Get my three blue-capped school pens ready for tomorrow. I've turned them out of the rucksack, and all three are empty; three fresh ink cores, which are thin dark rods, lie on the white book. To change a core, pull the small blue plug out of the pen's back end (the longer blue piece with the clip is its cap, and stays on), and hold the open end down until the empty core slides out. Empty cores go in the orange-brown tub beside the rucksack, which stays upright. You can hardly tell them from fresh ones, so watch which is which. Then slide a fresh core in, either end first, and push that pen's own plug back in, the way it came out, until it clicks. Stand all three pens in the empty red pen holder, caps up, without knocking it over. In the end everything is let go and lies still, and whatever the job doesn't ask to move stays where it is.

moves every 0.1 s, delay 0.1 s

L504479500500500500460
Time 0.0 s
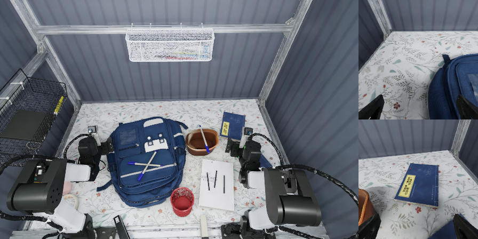C550 R568691379504536593600507493093 L399696385481539590598509517093

L507458499499500499460
L521455499500500497460
L533462501500500496472
L540489497494499495481
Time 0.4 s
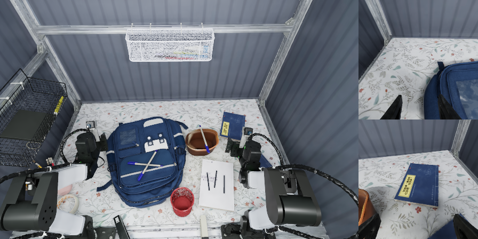C550 R568691379504536593600507493093 L403684385484537591599507515039

L538505493490497495494
L536499493493495494500
L535492495496495494500
L535489496498494494500
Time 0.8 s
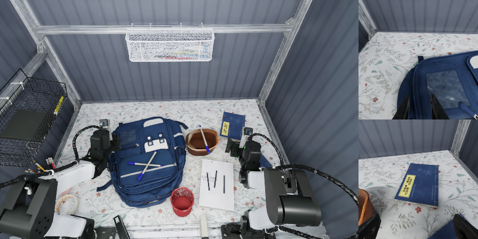C550 R568691379504536593600507493093 L419686383490546588599503510027

L535488497498494494500
L535489497498494494500
L535491497497494494500
L535495497495494495500
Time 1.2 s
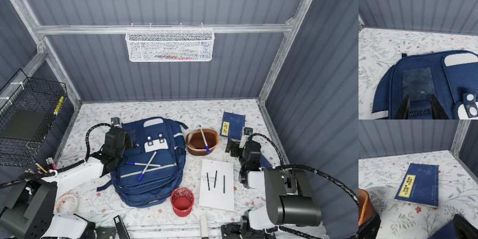C550 R568691379504536593600507493093 L434683382494549587600497509027

L535497496495494495500
L535496496495494496500
L535497495496494496500
L535496496496494496500
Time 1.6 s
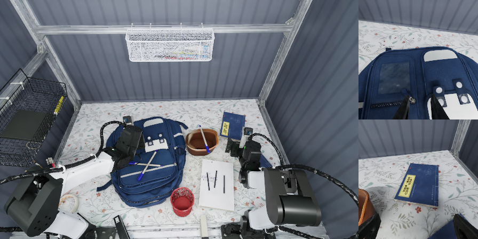C550 R568691379504536593600507493093 L449682380497553584599491509027

L535496496496494496500
L535496496496494496500
L535496496496495496500
L535497495496495496500
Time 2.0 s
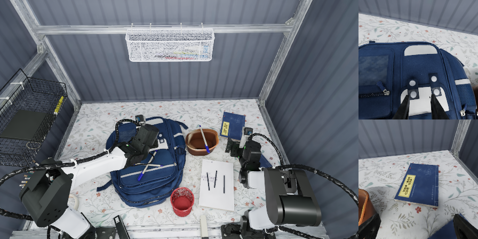C550 R568691379504536593600507493093 L464681379501557582598485510027

L535497495495495497500
L536497495496495497500
L536497495496496497500
L535498495496496497500
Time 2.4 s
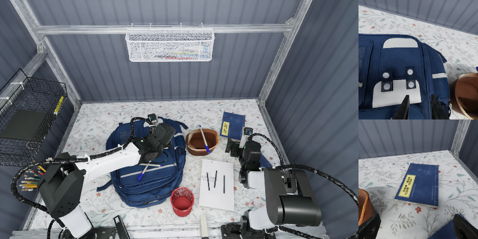C550 R568691379504536593600507493093 L479680378505560579597478510027

L535498495496496498500
L536497495496496498500
L536498494495496498500
L535498494495496498500
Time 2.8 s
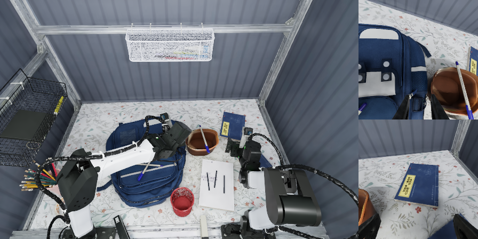C550 R568691379504536593600507493093 L494679377509563577596472511027

L535499494495497498500
L536501493495497498500
L536502493495498498500
L537502492494498498500
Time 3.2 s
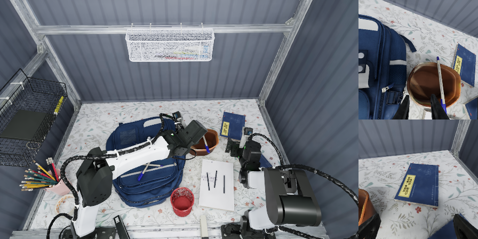C550 R568691379504536593600507493093 L508677376513565575593467513027

L533503492494498499500
L527503492494499500500
L520505492495499501500
L511507493495499502500
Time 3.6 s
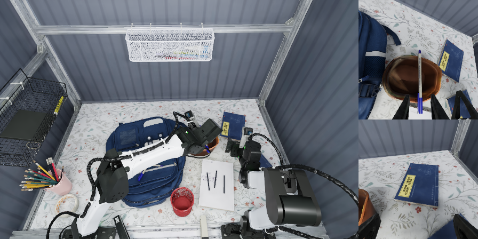C550 R568691379504536593600507493093 L521676375516566573591462514027

L507511494496499503500
L504514495497499503500
L503515495498499503500
L504514496498500502500
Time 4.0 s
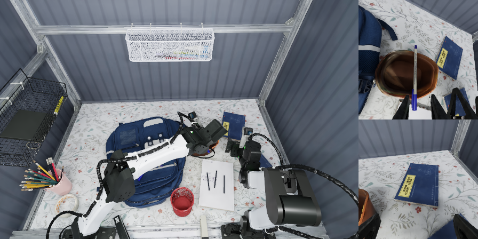C550 R568691379504536593600507493093 L525678375517568571591461516027

L504513496
L505512497
L506513498
L506513498
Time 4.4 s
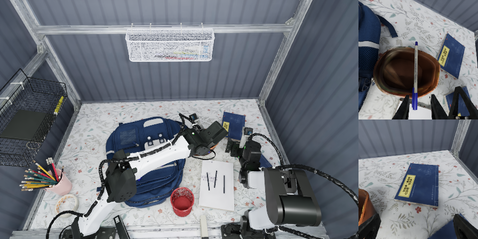C550 R568691379504536593600507493093 L525680374516569570591462516027

L505508499
L504503500
L503500500
L503500500
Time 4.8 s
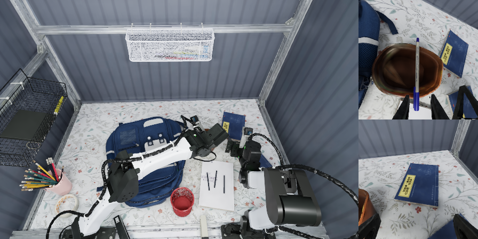C550 R568691379504536593600507493093 L526683373516570570592463516027

L503500500
L502500500
L502500500
hold
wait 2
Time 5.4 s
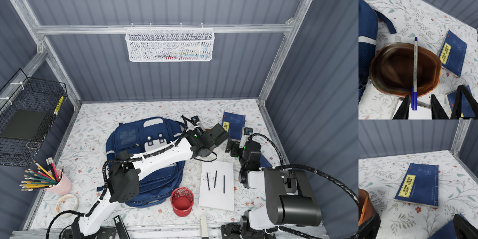C550 R568691379504536593600507493093 L527683373516570570591463516027

hold
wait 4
L500511510
L502521518
L503525521
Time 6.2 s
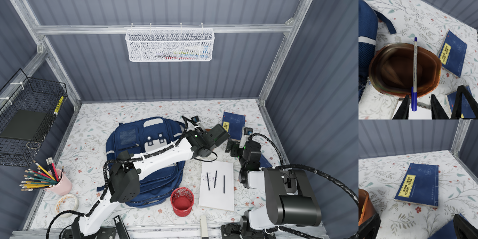C550 R568691379504536593600507493093 L528684374516570570592463516027

L502524523
L501517522
L503509520501502497500
L505506516500503497500
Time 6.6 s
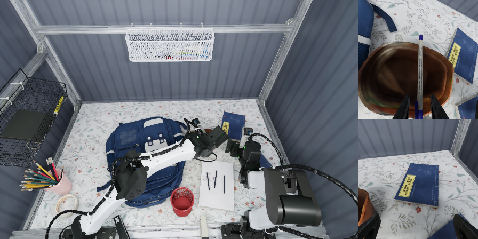C550 R568691379504536593600507493093 L527693379513570570592466518027

L506506513500503497500
L505506510499503498500
L504507507499503498500
L503508507499503498500
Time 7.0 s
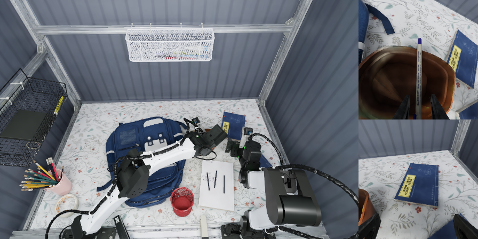C550 R568691379504536593600507493093 L528695382514570570592465517027

L503508507499503498500
L502511506499502498500
L501514505
L500513504498502500500
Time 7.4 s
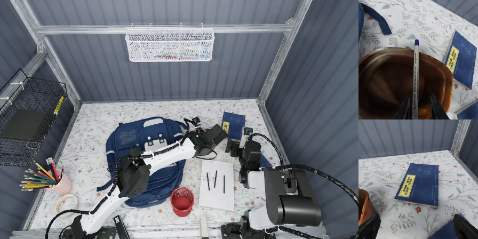C550 R568691379504536593600507493093 L529695383515568571591463516027

L499512503498502500500
L498510502498502501500
L498508502498502500500
L498508502498502500500
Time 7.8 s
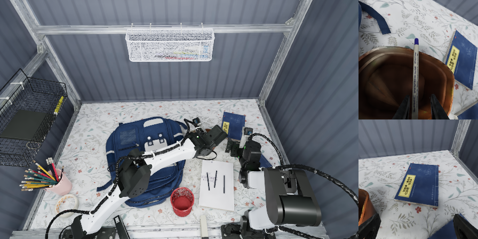C550 R568691379504536593600507493093 L529696383516568571591462516027

L498508502498502500500
L498506502
L500502502
hold
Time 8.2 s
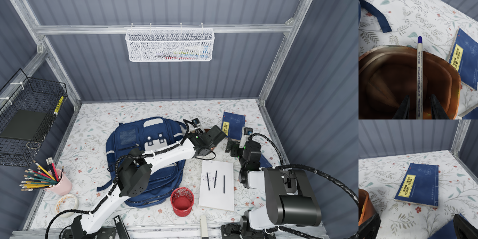C550 R568691379504536593600507493093 L529699384516570570592463516027

L502499499
hold
hold
hold
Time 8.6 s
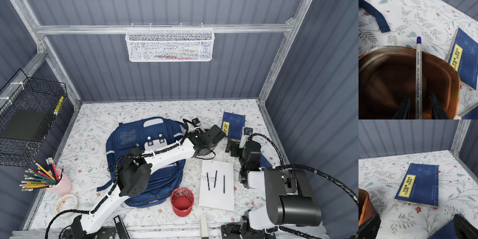C550 R568691379504536593600507493093 L529699384517570570591463515027

hold
L500499499500500500474
L500499499500500500474
L500499499500500500490
L500499499500500500494
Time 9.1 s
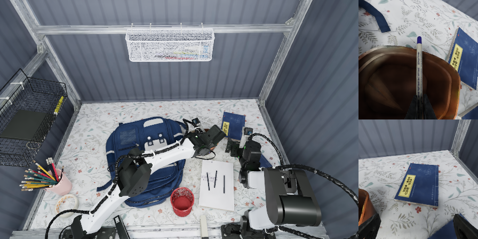C550 R568691379504536593600507493093 L529699384517570570591463515008

L500499499500500500494
L500499499500500500494
L500484500
L499469500
L500468500
L497463498504503503494
L490466495506506508494
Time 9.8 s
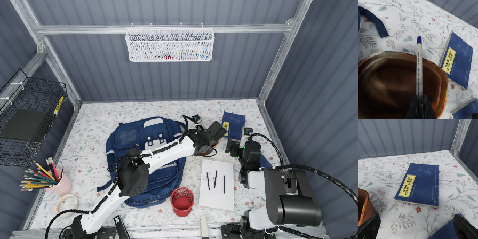C550 R568691379504536593600507493093 L530692385518569570591461515008

L483471493510510513494
L481465494516512514494
L483463497521513513494
L490462500524514511494
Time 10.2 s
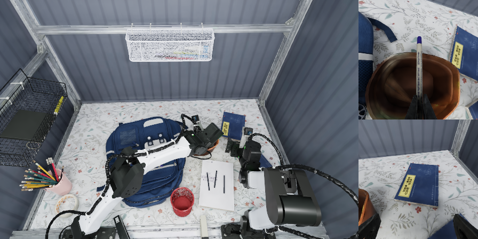C550 R568691379504536593600507493093 L523692381515569571597475504008

L493465501525515510494
L494466502525515510494
R497486498498498498460 L494465503524514509494
R494471497496495497460 L496462503524513508494
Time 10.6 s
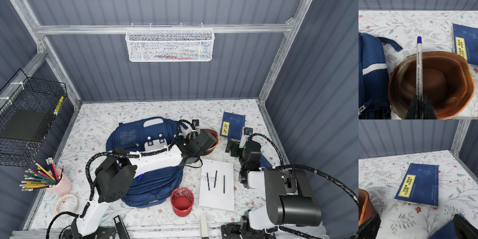C550 R568691379504537593600507493084 L517691379517560578598492484008

R493465498496494496460 L499461504521510504494
R486472497493489493468 L498462503521511505494
R479495491485485491477 L497463501522512506494
R474510485479482488492 L493466499523513508494
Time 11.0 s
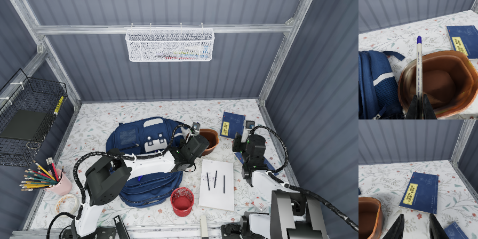C550 R567679378501536593600502498027 L514689378522551583595507470008

R471508484478480487500 L493465499524514509494
R471503484480479487500 L493463500524514508494
R472501483480479486500 L494462500525515508494
R472502481480479486500 L495461500525516507494
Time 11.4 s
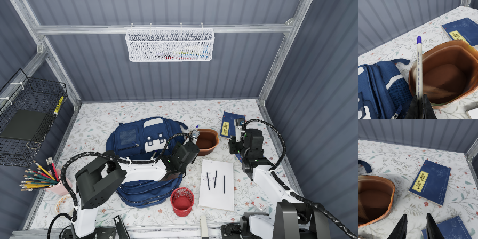C550 R559680375491553584598492516023 L510689376528542586587527458008

R473502480480478486500 L495462501524516507494
R474502479481478486500 L494462501524516507494
R475504479480479486500 L495461500524517507494
R474506478479479486500 L495462498524517506494
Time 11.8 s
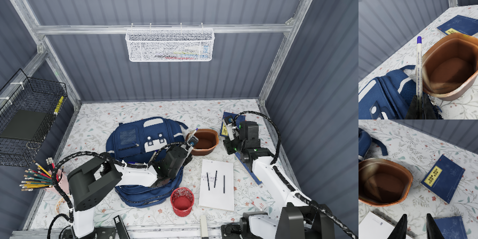C550 R552678371483567572591483537023 L505687374537533587573547451008

R475506478479479486500 L495462498524518506494
R477504478480479486500 L495463497524518507494
R479504477480480486500 L495462496524518507494
R480503476480480485500 L496462495525518507494
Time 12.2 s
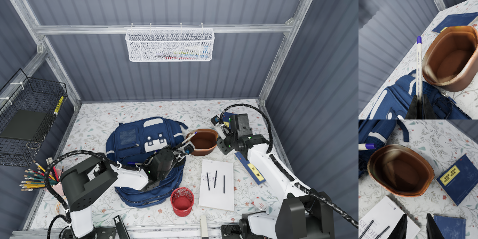C550 R543678367478581555579481559023 L501686372547526584556565449008

R481503475480480485500 L495463494525519507494
R483503475480480484500 L495465494525519507494
R484503474479481484500 L494466493524519507494
R484502474479481483500 L495465492525519507494
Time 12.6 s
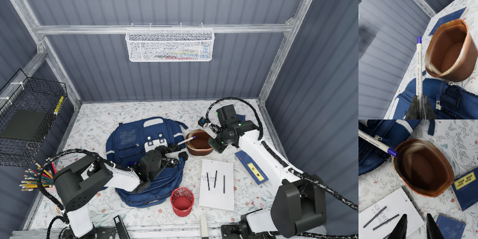C550 R535677363479590537563483576023 L497684371558521579537579452008

R485502473479481483500 L495465491525520507494
R486501472479480483500 L495466490525520508494
R488501471479480483500 L495468489525520509494
R488500472479481484500 L495470489524519508494
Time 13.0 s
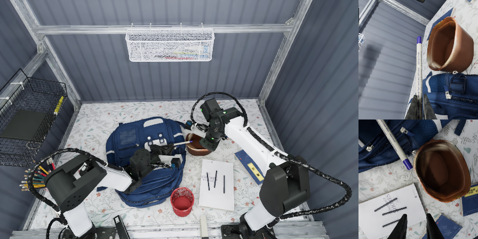C550 R527676360486597520545488589023 L493682369568517572518590461008

R488500473481483485500 L496472489522518507494
R492500475483486486500 L498475490519516505494
R495501479487491489500 L500476491517514504494
R499500483490494491500 L501477492514511502494
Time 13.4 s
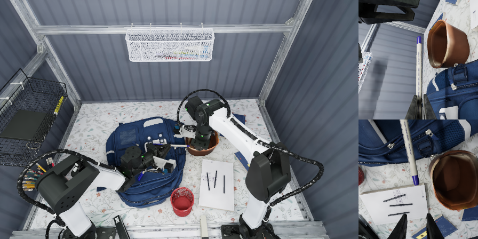C550 R519675357494600506529496596023 L490680366576515563503596473008

R500501487492497493500 L500479494512509501494
R499500489493498494500 L499482495510508501494
R498501490494498495500 L498484496509507501494
R498501491494499495500 L498485497508506501494
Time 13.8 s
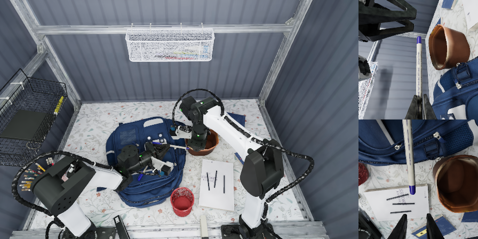C550 R517675356497600502525498597023 L490677365580513559497598482008

R498501491494499495500 L498487496507506501494
R500500491495500495500 L499488497506505500494
R503501490495500495500 L500490498504504499494
R505501490495500495500 L501490498503503499494
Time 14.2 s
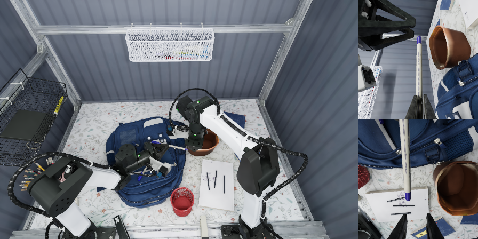C550 R514675356497600502525499597023 L489676364582513556493599487008

R506500490495500495500 L501490499502502498494
R506500491495500495500 L500490500502502498494
R506501490495500495500 L500490500502501498494
R506502491495500496500 L500492501
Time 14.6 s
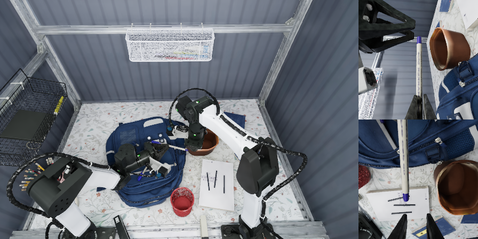C550 R515675356498600501525499597023 L489676363583512555493599488008

R505501493496500497500 L501494501
R503500496 L501496501
R501500498 L501497501
L501497501
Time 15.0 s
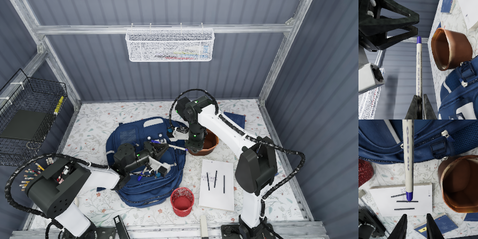C550 R516675354501600497525502597023 L489675363583512554493599489008

L501497502
L501497502
L501497501
L501497501
L501498501
L500498501
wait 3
R495501499
R490501499500502500500
R487502499
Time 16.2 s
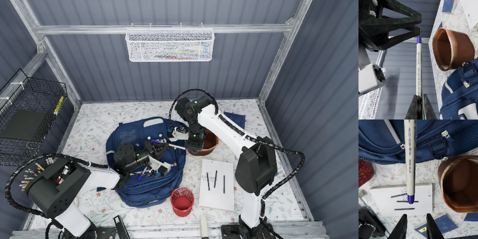C550 R515676353501600497525502597023 L489674363583511554494599490008

R487502500500503501500
R491500502501503501500
R492499504501503501500
R490498505
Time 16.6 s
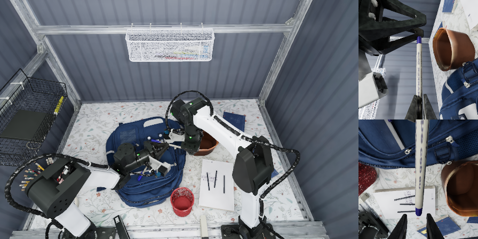C550 R512677352502600497526503596023 L489674363583511554494599490008

R489498506
R491499504
R494499503
R497499502
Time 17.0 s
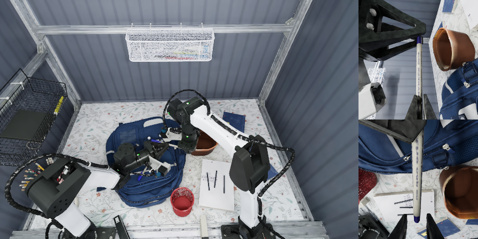C550 R509676354501600498527502596023 L489674363583511554494599490008

R498498502
R498498502
R498498502
R498499502
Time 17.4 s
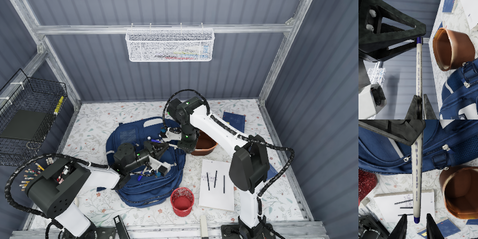C550 R509676354501600498528502596023 L489674363583511554494599490008

R499499501
hold
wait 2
R500500501500500500495
R500500501500500500495
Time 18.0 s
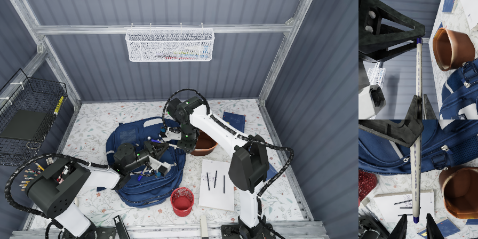C550 R509676354501600498528502596022 L489674363583511554494599490008

R500500500500500500494
R500500500500500500494
R500500500500500500494
R500500500500500500495
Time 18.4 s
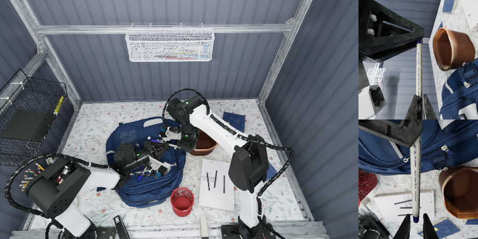C550 R509676354501600498528502596013 L489674363583511554494599490008

R500500500500500500495
R500500500500500500495
R500500500500500500495
R500500500500500500495
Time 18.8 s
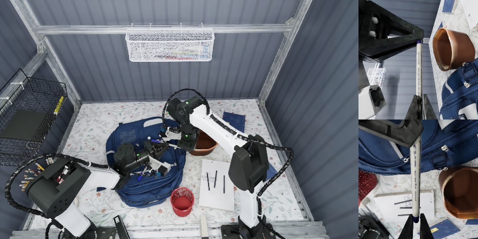C550 R509676354501600498528502596006 L489674363583511554494599490008

R500500500500500500495
R500500500500500500507
hold
hold
hold
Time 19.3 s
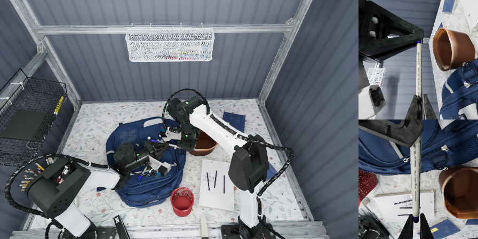C550 R509676354501600498528502596006 L489674363583511554494599490008

L494499501500499501494
L489498502501497503494
L484498504500496504494
L481498504499495505494
R504502499 L482499505495495506494
R506502498 L482500505491494507494
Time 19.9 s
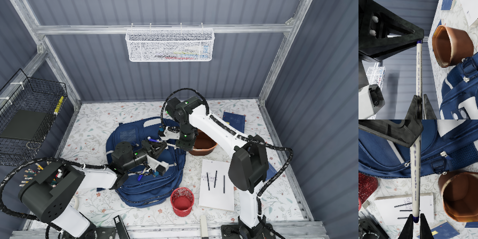C550 R506676354498600499527501596006 L487673363582513555491599489008

R509502498498501497500 L482501506487494507494
R511502499499501496500 L483501509485493507494
R513502500499501495500 L482501510490494505494
R514502499499501494500 L481502511496493503494
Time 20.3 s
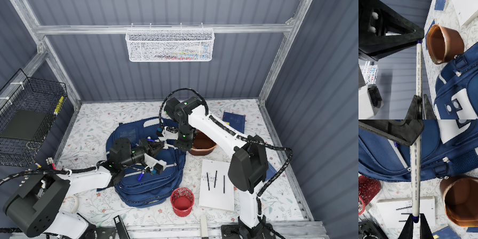C550 R504676354495600498526503597006 L484672363581524554486597479008

R514502499499501494500 L479502511504494501494
R515502499499501493500 L478502512509494499494
R508502499499500497500 L483502508509496500494
R493501498 L492501503511499499494
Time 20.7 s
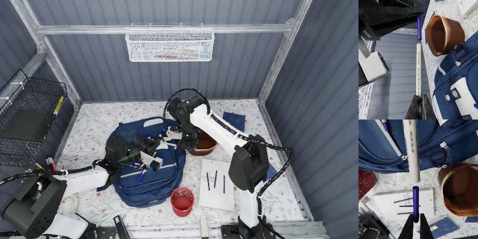C550 R511676354504600497529501596006 L479672366578523559487597480008

R486501500501498505500 L495502502512501499494
R485500501502498506500 L496505501509501500494
R486500502502499506500 L498505499506501501494
R489499503501499505500 L501501498504502501494
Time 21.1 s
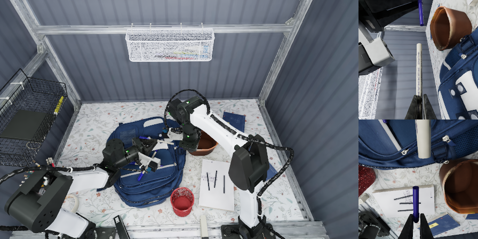C550 R511676353505600497528502596006 L477672367577516562489599488008

R493498502501500504500 L501503497
R496498501 L501507497
R497498501 L500507497
R499498501 L500508497
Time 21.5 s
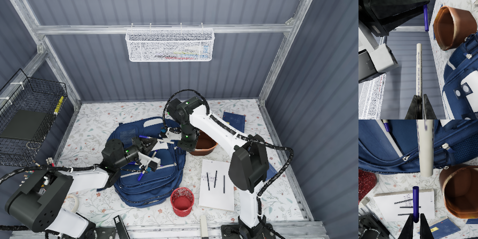C550 R509677354502600497528502596006 L477670367578514562489599492008

L500507498
R500498500 L500505499
R501498500 L500502500
hold
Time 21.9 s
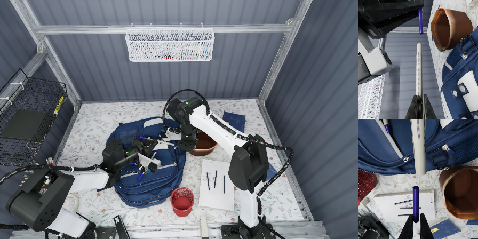C550 R509677354501600497528502596006 L477672367578515561488599491008

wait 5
R513501493
R526503485
R531504482500501500500
R531503478501502500500
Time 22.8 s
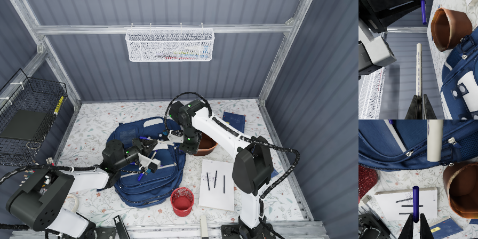C550 R513678350502600496528503596006 L477672367578515561488599492008

R526507477502503501500
R526512470501503500500
R518510480
R517510481502503501500 L512503508499500502494
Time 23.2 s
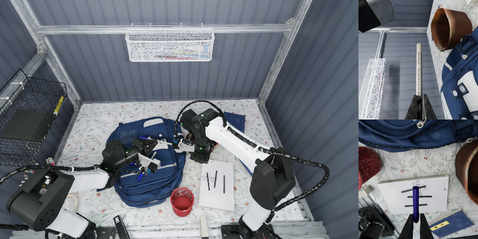C550 R522679341502600496529503596006 L477672367578515561488599492008

R519513480502504501500 L525505516499500504494
R525518472501505500500 L536505524500500506494
R519512480501505500500 L531500520501500505494
R517515482501505500500 L529500520501499506494
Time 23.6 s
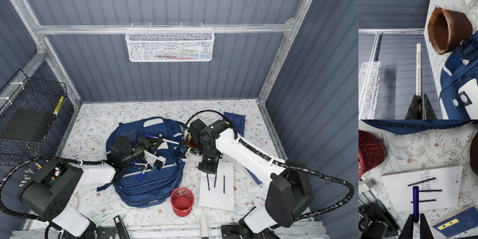C550 R529682332502600497530502595006 L484675371578519559484598490008

R517522482501505500500 L529503521500498507494
R522529476500505499500 L537504525500499508494
R517522482500504499500 L530504519500499507494
R516521484501505500500 L527504517500498509494
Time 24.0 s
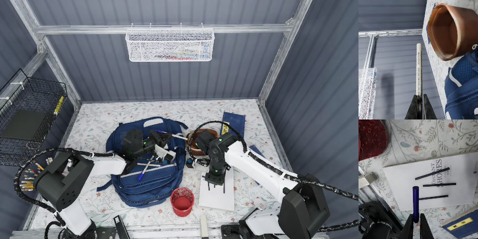C550 R535688324502600497533503594006 L493676378578523559479597490008

R517524483501505500500 L527505516500497511494
R522530476501505500500 L534504519501497513494
R516522482500504500500 L526503514501498511494
R513525487501504500500 L519505510500496515494
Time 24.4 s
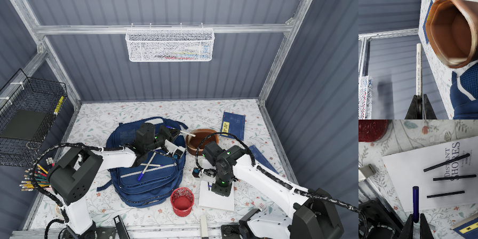C550 R540695317501600497535502594006 L503676384575529560471595490008

R511531489501504500500 L515505507500494519494
R512533487500504499500 L515502506500495519494
R507532493500503499500 L516501502501495522494
R502532502501503500500 L512505501500493526494
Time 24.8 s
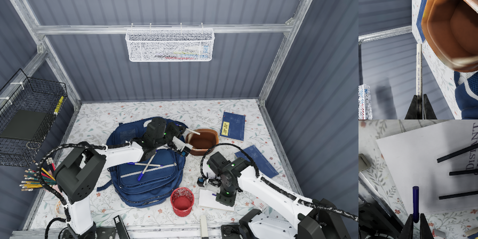C550 R544703312501600497536502593006 L508676386568538563458590490008

R500531504501503500500 L511507501500492529494
R500528504 L510506499500491531494
R499517505 L506507498500491532494
R500510504 L504508498500490533494
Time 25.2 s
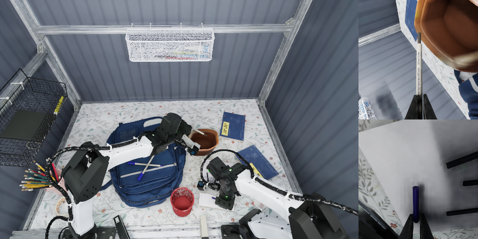C550 R544711312501600497537503593006 L515675387554551566440579488008

R501506502 L502508498500490534494
R503506499 L500507497501490534494
R504506498 L495507495500493527494
R504506497 L492506494500493525494
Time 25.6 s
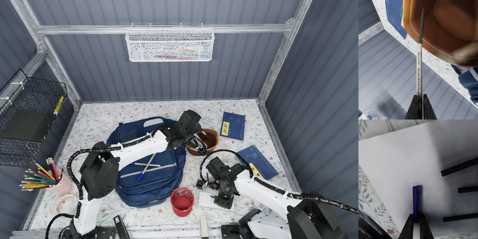C550 R544712313500600499537501593006 L520675388534562570422561484008

R504505497 L492505495500493524494
R504504498 L497501497501494523494
R504504498 L498500495501494523494
R504504498 L497501492500495524494
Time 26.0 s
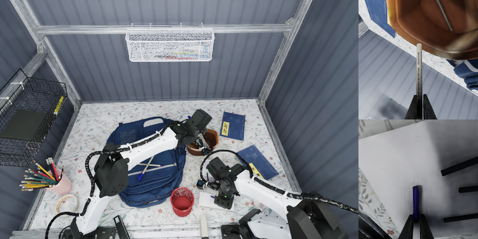C550 R544712313500600499538501592006 L521676389519567572414546480008

R503504497 L496501492500494524494
R503504497 L492503491500495521494
R503504497 L487505490499496517494
R503504497 L484505490498497514494
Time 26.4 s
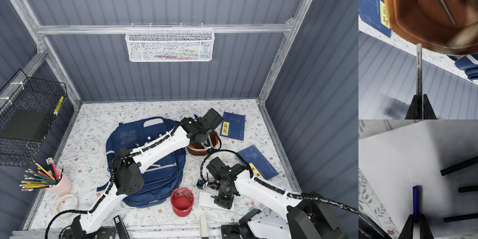C550 R544712313500600499539501592006 L524676389507568573409534477008

R503504497 L487501493499498509494
R502504498 L492499495501498506494
R502504498 L493499495501499506494
R502503498 L495499495501499505494
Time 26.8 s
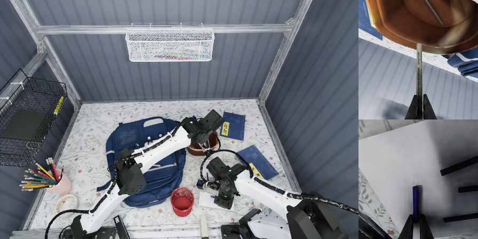C550 R544712313500600499539501592006 L521677388501569573407527476008

R502503498 L497499496500500503494
R502503498 L499498497
R502503498 L500498500
R502503498 L500497501
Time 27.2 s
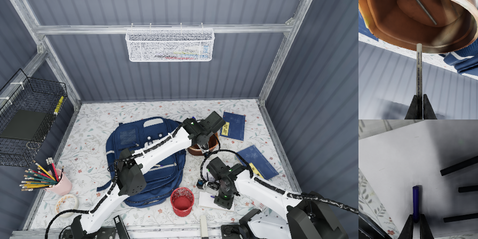C550 R544712313500600499539501592006 L520677387498569572406524475008

R502503498 L501497501
R502503498 L501497501
R502503498 L501497501
R502503498 L501497501
R502503498 L501497501
R502503498 L501498501
R502503498 L501498501
R502503498 L501498500
R502503498 L501498500
R502503498500500499514 L496495499500502492494
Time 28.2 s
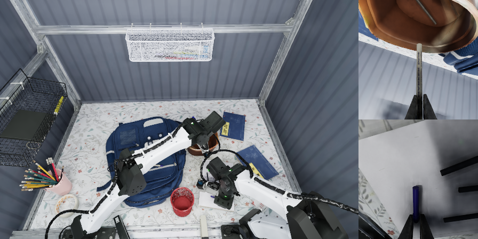C550 R544712313500600499539501592006 L520677387498569572406524475008

R502503498500500499512 L490492499500504484494
R503503499500500499508 L487486497499506477494
R504504501 L491469504502506469494
R503489502501501498500 L497462509504506465494
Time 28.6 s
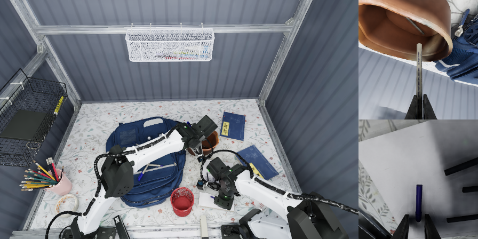C550 R543712312498600497539503592018 L514681383504572569407528476008

R502473503501503498500 L499469505503508466494
R503474503501503498500 L505480503502507474494
R498474508501510499500 L504484499502507475494
R496481509500517499500 L502484497501508473494
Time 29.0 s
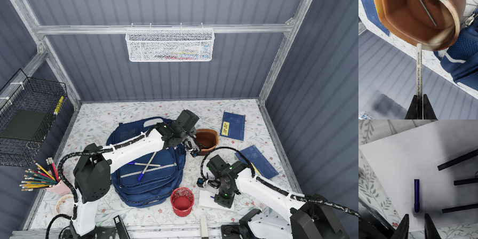C550 R543708313499600498541502591018 L510674384524568570416551480008

R494485511499523498500 L493486491500508470494
R491487514500526499500 L490481491501507467494
R490488515501527499500 L492480488502508465494
R490489516502528499500 L494482485502508465494
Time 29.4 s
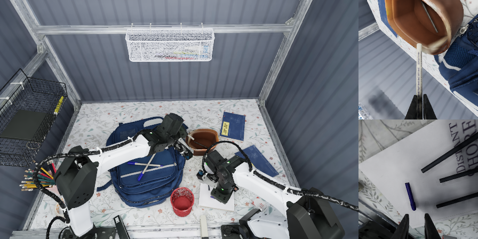C550 R541706316500600495559504580018 L504676381540563567427566482008

R489489517502528500500 L495484482502509465494
R489489517503528500500 L493483481503509464494
R487488518503528500500 L492482481503509464494
R486488519503528500500 L491480480504509464494
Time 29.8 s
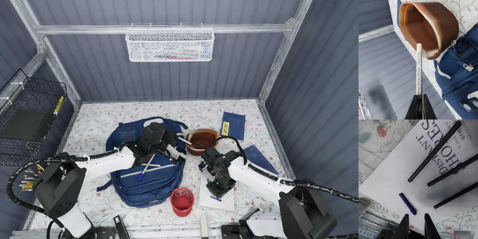C550 R539705319501600494579503561018 L498679375558552563445582483008

R486488520503528500500 L492477480504510464494
R487489518503526500500 L492476480504510465494
R490490514503520501500 L496473484505509471494
R490490513504517501500 L497472485505508474494
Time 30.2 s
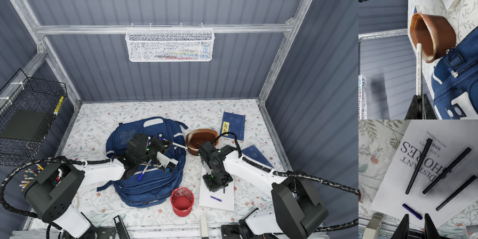C550 R536703324500600494593502538018 L492681369572536560467593484008

R491491512504515501500 L498473486505508477494
R490490513503514501500 L495480486504507479494
R490491513503511501500 L494485487503506482494
R491491512503509501500 L496489488502505485494
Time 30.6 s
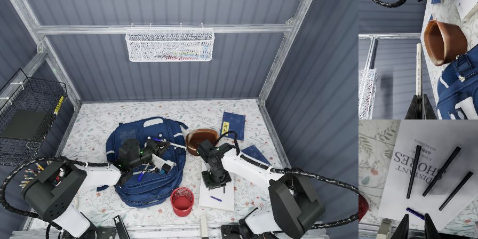C550 R534703325500600495597501523018 L490676366579521558484598487008

R491491511503510501500 L498492491501505489494
R490490512503512501500 L499493493501504492494
R489490514504513501500 L499495495501503494494
R489490513503512501500 L499499495500502496494
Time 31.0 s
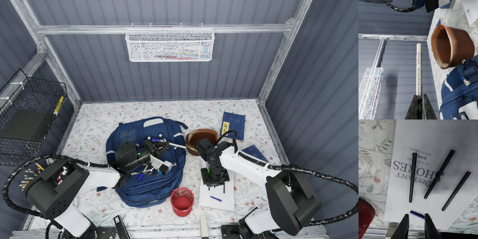C550 R533703327500600495599501512018 L490674365582513556491599490008

R491491510503508501500 L498501495499502497494
R493491508503504501500 L498503495499502497494
R494492506503502501500 L499502496499502498494
R494492506503500501500 L500501498
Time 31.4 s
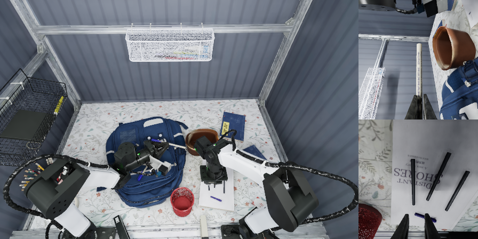C550 R532702329499600495600501503018 L489674364583512555493599489008

R494492506503500501500 L500498499
R494492506503499501500
R495493505
R498495503
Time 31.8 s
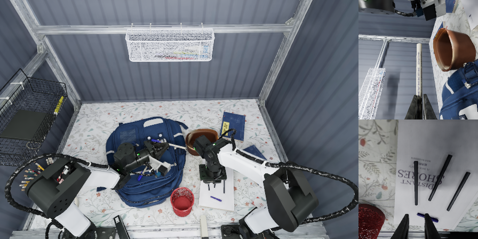C550 R530701330498600497600502503018 L489673363583510554495599490008

R501498501
R502499500
R502499499
hold
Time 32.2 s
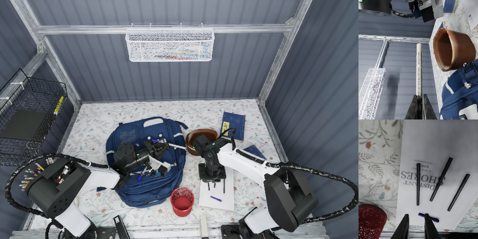C550 R530701330498600498600502503018 L489673363583510554495599490008

hold
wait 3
R500509500
R500518499
R500524499
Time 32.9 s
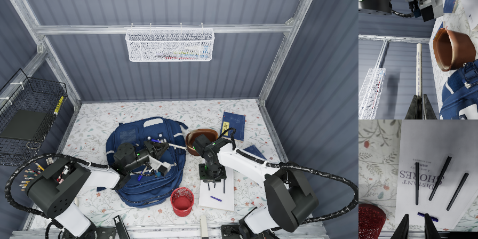C550 R530701330499600498600501503018 L489673363583510554495599490008

R500522499
R499521500
R498520501
R499520499
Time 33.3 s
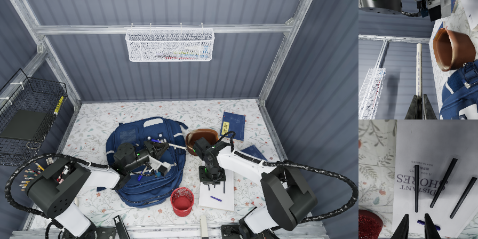C550 R530705330498600498600502503018 L489673363583510554495599490008

R499519499
R499515499
R500515499
R500516499
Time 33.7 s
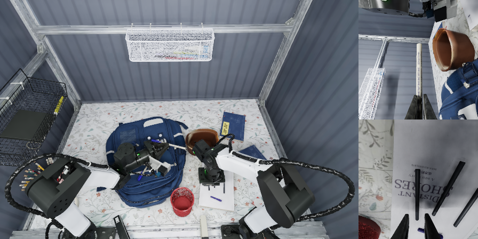C550 R530709330498600499600502503018 L489674363583511554494599489008

R501518498
R501516498
R501513498
R501510498
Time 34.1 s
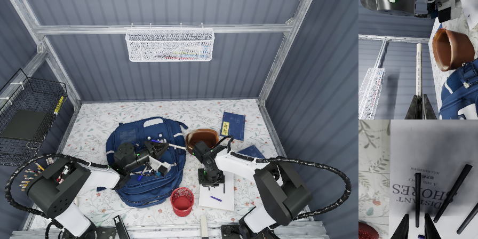C550 R530711330498600498600502503018 L489674363583511554494599489008

R502509497
R502509496
R502509496
R502507497
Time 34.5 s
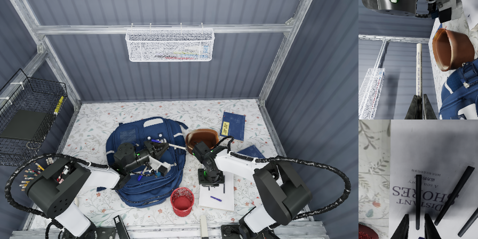C550 R530712330498600499600502503018 L489674363583511554494599489008

R501505498
R501505498
R501505498
R501505498
R501505498
R501505498
R501505498
R501505498
R501505498
R501505498
R501505498499501499495
R501505498499501499495
R501505498499501500494
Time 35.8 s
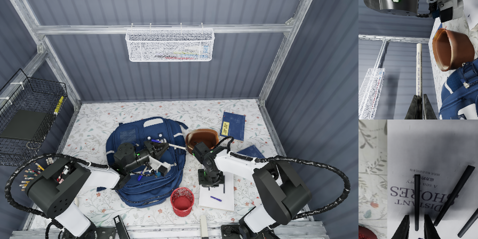C550 R530712330499600499600502503015 L489674363583511554494599489008

R500504498499501500495
R500503498499501500495
R500503497498501500495
R500503497498500500495
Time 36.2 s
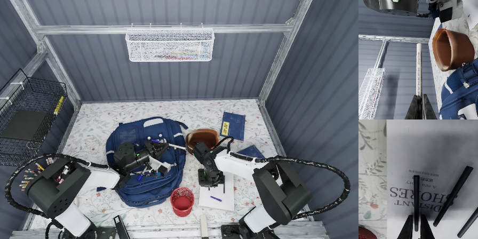C550 R530712331499600499600501503006 L489674363583511554494599489008

R500503497
R500503497
R500503497
R500503497498500500507
R500488497
R500473497
R498459501498494500500
R494446507500488501500
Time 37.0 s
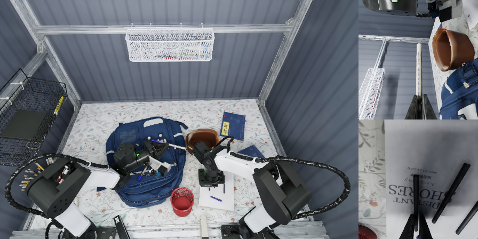C550 R531710330500600498600500503004 L489674363583511554494599489008

R492446511500481501500
R494452508499476500500
R496458506497473499500
R497462506496472498500
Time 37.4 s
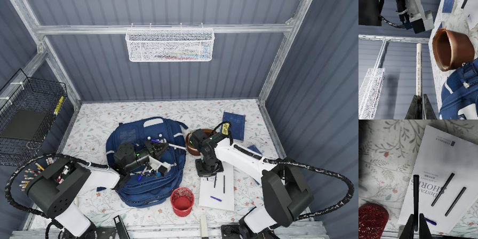C550 R527696336498600501598502518004 L489674363583511554494599489008

R497463507496471498500
R497463508497471499500
R497462508497470499500
R497462508497470499500
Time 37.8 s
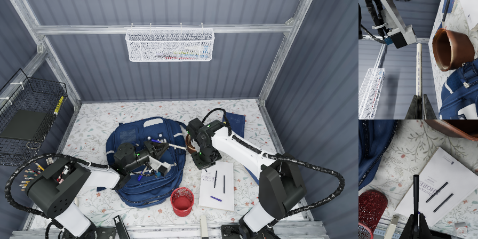C550 R524686340499600499590501543004 L489674363583511554494599489008

R494464506497472499500
R491467504497475499500
R492477499497482499500
R494485496497489499500
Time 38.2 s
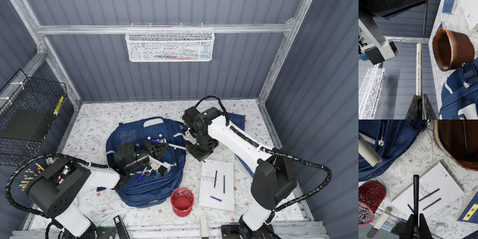C550 R521677345499600499577501563004 L489674363583511554494599489008

R495491492497493499500
R494491494498496500500
R494490496
R496489497
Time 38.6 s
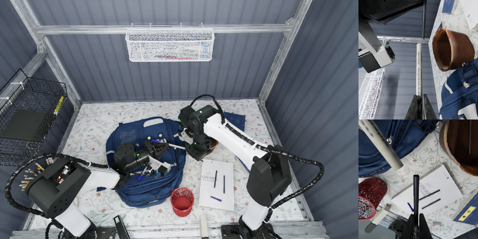C550 R519677344501600497573501569004 L489674363583511554494599489008

R498489497
R499490497
R500490497
R500490497
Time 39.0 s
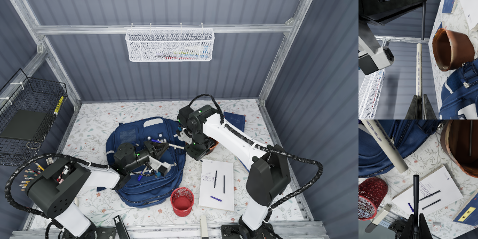C550 R518677344501600497572501569004 L489674363583511554494599489008

R500492497
R500494497
R500497497
R499497498
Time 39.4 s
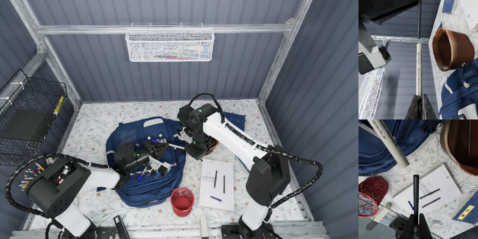C550 R518675344501600497572501569004 L489674363583511554494599489008

R499497500
R499497500
R499498500
hold
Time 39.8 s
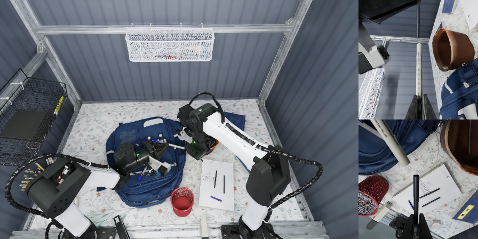C550 R518675344501600497572501569004 L489674363583511554494599489008

hold
R498500501
R497501501
R494501502
R492501503
R491501504
R491502505
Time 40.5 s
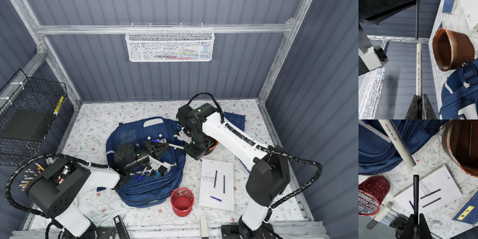C550 R517674344501600498571501570004 L489674363583511554494599489008

R494505504
R496507503498502498500
R498508502498502498500
R498507502498502498500
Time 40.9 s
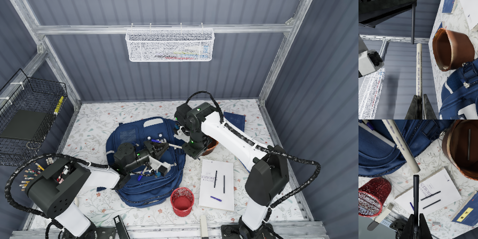C550 R515673344500600499570501571004 L489674363583511554494599489008

R499507502498502498500
R499507502498502498500
R500506502
R500504501
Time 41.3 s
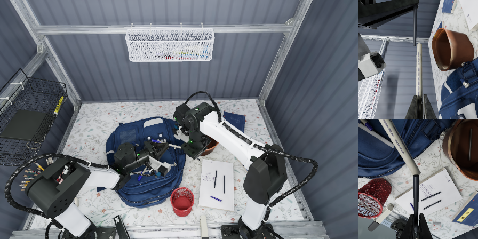C550 R515674345500600498571501571004 L489674363583511554494599489008

R501502500 L501497500
L501497500
L501497500
L500497501
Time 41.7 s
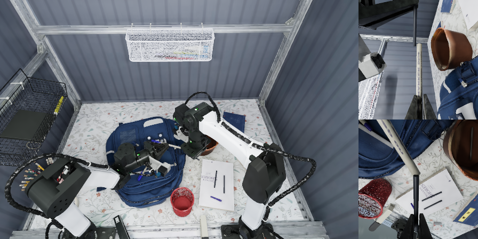C550 R515674345501600497572502570004 L489675363583512554493599488008

L501497500
R507501498 L501497500
R512501497 L501497500
R515501496 L501497500
R517500495 L501497500
R517499495 L501496501
R512496496 L500499500
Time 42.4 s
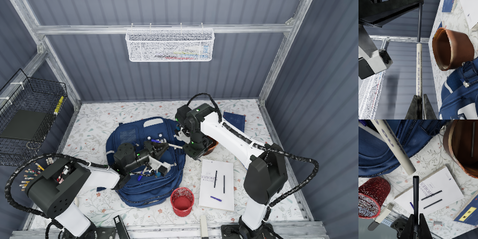C550 R517676344502600495572502569004 L489674363583510554494599490008

R508494497502498501500 L500503500
R503493499503498502500 L500503500
R499494500503499502500 L500503500
R497494500502499501500 L500503500
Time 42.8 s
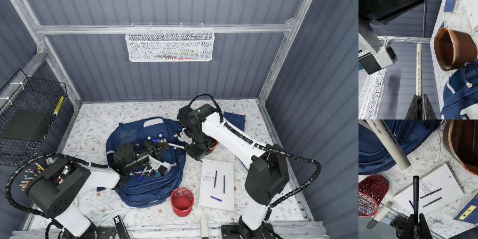C550 R518676344502600495572502569004 L489673363583509555495599491008

R496494501502499501500 L500503500
R497494501503499501500 L500503500
R498495501 L500503500
R499496501 L500503500
R500496501
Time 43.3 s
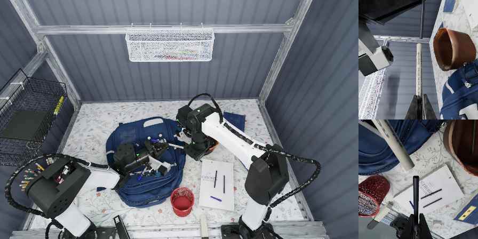C550 R518676344502600495572502570004 L489673363583510554495599490008

R500496501
R500496501
R500496501
R501496501
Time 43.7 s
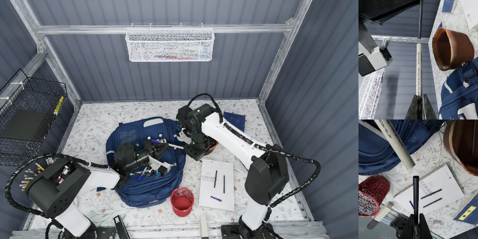C550 R518676343502600495572502570004 L489674363583511554494599489008

R501496502
R500497501
R500497501
R500498501
hold
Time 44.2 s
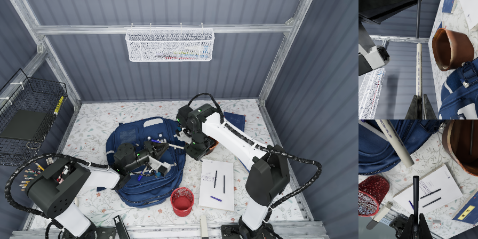C550 R518675344501600497571501570004 L489674363583511554494599489008

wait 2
R502502501
R504504501
R505505501
R505505499
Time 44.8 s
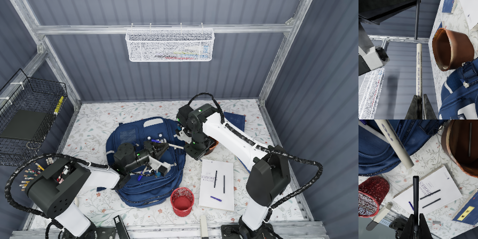C550 R517675344500600498571501570004 L489674363583511554494599489008

R505506498
R502506499
R499506500
R498505500
R499505500
R500505501
R500505501
R500505501
R500505501
R500505501
R500505501
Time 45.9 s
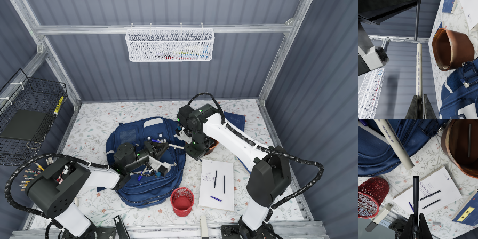C550 R517675344500600498571501570004 L489674363583511554494599489008

R500503500
hold
hold
hold
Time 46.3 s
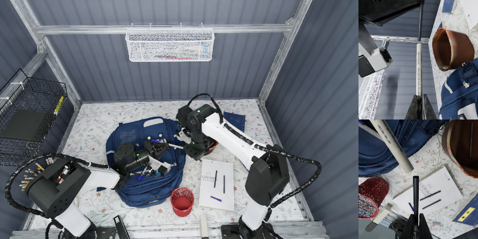C550 R517676344501600497571501570004 L489674363583511554494599489008

R500501500499501500500
hold
R498501500
R496501500
R494500501
R493500501
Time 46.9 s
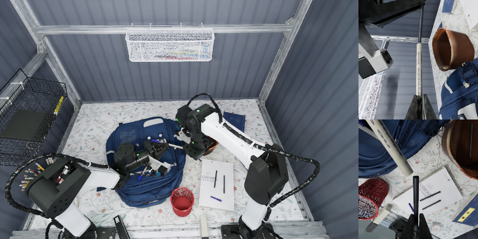C550 R517676345501600497572501570004 L489674363583511554494599489008

R495500499
R497500497
R498500496
R498500496
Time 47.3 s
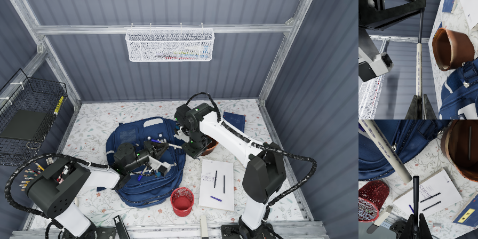C550 R516676346501600497572501569004 L489674363583511554494599489008

R498500496
R498500496
R498500496
R498500496
R499500497
R499500498
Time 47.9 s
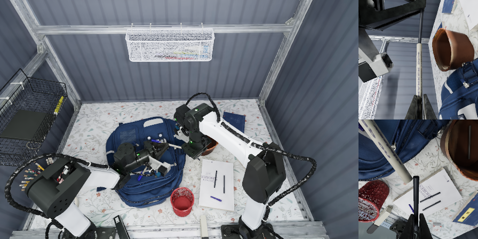C550 R516676346502600498573500569004 L489674363583511554494599489008

R499500498
R499500498
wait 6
R505500498
R510500497
R514499495
R516499495
R518496497
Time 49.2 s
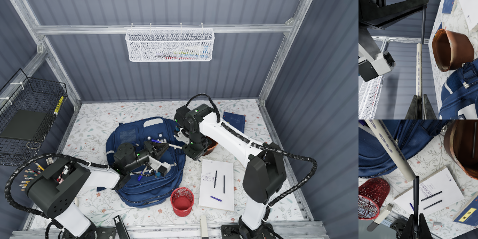C550 R516677344502600495571502570004 L489674363584511554494599489008

R516496501503502500500
R514497502503502499500
R511498503503502499500
R507498504503502499500
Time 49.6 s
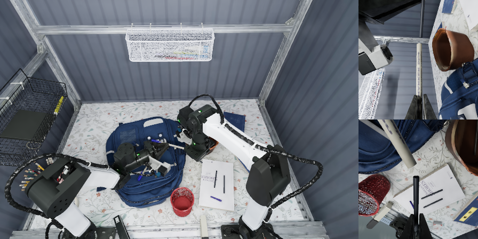C550 R518676343500600495571504571004 L489674363584511554494599489008

R504499504503502499500
R502499505503502499500
R502499506503503499500
R502499506503503499500
R503499506503503499500
R503499507503503499500
R504499507503503499500
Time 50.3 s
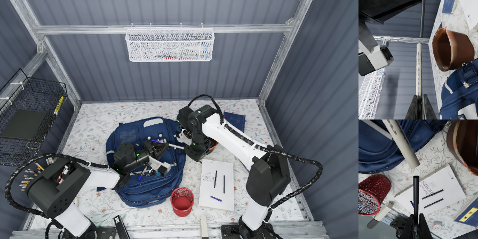C550 R517676342500600494571504571004 L489674363584511554494599489008

R504499507503503499500
R503499507503502499500
R502499505
R502499504
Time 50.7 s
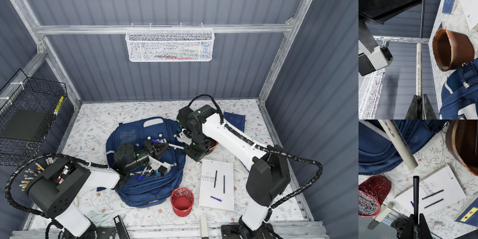C550 R517676343500600495572503570004 L489674363584511554494599489008

R502499503
R502499502
hold
hold
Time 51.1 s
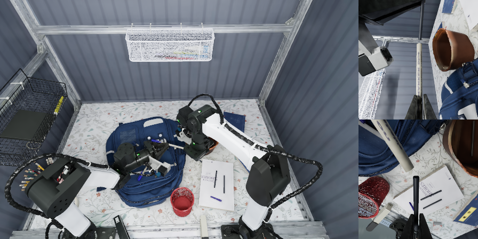C550 R518676344501600497572502570004 L489674363584511554494599489008

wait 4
R498500499
R496499499
R495499500
R495500500
R494502500
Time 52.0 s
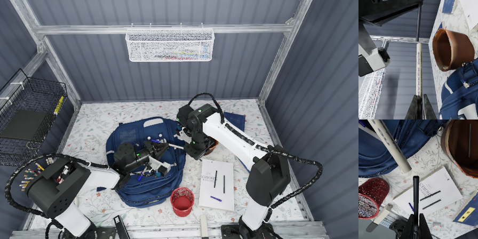C550 R517675345500600498572501569004 L489674363584511554494599489008

R493504499
R494505499
R495505497
R497504496
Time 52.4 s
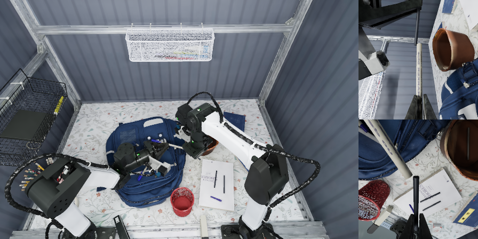C550 R516675346500600499572501569004 L489674363584511554494599489008

R497504496
R497504496
R498504497
R498503497
R499503497
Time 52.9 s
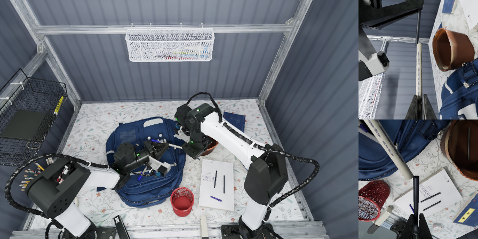C550 R516675346500600499573501569004 L489674363584511554494599489008

R499502497
R499501497
R499501497
R499500497
R499500497
R499500498
R499500498
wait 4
R505500498
R510499497
R514499496
R517499495
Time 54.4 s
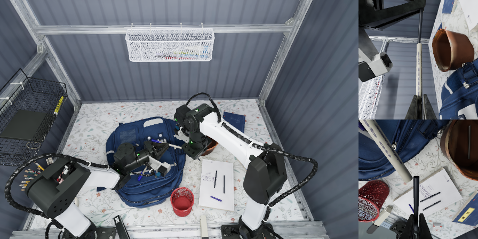C550 R516676345502600497572501569004 L489674363584511554494599489008

R518496497
R516494500
R513494502503502500500
R511496502502502499500
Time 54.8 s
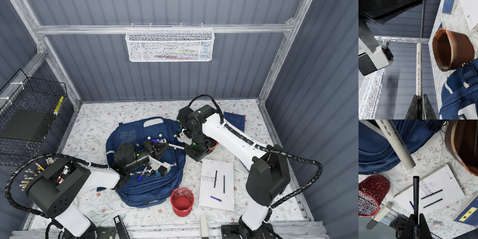C550 R518676343501600495571503570004 L489674363584511554494599489008

R508497502502502499500
R505497503502502499500
R502497505503502499500
R502497506503503499500
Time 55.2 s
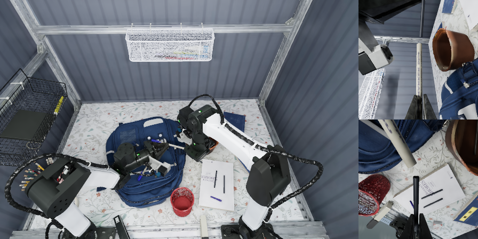C550 R518676343500600495571503571004 L489674363584511554494599489008

R502497506503503499500
R503498506503503499500
R504499506502503499500
R505499506502503499500
R505499506502503499500
R505498506502503499500
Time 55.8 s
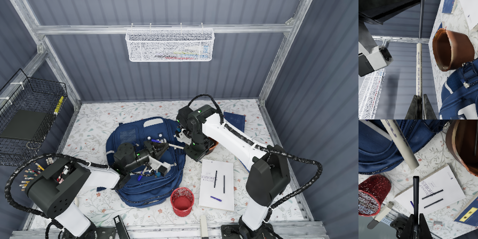C550 R517676343500600495571503570004 L489674363584511554494599489008

R504498505502502499500
R503499504
R503500503
R503500502
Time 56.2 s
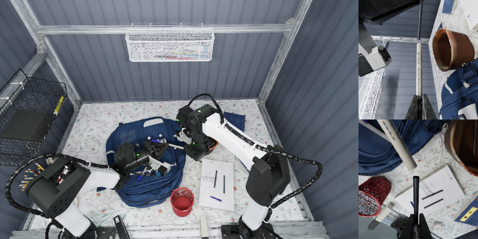C550 R517676343500600496572503570004 L489674363584511554494599489008

R502500502
hold
hold
hold
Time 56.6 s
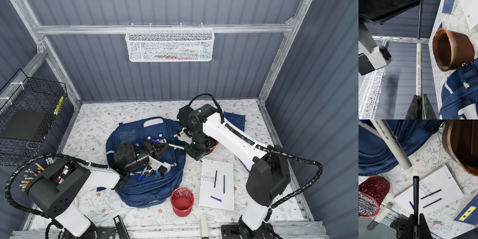C550 R518676344501600496572502569004 L489674363584511554494599489008

hold
R498501499
R496502499
R494501500
R493501501
R492501502
R490501502
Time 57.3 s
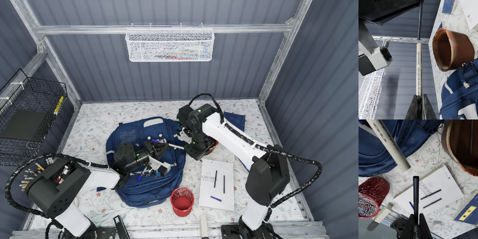C550 R518676344501600496573502569004 L489674363584511554494599489008

R491501501
R493501500
R496501499
R496500499
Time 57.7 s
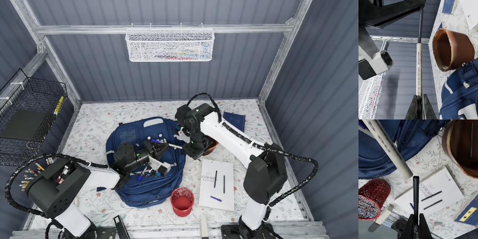C550 R516676345501600496573502568004 L489674363584511554494599489008

R496500499
R496500499
R498500499
R499501500
hold
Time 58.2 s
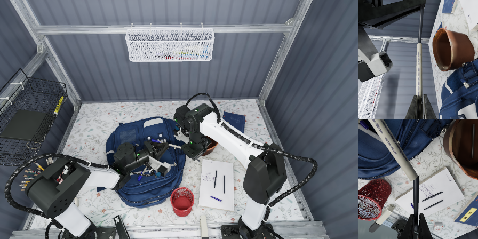C550 R515676344501600496573502569004 L489674363583511554494599489008

hold
R498500501
R497500502
R496500502
R495500502
R496500501
R496500501500498501500
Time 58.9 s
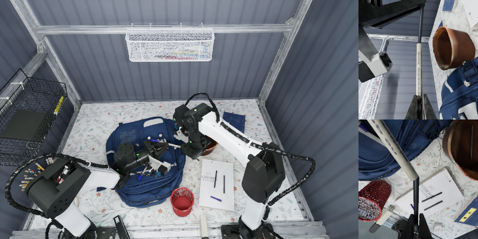C550 R515676345501600497573501569004 L489674364583511555494599489008

R498500504500491501500 L501500498
R500500507500484501500 L501500498
R501500510500477501500 L502500498
R501500512500473502500 L502500498
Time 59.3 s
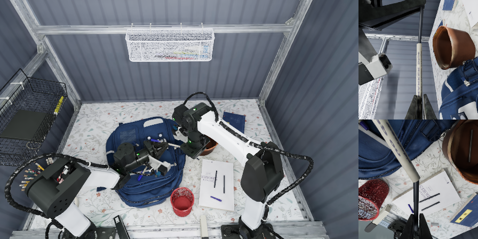C550 R515676346503600497568500574004 L489674364582511556494599489008

R500500511499474502500
R499500510499476502500
R498501510500479502500 L501500499
R498501510500480503500 L501500499
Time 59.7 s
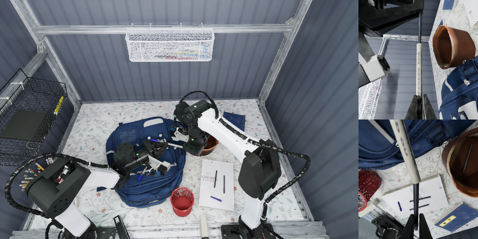C550 R516676349504600497550501587004 L488674364582511556494599489008

R493501510500484503500 L501500499
R488501509500487503500 L501500499
R486501508500490503500
R488501507501493503500
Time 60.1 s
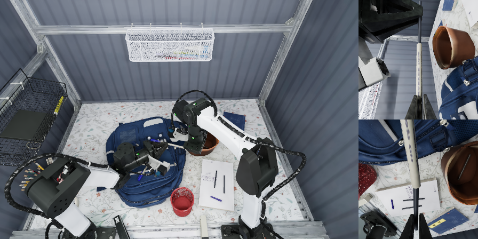C550 R516676351505600497538501593004 L488674364583511555494599489008

R486501507501494504500
R485501507501494504500 L502499499
R483501508501494504500
R482501508501494504500
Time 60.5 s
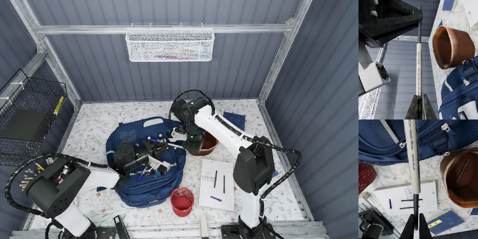C550 R515676352506600496533502594004 L488674364583511555494599489008

R484500507501496504500
R489500505501497504500
R492500504501498504500
R493500503501499504500
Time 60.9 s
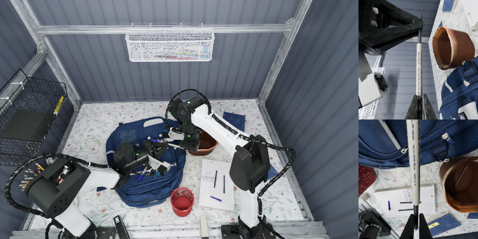C550 R512676353505600496530502595004 L489674364583511555494599489008

R493500503501499504500
R493500504501499503500
R493500504501499503500
R494500504501499503500
R494500503501499503500
R495500503501500503500
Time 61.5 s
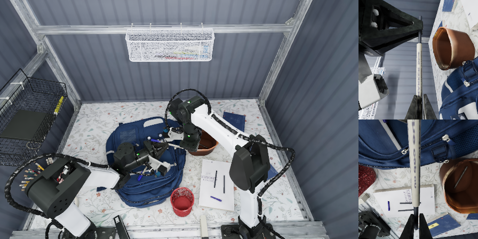C550 R512676353505600496529502596004 L489674364583511555494599489008

R495500502
R495500502
R496500501
R496500501
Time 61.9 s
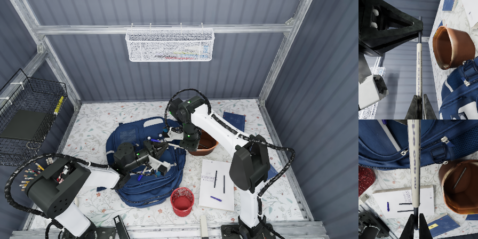C550 R512676354504600497528502596004 L489674364583511555494599489008

R497500500
R497500500
R498500500
hold
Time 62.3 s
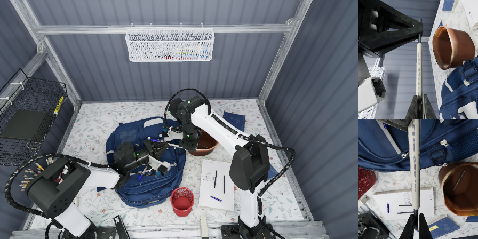C550 R510676354502600497528502596004 L489674364583511555494599489008

R503500499
R504500498
R504500498
R504500498500500498514
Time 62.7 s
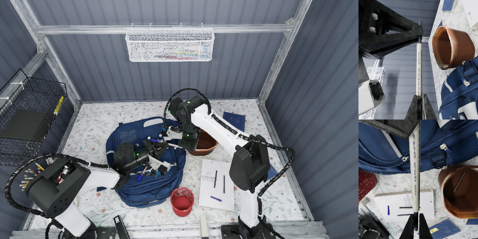C550 R510676354500600498528502596004 L489674364583511555494599489008

R504500498500500498514
R506500497499500497510
R507500495498500496500 L497501502
R507501495498500496500 L497502502
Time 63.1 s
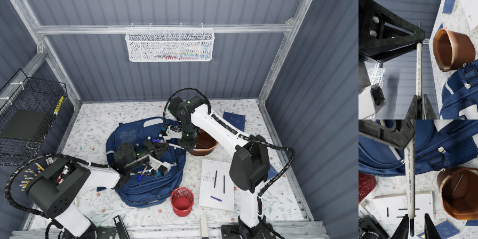C550 R509676355499600499529502596018 L490673363584511554494599489008

R507500495498500496500 L497502502
R507500495498500496500 L497502502
R506500496499500497500 L497503502
R518499491 L497504502
R531498487 L497504502
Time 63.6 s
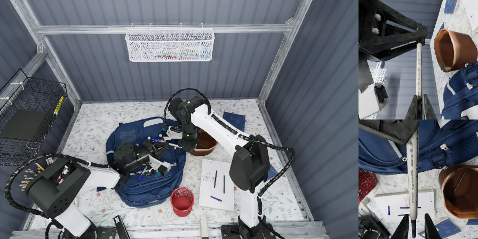C550 R510676354500600497529503596018 L490673363584509554495599490008

R538496485 L497504502
R535493481503501501500 L487504505497498500494
R530495477504501502500 L476504508495499498494
R527501470503501502500 L467504510493499497494
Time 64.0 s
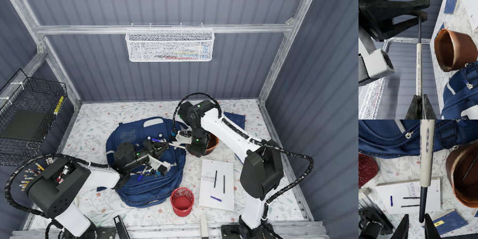C550 R520677347503600494531504595018 L489673364584509554495599490008

R517501479503500502500 L474503505494500497494
R515504480503501502500 L487500497492502495494
R515507478503502502500 L496497493490503493494
R521511470502503502500 L496496494487502491494
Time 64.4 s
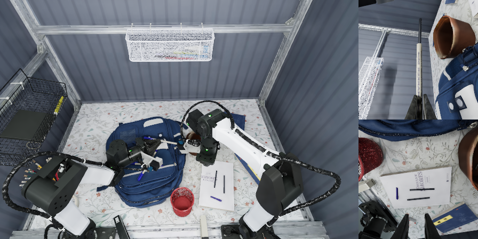C550 R527678338503600495532504595018 L480674368582510556499599483008

R516506479503503502500 L496498495489501493494
R514510481504503502500 L494499496487500493494
R513517481503504502500 L494501497486500492494
R517525474502504501500 L493501497484500491494
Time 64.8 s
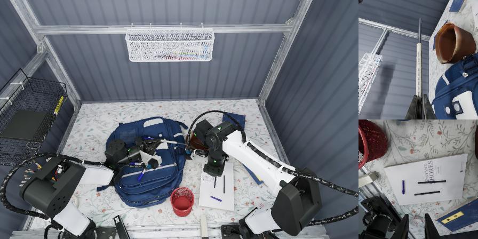C550 R533681328502600495534504594018 L480672368583509555507596474008

R512517483503503502500 L494503497486500493494
R510517484504503502500 L495503497486500493494
R510520484504503502500 L495503497486500493494
R513524479503503502500 L494502497485499493494
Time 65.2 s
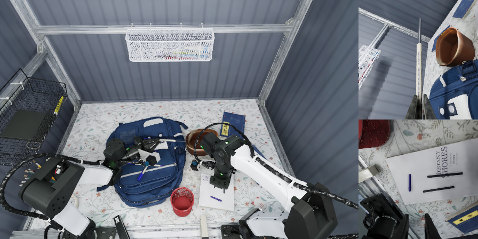C550 R539687320502600495536504593018 L479672368584508554515592463008

R511519483502503502500 L494502497487499494494
R506518492503502502500 L494502497487500494494
R502519498502502502500 L494505497486500494494
R500520499 L494506498487500495494
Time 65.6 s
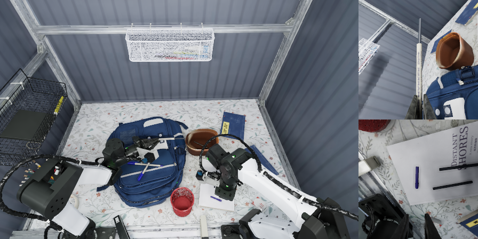C550 R543694314502600495538503592018 L478671368584507554522586454008

R499517501502501502500 L495505497488500495494
R498513503503501502500 L496505497489500496494
R498511503503501502500 L496505497491500497494
R498510503503501502500 L496505497492500498494
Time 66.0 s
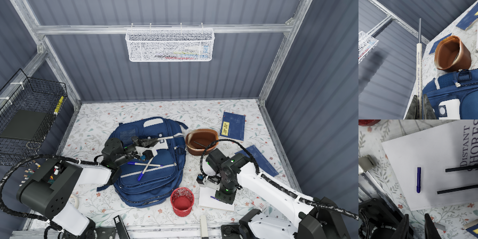C550 R544699312502600495539504592018 L478671368584507554527581447008

R498507502503501502500 L494504498487499495494
R499504503 L492503498482499491494
R498502503 L491502498478499488494
R499502502 L491502498475499487494
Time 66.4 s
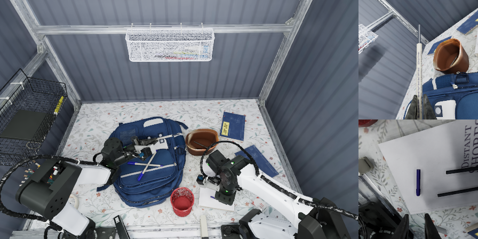C550 R543700313502600496540503592018 L477671369584507554533573440008

R499502502 L494504497480500490494
R499502501 L496504497487500494494
R500502501 L497505497492500498494
L497505497495500500494
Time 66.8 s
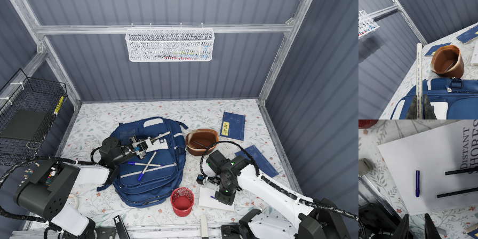C550 R543700313501600497540502592018 L475671369584507554540559430008

L497505497496500500494
L497504497497500501494
L498504497
L499503498
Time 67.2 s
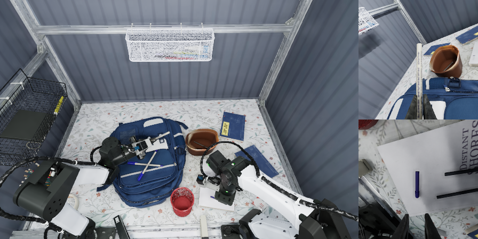C550 R543701313500600498540502592018 L475671369584508554541557428008

L499503499
L500502499
hold
hold
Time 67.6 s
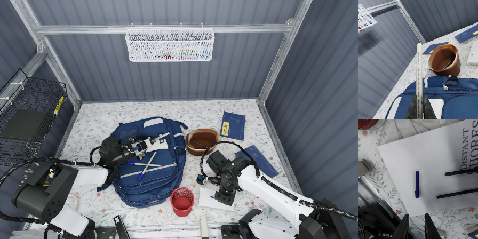C550 R543701313500600498540502592018 L475672368584509554540556427008

hold
hold
R500509500
R499517500
R499521500
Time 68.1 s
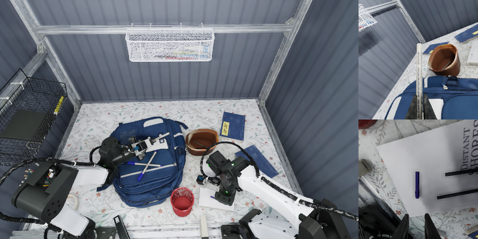C550 R543702313501600498540502592018 L475672368584510554540556427008

R497519503
R496515505501501501500
R496510505
R497508505
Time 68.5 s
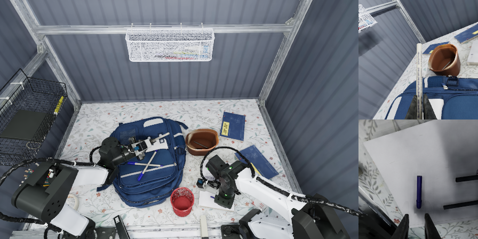C550 R544708312501600496540503592018 L475672368584509554540556428008

R497508504
R498510502
R498510501
R498509502
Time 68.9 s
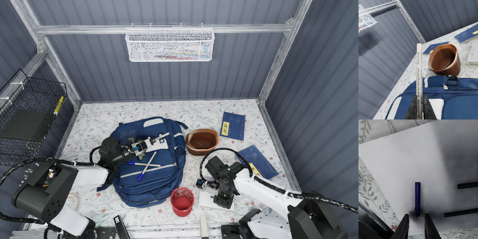C550 R543711312501600497540502592018 L475672368584509554540556428008

R498506503
R498503503
R499502502
R498502502
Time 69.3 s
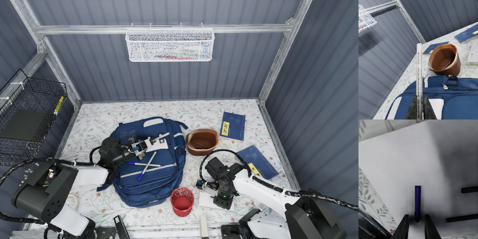C550 R543712312501600497540502592018 L475672368584509554540556428008

R498502502
R498502501
R499502502
R499501502
R498501502
R498501502
R498501502
R498501502
R498501502
R498501502501501500495
R498501502501501500495
R499501502501501500494
R499501501500500501495
R499501500500500501495
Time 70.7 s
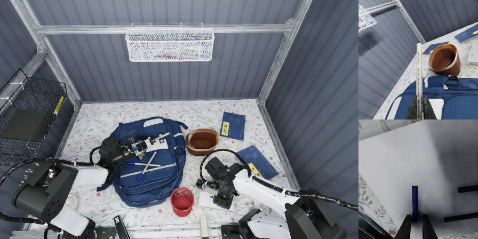C550 R543712313502600498541501591011 L475672368584509554540556428008

R499501500500500500495
R499501499499500500495
R500501499499500500495
R500501499500500500495
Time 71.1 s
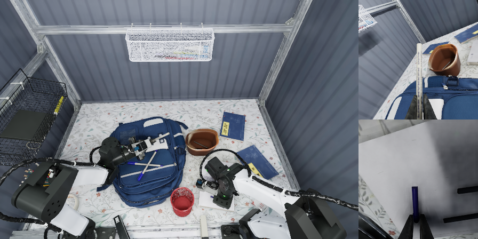C550 R543712313501600498541501591006 L475672368584509554540556428008

R500501500500500500495
R500486499500500500507 L504501499506501503494
R500472499 L508501498512502508494
R495459506499502500500 L510502497517502511494
R491452513499505500500 L513504497519502513494
R493464509498505499500 L509504499515500510494
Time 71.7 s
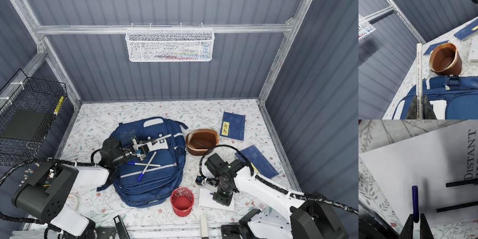C550 R541705316500600500542500591006 L477671367585509553534566433008

R493472509496507498500 L508505500515500510494
R492475511495509497500 L508506501515499510494
R490475514496509498500 L508508501513500510494
R486472520498510499500 L509509500514500511494
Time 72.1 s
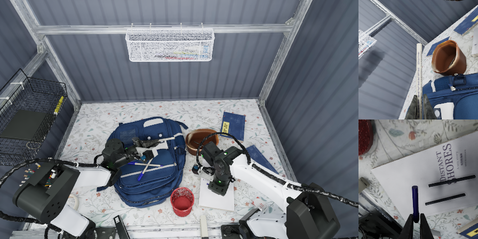C550 R537697322501600499548501588006 L479671366585508553527579445008

R485471520498511499500 L509509501515500511494
R487474518498510499500 L509509501513500510494
R486473519498511499500 L510509501514500511494
R486472518498512499500 L510507501515499511494
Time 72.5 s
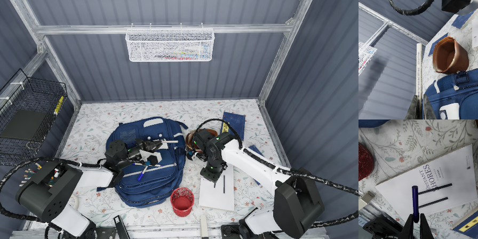C550 R531690331500600499556500583006 L482671365585509553518588456008

R487473516498510499500 L509506501514499510494
R486472518498511499500 L509506502514500510494
R487473515497510499500 L509507503514500510494
R487474515497510499500 L509507502513500510494
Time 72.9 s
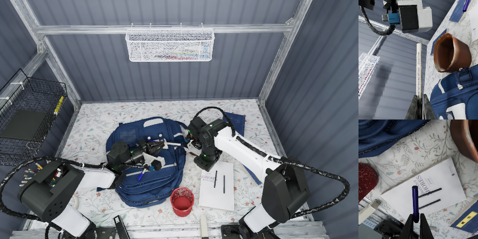C550 R525683339500600499565501576006 L485672364584509553509595469008

R493481506497507499500 L508505503510500507494
R494484501497506499500 L508503503510499506494
R494485499497505499500 L508503504510499506494
R491485502497504499500 L508503503510500507494
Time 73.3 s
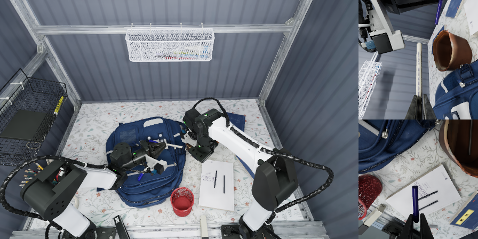C550 R522679344500600499570501571006 L487673363584510554501598479008

R491486502498504499500 L507502504509500506494
R493488500498503499500 L507502504507499505494
R493490497498502499500 L506502504505499503494
R493491495 L505503504502499502494
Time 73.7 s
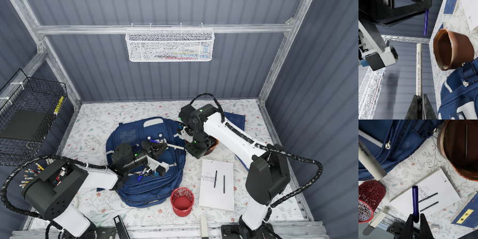C550 R518677347500600499573501569006 L488673362584510554496599488008

R492492495 L503503505
R492492495 L503503505
R494492496 L503503505
R497492496 L503502504
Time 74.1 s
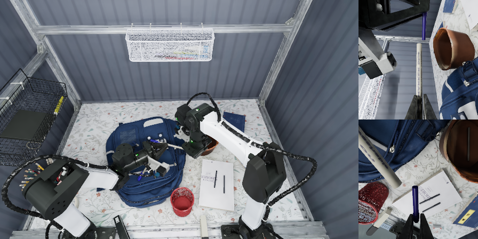C550 R516677347501600498573501568006 L488673363583510555495599489008

R500492495 L502501502
R500492495
R500492495
R500492496
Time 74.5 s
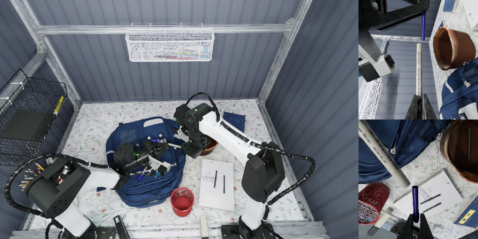C550 R515677347501600498573501568006 L489674364583510555495599489008

R500494496
R501496497
R501498497
hold
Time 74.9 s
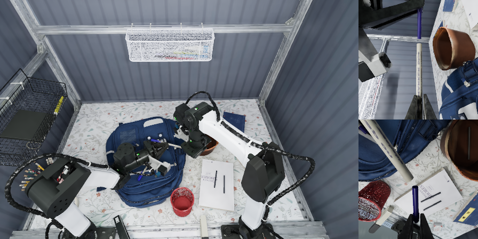C550 R515675346501600497573501568006 L489674364583510555495599489008

hold
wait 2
R498500502
R497500503
R495500503
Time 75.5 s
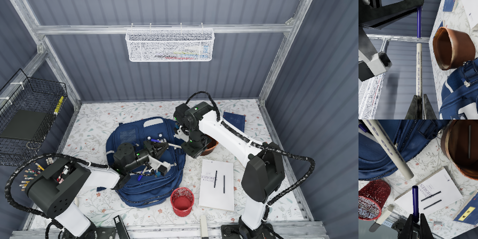C550 R515675346501600497573501568006 L489674364583510555495599489008

R493501503
R493503503
R493505503
R496504502
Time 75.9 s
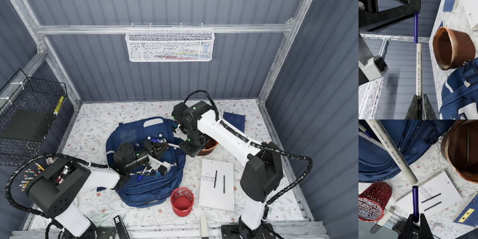C550 R513674347501600498573501568006 L489674364583510555495599489008

R497504501
R497503501
R498503501
R498503502
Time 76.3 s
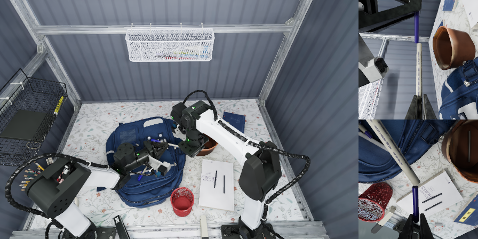C550 R513674346501600497573501568006 L489674364583511555495599489008

R498503502
R498503502
R499502502
R499501502
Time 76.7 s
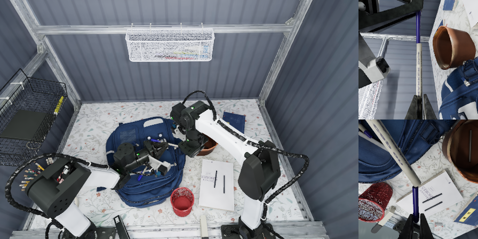C550 R513675346502600497573501568006 L489674364582511556495599489008

R499500502
R499500502
R499500502
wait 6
R504500501
R510500500
R510500500
R512499498
R514496496
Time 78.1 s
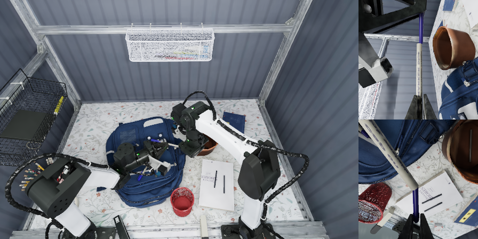C550 R513676347502600497573501568006 L489674364583511555495599489008

R516495494
R515495492
R512496492
R510497491 L499500502
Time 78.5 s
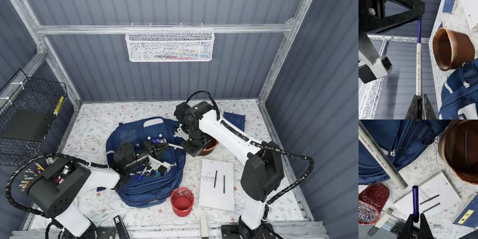C550 R515676348500600499574501568006 L489674363583511554495599489008

R506497491
R504498492
R501498492
R501498493
R502498493
R502498494
R503498494
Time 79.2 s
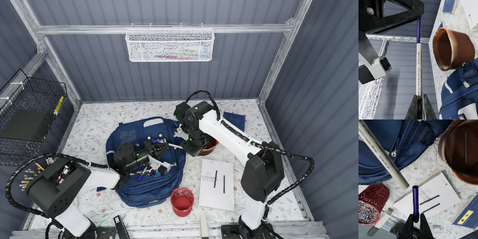C550 R515675348500600499573501568006 L489674364583511554495599489008

R503499494
R504499493497501498500
R504500493497501498500
R504500494497501499500
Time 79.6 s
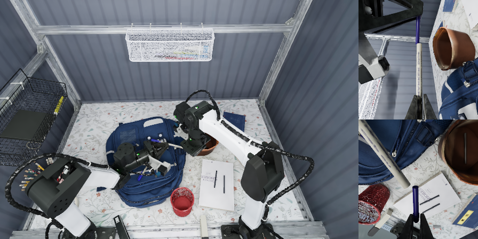C550 R515675348500600499573501568006 L489674364583511555495599489008

R503500495
R502500497
R501500498
hold
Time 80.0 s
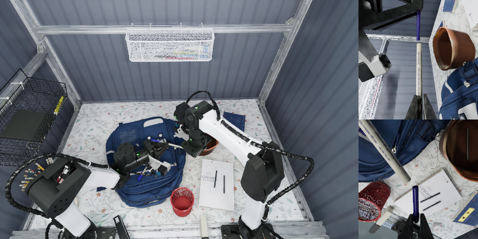C550 R515675347501600497574501568006 L489674364583511555495599489008

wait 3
R499501501501499500500
R498502501
R497502502
R495502502
R493502503
R491502504
R493501504
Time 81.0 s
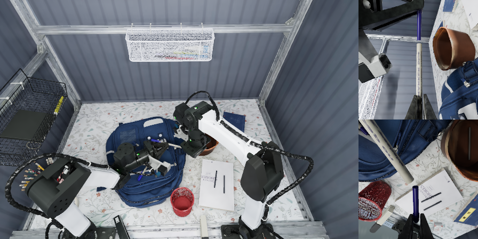C550 R514675346501600496573502568006 L489674364583511555495599489008

R495500503
R497500503
R497500503
R497500503
R497500503
R497500502
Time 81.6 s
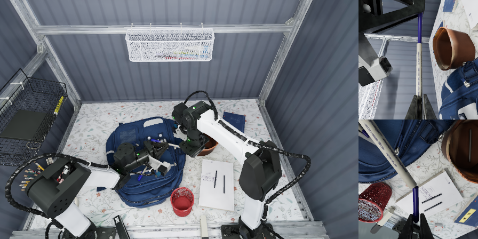C550 R513675347501600497573502568006 L489674364583511555495599489008

R498501502
R498500501
R499500502
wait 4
R498500501
R497500502
R496500502
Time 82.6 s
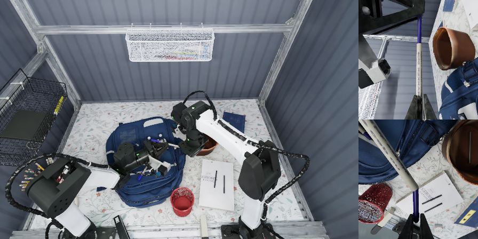C550 R513675347500600497573502568006 L489674364583511555495599489008

R496500502
R496500502500498500500
R496500502500497500500
R497501504501490501500 L501499498
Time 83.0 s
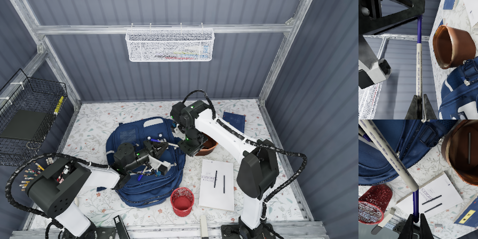C550 R512675348501600497573502568006 L489674364582511556495599489008

R498501507502483503500 L501499498
R498502510503476504500 L501499498
R498502512503473505500 L501499498
R496502510503479505500 L501499498
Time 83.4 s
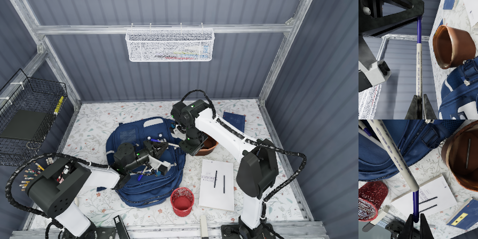C550 R513675349502600497564501577006 L489674364582511556495599489008

R495502510503481506500 L501499498
R494502510503483506500
R494503510502482506500
R493503511502482506500
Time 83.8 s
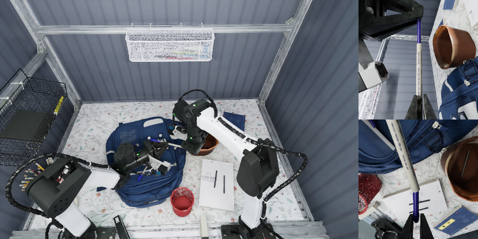C550 R514675351501600498550501587006 L489674364582511556495599489008

R490503511502481506500
R487502511501481505500
R488502510501485505500
R489501508502490504500
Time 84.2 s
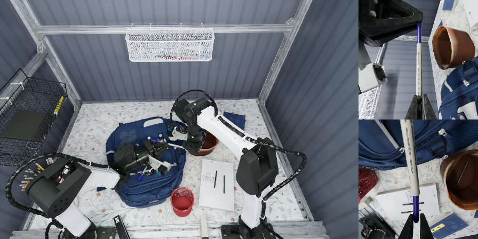C550 R514676352500600497535502594006 L489674364582511555494599489008

R493500505502495504500
R497500504502497502500
R498500504502498501500
R498500504
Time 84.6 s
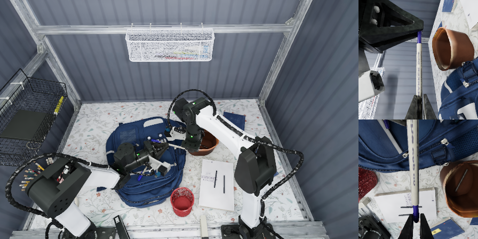C550 R512676353497600497530503595006 L489674364583511555494599489008

R499500504
R499500503
R499500503
hold
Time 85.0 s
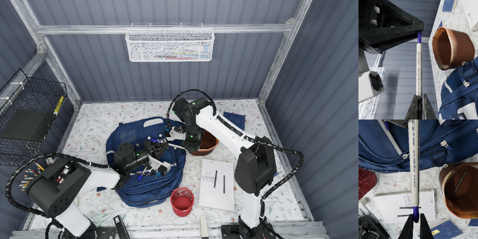C550 R512676354497600498529503596006 L489674364583511555494599489008

hold
hold
hold
hold
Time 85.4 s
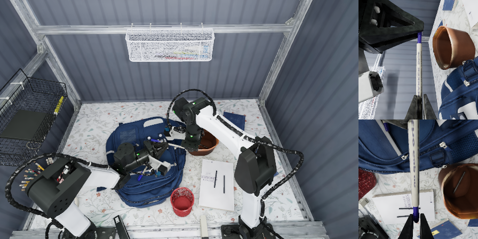C550 R511676354496600499529502596006 L489674364582511556494599489008

hold
L503500498
L506500498
L512501496500502499494
L516502495500504497494
L519502495498505497494
L521502495497506496494
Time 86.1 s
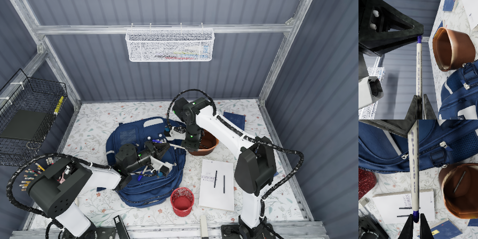C550 R512676354497600499529502596006 L491674363582511556495599489008

L520502494493507498494
R497500500 L521502493489507499494
R494500500500500503500 L519502493490507499494
R492500499500499504500 L519502491488508500494
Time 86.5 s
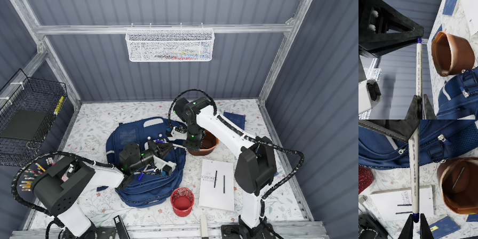C550 R514676354501600499530501596006 L494675364583513554496599483008

R490500498499499505500 L519502489486509501494
R490500498499499505500 L518501488488509501494
R489500497499499505500 L519501487490509501494
R488500497499498505500 L520501486492510500494
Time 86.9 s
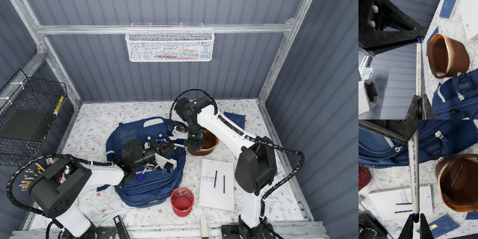C550 R515676355502600500530500595006 L495676365583519553495596474008

R487500497499498505500 L520501486498510498494
R486500496499498506500 L520501485503510496494
R486500496499498506500 L519500485509509494494
R485500496499498507500 L518500485513509493494
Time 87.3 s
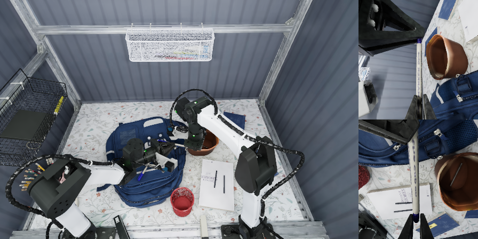C550 R516676355502600500530499595006 L496676365583519552496596472008

R486500496498498506500 L515499486514508493494
R485499497499498507500 L514498486514507494494
R485499497499498507500 L513497486511507496494
R484499497499498507500 L513497486508507497494
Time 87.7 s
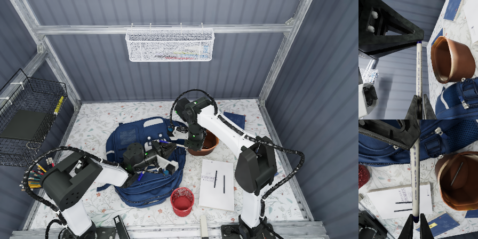C550 R516677355503600500530499595006 L497676364584510553500598482008

R484499497499498507500 L513497486505507498494
R484499497499498507500 L513497486504507498494
R484499497499498507500 L513497486504507498494
R484499497499498507500 L513497486504507498494
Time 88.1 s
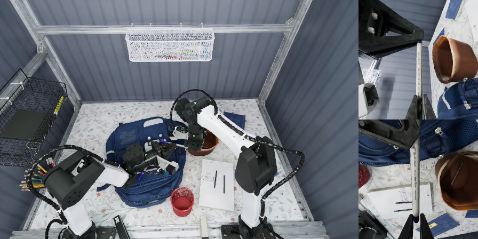C550 R516677355503600500530499595006 L497676364584508553501599484008

R484499497499498507500 L513497486504507498494
R484499497499498507500 L513497487504508498494
R484499497499498507500 L513497487504508498494
R484499497499498507500 L513497486504508498494
R484499497499498507500 L513497486504508498494
R484499497499498507500 L513498487504508498494
R484499497499498507500 L513497487504508498494
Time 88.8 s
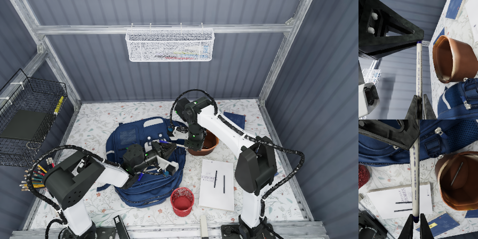C550 R516677355503600500530499595006 L497676364584508554501599484008

R484499497499498507500 L512497487503507499494
R484499497499498507500 L512497486503507499494
R484499497499498507500 L512497486503507499494
R484499497499498507500 L505496488503506501494
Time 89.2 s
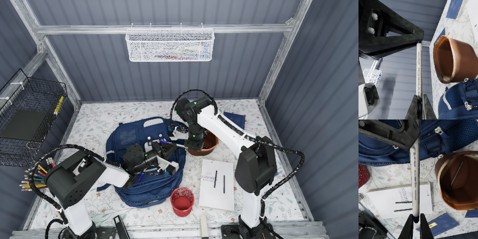C550 R516677355503600500531499595006 L497676364584507554501599485008

R484499497499498507500 L498495491504504502494
R484499498499498508500 L492495492504502504494
R484499498500498507500 L487494495503501505494
R487499500500499506500 L485494497503500505494
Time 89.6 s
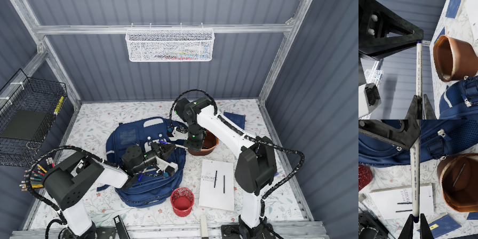C550 R515677354501600498530501595006 L496676364584508554499599487008

R492499501501499504500 L485494500502499505494
R497499499 L490496499502500503494
R501499498 L495497498
R504499498 L498498498
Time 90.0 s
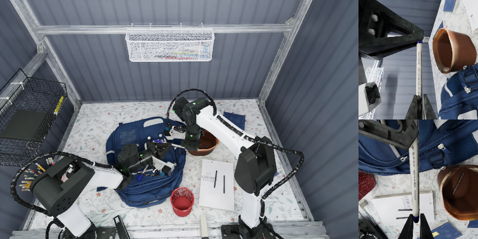C550 R511676355495600499529502596006 L492674364582511556495599489008

R505499498 L498498498
R504499498499500498516 L498498498
R504499498499500498516 L498498498
R506500498499500497511 L498499499
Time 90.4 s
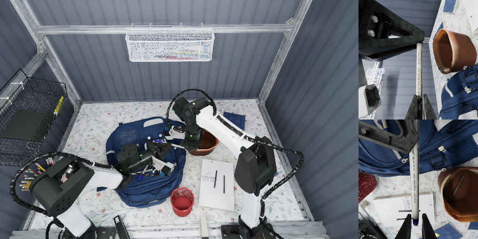C550 R509676355492600499528503596016 L493674363583510554495599489008

R515500498499501493500 L494503505499497501494
R518501498499502492500 L493507507499496502494
R518501498499502493500 L494507506499496502494
R515500498499501494500 L495506505499496502494
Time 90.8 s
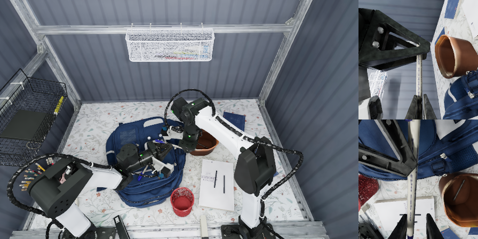C550 R508676354491600499527503596022 L493672361585509552496599491008

R511500498499501495500 L495506505498497502494
R521497494499501497500 L489501501497497504494
R531494490 L483497497495497507494
R530494490 L484495496495497507494
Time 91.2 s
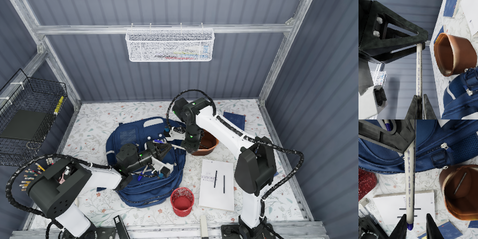C550 R512676353496600498528503596022 L492672362584510554494599490008

R535494492 L493498486494498512494
R536497494 L503509478491498517494
R534502495 L505513476490498519494
R521502497 L509510472491498522494
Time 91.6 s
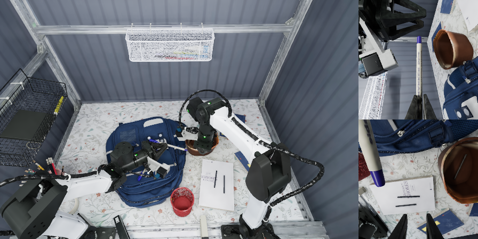C550 R525674352497600498531502595022 L489668357581518555486598488008

R506501498501497501500 L507509473492497526494
R498502497500496501500 L507508470495497529494
R497503497500497501500 L505508469496497532494
R497502497 L501511471498497533494
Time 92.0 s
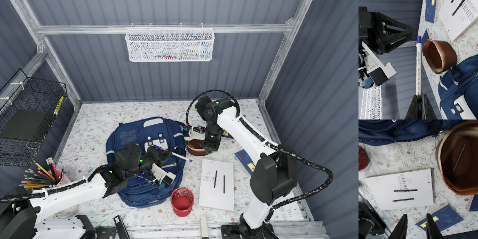C550 R530674352497600499530502595022 L494666347577536553467593485008

R497502497 L498512472500497534494
R496501499 L496510473503498533494
R496500500 L495507474505499533494
R497500501 L495505475507500532494
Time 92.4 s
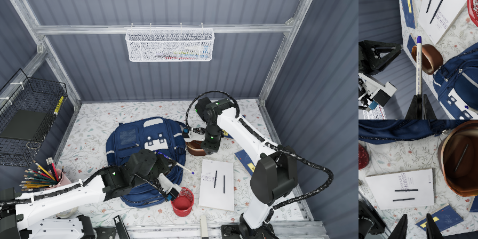C550 R530675351498600498529503596022 L498667336564555553442580487008

L496506477509501532494
L495508477510501532494
L494507478511502531494
L494504479513503530494
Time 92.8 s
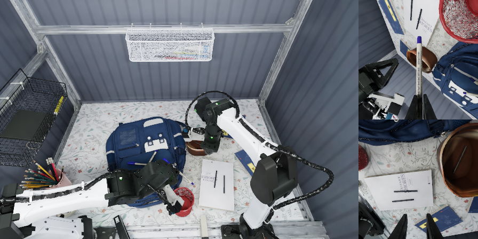C550 R529675352497600499529502596022 L500667327551565556423563497008

L494502481514503528494
L493502489511502522494
L492501491511501520494
L492500492511502519494
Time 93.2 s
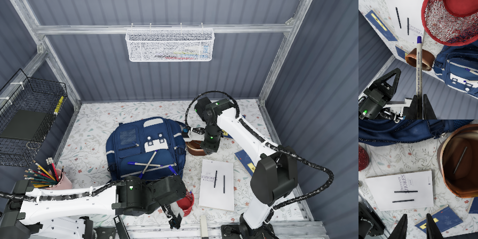C550 R529675351497600499529502596022 L502667320541569560411545508008

L495498490512502518494
L496499492509502514494
L495499495509501513494
L495499496508501513494
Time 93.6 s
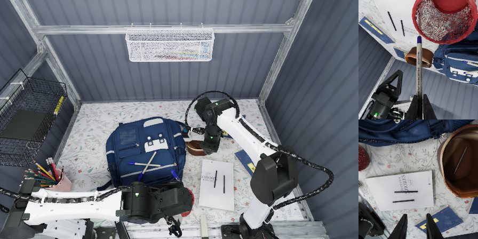C550 R529675351496600499529502596022 L502666317535568564407534514008

L497498494509502513494
L498498493509503513494
L496499493509503513494
L496499495508502511494
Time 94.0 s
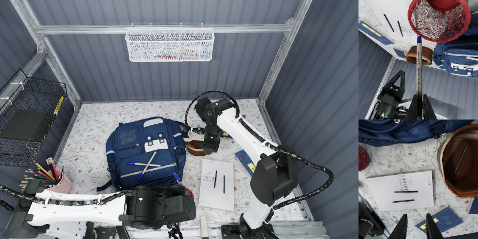C550 R529675351496600499529502596022 L502666315532567567405526519008

L495499498506501509494
L495499501505500508494
L495499502504499507494
L496499501503499506494
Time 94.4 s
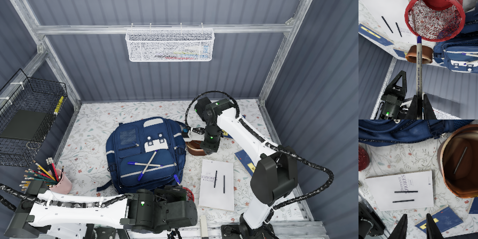C550 R529675351496600499529502596022 L502666314530566569405522521008

L496500501503499506494
L496501500503500505494
L497501500502500503494
L498500500
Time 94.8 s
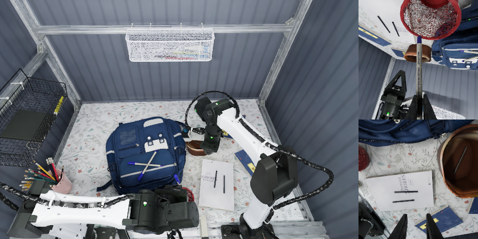C550 R529675351496600499529502596022 L502666314527565571404518521008

hold
hold
hold
hold
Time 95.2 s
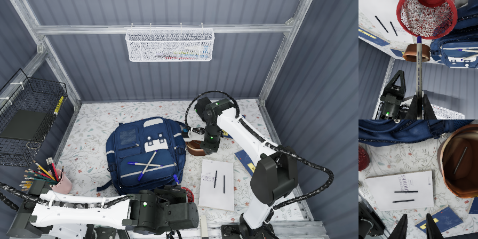C550 R529675351496600499529502596022 L501666314526565571404516521008

hold
L503515501
L504530502
L504533502
L504540503
L507539503
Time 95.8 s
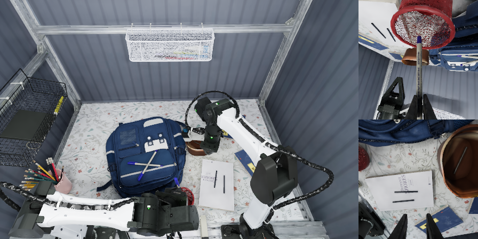C550 R529675351496600499529502596022 L501673314525565571403514521008

L507532503
L507534503
L507534503500500497494
L505533503500500497494
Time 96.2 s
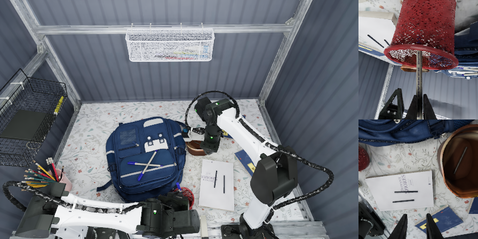C550 R529675351496600499529502596022 L503683314526565571403514522008

L503531503
L503518503499499497494
L502508503499499496494
L501504502499499497494
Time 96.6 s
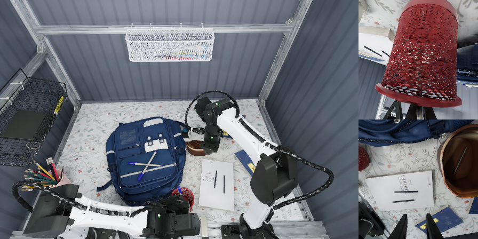C550 R529675351496600499529502596022 L503691314526565571404514522008

L499504502
L498505502
L497505503
L497505502499499499514
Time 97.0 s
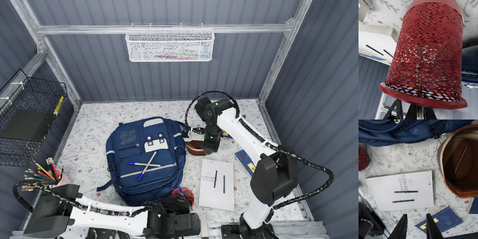C550 R529675351496600499529502596022 L504691314527565571404515522008

L497503502499500500511
L499501501499500499508
hold
hold
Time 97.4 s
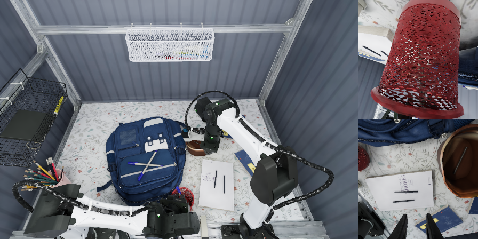C550 R529675351496600499529502596022 L503693315526565572404516521018

hold
L497489491
L494479484
L491462478
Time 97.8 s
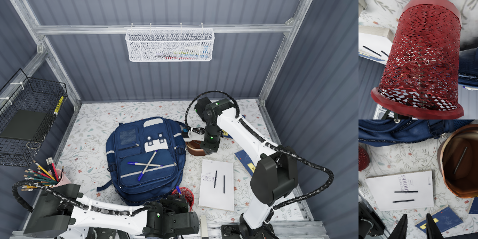C550 R529675351496600499529502596022 L503692315526565571404516521018

L491448476
L489438483500496497500
L483437491499492496500
L478456500498487494500
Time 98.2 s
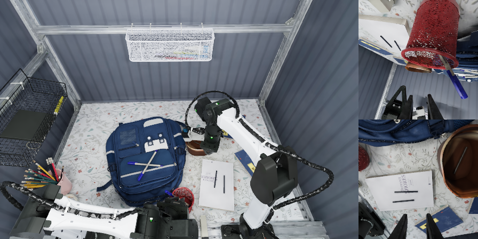C550 R529675351496600499529502596022 L503677308531566569405521522018

L475474505496483491500
L475491509495481489500
L478496511494480486500
L480499512493479483508
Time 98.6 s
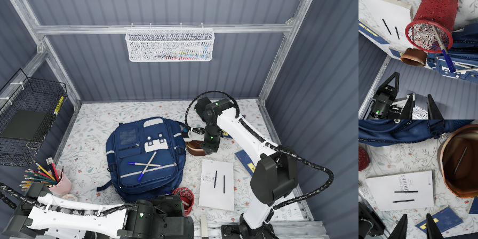C550 R529675351496600499529502596022 L498669308528566569406532507018

L479502512493478482508
L481502511492478481505
L484502510492479480500
L485502511491479480500
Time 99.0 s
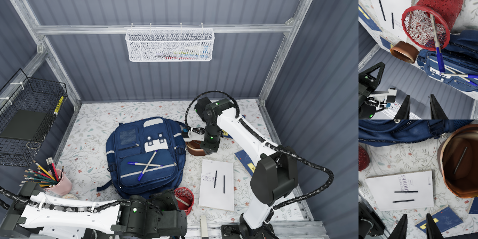C550 R529675351496600499529502596022 L492670312525567570413547486025

L487503510491479479500
L488503509491480478500
L489503508491480478500
L489502508490480478500
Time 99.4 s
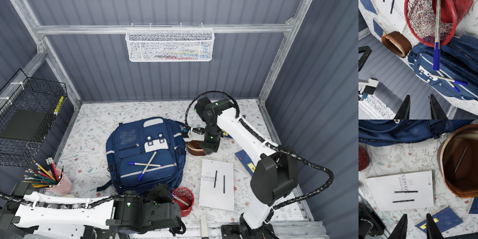C550 R529675351496600499529502596022 L487671316523568570427559466025

L490501508490479477500
L490502508490479477500
L490504508491480478500
L491504509491480478500
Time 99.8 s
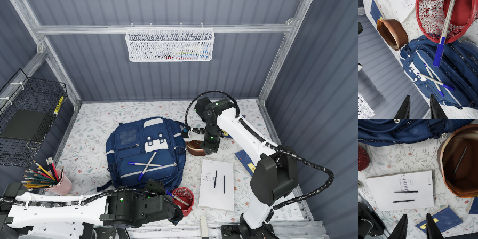C550 R529675351496600499529502596022 L482672319523569568448568448025

L491503509491480478500
L491502509491480477500
L491502508491480477500
L492502508491480477500
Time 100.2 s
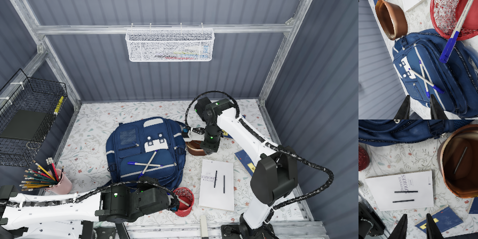C550 R529675351496600499529502596022 L477674322522571567473571435025

L492502508490480477500
L492503508490480477500
L492503508491480477500
L493503508491480477500
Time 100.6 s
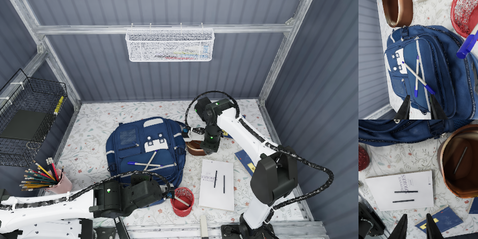C550 R529675351496600499529502596022 L472675325523572566501567426025

L494502509491481477500
L494502509491481477500
L494502509491481477500
L494502508491481477500
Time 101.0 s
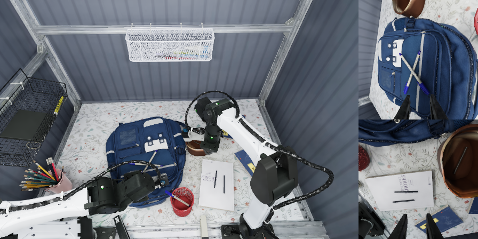C550 R529675351496600499529502596022 L468677328524572565528559424025

L494502508491481478500
L494501509491481477500
L494501509491481477500
L494502509492481477500
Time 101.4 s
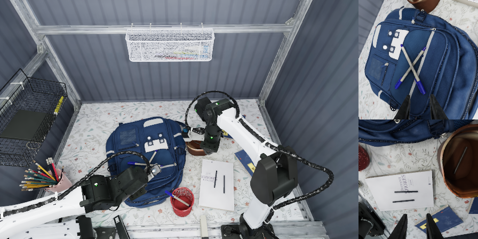C550 R529675351496600499529502596022 L463679331525573563553544428025

L495502509492481477500
L496502509492482478500
L496500510492482477500
L496500510492482477500
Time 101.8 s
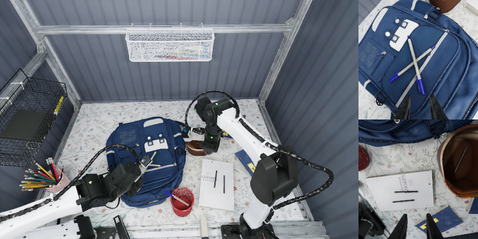C550 R529675351496600499529502596022 L459681334526573563574527438025

L496500510492482477500
L499504507494486482500
L503506504496491486500
L505507502498495490500
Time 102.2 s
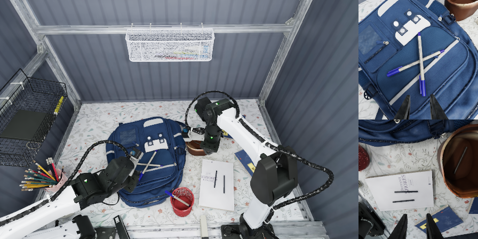C550 R529675351496600499529502596022 L455683336527573562587509451025

L505505503499497492500
L505503505500497493500
L505503505501498493500
L505503505501498494500
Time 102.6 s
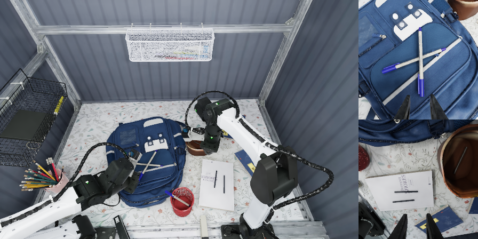C550 R529675351496600499529502596022 L455687336529574561589503454025

L505501504501498495500
L506497504501499496500
L506495504501499496500
L505496503501500497500
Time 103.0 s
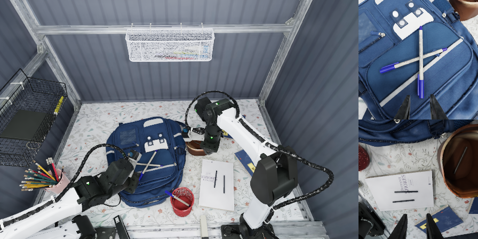C550 R529675351496600499529502596022 L455688336529573561590501456025

L505497503501500497500
L505496503
L504497503
L503498502
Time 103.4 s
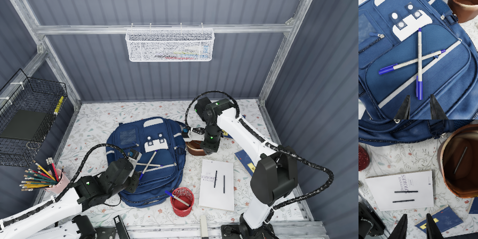C550 R529675351496600499529502596022 L455688336531573562590500456025

L502499501
hold
hold
hold
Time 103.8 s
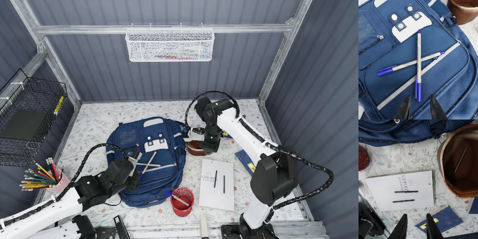C550 R529675351496600499529502596022 L456688337531572562590499456025

hold
L506502513499500501500
L512504527498500501500
L517502536498500501500
L517497530
L515498520503503498500
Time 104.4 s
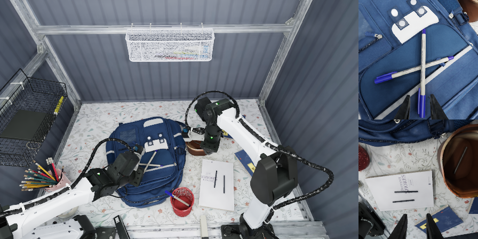C550 R529675351496600499529502596022 L457692343527577558591500459025

L512502514504503497500
L509510511503503499500
L505514509
L503514506
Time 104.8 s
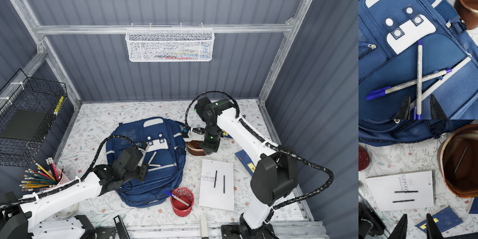C550 R529675351496600499529502596022 L461694348529575559591498458025

L502510504
L501508503
L500508502
L500511502
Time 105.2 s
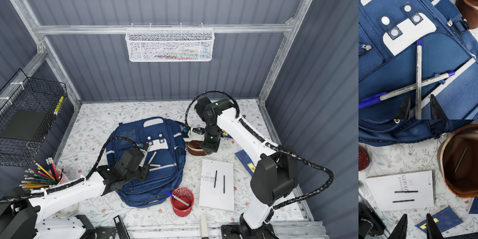C550 R529675351496600499529502596022 L462697349530574560590498457025

L500512502
L500511502
L499507501
L498504500
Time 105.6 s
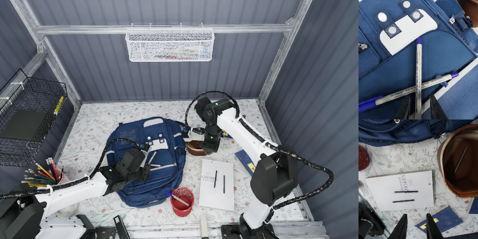C550 R529675351496600499529502596022 L462699350530574560590498457025

L498503500
L498504499
L498504499
L497504498
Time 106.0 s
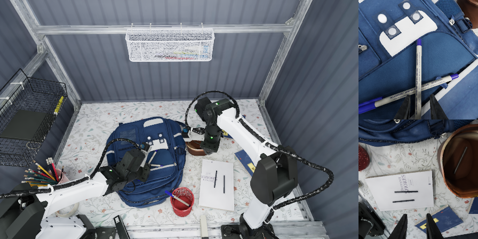C550 R529675351496600499529502596022 L463699350531574560590498457025

L497504498
L498503499
hold
hold
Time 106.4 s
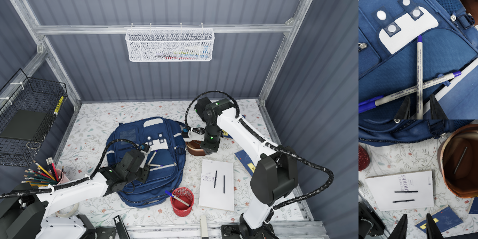C550 R529675351496600499529502596022 L462700350530574560590499456025

hold
L500500500500499500475
L500500500500499500475
L500500500500499500491
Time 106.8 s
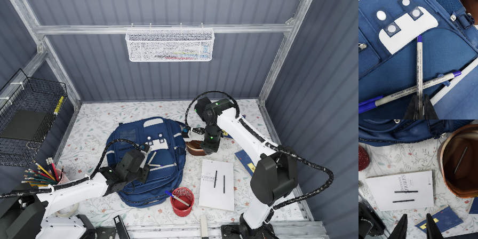C550 R529675351496600499529502596022 L462700350530574560590499456009

L500500500500499500494
L500500500500499500494
L500500500500500500494
L500485500
L500470500
L500469500
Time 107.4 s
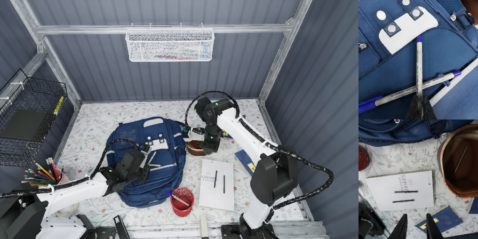C550 R529675351496600499529502596022 L462700350530575559590499456007

L503461502505503501494
L503462501508506504494
L505470502512510508494
L508474505517513510494
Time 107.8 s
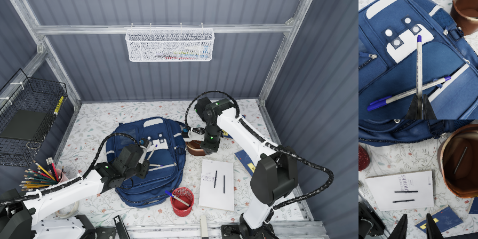C550 R529675351496600499529502596022 L463690351531572562589501454007

L510481506520515511494
L511483509522516510494
L511485509524517510494
L513483510525517510494
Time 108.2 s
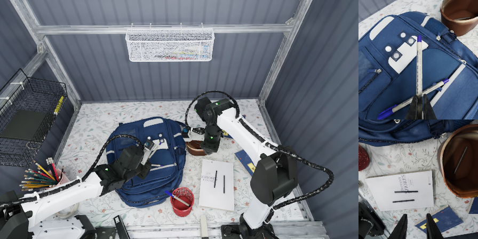C550 R529675351496600499529502596022 L465687353533566567580518443007

L516480510526517509494
L517478511526517508494
L517479511526517508494
L517481511526518508494
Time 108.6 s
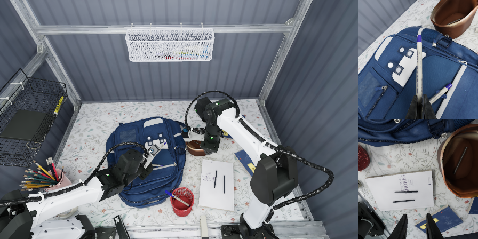C550 R529675351496600499529502596022 L468686355538556574567538436007

L518482510526518508494
L519480509526519507494
L520478509526519507494
L519477509526519506494
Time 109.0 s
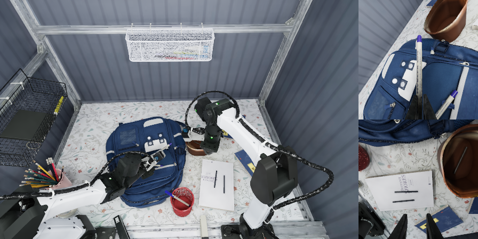C550 R529675351496600499529502596022 L472685357546545576551557436007

L519477509526519506494
L519477508526519506494
L519477507526520506494
L519476506527520506494
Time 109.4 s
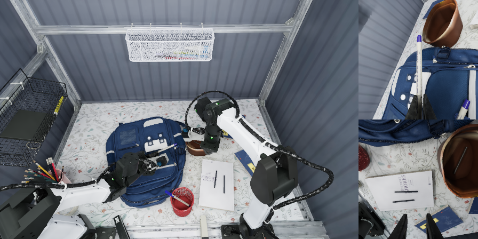C550 R529675351496600499529502596022 L476683360554535576534573441007

L519476505527520506494
L519477503527520506494
L518477503527521506494
L518476502527521506494
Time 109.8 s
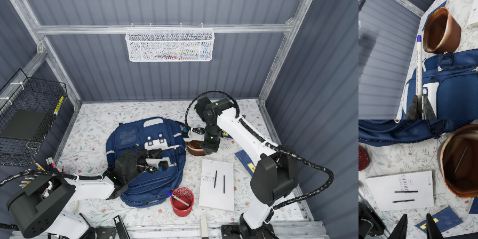C550 R529675351496600499529502596022 L481682362564527572518586452007

R488500502500499498500 L517476502525519505494
R478501504499497497500 L518475501523517504494
R471501505499497496500 L517473501520515502494
R474501506499498496500 L514474502518512501494
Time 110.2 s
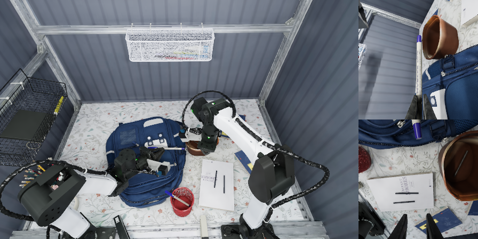C550 R525675352497600498526503597022 L484681363573521565503594466007

R484501505500499496500 L511477502514509499494
R488499505500500497500 L510480502513509500494
R490499504 L509481502512508500494
R489499505 L509481503512508500494
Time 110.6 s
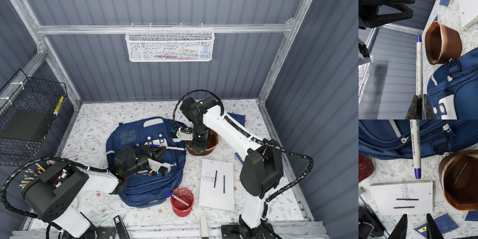C550 R519675353500600497524503597022 L486679363577518561498597475007

R490500504 L509482503511508499494
R490500504 L508483502511507499494
R490500504 L508483502510507499494
R490500504 L508483502510507499494
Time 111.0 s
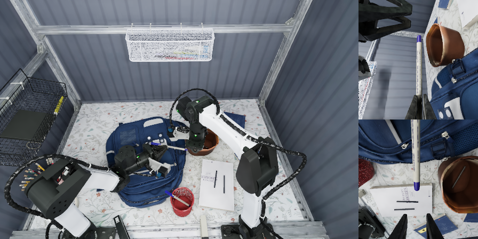C550 R516675354500600497524503597022 L487678363580516558494598481007

R492500504 L507483503509506499494
R495501503 L505484502507504498494
R498501502 L504485501506504498494
R498500502 L504486501505503498494
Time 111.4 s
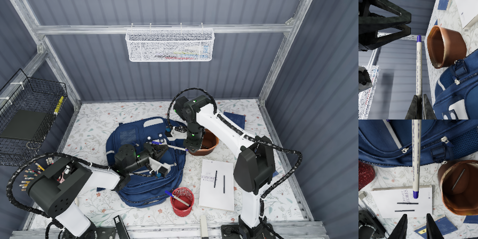C550 R514675354500600497524503597022 L488678363581515556493599485007

R498500502 L504486502505503497494
R498500502 L503487502504502497494
R498501502 L502491501503501498494
L501497500
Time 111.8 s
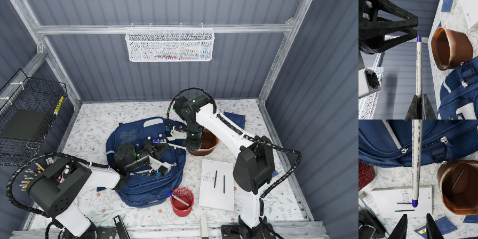C550 R513675354500600497524502597022 L489674364583511555494599489007

hold
hold
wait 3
R497500499500502500500
R494501498500504500500
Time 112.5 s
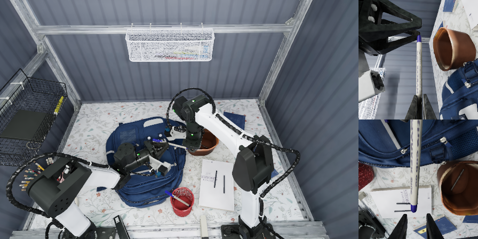C550 R513675355501600498525502597022 L489674364583510555495599490007

R494501498500505499500
R493501499500504499500
R493501502
R494500502
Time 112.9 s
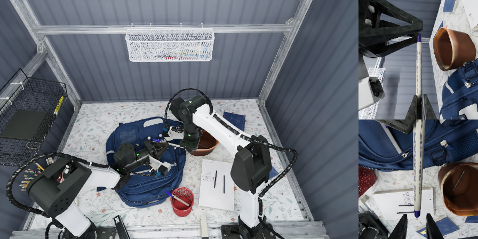C550 R511675354501600498527502596022 L489674364583510555495599490007

R497500501
hold
hold
hold
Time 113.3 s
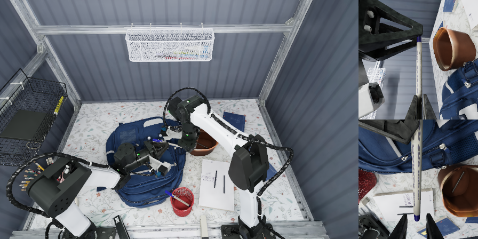C550 R509675355501600498529502596022 L489674364583510555495599490007

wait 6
R500500500500500501495
R500500500500500500495
R500500500500500500494
R501500500500500500494
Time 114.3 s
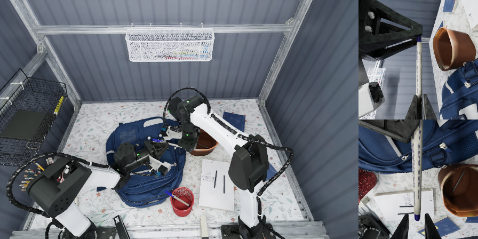C550 R510675354502600498529502596017 L489674364583510555495599490007

R500500500500500500494
R500500500500500500495
R500500500500500500495
R500500500500500500495
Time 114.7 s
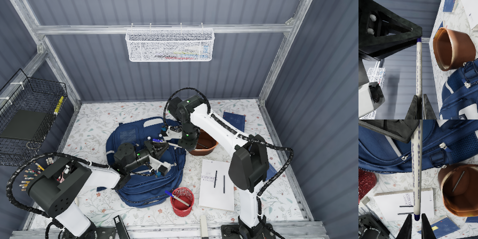C550 R510675355502600498529502596008 L489674364583510554495599490007

R500500500500500501495
R500500500500500501495
R500500499500500501495
R501500499499500500507
hold
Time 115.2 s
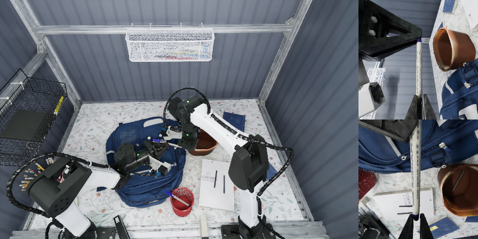C550 R510675355502600498529501596006 L489674364583510554495599490007

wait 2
L494500502500498501494
L488500503501497503494
L484499503500496504494
L480498504499495505494
L479499505494494506494
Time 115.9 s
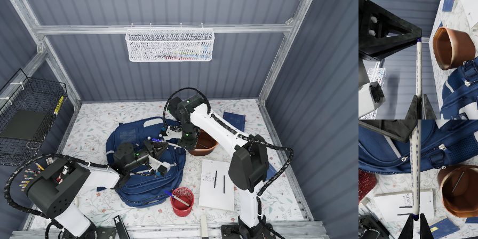C550 R509675355500600498529502596006 L489673364583511555493599490007

R503500498 L479499505490494507494
R505500498 L479500507487493508494
R508501499500500496500 L479501509485492508494
R510502499500501496500 L479502510490492506494
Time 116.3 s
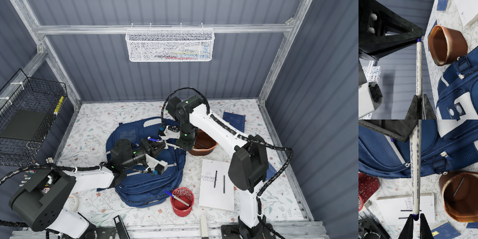C550 R506675354497600498528503596006 L486672363581520554487598482007

R511502499499501495500 L477503510496493504494
R512502498499501495500 L476504510503493501494
R512502498499501495500 L474503511509494499494
R513502498499501494500 L476503511508493499494
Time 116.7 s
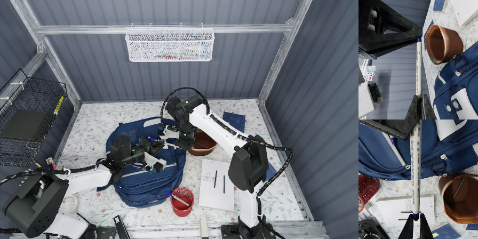C550 R506675354497600498527502596006 L484672364581524554486597479007

R509502499499501496500 L480503510510495499494
R496501499 L489499505512498498494
R488501502501499505500 L493496501511500498494
R486501503502499506500 L495493499509501498494
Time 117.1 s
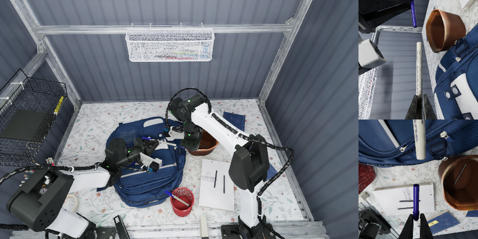C550 R513675354506600496530502595006 L478675367577520561487598484007

R487501503502499506500 L498490498507501498494
R489500503502499505500 L499492498505501498494
R491499502501499504500 L498496497503501499494
R494498501501499503500 L498498497
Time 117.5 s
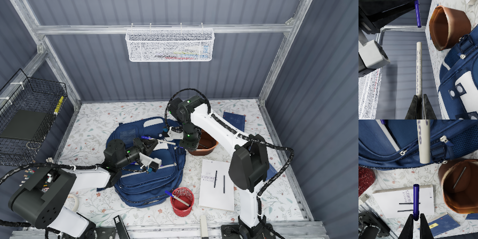C550 R511676354504600497529502596006 L477673368577516562488599489007

R496498501 L499499497
R498498501 L499498498
L500497499
L500498499
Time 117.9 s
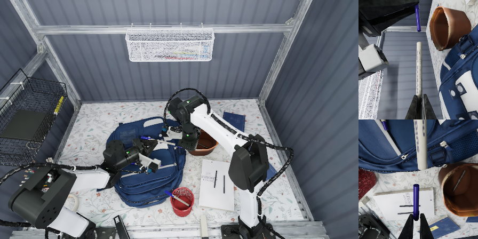C550 R510676354502600497529502596006 L477673367577515561488599490007

hold
hold
hold
hold
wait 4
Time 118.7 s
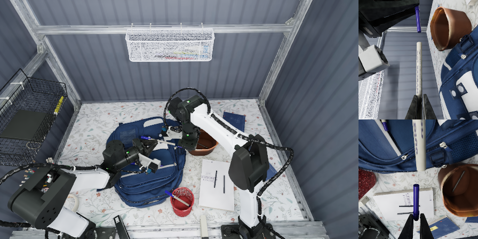C550 R510676355502600498528502596006 L477673367578515561488599491007

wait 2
R514500492500501500500
R526501484
R530501481
R529498477501503501500
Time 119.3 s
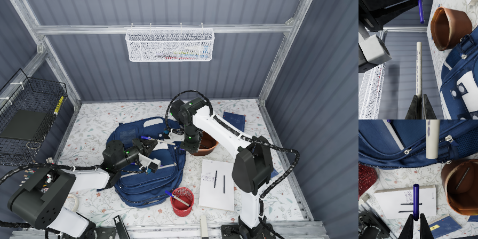C550 R514676351503600496528503596006 L477673367578515561488599491007

R525500474502503502500
R525504467501504502500
R524508467501504502500 L513503508500500502494
R522512470501505502500 L525505516500500505494
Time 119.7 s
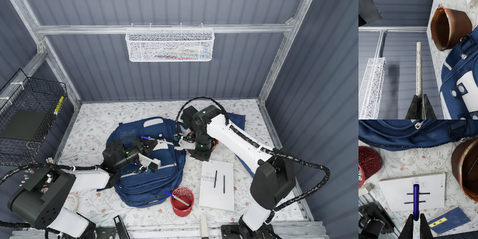C550 R523675341502600497529502596006 L477673367578515561488599491007

R521516471501506502500 L536506525499500507494
R514515481500505502500 L530507522499499506494
R512520484500505502500 L528510522498498507494
R511527485501505502500 L529515523497497509494
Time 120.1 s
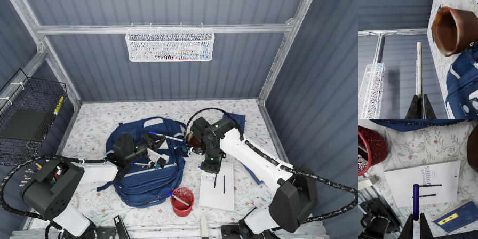C550 R530678332501600498531501595006 L486672372578517560485599493007

R514535480500506501500 L537515527497498510494
R510527486501505502500 L529512522498498508494
R509526488502505502500 L526513519498497511494
R510530487502505503500 L526515518498496514494
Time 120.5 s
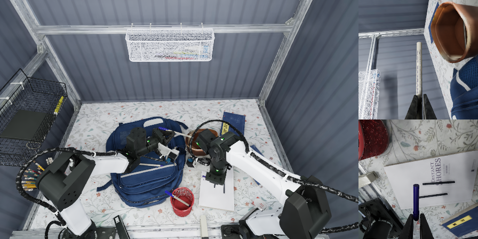C550 R534686325501600498533502594006 L496673379577522560478597492007

R514536480501505502500 L532514520498496516494
R513539481500505502500 L529513516498494519494
R510540484501505502500 L521516511498492523494
R507535490501505502500 L513517507497492522494
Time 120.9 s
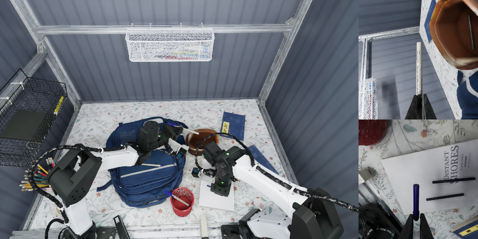C550 R539696318500600498535502594006 L505673384572530563467594493007

R503535496501504502500 L510518505498491525494
R499535502502504503500 L509519505498490527494
R498533504502503502500 L510517503498490530494
R498529503501503502500 L510515501499490531494
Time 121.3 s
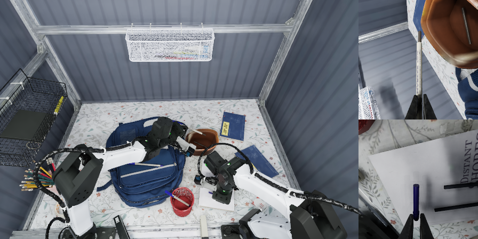C550 R541707315500600498536502593006 L511673385560543568449586490007

R497519504501503502500 L506515501499489532494
R498512503501503502500 L504517500499488534494
R499508501 L502519500499488535494
R501507499 L501518499499488535494
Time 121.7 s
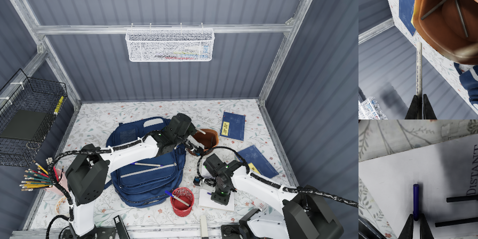C550 R540711317498600500537500593006 L517672385542554573431571487007

R502507497498503500500 L494518498498490527494
R503508496498503499500 L492517498498491526494
R502506496 L491516498498491525494
R501504498 L497512499499492524494
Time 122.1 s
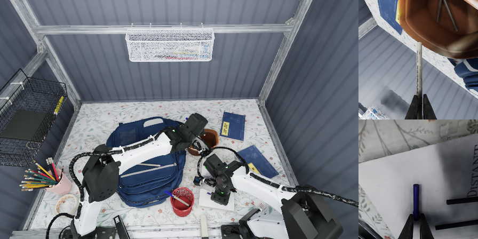C550 R540712317498600500538501592006 L519673385524562575418554481007

R501503498 L498512496500492524494
R501503498 L498513493499493525494
R501503498 L497513494499493525494
R501503498 L493514495499493521494
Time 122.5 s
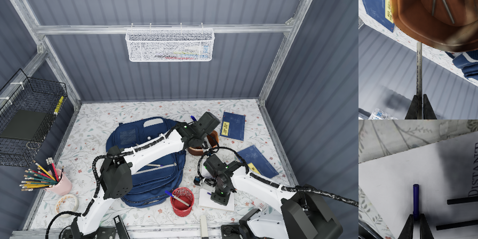C550 R540712317498600500539501592006 L522672386510563577412541478007

R501503499 L487515495498494517494
R501503499 L484516494498495514494
R501503498 L487513496498496510494
R501503498 L492511497499497507494
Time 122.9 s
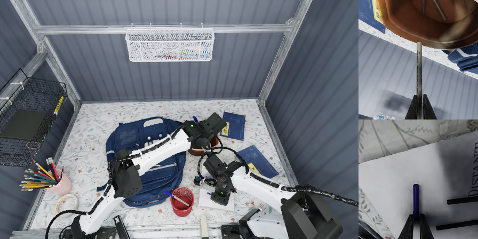C550 R540712317498600500540501592006 L521673386500564577408531475007

R501503498 L495509498500498506494
R501503499 L496509498500498505494
R501503499 L498506498500499503494
R501503498 L500502499
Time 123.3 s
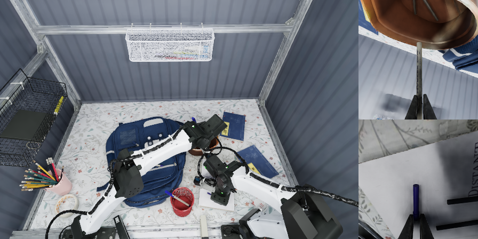C550 R540712317498600500540501592006 L520675385496565576407526473007

R501503498 L500499500
R501503498
R501502499
R501503499
R501503498
R501503498
R501503499
R501502499499499500514 L495496500499502492494
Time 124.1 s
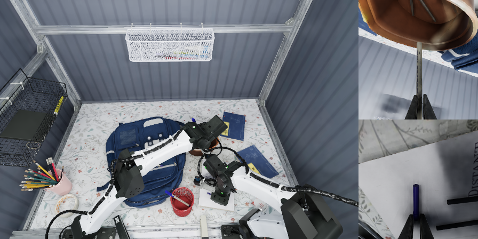C550 R540712317498600500540501592006 L519676385495565576407525472007

R501502499499499500512 L490492500499505485494
R501502498499499500508 L486484498499507478494
R500502496 L490463504502508469494
R500487496498500500500 L496453508504509464494
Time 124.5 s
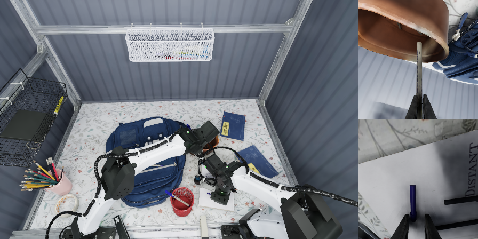C550 R540712317498600501540500591018 L513682382499569572408528473007

R501472497498502500500 L500457507503511464494
R500472498 L507469504503510473494
R499473505500509500500 L507475501502510475494
R500479507500516500500 L504477497502511474494
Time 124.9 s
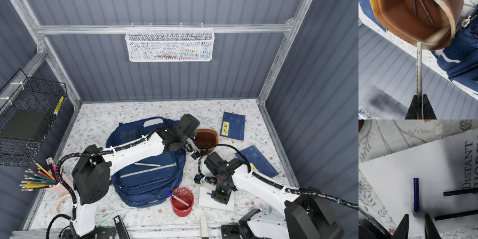C550 R540708317498600499542502591018 L508675383520566573417551477007

R501484508499523499500 L495479492501512471494
R500486511500526499500 L492473493502511467494
R499487513500528499500 L495471491503511465494
R499488514501528499500 L498472487504511464494
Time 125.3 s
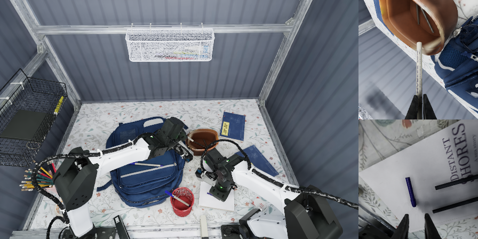C550 R540706318498600497558503581018 L502678380537563569427565479007

R499487516502529499500 L498475484504512464494
R500488516502529499500 L497475483504512464494
R500487516502529499500 L496473484505512463494
R500487516502529499500 L496470483505512463494
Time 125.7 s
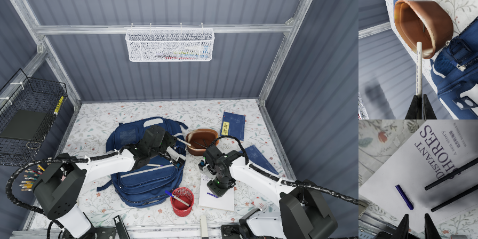C550 R539705321498600496578504563018 L496681374555553565445581481007

R500487516502529499500 L495469482506512463494
R500488516502529499500 L494467481507513463494
R500488515502528499500 L494466482507513465494
R500488514502525499500 L496464483508512467494
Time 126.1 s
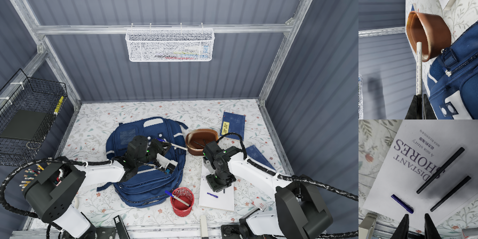C550 R538704324498600496592503540018 L490683368570537561468593481007

R500488513502522499500 L499465485508511471494
R500489511503515499500 L502470488507510479494
R501489512502517499500 L504475492506508486494
R501488514502521499500 L504477496506506490494
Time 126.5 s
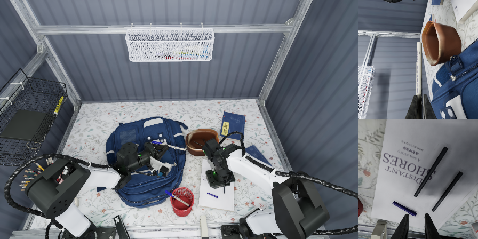C550 R538703326498600496598503521018 L488679365579519558488598484007

R501488514503517499500 L504483496505505493494
R500488513503519499500 L502488497504504495494
R500488513503520499500 L502491497503503496494
R500488513502518499500 L501493498502502497494
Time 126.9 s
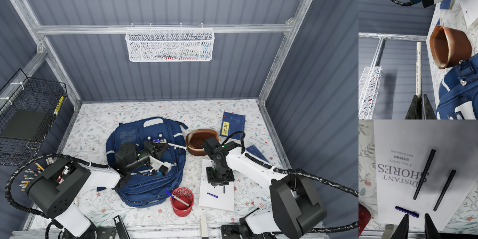C550 R538703328498600496600502505018 L489675364582513556493599488007

R501488514502519499500 L501496498
R501488514502521499500 L500499499
R501488513502518499500
R501489510502513499500 L499502501
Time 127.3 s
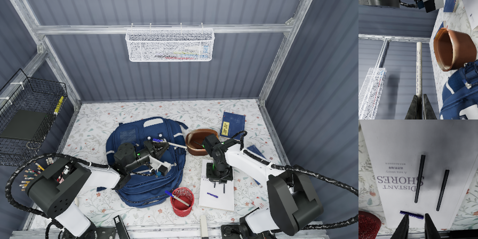C550 R537702331498600496599502486018 L490673363583510555495599490007

R501490507502507499500 L499502501
R501490506503504499500
R501490507503503499500
R501490506503502499500
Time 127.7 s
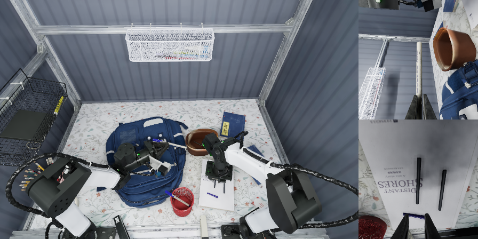C550 R537702332497600496598502479018 L489674364583510555495599490007

R501491506
R502494504
R503496502
R503498501
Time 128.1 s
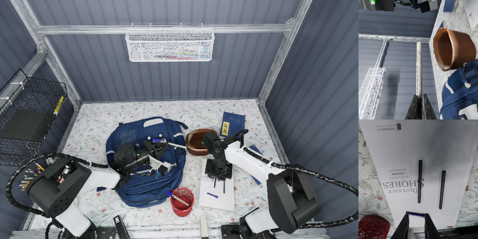C550 R537700333497600497597502478018 L489674364583510555495599490007

R502498501
R501499502
hold
hold
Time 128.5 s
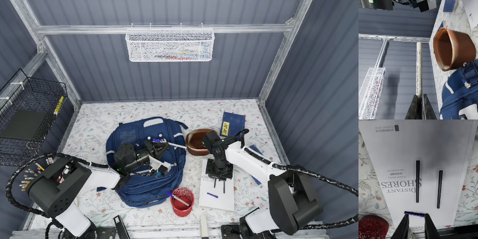C550 R537700333498600498597501477018 L489674364583510555495599490007

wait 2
R499511500
R499519500
R500525500500501500500
R500522498
R499521500
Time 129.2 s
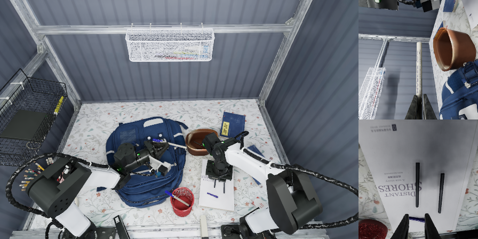C550 R538703333498600499597501477018 L489674364583510555495599490007

R499519501
R500520499
R501519498
R501515498
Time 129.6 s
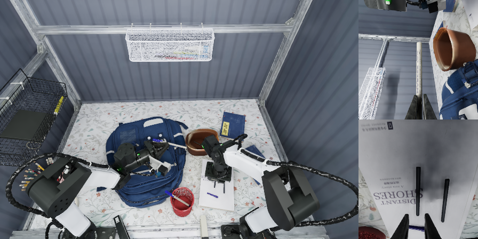C550 R537707333498600499597502477018 L489674364583510555495599489007

R500514499
R501515498
R501517497
R502516496
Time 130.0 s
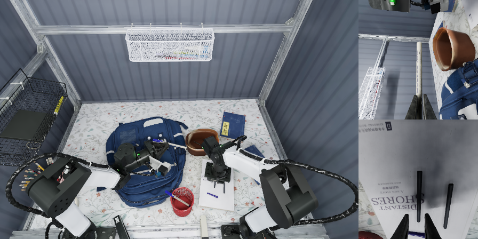C550 R537709334498600500597502477018 L489674364583510555495599489007

R501512497
R501509497
R501508497
R502508496
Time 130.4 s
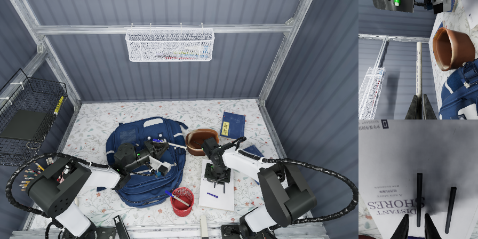C550 R537711334498600500597502477018 L489674364583510555495599489007

R502508496
R502507496
R501504498
R500502499
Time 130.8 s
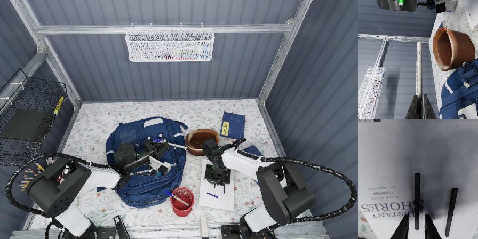C550 R537712333498600499597501477018 L489674364583510555495599489007

R500502499
R500502499
R500502499
R500502499
R500502499
R500502499
R500502499
R500502499
R500502499
R500489499
R500476499
R500464499
R499454501501499501500
R500464499
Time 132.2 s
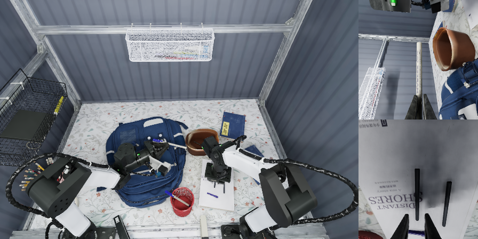C550 R537707334498600499597501476018 L489674364583511555495599489007

R502479495
R503491492497499499500
R502494495497499499500
R500494498
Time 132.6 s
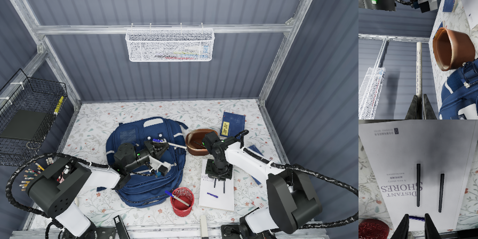C550 R537701334498600499597501476018 L489674364583511555495599489007

R500494499
R499494500
R499496500
R499498500
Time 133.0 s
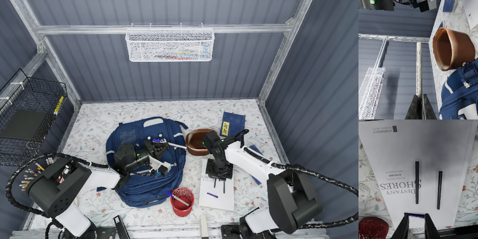C550 R538700333499600498597501476018 L489674364583511555495599489007

hold
hold
hold
R499510500
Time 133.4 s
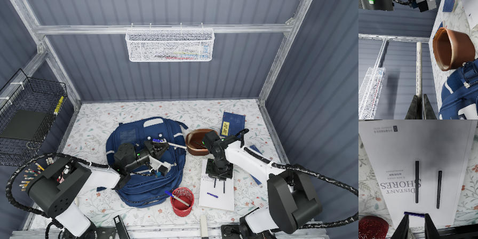C550 R538700333499600498597501477018 L489674364583511555495599489007

R499518500
R499525499
R500522499
R499520500
R498518502
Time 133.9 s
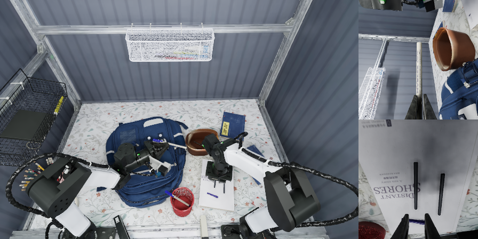C550 R538704333499600497597500477018 L489674364583511555495599489007

R499519500501501501500
R500518499
R500514499
R499514500
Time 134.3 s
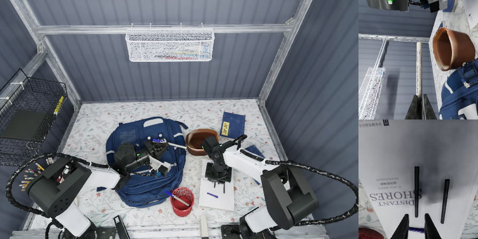C550 R538708333498600498597501477018 L489674364583511555495599489007

R500515500
R500516499
R501514498
R500511498
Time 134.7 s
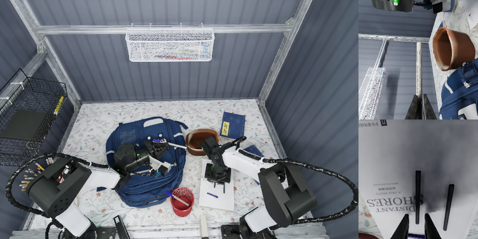C550 R537710333498600499597501477018 L489674364583511555495599489007

R501508498
R501508498
R501508497
R501508497
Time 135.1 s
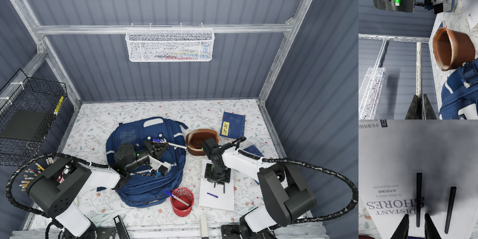C550 R537711334498600499597502477018 L489674364583511555495599489007

R501506497
R500503499
R500502499
R500502499
R500502499
R500502499
R500502499
R500502499
hold
R500502499
R500502499
hold
R500489499
R500476499
R500463500
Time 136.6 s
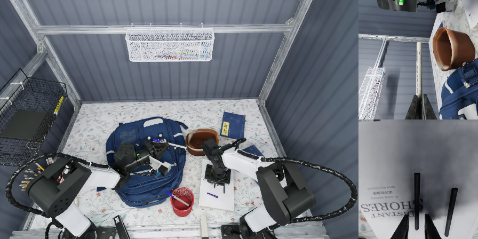C550 R538712333498600498597501477018 L489674364583511555495599489007

R499453502500499500500
R499463500
R502478495
R504490491497499499500
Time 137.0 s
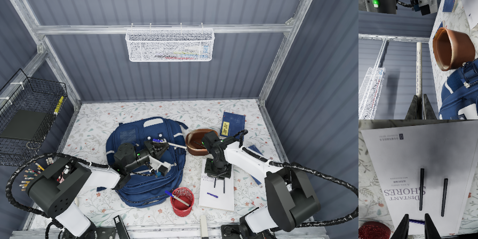C550 R537702335497600500597503477018 L489674364583511555495599489007

R502492494
R501492497
R500492498
R499493499
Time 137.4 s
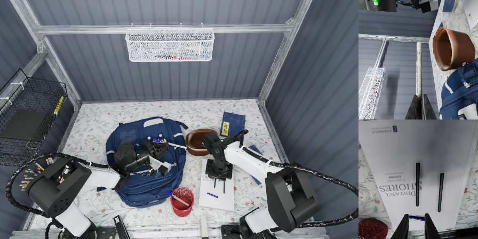C550 R538701333499600497597501477018 L489674364583511555495599489007

R499494501
R499496502
R499498501
hold
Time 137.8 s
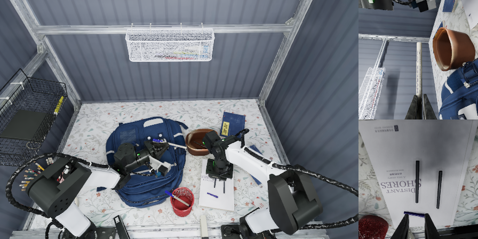C550 R538700333498600498598501478018 L489674364583511555495599489007

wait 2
R500511500
R500519500500501500500
R500525500
R500523499
R500522501
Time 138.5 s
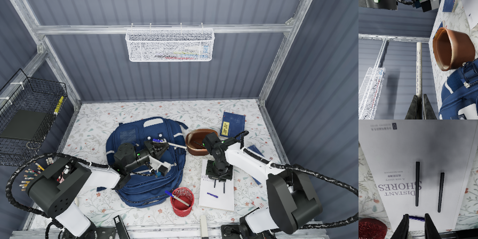C550 R538703333498600498598501478018 L489674364583511555495599489007

R499520501
R500520500500502500500
R500519499
R500516499
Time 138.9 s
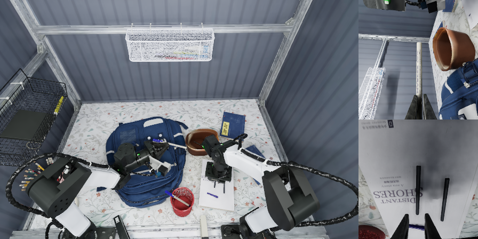C550 R537707333498600499598502478018 L489674364583511555495599489007

R500515499
R501516499
R501518498
R501516497
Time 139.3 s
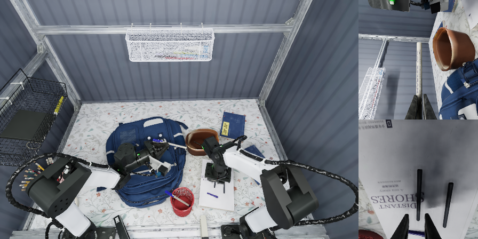C550 R537709333497600499598502478018 L489674364583511555495599489007

R501513498
R501510498
R501509498
R502509497
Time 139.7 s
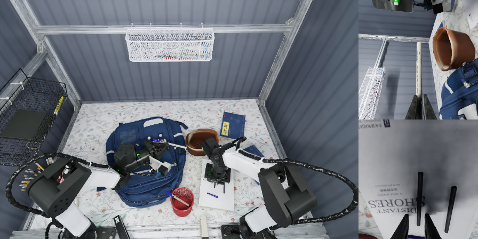C550 R537710334497600500598503478018 L489674364583511555495599489007

R502509496
R502507496
R501504498
R501502500
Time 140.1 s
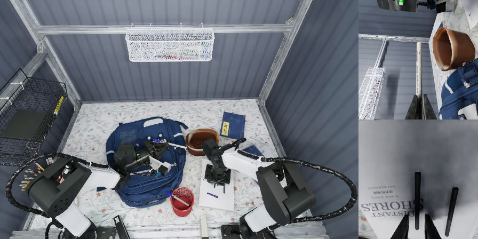C550 R537712333498600498597502477018 L489674364583511555495599489007

R501502499
R501502499
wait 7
R500502500500500499495
R500502500500500499495
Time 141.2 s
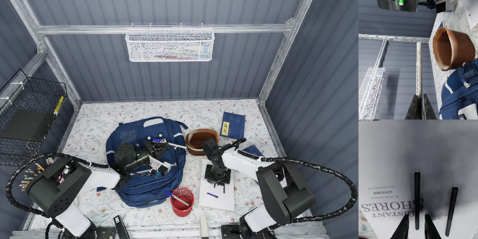C550 R537712333498600498597502476017 L489674364583511555495599489007

R500502500500500500494
R500502499500499500495
R500502499500499500495
R500502499499499500495
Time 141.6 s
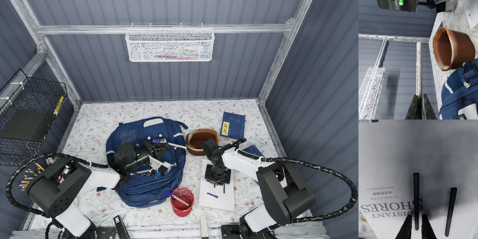C550 R538712333498600499597501476009 L489674364583511555495599489007

R500502499499499500495
R500501499
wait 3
R500486499499499500507
R500472499
R497459501499493500500
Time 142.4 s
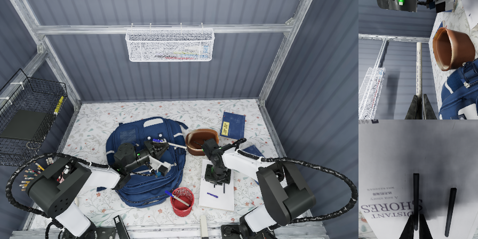C550 R538712333498600498597501476004 L489674364583511555495599489007

R493448506501487500500
R490451507501480500500
R491458504500476500500
R491465500498473499500
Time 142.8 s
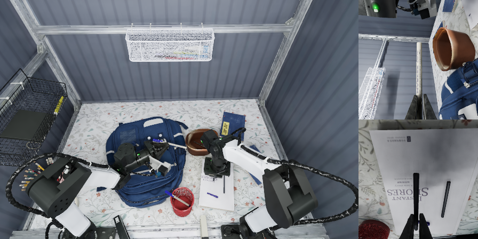C550 R535700337497600500599503485004 L489674364583511555495599489007

R491468501498472498500
R489469502498471498500
R489469503498470499500
R490469503499470499500
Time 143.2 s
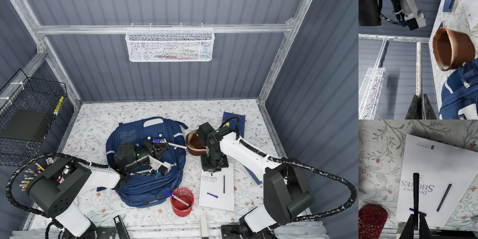C550 R532693339498600499599502510004 L489674364583511555495599489007

R490468503499470499500
R489468502499470499500
R489468503499470499500
R490469502499470499500
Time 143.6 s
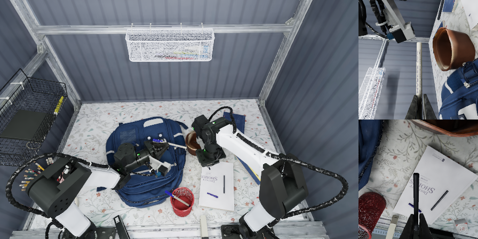C550 R528686342498600499593502535004 L489674364583511555495599489007

R491469502499470499500
R488471501498472498500
R485472500498474498500
R486479497499481498500
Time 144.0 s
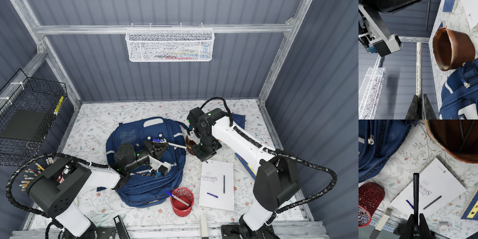C550 R524679345499600498581502558004 L489674364583511555495599489007

R490485494499488499500
R494488492499493499500
R493489495499496499500
R494489496500497500500
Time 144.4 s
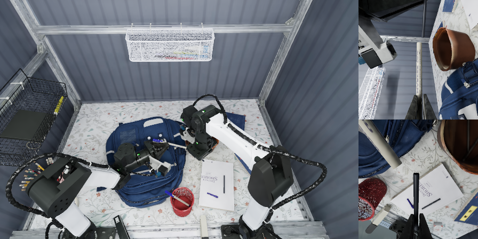C550 R520677345500600497575502567004 L489674364583511555495599489007

R496489497
R499488496
R499488496
R499488496
R499488496
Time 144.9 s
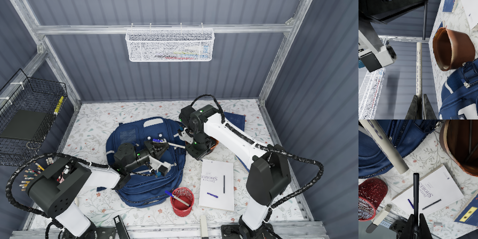C550 R519677345500600496574502567004 L489674364583511555495599489007

R500490497
R501493497
R501495498
R500496499
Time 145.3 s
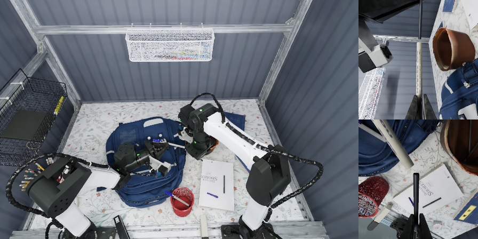C550 R519675344501600496573502568004 L489674364583511555495599489007

R500496500
R500497500
R500498500
hold
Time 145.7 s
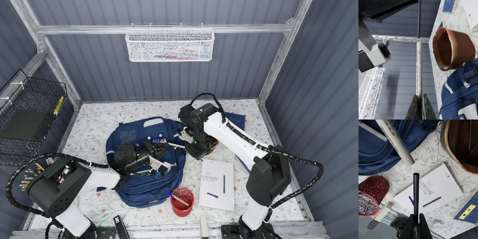C550 R519675344501600496573502568004 L489674364583511555495599489007

hold
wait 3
R502503501500499500500
R505504502500498500500
R507506502
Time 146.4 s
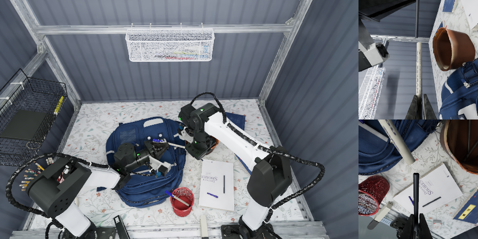C550 R519674344500600497573502569004 L489674364583511555495599489007

R506506502
R505505502
R503504502
R500504503
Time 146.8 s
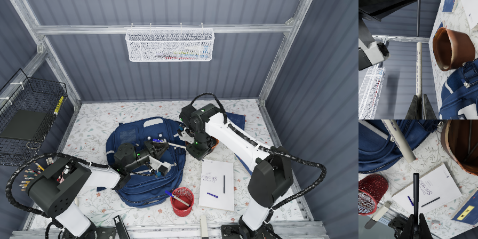C550 R519675344500600497571502570004 L489674364583511555495599489007

R497504503
R497504503
R498504504
R498504504
R498504504
R498504504
R498504504
R499504504
R499503504
R499502503
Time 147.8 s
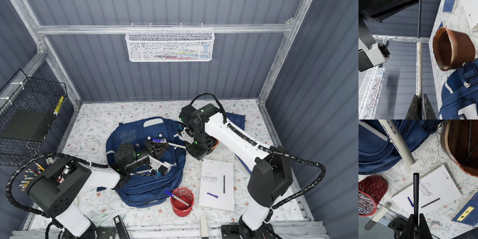C550 R519675344500600497571502570004 L489674364583511555495599489007

hold
hold
hold
hold
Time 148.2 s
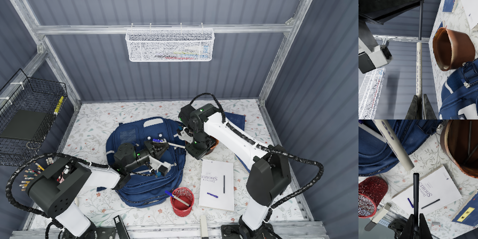C550 R519676345500600497572502570004 L489674364583511555495599489007

R501500499500499500500
R500501499
R499501499
R498501500
R496501501
R494501502
R494501501
R496501500
R498500499
R498500499
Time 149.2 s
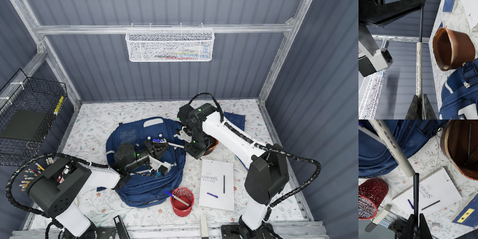C550 R517676346500600497572502570004 L489674364583511555495599489007

R498500499
R498500499
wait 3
R498499499
R498498499
R497498499
R498499500
R499500500
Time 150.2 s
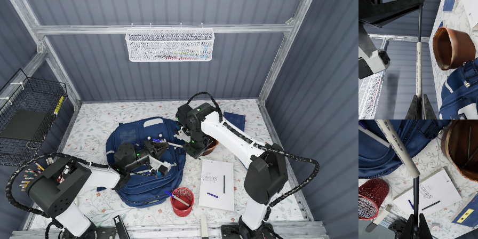C550 R516675346500600498571501570004 L489674364583511555495599489007

R498501500
R498501501500499500500
R498501502
R500501505500491500500
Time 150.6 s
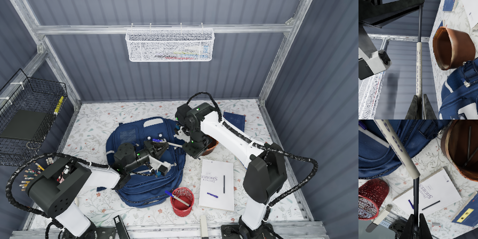C550 R516676346501600497571501570004 L489674364583511555495599489007

R501501508501484501500
R502502511501477502500
R502502513501473503500
R501502514501474503500
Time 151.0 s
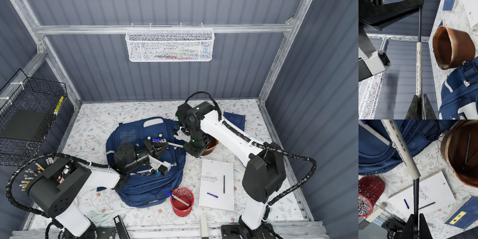C550 R517676347502600498562501578004 L489674364583511555494599489007

R499502513501477503500
R498502512501479503500
R498502511501481504500
R493502511501484503500
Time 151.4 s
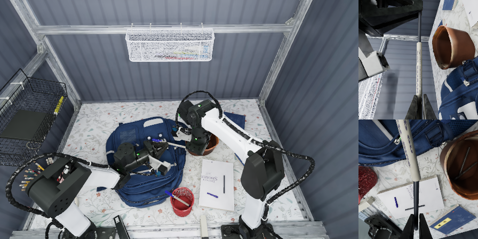C550 R518676350502600498544501590004 L489674364582511556494599489007

R489501510500487503500
R488501509500490503500
R489501506500493503500 L502499499
R488501505500494504500 L503499497
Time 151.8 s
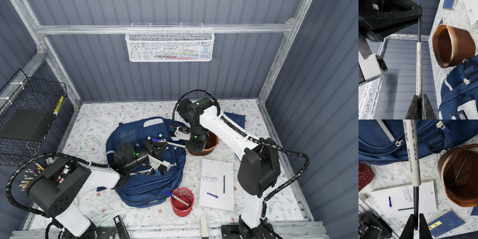C550 R517676353502600498534501594004 L488674365582511556494599489007

R487501505500494503500 L503499497
R485501505500494503500 L503498498
R484501505500494504500 L502499498
R487501504501495503500 L502499498
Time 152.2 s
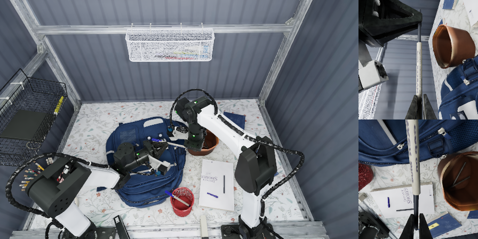C550 R515676354502600498530502595004 L489674364582511556494599489007

R493501504501497502500
R498501503 L498499502
R499501503 L498500503
R499501503 L498500502
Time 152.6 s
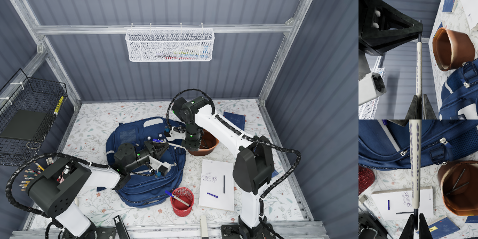C550 R512676354500600498527502596004 L489674364583511555494599489007

R499501503 L498500502
R499501503 L498500502
R499501503 L498500502
R499501502 L498500502
R500501502
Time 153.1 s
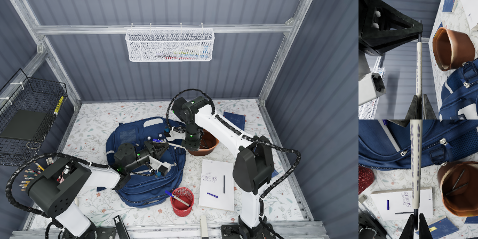C550 R512676354500600498526502596004 L489674364583511555494599489007

hold
hold
hold
hold
R499501500499500501514
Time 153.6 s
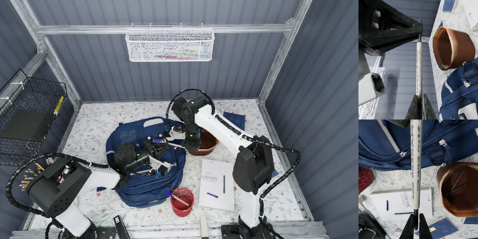C550 R512676355500600499526501597004 L489674364583511555494599489007

R499501500499500501514
R500501499499500500509
R503500496
R504499496
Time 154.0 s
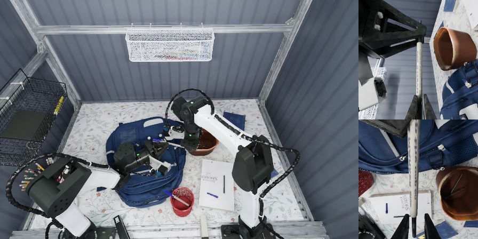C550 R511677356498600499526501597017 L489673364583510555495599490007

R504499496
R504499496
R504499496
R517498492
R531497488
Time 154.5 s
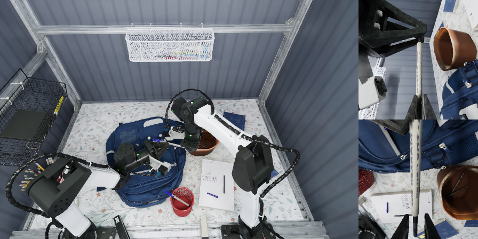C550 R511677355499600498526502597017 L489673364583510555495599490007

R534496487
R530497482503502501500 L488501504497500499494
R523502476504502501500 L476501507495500498494
R520510472503502501500 L468501509493500497494
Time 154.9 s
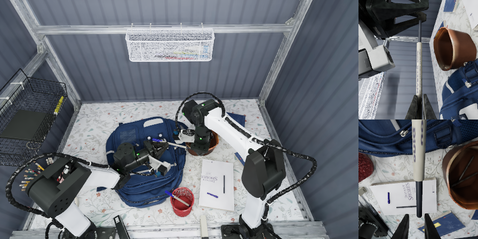C550 R522678349501600495528505596017 L488673365583510555496599489007

R517513473504503501500 L476500504490500494494
R515514474505505501500 L488499498487502492494
R514515474505505501500 L496500495485502491494
R513516474505506501500 L497499496484501490494
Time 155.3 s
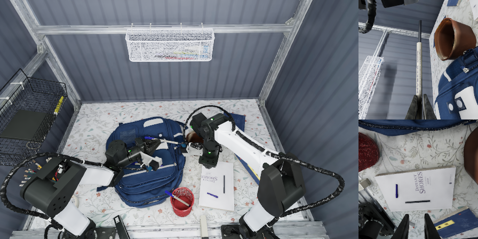C550 R529683337501600493530506595017 L480673368582510556502598480007

R512517474505506500500 L495499498483500490494
R512517474505506500500 L494500499483500490494
R513517473505506500500 L494501499482499490494
R513517475505507500500 L494501499483499491494
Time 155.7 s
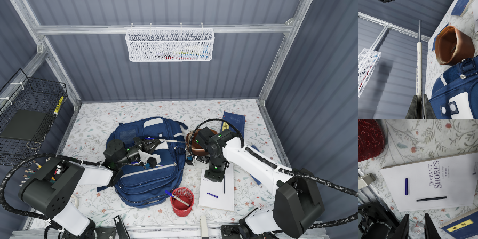C550 R534689326501600494534505594017 L479672368583509554512594467007

R513516477504506500500 L495501499484499491494
R509512485504505500500 L495501499487499493494
R505514493504504500500 L496502499487499494494
R501516499504503500500 L496502499488499494494
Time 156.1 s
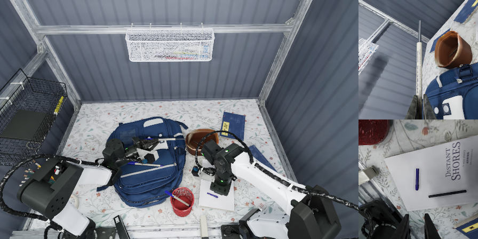C550 R539694318501600495538504592017 L478672368584508554520587455007

R500518501503502500500 L495501499488499494494
R499515503503502500500 L495501500490499495494
R499512504504502501500 L496501499491500496494
R499511504504502500500 L497502499492500497494
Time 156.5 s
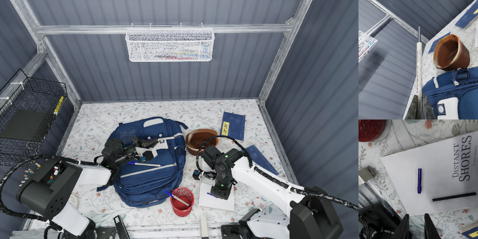C550 R540698316501600495539504592017 L477672368584509554526581447007

R499509503503501500500 L497501499494500498494
R499505504503501500500 L496500500490499494494
R499503504503501500500 L494499500485499491494
R500503503 L493498501480498488494
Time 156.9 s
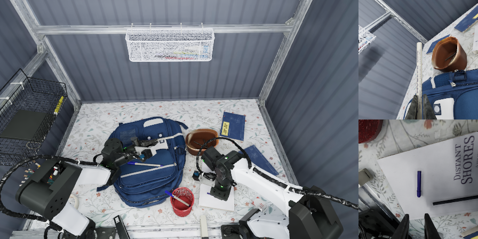C550 R539700316501600495540504592017 L477672368584509554530575441007

R500503502 L492497501477498486494
R500503502 L495498500483499490494
R500501502 L497500499489500494494
R500500502 L498501499494500497494
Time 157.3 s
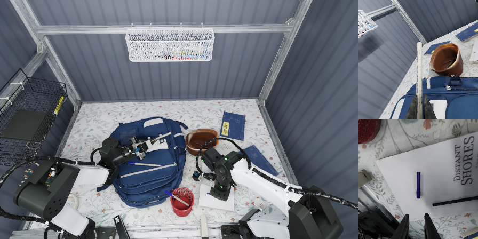C550 R539701316501600496540503591017 L475672369584508554539560430007

L498501499497500499494
L498501500
hold
hold
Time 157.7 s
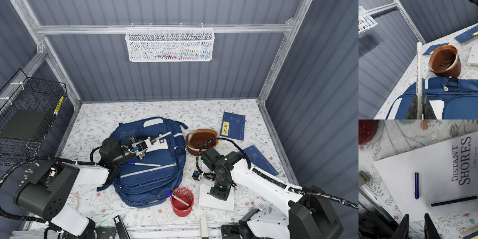C550 R539701317501600497541502591017 L475672369584508553540556428007

hold
hold
hold
hold
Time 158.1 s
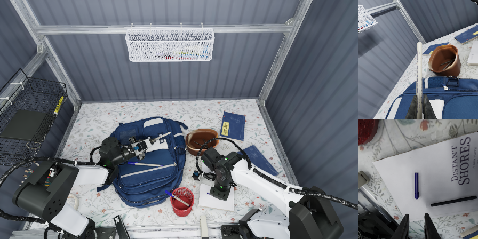C550 R539701317501600498541502591017 L475672369584509553540556427007

hold
R501510500
R501517500
R501521500
R499519503
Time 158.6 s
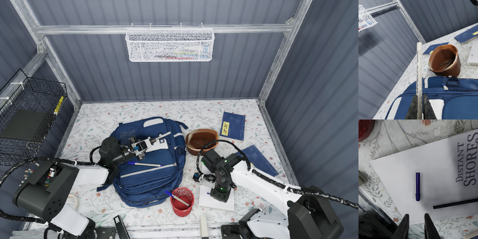C550 R540704316502600497541502591017 L475672369584509553540556427007

R498516505
R497511506
R498509505
R498509505
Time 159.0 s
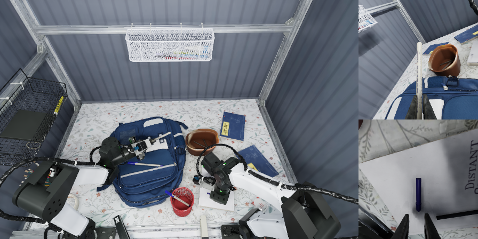C550 R540709316502600497541502591017 L475672369584509553540556427007

R499510503
R500511503
R500510503
R500507503
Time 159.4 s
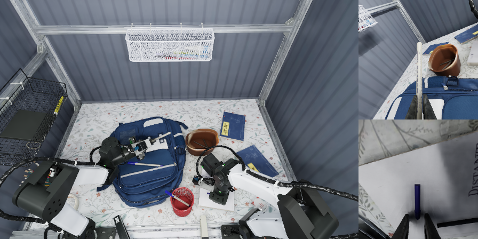C550 R540711316501600497541502591017 L475672369584509553540556428007

R499504502
R499503502
R499503503
R500503503
R500503503
R499503502
R499503502
R499503502
R499503502
R499502502
R499502502
R499503502
R499503502500499500495
R499502502500499500495
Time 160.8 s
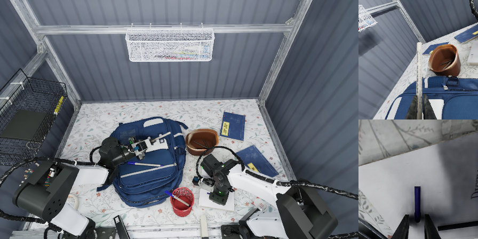C550 R540712316502600498541502591017 L475672369584509553540556428007

R499502502500499500494
R499502501500499501495
R499503501500499501495
R500503500499499500495
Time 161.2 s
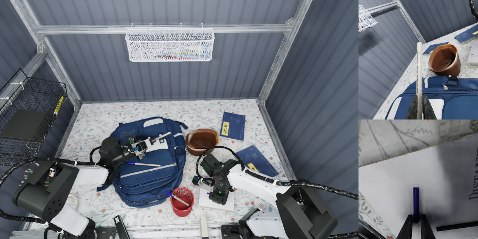C550 R540712317501600498540501592008 L475672369584509553540556428007

R500503500499500500495
R500503500499500500495
R500502500499500500495
R500487500499500500507 L504500498506500504494
R500473500 L508501497512501508494
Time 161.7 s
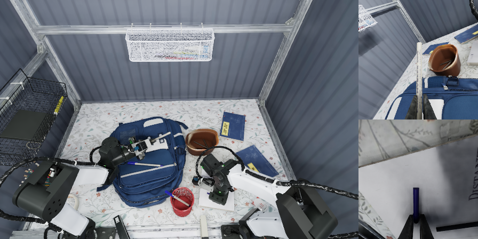C550 R540712317501600498540501592006 L475672369584509553540557428007

R500471501 L508501497511501507494
R497463506500502500500 L510501497512501508494
R496461508498504499500 L510501498513500508494
R496460509497506499500 L510501498514500509494
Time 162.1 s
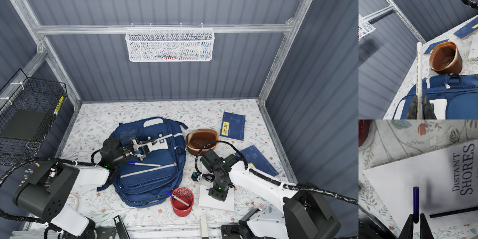C550 R538704319500600500540500592006 L476672368584510553534566434007

R494460513497508499500 L510502499515500509494
R495462513496510498500 L510502499515500509494
R494461515496511498500 L510502499515500509494
R497471509496509498500 L508503500511500507494
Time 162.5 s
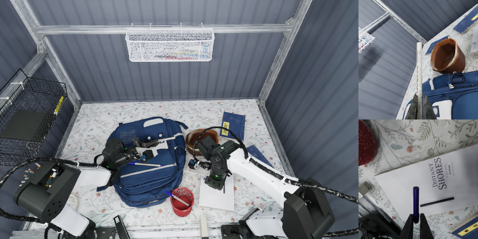C550 R534692326499600501545500589006 L479672367584510553527578443007

R497472511496510498500 L508504500511500507494
R495472513496511498500 L509504501512500508494
R491467520497513499500 L512505500513500509494
R487471527498515499500 L513504499515501510494
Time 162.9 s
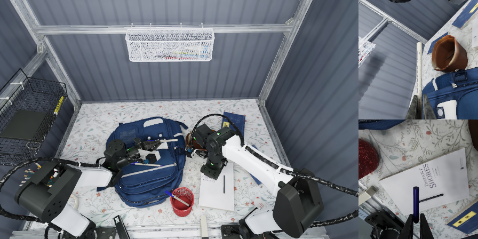C550 R530684332500600500552500585006 L481672366584510553520585452007

R488478527497516499500 L512503500516500510494
R489486526496515498500 L511502501515500509494
R495491514497511499500 L509501502511500506494
R495491510498510499500 L509500503511500506494
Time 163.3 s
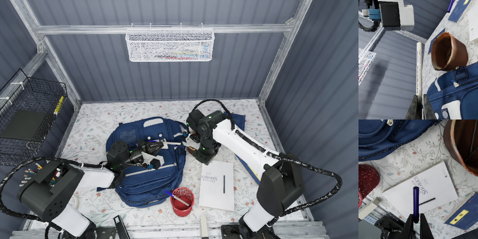C550 R524679343500600499563501578006 L483673364584511553511592463007

R494491508498509500500 L509500503511500505494
R491490512499509500500 L510499502511500505494
R491493511498508500500 L510498502510500504494
R493493507498507499500 L509497503509500504494
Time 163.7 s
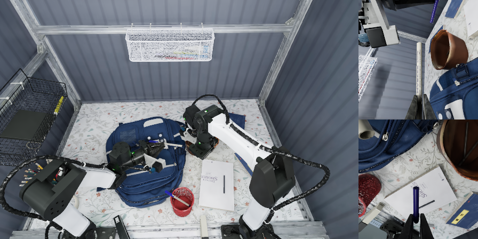C550 R522677347500600499568501573006 L485674364583512554504596471007

R496493504498505500500 L508497503507500502494
R496494500499503500500 L508497503508500503494
R495494498 L510497503509500503494
R492494498 L511497502510500504494
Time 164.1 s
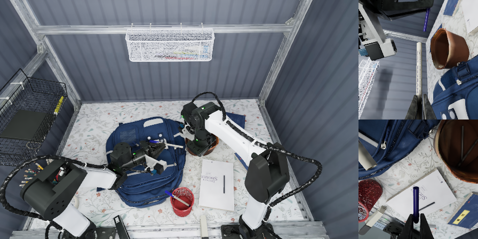C550 R520677349500600498571501570006 L486675363583512554500597478007

R490494498 L512497502511500505494
R491495498 L511496503510500504494
R495495498 L508496505508500502494
R498495498 L507496505505500500494
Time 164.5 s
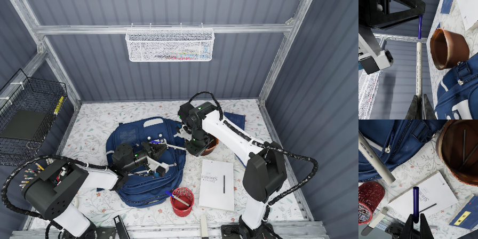C550 R518677349500600499571501570006 L488675363583513554494599486007

R499494498 L506495505503500499494
R499494498 L506494505
R499494498 L506494505
R499496498 L505495504
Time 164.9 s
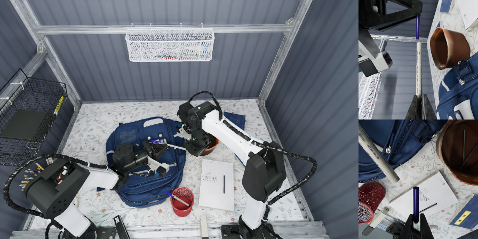C550 R517676349500600499572501570006 L488675363583512554494599488007

R500498497 L503497501
R500500498
hold
hold
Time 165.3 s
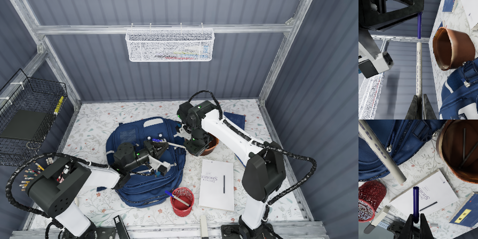C550 R517676348501600498572501569006 L489674364583510554494599489007

hold
R497500499
R495500498
R493500499
R492500501
R493500502
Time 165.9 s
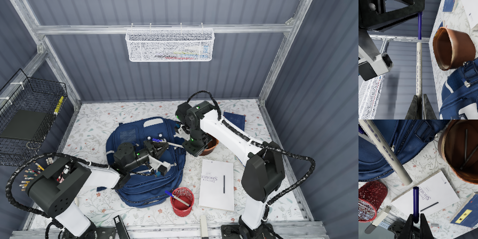C550 R516676348501600498572501570006 L489674364583510555495599489007

R493500502
R496500501
R498500501
hold
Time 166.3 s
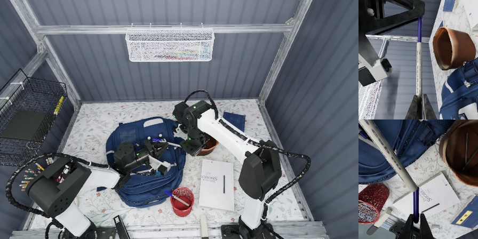C550 R514676349501600498572501570006 L489674364583510555495599489007

hold
R498501501
R496501502
R495501502
R495501503
R496501503500499500500
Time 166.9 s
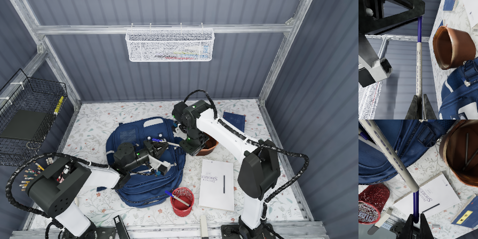C550 R514676349501600497572501569006 L489674364583511555495599489007

R496501503501497501500
R497502506502490502500
R498502508503484504500
R498503511504477505500
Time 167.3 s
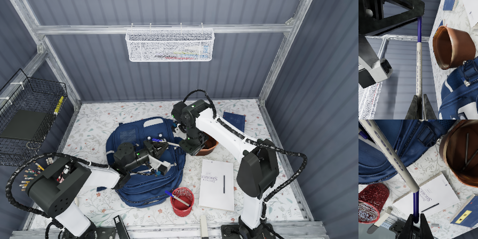C550 R514676349502600497570501571006 L489674364583511555495599489007

R497504513505473507500
R496504511504479507500
R494502511504481507500 L501498499
R493500511504482507500 L501496500
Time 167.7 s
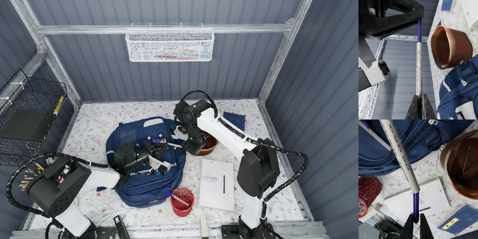C550 R515677351502600497555501584006 L489675364582512555494599487007

R493499511504482507500 L501496500
R493500512504482507500 L501496500
R491500512504481507500 L501496500
R488500512503481507500 L501497500
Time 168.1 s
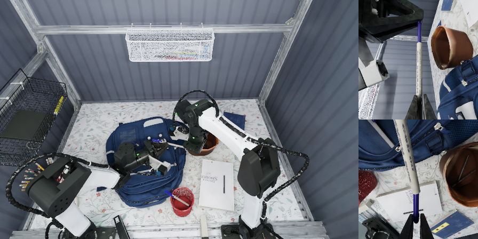C550 R516677352500600498542502591006 L489675364583512555494599488007

R488500510503485506500 L501497500
R489500509502490505500 L500498500
R492501507502494504500
R494501506501496503500
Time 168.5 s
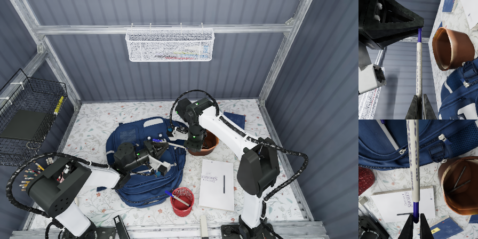C550 R514676354497600499530502595006 L489674364583511554495599489007

R496502505501497503500
R496502505501498502500
R497502504
R497502504
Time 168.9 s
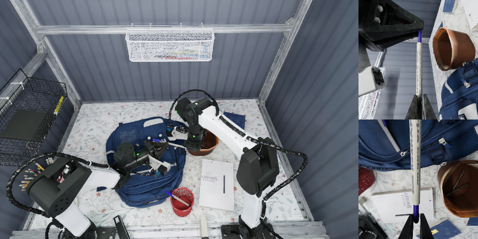C550 R513676354496600499528502596006 L489674364583510554495599489007

R498502503
R498501502
R498501501
R498501501
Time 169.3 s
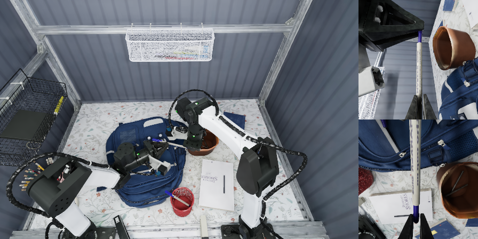C550 R513677355496600500527501596006 L489674364583511555495599489007

hold
hold
hold
hold
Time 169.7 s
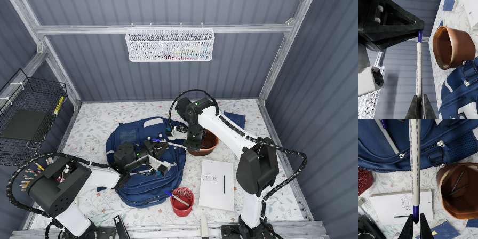C550 R513677355495600500527502596006 L489674364583511555495599489007

hold
L506499497
L511499496
L517500495500502499494
L522501494500503498494
R498500499 L524501492498505497494
R495499499 L524501491497506496494
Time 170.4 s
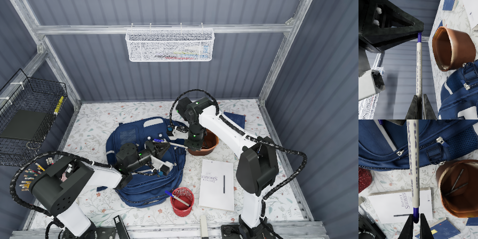C550 R514677355496600499528502596006 L492675364583511555495599489007

R496499499 L520500492493506497494
R495498498 L522500491489507499494
R494498497500499503500 L521499490490507500494
R492498497500499504500 L521499488488507501494
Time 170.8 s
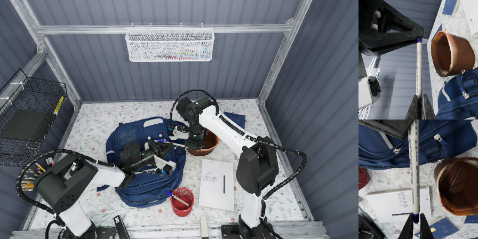C550 R515677356499600501529499596006 L494676365583512554496598483007

R489498495499498505500 L521499486486508501494
R488497495499498506500 L519497486488508501494
R487496495499498507500 L520497485491508500494
R485496494499498507500 L520497484493509499494
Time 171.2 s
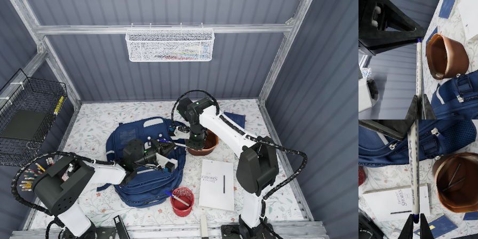C550 R517678357501600501529498596006 L496677365583519552495596473007

R484496494499498507500 L520496483499509498494
R483495495499498508500 L520495484504508496494
R483495495499498508500 L520495484509508494494
R483495495499498508500 L518495484514507493494
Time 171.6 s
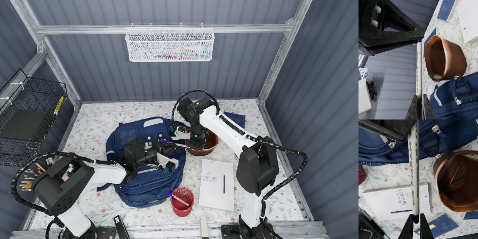C550 R518678356502600501530499596006 L497677365584519551495596471007

R482495496500497508500 L515494485515506493494
R481495495499497508500 L513493484515506494494
R481495496499497509500 L513493485511506496494
R481495496500497509500 L513493485508506497494
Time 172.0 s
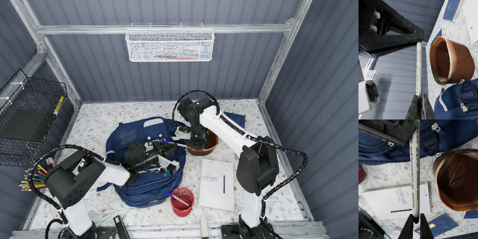C550 R518678356503600501530499595006 L498678365585510552500598481007

R481495496500497509500 L513493484506506498494
R481495496500497509500 L513493484505506498494
R481495496500497509500 L513493484505506498494
R481495496499497509500 L513493484504506498494
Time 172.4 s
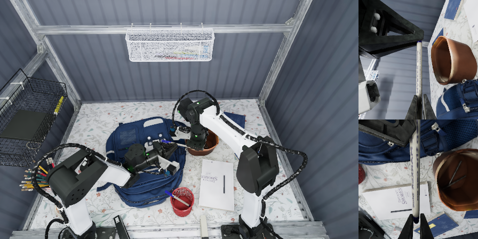C550 R518678356503600501530499595006 L498677365584509553500599483007

R481495496499497509500 L513494484504506498494
R481495496500497509500 L513494484504507498494
R481495496500497509500 L513493484504507498494
R480495495500497509500 L513493484504507498494
R480495495499497509500 L513494484504507498494
R481495496500497509500 L513494484504507498494
R480495496500497509500 L512494485504506498494
R480495497500497509500 L511493486504506498494
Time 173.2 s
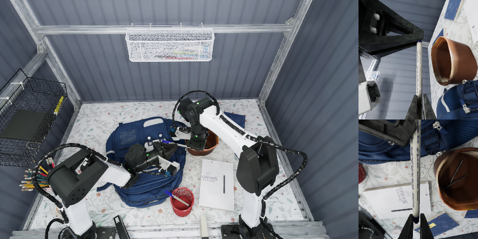C550 R518678356503600500530499595006 L499677365585508553500599484007

R479495497500497509500 L511493486503506498494
R479495498500497509500 L511493486503506498494
R479495498500497509500 L511494486503506498494
R479495498501497509500 L511494487503506498494
R479495498501497510500 L511493487503506498494
R479495498501497510500 L511493487503506498494
R479495498501497510500 L511494487503506498494
R479495498501497510500 L511494487503506498494
R479495498501497509500 L511493487503506498494
R479495498501497509500 L511493487503506498494
R479495498501497510500 L504492489504505500494
R479495498501497510500 L498491490504503501494
R479495498501497510500 L491490491504501503494
R479495499501497509500 L486489493504500504494
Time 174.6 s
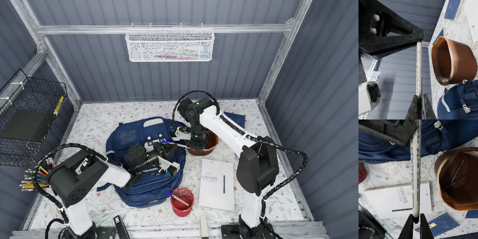C550 R518678355503600499530500595006 L498677364584508553499599485007

R482495500502498508500 L484489496504499505494
R488495501502498506500 L485490499503498504494
R493495500501499504500 L490491498503499503494
R497496499 L495493497
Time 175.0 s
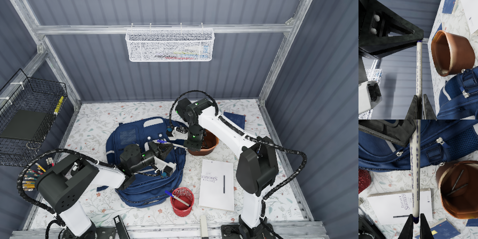C550 R513678356496600500528501596006 L494676364582511556495599488007

R500497498 L497495497
R501498498 L498496497
R501498499500500500516 L498496497
R501498499500500500516 L498496497
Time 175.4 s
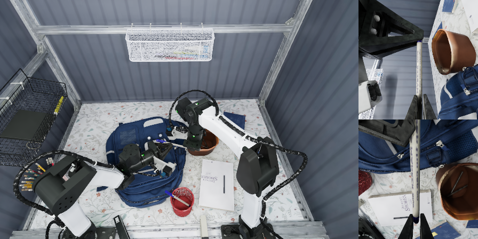C550 R513677355495600500528501596009 L493675364582511556494599489007

R502498499500500499511 L498497497
R508500501500501497500 L499499498
R519501501499502492500 L495509504498498502494
R520501501499503492500 L493513507496496503494
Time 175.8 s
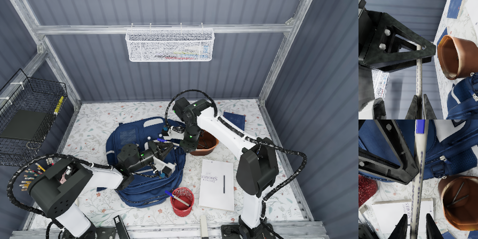C550 R507677355487599500525503597022 L495671361585507552496600493007

R519501500499502492500 L494513506496496503494
R517503499499502492500 L495513505496497503494
R526500494499501494500 L489508502495497506494
R535497490500500496500 L483503499493497508494
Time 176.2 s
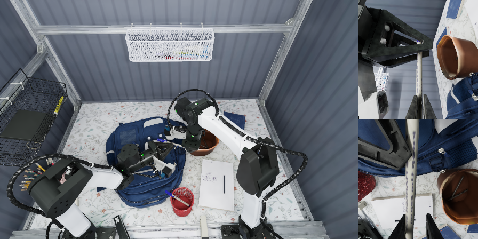C550 R511677355492600500527502596022 L494671361585508553496600491007

R533496489 L483498498494497508494
R537496491 L493495488494498511494
R537499494 L502502480491499516494
R535504494 L506506479490499517494
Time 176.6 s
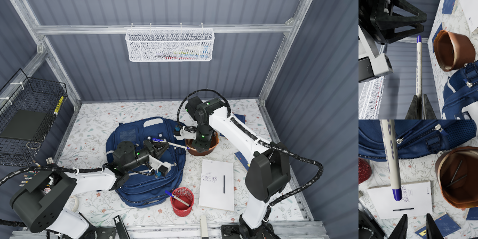C550 R522674353494600501528500596022 L490670360582517555489598486007

R523504496 L509502475491499521494
R508503496499497501500 L508503475491498525494
R499504496499497501500 L507504471492498529494
R498504495 L505505470494499531494
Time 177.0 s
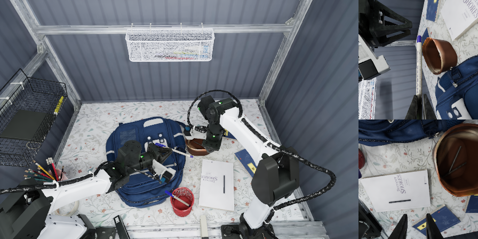C550 R531674354495600501529500596022 L494669352578535552471594480007

R498504495 L501508471496499532494
R498504495 L498509472497499533494
R497503497 L497507472500500533494
R496501499 L497505473501501533494
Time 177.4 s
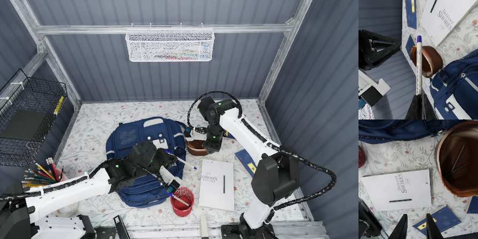C550 R531675353496600500528501596022 L499668342567556548447582478007

R496500500 L497507475503502534494
R497500500 L495508476504503534494
R498500500 L493507476506504533494
L493504477508505532494
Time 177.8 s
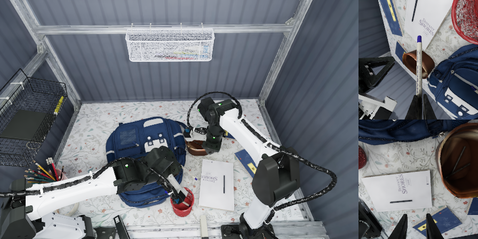C550 R530676352495600500528502596022 L502668333552572547425564484007

L493503477509505531494
L493501479511506531494
L493500480512507530494
L492499481513507530494
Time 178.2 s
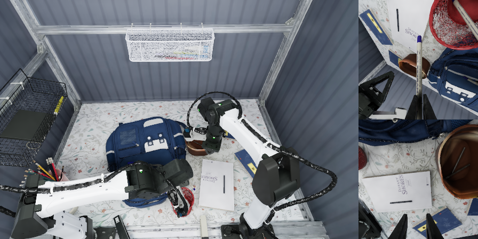C550 R530676352494600500527502596022 L505668324536579550410544495007

L492498481514508530494
L492497482515508529494
L491496483516509529494
L490495484517510528494
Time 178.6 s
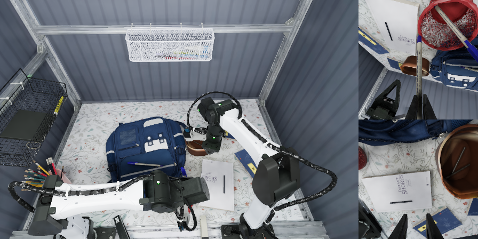C550 R530676352494600500527502596022 L508668317523580556403522508007

L488495491513507522494
L488495493513507521494
L489494494513506520494
L493494493513507519494
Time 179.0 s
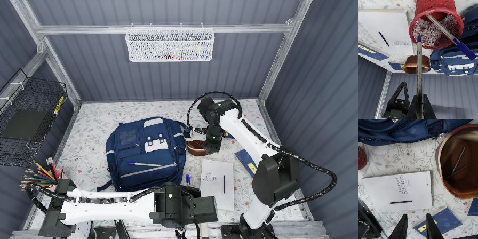C550 R530676352494600500527502596022 L508668312515577562402504518007

L492496494511506516494
L491496496510505515494
L491494498510505514494
L493494496511506514494
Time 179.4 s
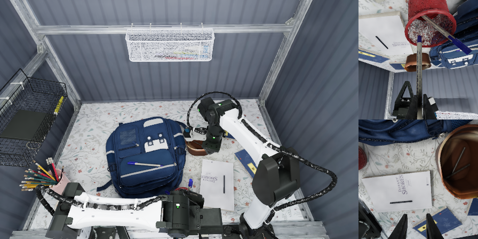C550 R530676352494600500527502596022 L509667309511574567403493523007

L494495495511506515494
L494495495511506515494
L493495498509505512494
L491495501507503510494
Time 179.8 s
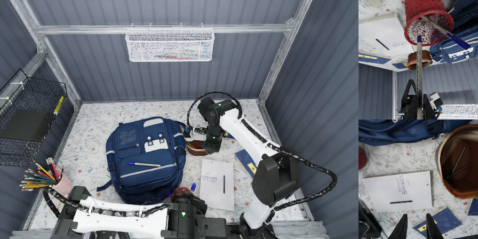C550 R530676352494600500527502596022 L510667307510570570405485528007

L490494503506502509494
L490495503506501508494
L491495503505501508494
L492495503505501507494
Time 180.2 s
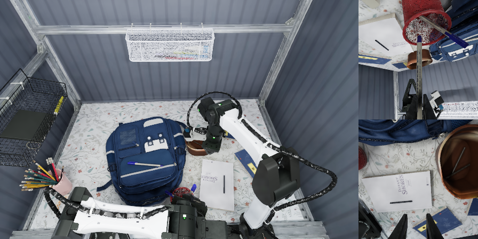C550 R530676352494600500527502596022 L509667307509569572406483529007

L493496502504501507494
L494499501503501505494
L496500500502501504494
L498500500
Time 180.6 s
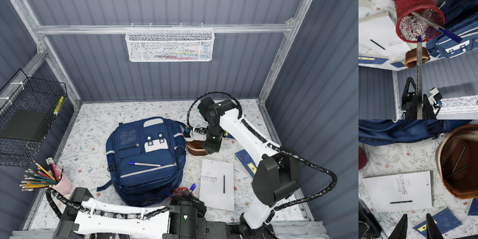C550 R530676352494600500527502596022 L508666307506567574407477529007

hold
hold
hold
hold
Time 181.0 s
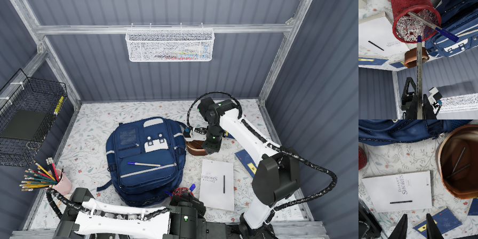C550 R530676352494600500527502596022 L507666307505567574408475529007

hold
L498515504
L495529508
L494527508
L497526506499500496494
L500524505499499493494
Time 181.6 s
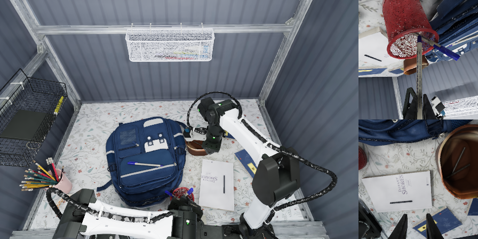C550 R530676352494600500527502596022 L505675308502566575410469530007

L499522505499499493494
L499525504499499494494
L500527504499499493494
L500526504499499494494
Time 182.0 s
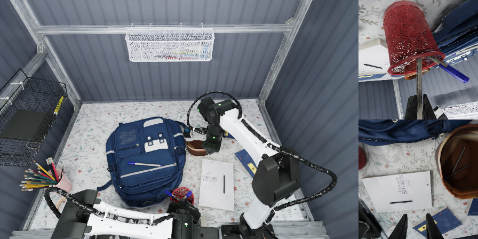C550 R530676352494600500527502596022 L504684308503566575409470530007

L501522504499499495494
L504511503499498494494
L503507503499498495494
L500505504499498497494
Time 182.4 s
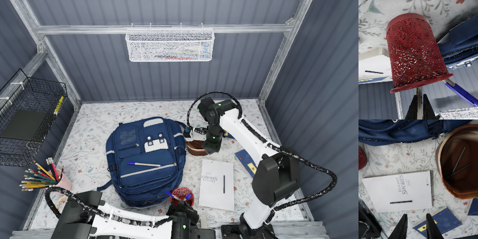C550 R530676352494600500527502596022 L504690308505566575409473531007

L498505504
L497505504
L497505504
L497504503500499499514
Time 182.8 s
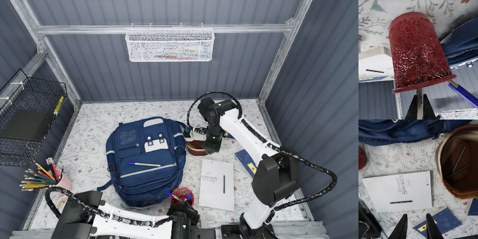C550 R530676352494600500527502596022 L505691308506566574408474530007

L499502501500499499511
L500500500500500499509
L501498500
L501498500
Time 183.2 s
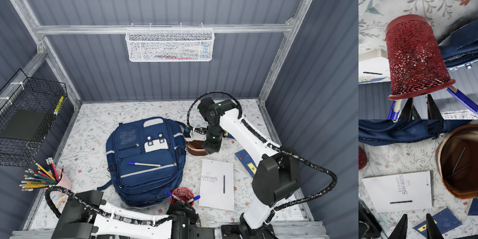C550 R530676352494600500527502596022 L504692309505566575408474530018

hold
L499488492
L498479484
L497462479
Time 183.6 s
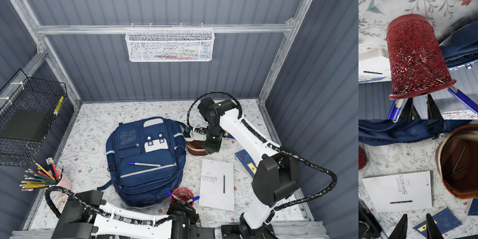C550 R530676352494600500527502596022 L504691309505566575408475529018

L497449475
L492439482498498499500
L485433490496495498500
L476450502492490496500
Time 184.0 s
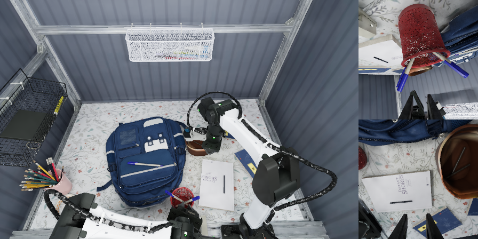C550 R530676352494600500527502596022 L506678303508567574407479529018

L469470509487487494500
L466492515484484494500
L469503517482483492500
L473509514481483490508
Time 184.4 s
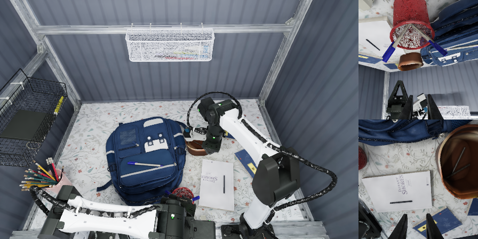C550 R530676352494600500527502596022 L499667307505573569402489518018

L477510511481484488508
L481509510481484486505
L484508510481484484500
L486508510480484484500
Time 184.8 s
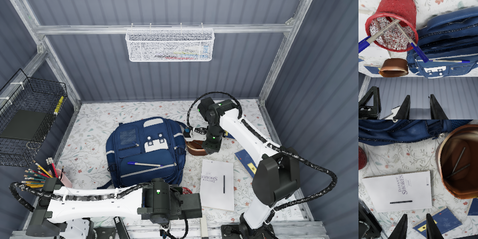C550 R530676352494600500527502596022 L490670314499582557400500499025

L487508510480484483500
L489508510481485483500
L489508509481485482500
L491507509481486482500
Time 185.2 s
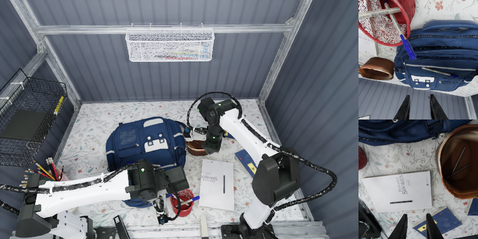C550 R530676352494600500527502596022 L482672321501590544403511479025

L492506509481486481500
L493505509481486481500
L494505509482486481500
L495504510482486481500
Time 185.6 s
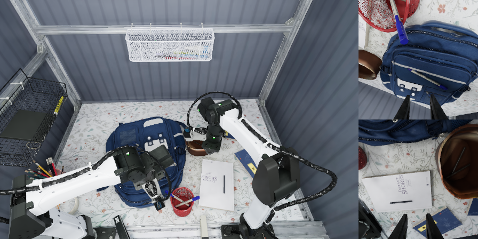C550 R530676352494600500527502596022 L475675327506595530411519458025

L496504510482486480500
L496504510482486480500
L496503510483487480500
L497502511483487479500
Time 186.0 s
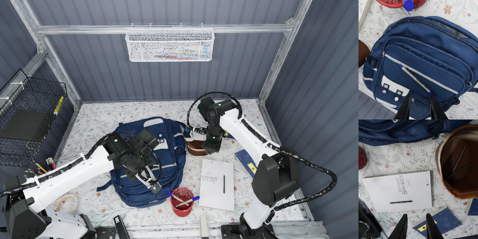C550 R530676352494600500527502596022 L468678333514598517425522438025

L498501511483487479500
L498501512484487479500
L499502512483487479500
L498504512482487479500
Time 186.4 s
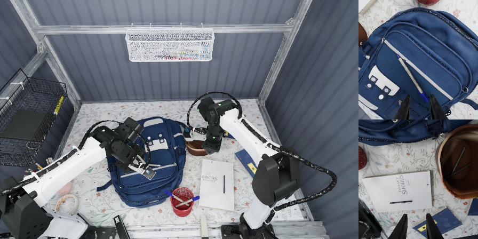C550 R530676352494600500527502596022 L461679339527596508442522422025

L498505513482487479500
L499504513483487479500
L499503514483487479500
L499502514483487479500
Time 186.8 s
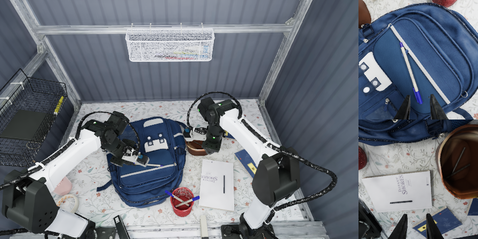C550 R530676352494600500527502596022 L455682345539592499461516410025

L498501516483486478500
L499497516484486478500
L500494516486487479500
L504491512490490482500
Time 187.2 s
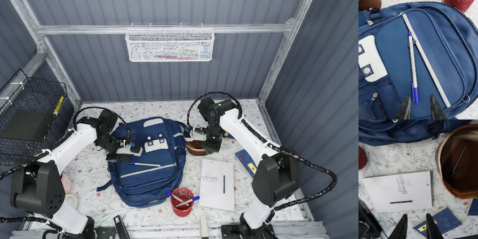C550 R530676352494600500527502596022 L450686350552585494479505402025

L508493507493494485500
L511496503495497487500
L511499503496498489500
L509502503496498490500
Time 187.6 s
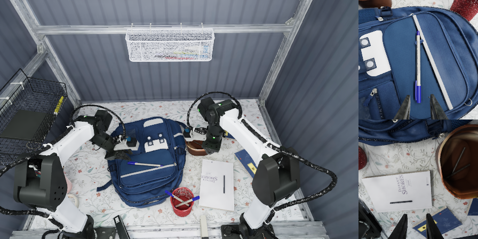C550 R530676352494600500527502596022 L448687353559581493487501401025

L508504502496498490500
L508505501496498490500
L508505501496499491500
L509502501497499491500
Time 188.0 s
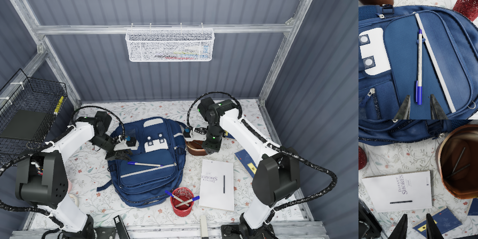C550 R530676352494600500527502596022 L448689354561579493490499401025

L509499501498500491500
L509497500498500492500
L509496499498500492500
L509497499498500492500
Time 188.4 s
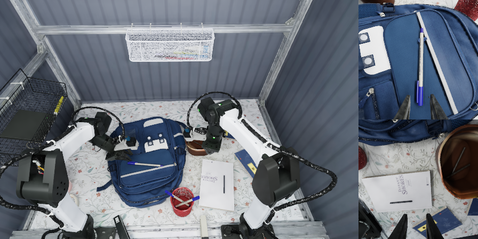C550 R530676352494600500527502596022 L448690354561579493490498400025

L509497499498500492500
L508497499498500493500
L507497499499500495500
L505497499499500497500
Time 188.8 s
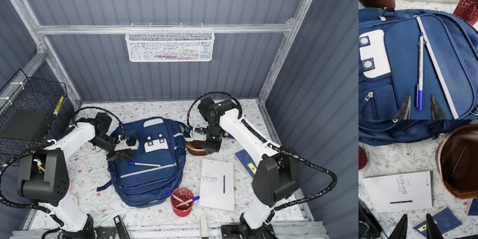C550 R530676352494600500527502596022 L449690354565576492491497400025

L503498499
hold
hold
hold
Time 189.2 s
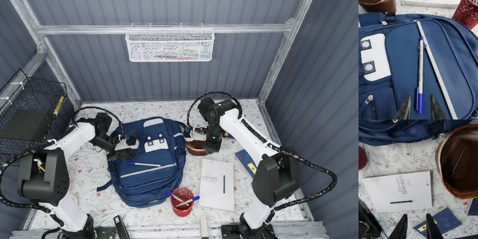C550 R530676352494600500527502596022 L450689354567574492491497400025

hold
L510510498500501500500
L518518497
L522523496500502501500
L521522500
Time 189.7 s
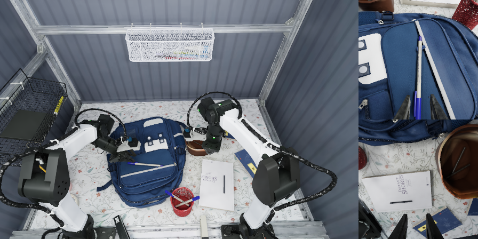C550 R530676352494600500527502596022 L453693352566574490490495401025

L516518505
L511516506503499500500
L509513505503500500500
L507511505503500500500
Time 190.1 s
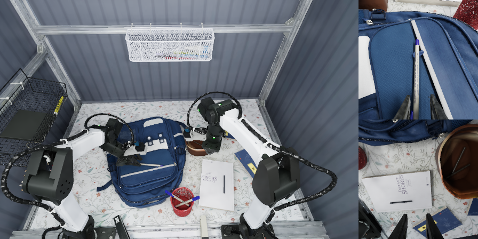C550 R530676352494600500527502596022 L458698351566574489489495401025

L505510504503500500500
L504510503
L503510503
L504510503
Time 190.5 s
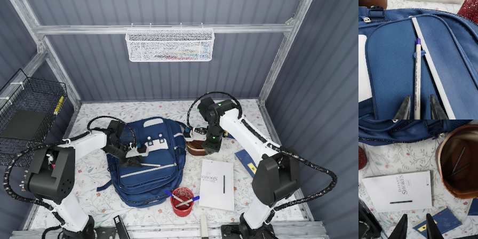C550 R530676352494600500527502596022 L459701352567574490489496401025

L503508503
L503506503
L502503503
L502502502
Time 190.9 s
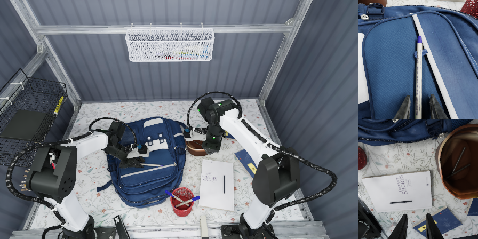C550 R530676352494600500527502596022 L459703352567574490490496401025

L501502501
L501502501
L501502501
hold
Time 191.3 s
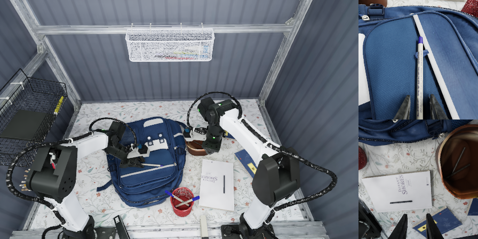C550 R530676352494600500527502596022 L460703352567574490489497401025

hold
L499502500
L499502500
L499502500
L499502500
L499502500
L499502500500500501475
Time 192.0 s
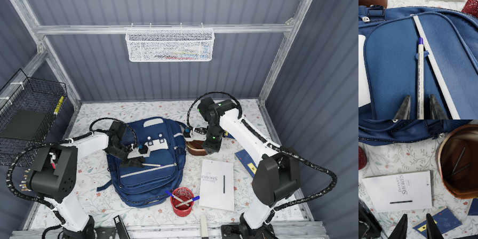C550 R530676352494600500527502596022 L460703353567574491489497401025

L499502500500500501475
L499501500500500501490
L498501500500500502494
L498501501500500502494
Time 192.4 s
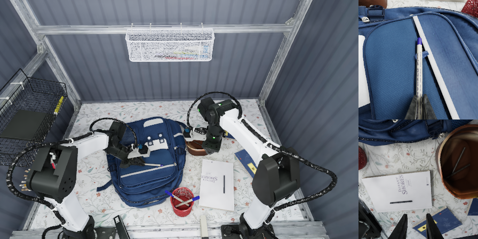C550 R530676352494600500527502596022 L460703352567574491489497401008

L498501500500500501494
L498486500
L499471501
L499471501
L504459502506500499494
L508450501511501497494
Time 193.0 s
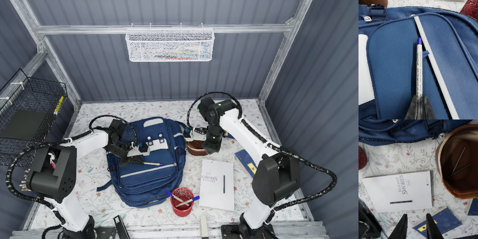C550 R530676352494600500527502596022 L459701353565576490489496401008

L514450502518502494494
L517455506524502493494
L519467508526502492494
L519477509527502492494
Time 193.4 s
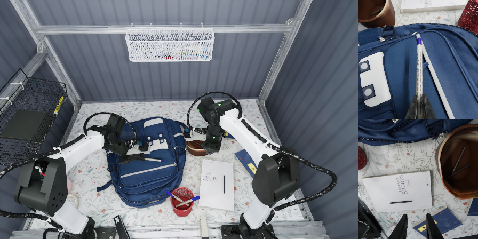C550 R530676352494600500527502596022 L463691353566575500486512402008

L520479513529502491494
L521476516531501490494
L522472519533501490494
L523468521535502489494
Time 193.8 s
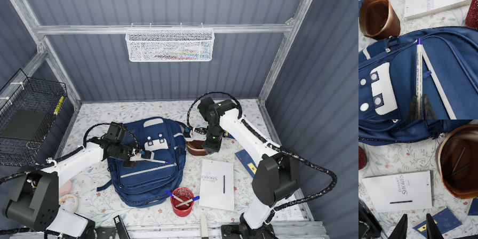C550 R530676352494600500527502596022 L467691352568572513484532407008

L523466522535502489494
L523465521536502489494
L523463521536502488494
L523461520537502488494
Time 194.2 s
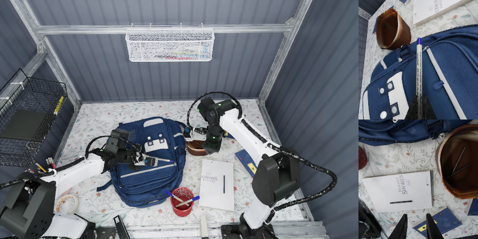C550 R530676352494600500527502596022 L473690354571564528483555418008

L523459520538502488494
L523456520539503488494
R487500501499499497500 L522455519539503488494
R476500501498498494500 L520457519536503488494
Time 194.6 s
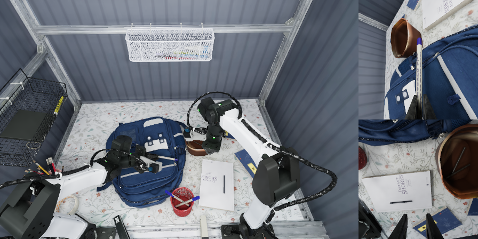C550 R530676352494600500527502596022 L478688357575551541484575436008

R471500503498498493500 L518461516531502489494
R474501505499500495500 L517461514530502489494
R483500504499502496500 L516460512529502490494
R487499505500503497500 L514461511528503490494
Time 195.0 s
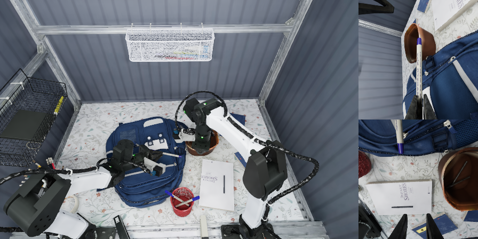C550 R520676353499600498522502598022 L483685359578539549486587454008

R489498504500502498500 L511462509524502491494
R490499504 L510463508523502491494
R491500504 L511464506521502491494
R491500504 L511466506521502491494
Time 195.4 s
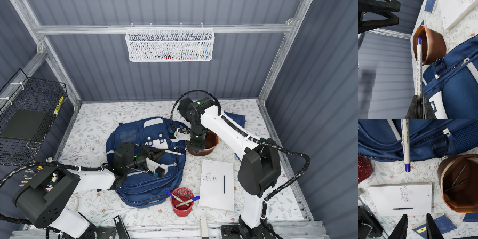C550 R517676353500600498522502597022 L485683361580529553487594467008

R490500504 L510467505520502492494
R490500504 L509466504521502492494
R491500504 L508466503519502492494
R495500504 L506468503515502492494
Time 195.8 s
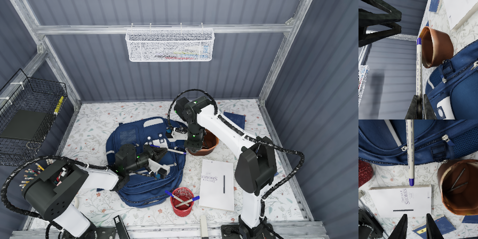C550 R514676354501600498522502597022 L488682362581522554489597477008

R497500503 L504470502512502493494
R498500503 L503471502511502493494
R498500503 L502473502510501494494
R498500503 L502474501509501494494
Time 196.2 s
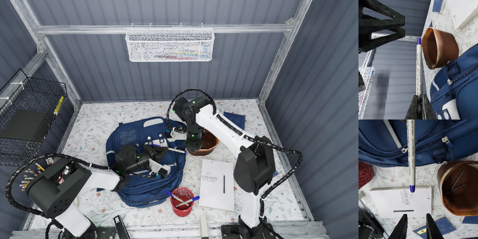C550 R514676354501600498523502597022 L488680362582518555490598482008

R499500502 L501477501508501495494
L501481501506501496494
L501485501504501497494
L501488500503501498494
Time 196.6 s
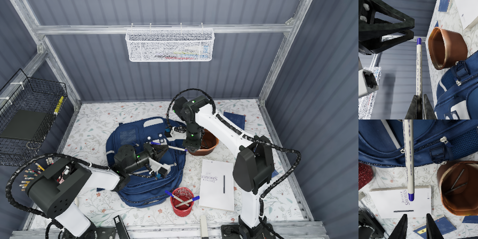C550 R513676355501600498524502597022 L489676362582513555493599487008

L501491500
L501494500
L501497500
hold
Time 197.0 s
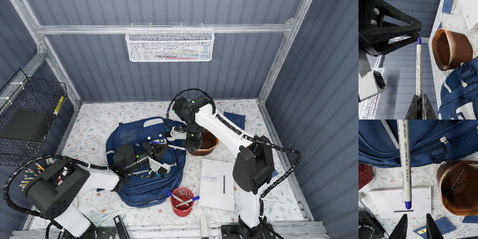C550 R513676355501600498524502597022 L489674362583511555494599489008

hold
hold
hold
hold
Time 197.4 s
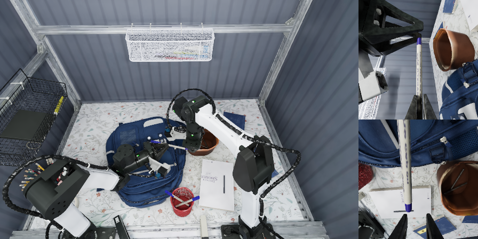C550 R513676355501600498524502597022 L489673362583510555495599490008

L500502500
L500502500
L500502501
L500502501
L500502500
L500503500
L500503500
L500503500
L500502500
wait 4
R495500499
R492500498
R490500497
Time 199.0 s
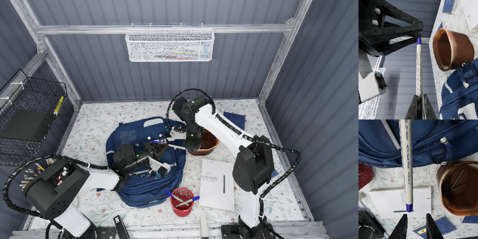C550 R513676354501600498523502597022 L489673362583511555494599490008

R491500497
R493500499
R493500501
R493500502
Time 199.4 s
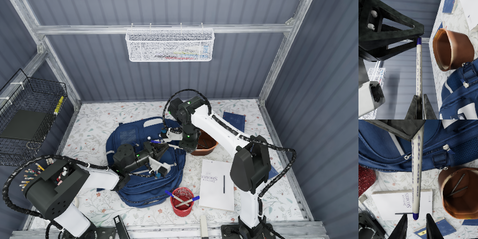C550 R510676354501600498523501597022 L489673362583511555494599490008

R495500501
R498500500
hold
hold
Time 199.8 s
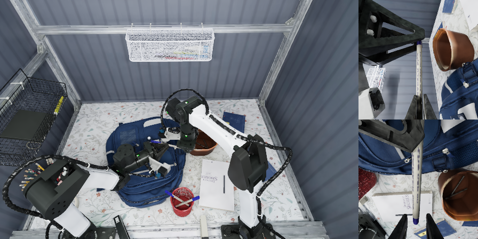C550 R508676354501600498523502597022 L489673362583511555494599490008

hold
hold
hold
hold
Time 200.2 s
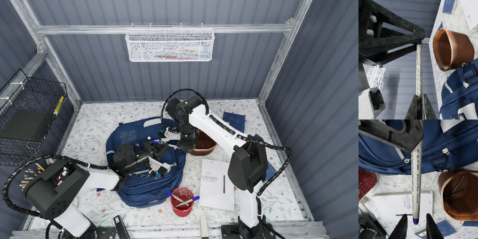C550 R508676354501600498524502597022 L489673362583511555494599490008

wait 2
R500499501500501500495
R500499501500501500495
R500500500500500500494
R501501500500500500494
R501501500499500500494
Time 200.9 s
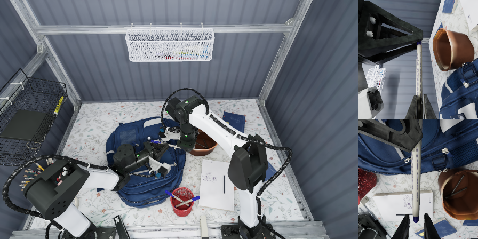C550 R508675354501600498524502597015 L489673362583511555494599490008

R501501500499500499495
R501501499499500499495
R500501500500500500495
R500500501500500500495
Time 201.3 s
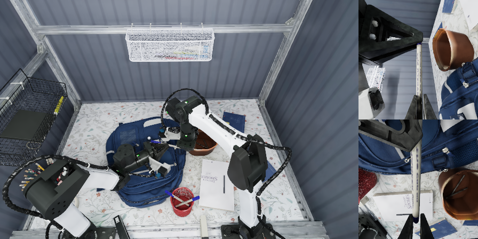C550 R508676354501600498524502597007 L489674362583511555494599489008

R500500501500500500495
R500500500500500500495
R500500500500500500507
hold
hold
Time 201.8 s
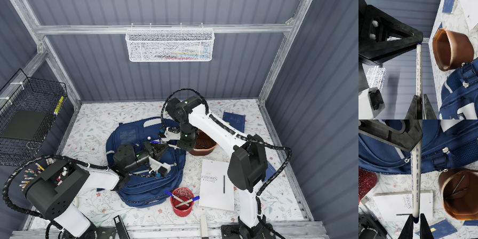C550 R508676354501600498524502597006 L489674362583511555494599489008

hold
L494498502500499501494
L488496503501497503494
L485496503500496505494
L480495504499495505494
R502500500 L480496505494495506494
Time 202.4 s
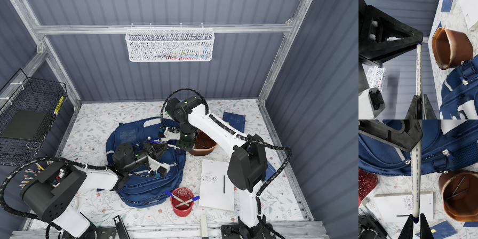C550 R507676354500600498524502597006 L488673362582513555492599489008

R504501499 L480497505490494506494
R507501499500500497500 L481498506486494507494
R510501500500501496500 L481498508485493507494
R512501500500501495500 L480499509490493504494
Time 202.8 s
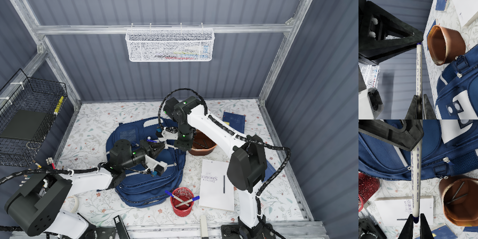C550 R504675354496600498523502597006 L485672362581522555486597481008

R513501499499501495500 L479500508496493502494
R514501498499501494500 L478500509504494500494
R514501499499501494500 L476500510509494499494
R515501499499501494500 L477499509509494499494
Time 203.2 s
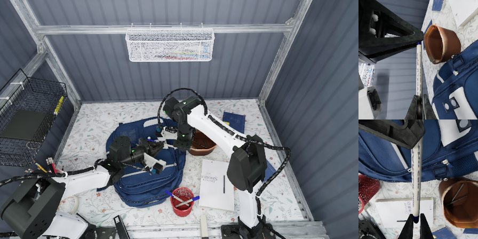C550 R505675354497600499523502597006 L483672363580525555485596478008

R506501498 L483499507511496499494
R493501498 L490497503512499498494
R487501499501499505500 L493497502510500498494
R486501500501499505500 L495495500508500498494
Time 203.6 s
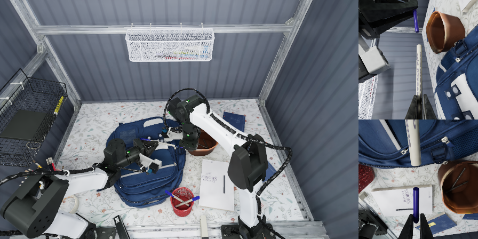C550 R512676354506600497526501597006 L477674365577521560486598484008

R487500500501499505500 L499491499506501498494
R490499501501499505500 L499493498504501498494
R493499501501500504500 L499497498
R497499501 L499498498
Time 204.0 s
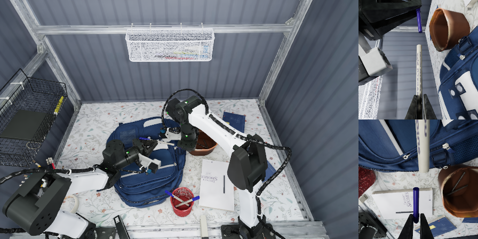C550 R509676354504600498524501597006 L477672366577517561487599489008

R499498500 L498500498
R500498500 L498500499
R501498499
R501497499
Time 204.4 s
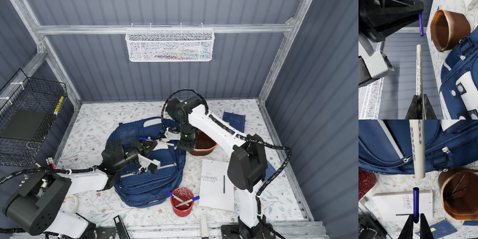C550 R508676354502600498524502597006 L477672365578516561488599490008

R501497499
R501497500
R501497500
R501497500
hold
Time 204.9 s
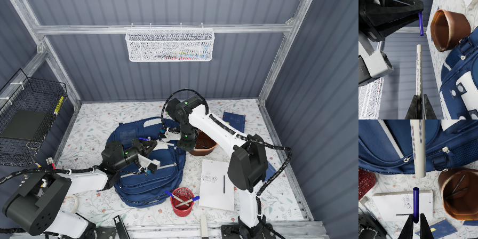C550 R508676354502600498524501597006 L477672365578516561488599490008

hold
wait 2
R514501493
R527501486499501499500
R530501484
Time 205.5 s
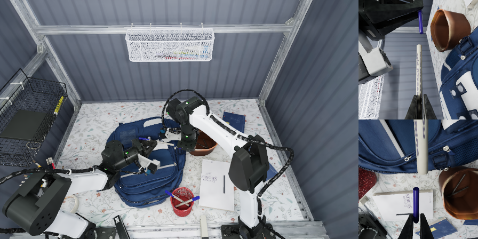C550 R510676352502600497524502597006 L477672365578516561488599490008

R528499482501502501500
R525501478502503501500
R526504471501503501500
R524506471501504501500 L512503508500500503494
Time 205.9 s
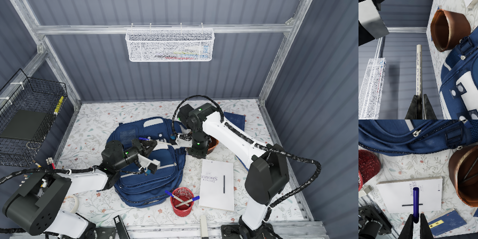C550 R520676344502600497527502596006 L477672365578516561488599490008

R523511474501505501500 L525505516500500505494
R522516475501505501500 L536507525499500507494
R515514485501504501500 L530507521499500506494
R512519487501504501500 L528509521498499507494
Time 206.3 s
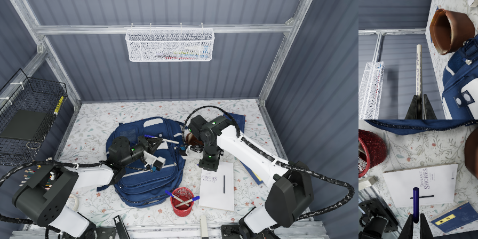C550 R529678333502600498530502596006 L483672370578518560484598491008

R511525489501504501500 L529512522498498508494
R515534484500505501500 L538513525498499509494
R510525490500504501500 L529511519498499507494
R509525492501504502500 L526512517498498510494
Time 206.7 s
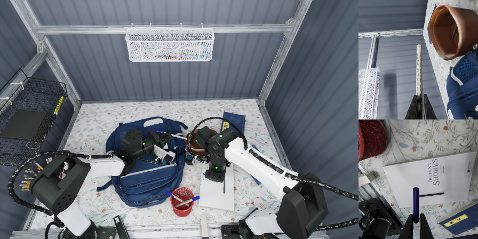C550 R535685326502600497533502595006 L493674376577522559479597491008

R509528491502504502500 L526512517497497512494
R514535484501504501500 L533511519498497515494
R513537484501504501500 L530511515498496518494
R511538488502504501500 L523514510497494522494
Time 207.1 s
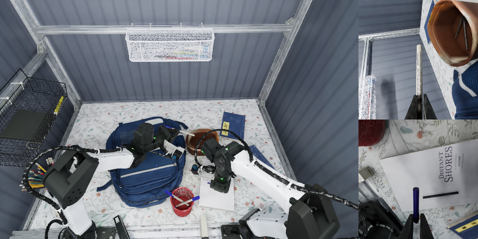C550 R539694320502600497535502594006 L502674382574528560470595492008

R508534493502504501500 L514516506497494522494
R503534499502503501500 L512516504497493524494
R499534506502502502500 L510517503497492527494
R497531508 L511516502497491530494
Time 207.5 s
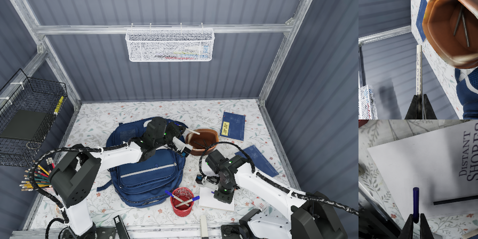C550 R543705315501600497537502593006 L508674384565541564454588490008

R497527508 L510514500497491532494
R496517508 L507515499497490533494
R496510506 L503517498497490534494
R497506504 L501518497497490534494
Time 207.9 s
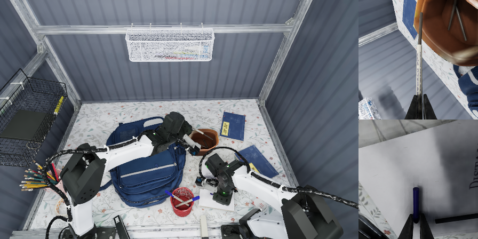C550 R543711316500600499538501592006 L514672386550554568435575487008

R499506501 L500518497497490535494
R500506500 L495517496498492527494
R501506499 L493516495498492526494
R501504499 L491516494497493525494
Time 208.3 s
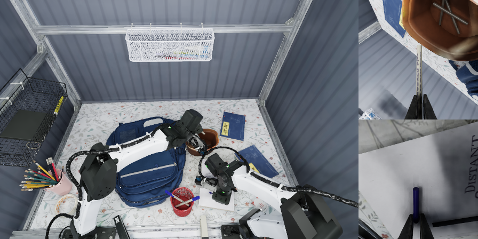C550 R542712317500600500539500592006 L518674386531564570420558482008

R501503499 L497511497498493524494
R501503499 L499509495499494524494
R501503499 L497510492498494525494
R500503499 L496511492498494525494
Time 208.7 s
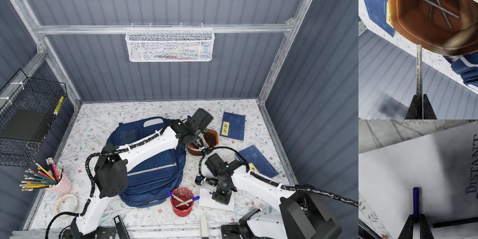C550 R542712317499600499539501592006 L520674387516568572413544478008

R501503499 L492512492498495522494
R501503499 L487514491497496518494
R500503499 L484514491497497514494
R501503499 L487511493498497510494
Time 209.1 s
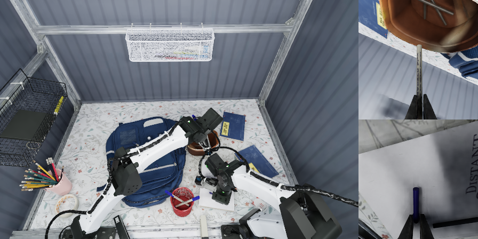C550 R542712317499600499539501592006 L521674387505570572409532475008

R501503499 L491509495499498508494
R500503499 L493508495499498507494
R500503499 L496507496500498505494
R501503499 L499506496500499503494
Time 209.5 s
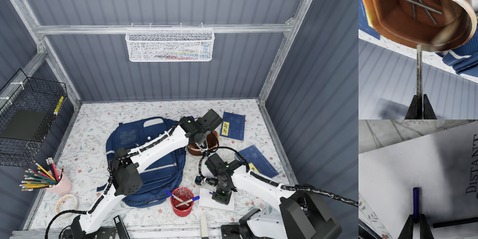C550 R542712317499600499539501592006 L519676386500570571407527474008

R501503499 L500503497
R500503499
R501503499
R501503499
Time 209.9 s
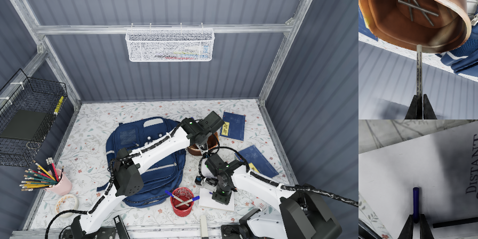C550 R542712317499600499539501592006 L519676385498570571407525473008

R500503499
R501503499
R501503499
R500503499
R501503499
R501503499
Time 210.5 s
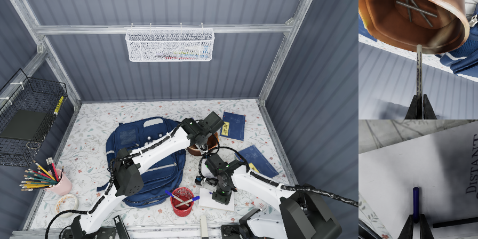C550 R542712317499600499539501592006 L518677385498571571407524473008

R501503499
R500503499499500499514 L495495500500502492494
R501503499499500499512 L490491499500504485494
R500503498499500500508 L487482498500506477494
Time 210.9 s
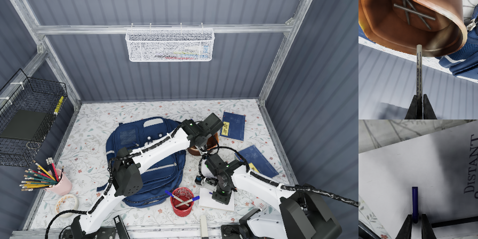C550 R542712318500600501539500592014 L517682383497572569406522473008

R500503496 L494458505504507467494
R500488496497501500500 L500448509506507463494
R500473496497503500500 L504452507506509464494
R500473497498503500500 L510463505505508472494
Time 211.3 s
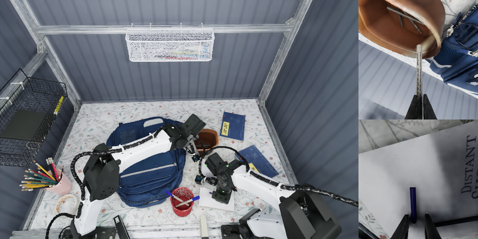C550 R542711318500600500539500592018 L508680382513573567412540474008

R501475501500511500500 L508470501505509473494
R505483500498518499500 L505471499504509472494
R507487501498524499500 L497472493504509469494
R506488505499527500500 L496465494505509466494
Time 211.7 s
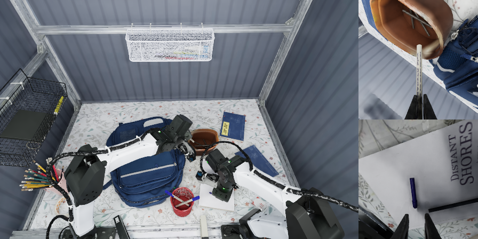C550 R542706318500600499548501588018 L505680380530570565420555477008

R505490506499529500500 L498464491506509464494
R504490507499529500500 L500466488506510463494
R504491508500530500500 L500468486506510463494
R504491508500530500500 L499468485507510463494
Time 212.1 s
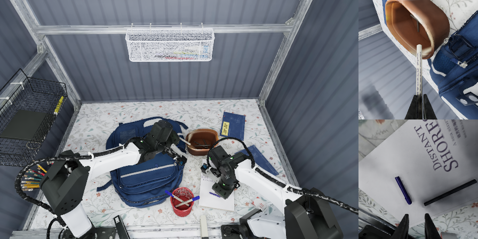C550 R544705320500600498570502572018 L498681375548561563435573479008

R504491508500530499500 L498466485507510463494
R504491508500530499500 L498464484508510462494
R504490508500530499500 L497462484508510462494
R505491508500529499500 L497461484509510463494
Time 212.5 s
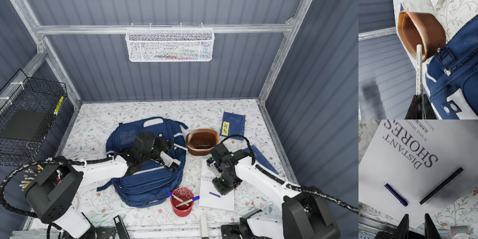C550 R545704322499600498587502550018 L493684369564548560455587479008

R503491507501522500500 L502458489510509470494
R503492506501519500500 L503456491511508473494
R502492505501516500500 L503457492510508475494
R502491506501515500500 L499466491509507478494
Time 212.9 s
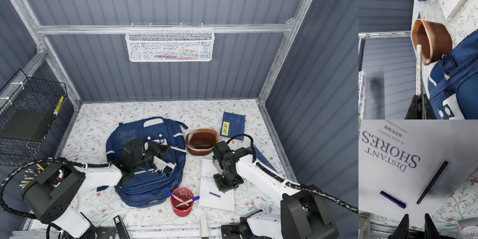C550 R546703323499600497595502530018 L490682365575531558475595482008

R501491506501514499500 L498472491507507481494
R501492505501511499500 L500476493507506484494
R503492506500516499500 L502477495506505488494
R504492507500521499500 L503478498506504491494
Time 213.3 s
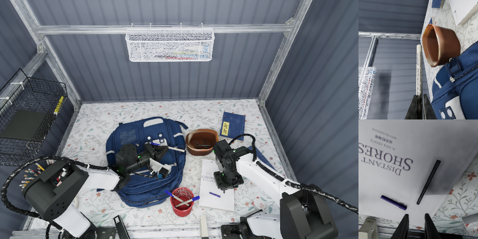C550 R546703324499600498598502518018 L488679363580519557488598484008

R505491509500526499500 L504479499506504493494
R505491509501528499500 L503482499505504494494
R504491507501521499500 L503484499505503495494
R502492505501513499500 L502486500505503495494
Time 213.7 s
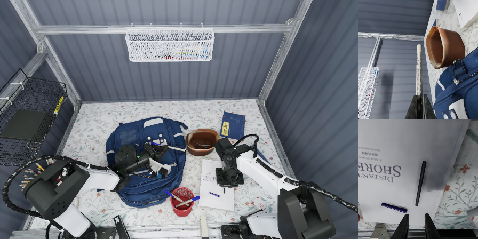C550 R547702326498600497600501496018 L489677362581516556491599486008

R501493503501507499500 L502488500504502496494
R501493503501504499500 L502492500503502498494
R501493503 L501495500
R501493503 L501497500
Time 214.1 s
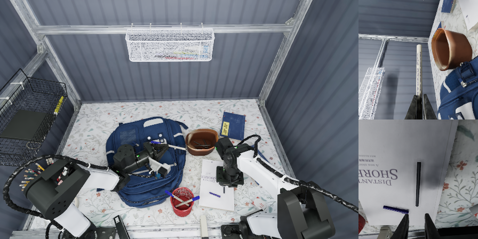C550 R547702327498600497599501488018 L489674362583511555494599489008

R501494503 L500498501
R502497501 L501498501
R502498500 L501498501
R502499500 L500498501
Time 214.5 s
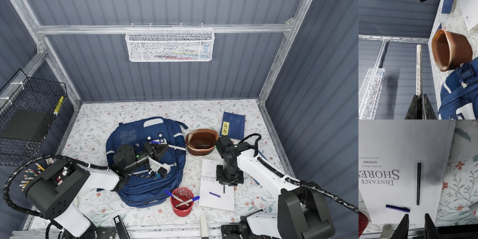C550 R547700327498600498599502487018 L489674362583511554494599489008

L500498501
L501498501
hold
hold
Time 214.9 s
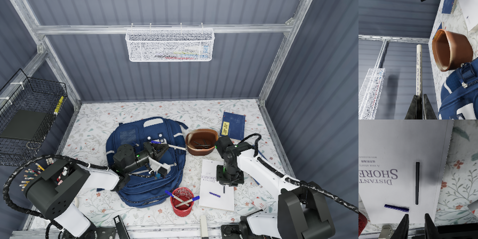C550 R547700327499600497599501487018 L489674362583511554494599489008

hold
hold
hold
hold
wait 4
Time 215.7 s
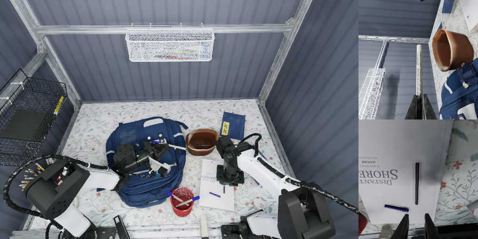C550 R547700327499600498599501487018 L489674362583511554494599490008

hold
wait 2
R500511500
R500519500500501501500
R500525499
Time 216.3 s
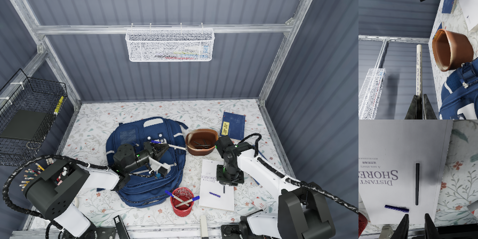C550 R547701328499600499599501487018 L489674362583511554494599490008

R500523497
R499521498
R499518499
R499519497
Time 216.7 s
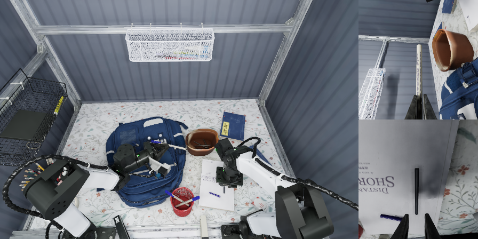C550 R547706328499600500599501486018 L489674362583511554494599490008

R500518496
R500515496
R500515496
R500515496
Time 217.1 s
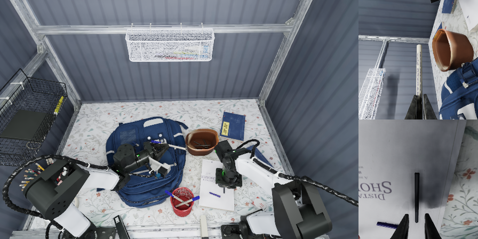C550 R547709328498600500599502486018 L489674362583511554494599490008

R500517495
R500515495
R500512495
R500509495
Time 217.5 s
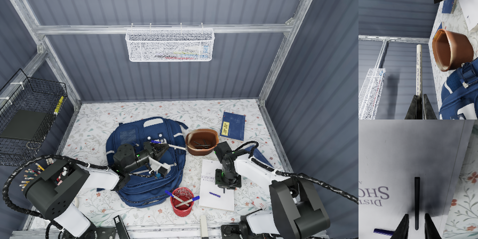C550 R547711329498600500599502486018 L489674362583511554494599490008

R500508494
R501508493
R501506494
R500504495
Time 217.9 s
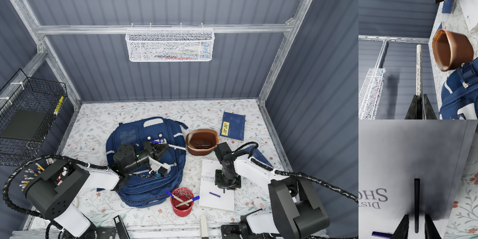C550 R547712328498600500599502486018 L489674362583511554494599490008

R500504495
R500504495
R500504496
R500504496
R500504496
R500504496
R500504496
R500504496
R500504496
R500504496498501500495
R500504495498501500495
R500504496498500500494
R500504495498500500495
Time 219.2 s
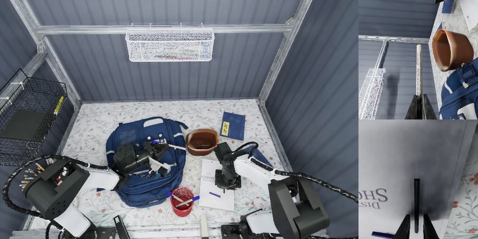C550 R547712328499600500599501486014 L489674362583511554494599490008

R500504495498500500495
R500504495498500500495
R500504495498500500495
R500504495498500500495
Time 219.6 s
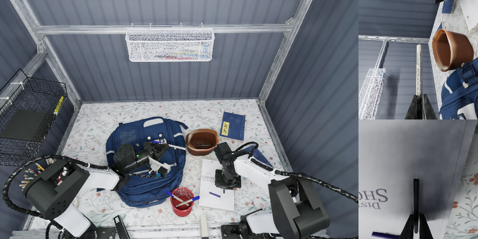C550 R547712328499600500599501486005 L489674362583511554494599490008

R500504495
R500504495
R500504495
R500488495498500500507
R499473495
R493460500498493500500
R486449508500486500500
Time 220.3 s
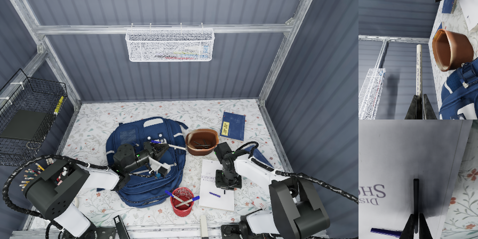C550 R548710328499600498599500486004 L489674362583511554494599490008

R480454513500479501500
R478462510498474500500
R479469507496472499500
R478471508497471499500
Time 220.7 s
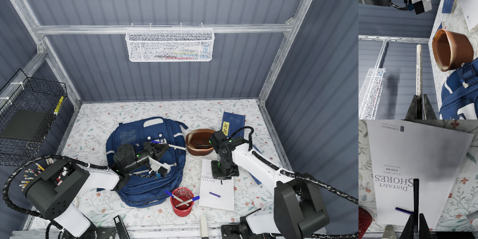C550 R541697333499600500600501503004 L489674362583511554494599490008

R477469510498470500500
R476468511499470500500
R476468511498470500500
R477469510498469500500
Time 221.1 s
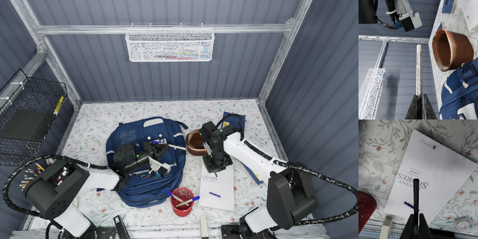C550 R534690338499600499595501531004 L489674362583511554494599490008

R478469510498469499500
R478469509498469499500
R476470508498471500500
R475472506498473500500
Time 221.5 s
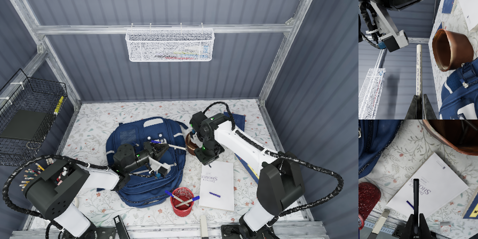C550 R526682344500600499583501556004 L489674362583511554494599490008

R481480500498481499500
R486487496498488499500
R491491493498493499500
R491491495499496500500
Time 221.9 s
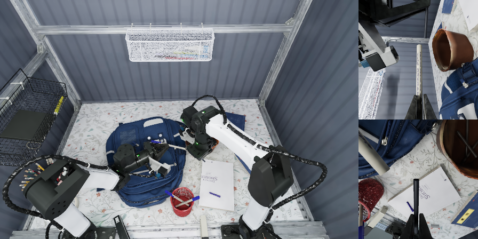C550 R520679346501600498572501569004 L489674362583511554494599490008

R490491497
R492490497
R495491497
R497491498
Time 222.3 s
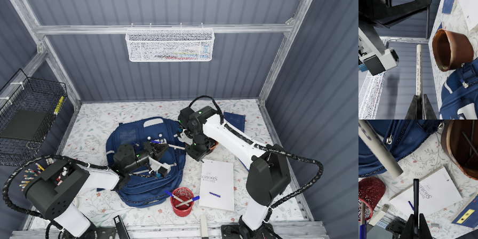C550 R519679345502600497570501571004 L489674362583511554494599490008

R497491498
R497491498
R497491498
R497492498
R498495498
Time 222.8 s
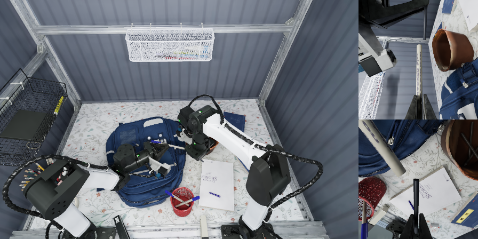C550 R518677345501600498570501571004 L489674362583511554494599490008

R500497498
hold
hold
hold
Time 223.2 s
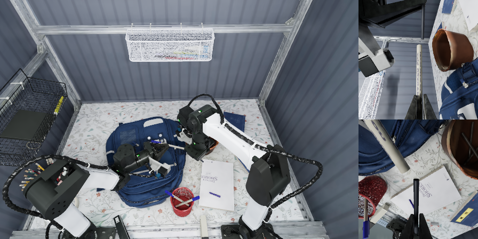C550 R518677344501600497570501572004 L489674362583511554494599490008

hold
R501496500
R502493500
R499494501
R496495502
R495498502
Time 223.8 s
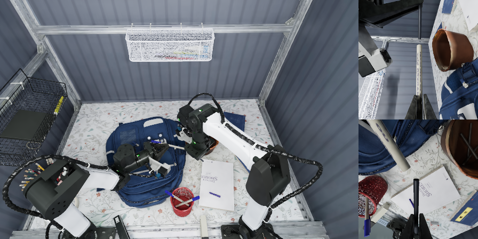C550 R518675345501600498570501572004 L489674362583511554494599490008

R496501501
R498503500
R500504500
R500503500
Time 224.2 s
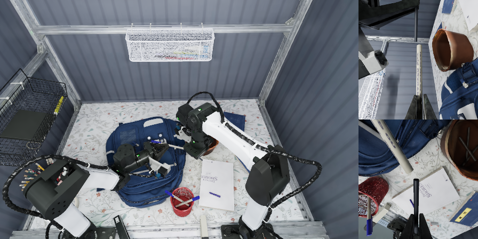C550 R517674345500600499570501572004 L489674362583511554494599490008

R499503500
R499503500
R500502500
hold
hold
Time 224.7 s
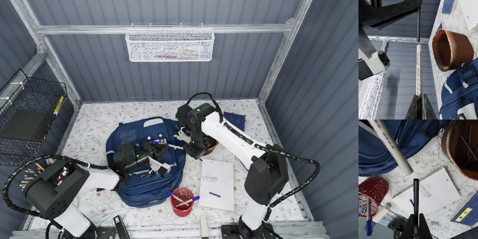C550 R517675345501600498570501572004 L489674362583511554494599490008

hold
R500501500
R499502499
R498502500
R496502500
R494502501
R493502502
R494501503
R496500503
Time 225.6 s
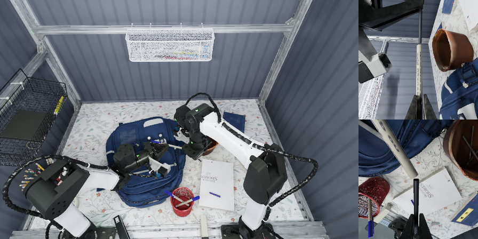C550 R516675345502600497570501572004 L489674362583511554494599490008

R497499502
R498500502
R498500502
R498500502
R498500502
R498500502
R498500501
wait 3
R498498501
R498497501
R497497502
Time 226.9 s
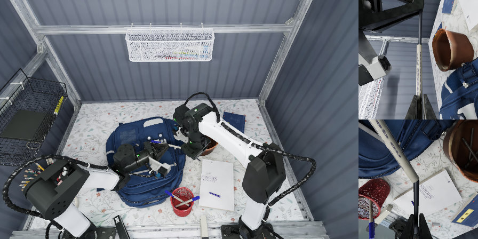C550 R515675345501600498570501571004 L489674362583511555494599490008

R499499501
R498499501
R498500501
R498500502
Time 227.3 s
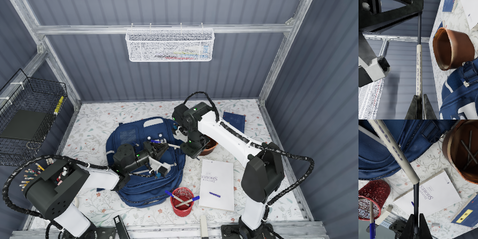C550 R514675346501600498570501571004 L489673363583511555494599490008

R497500502500498500500
R499501504501491501500
R500501507502484502500
R501502510502477503500
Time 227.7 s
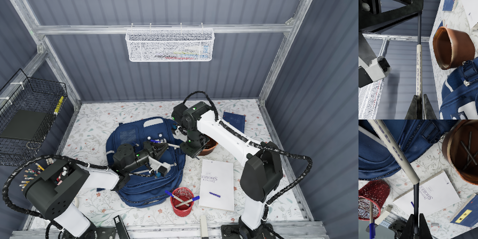C550 R514675346502600498568500573004 L489673363582511556494599490008

R500503513502473505500
R499503513502474505500
R497503511502476505500
R496503510502479505500
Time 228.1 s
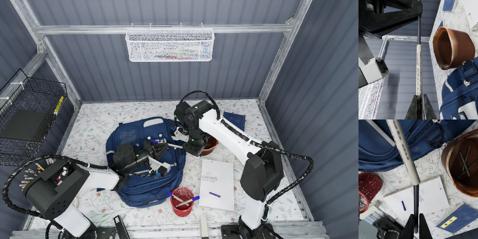C550 R516675349501600499551500586004 L489673363582511556494599490008

R496503511501480504500
R491503511501484504500
R487502510500487504500
R485501509501490504500
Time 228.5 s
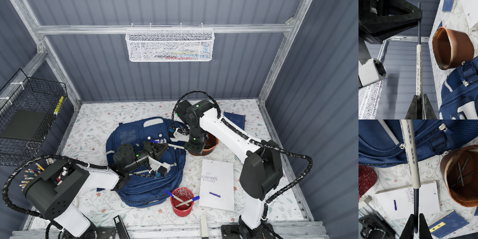C550 R516676351501600499536501593004 L489674363582511555494599489008

R487500507501493504500
R486500506501494504500 L502499498
R484499506501494504500 L502499498
R482500507501494504500 L502499498
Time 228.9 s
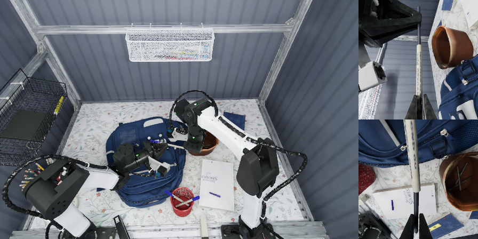C550 R515676352501600498531501595004 L488674363582512556494599489008

R480500507502494505500 L502499498
R480500506502494505500 L502499498
R481500506502495506500 L502498498
R483500505502496506500 L502498498
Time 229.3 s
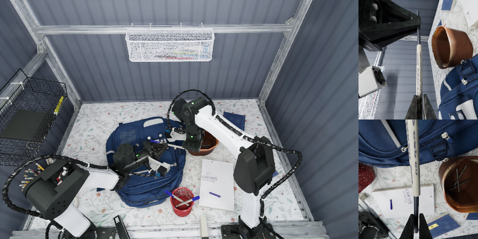C550 R513676353502600498528501596004 L488674363582512556494599489008

R489500504502498505500
R497500504 L497500503
R499500505 L497500504
R501500504 L497500504
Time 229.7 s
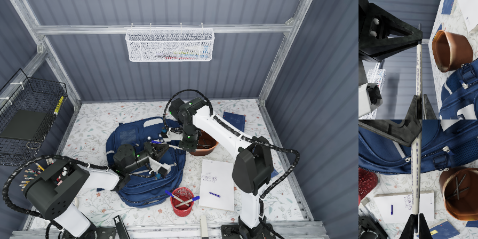C550 R509676353498600499525502597004 L490674362584511554494599490008

R501500503 L497500504
R501500502 L497500503
L498500502
hold
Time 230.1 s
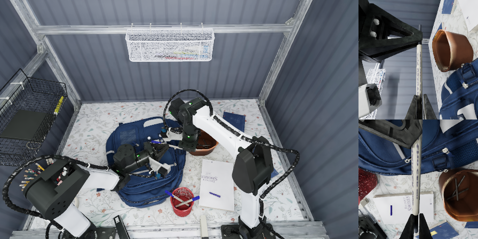C550 R509676354497600499525502597004 L489674362583511554494599490008

hold
hold
hold
hold
R501501499500500500514
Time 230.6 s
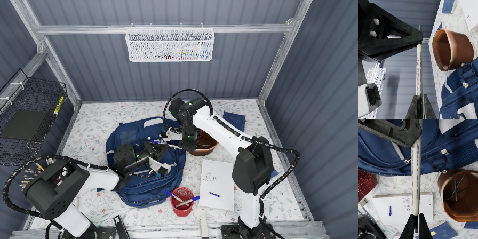C550 R509676354497600500524501597004 L489674362583511555494599490008

R501501499499500500514
R502500499499500499510
R503499496
R503499496
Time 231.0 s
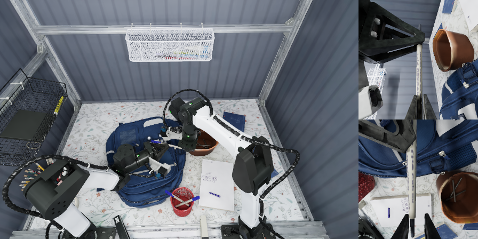C550 R508676355496600501524500597018 L489673362583510554494599490008

R503499496
R502499496
R502499497
R515498494
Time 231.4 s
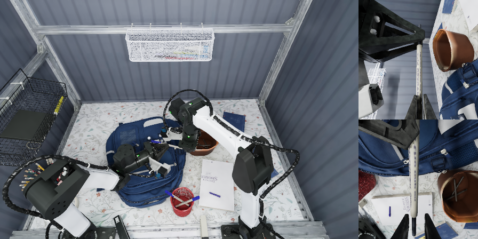C550 R509676354497600500524501597018 L489673362583510554494599490008

R528498490
R533498488
R531501481502502501500 L488501504497499498494
R524506475503502501500 L476500507495499497494
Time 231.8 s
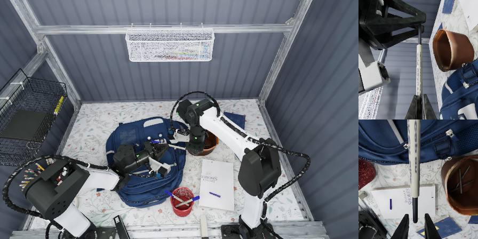C550 R517677351499600497526503596018 L489673362583510554494599490008

R523514471502502500500 L467500509493499496494
R520516472502503500500 L475497504490500493494
R518518474503504501500 L488498499487502491494
R518519473503505501500 L496500495485503490494
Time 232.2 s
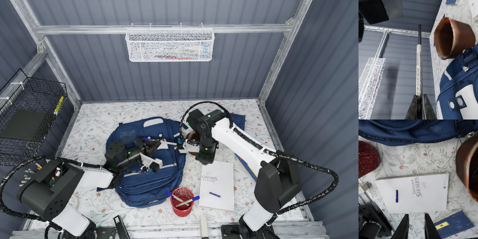C550 R526680340500600496527504596018 L480673366581510557499599484008

R518520473503506500500 L498502496483502490494
R519520473503507500500 L496501498482500490494
R519521473503507500500 L495500499482500490494
R519521472503507500500 L495501499482499490494
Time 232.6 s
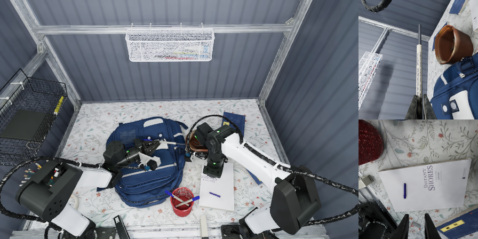C550 R533687330501600496531504595018 L479672366583509555509595471008

R518520473502506500500 L495503500481499490494
R516519477502506500500 L496505499482500491494
R512516483502505500500 L496505499485500493494
R508518490502504500500 L496504499486500493494
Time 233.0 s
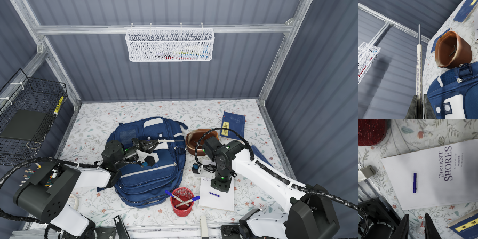C550 R540692320501600496535503594018 L478671366583508555518589459008

R504519496502504500500 L496504499486500494494
R502520498501503500500 L496504499487499494494
R501518500502503500500 L496504499488499495494
R501516501502502500500 L497505499490500496494
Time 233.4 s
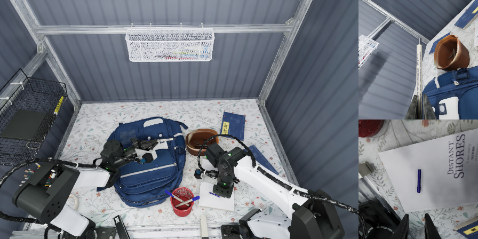C550 R541697317502600496537503593018 L477671366584508554525583450008

R501514501502502500500 L497506499490500497494
R500511501 L497506499492500498494
R500508502 L496505500487499494494
R500506501 L494504500482499491494
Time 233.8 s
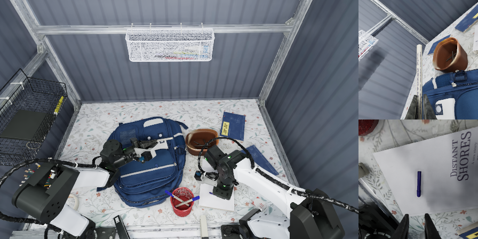C550 R542700317501600496537503593018 L477671366584508554528579445008

R500505501 L493503501477499488494
R501505500 L492502500475499486494
R501505499 L495503499481499490494
R501504499 L497504499487500494494
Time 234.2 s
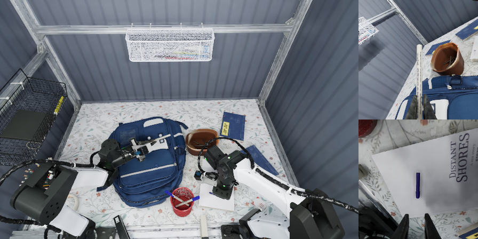C550 R542700317501600497537502593018 L475670367584507554538564433008

R500502500 L499505498492500498494
L499506498494500499494
L499505499496500500494
L499505499496500500494
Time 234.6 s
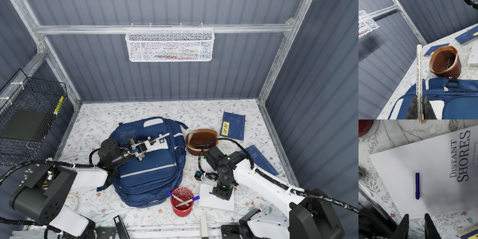C550 R542701317501600498539502592018 L475670367584507554540558429008

L499505499
L499504499
L499502499
hold
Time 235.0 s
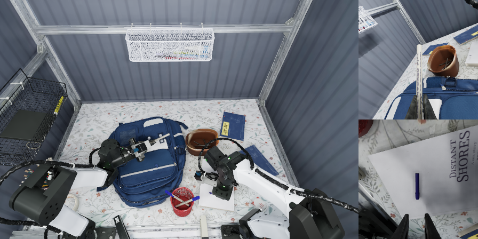C550 R542701317501600498539502592018 L475672367584509554540556428008

hold
hold
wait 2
R501510500
R502517500
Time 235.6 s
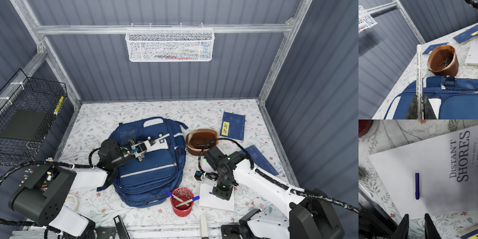C550 R542701317501600498539502592018 L474672367584509554540556427008

R501521501
R499519504
R498515507
R498511507
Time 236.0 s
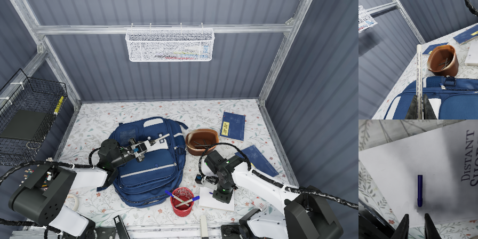C550 R543707316502600496539503592018 L474672367584509554540556427008

R498509506
R498509504
R499510503
R499510503
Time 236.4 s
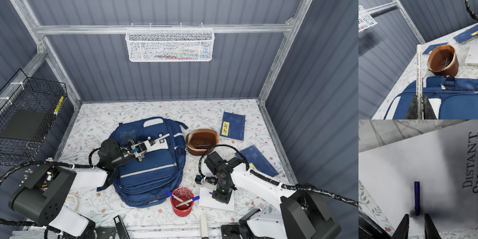C550 R542710317502600497540502592018 L474672367584509554540556427008

R499509503
R499506503
R499504503
R499504503
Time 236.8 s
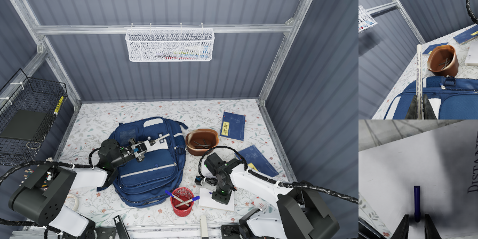C550 R542712317502600497539502592018 L474672367584509554540556427008

R499504503
R499504503
R499504503
R499503503
R499503503
R499503503
R499503503
R499503503
R499503503
R499503503
R499504503500499501495
R499503503500499501495
R499503502500499501494
R499503501500499500495
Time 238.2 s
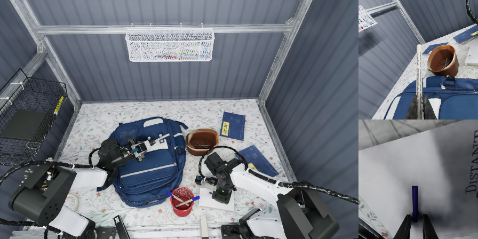C550 R543712317502600498539501592013 L474672367584509554540556427008

R499503501500499500495
R499503500500499500495
R499503500499499500495
R499503500499499500495
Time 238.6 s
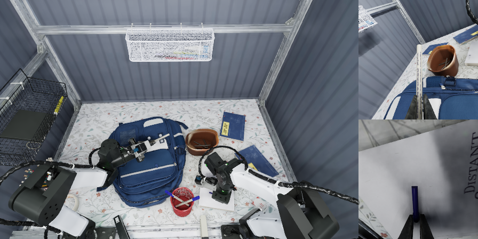C550 R543712318501600498539501592006 L474672367584509554540556427008

R499503500499499500495
R499503500499499500507
R499488500 L504501499506501504494
R499473500 L508502498512501508494
R499472500 L508501498512501508494
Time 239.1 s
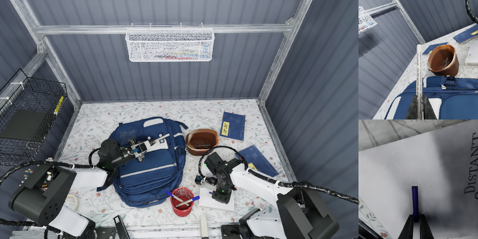C550 R543712318502600498539501592006 L475672367584509554539558429008

R494463506500501501500 L509502498513501508494
R493461506499503500500 L510502499514501509494
R492458508498505499500 L511503499514500509494
R490459511497508499500 L511504499514500509494
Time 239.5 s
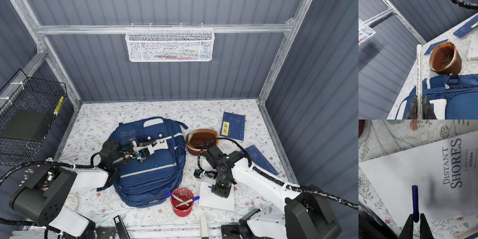C550 R540701322500600501540500592006 L477671365584509553533570436008

R489461511496509498500 L511504500514500509494
R487461512496510498500 L510504500514500510494
R490470506497508499500 L508503501511500507494
R490471507497509499500 L509503501511500507494
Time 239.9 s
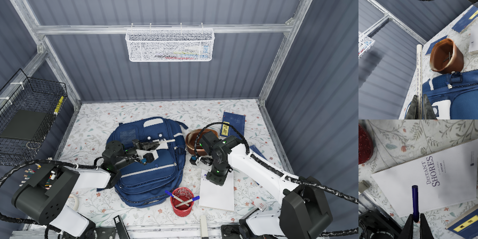C550 R535690328500600501546500589006 L479672364584510553525580446008

R489471509496510499500 L510503501512500508494
R484466516496511499500 L511502500513500509494
R479470523498513500500 L512501500515500509494
R478478522498514499500 L512501501516500510494
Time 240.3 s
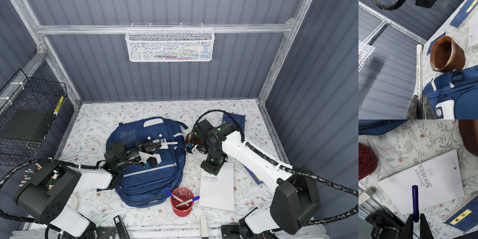C550 R531682335500600500554500584006 L481673364584510553518587455008

R479485520497514499500 L512501502515500509494
R480488516497513499500 L511500502515500509494
R483489512498511500500 L511499503514500508494
R485489508498509500500 L510497503513500506494
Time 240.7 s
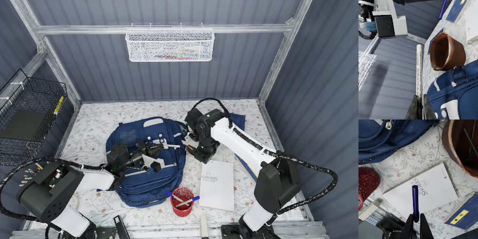C550 R523678344500600499564501577006 L484674362584512553508594467008

R487490505498507500500 L510496504511500505494
R489491504499506500500 L509496504509500504494
R492493500499504500500 L508495504507500502494
R492493497 L509496503507500503494
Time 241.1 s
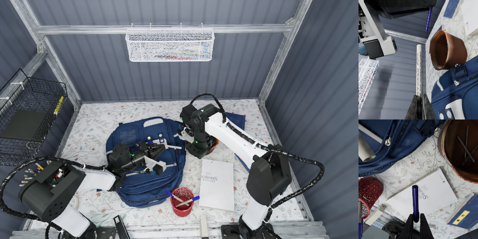C550 R520677347500600499569501573006 L485674362583512554502597475008

R491493497 L510497503508500504494
R489494497 L511496502510500504494
R489494497 L511497503510500505494
R490494497 L510497503509500504494
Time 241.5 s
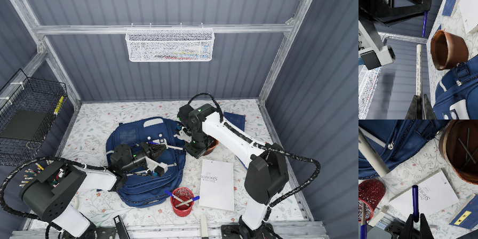C550 R517677347501600498569501572006 L487674362583512554497598482008

R493494498 L509496504507500503494
R496494497 L507496504505499501494
R497494497 L506496504503499500494
R497494497 L506497504
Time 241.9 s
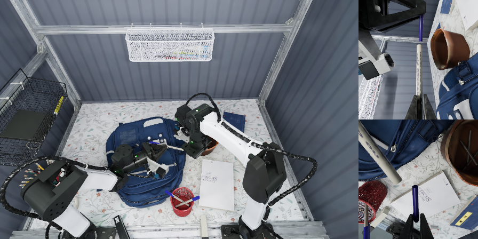C550 R516677347501600498570501572006 L488674362583512554494599488008

R497494497 L506497504
R497494497 L505497503
R498495497 L503496502
R499497498 L501497501
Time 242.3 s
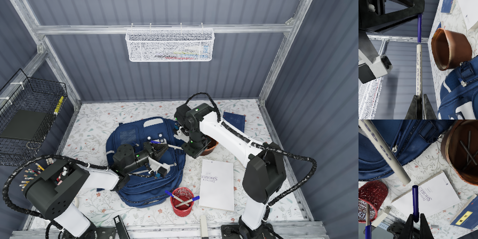C550 R515676347500600499570501572006 L489674362583511555494599489008

R500499498
hold
hold
hold
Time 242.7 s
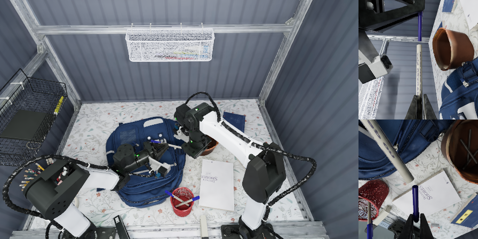C550 R515676346501600498570501571006 L489674363583511555494599490008

hold
R498500501
R497500502500501500500
R496500502
R496500502
R496500501
R494500501
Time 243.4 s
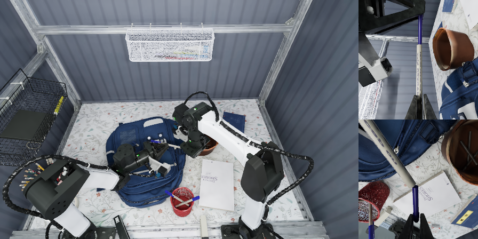C550 R514676347501600498571501571006 L489674363583511555494599490008

R496500501
R498500501
hold
hold
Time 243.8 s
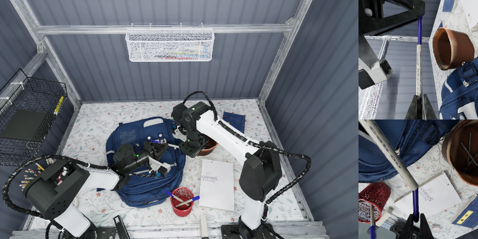C550 R513676347501600498571501571006 L489674363583511555494599490008

hold
R498501501
R496501502
R495501503
R495501503
R495501503
R495501503501498501500
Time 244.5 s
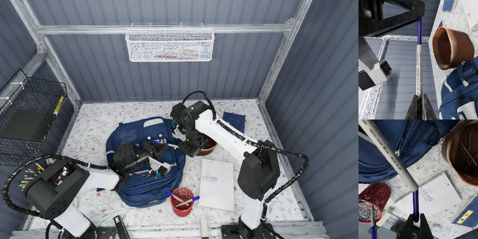C550 R513676347502600497571501570006 L489674363582511556494599489008

R496501506502490502500
R497502509503484504500
R497502512504477505500
R496503514504473506500
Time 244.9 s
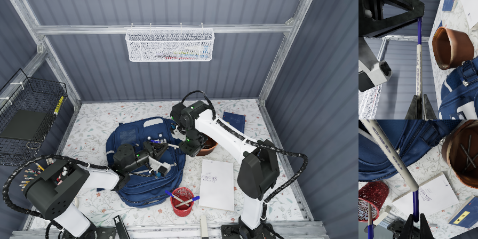C550 R513676348503600497566500575006 L489674363582511556494599489008

R495503512504478506500
R494503511503481506500
R493503511503482506500
R492503511502482506500
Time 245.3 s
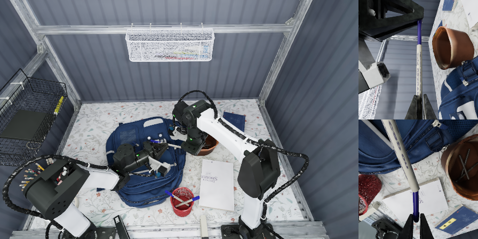C550 R514676350502600499551500586006 L489674363582511556494599489008

R492503511502482507500
R490503511502481506500
R487503511501480506500
R487502510501485505500
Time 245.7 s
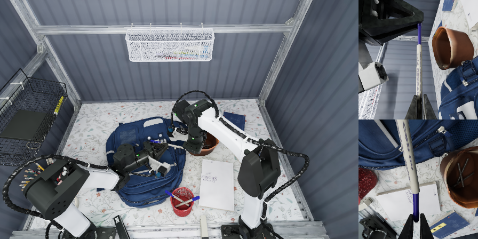C550 R515676352501600499537501593006 L489674363582511556494599489008

R488502508501490505500
R491501506502494505500
R494501505502496504500
R495501504502497503500
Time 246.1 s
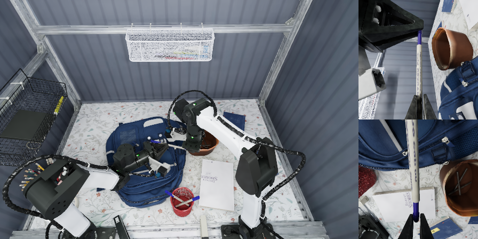C550 R513676353498600498528502596006 L489674363583511555494599489008

R497501504502498502500
R498501503
R499501502
R500501502
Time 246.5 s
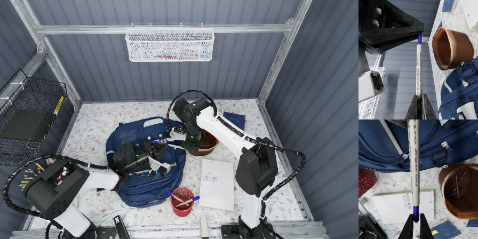C550 R512676353496600499526502596006 L489674363583511555494599489008

hold
hold
hold
hold
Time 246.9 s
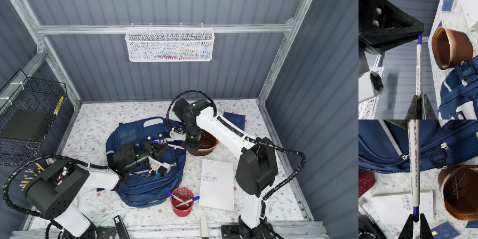C550 R511677354496600500526501597006 L489674363582512556494599489008

L501498499
L501498499
L505498498
L509498497
L514499496500502498494
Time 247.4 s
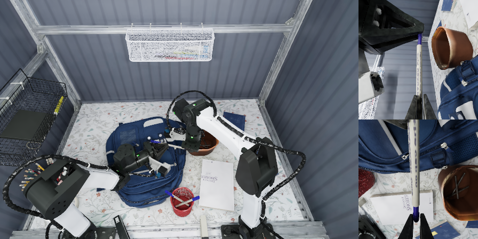C550 R512677354496600500526501597006 L489674363582512556494599489008

R499498500 L518499495500504496494
R498498501 L519499496499505496494
R498498501 L518499496497505496494
R495498500 L519499494492506497494
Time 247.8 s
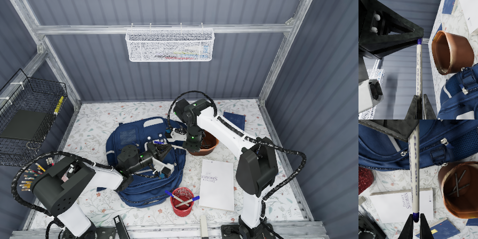C550 R513677354498600500527501596006 L493675363583511555495599489008

R493498500500500503500 L519499492489506498494
R491498500500499504500 L517498492489506499494
R489498500500499505500 L517499491487507500494
R486498499500499506500 L518499490485508501494
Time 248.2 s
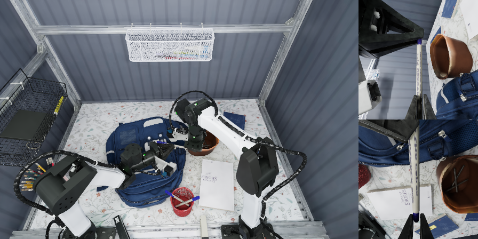C550 R516677354502600500528499596006 L495676363583513554496598482008

R485498498499498506500 L518498488486508501494
R484498497499498507500 L518499487488508501494
R482498496498498508500 L517498485496508498494
R481498497499498508500 L517498485502508497494
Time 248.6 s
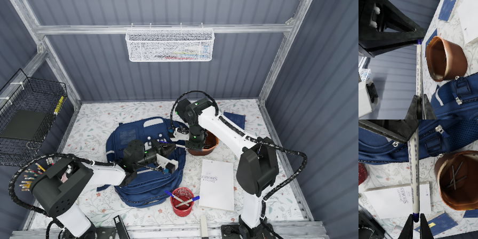C550 R517677355504600501528498596006 L497676364583519552495596472008

R480498497499498509500 L516497486508508495494
R479498498499497509500 L514497486512507494494
R479498498499498509500 L511497487514506494494
R478498497499497509500 L510496487514505495494
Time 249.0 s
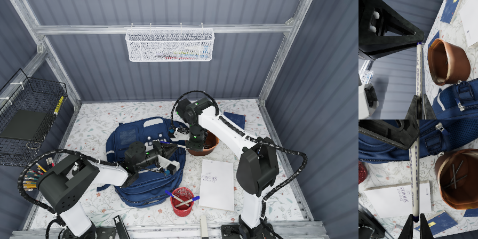C550 R518677355504600501529498596006 L499677364585513552498597477008

R478498498499497509500 L510496487510505496494
R478498498499497509500 L509495487507505498494
R478498498499497509500 L509496487504506499494
R478498498499497509500 L509496487503506499494
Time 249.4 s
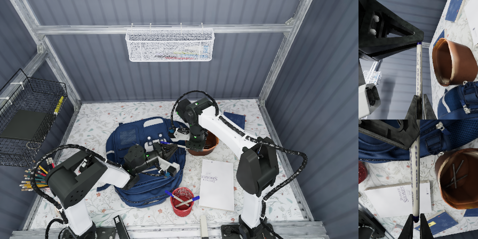C550 R518677355505600500529498596006 L499676363585507553501599485008

R478498498499497509500 L509496487503506499494
R478498498499497509500 L509496487503506499494
R478498498499498509500 L509496488502506499494
R478498498499498509500 L509496488502506499494
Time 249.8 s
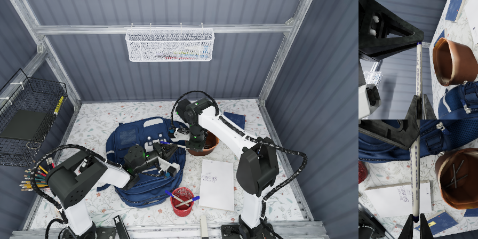C550 R518677354505600500529498596006 L499676363585507553501599486008

R478498498499498509500 L509496488502506499494
R479498498499497509500 L509496488502506499494
R478498498499497509500 L509496488502506499494
R478498498499498509500 L509496488502506499494
R478498498499498509500 L509496488502506499494
R479498498499498509500 L503495489502504500494
R479498498499497509500 L496494491502503502494
R479498498499497509500 L490493492503501503494
R480498499500498509500 L485493494503500505494
R482498501500498508500 L483492497502499505494
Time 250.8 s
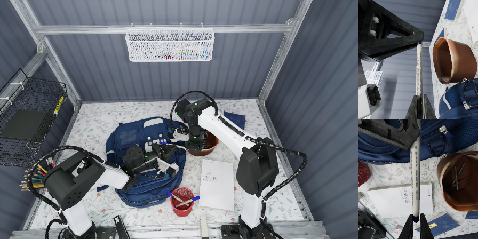C550 R516677354502600499528500596006 L497676362584508553499599487008

R487498502501499506500 L483493500502498505494
R493499501500499503500 L489494499501499504494
R497500500 L493497498
L496498498
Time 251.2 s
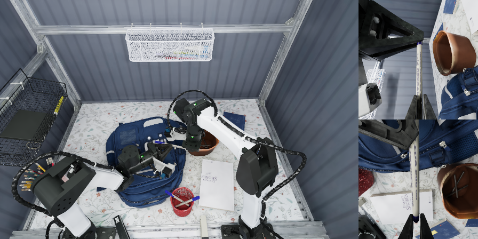C550 R512677354496600500527501596006 L493674362582510556495599490008

L497499499
R501502499499500499516 L497499498
R501502499499500499516 L497499498
R504502499499500498511 L497501499
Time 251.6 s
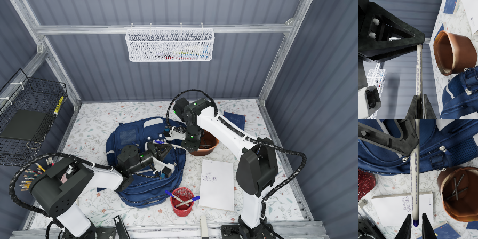C550 R509676354491600500525502597016 L493673362583509554495599491008

R520504499499502492500 L494507504498497502494
R525505499499503490500 L494512506497496503494
R524505499499503489500 L494512506497496503494
R521505499499502490500 L495512504497497503494
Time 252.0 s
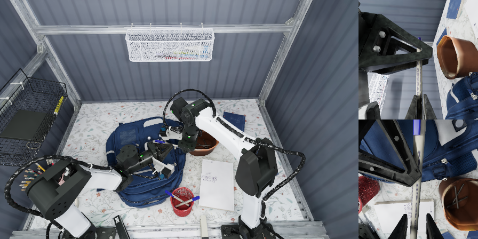C550 R506676354488599501524502597022 L494671360585507553496600492008

R516504497499501492500 L496511504497497502494
R524501494499501495500 L489505502498497505494
R534498490499500497500 L482499500498497508494
R532495490 L482495498499498508494
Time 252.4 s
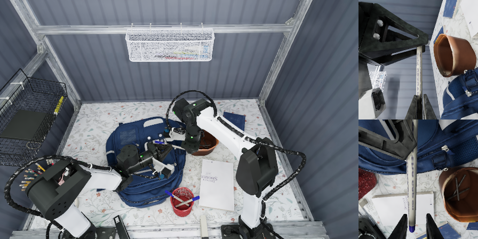C550 R512678353495600498526503597022 L492673361583512554493599489008

R534488493503499501500 L491490490500499511494
R534488496504498503500 L500498482499500516494
R533492497503498502500 L504503481498500518494
R520494500503498502500 L507501478499499521494
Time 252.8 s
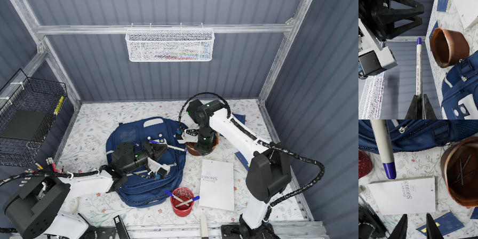C550 R525677351498600497528503596022 L489670358580520556483598489008

R505494501503497502500 L507499478499498524494
R497496499502496502500 L506498475499497527494
R496496499502497503500 L504498474499496529494
R496496499502498503500 L501502474499495530494
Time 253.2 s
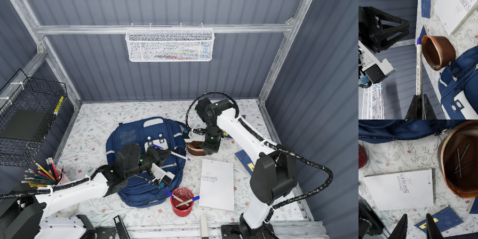C550 R530676352498600498528503596022 L493669350575537555463592489008

R496496499502498503500 L499505473499494531494
R496495500502499503500 L496504474499494532494
R496495500502499502500 L495501474500494531494
R496497500 L495500475500493531494
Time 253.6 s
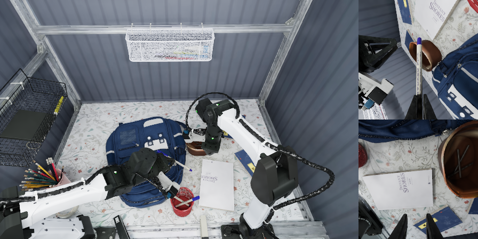C550 R530676351497600499527502596022 L496668340561556556439578488008

R496499500 L494504475499493532494
R497500501 L492505474499493532494
L490503475499492531494
L489501474500492531494
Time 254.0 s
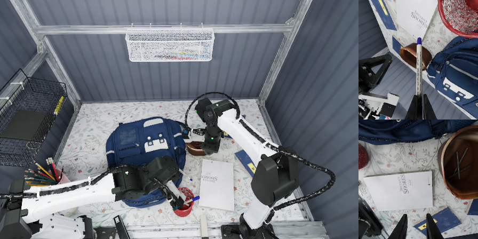C550 R529675351496600499526502597022 L500667331543571557420558487008

L489501474500492531494
L486502483500493524494
L483502484500493523494
L482500485501494522494
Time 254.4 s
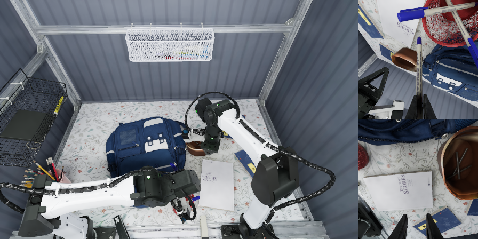C550 R529675351496600499526502597022 L502667322523579557409537485008

L488497484501495521494
L489499487501496516494
L486499490501496515494
L486499492502496514494
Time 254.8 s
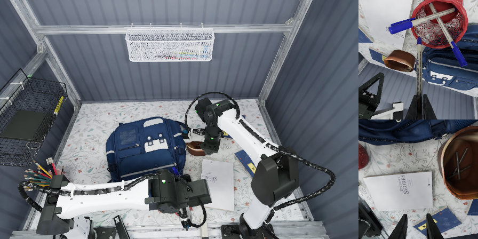C550 R529675351496600499526502597022 L501667318509582557405523482008

L490497491502497513494
L491498490502498513494
L490498491501498514494
L490497492502498514494
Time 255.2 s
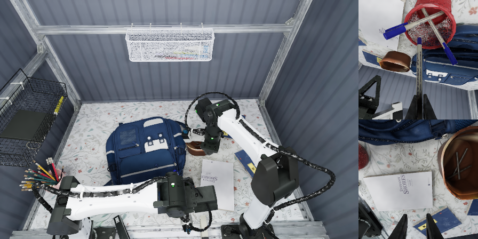C550 R529675351496600499526502597022 L501667315501582557403515480008

L490497494502498512494
L488498496502498510494
L488498498502499508494
L489498500502499507494
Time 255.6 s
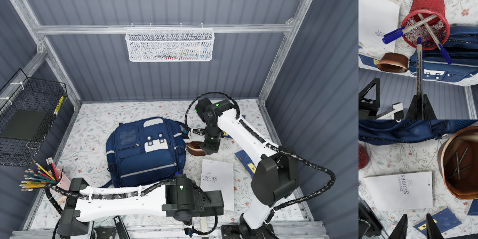C550 R529675351496600499526502597022 L501667314496583556403510479008

L491498500502499506494
L492498500502500505494
L494499500502500504494
L495500500501500503494
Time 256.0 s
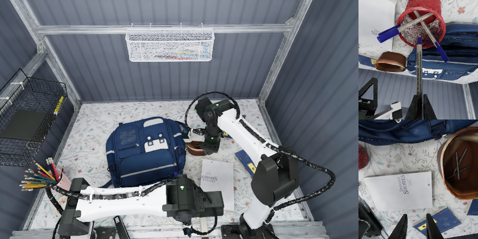C550 R529675351496600500526501597022 L500666314493582557403507478008

L497500500
hold
hold
hold
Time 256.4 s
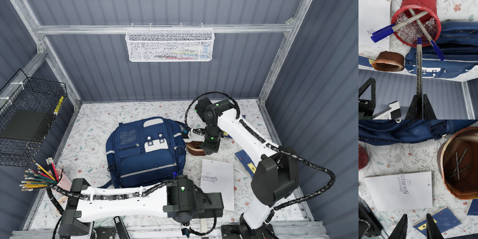C550 R529675351496600500526501597022 L499666314491581558403505478008

hold
L501515498
L501530497
L500532497
L503534497
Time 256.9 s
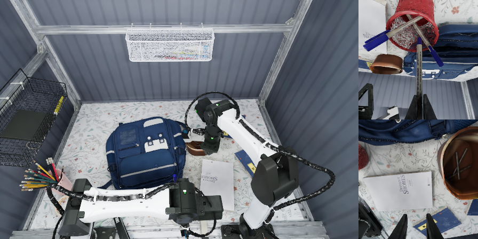C550 R529675351496600500526502597022 L498672313488581558402501478008

L506534497500500495494
L505530497500500496494
L505530497500500496494
L506531497500500495494
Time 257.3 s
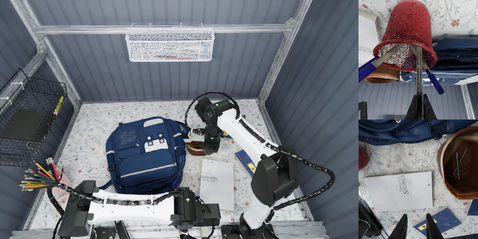C550 R529675351496600500526502597022 L497682312488581558402501478008

L504533498500500496494
L503530499
L505519500500500497494
L505512500
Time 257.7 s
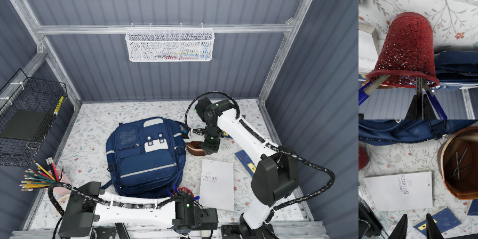C550 R529675351496600500526502597022 L498690312489581558402503478008

L503507500
L500505500
L499505500
L499505500
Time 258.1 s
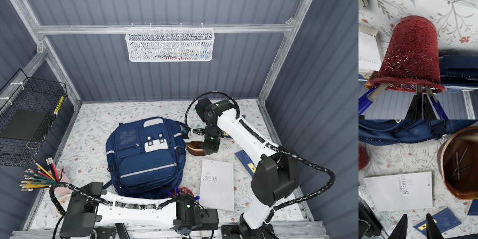C550 R529675351496600500526502597022 L499692312491581558402504478008

L498504500500500500514
L499503499500500500511
L499501500500500500508
hold
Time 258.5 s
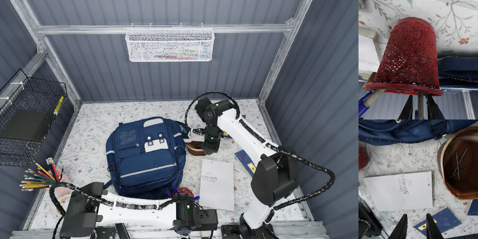C550 R529675351496600500526502597022 L498693312490581558402504478018

hold
hold
L500490494
L500479489
L502465484
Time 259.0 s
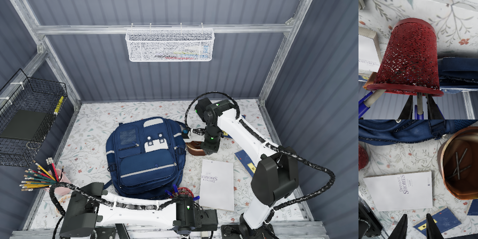C550 R529675351496600500526502597022 L499692311491581558402504478018

L502454483
L498444487500499500523
L492438491500498502523
L476441504500498504513
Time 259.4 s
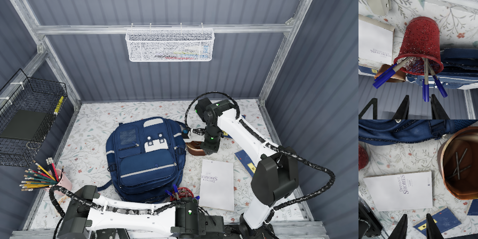C550 R529675351496600500526502597022 L502679306495581558402508480034

L462448514500499505500
L455466519500499507500
L460473519500500505500
L469483516500500504500
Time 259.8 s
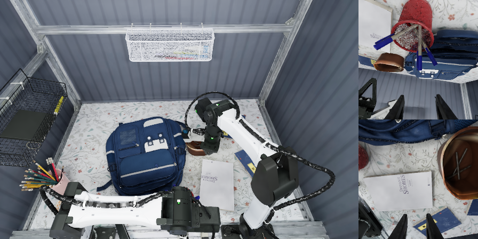C550 R529675351496600500526502597022 L495665308493581558403508478040

L477490512500501503500
L483493510
L485492509
L488490509
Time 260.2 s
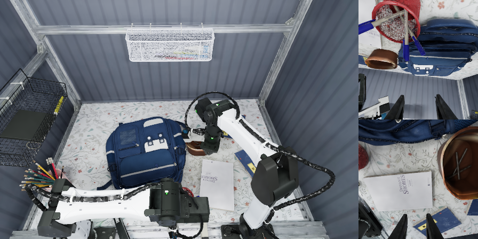C550 R529675351496600500526502597022 L489663311490581558403504478040

L489490509
L489491509
L490491508
L493492506
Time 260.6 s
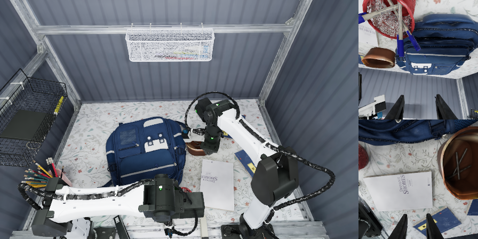C550 R529675351496600500526502597022 L486662313490581558403503478040

L496493504
L497494503
L497494503
L497494503
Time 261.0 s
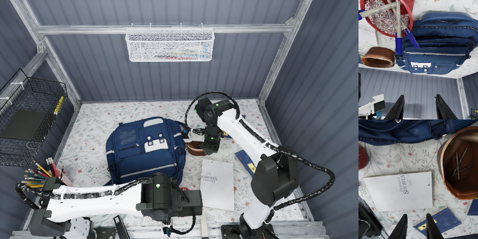C550 R529675351496600500526502597022 L485662314490581558402504478040

L497496502
L499498501
hold
hold
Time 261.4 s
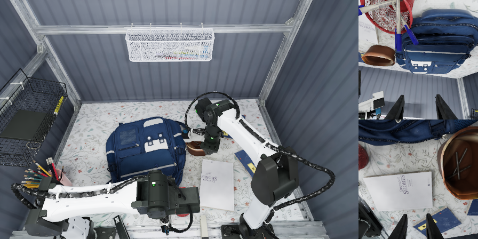C550 R529675351496600500526502597022 L484660314491581558402505478040

hold
hold
hold
hold
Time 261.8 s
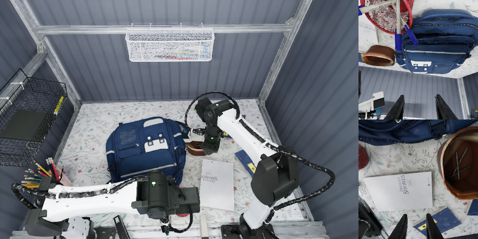C550 R529675351496600500526502597022 L484660314491581558402505479040

hold
hold
hold
hold
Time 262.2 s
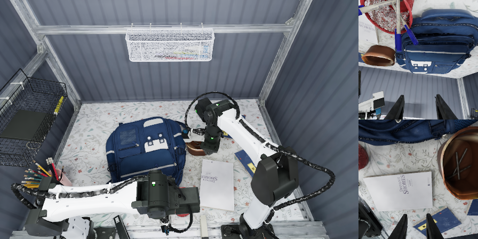C550 R529675351496600500526502597022 L484660314491581558402505479040

hold
hold
hold
hold
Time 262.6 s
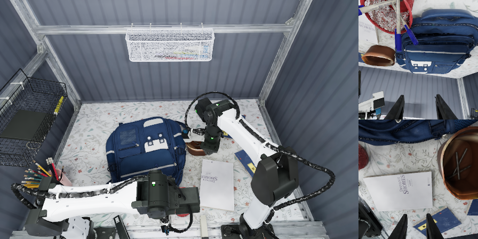C550 R529675351496600500526502597022 L484660314491581558402505479040

done
